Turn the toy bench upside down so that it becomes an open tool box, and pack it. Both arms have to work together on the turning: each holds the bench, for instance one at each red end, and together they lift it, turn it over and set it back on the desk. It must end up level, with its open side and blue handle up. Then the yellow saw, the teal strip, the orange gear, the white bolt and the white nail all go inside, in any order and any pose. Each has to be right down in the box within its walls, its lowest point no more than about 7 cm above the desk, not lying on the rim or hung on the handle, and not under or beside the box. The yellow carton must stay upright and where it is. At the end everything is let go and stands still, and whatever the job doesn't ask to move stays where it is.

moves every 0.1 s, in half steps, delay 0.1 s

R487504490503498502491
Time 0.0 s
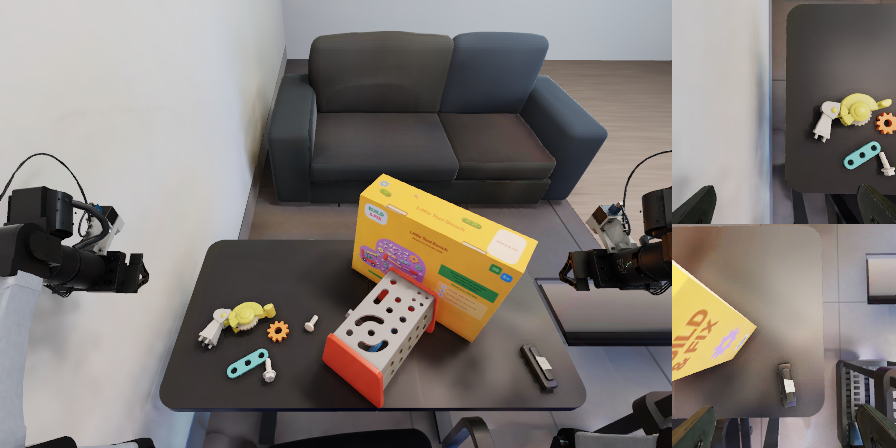C545 R621636347500588547600499501092 L399635345498588547600501502092

R476506483506494501491
R449508461517488503487
R425506447526484504491
R401514427530480509487
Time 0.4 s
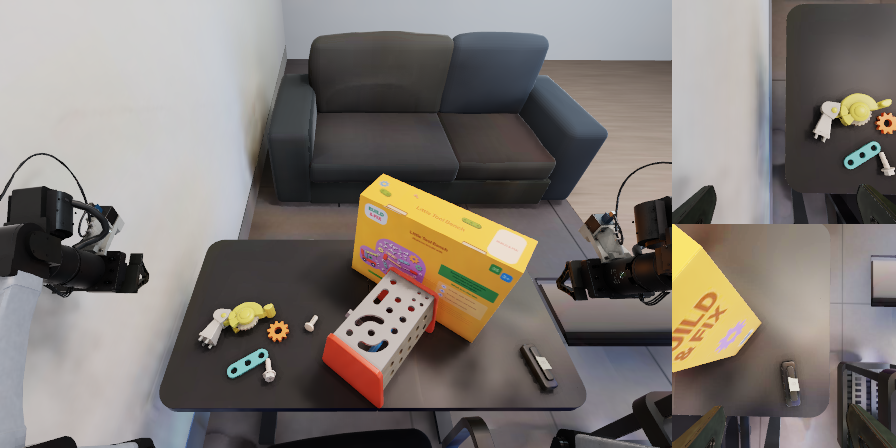C545 R617640344498587549600499506078 L399635345498588547600501502092

R393520422531480510491
R396530429528484512487
R407536438526490511491
R420540451521498511487
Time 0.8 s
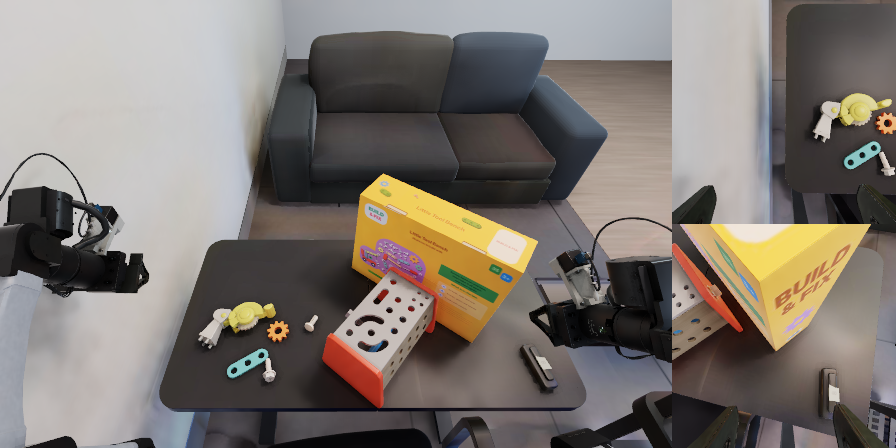C545 R596644330482577562596501527061 L399635345498588547600501502092

R429546463520504510491
R431550471521508511495
R428554476525508513500
R422562478527506517500
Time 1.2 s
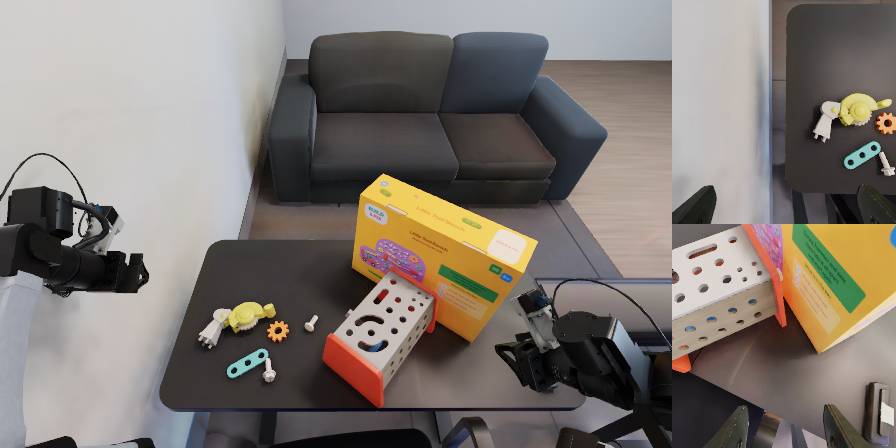C545 R578654321469571564590501543050 L399635345498588547600501502092

R417566479531502519500
R418572480531498519500
R420576481528494515500
R430574485528492512500
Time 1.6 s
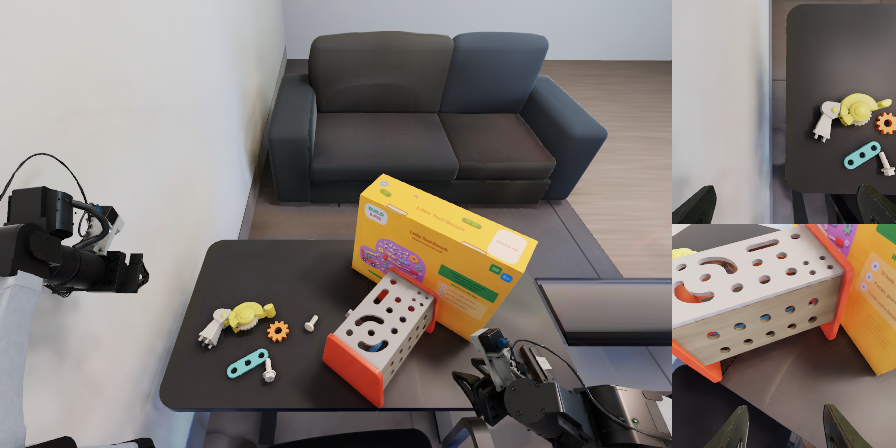C545 R559668315455557569586505551050 L399635345498588547600501502092

R435570483527488510500
R447564486526486504500
R454560488526484500500
R460554489524484499500
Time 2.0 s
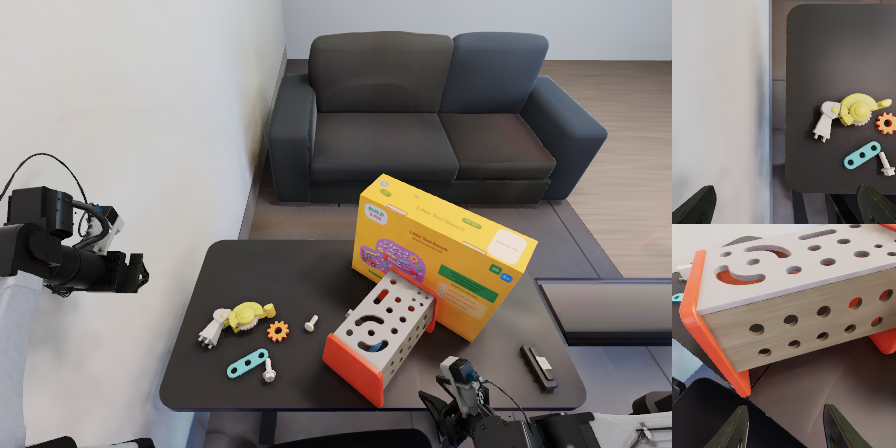C545 R545680311443543570580509559050 L399635345498588547600501502092

R463550491524484496500
R469548493522484495500
R469546493520484494500
R472544492519482495500
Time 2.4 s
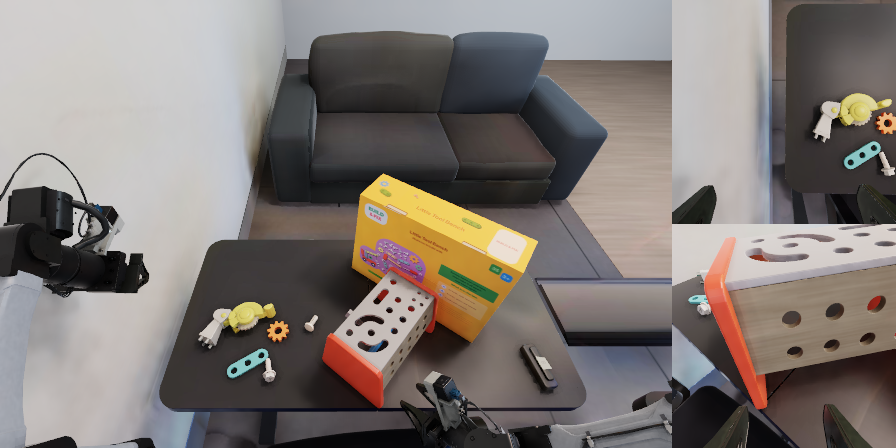C545 R538687310436532569575507566050 L399635345498588547600501502092

R469542493519480495500
R475540494518480494500
R477536495516482493500
R482528498511486493500
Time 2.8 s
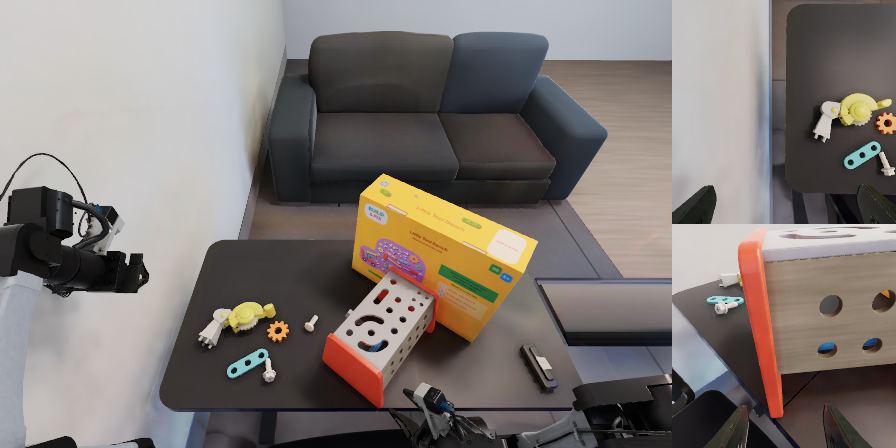C545 R532692309428523566568505573050 L399635345498588547600501502092

R487520499510488492500
R491508499507492497500
R494502499506494499500
R496500500
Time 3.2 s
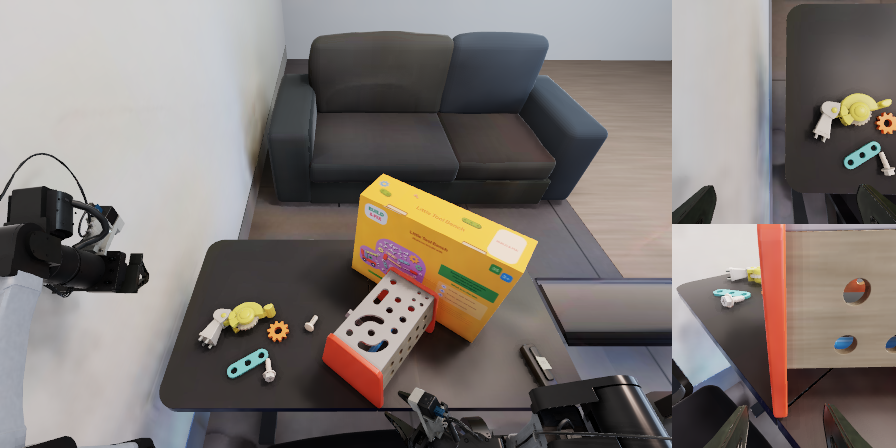C545 R530696309425522563564500576050 L399635345498588547600501502092

hold
hold
hold
hold
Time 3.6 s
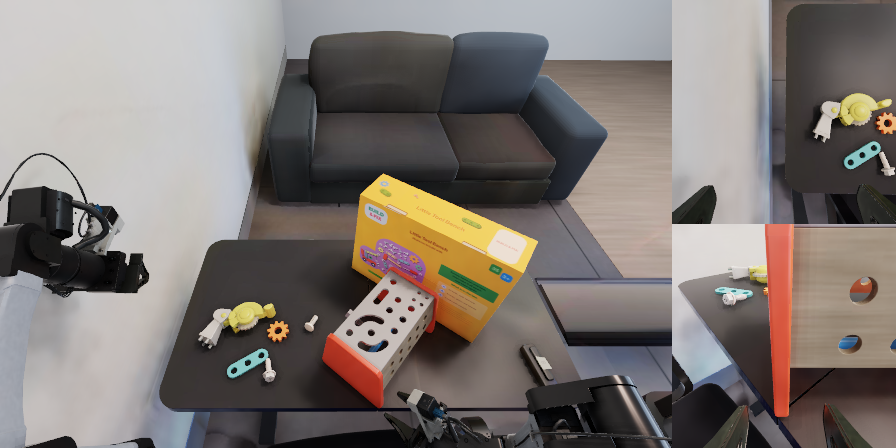C545 R530696309425522562564499577050 L399635345498588547600501502092

hold
hold
hold
R487508506
R475516513
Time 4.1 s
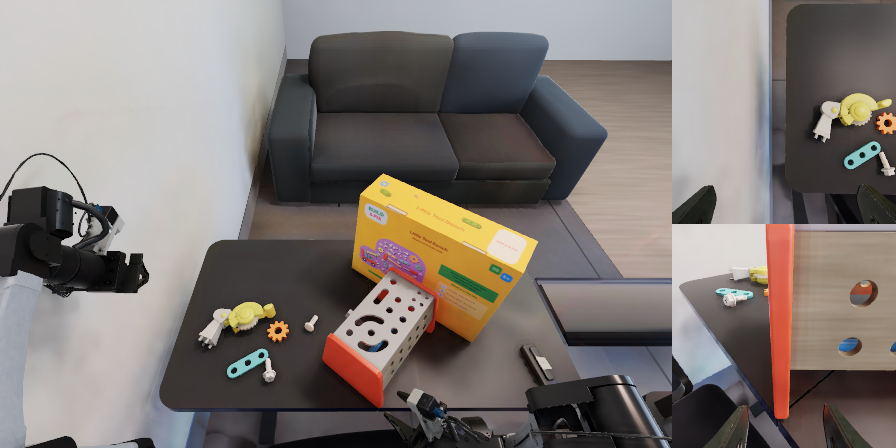C545 R530696309425522562563499577050 L399635345498588547600501502092

R455520527500500500486
R436514536499500502486
R442508530500498504493
R454504521
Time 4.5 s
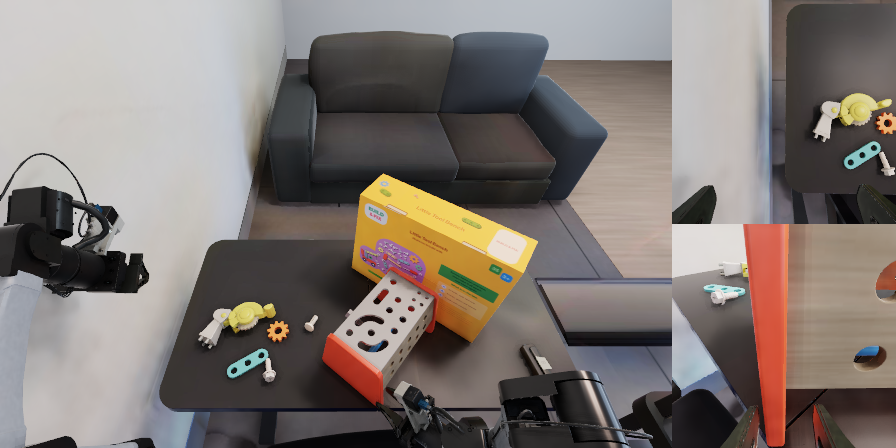C545 R524700314427523564565498576036 L399635345498588547600501502092

R474502508
R480494502
R485494498
R487494499
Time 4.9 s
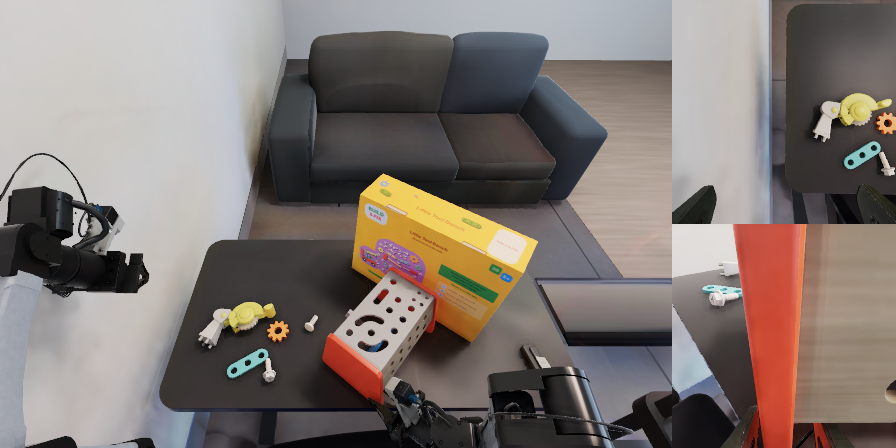C545 R521701316426523563564498576036 L399635345498588547600501502092

R488494500
R488494500
R493496500
R496500500
hold
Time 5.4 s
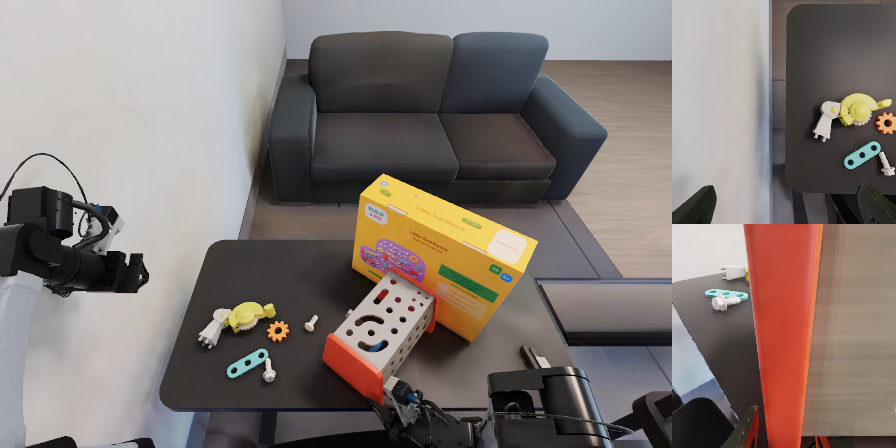C545 R520700316425522563564499577036 L399635345498588547600501502092

hold
hold
hold
R500500500500500500463
R500500500500500500463
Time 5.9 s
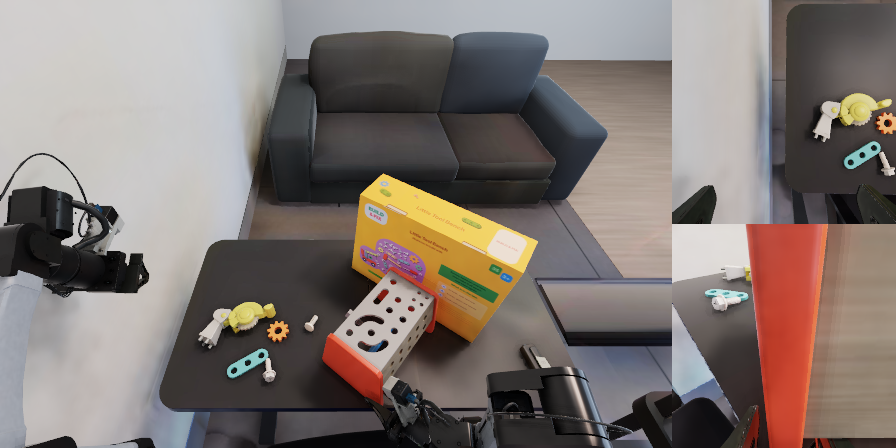C545 R520700316425522563564499577024 L399635345498588547600501502092

R500500500500500500487
R500500500501500498487
R500500500501500498487
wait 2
R490498501501506498490
R480498502501512498490
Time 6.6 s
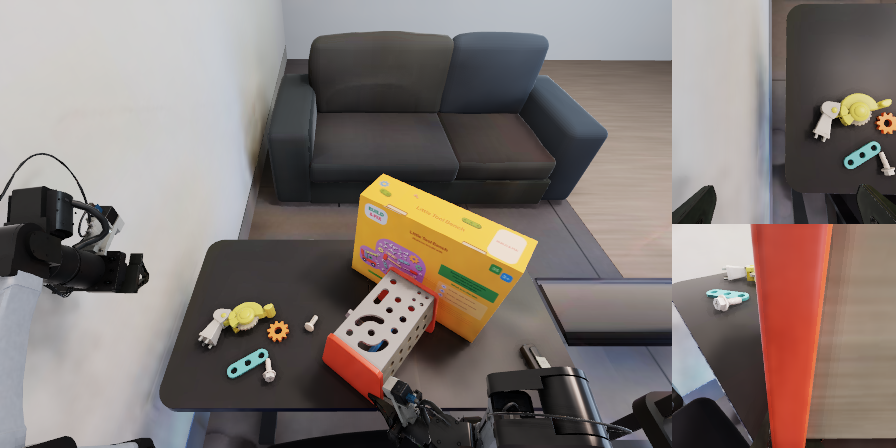C545 R519700316425522563564500577013 L399635345498588547600501502092

R463496507500528500490
R454496507500540500490
R453494508502550501490
R461496514503558502490
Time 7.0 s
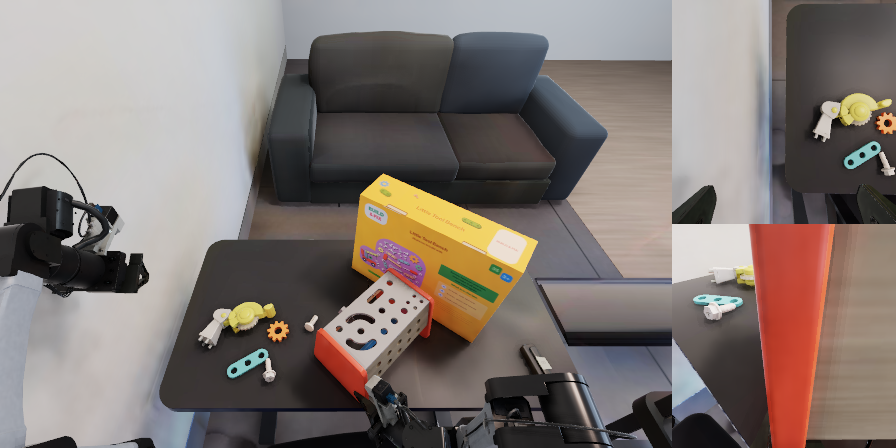C545 R511700317434524571573500568013 L399635345498588547600501502092

R476496520504560500490
R489496526506560501490
R500496531508558503490
R506496532508556503490
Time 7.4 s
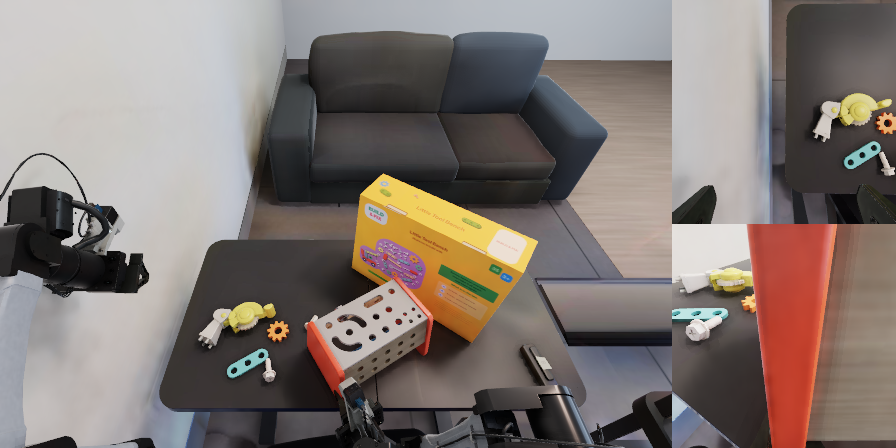C545 R501700317452526584587500549013 L399635345498588547600501502092

R509496531510550504490
R512496533511548505490
R515498533512544503490
R515498533512540503490
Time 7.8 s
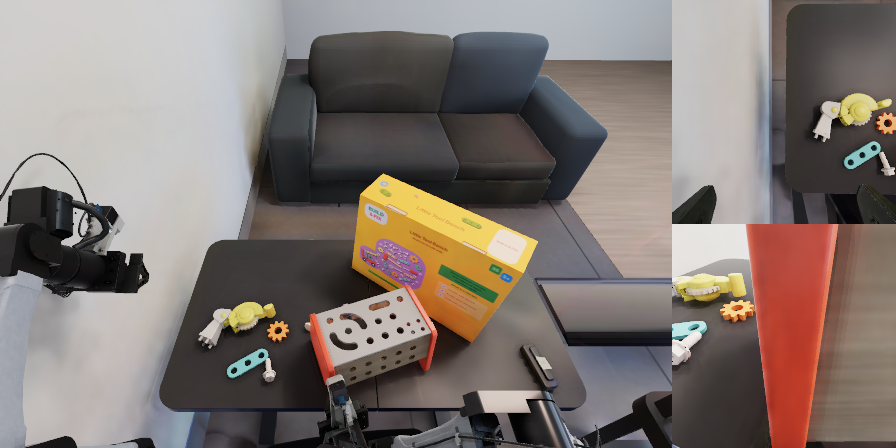C545 R497700319470526592595500531013 L399635345498588547600501502092

R514498534512536503490
R512500538511534502490
R511500540511532502490
R509502539512530503490
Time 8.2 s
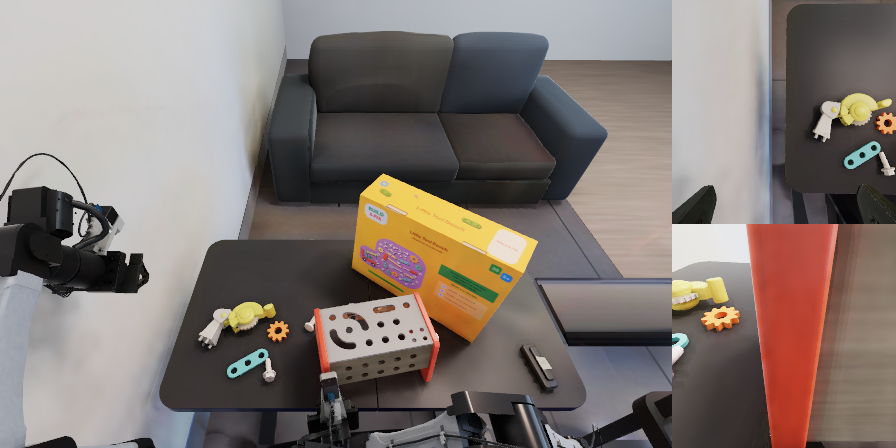C545 R495700321484527595599499517013 L399635345498588547600501502092

R510504534512524503490
R508502529512518503490
R511502523510512499490
R512500519510510499490
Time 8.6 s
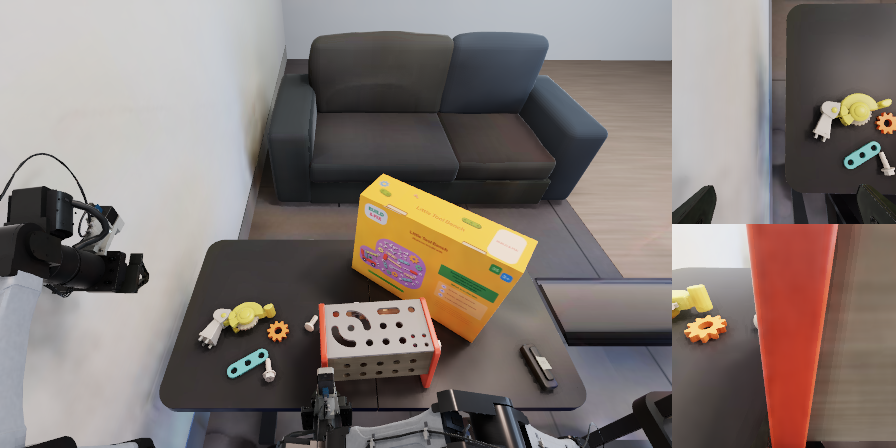C545 R494700324493525597600500507013 L399635345498588547600501502092

R513500517510508499490
R514500516510506499490
R514500516508506498490
R517502515509506496490
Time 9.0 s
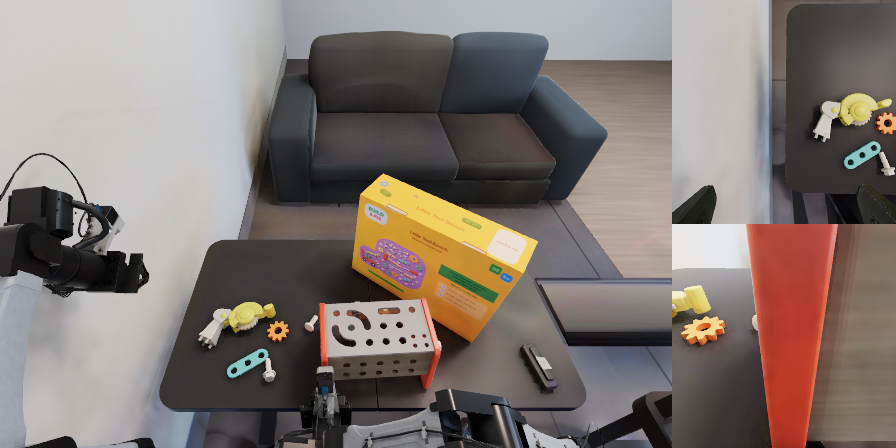C545 R494700325494525597600500506013 L399635345498588547600501502092

R515502514508506498532
R514502511508506498532
R510500506507504497523
R502496497
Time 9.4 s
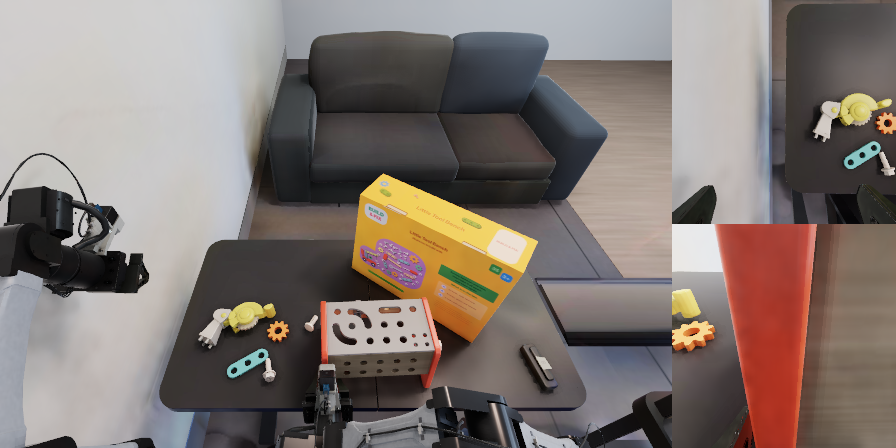C545 R496701327498522598600497503043 L399635345498588547600501502092

R497494493
R497496493
R497496493
R497496493
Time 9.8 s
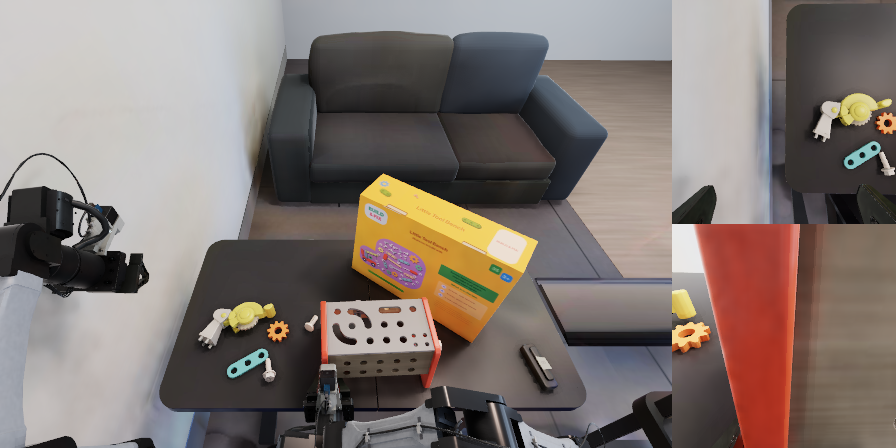C545 R497701327498521598600497503043 L399635345498588547600501502092

R496496495
R498496496
R498496499
R498496499
hold
R498496499
hold
R498496499
R498496499
R498496499
hold
R497496493 L515506498499498502491
R497494489 L530510497500496504491
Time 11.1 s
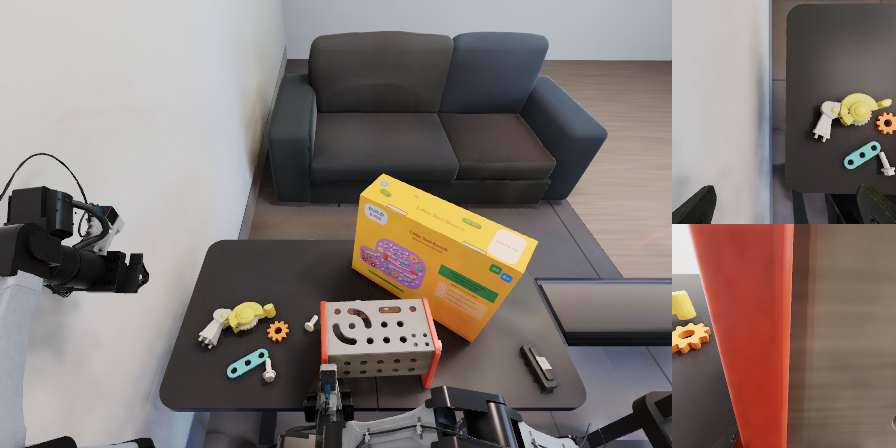C545 R497701327498521598600497502044 L399636345498589546600501502090

R494488475 L562522491500492507487
R485482463499498509500 L582524485503488511491
R482480449501498514500 L605530475505480515487
R483482445501500517500 L613536473508472517491
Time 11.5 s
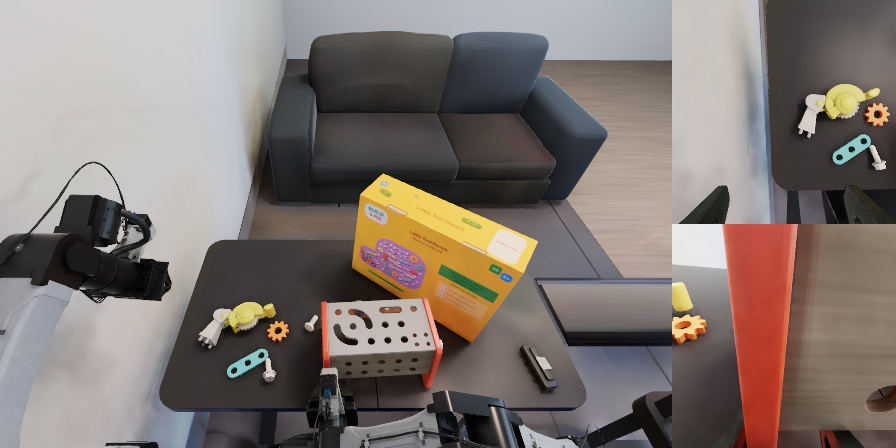C545 R499699323499522597600491503044 L413641343497590544600505496073

R492488448500502519505 L613546469513466517488
R504498455501502522505 L608548470518462516491
R525508466499502521500 L604554468528464512487
R545510473498500515500 L604562465532468508491
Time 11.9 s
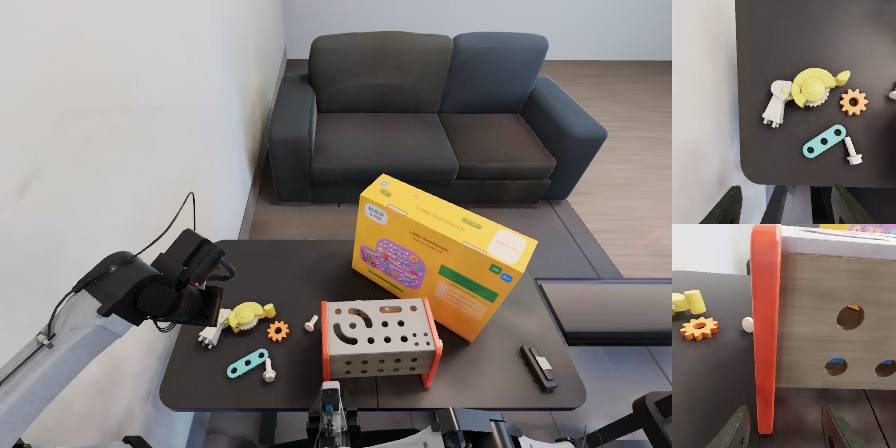C545 R500694315498522598600493504048 L437650336488589545599515497056

R579506483497498508500 L599566458540474504500
R593492490495498509500 L598566455548478499500
R615486493495498509500 L595570448553484495500
R629494497495498504500 L595572446555486491500
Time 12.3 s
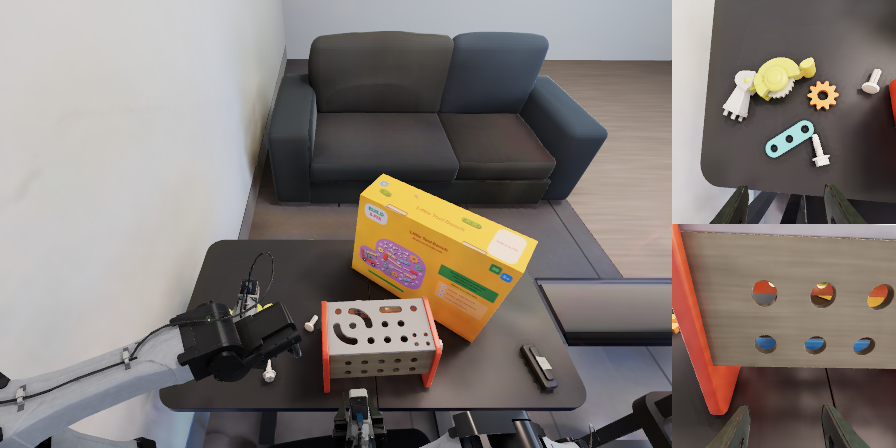C545 R514694313496522598600496505048 L457664326483580557598520502050

R643504501 L595574448560490487500
R648510507497500501500 L599576450564494483500
R634512512498502503500 L600576463571498480500
R614514517500502504500 L600576475575502478500
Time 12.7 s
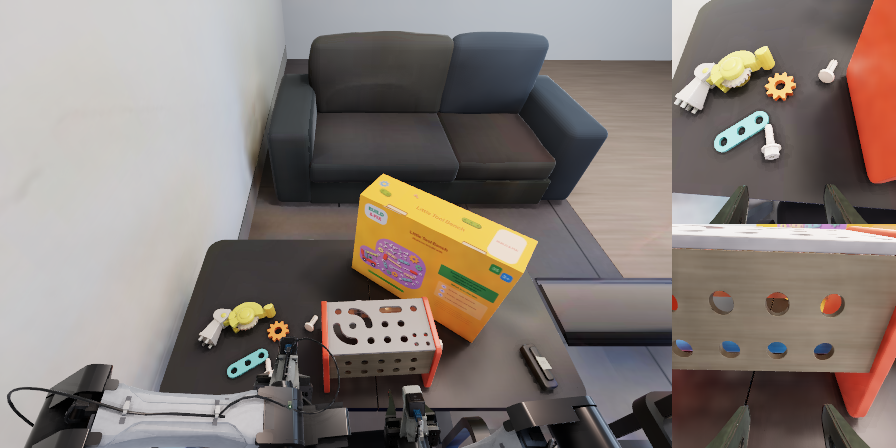C545 R539693314496522597600496505048 L475680314485564576598518504050

R579512516 L591562493571502476500
R556510516502502501500 L589546504569506472500
R529506511 L580518512557506469500
R514504508503502495500 L564502514547508473500
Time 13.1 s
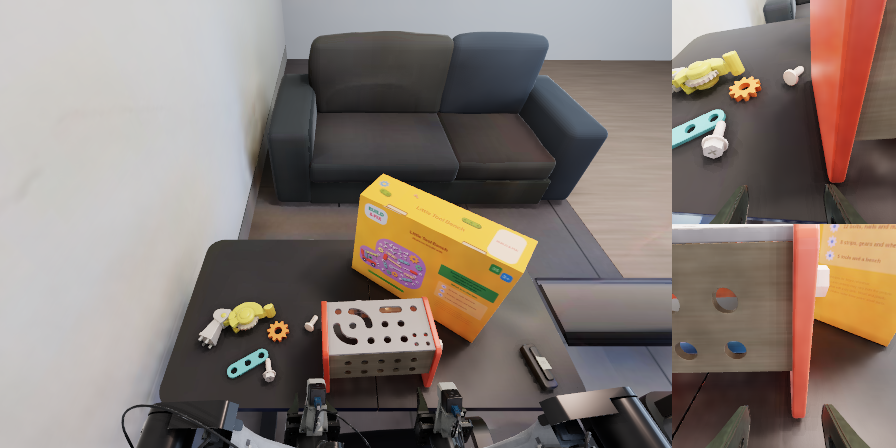C545 R552695316495522597600501505048 L487697312488538592599514507050

R506502506 L544486508533508478500
R501502506 L530480504521506485500
R501502506 L522480502514506490500
R502502504 L519486500510504492500
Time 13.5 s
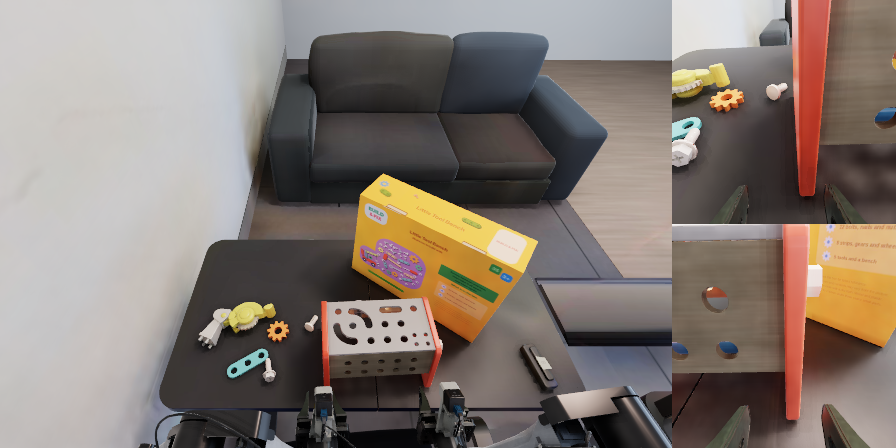C545 R553695316495522598600500505048 L492698314492526596600505507050

R501504503 L515490498508504495500
L515490498506504494500
R500504500 L511492497505504496500
R500504500 L508494498
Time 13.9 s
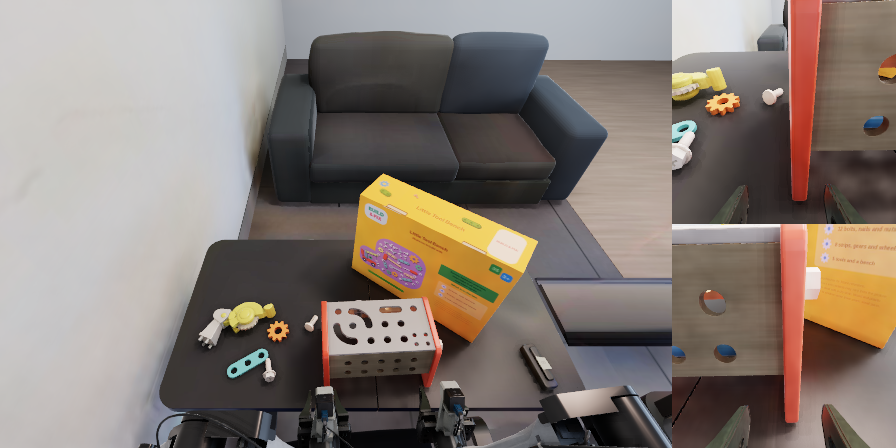C545 R553695317496521598600500504048 L493697314493523597600502506050

L507496497
L504498498
hold
hold
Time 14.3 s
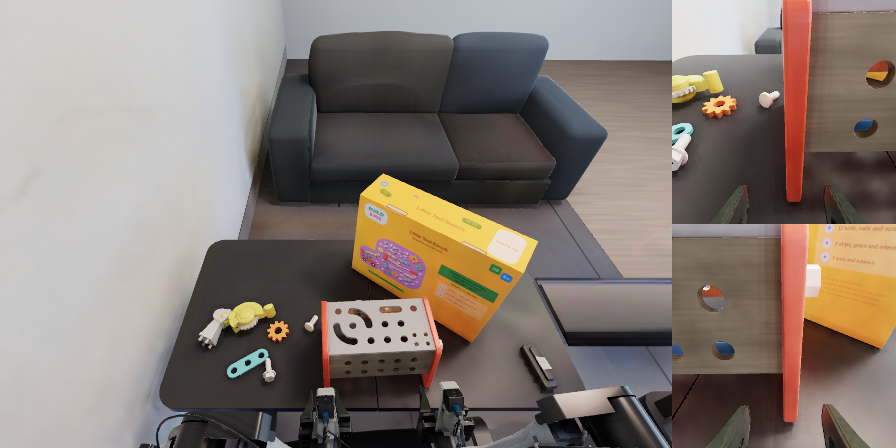C545 R553695317496521598600499504048 L494696314495522597600501505050

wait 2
R498502503 L501506506
R499506506 L504512512
R503512511 L502518523
R509516515500498493500 L498522534500498512500
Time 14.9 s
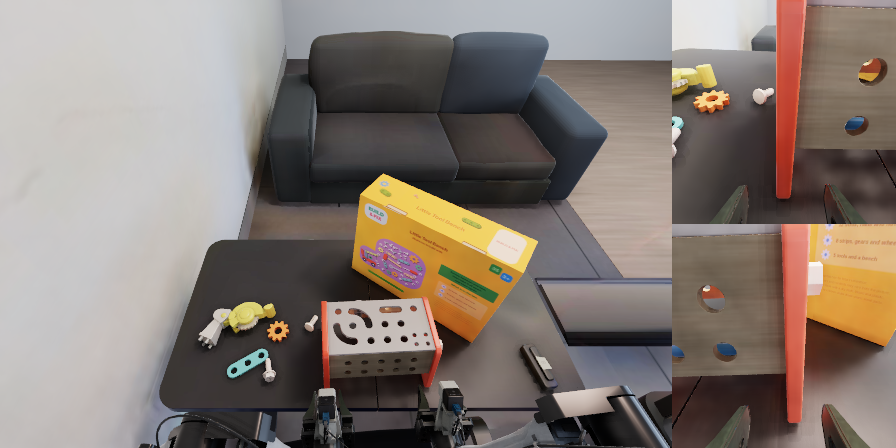C545 R552696317496521598600503504048 L497697314497523597600495504050

R516518519501496487500 L485520540500498519500
R518514520501496484500 L475516544502496523500
R518504520501496479500 L473510540501498524494
R513500520501496479500 L477504537502498520494
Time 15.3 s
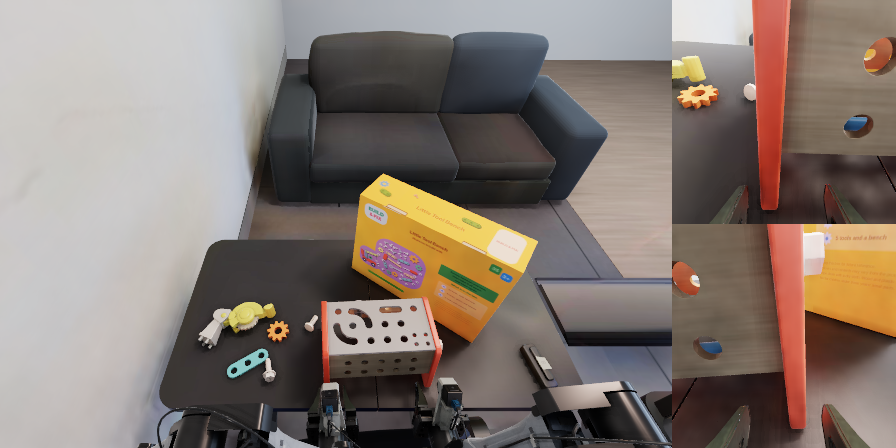C545 R552700320495522598600507504048 L499701318497523597600493505049

R511498521502496482500 L476500539500500519489
R511500521502496482500 L476494539501500517491
R512500519500496481495 L475488534500500519495
R512502519498496480495 L478484529500498519500
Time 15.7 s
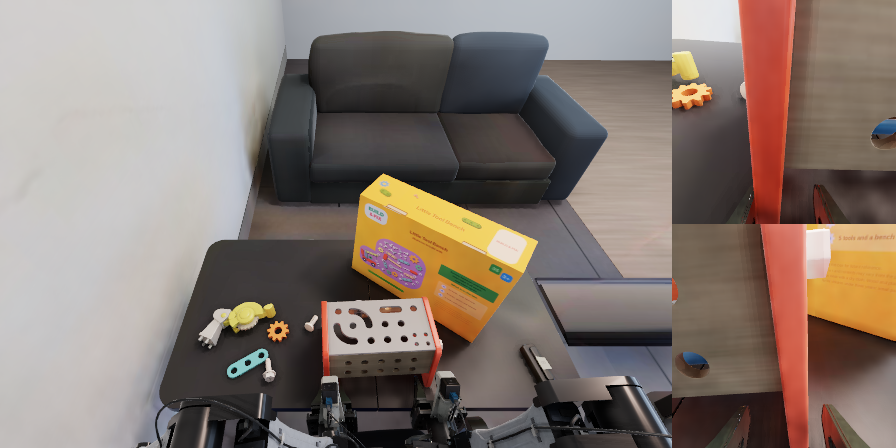C545 R552700324495520598600507504047 L498704322497523597600494504036

R508502521499496483489 L480484521499498516500
R507506523498496485492 L482484515501498510500
R508508517495494481500 L484484511501498506500
R509514512495494478500 L482484510
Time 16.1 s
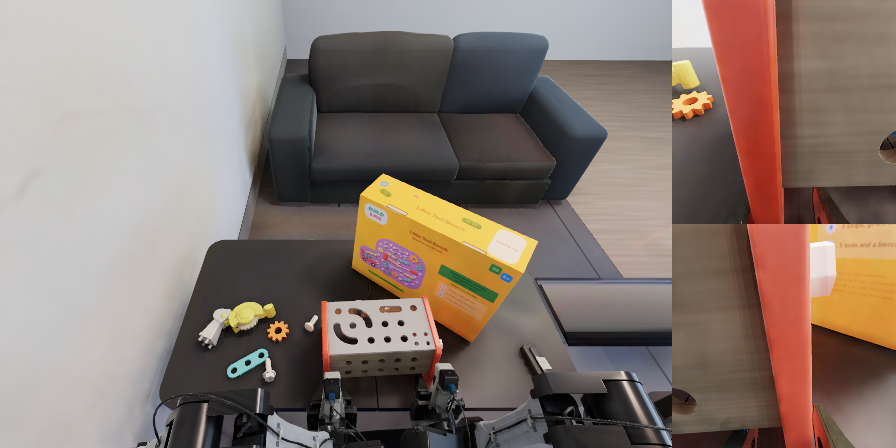C545 R552699328496519598600507503036 L498704324496523597600501504036

R507512507497494482500 L484484511
R508510503497496486500 L484484511
R508510498496496488500 L486486510
R507508497496496491500 L491490506
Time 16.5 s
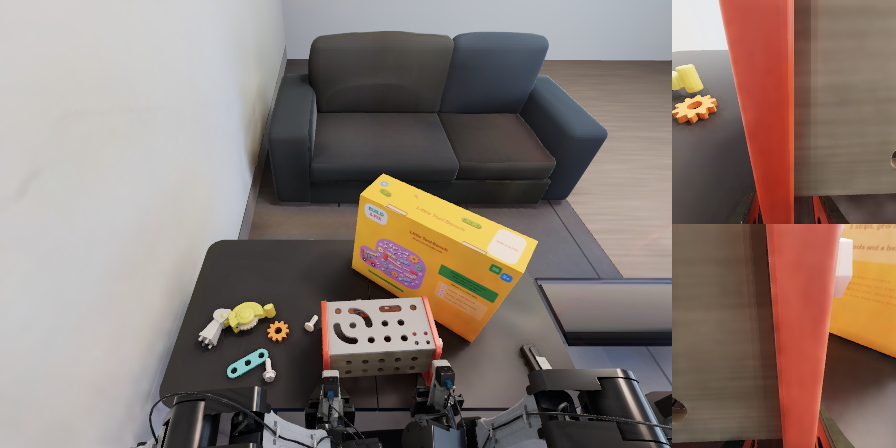C545 R553700330496520598600501504036 L496703325495522597600502504036

R504506498498496496500 L496496502
R503506499
R504506498498496496500
R503506499
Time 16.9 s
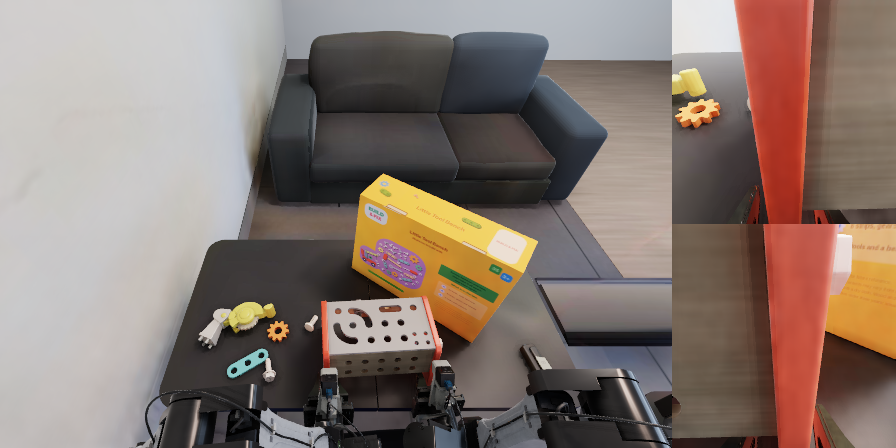C545 R553700329495520598600499505036 L496702325495522597600502505036

hold
hold
hold
hold
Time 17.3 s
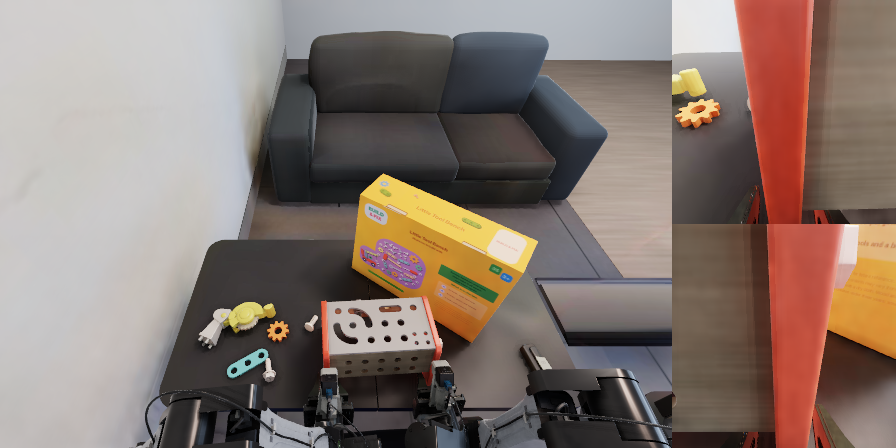C545 R553701329494521598600498506036 L496702325495522597600502505036

R500500500499502502463 L500500500498500499464
R500500500500502500463 L500500500498500499464
R497496501501502503487 L500500500498500499488
R496496500500500500488 L501500498498502503488
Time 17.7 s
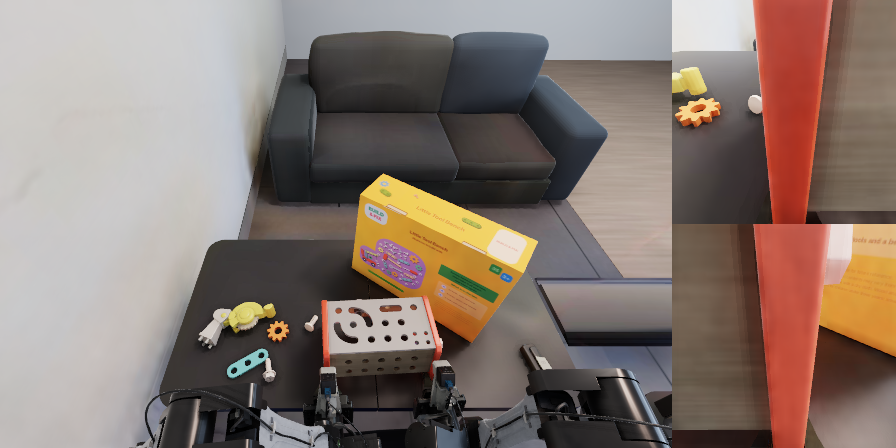C545 R554701329495521598600499506012 L495702326495522597600500506013

R496496500500500500488 L502500497500502504488
R496488500 L501492498500502504505
R496480500498500499490 L501486498
R495464497494502499490 L499468497
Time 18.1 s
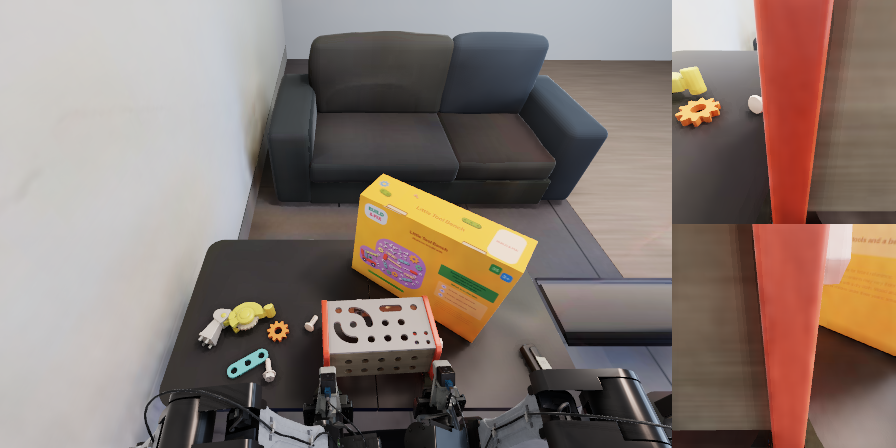C545 R554701329495522597600499505013 L495701326495523597600500506013

R494450494491502499490 L498452499504504505500
R491442492486504503490 L497440501509506505500
R490440489484506507490 L493430500515506509500
R487440487479508511490 L489422503521506515500
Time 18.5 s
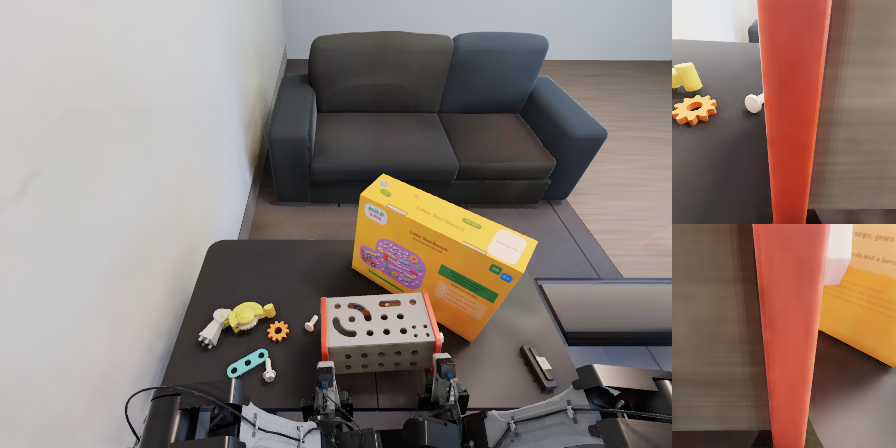C545 R554695328498532595600495504013 L496698325498529596600495504013

R486442484477508511490 L487420502524506517500
R482440480468510513490 L485416502526508519500
R479438477460512515490 L480412502528508520500
R473436472452516517490 L476406501531508522500
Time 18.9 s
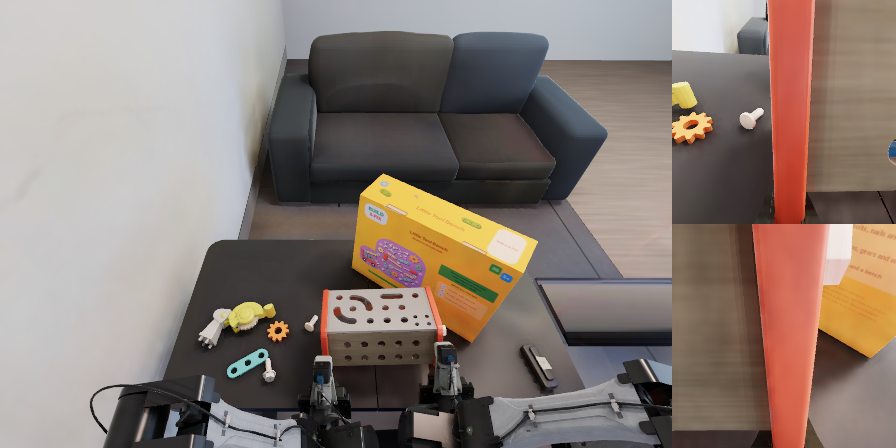C545 R554686325504548588600492499013 L496690326506526596600492497013

R469438467442516521490 L476406501530506523500
R468442461436518524490 L474410500529506525500
R467446458431520523490 L478416498526506523500
R467452454426520525490 L479428496522510521500
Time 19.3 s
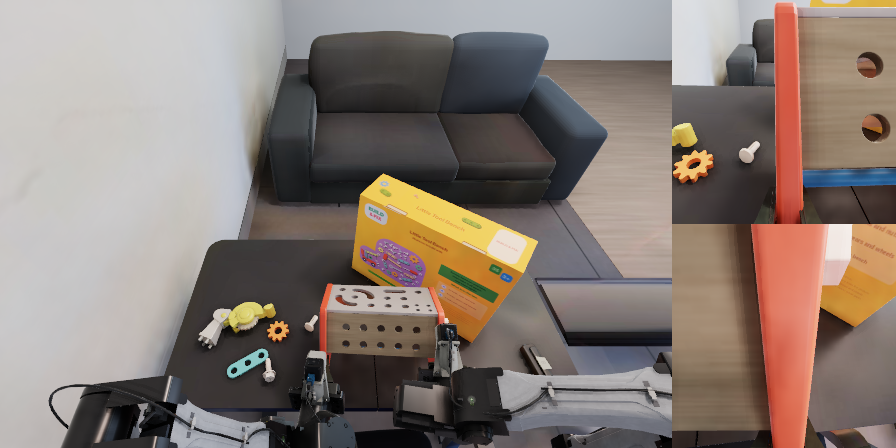C545 R552676320510572568599494491013 L494678326513513598599492488013

R464458452424522524490 L480440497519512519500
R467468451421522524490 L485456498518514516500
R468470452423522523490 L491464495516518512500
R472476454424522524490 L498474496516520512500
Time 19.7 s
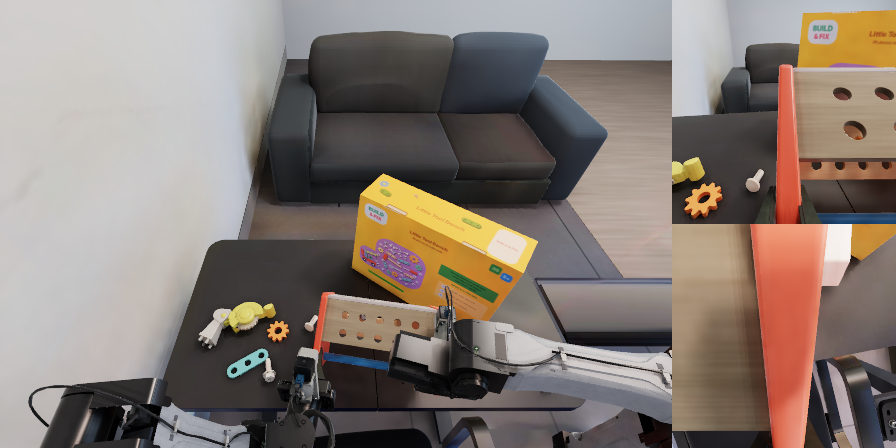C545 R548669313508595531598497482013 L491668326519503598598496481013

R472478454426522525490 L500476496516522508500
R476480462442520521490 L504484498511520509500
R481480467457518516490 L507488497504518509500
R488480481484512507490 L508490498495514509500
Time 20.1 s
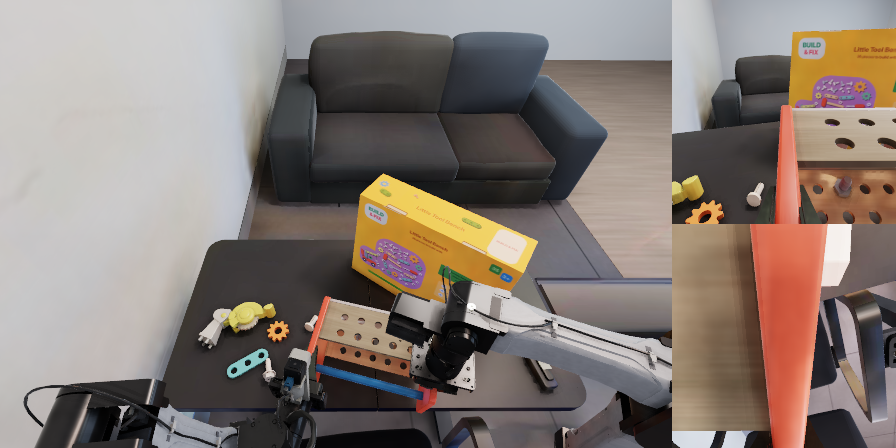C545 R545667307500600495596499474013 L489665325526498596596499474013

R492482490504510500490 L510492499488510509500
R499484502523506493504 L513496501482506506490
R507484516540504489500 L517494503479504504490
R511484528552502485500 L517494506476502504490
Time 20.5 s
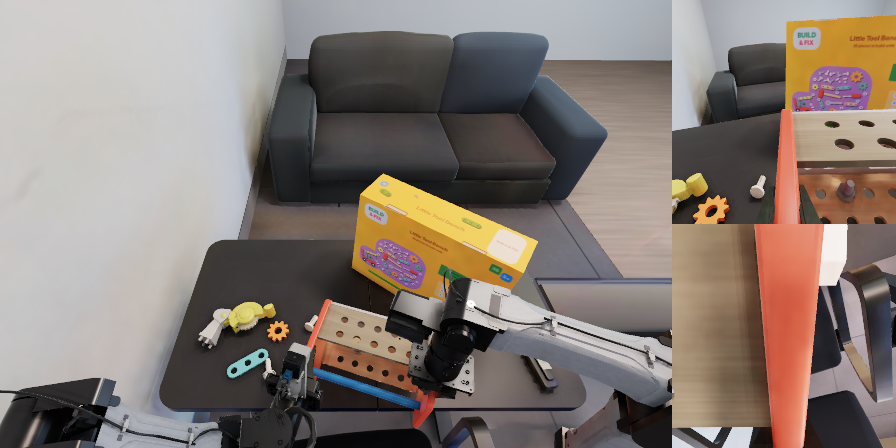C545 R543666304498600491595499470013 L488663324529507595596502471013

R512482533556500485490 L517494506475500503490
R515478540561498486490 L518492509474496500490
R517476548566494484490 L520492510471494501490
R522474556573492484490 L524490510468494502490
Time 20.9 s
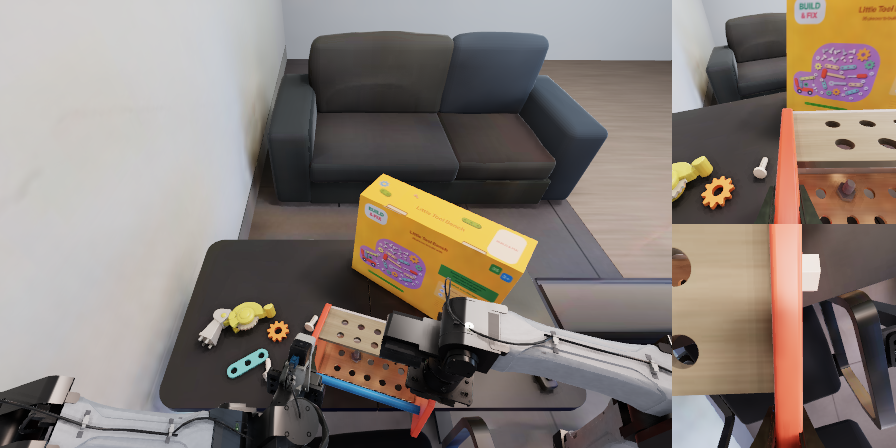C545 R544666305505599510596498471013 L488663325526523594596504472013

R525474558579490483504 L526490511467492501490
R532474567587486481490 L530492512461490499490
R536472574594484478495 L535494512456486499490
R538468580599482477495 L537494513453482497490
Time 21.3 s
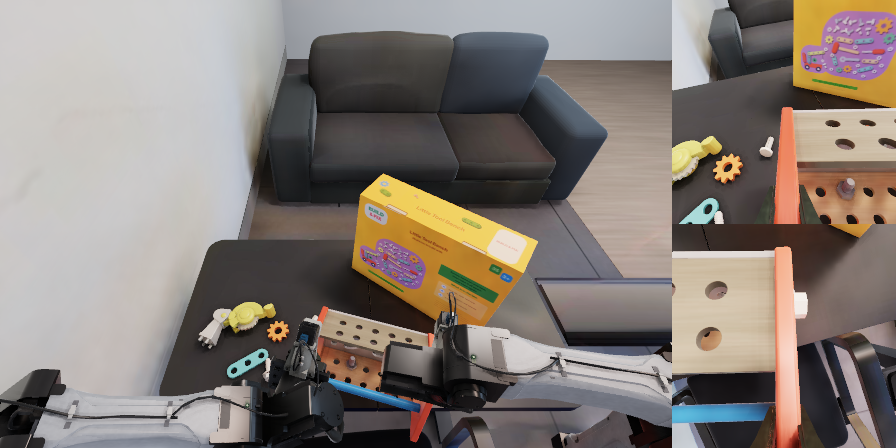C545 R545665309509592538597501475013 L489662325518543588597507476013

R540462584605482475495 L539494513452480494490
R538460582599482477490 L539496513449478492490
R538458582593480480490 L539496513447478491490
R536462579561478481490 L539502510438480490490
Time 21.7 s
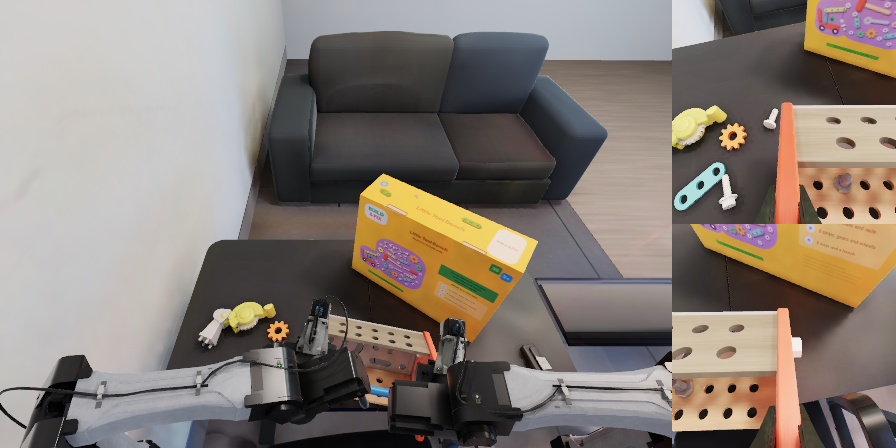C545 R548666317508571570598506483013 L491662327505566575598509485013

R537466570530478478504 L542512505432480489490
R536480567498480477500 L541526509427482485490
R533500565476482478500 L540540511424484486490
R527528566467486482490 L535558524429490489490
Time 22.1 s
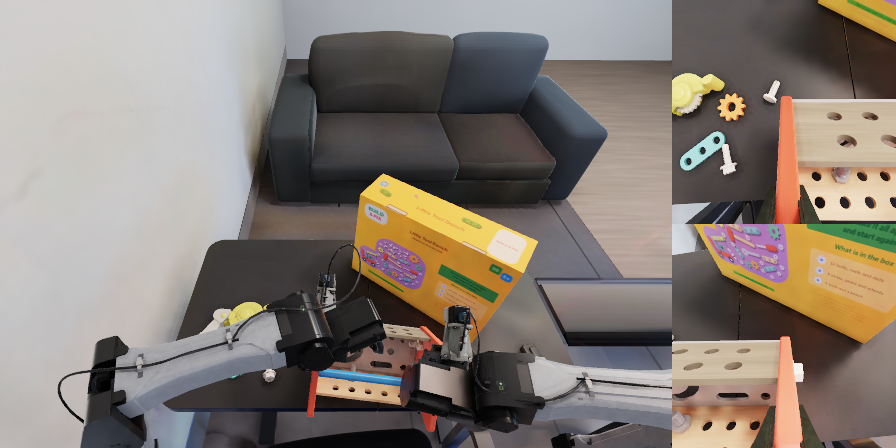C545 R551665326502567574599507492013 L493662330497586550599508493013

R521542569463488487490 L531566538435494491490
R518548574467490489490 L529570548442496490490
R517564576463494487490 L528580553445498494490
R514578572470496488490 L525586555454500495490
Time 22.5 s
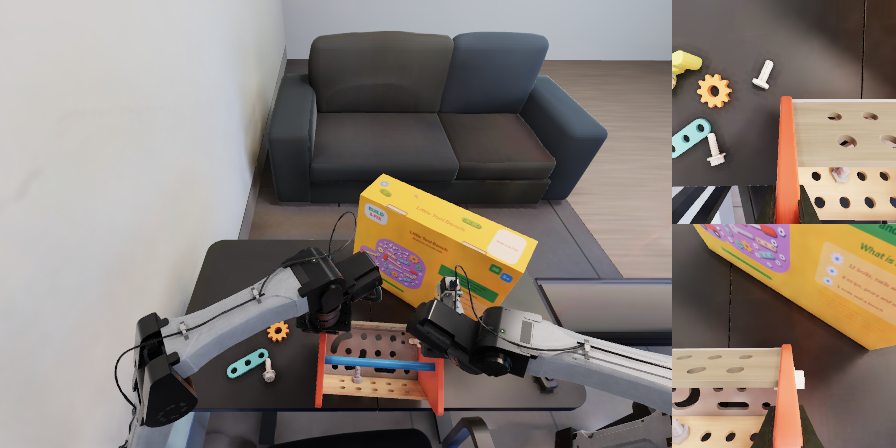C545 R552669337499580559600504496012 L494668339497597523600504496013

R516588569474498489490 L525592558464502497490
R518586551480500490490 L524584545478504501490
R519580533483502489490 L524572534487504502490
R520566510483502489490 L522558514491504504490
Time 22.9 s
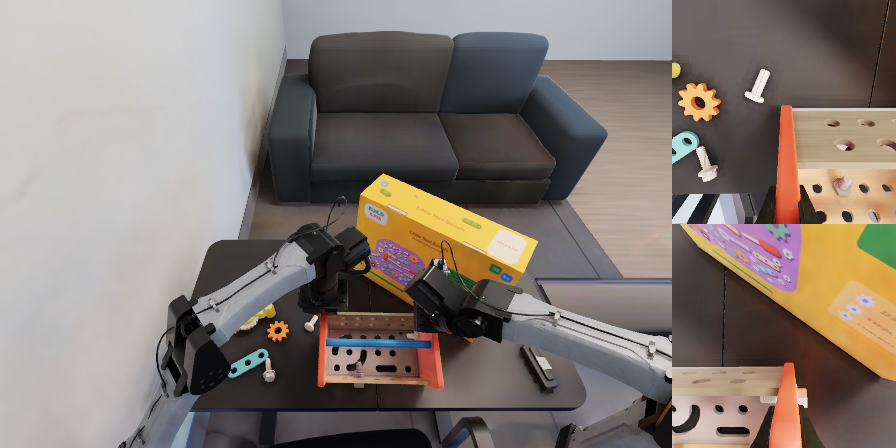C545 R552674349498584554600504499013 L494675349500600508600500498013

R519560500485504491490 L521550504492504505490
R519556493485504491490 L522546499493504503505
R517554492486504492504 L520544498493504503500
R517552492486506492500 L518546497492504505500
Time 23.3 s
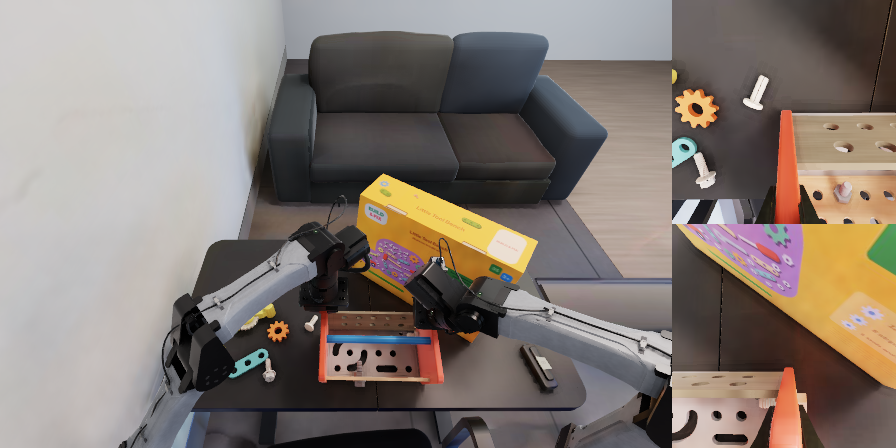C545 R552675351498585553600503499013 L494676351500600507600500499013

R515552491486504492490 L519544495492504505500
R514548490488504493490 L516540493492504505500
R513546487487504494506 L514538492492504505507
R510542487487504494500 L511534490492504505500
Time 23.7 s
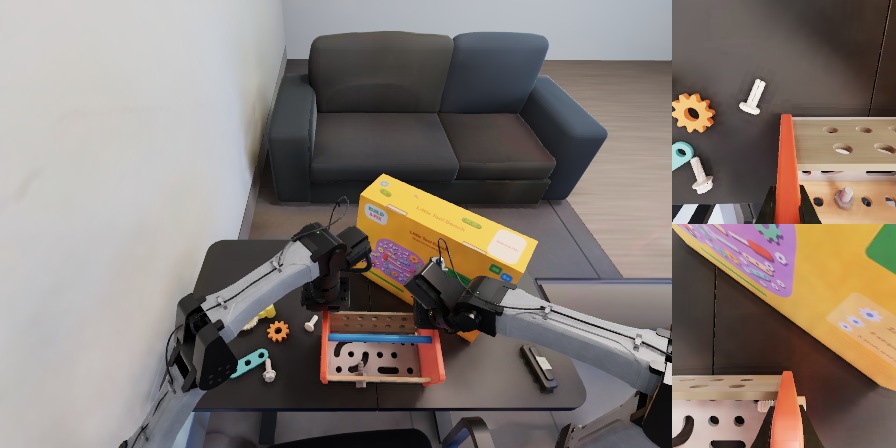C545 R554677352500585552600501498013 L495678352500600507600500498013

R506536487490502496500 L509528489493502503500
R501520491494502499500 L504514490
R500510496 L501504491
R500508496498500499532 L500502493499498502532
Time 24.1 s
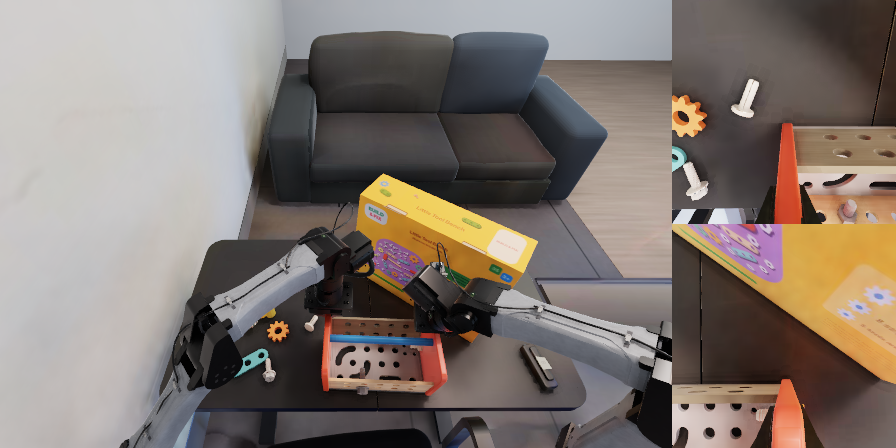C545 R555681351502587549600500496013 L496681352499600505600501496013

R500510496498500499532 L500502493499498502532
R497498501500500500517 L501496498500498500516
L494494506
L495494509
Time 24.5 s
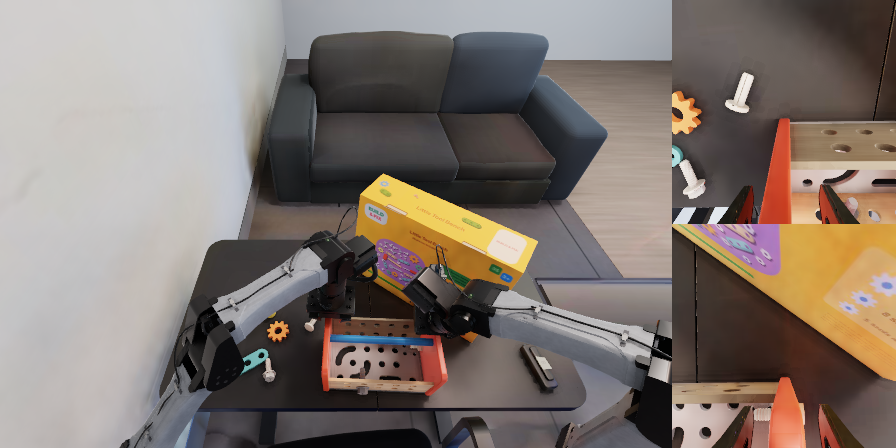C545 R555682350502588547600499496043 L497683350498600504600503494044

R498496503 L495494509
R498496503 L494494506
R499496502 L500494504
R498496503 L500494504
R500496504 L500494504
R500496504 L500494504
R499496502 L500494504
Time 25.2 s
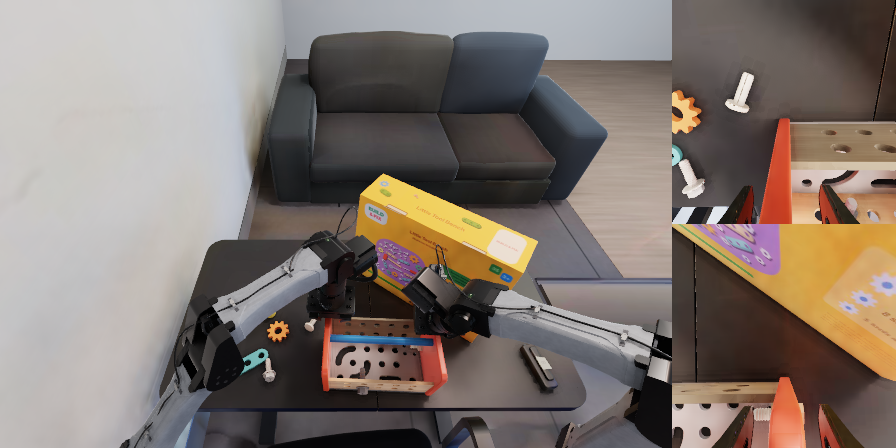C545 R555682350503588547600499496043 L497683350498600504600503495044

R499496502 L500494504
R501496503 L500494504
R501496503 L500494504
R501496503 L501496503
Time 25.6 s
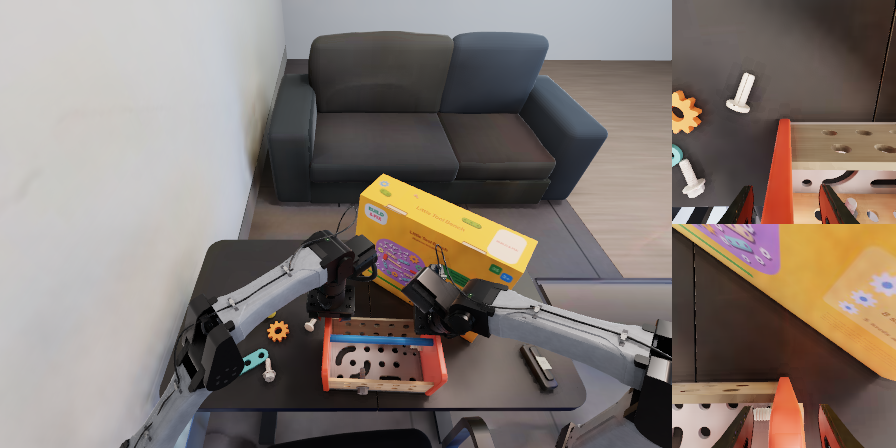C545 R555682350503588547600499496043 L497682350498600504600502495044

R499496502
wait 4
R498494499 L501496498
R498492496 L499492497503500499500
R497484493 L500484496507500500500
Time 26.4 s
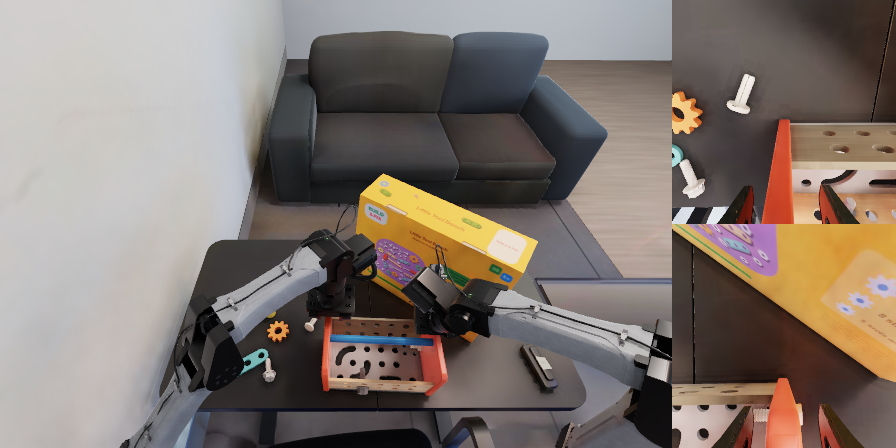C545 R555682350504588547600498496043 L497682350498600505600502496044

R496476491 L498478492510500499500
R491464488503500507500 L497466486514500499500
R488454485505500508500 L495454485517500499500
R486446484506500509500 L498444480520502498500
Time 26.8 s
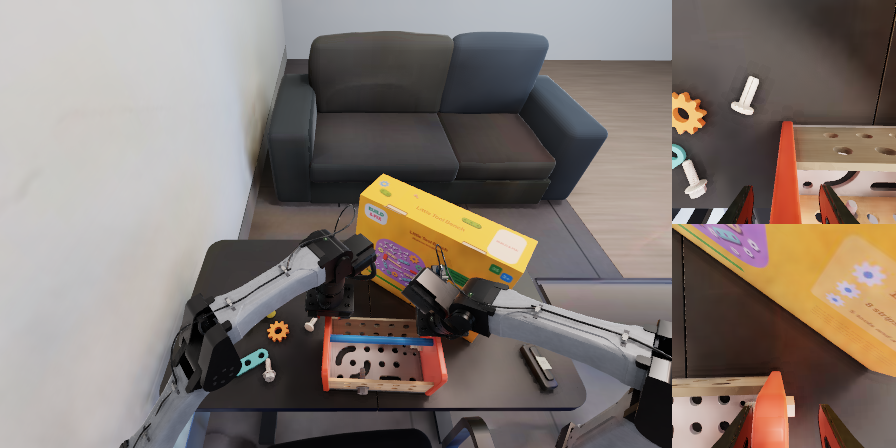C545 R557682348507589545600495496044 L496681351498600507600503497044

R486440484507500511500 L502446478520502498500
R488436485509500512500 L500442474523502500500
R489434484509500512500 L497438475526502500500
R488430481509500512500 L485434474532500498500
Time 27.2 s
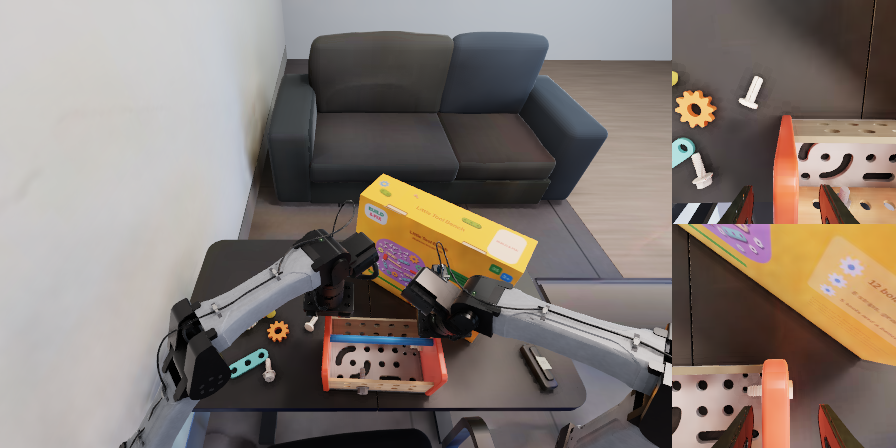C545 R556677345507589545600494496044 L497674348499599516600502497044

R489428477507500511500 L474428477533500497500
R492426474509500512500 L455436482533498497500
R495426474509498512500 L443446486533498497500
R509426466510496514500 L431470490526498500524
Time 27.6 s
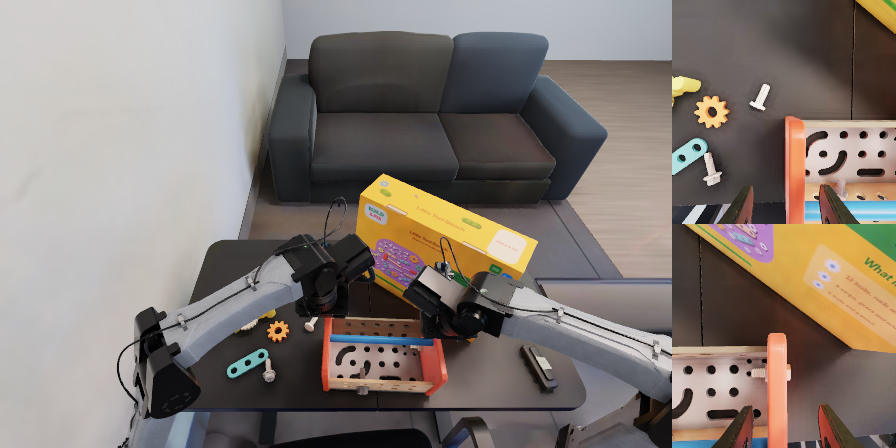C545 R556670341507589545600493497044 L493664346502595531600498497044

R521426462513492513500 L427486493523500500524
R540424450516486512500 L429504496520500503519
R556426443515482509500 L427516500517502506508
R566440439513478506500 L430528504517500506500
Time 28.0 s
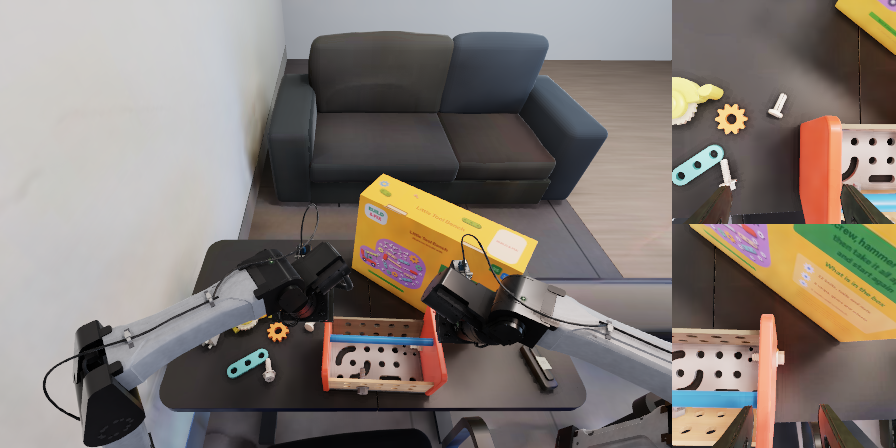C545 R560659335501587550600498501044 L484662345505590542600495498073

R562452442512476503500 L434538504516502508500
R547470454510480499500 L438554502515502509500
R535480465507484497500 L438568502517502511500
R520494479504488498500 L436590505519502512500
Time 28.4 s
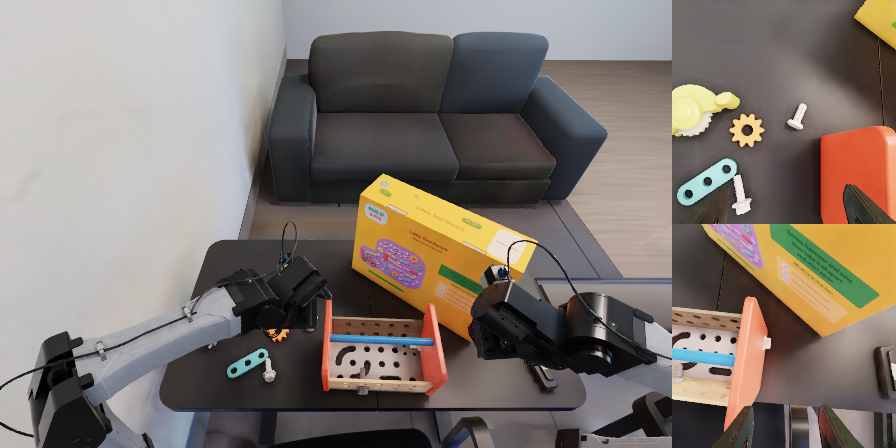C545 R569650326494583555600501510044 L476670346506586550600494499075

R510502487501492498500 L434606508522500514500
R505504491501494498500 L435610509520500517500
R504504493501494498500 L439608507519500519500
R504504493 L452582506516502517500
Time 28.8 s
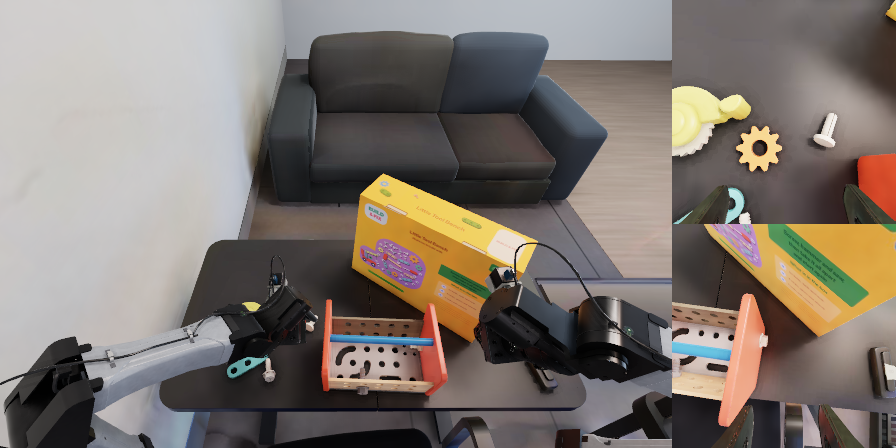C545 R571649325494583556599500512044 L469687349505580560600494499075

R505506491 L458564503510502518500
R504502493 L468544499504502517500
R502500497 L474532496501502514500
L478524494500502512500
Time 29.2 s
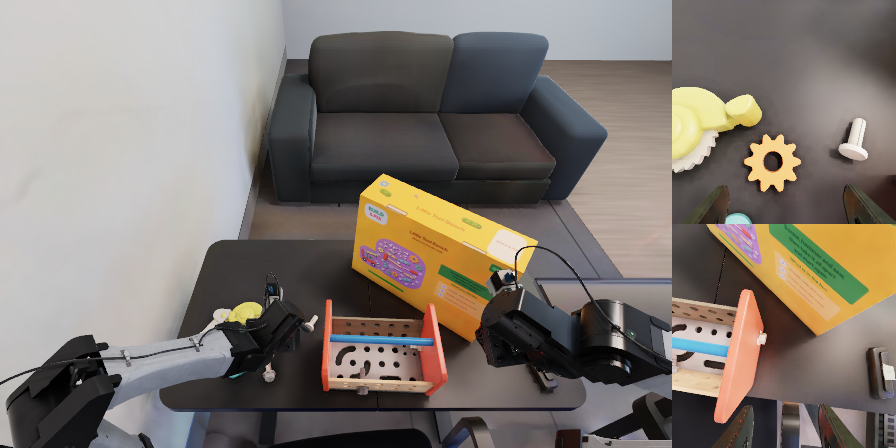C545 R571649324493583556599499514044 L466694351503576565600497499075

L483520494500500512500
L482522491498500511500
L484520492499500509500
L486518492497502508500
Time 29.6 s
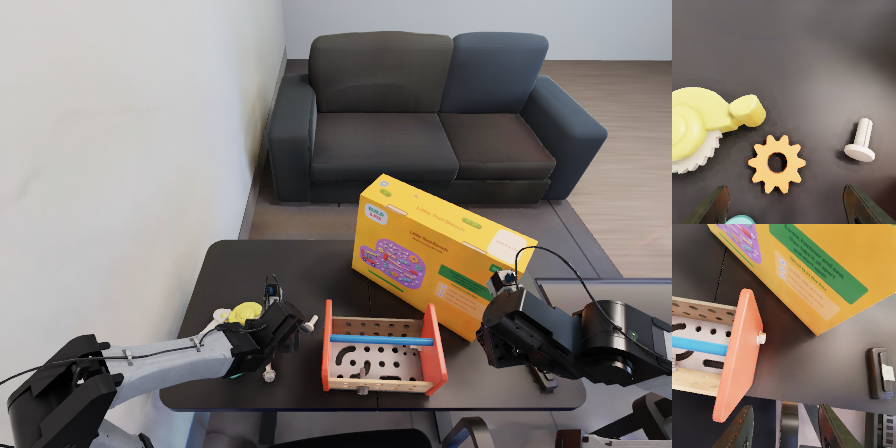C545 R572650324493583556599499514044 L465695351501576565600499499075

L493510496
L498504499
hold
hold
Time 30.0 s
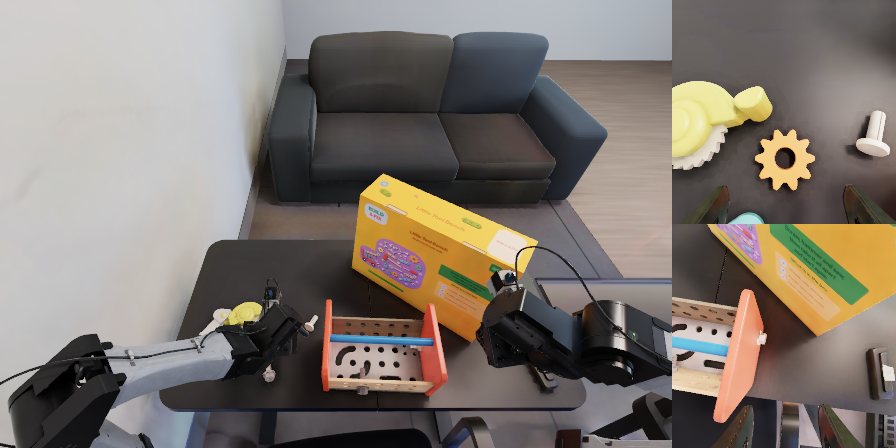C545 R572649324493583556599499514044 L464697350500577564600502498075

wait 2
L500512507
L499522513
L497542520
L497554524
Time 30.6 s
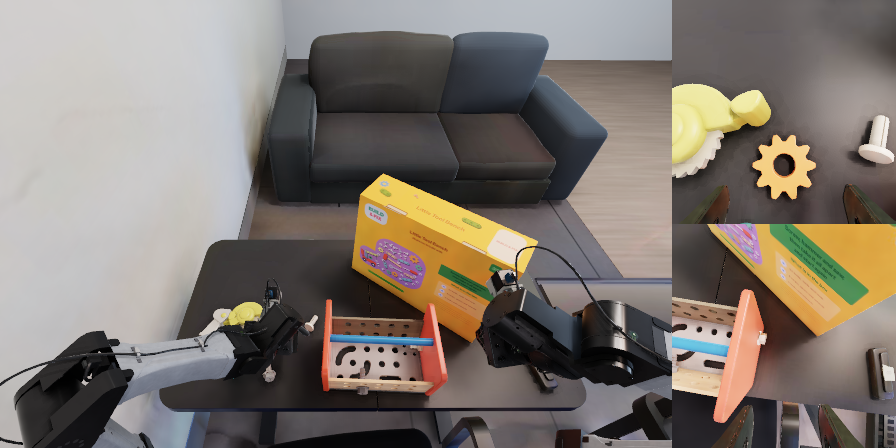C545 R572649324493582556599499514044 L464699352500576565600501499075

L499552521
L499546513
L505532508
L504524505
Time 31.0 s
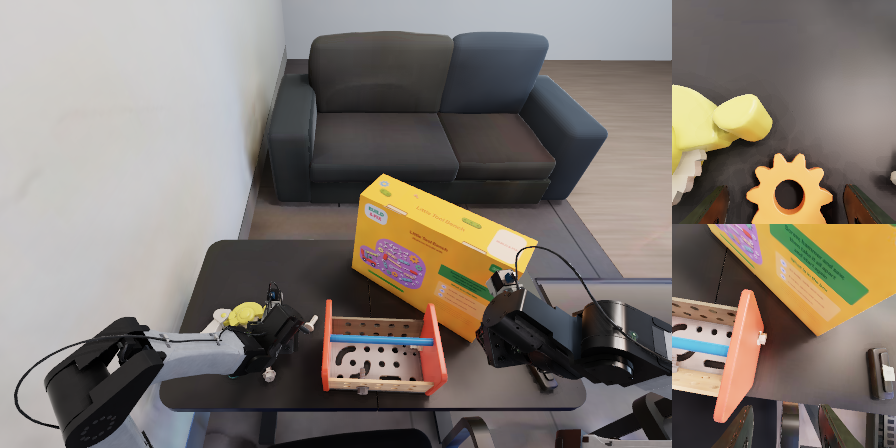C545 R572649324493582556599499514044 L463707356498575566600502500075

L504514500
L504508498
L505506496
L505506496
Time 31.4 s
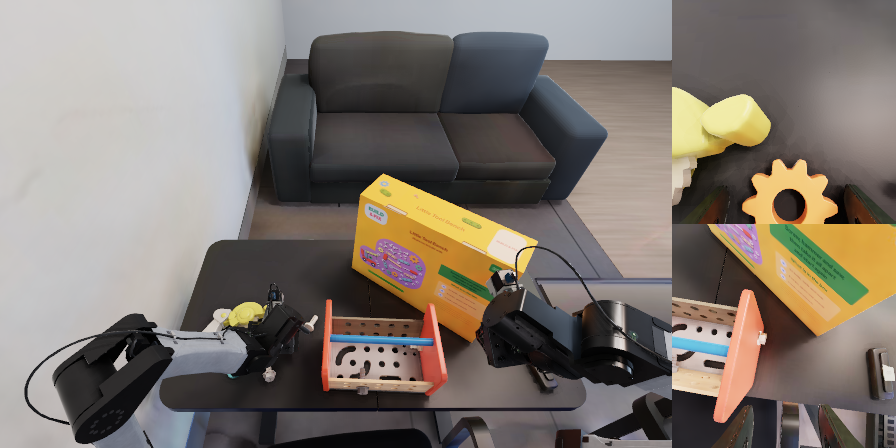C545 R572649324493582556599499514044 L463708357498576566600503499075

L505506496
L505506496
L505506496
L504506498
L504506498
L502504497
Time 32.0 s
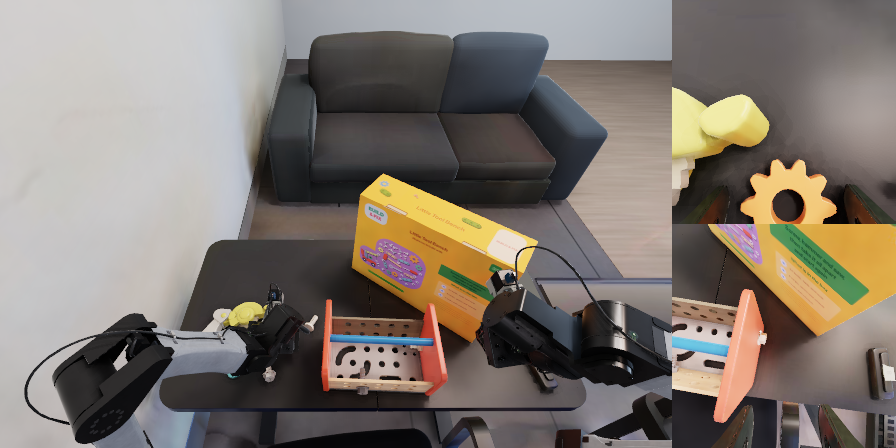C545 R572649324493583556599499514044 L463708357499576565600502499075

L502504497
L502504497
L501504498
L501504498
L501504498
L502504497
L501504498
L501504498
L501504498
L501504498500502500460
L501502498500502500460
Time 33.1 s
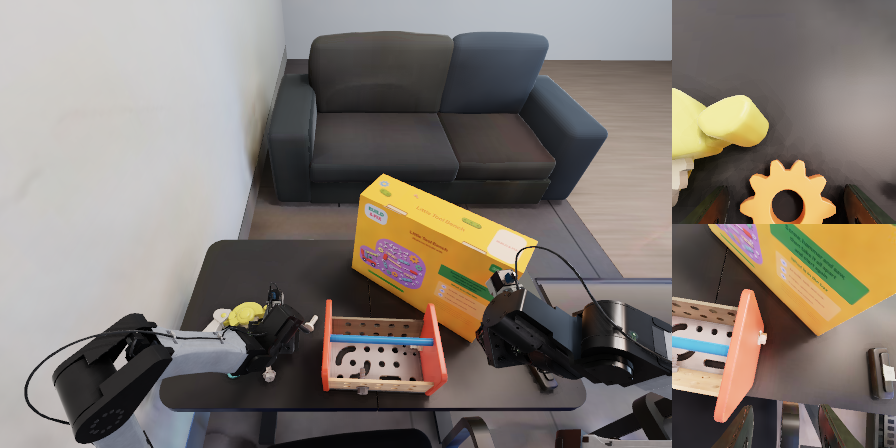C545 R571649324493583556599499514044 L464708357500576565600501499065

L495502497501500503460
L494502499501498503460
L494502499501498503460
L495490497
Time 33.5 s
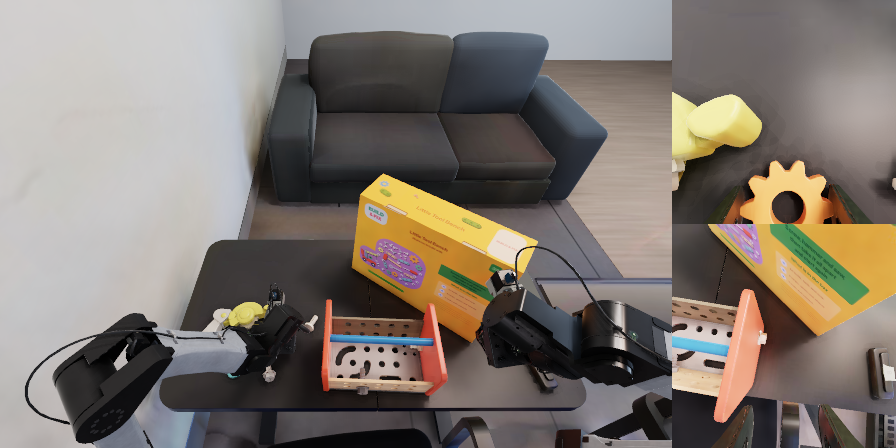C545 R571649324493583556599499514044 L464708357501576565600500498055

L496480495
L501444491
L505412489500500500490
L525370487503498492490
L555330491509498482490
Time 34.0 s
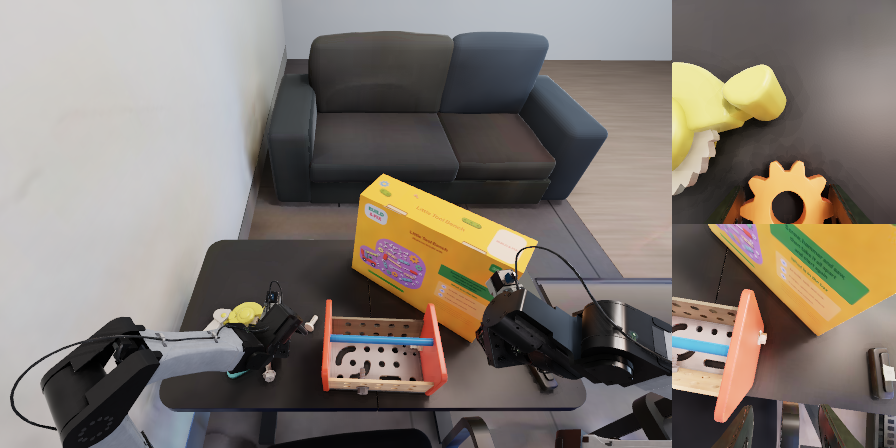C545 R571649324493583556599499514044 L459707351493582556599510497055

L585298491515498472490
L594292485514496469490
L593314475513494471490
L592332472512492470490
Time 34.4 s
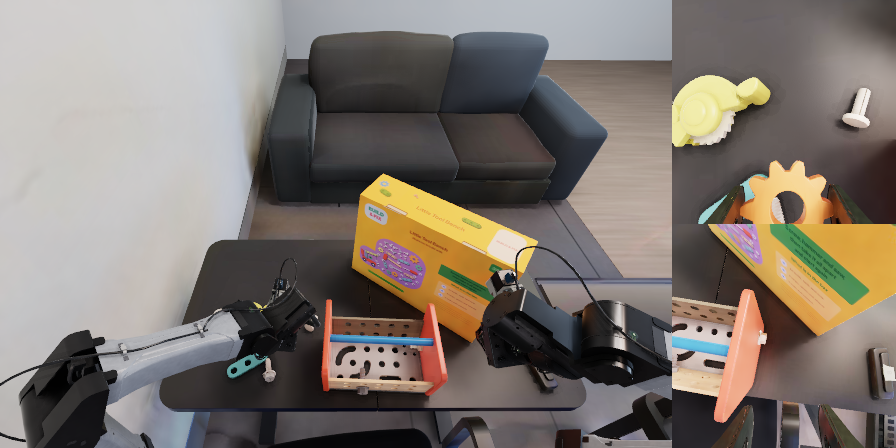C545 R571649324493583556599499514044 L467685345494585552599512493055

L592358470511490471490
L591382471509488475490
L593410468505490480490
L595422467505490480490
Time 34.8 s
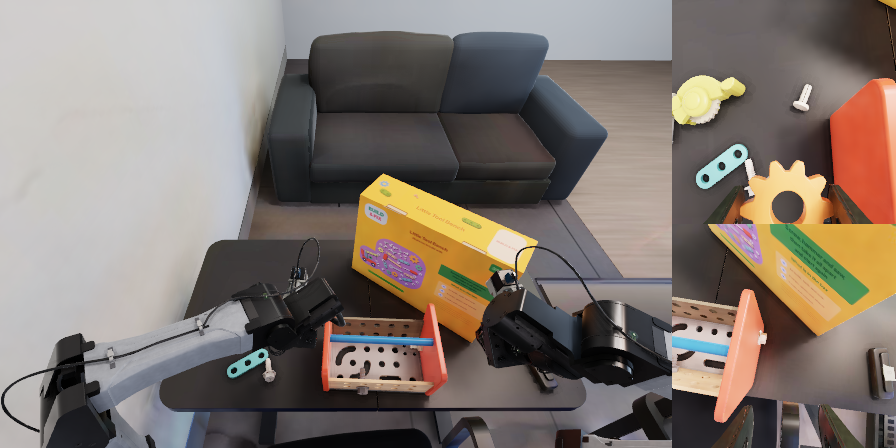C545 R571649324493583556599499514044 L480669338497587549599508492055

L601434466505490480490
L602444464504490479490
L604458465503490480490
L603470463500490481490
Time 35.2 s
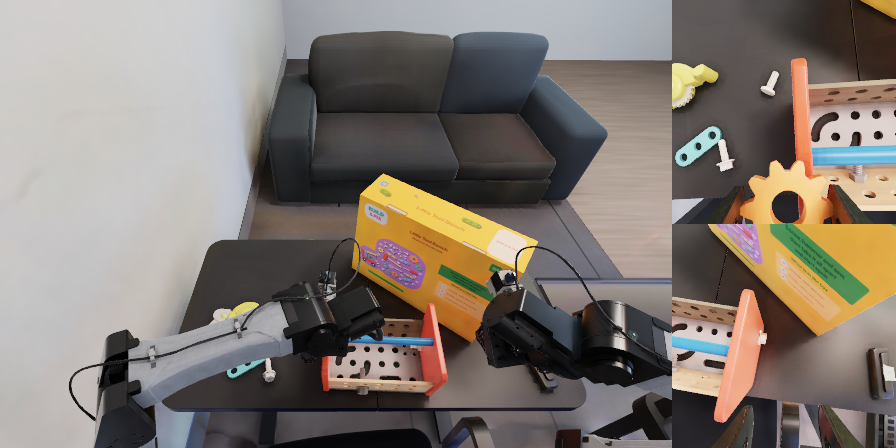C545 R571649324493583556599499514044 L494664331496589546599508492055

L600484463500490481490
L596494466497490482490
L584502470497490482490
L579508476496490483490
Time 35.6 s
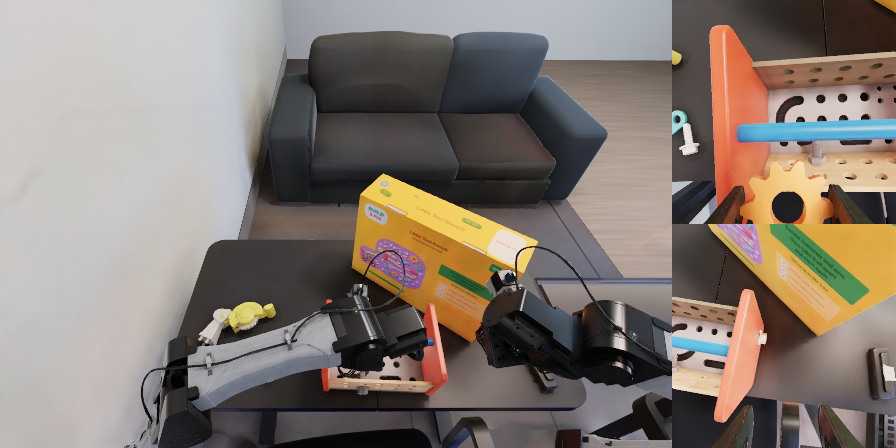C545 R571649324493583556599499514044 L509668325496591541599508493055

L564508483496490483490
L557510491496492483490
L542504497497492486490
L533500504497494486490
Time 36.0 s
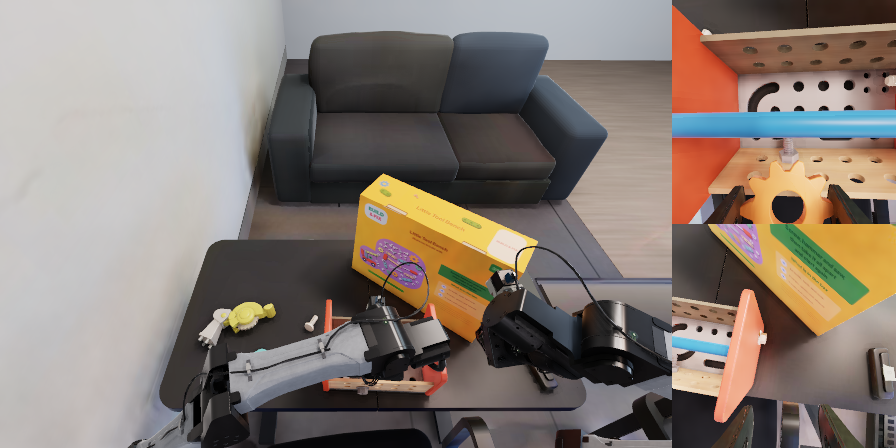C545 R571649324493583556599499514044 L517676322494593536600508495055

L523496512498494485490
L518496516498496485490
L512498522498496487490
L505502526498496492490
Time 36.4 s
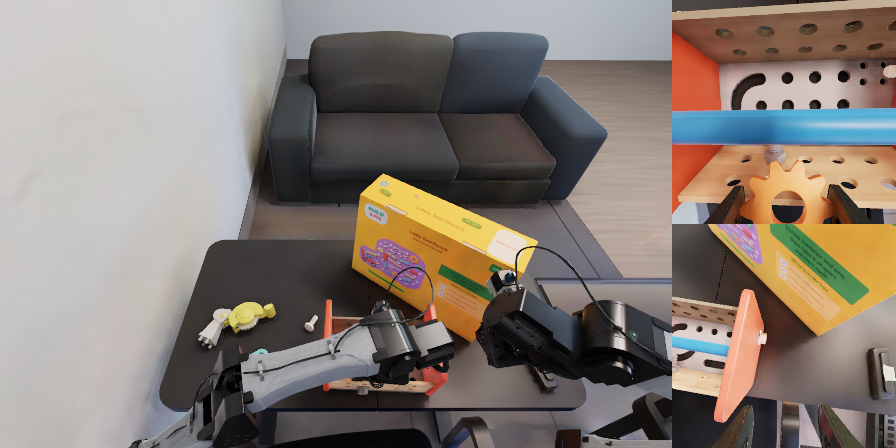C545 R571649324493583556599499514044 L520681322495595531600507495055

L507504528498496492490
L509512524498496492490
L506524520495498492490
L504530517493498493490
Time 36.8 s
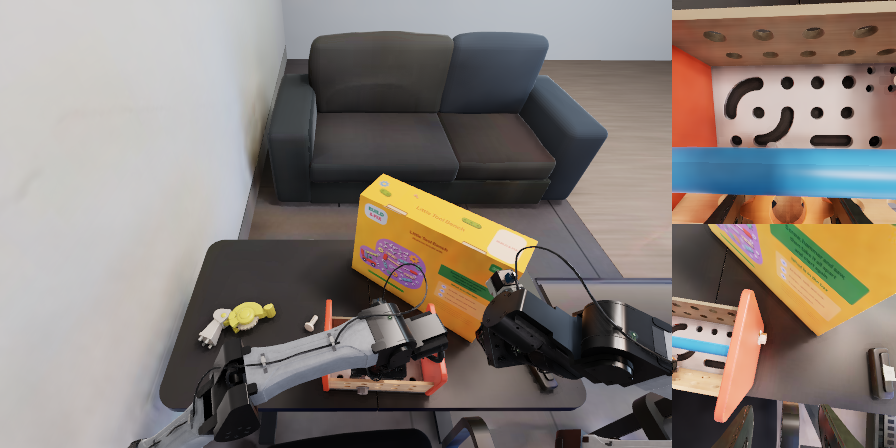C545 R571649324493583556599499514044 L520685324496596527600505496055

L504532512490498494490
L507530511490498494490
L509522508493498493490
L507516507494498494490
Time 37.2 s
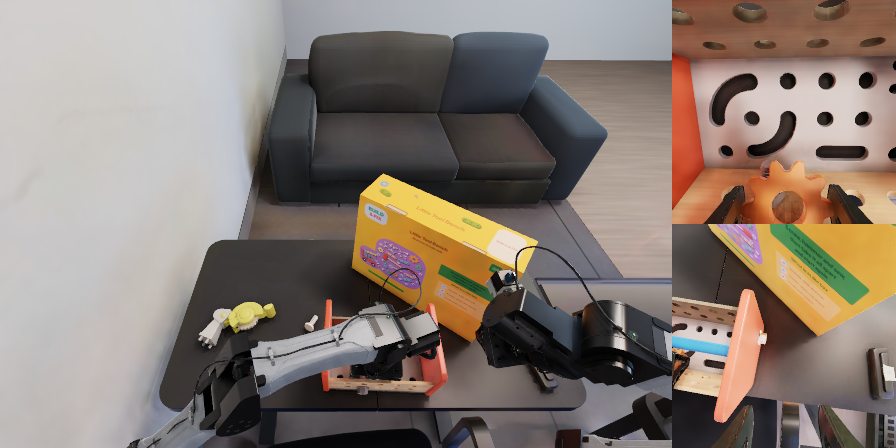C545 R571649324493583556599499514044 L520693325496598520600505496055

L509500508500498493490
L507494507501498494490
L506494506501496494490
L507492504501496494490
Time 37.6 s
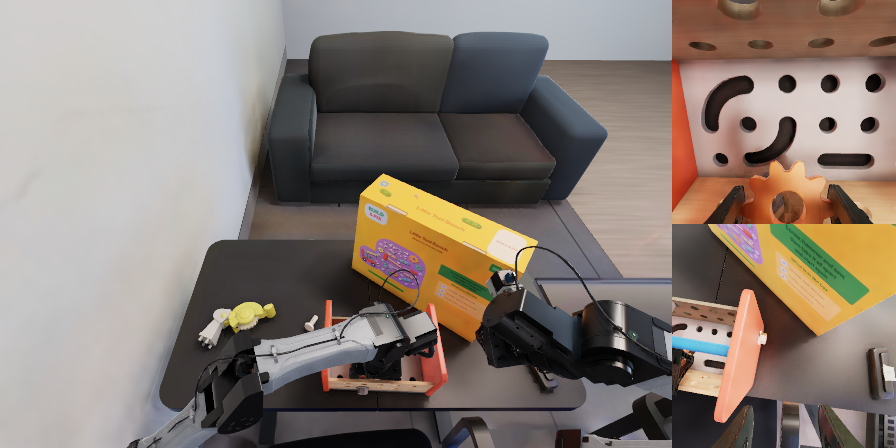C545 R571649324493583556599499514044 L520695326496598518600505495055

L505492503501496494490
L506492501500498496490
L506492501
L506492501
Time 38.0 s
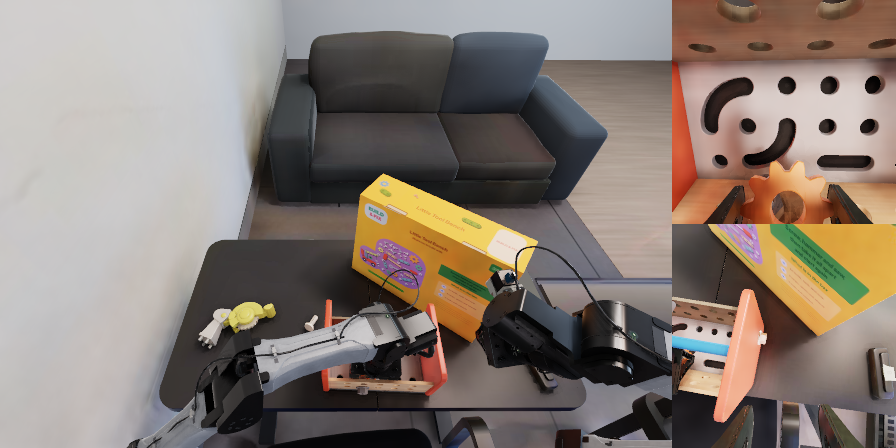C545 R571649324493583556599499514044 L520695326496598519600505495055

L506492501
L506492501
L506492501
L506492501
L504492500
L504492500500498496516
L504492500500498496516
L504492500500498496514
L499492506
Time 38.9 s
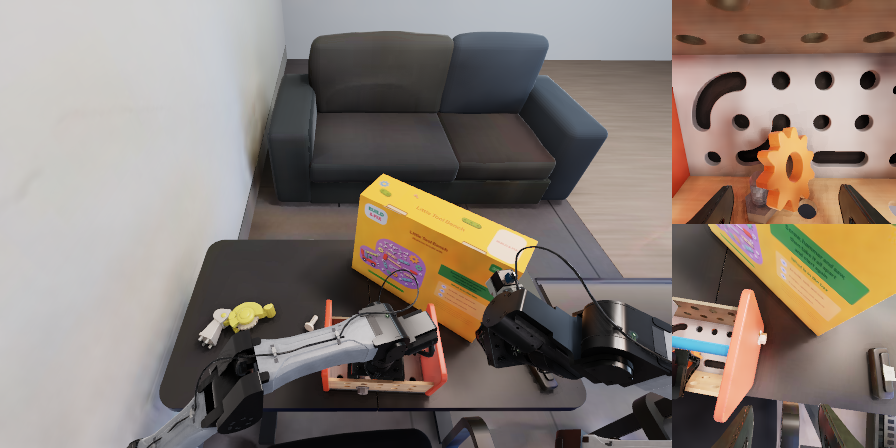C545 R571649324493583556599499514044 L521696325498599516600502496070

L497492508506500501500
L496492510506500501500
L497488508507500500500
L496484507509500501500
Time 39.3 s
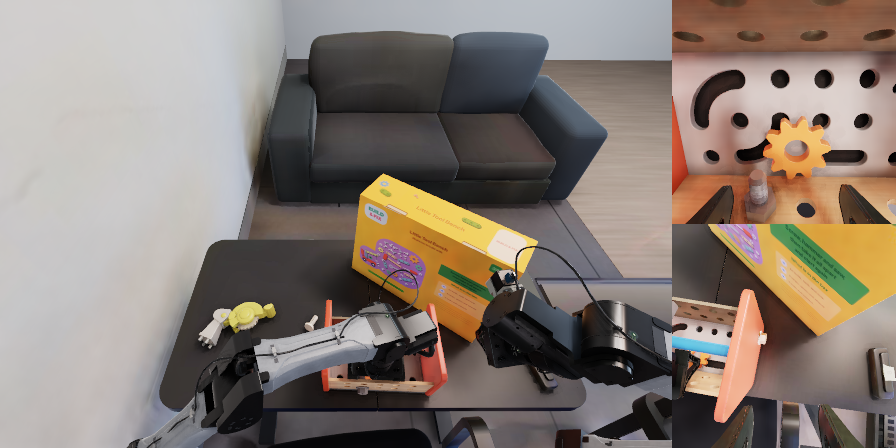C545 R571649324493583556599499514044 L521696325498599516600502496070

L498476503511500502500
L497468501512500500500
L501456498515500498500
L502444497518500497500
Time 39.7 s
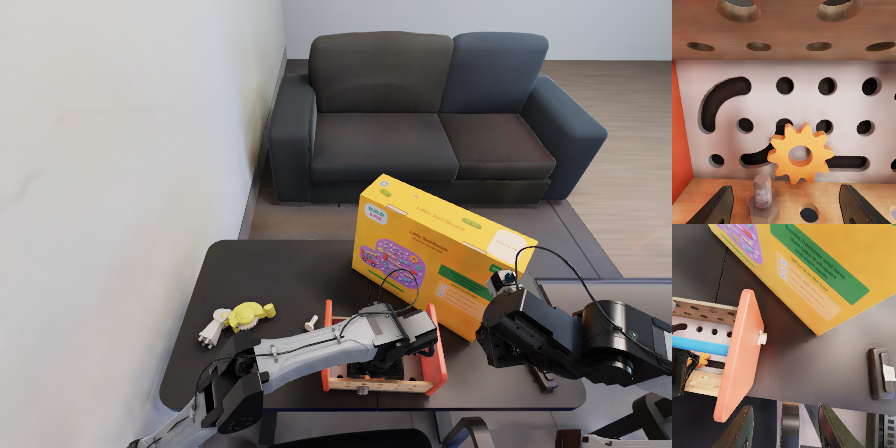C545 R571649324493583556599499514044 L520695326497598519600504498070

L501434494521502496500
L509426489521502492500
L511422483521502492500
L508422476519502493500
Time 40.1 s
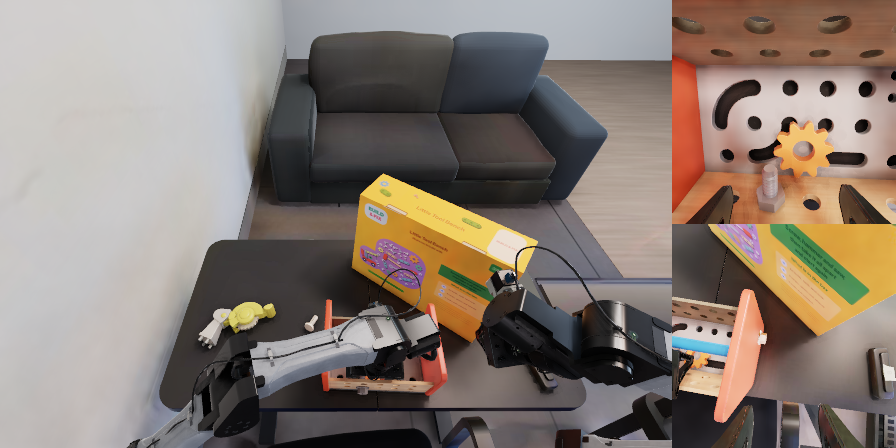C545 R571649324493583556599499514044 L520691326496597525600505498070

L503416469519506493500
L501408463517508492500
L492394464514516492500
L487388468512522491500
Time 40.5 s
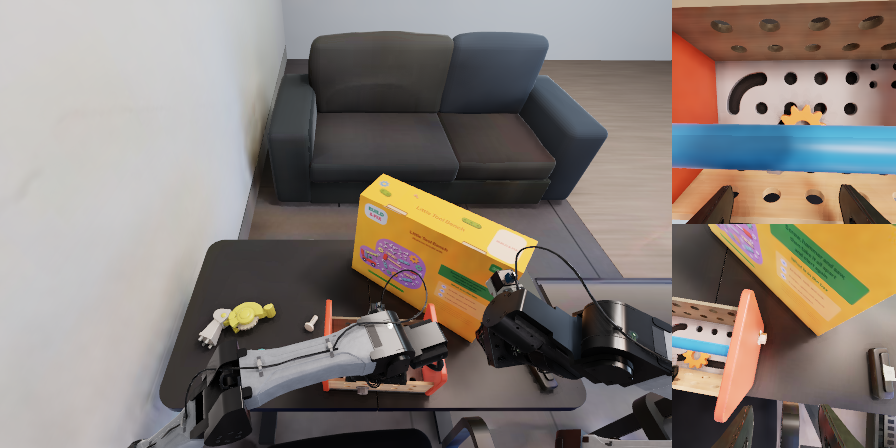C545 R571649324493583556599499514044 L519683322496595531600505496070

L476392483510528492500
L468398492507534493500
L454420498505536496494
L445442501500538500494
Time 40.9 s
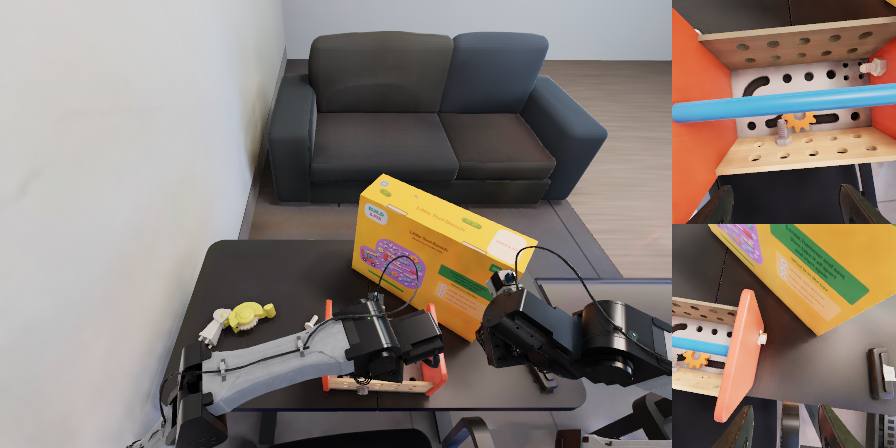C545 R571649324493583556599499514044 L515667319505594534599500486069

L438464509497538501500
L432474515494538501500
L419484513496540500500
L412490514495544497500
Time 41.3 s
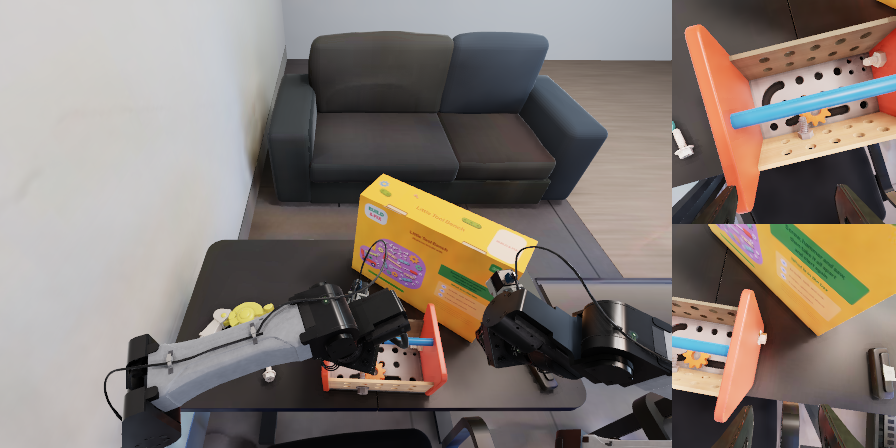C545 R571649324493583556599499514044 L505661322512594532596498472064

L397504514493546496500
L392514515494550494500
L388534511494552494500
L388546506495554492500
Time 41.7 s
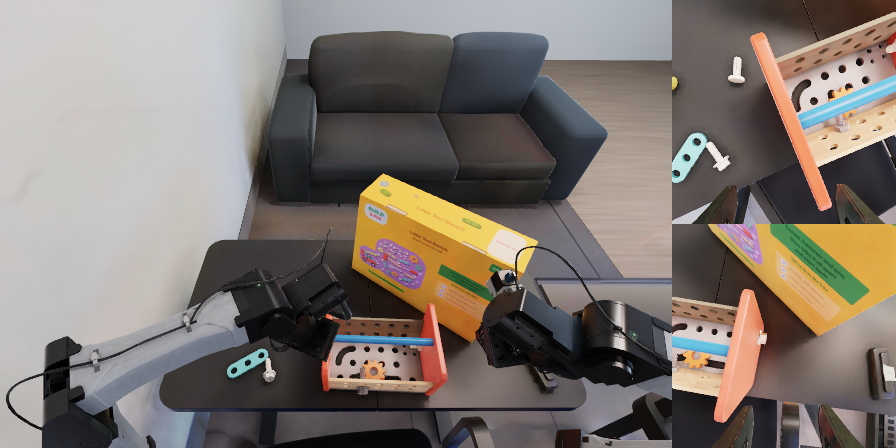C545 R571649324493583556599499514044 L487662328521594528590492458064

L388560502498556492500
L390568500502556489500
L389578493507558488500
L391582487510558487500
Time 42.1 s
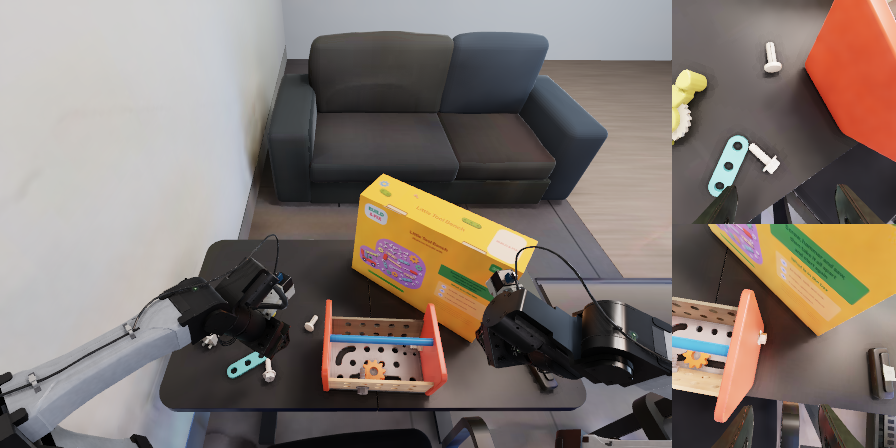C545 R571649324493583556599499514044 L465672334530592525582488444064

L395588475518560485500
L402588468528560485500
L421580461533558485500
L438570459537556485500
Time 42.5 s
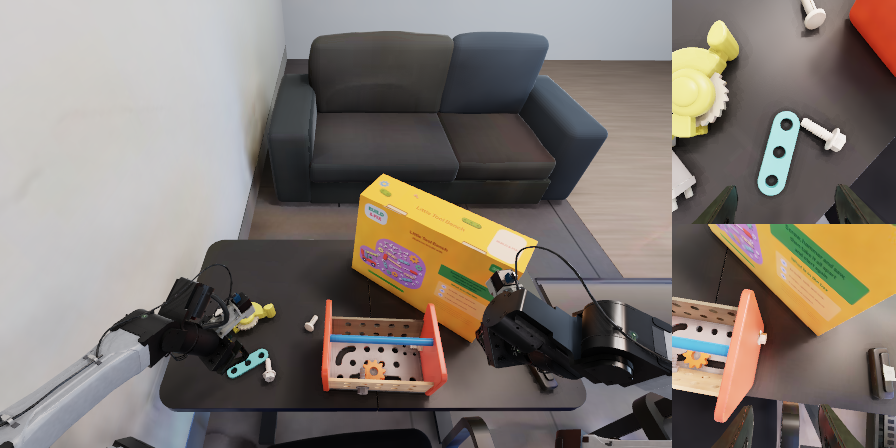C545 R571649324493583556599499514044 L443688333540588527571489431064

L467548466533550488500
L487534468528542489500
L505512480520534491500
L512502484512524491500
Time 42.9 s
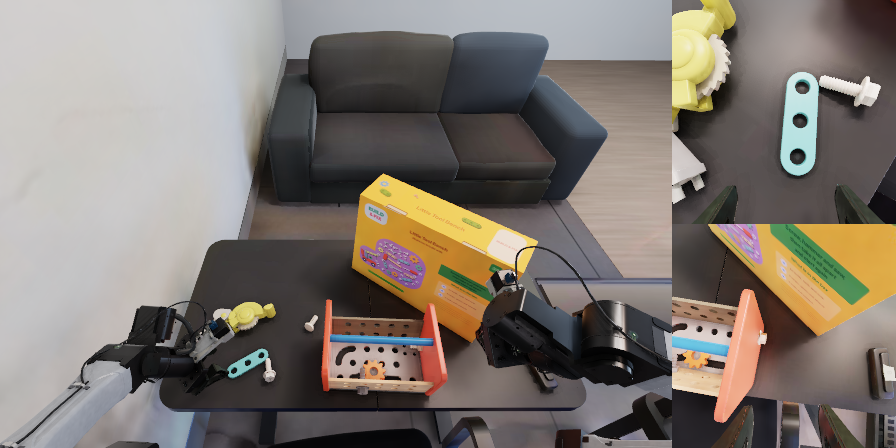C545 R571649324493583556599499514044 L434697330548582532559497420064

L516498489507518493500
L514500490504514493500
L512500491503510495500
L512502491501508494500
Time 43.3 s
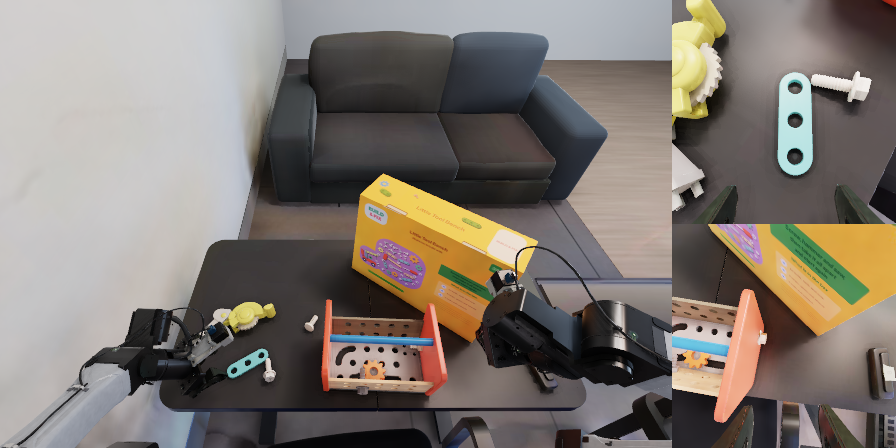C545 R571649324493583556599499514044 L434697329551580532554499416064

L510502492500506496500
L509500494
L505498496
hold
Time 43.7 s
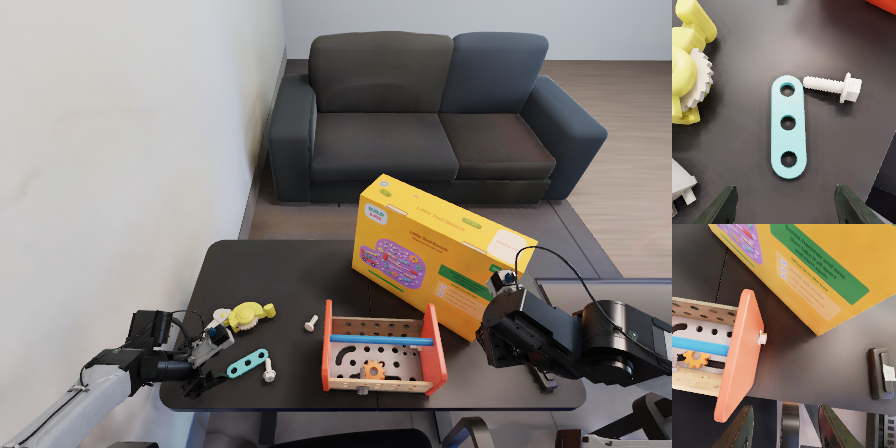C545 R571649324493583556599499514044 L435697328553579531552499415064

hold
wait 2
L503514502
L510526504
L519544507497496501500
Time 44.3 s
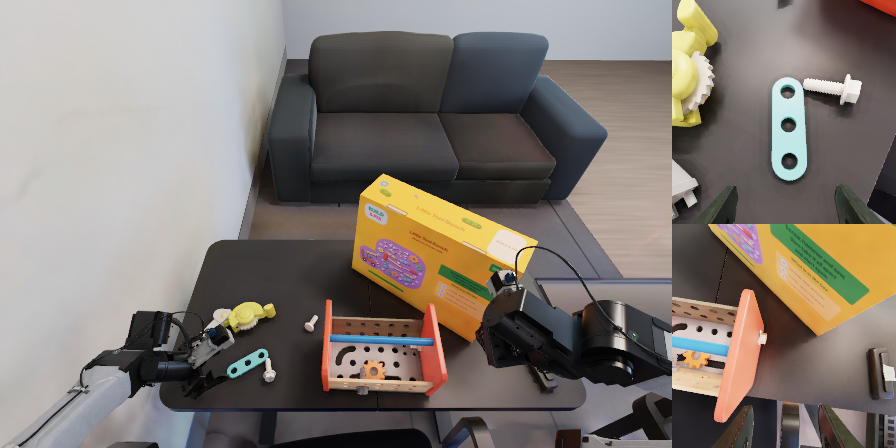C545 R571649324493583556599499514044 L435698329554578533552500414064

L525558506493494500500
L518560502489492503500
L510554499486492503500
L505542503491492504500
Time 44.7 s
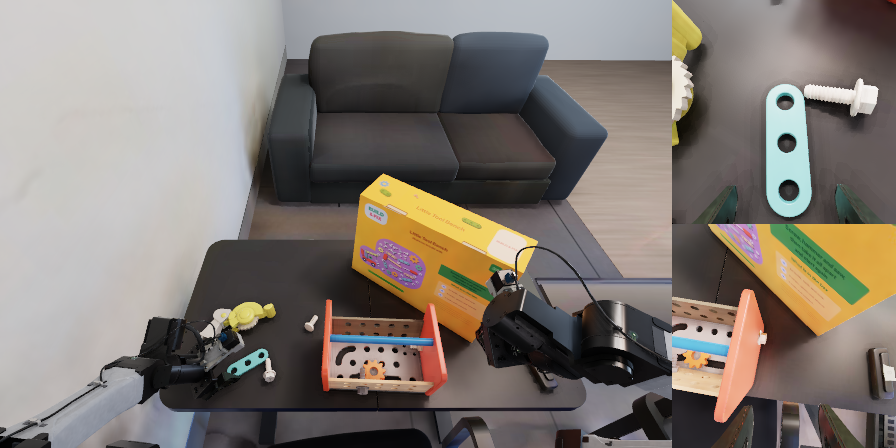C545 R571649324493583556599499514044 L440705331555576533550501414064

L503532502493492503500
L500522500493494503500
L497516498492494505500
L497512501493496503500
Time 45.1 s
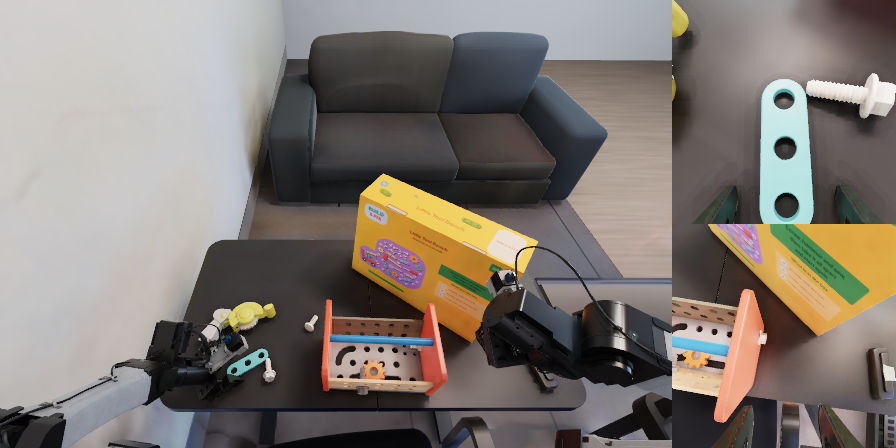C545 R571649324493583556599499514044 L441708331555577533551500414064

L497510501495496504500
L497510501495496504500
L497510501495496504500
L497508501495496504500
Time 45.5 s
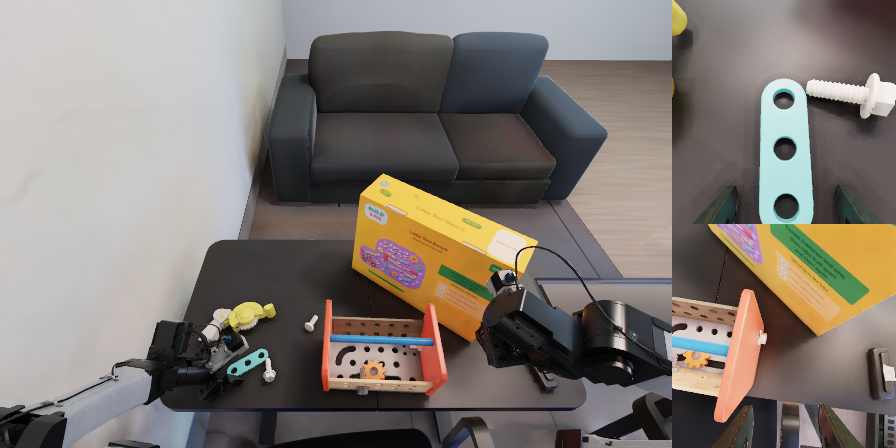C545 R571649324493583556599499514044 L441708331555577533551500414064

L496508500495496504500
L494508499495496504500
L494508499495496504500
L494508499496496502500
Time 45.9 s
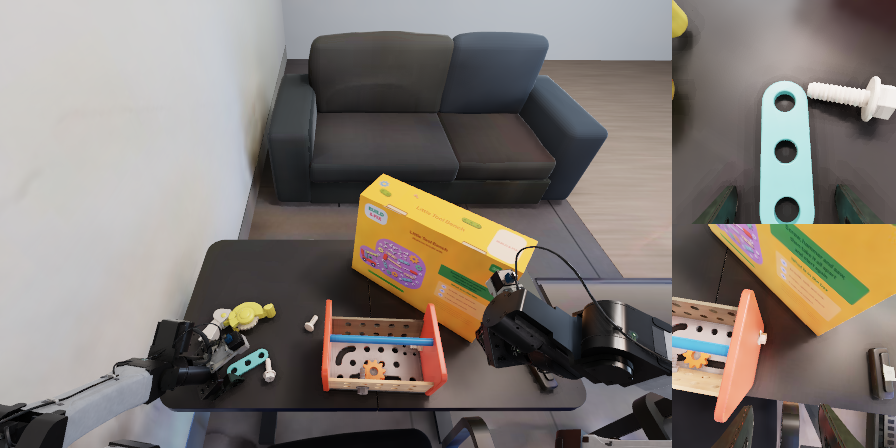C545 R571649324493583556599499514044 L441708331555577533552500414064

L494508499
L495508497
L495508497496498502460
L494508499495498504460
L496508495496498502460
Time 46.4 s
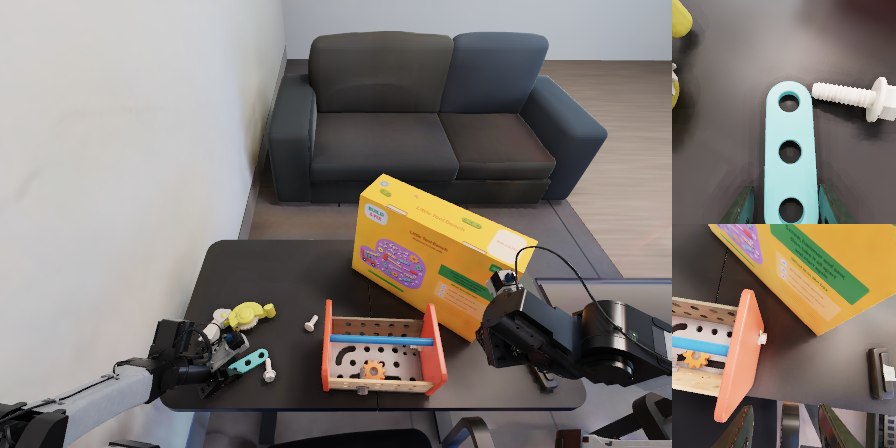C545 R571649324493583556599499514044 L441709332554577534552500415038

L496506495496498502468
L496508495496498502468
L496506495496498502468
L496502495
L496498495
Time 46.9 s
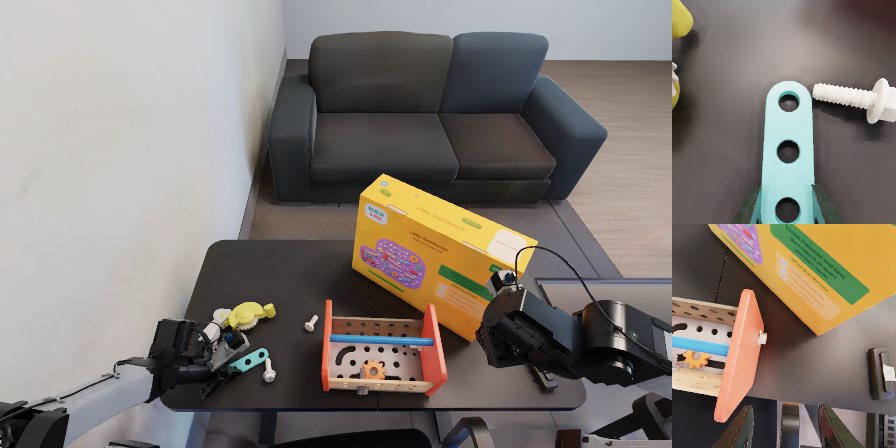C545 R571649324493583556599499514044 L441708332554577533553500415033

L496488495
L496478495
L494468499
L496458507507500500490
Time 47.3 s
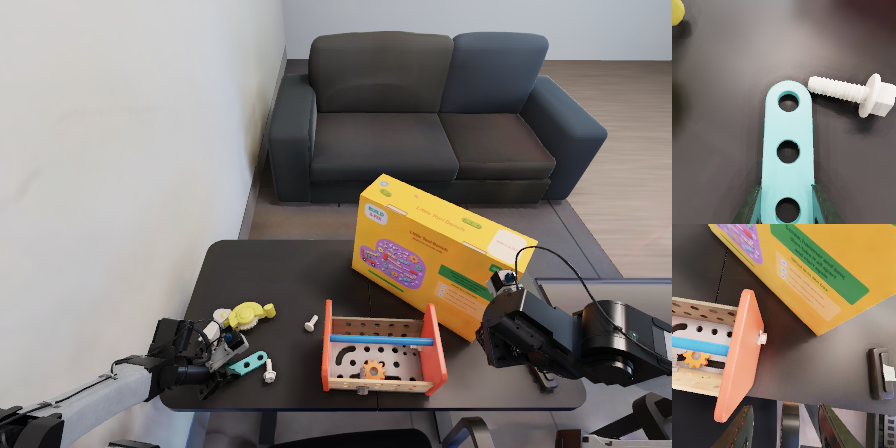C545 R571649324493583556599499514044 L440708329553579529553496416033

L497448517512500500490
L501440524513500498490
L512420533510498499490
L523402542508496498490
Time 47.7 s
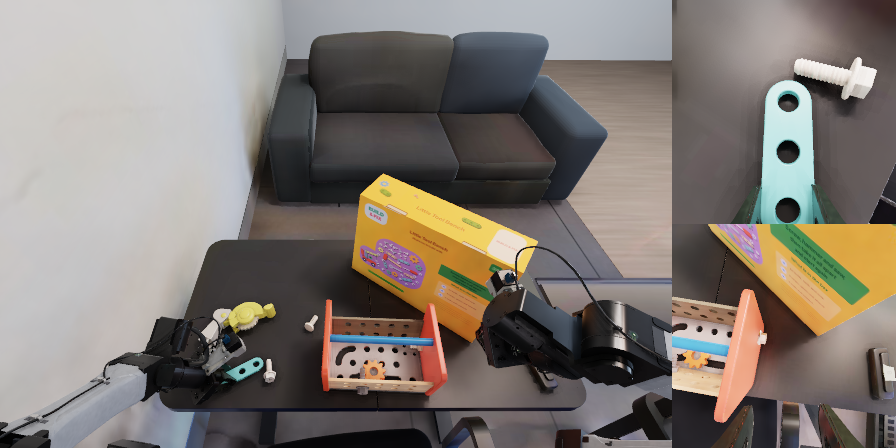C545 R571649324493583556599499514044 L439706326550583524555491417032

L548374548503492499490
L564356549494486501490
L583344544491478504490
L593348539488472504490
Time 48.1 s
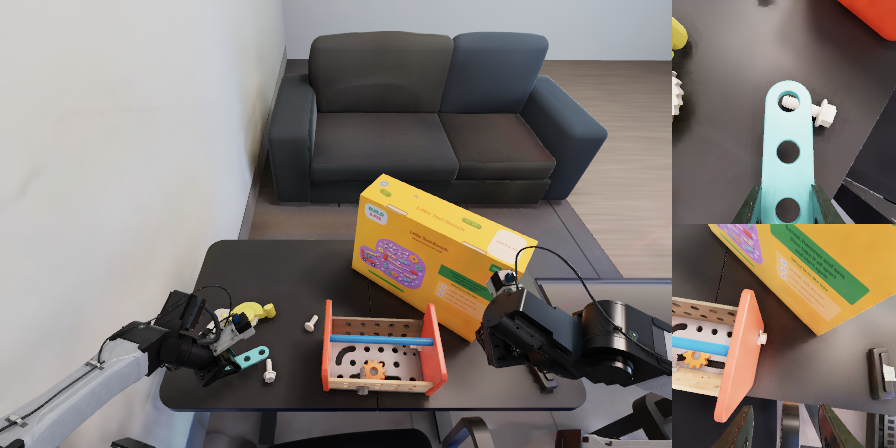C545 R571649324493583556599499514044 L445690328545588517556487418032

L603356524493464503490
L609362513499458502490
L608378496502456501490
L605390490506452499490
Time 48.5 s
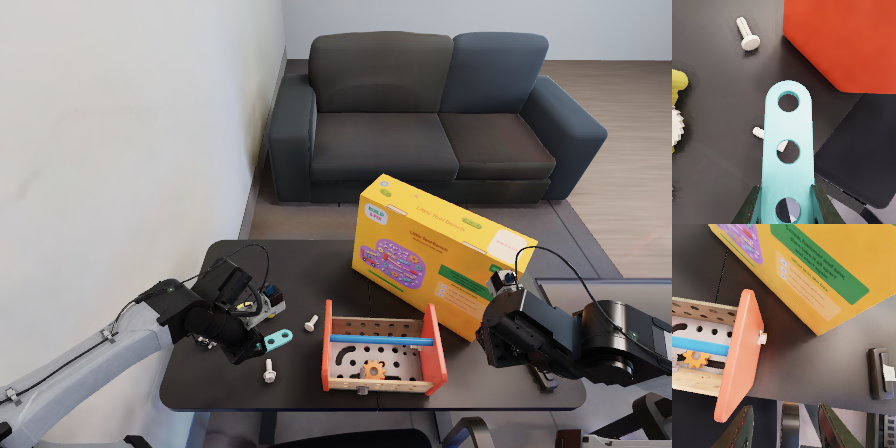C545 R571649324493583556599499514044 L463670328535593513566486426032

L597410484508452498490
L591422481510454495490
L586436483510456495490
L585446480510458495490
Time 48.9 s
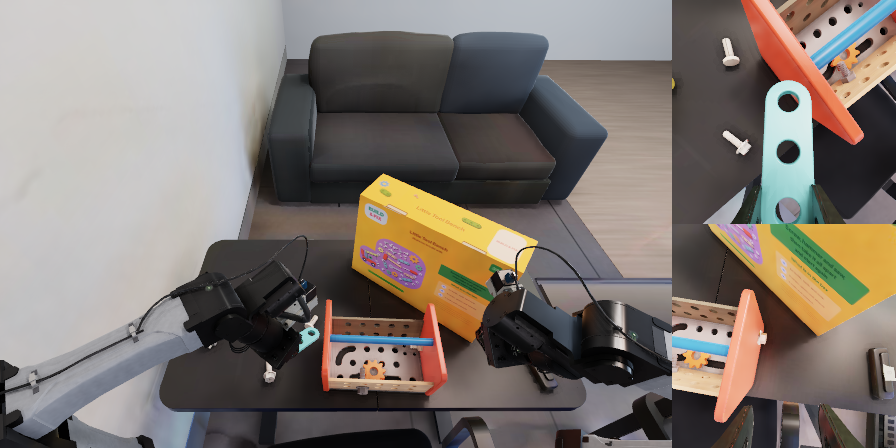C545 R571649324493583556599499514044 L479660321527595519578491438032

L583460480509458494490
L580468481508460491490
L575478481507460493490
L575484481505462491490
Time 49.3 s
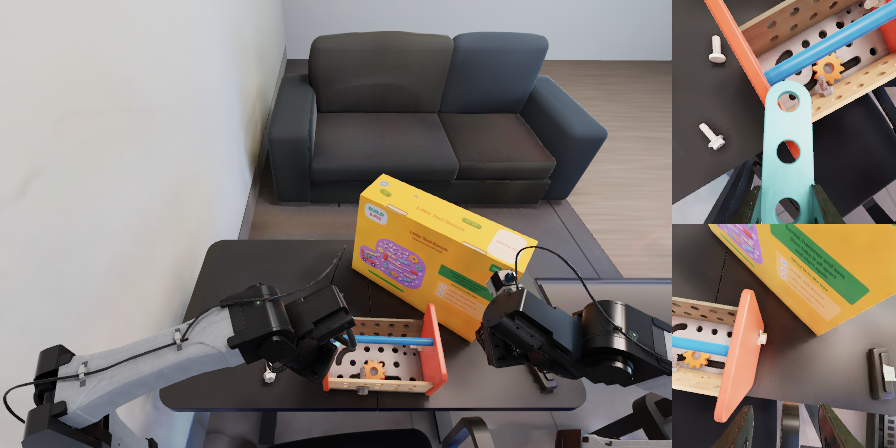C545 R571649324493583556599499514044 L492659315518595524587496451032

L575498481504462493490
L574508480501460494490
L573522481500456496490
L573530481499452494490
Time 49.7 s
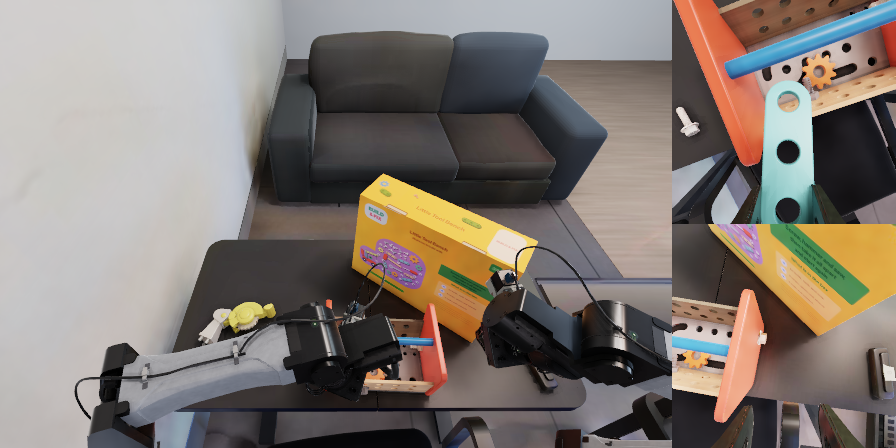C545 R571649324493583556599499514044 L503664310508596527594502466032

L564532495499452494490
L557532507497454493490
L542524531499466490490
L533520549500476488490
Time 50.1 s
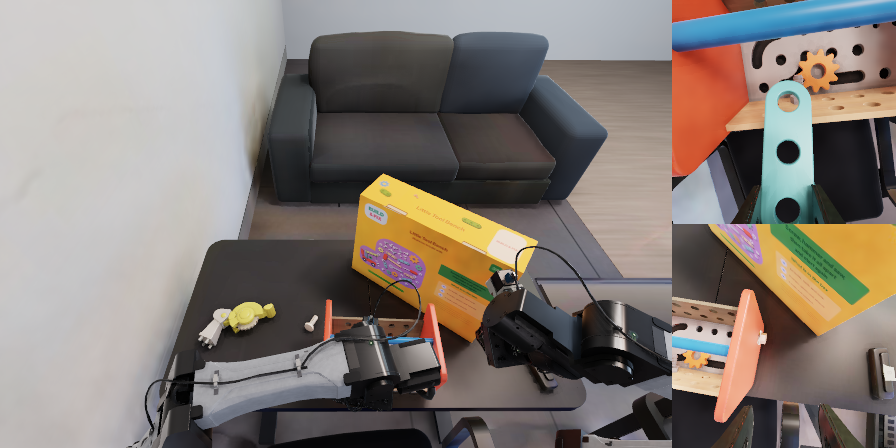C545 R571649324493583556599499514044 L511674308496597526599507488032

L523512561500486488490
L520508574501490487490
L518508570501496487490
L518506563502500489490
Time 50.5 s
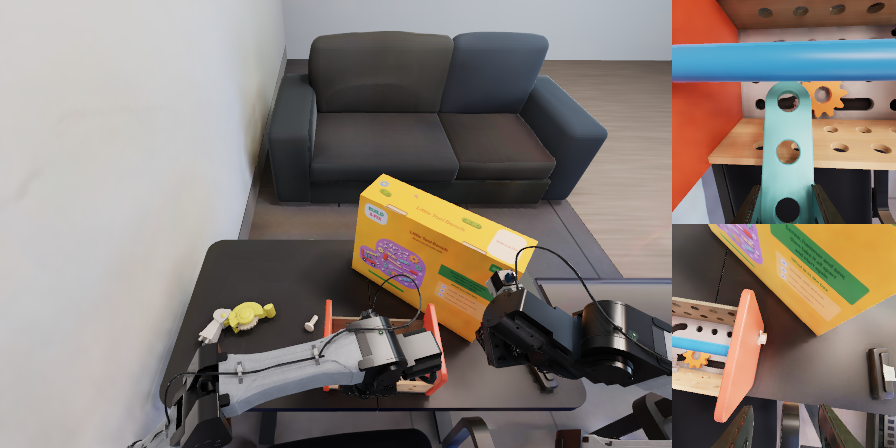C545 R571649324493583556599499514044 L513680316494597525600507497032

L513512551500504493490
L512520545500506493490
L512522538500506493490
L504526528498506496490
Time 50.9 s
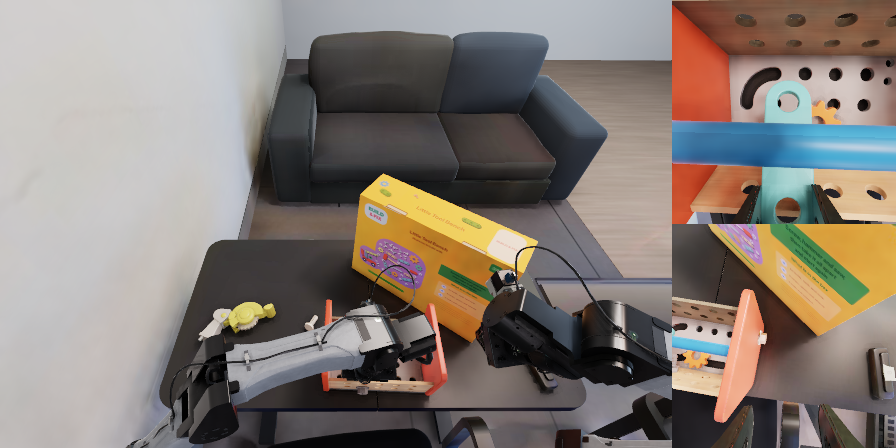C545 R571649324493583556599499514044 L515684323497596526600504498032

L504530524
L505534522
L504534521
L502532523
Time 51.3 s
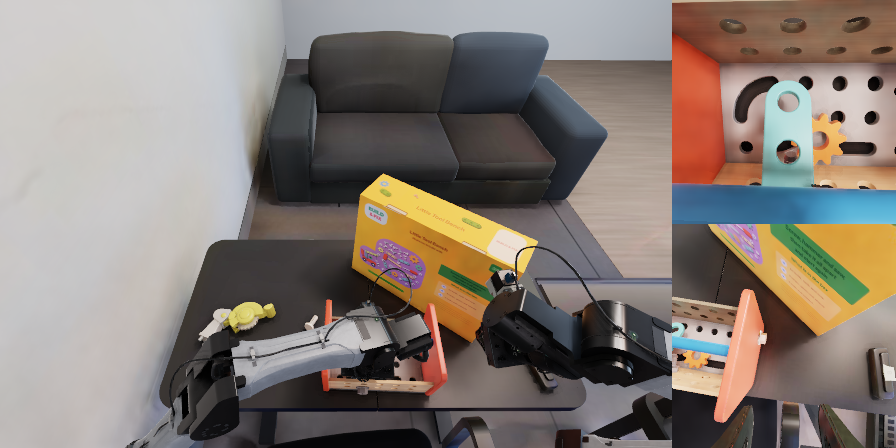C545 R571649324493583556599499514044 L515689325497596526600504497032

L502524520
L504516517
L505506515
L507502511
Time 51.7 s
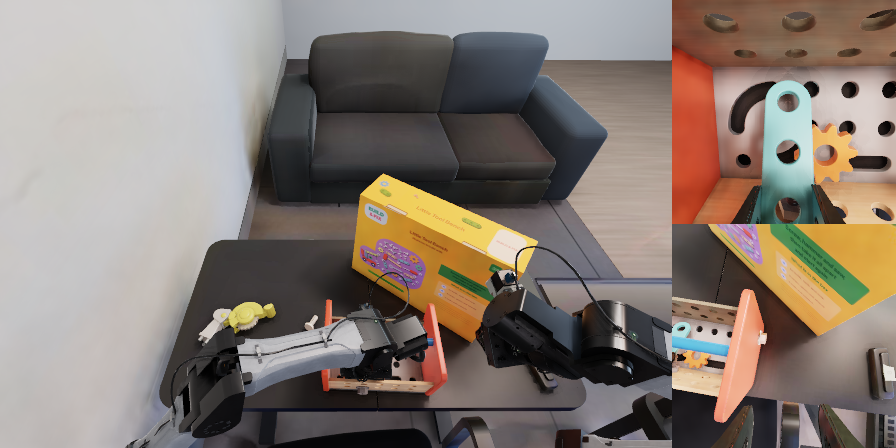C545 R571649324493583556599499514044 L515694327496597526600505497032

L505500510
L505498510
L504498512
L507496511499502494490
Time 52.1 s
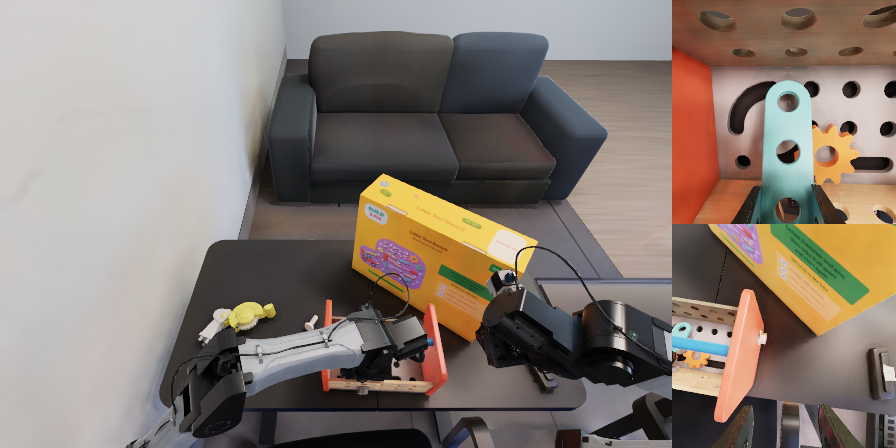C545 R571649324493583556599499514044 L515694327496597526600505497032

L504496509
L504496505
L502496504
L502496504
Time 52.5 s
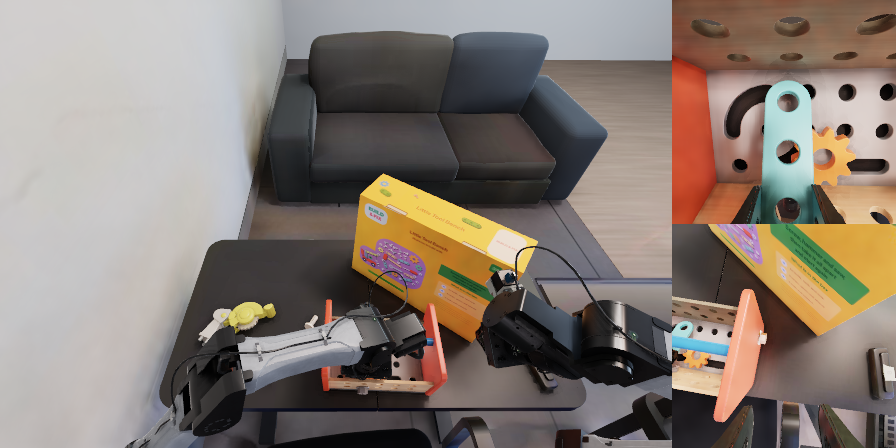C545 R571649324493583556599499514044 L515694327498597525600503496032

L500496504
L500496504
L500496504
L498496503
L499496502
L499496502
L499496502
L499496502
L499496502
L499496502
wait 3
L499496502501500498516
L499496502501500498516
L499496502500500500514
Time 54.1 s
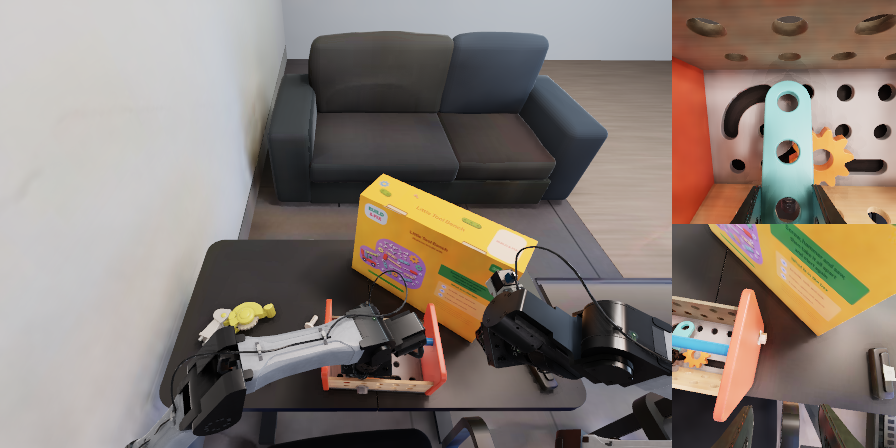C545 R571649324493583556599499514044 L515695328498597525600503496040

L501492498
L503492499
L503492499
L504488498
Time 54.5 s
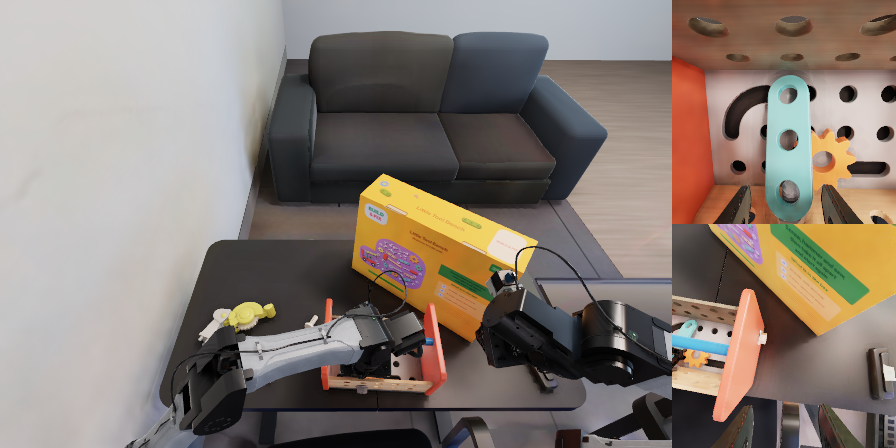C545 R571649324493583556599499514044 L515695328498597525600503496047

L504486498504500498500
L507476497
L506468494
L508456491508500495500
L512448488509500494500
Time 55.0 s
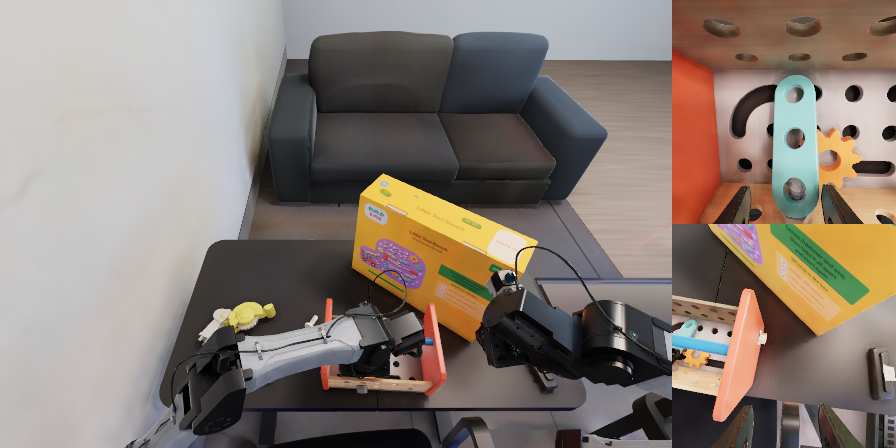C545 R571649324493583556599499514044 L514694328496597525600505496047

L513442487511500493500
L517438484511500490500
L517442473511500490500
L516446463510500492500
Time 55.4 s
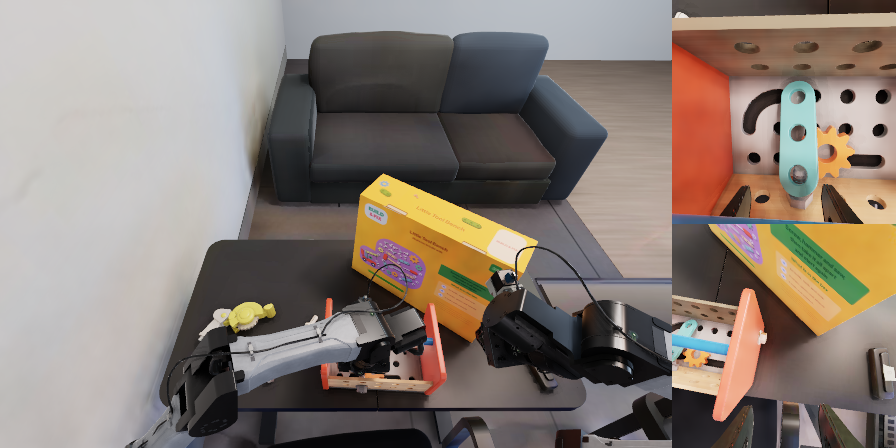C545 R571649324493583556599499514044 L513688328496596529600505496047

L516446456511500493500
L516442451511498493500
L516444444514496492500
L516446439515494491500
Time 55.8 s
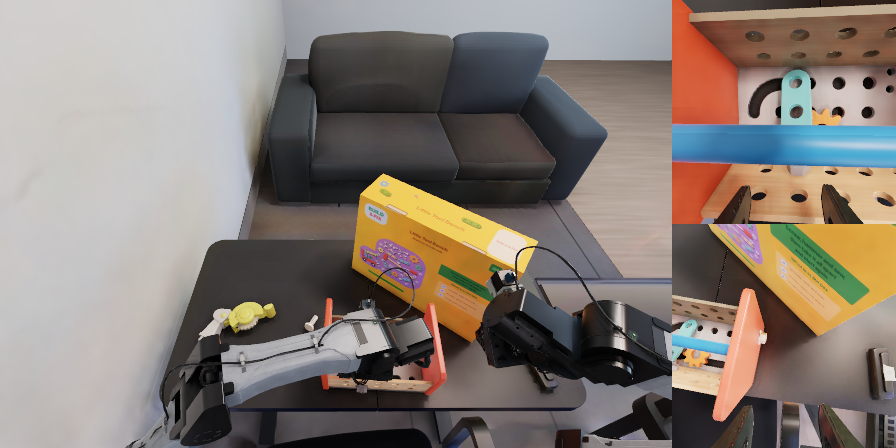C545 R571649324493583556599499514044 L513682323496594534600506495047

L509460435517490492500
L503470434517488492500
L489484437518486494510
L473498441515484498510
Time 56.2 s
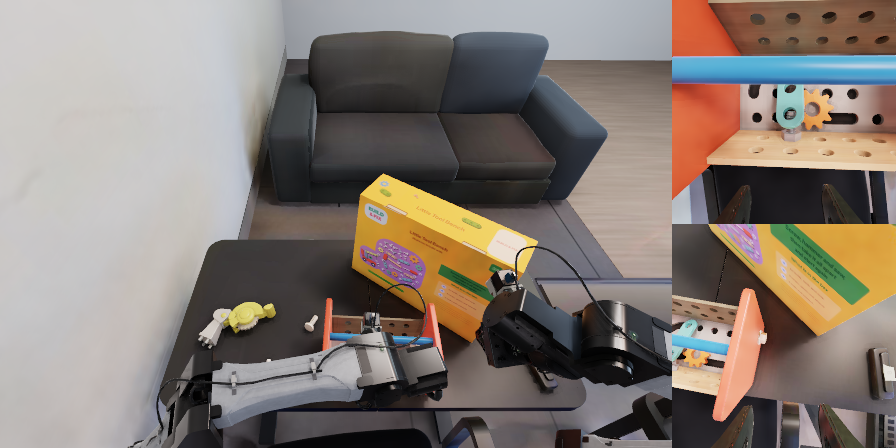C545 R571649324493583556599499514044 L515676314497591541600505498050

L451510451514484499508
L438516459515484498500
L420518469517486496500
L409522477518488494500
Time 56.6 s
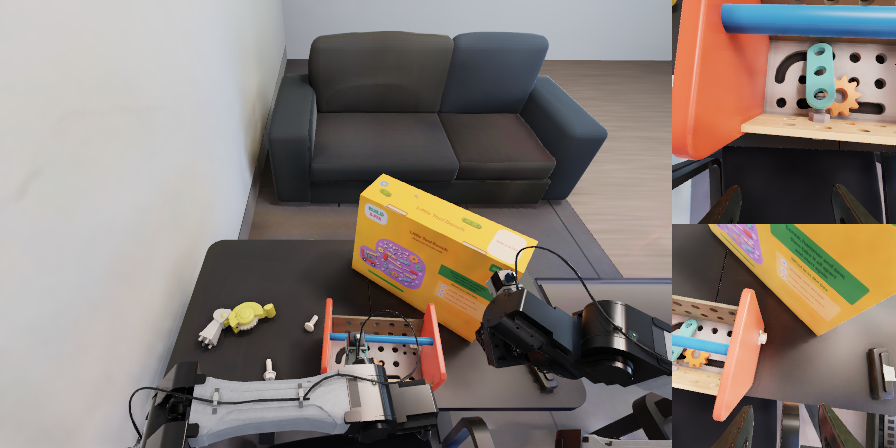C545 R571649324493583556599499514044 L506678308492587548600507504060

L395528487517488496500
L390532496517488496500
L394534508515490498500
L402536517513490498500
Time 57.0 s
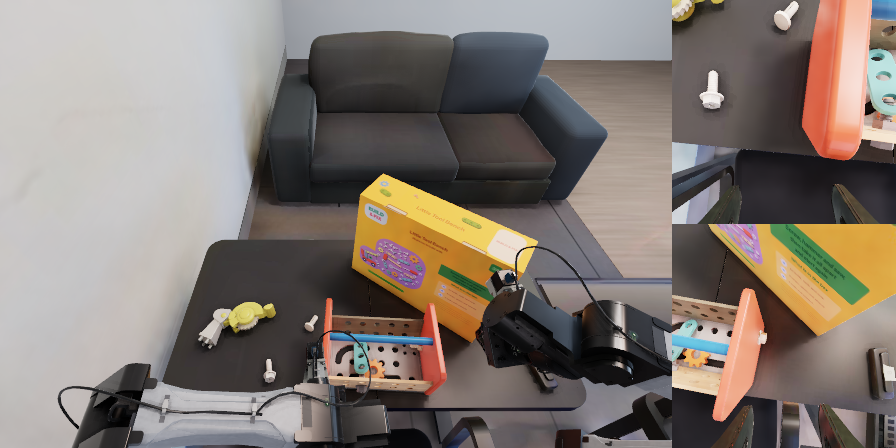C545 R571649324493583556599499514044 L488683307491583555599504510060

L407540537512488500500
L408546554511486502500
L414548562510486504500
L423548560507490507500
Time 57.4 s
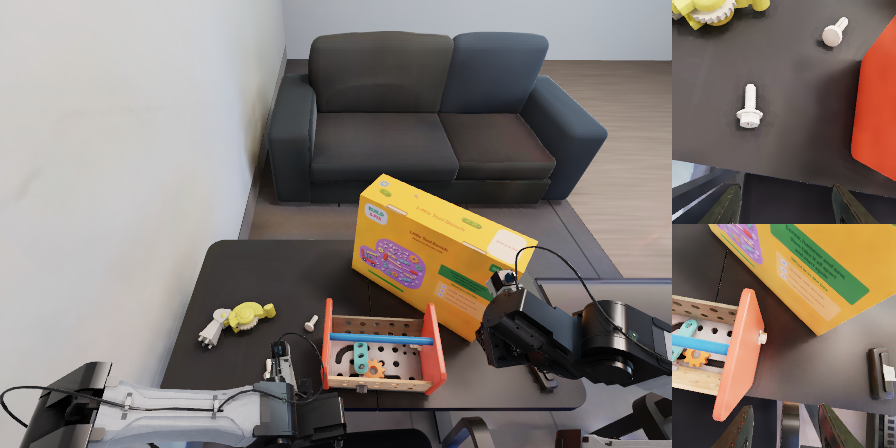C545 R571649324493583556599499514044 L473689314490580559598499518060

L441542546505494510500
L454534533503498511500
L474522515501502510500
L485514505500504507500
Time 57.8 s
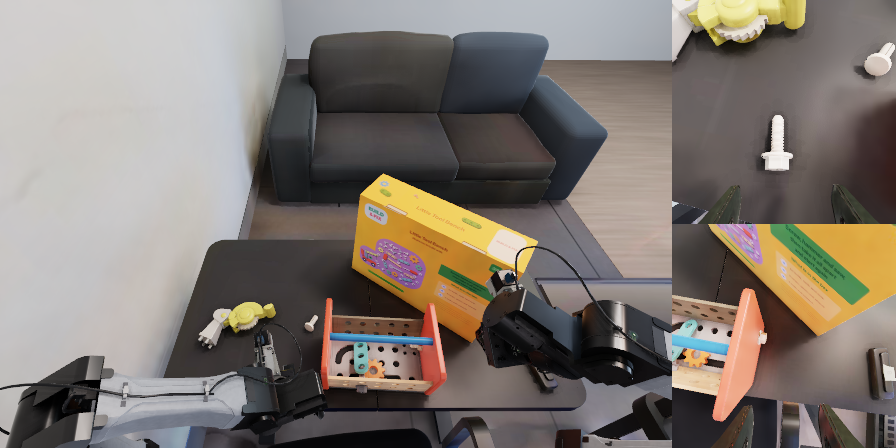C545 R571649324493583556599499514044 L465695322485578561597500524060

L494510499
L492510497
L493508496
L493508496
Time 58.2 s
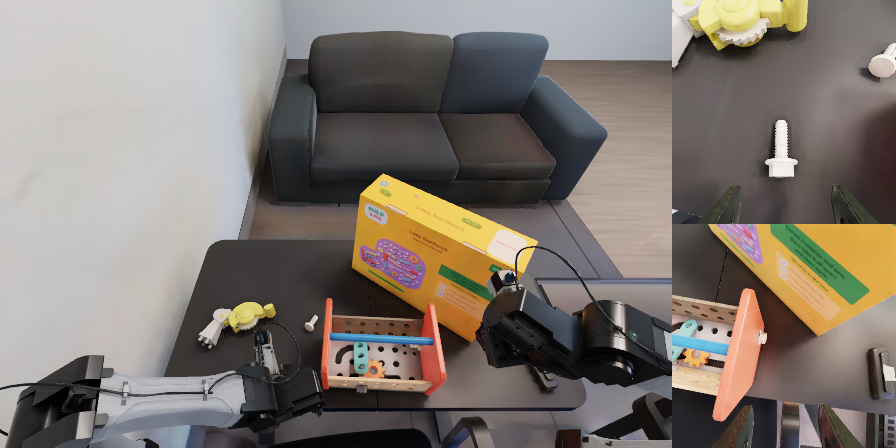C545 R571649324493583556599499514044 L464695323485578561597501522060

L497506498
L497506498
hold
hold
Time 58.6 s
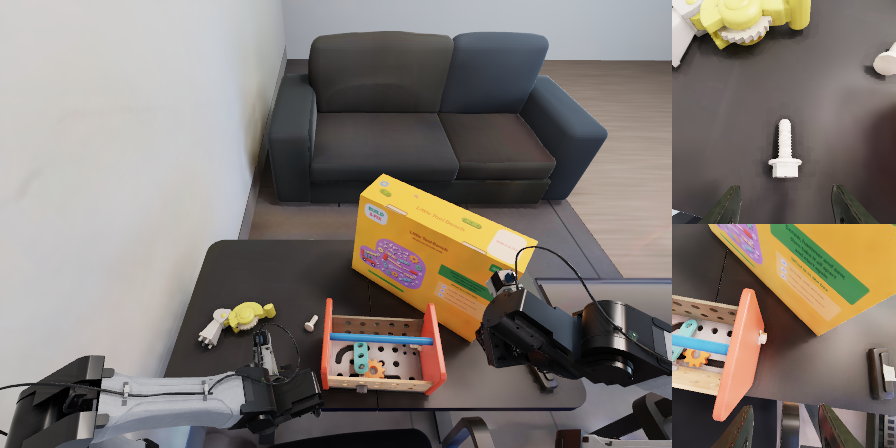C545 R571649324493583556599499514044 L463696323485578561597502522060

hold
hold
L500512504
L499524509
L492540516
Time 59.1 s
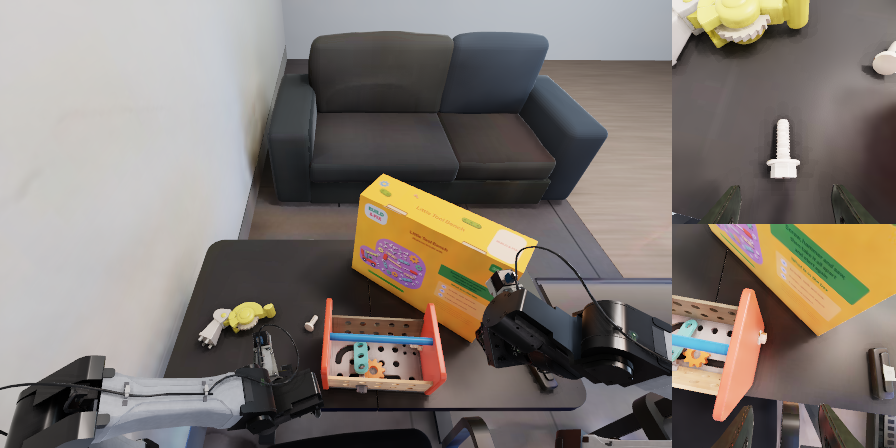C545 R571649324493583556599499514044 L464697323486577562598500522060

L486554522497500505500
L483558520496500510500
L483554516495502511500
L488542509494502510500
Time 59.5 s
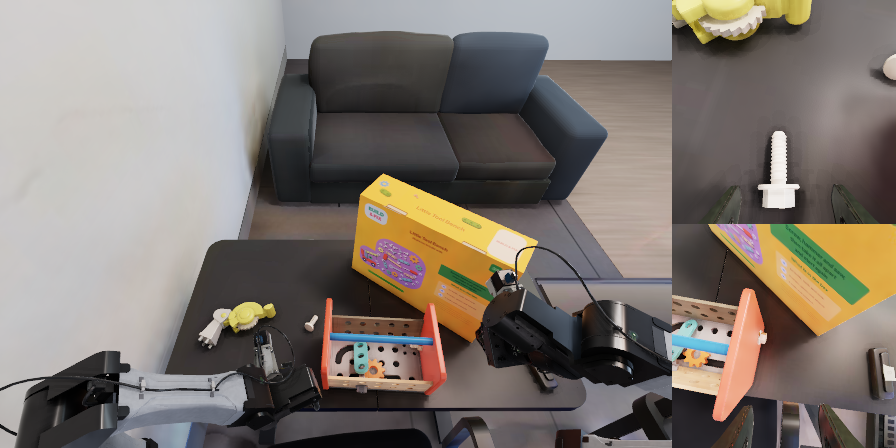C545 R571649324493583556599499514044 L463703327487577563597498523060

L490534505495502509500
L493526500494500506500
L494520499494500506500
L494516499494500506500
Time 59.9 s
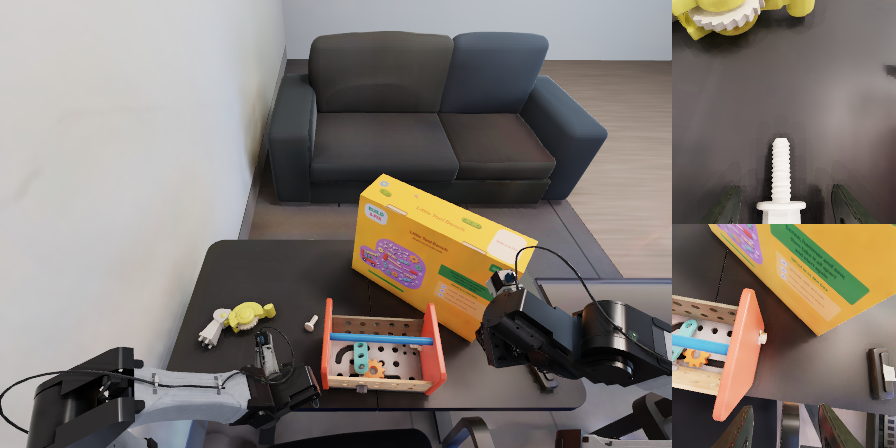C545 R571649324493583556599499514044 L463706328486577563598499522060

L495516497495500504500
L495516497495500504500
L495516497495500504500
L497512498
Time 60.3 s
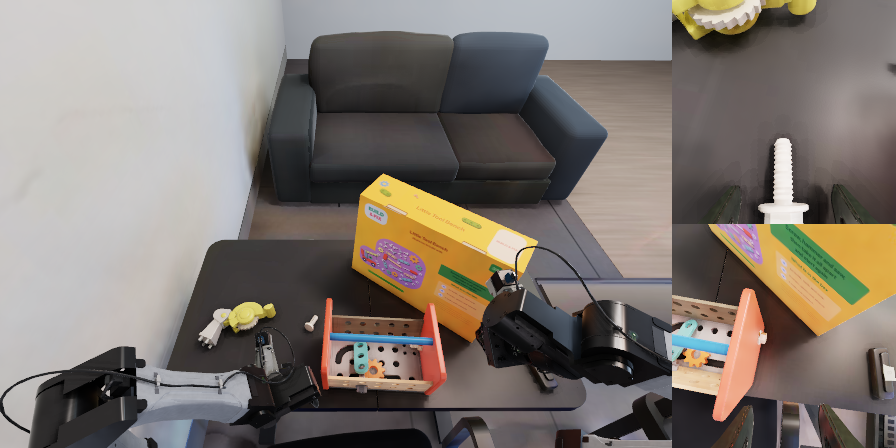C545 R571649324493583556599499514044 L462707328485577562598501522060

L499508497
L501504498
hold
hold
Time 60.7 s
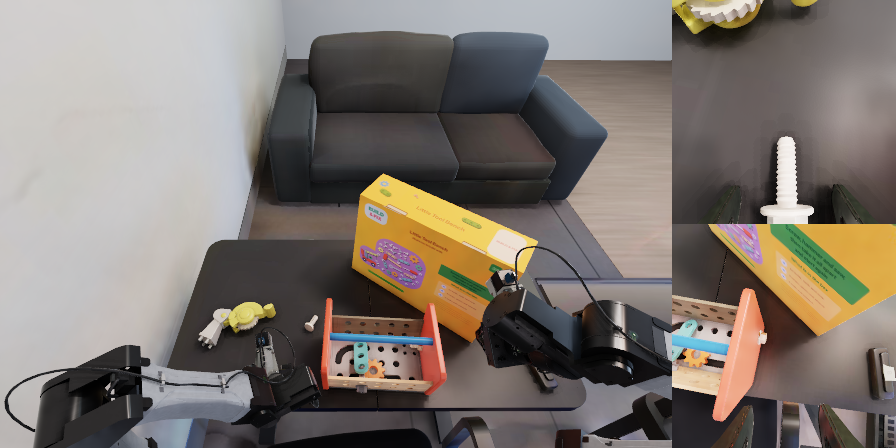C545 R571649324493583556599499514044 L462708328485578561598502522060

hold
hold
L500500500500500500460
L500500500500500500460
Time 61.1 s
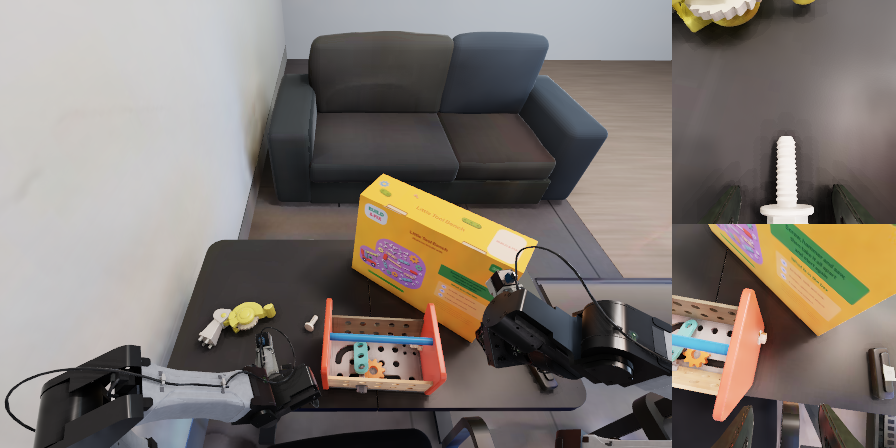C545 R571649324493583556599499514044 L462708328485578561598502522049

L500500500500500500461
L500500500500500500472
L500500500500500500472
L500500500500500500472
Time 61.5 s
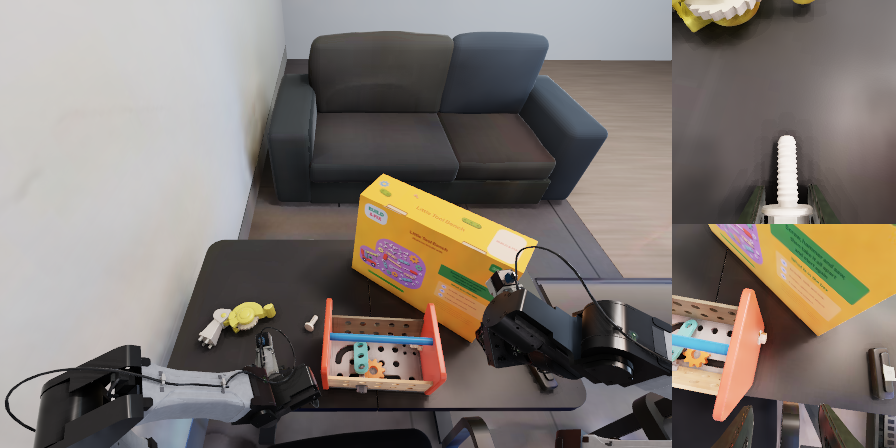C545 R571649324493583556599499514044 L462708328485578561598502522029

L501488498
L501476498
L509440496
L522406495500502493490
L554364496503506480490
L574342494503508476490
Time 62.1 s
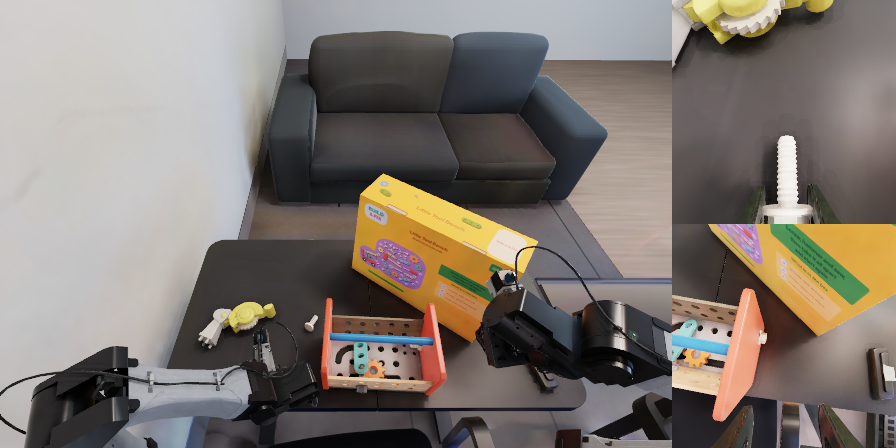C545 R571649324493583556599499514044 L459701326479579558597510522029

L590340487500512477490
L600344482499512476490
L601362480496512476490
L602384479495512481490
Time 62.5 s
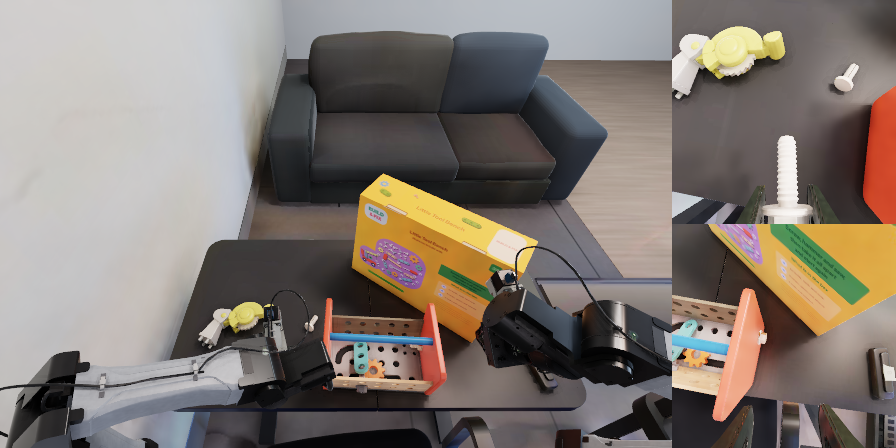C545 R571649324493583556599499514044 L471677325488581558599504516029

L595416479492510486490
L592430477493510489490
L589446477493510489490
L592456477491510488490
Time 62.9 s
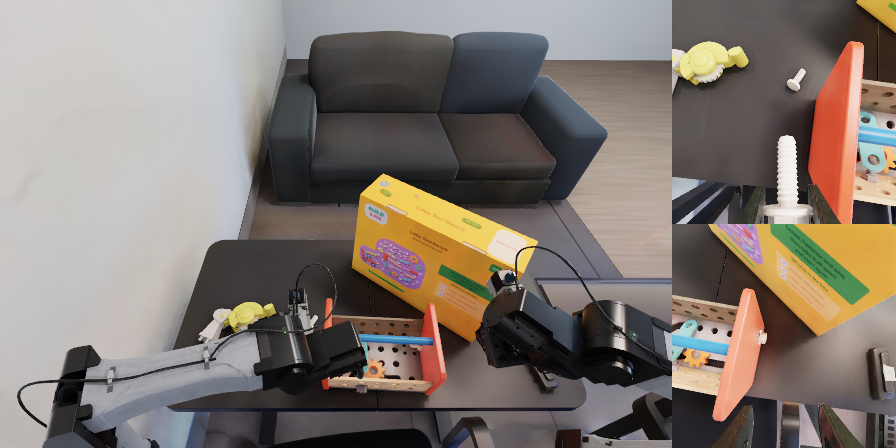C545 R571649324493583556599499514044 L485663324494583555600500510029

L592474477491508488490
L592484477490508489490
L597504476487510490490
L602516476485512491490
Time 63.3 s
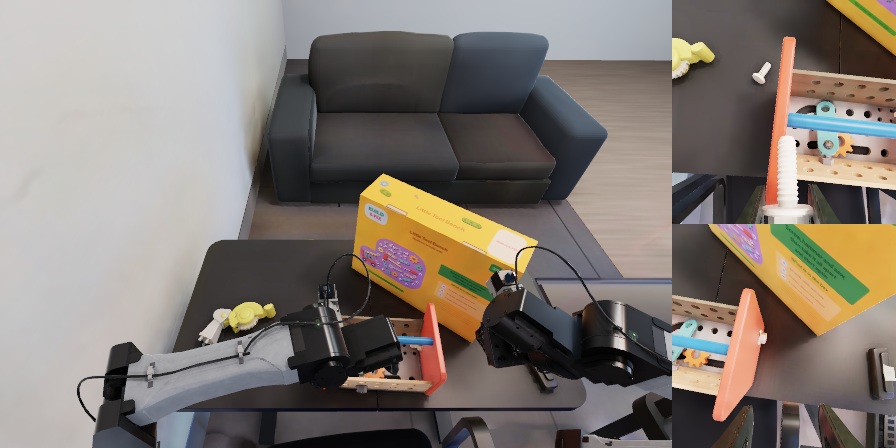C545 R571649324493583556599499514044 L499660322499586551600497506029

L602532476482512491490
L601542478481514493490
L586544478483514494490
L573542481483514494490
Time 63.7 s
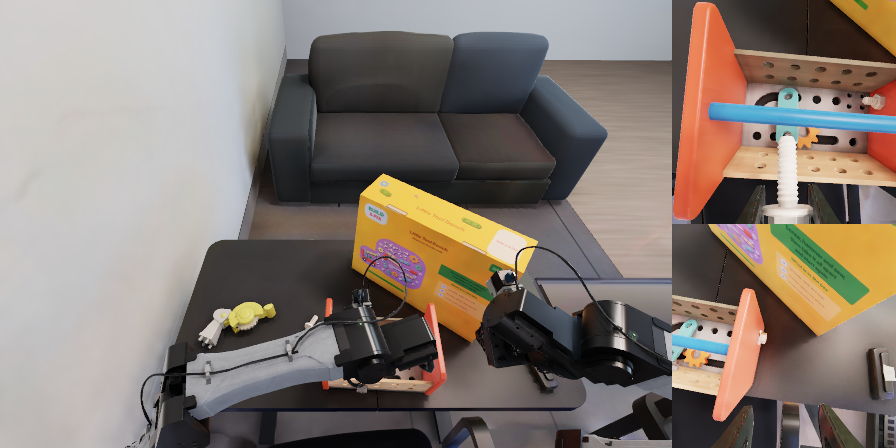C545 R571649324493583556599499514044 L515667322504590544600495502029

L552534488485512493490
L545526495488510493490
L532522501490508494490
L527524510491506495490
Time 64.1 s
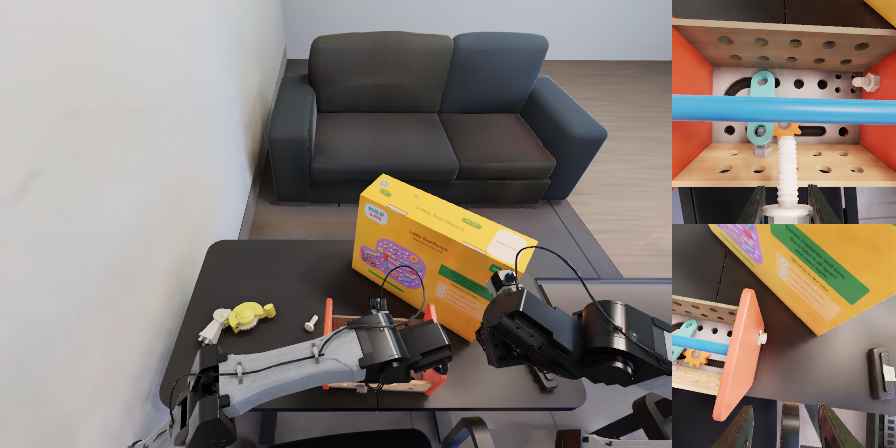C545 R571649324493583556599499514044 L522675321506593537600494497029

L521530520491504495490
L519538523492504497490
L515550521490504501490
L513562517486504503490
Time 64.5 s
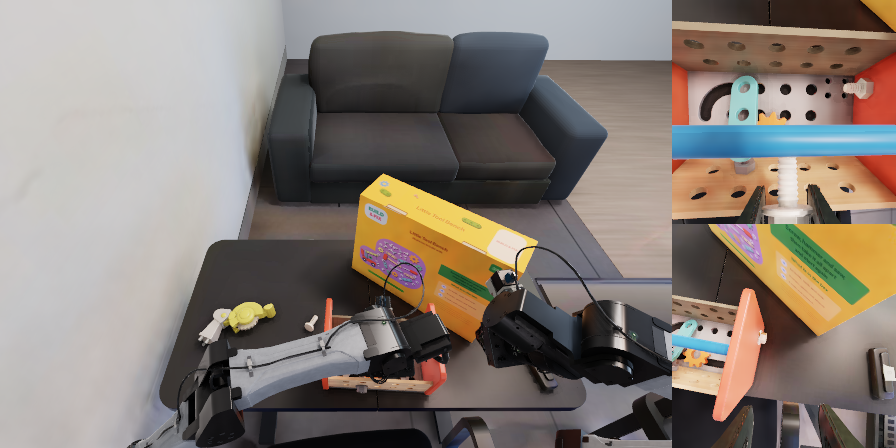C545 R571649324493583556599499514044 L526680325510594534600491497029

L512566512486504503490
L511562509485504502490
L507550504487504502490
L507540500490504501490
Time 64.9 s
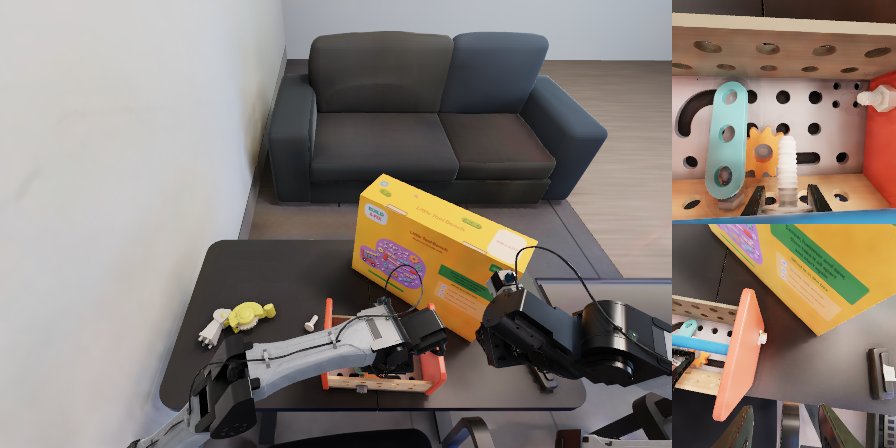C545 R571649324493583556599499514044 L528689328509595528600492496029

L504524498494502501490
L501516498
L498512499
L498510499
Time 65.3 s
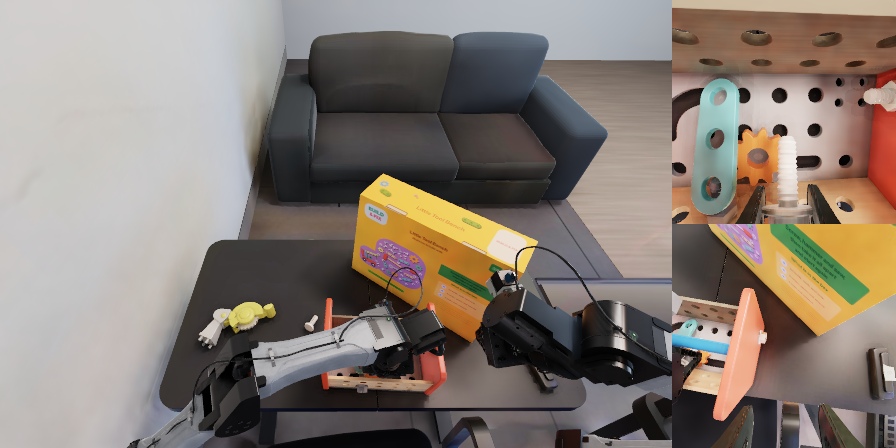C545 R571649324493583556599499514044 L528692328509596526600491496029

L498508499
L498508499
L500508500
L500506500
L500504500
hold
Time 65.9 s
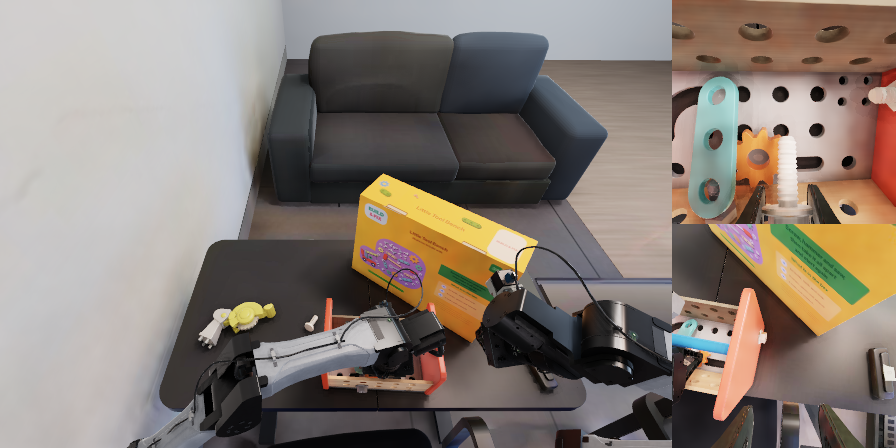C545 R571649324493583556599499514044 L528693328509596525600492496029

hold
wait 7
L499498502500500500516
L499498502500500500516
L500498500500500500514
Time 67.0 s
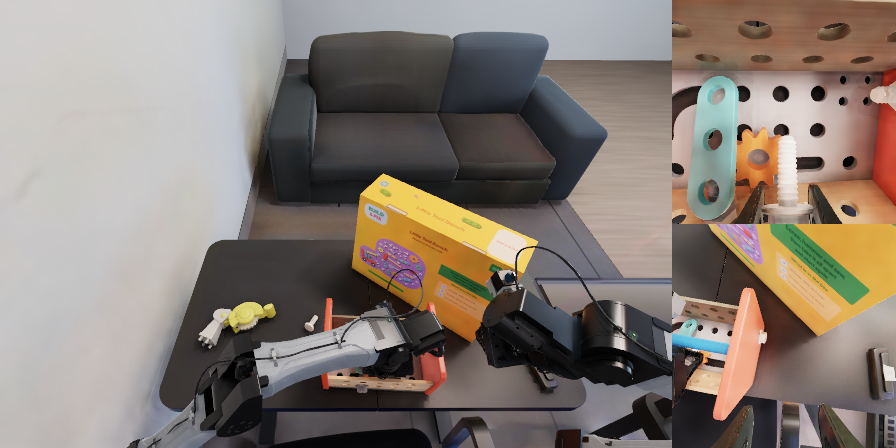C545 R571649324493583556599499514044 L528694328509596525600492496036

hold
hold
hold
L500494500
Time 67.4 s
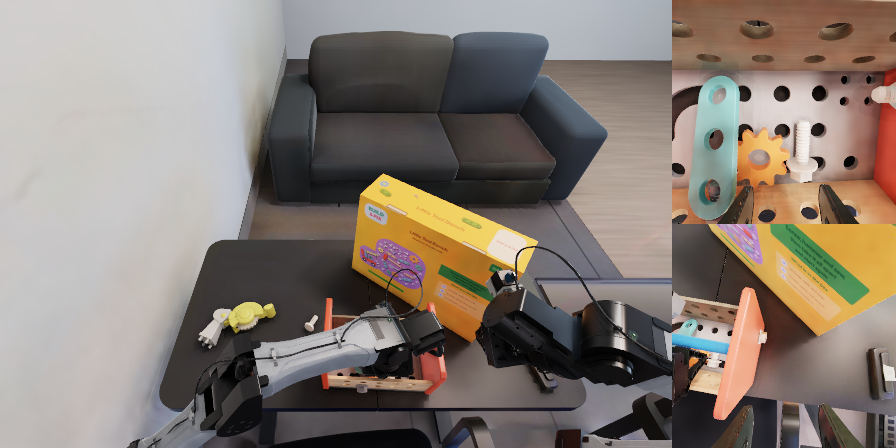C545 R571649324493583556599499514044 L528694328508596525600492496043

L500490500
L499482497503500499500
L499474494504502498500
L498466492507502497500
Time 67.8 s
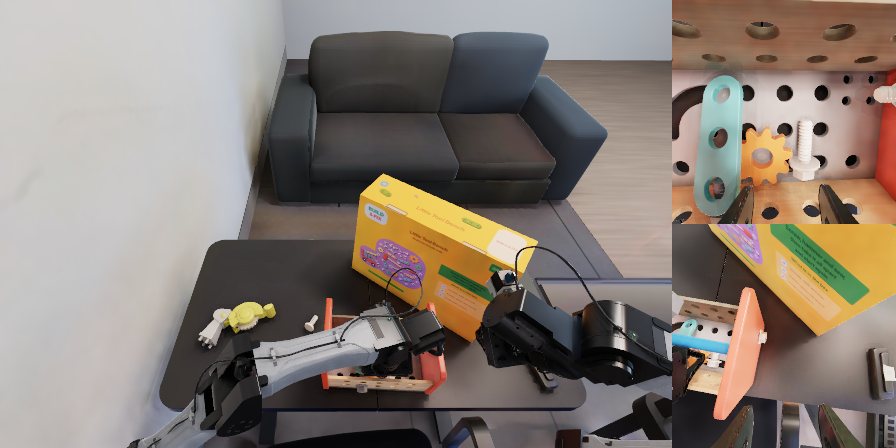C545 R571649324493583556599499514044 L527693328508597525600493496043

L496454488509502496500
L493444484511502497500
L493434481512502496500
L492420474514502492500
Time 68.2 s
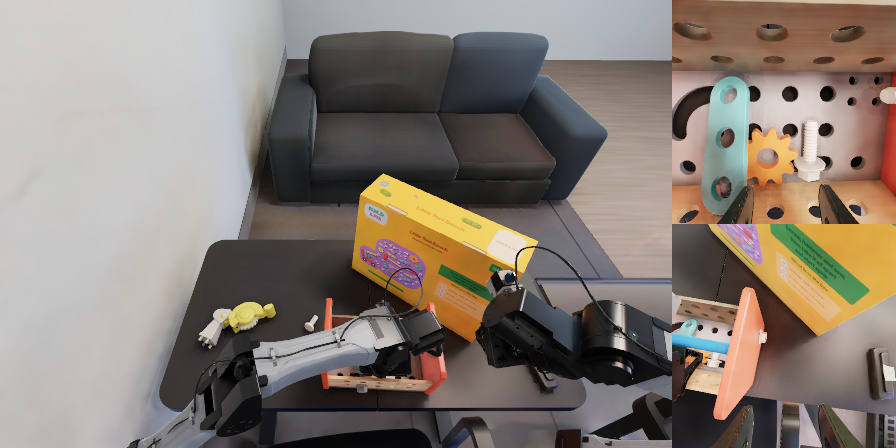C545 R571649324493583556599499514044 L526693328505597525600496496043

L494408464516502489500
L481394455519504488500
L466390456520504491500
L445384471521508492500
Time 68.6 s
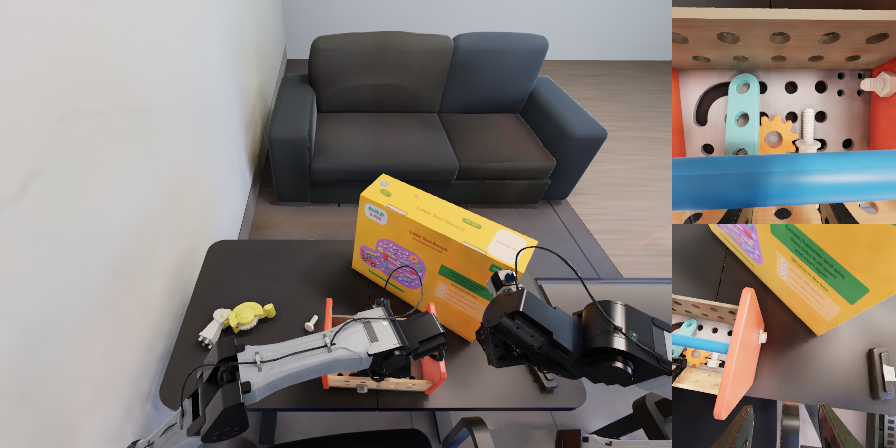C545 R571649324493583556599499514044 L524683325508595531600494494043

L434382485523510493500
L421390506523514493500
L417400520522518495500
L411424530519520495507
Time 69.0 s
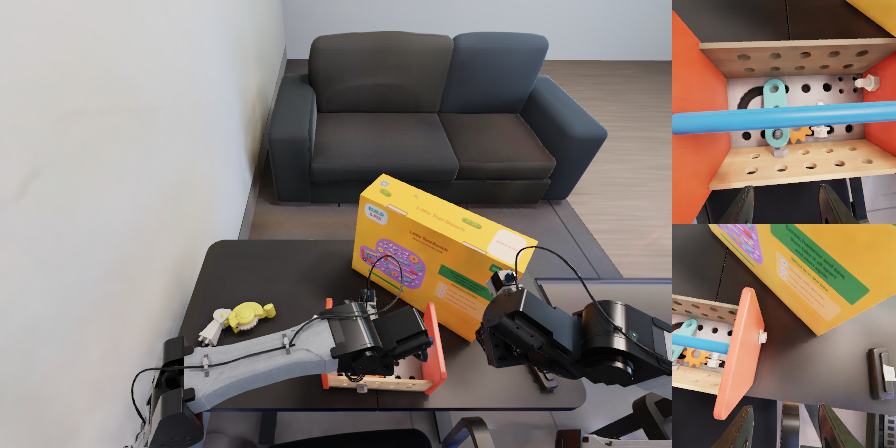C545 R571649324493583556599499514044 L514668323512592539599492489043

L403444543518518497507
L399466541516518501500
L402478536516518501500
L414490529513518501500
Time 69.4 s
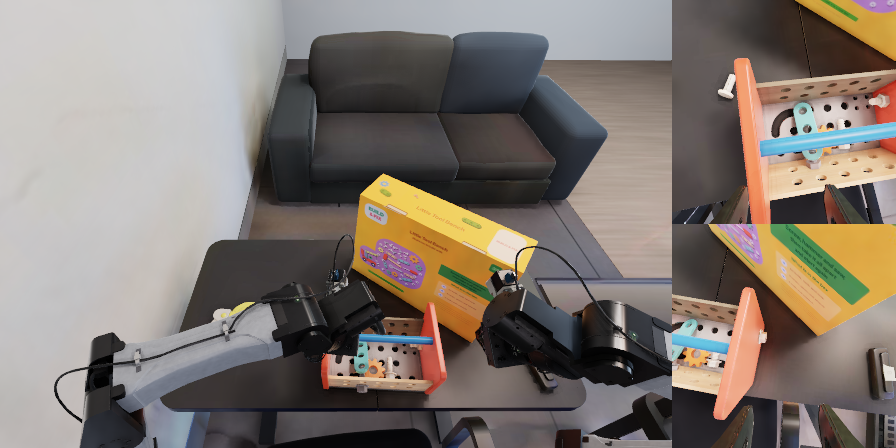C545 R571649324493583556599499514044 L499662331517588545598490483050

L421500524512518503500
L436510519511518502500
L446520516509518501500
L456530515508518503500
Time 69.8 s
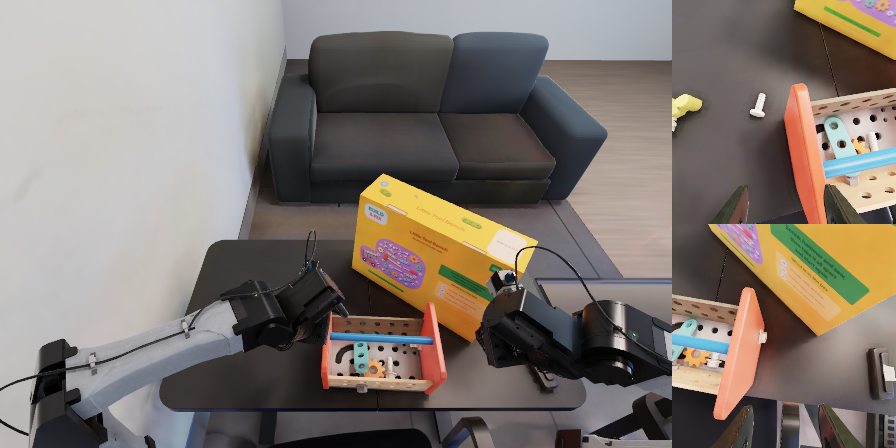C545 R571649324493583556599499514044 L487663338519585550597492478050

L462538516508518503500
L471552517508518503500
L472562518508518503500
L480578521509518505500
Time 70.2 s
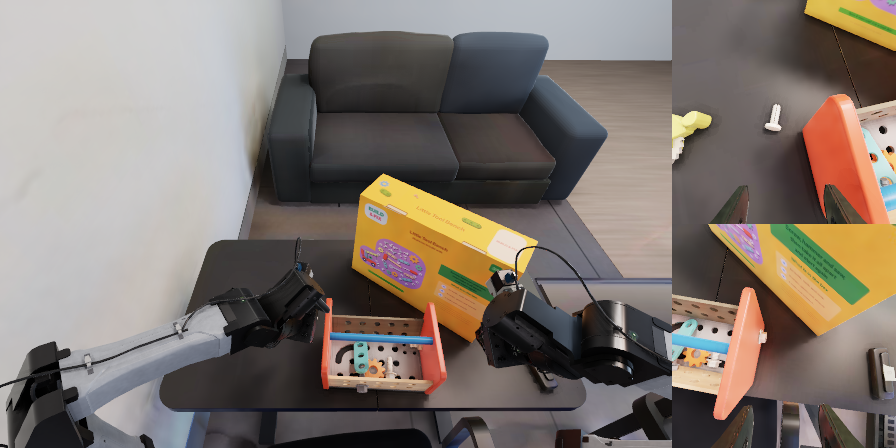C545 R571649324493583556599499514044 L482672345521582553596493473050

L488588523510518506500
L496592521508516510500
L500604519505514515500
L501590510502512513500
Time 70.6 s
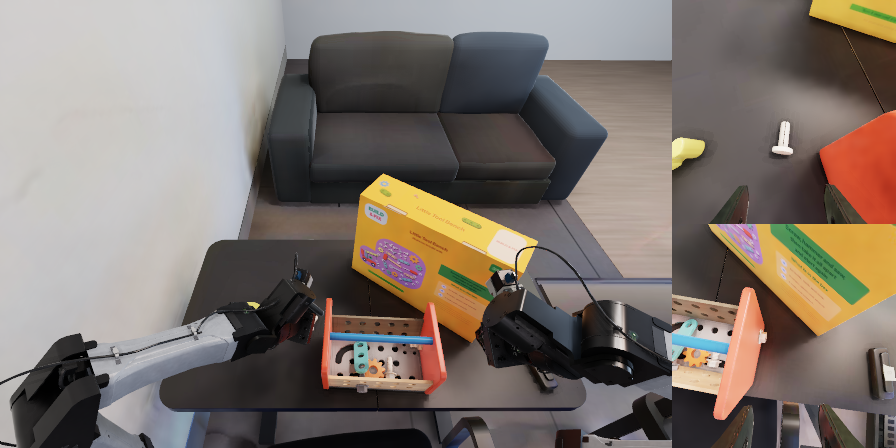C545 R571649324493583556599499514044 L481685352524578558594496467050

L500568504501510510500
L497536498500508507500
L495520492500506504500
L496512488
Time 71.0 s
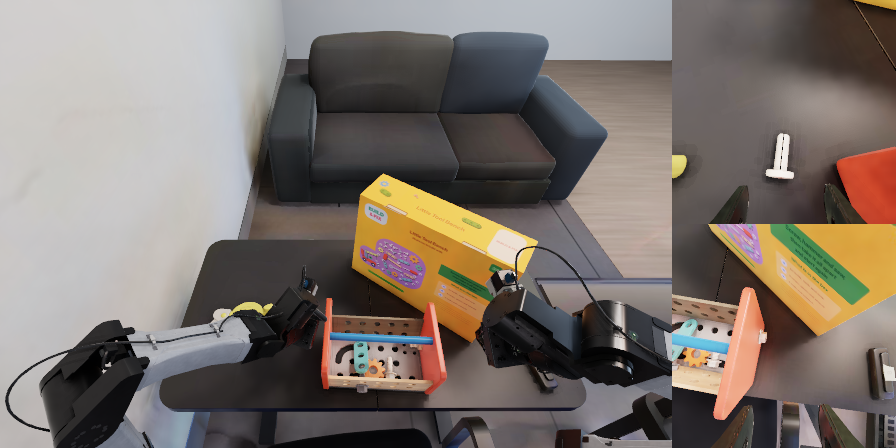C545 R571649324493583556599499514044 L482694354522579558593500464050

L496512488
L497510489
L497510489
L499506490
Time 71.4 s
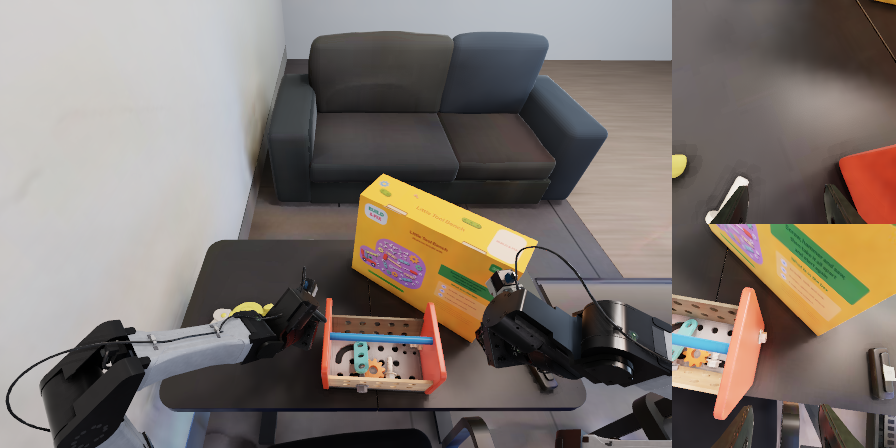C545 R571649324493583556599499514044 L481695354522579557593501463050

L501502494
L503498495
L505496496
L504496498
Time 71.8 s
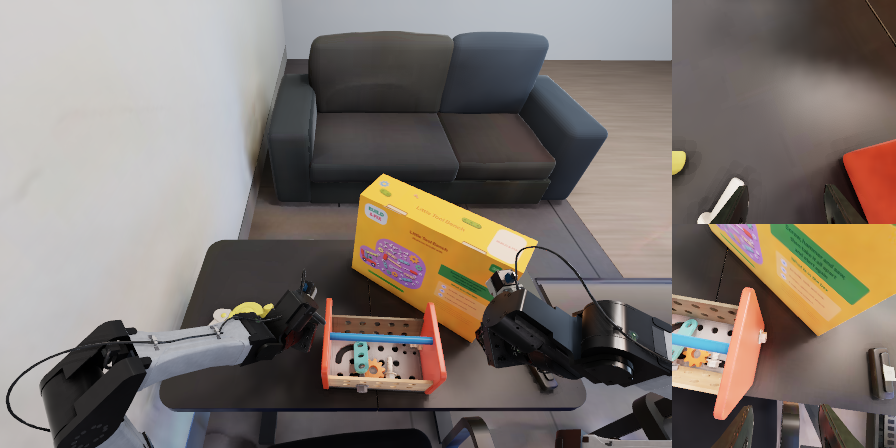C545 R571649324493583556599499514044 L481696353521579557593501463050

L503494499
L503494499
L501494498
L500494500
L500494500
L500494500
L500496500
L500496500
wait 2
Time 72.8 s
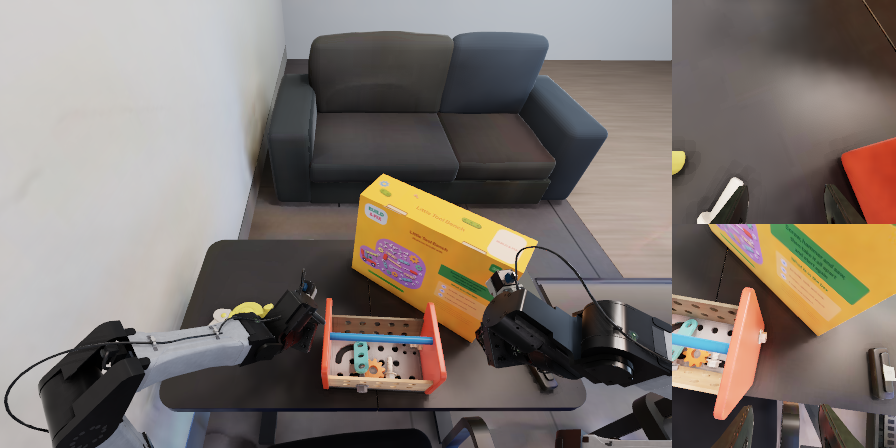C545 R571649324493583556599499514044 L481696353522579557593501463050

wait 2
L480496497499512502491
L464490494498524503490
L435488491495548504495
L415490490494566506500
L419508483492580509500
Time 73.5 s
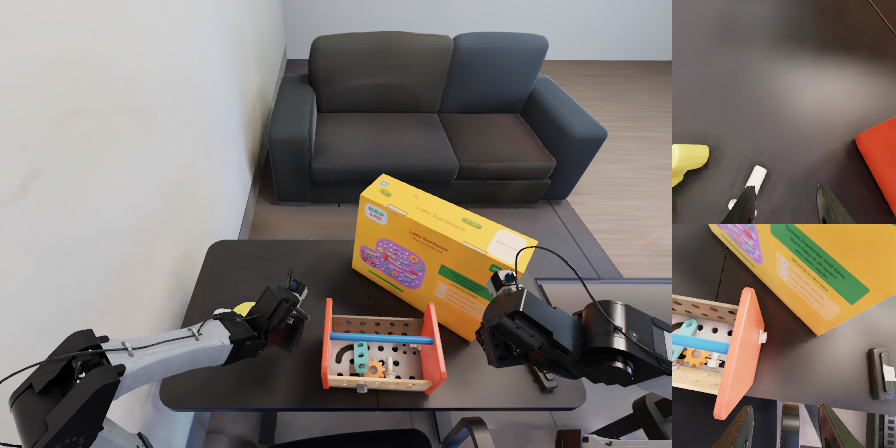C545 R571649324493583556599499514044 L472694353527580553588501453041

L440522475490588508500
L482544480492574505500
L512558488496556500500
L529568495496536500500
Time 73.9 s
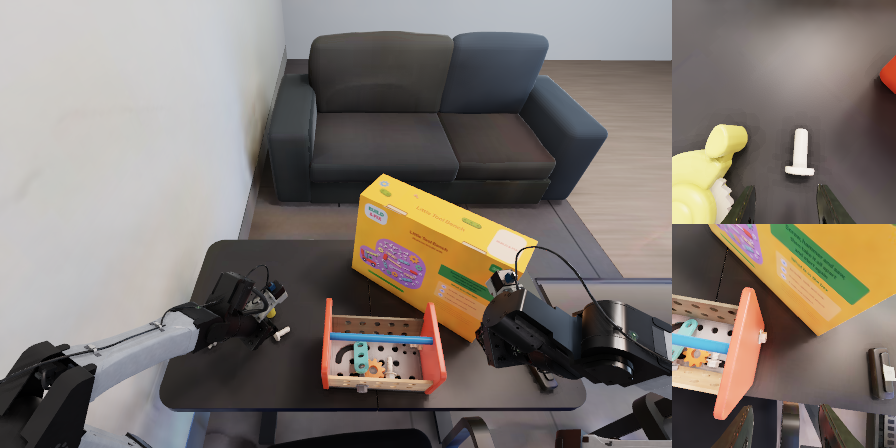C545 R571649324493583556599499514044 L460696352540583539569502427041

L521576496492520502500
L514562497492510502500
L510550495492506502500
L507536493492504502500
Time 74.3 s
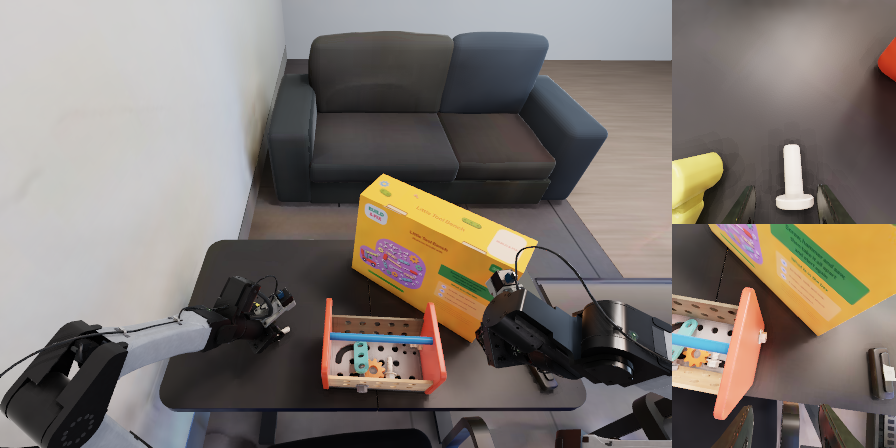C545 R571649324493583556599499514044 L463703353544583536561502421041

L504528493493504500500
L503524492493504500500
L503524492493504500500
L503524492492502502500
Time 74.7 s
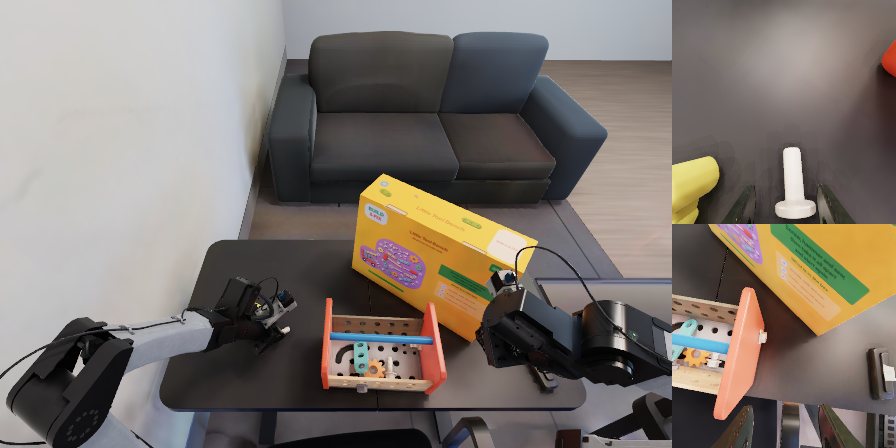C545 R571649324493583556599499514044 L464704354544582535560502420041

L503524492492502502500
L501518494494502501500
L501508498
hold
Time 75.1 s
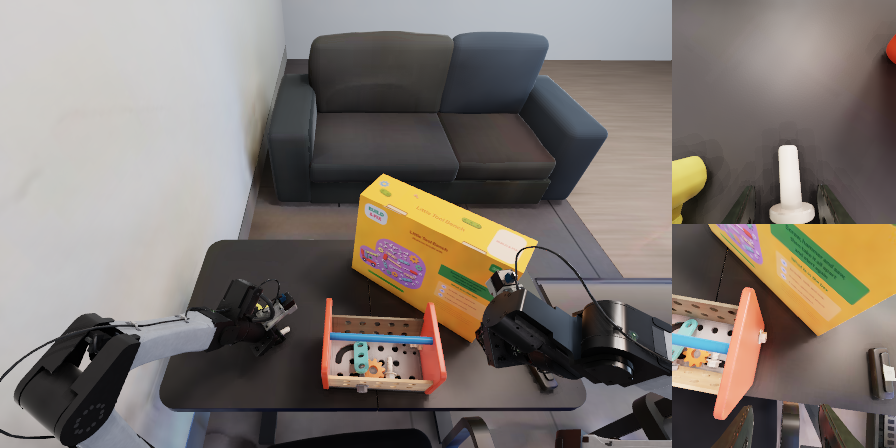C545 R571649324493583556599499514044 L464707353544584533560500420041

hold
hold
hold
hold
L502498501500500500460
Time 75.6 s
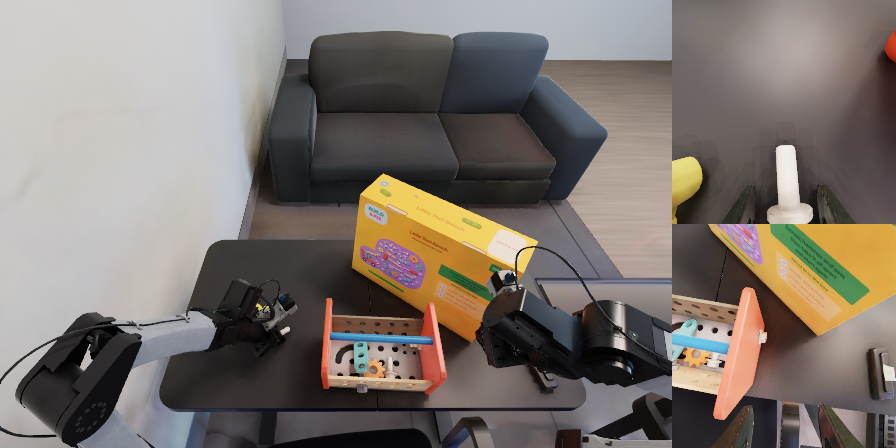C545 R571649324493583556599499514044 L464708352544584532559500420041

L502498501500500500460
L501498503500500500475
L499498502500500500475
L501498503500500500475
L500486500
L500474500
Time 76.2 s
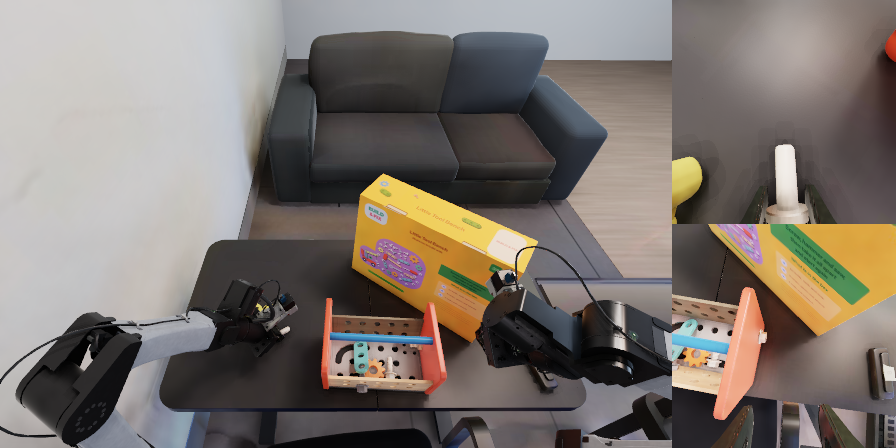C545 R571649324493583556599499514044 L464708352544584532559499420025

L503440495500496500490
L507408493501492498490
L527366491505478496490
L548340490509468494490
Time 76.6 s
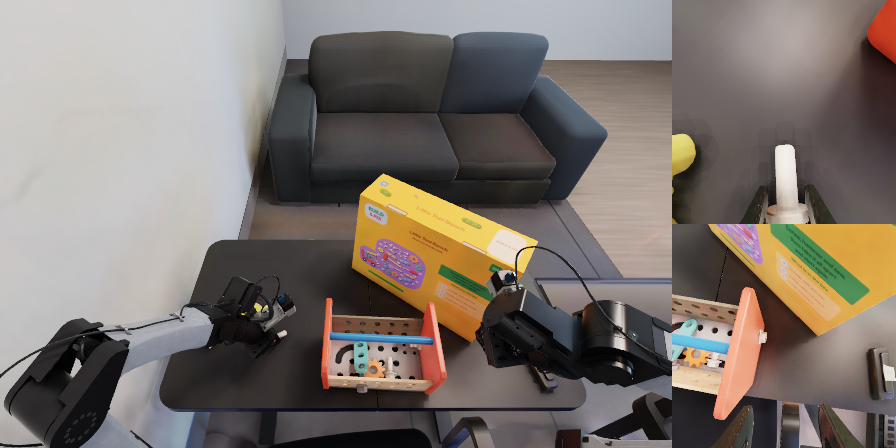C545 R571649324493583556599499514044 L463703348541588526560496420025

L565336479506456494490
L569342472501448494490
L573360470501444494490
L572372471501442494490
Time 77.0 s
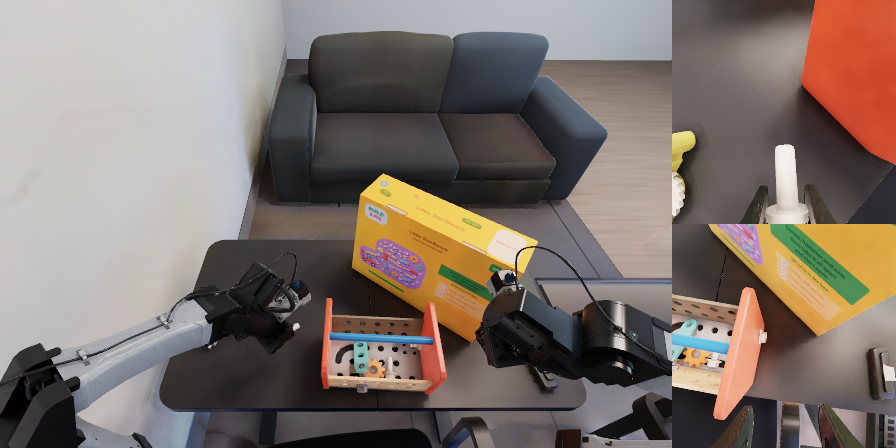C545 R571649324493583556599499514044 L475680340536589528569495428025

L570396475501442494490
L569420479500444496490
L569448477499446497490
L574458475501448498490
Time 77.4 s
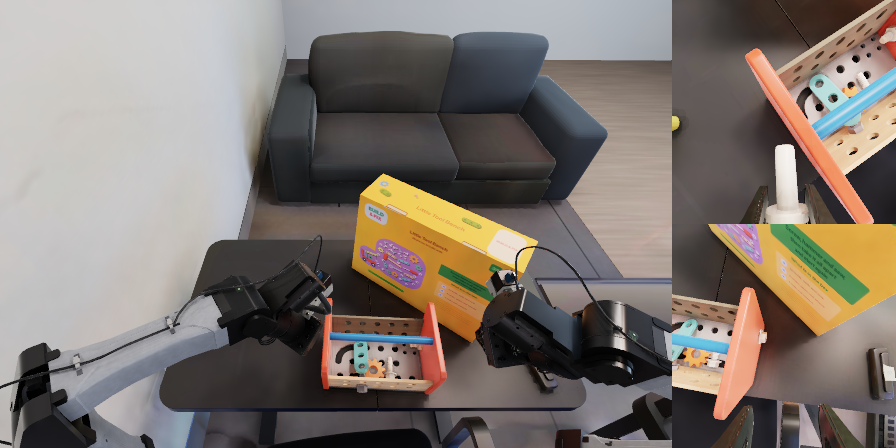C545 R571649324493583556599499514044 L488665332529590531582493443025

L579474476502450497490
L581484475503450495490
L580500477501450494490
L582510478501450494490
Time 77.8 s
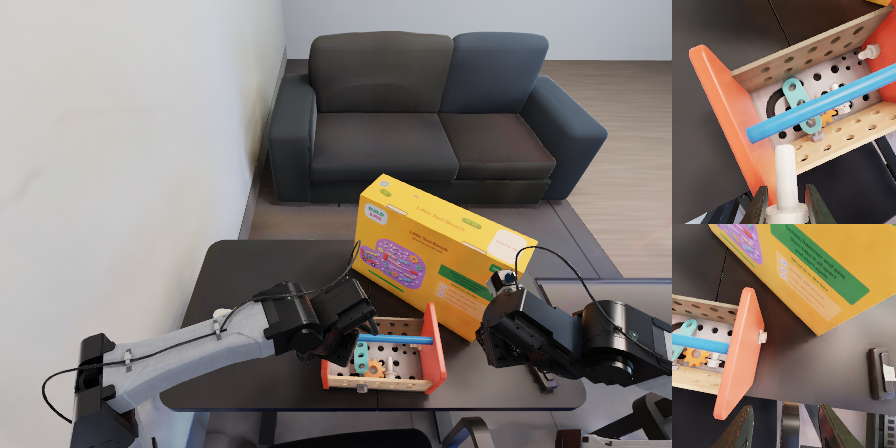C545 R571649324493583556599499514044 L503664325521592533591494458025

L579520483501450494490
L577528486500452496490
L564528495501454494490
L555528503503458495490
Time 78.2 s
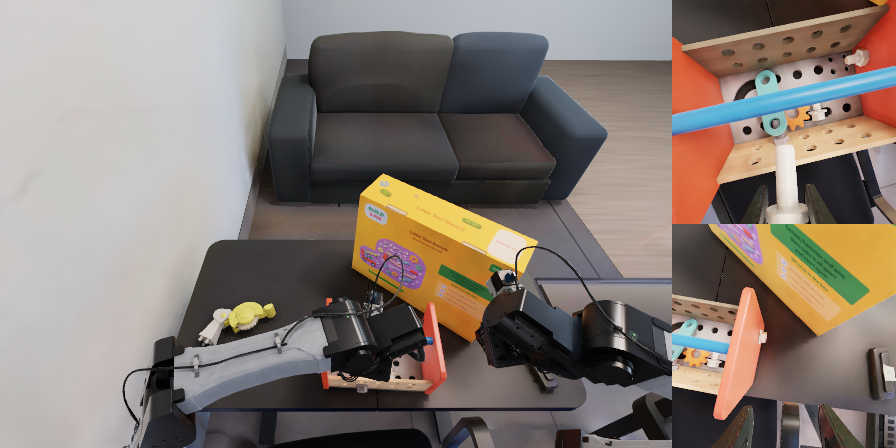C545 R571649324493583556599499514044 L517670320514594533597494477025

L538524511503466495490
L529522518504474493490
L516518519505482496490
L511516523504488498490
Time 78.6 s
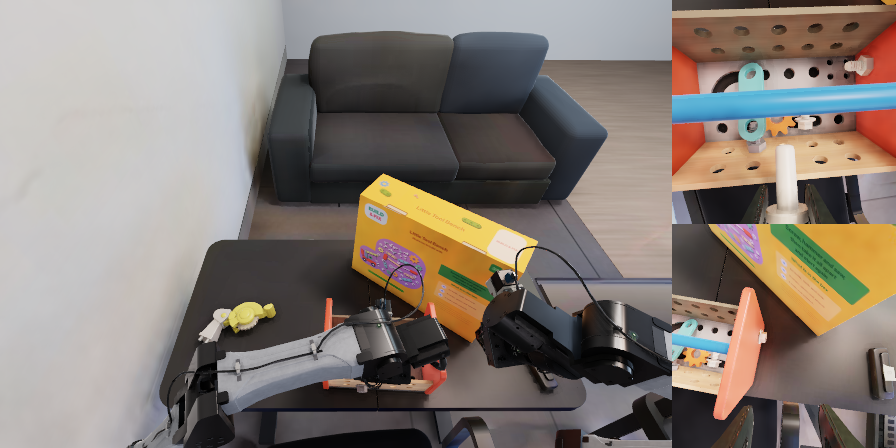C545 R571649324493583556599499514044 L523676320509594532599493490025

L513516529502492497490
L513520529502494497490
L509522531500494496490
L505524534
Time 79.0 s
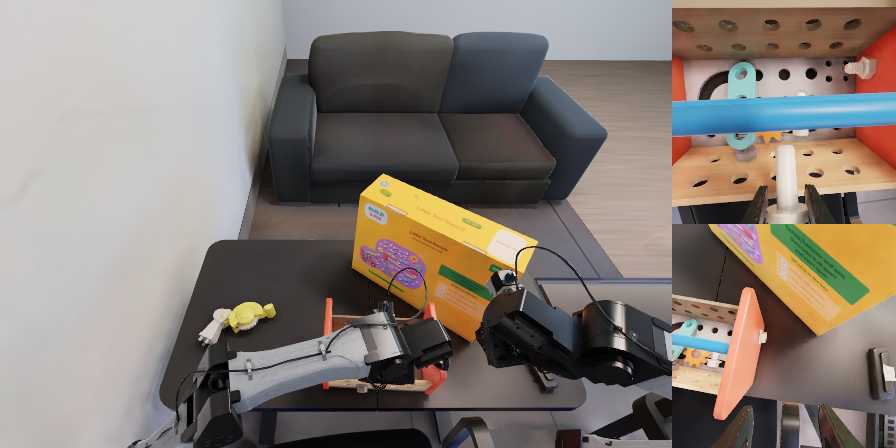C545 R571649324493583556599499514044 L526680321510594531599492492025

L500530531499496502490
L496542526496498507490
L497548524495498509490
L501544522495498504490
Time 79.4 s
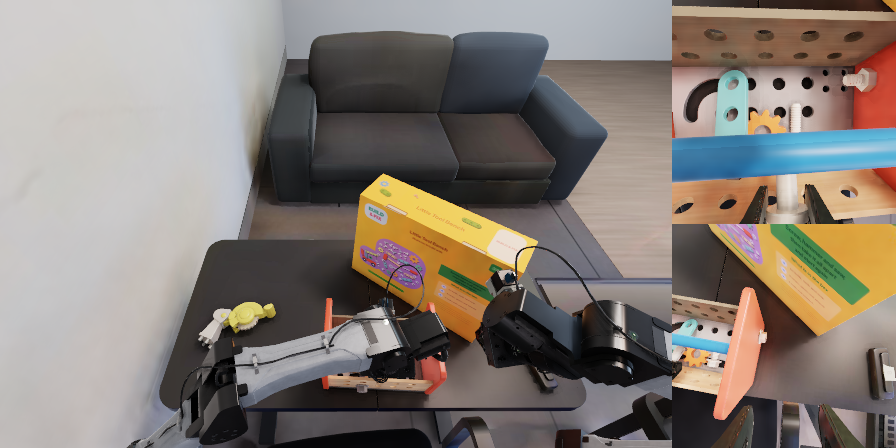C545 R571649324493583556599499514044 L527684324511595529599491494025

L505540522496500502490
L505538522496500502490
L499540521495500504490
L501534522
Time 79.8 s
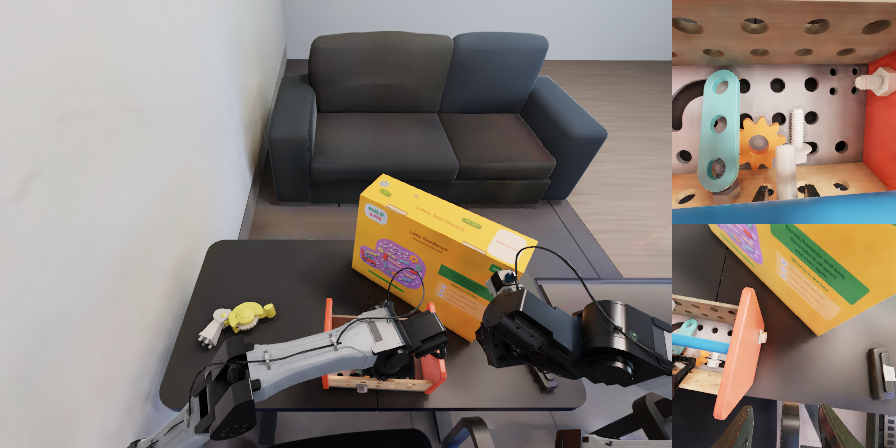C545 R571649324493583556599499514044 L528690326510596525599492493025

L498516518
L496508514
L495506511
L494506513
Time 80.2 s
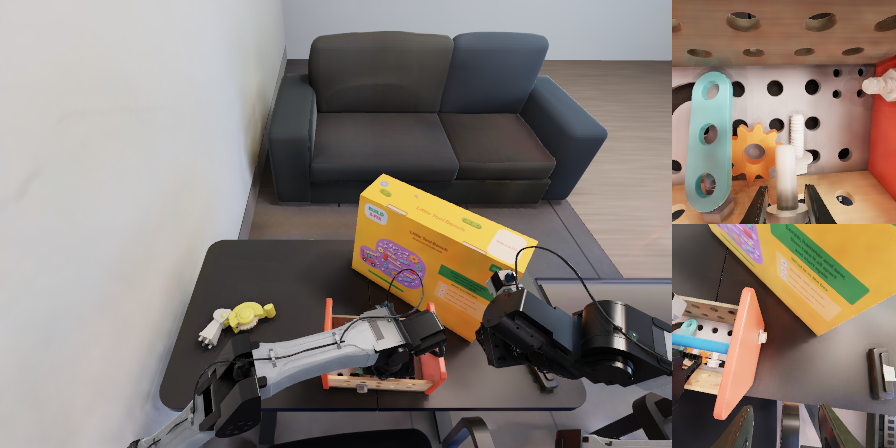C545 R571649324493583556599499514044 L529693327510597524599491493025

L494506513
L494506513
L494506510
L496504507
L497504505
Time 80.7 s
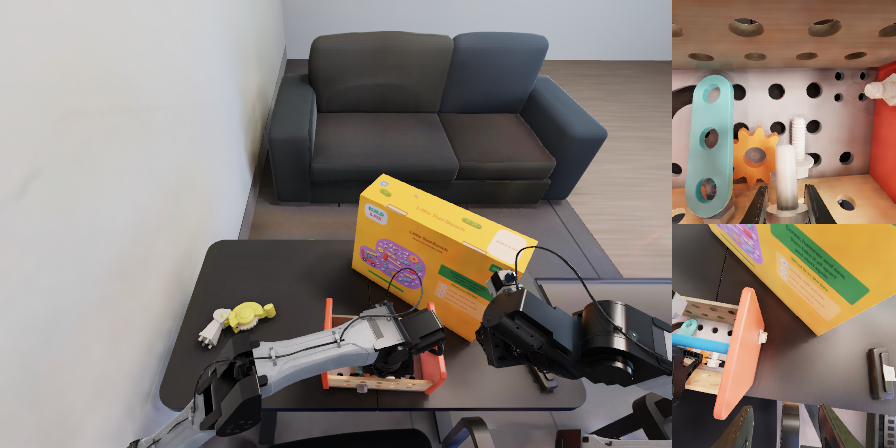C545 R571649324493583556599499514044 L529693327510597524599491494025

L497504505
L497502505
L497502505
L498500503
hold
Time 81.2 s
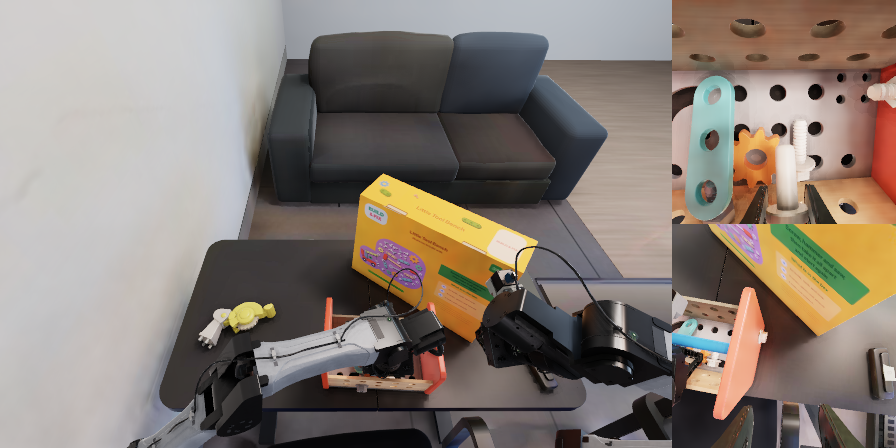C545 R571649324493583556599499514044 L529694328509597524599492494025

hold
L497500501500498500516
L497500501500500500516
L499500502500500500514
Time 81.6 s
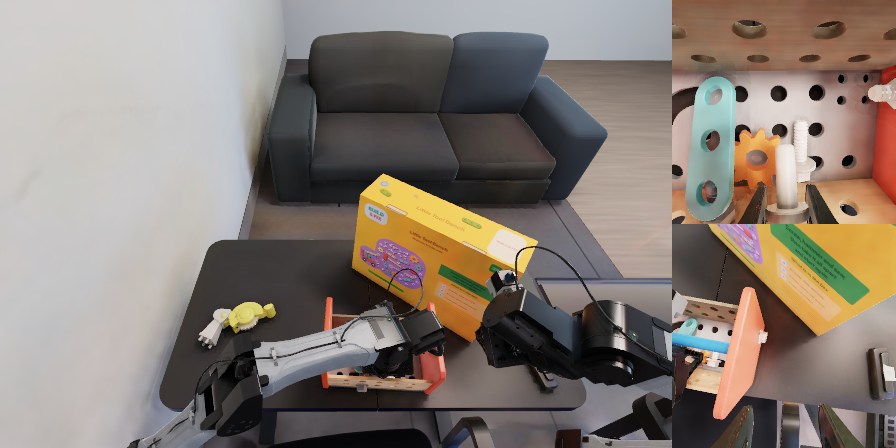C545 R571649324493583556599499514044 L528694328509596525600492494033

L501496498
L501496498
L501496498
L501492498
L499490497
L498480496501500498500
L495472492504500498500
L493460489
L491448488507498497500
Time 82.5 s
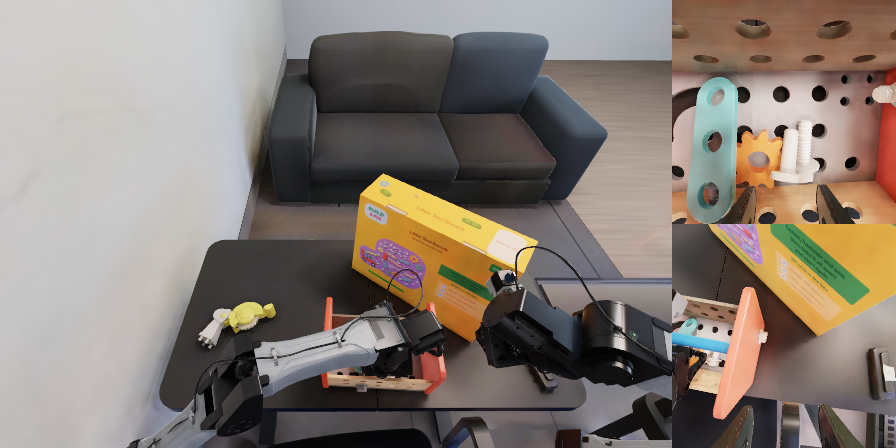C545 R571649324493583556599499514044 L528694328508596525600493494040

L493434481509498494500
L498422477510500492500
L493410470511498490500
L494404456514500490500
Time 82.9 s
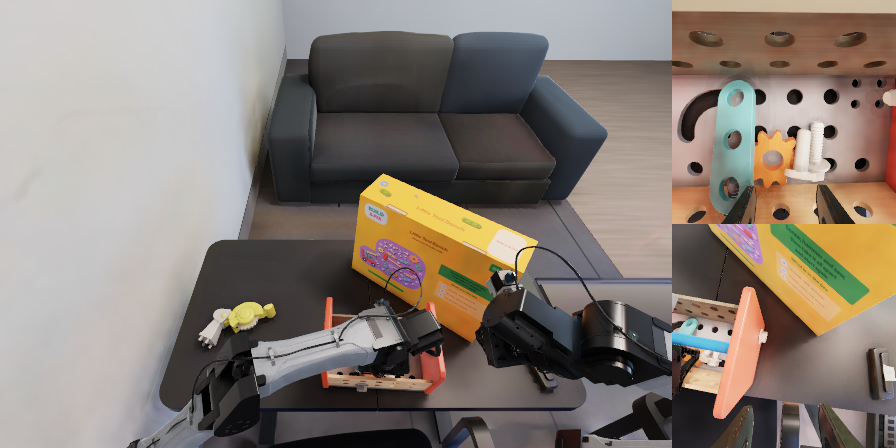C545 R571649324493583556599499514044 L525692329504596528600497495040

L488392448512502488500
L476386443512502491500
L465386455510504492500
L459388463507504493500
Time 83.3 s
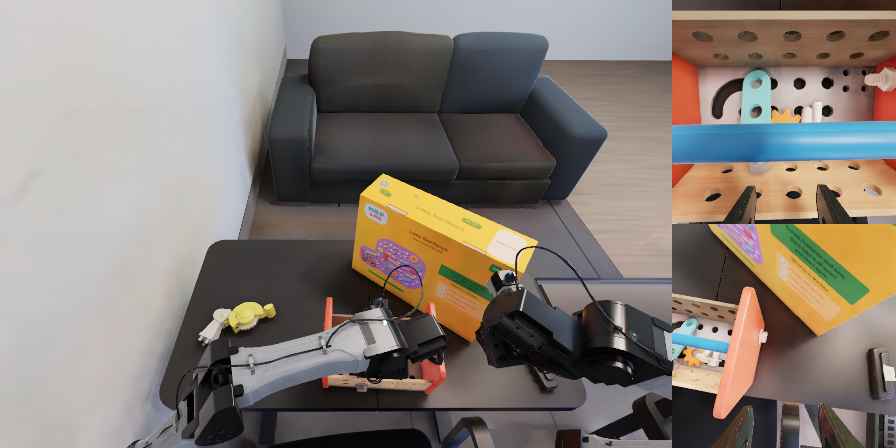C545 R571649324493583556599499514044 L522680324505594533600497494040

L454400476503506495524
L454410483503506495524
L453422492501508494518
L445430497501510494508
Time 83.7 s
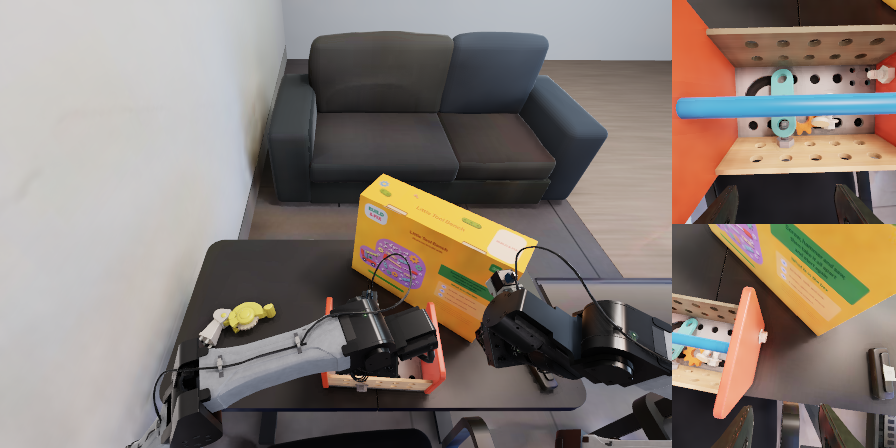C545 R571649324493583556599499514044 L514669321504594534600498492066

L431442505499510497500
L420452507498510496500
L408464512496510495500
L397472514495512492500
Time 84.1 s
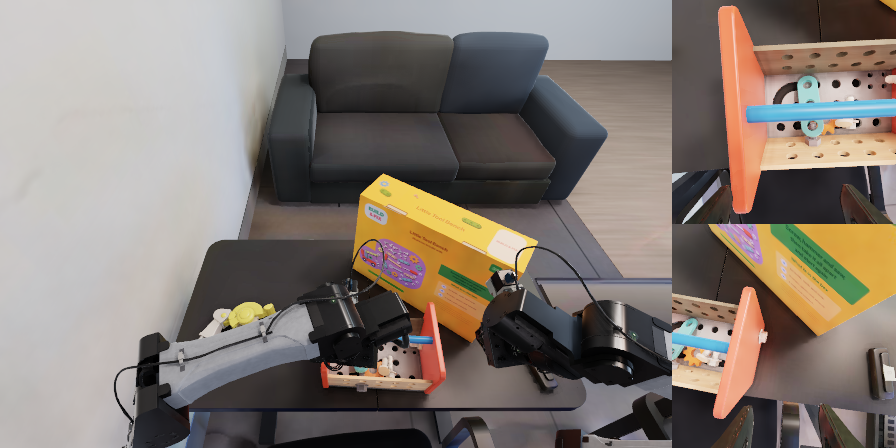C545 R571649324493583556599499514044 L503664324504594535600500490071

L378486519495516492500
L365498520495518492500
L359514519494520494500
L361526520495522492500
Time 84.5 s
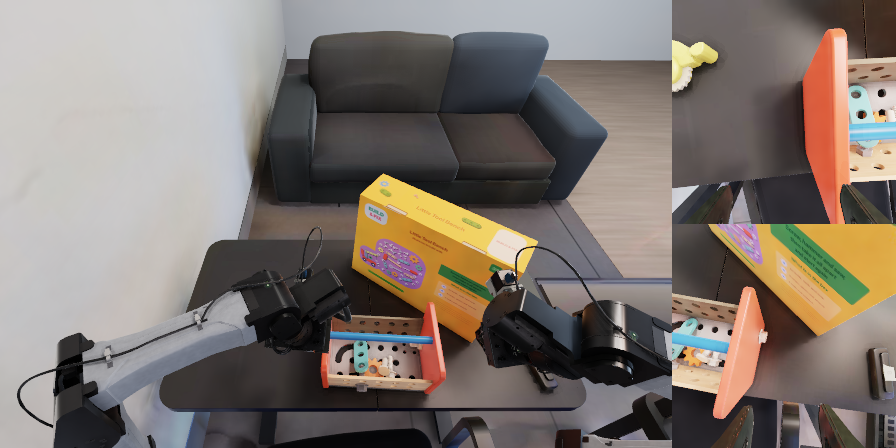C545 R571649324493583556599499514044 L481665331506594534599498490071

L365540517495526492500
L368546515497528493500
L376552510498530492500
L379556510502530489500
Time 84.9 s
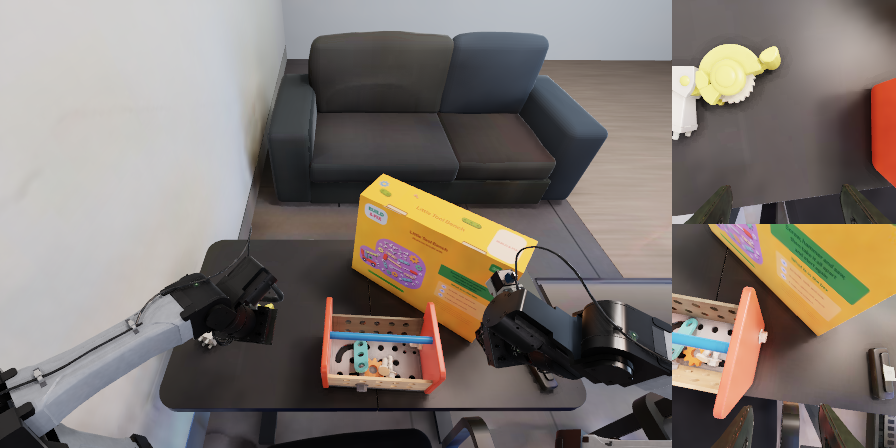C545 R571649324493583556599499514044 L454673338508594533599496488071

L385562507505532489500
L391566505510534487500
L414564503510536487500
L431558502513536487500
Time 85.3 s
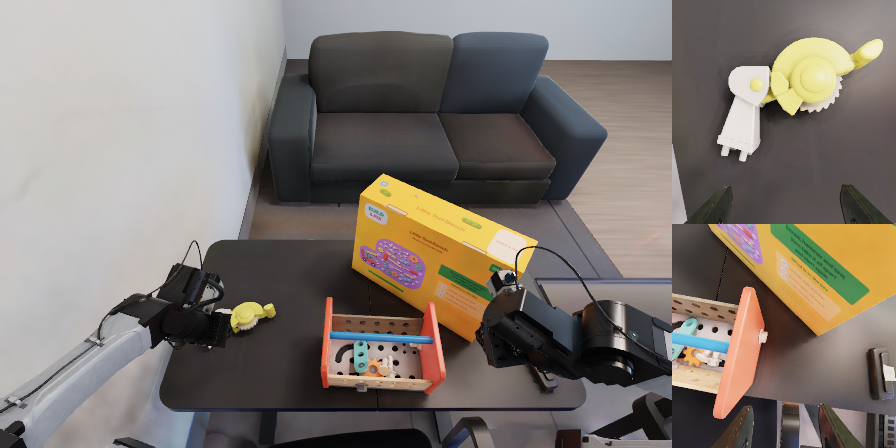C545 R571649324493583556599499514044 L429686343511593535599494486071

L464540501513536487500
L484526499512532488500
L508510498509526489500
L520502498505520489500
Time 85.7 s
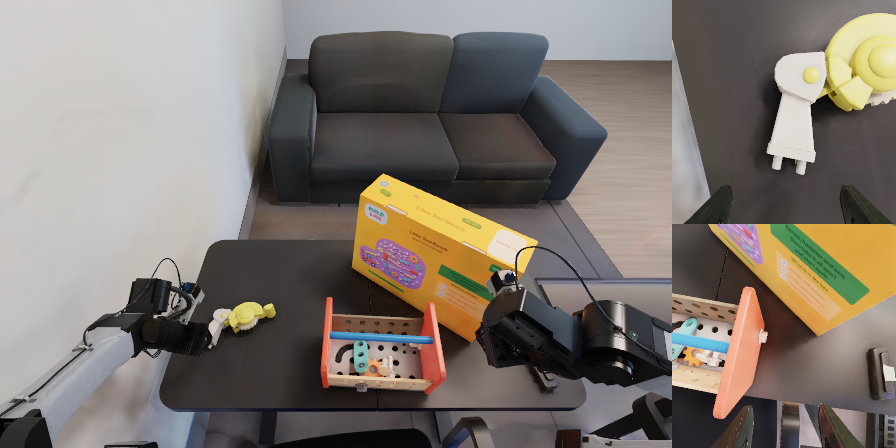C545 R571649324493583556599499514044 L417695344516591539597492477071

L525496497502516489500
L523494498504512490500
L520492498504508490500
L520494498503508492500
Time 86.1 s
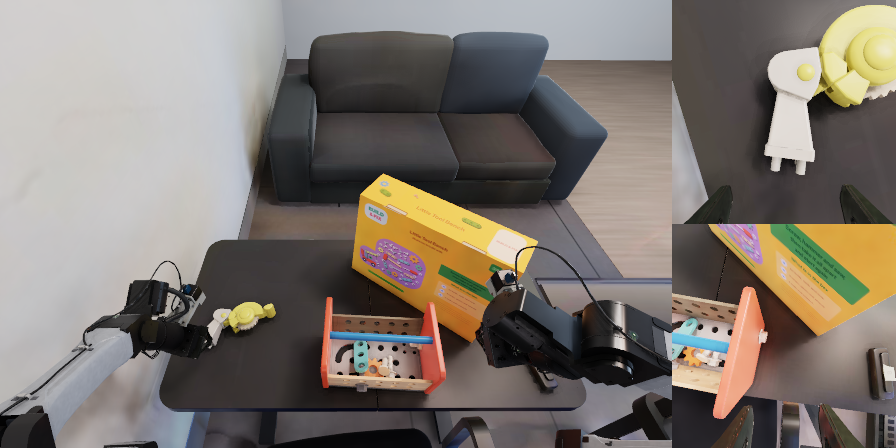C545 R571649324493583556599499514044 L418695344519590538596491473071

L516492501503506492500
L512494500503504495500
L507494500
L504496500
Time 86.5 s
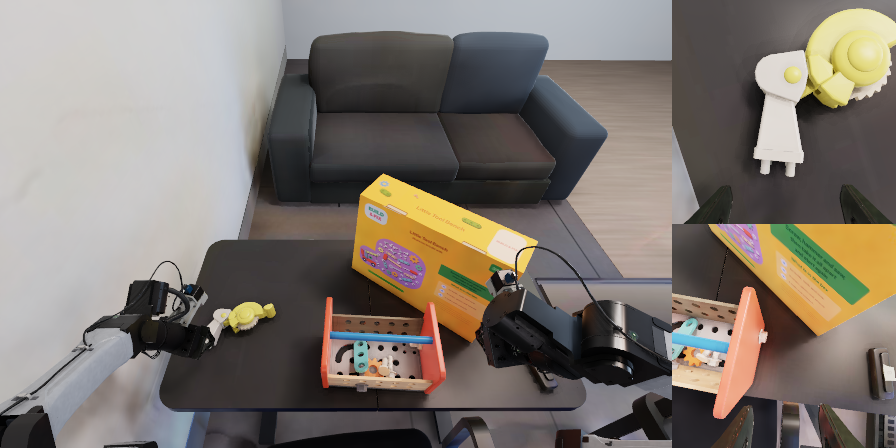C545 R571649324493583556599499514044 L419695344523589538595488470071

L502496501
hold
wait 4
L500504504500502500500
L498510511500506500500
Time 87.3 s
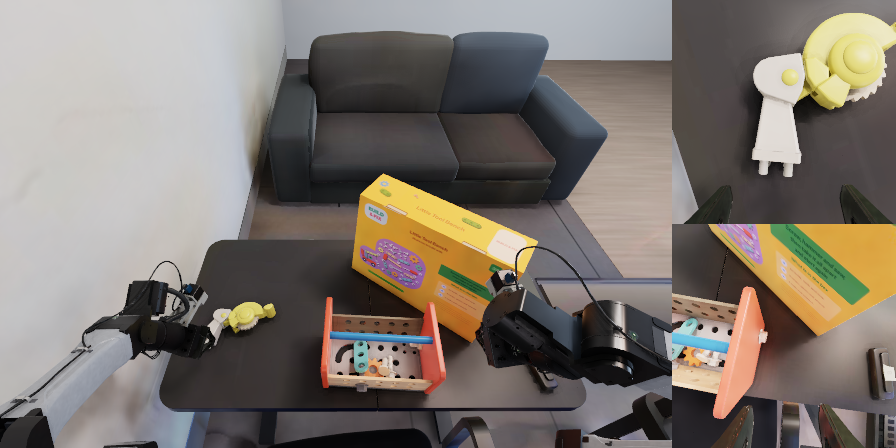C545 R571649324493583556599499514044 L420695344524589539595488470071

L498522518497510501500
L500534523496514500500
L501544524496512500500
L504548524498508499500
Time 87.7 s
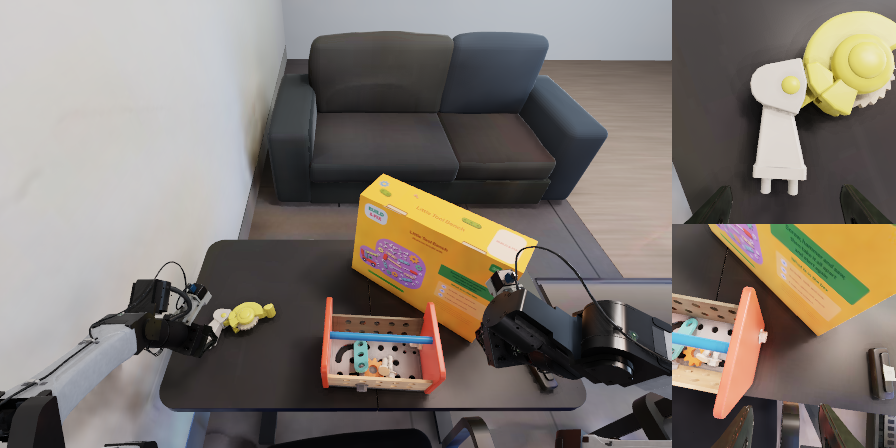C545 R571649324493583556599499514044 L420698347525589538593488465071

L505548515
L506550501493502500500
L507540497491502499500
L506534499493500500500
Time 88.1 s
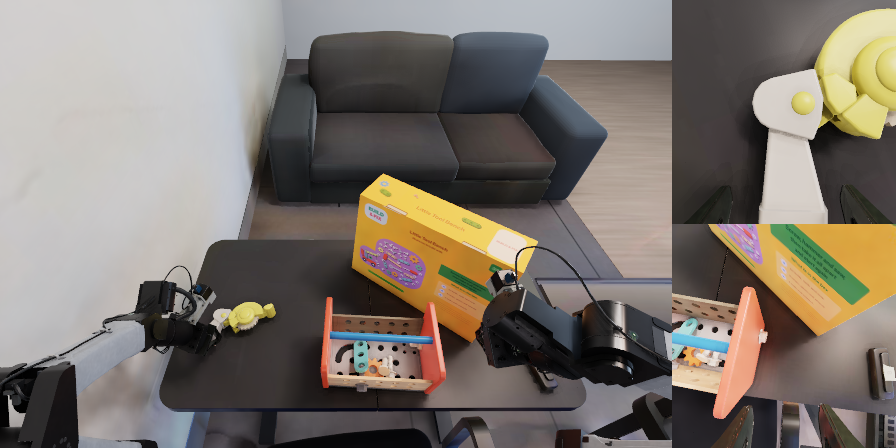C545 R571649324493583556599499514044 L420704350526588539592489463071

L506524499
L506520494494500499500
L504516493494500499500
L504514493494500499500
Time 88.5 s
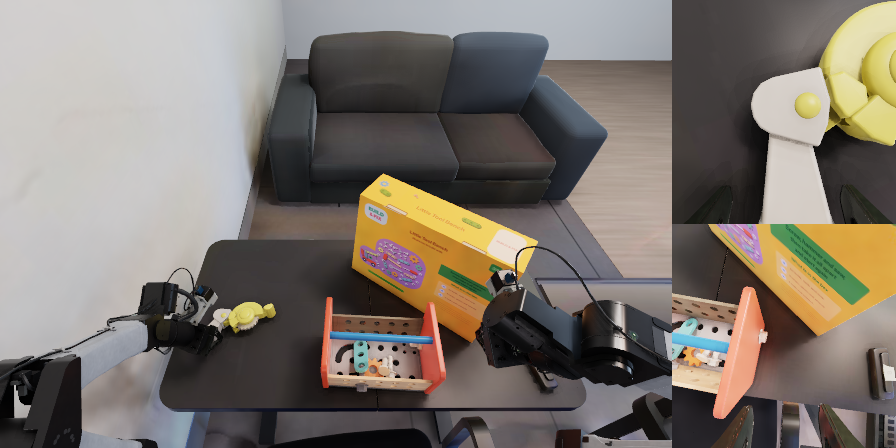C545 R571649324493583556599499514044 L420706351526588539592489463071

L503512495494500499500
L503512495494500499500
L505510496
L504506498
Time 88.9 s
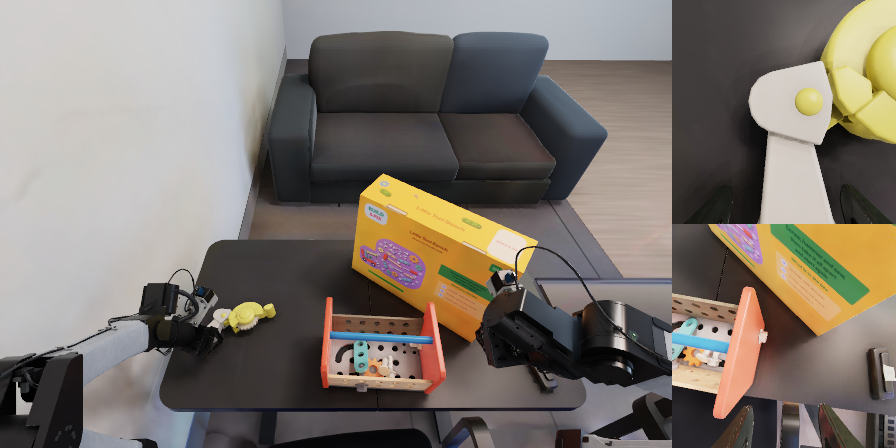C545 R571649324493583556599499514044 L420707350526589538592489463071

L503502499
hold
hold
hold
L502500501500500500460
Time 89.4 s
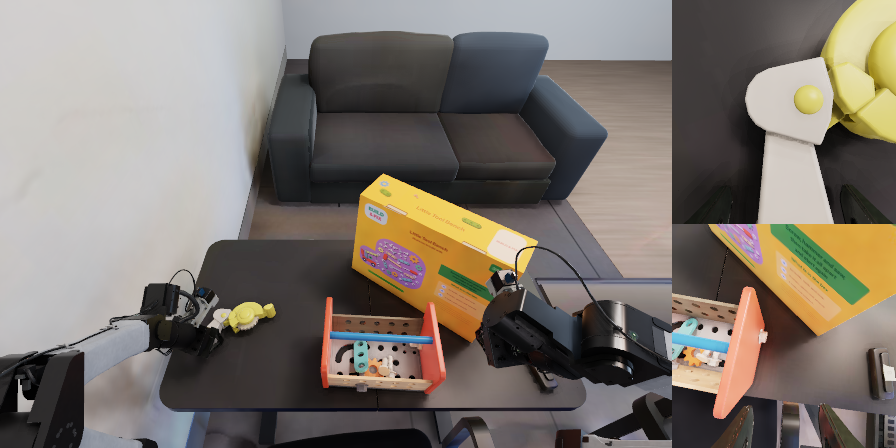C545 R571649324493583556599499514044 L420707350526589537592488463071

L502500501500500500460
L502498501500500500460
L499498502500500500461
L499498502500500500462
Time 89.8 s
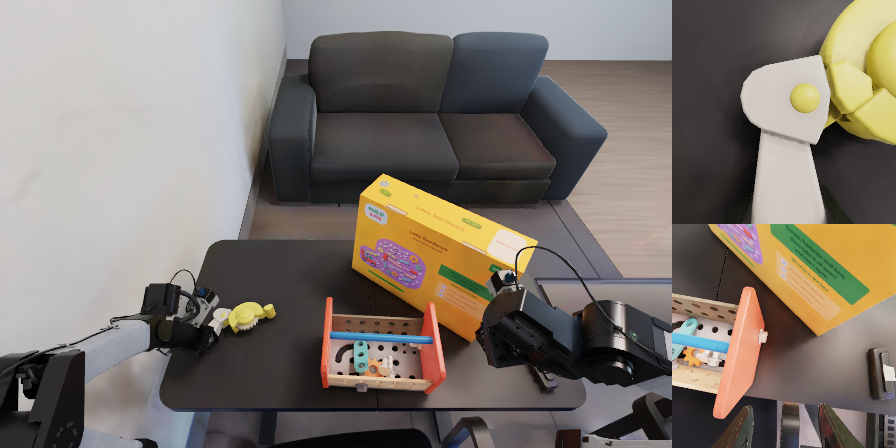C545 R571649324493583556599499514044 L421708350527589537592488463039

L499498502502500501462
L500486500
L498474499
L506438494500500500490
L514406497
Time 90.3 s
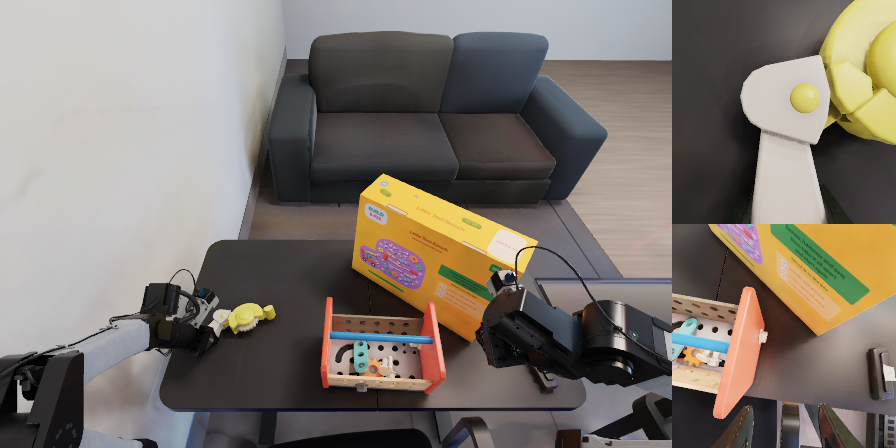C545 R571649324493583556599499514044 L421707348527590533592486464039

L536370506509500496490
L555348513513500494490
L581348503510498495490
L595354495509496494490
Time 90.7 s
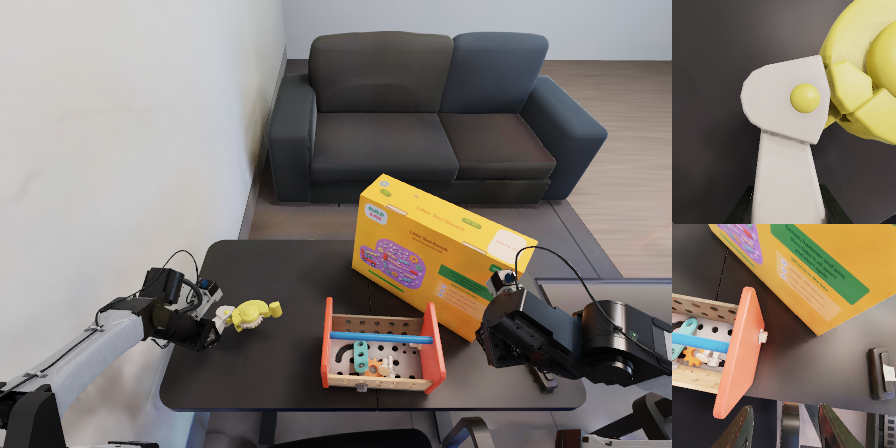C545 R571649324493583556599499514044 L429690344530591527590482461039

L603364486506492494490
L605372482506488494490
L612386475507486497490
L617398471506486499490
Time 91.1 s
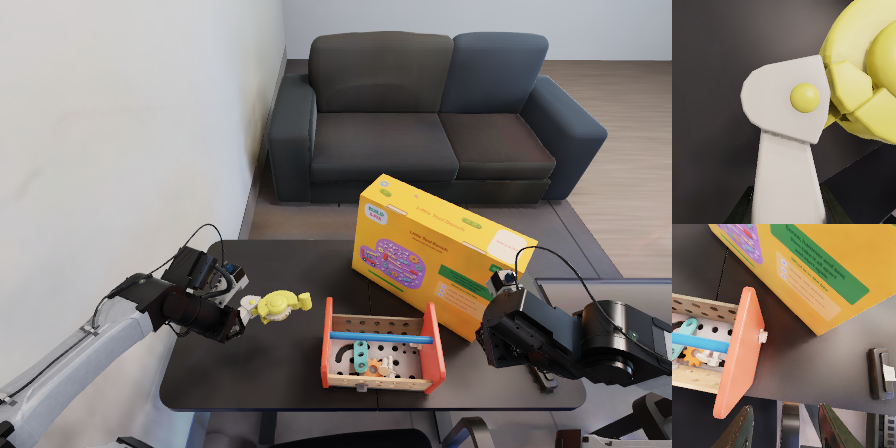C545 R571649324493583556599499514044 L449671338533591524588479457039

L620422461503484502490
L621440460503482507490
L621456452506480509490
L621462452509478508490
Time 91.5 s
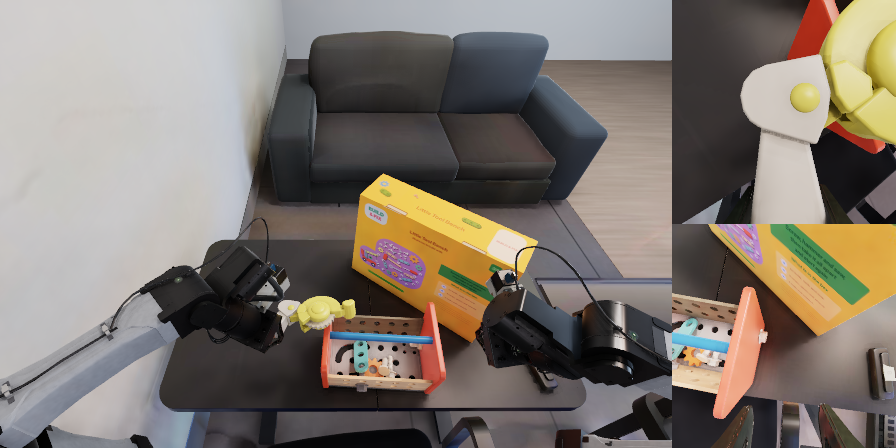C545 R571649324493583556599499514044 L472659327532593520586480454039

L607474456509478508490
L599482462509478508490
L581492472510478506490
L573500477509480505490
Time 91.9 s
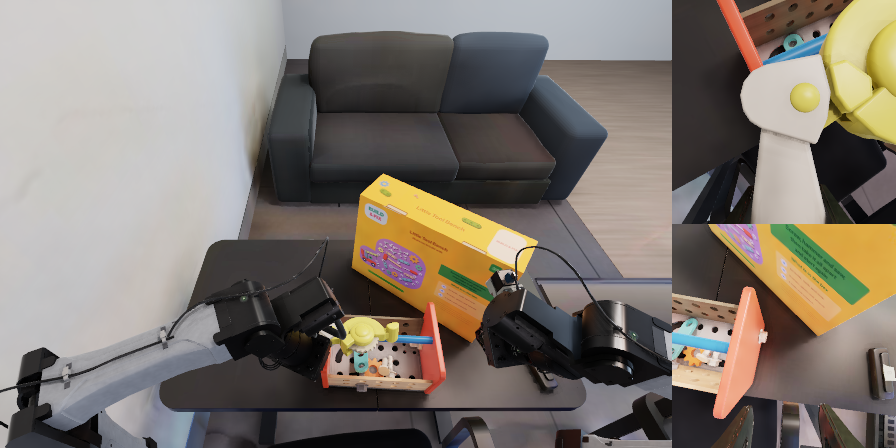C545 R571649324493583556599499514044 L492658314525595520588486455039

L559508480507482504490
L556516481504484505490
L545522483504486505490
L539524486502486504490
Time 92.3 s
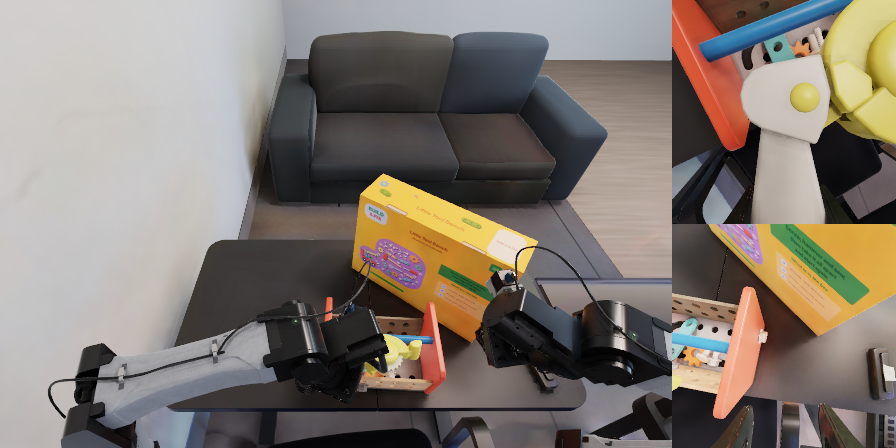C545 R571649324493583556599499514044 L502663307518596519591491460039

L530522493502488504490
L525518497502488504490
L520514505501492506490
L518512513500494507490
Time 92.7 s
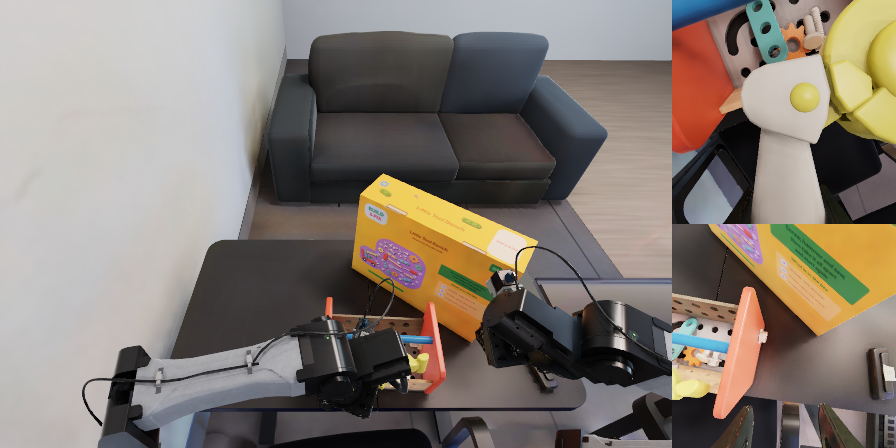C545 R571649324493583556599499514044 L507669304513598517593494464039

L515510526499496506490
L511508535499498506490
L508508540497500505490
L506508548497500505490
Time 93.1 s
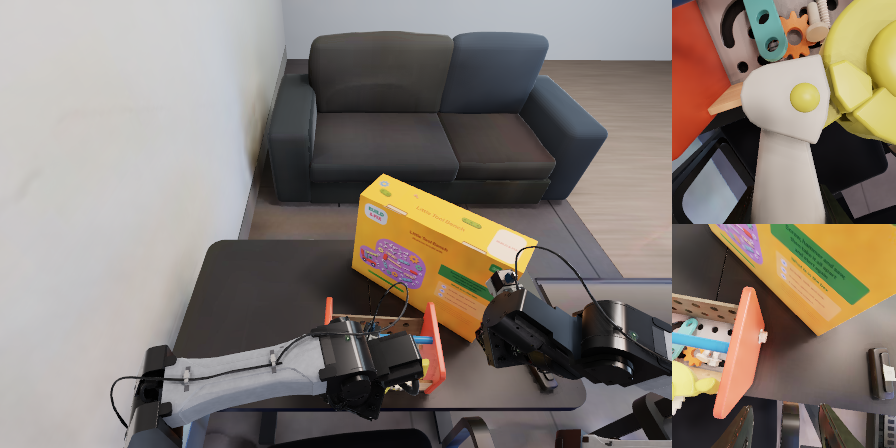C545 R571649324493583556599499514044 L509672304506599513594499465039

L505510550493500503490
L507512546493498500490
L508514545490496496490
L507514542488492493490
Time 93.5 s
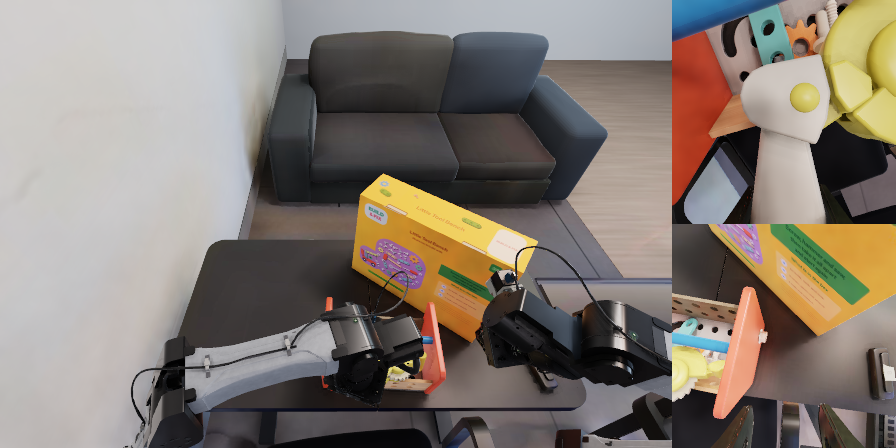C545 R571649324493583556599499514044 L510675309504600508594499467039

L505512541493496496490
L508510540
L507510542510510504490
L507506546521518508490
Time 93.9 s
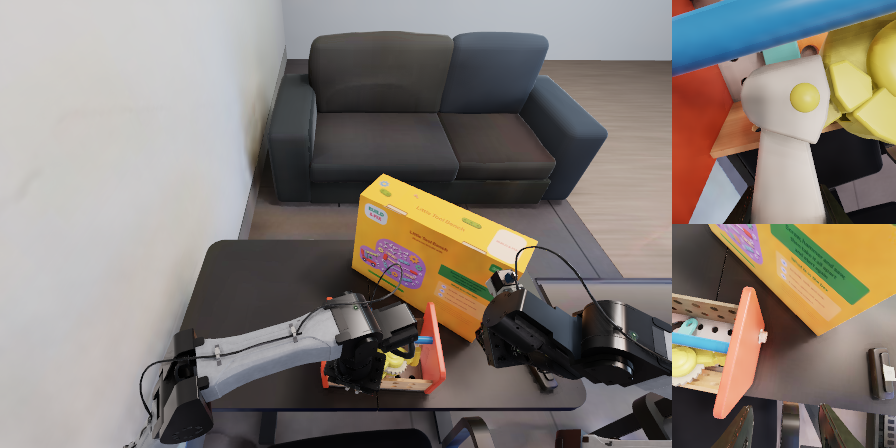C545 R571649324493583556599499514044 L510678313503600502595498469039

L504504554530526516490
L497504562538530521490
L496506568544534525490
L494504567547538527490
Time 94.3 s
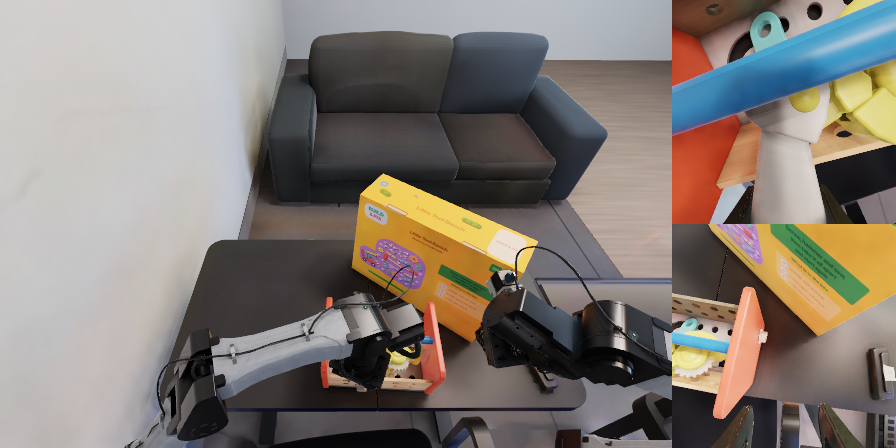C545 R571649324493583556599499514044 L511681318498599511591507460039

L496502563549540528490
L496500563548538529490
L497498559541532525490
L496498552536524522490
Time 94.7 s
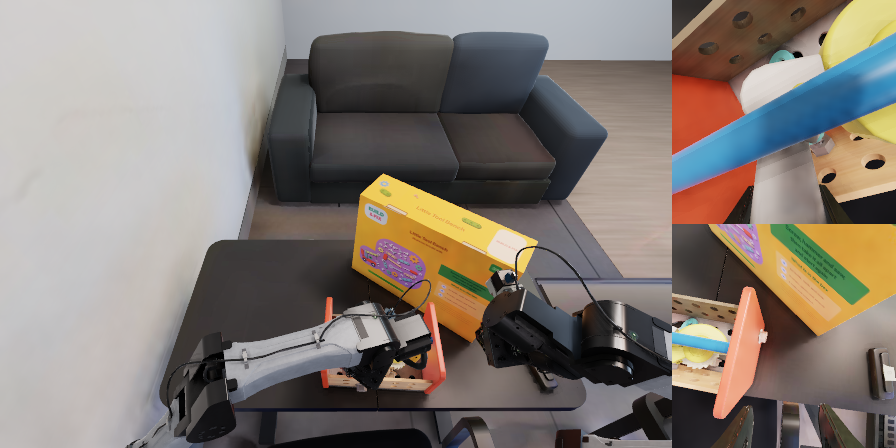C545 R571649324493583556599499514044 L510683324489595529581526447039

L496494540527516514490
L498494529520510510490
L496496521515508507490
L497498520513506506490
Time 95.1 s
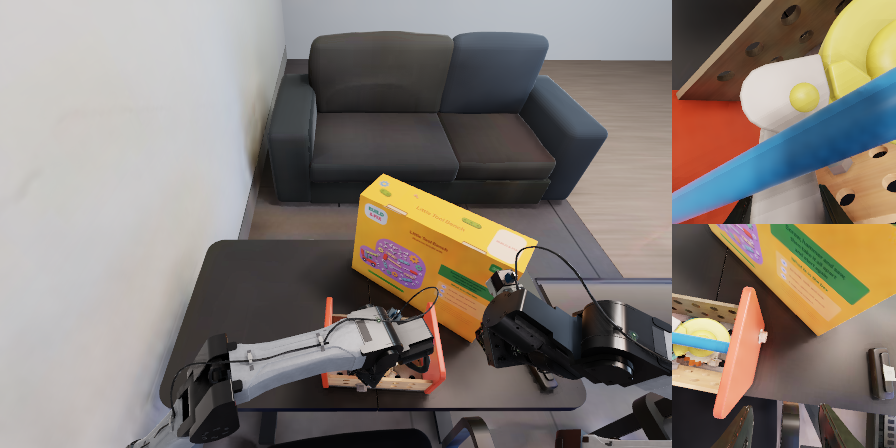C545 R571649324493583556599499514044 L510683328487592538575534444039

L497498517510504506490
L495496516510504506490
L497498512509502505490
L496498510507502504490
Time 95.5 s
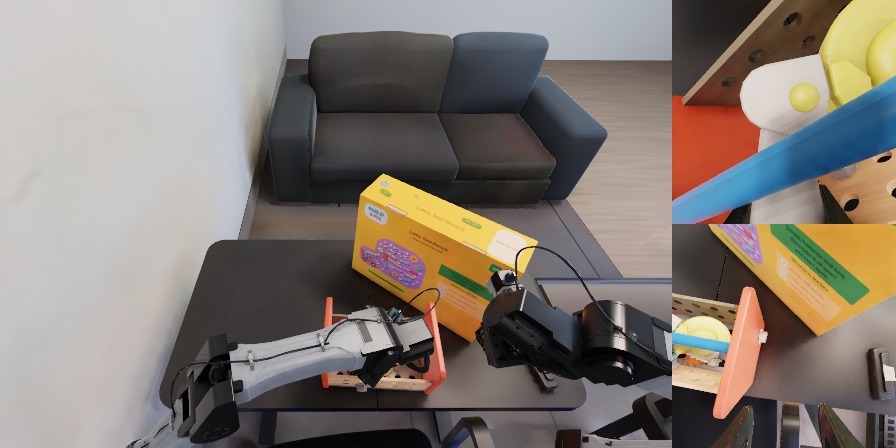C545 R571649324493583556599499514044 L510683329486590540574536443039

L496498510506500501490
L497498508
L497498505
L498498503
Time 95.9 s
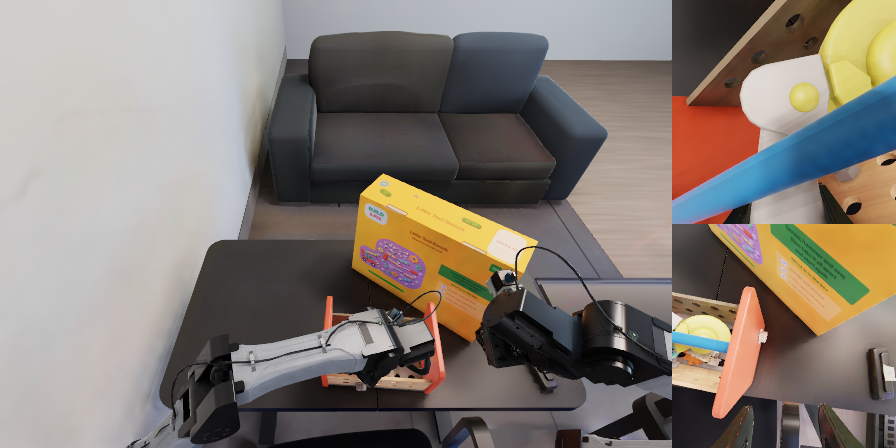C545 R571649324493583556599499514044 L510683329485589543573539444039

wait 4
L501496498
L501496498
L501496498
L501496498
L501496498
L501496498498500499514
L501496498498500499510
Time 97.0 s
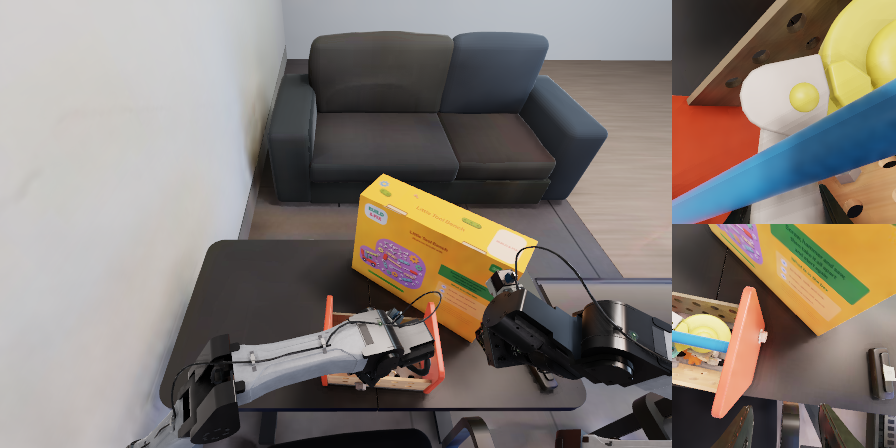C545 R571649324493583556599499514044 L509684330485589544573540444039

L501496498498500499508
L501496498
L501496498
L501496498
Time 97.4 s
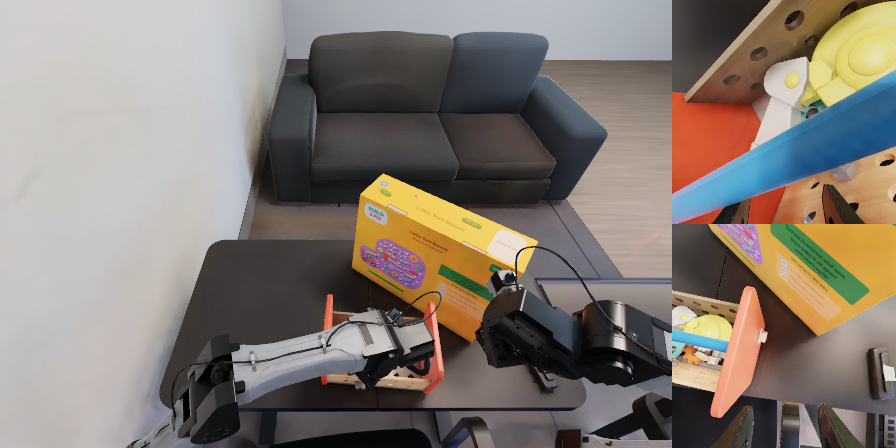C545 R571649324493583556599499514044 L510684330485589543573540444048

L501496498
L502494497499498497500
L503490495500498496500
L505484489501494491500
L502478485503490488500
L502470478503486483500
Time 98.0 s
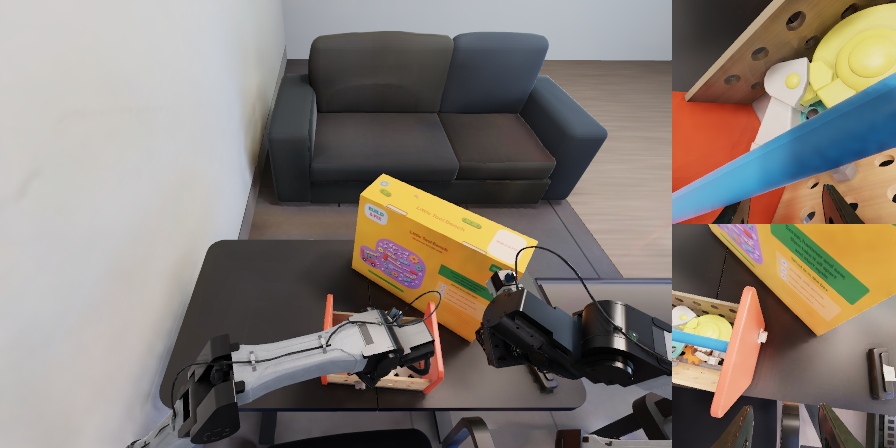C545 R571649324493583556599499514044 L510683330485589543574539445048

L503466469504484482500
L500466462503482483500
L496472460502480485500
L496462457500476481500
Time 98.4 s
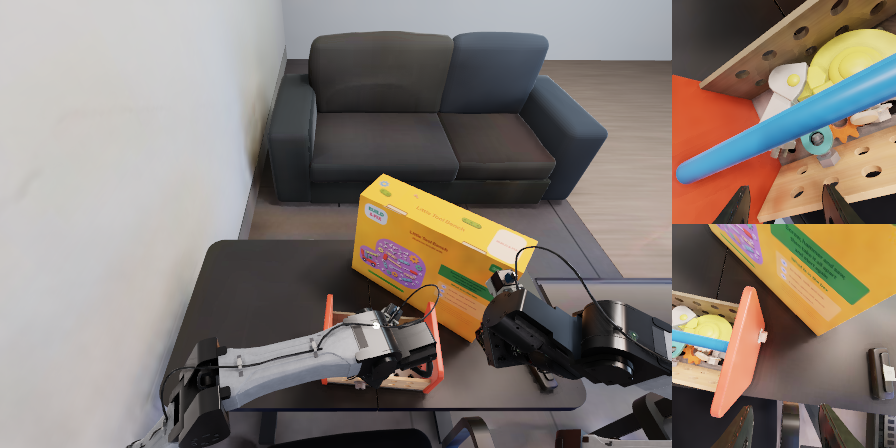C545 R571649324493583556599499514044 L511678326491589545581533452048

L497448456497474475500
L501434456496472469500
L507424455495470466500
L507436462495474471500
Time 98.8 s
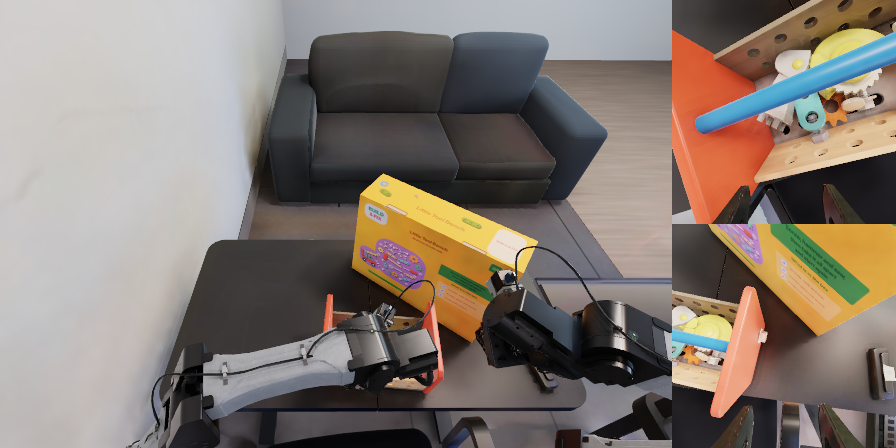C545 R571649324493583556599499514044 L509671320493590543589525462048

L508454468494480475500
L505476477496486483500
L503488483496492491500
L504492486497496493500
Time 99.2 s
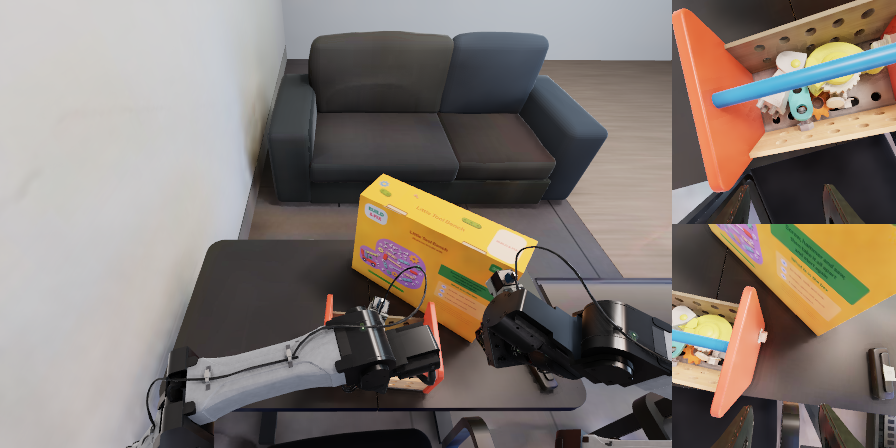C545 R571649324493583556599499514044 L510664317498591542594515470048

L503492488
L503492488
L502492489
L503492492
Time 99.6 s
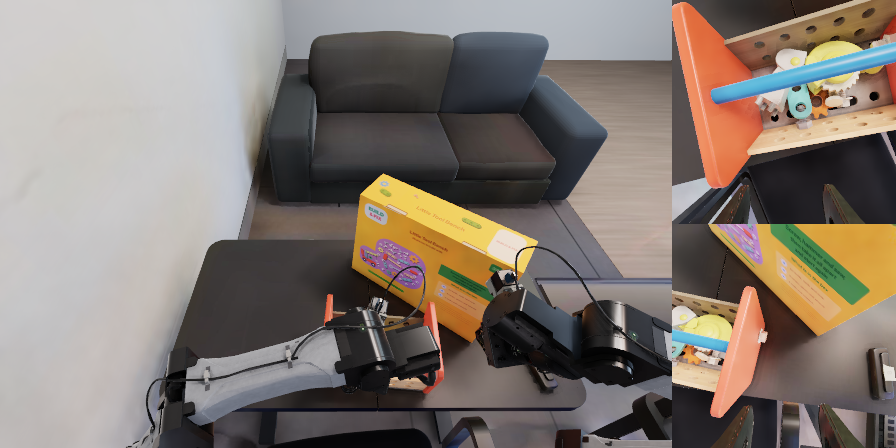C545 R571649324493583556599499514044 L510664316499591541595514472048

L501492494
L501496498
hold
hold
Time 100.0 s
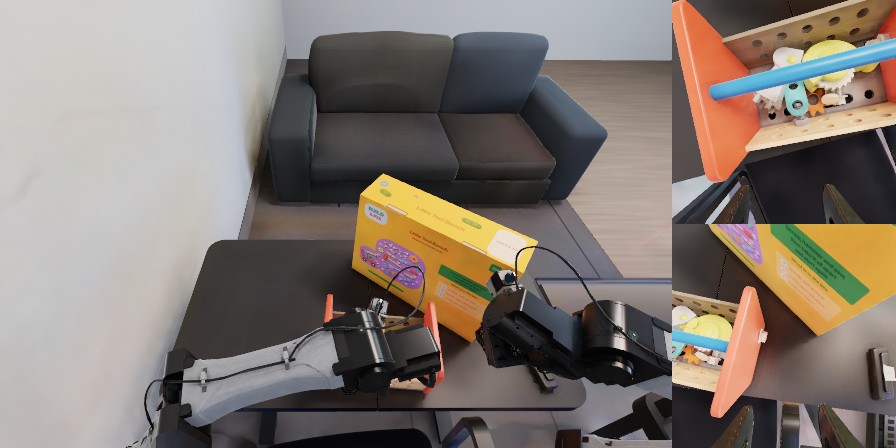C545 R571649324493583556599499514044 L511663316500591541595513472048

hold
hold
hold
hold
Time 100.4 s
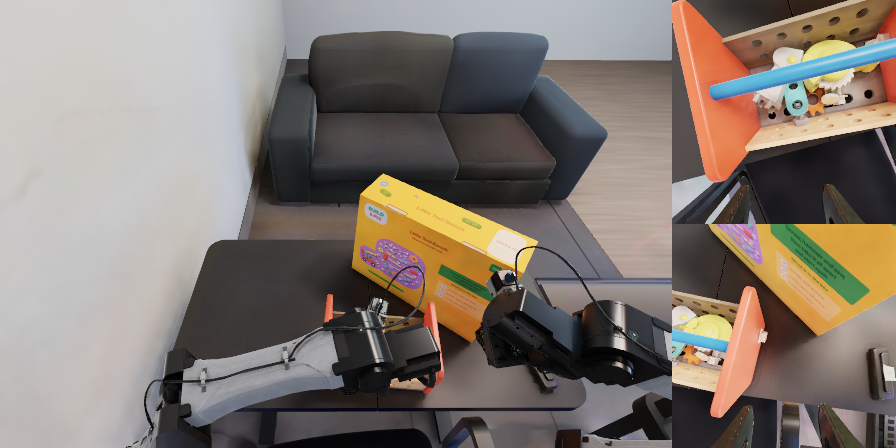C545 R571649324493583556599499514044 L511663316500591540595513472048

hold
hold
hold
hold
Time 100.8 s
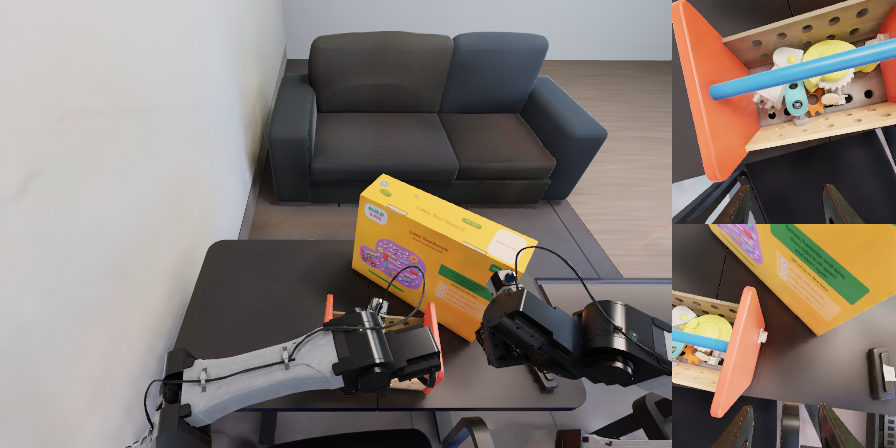C545 R571649324493583556599499514044 L511663316500591540595513472048

hold
hold
hold
hold
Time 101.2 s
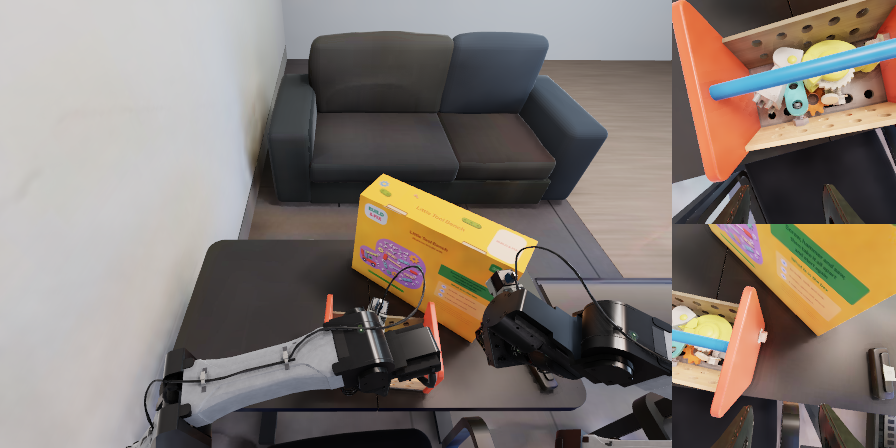C545 R571649324493583556599499514044 L511663316500591540595513472048

done
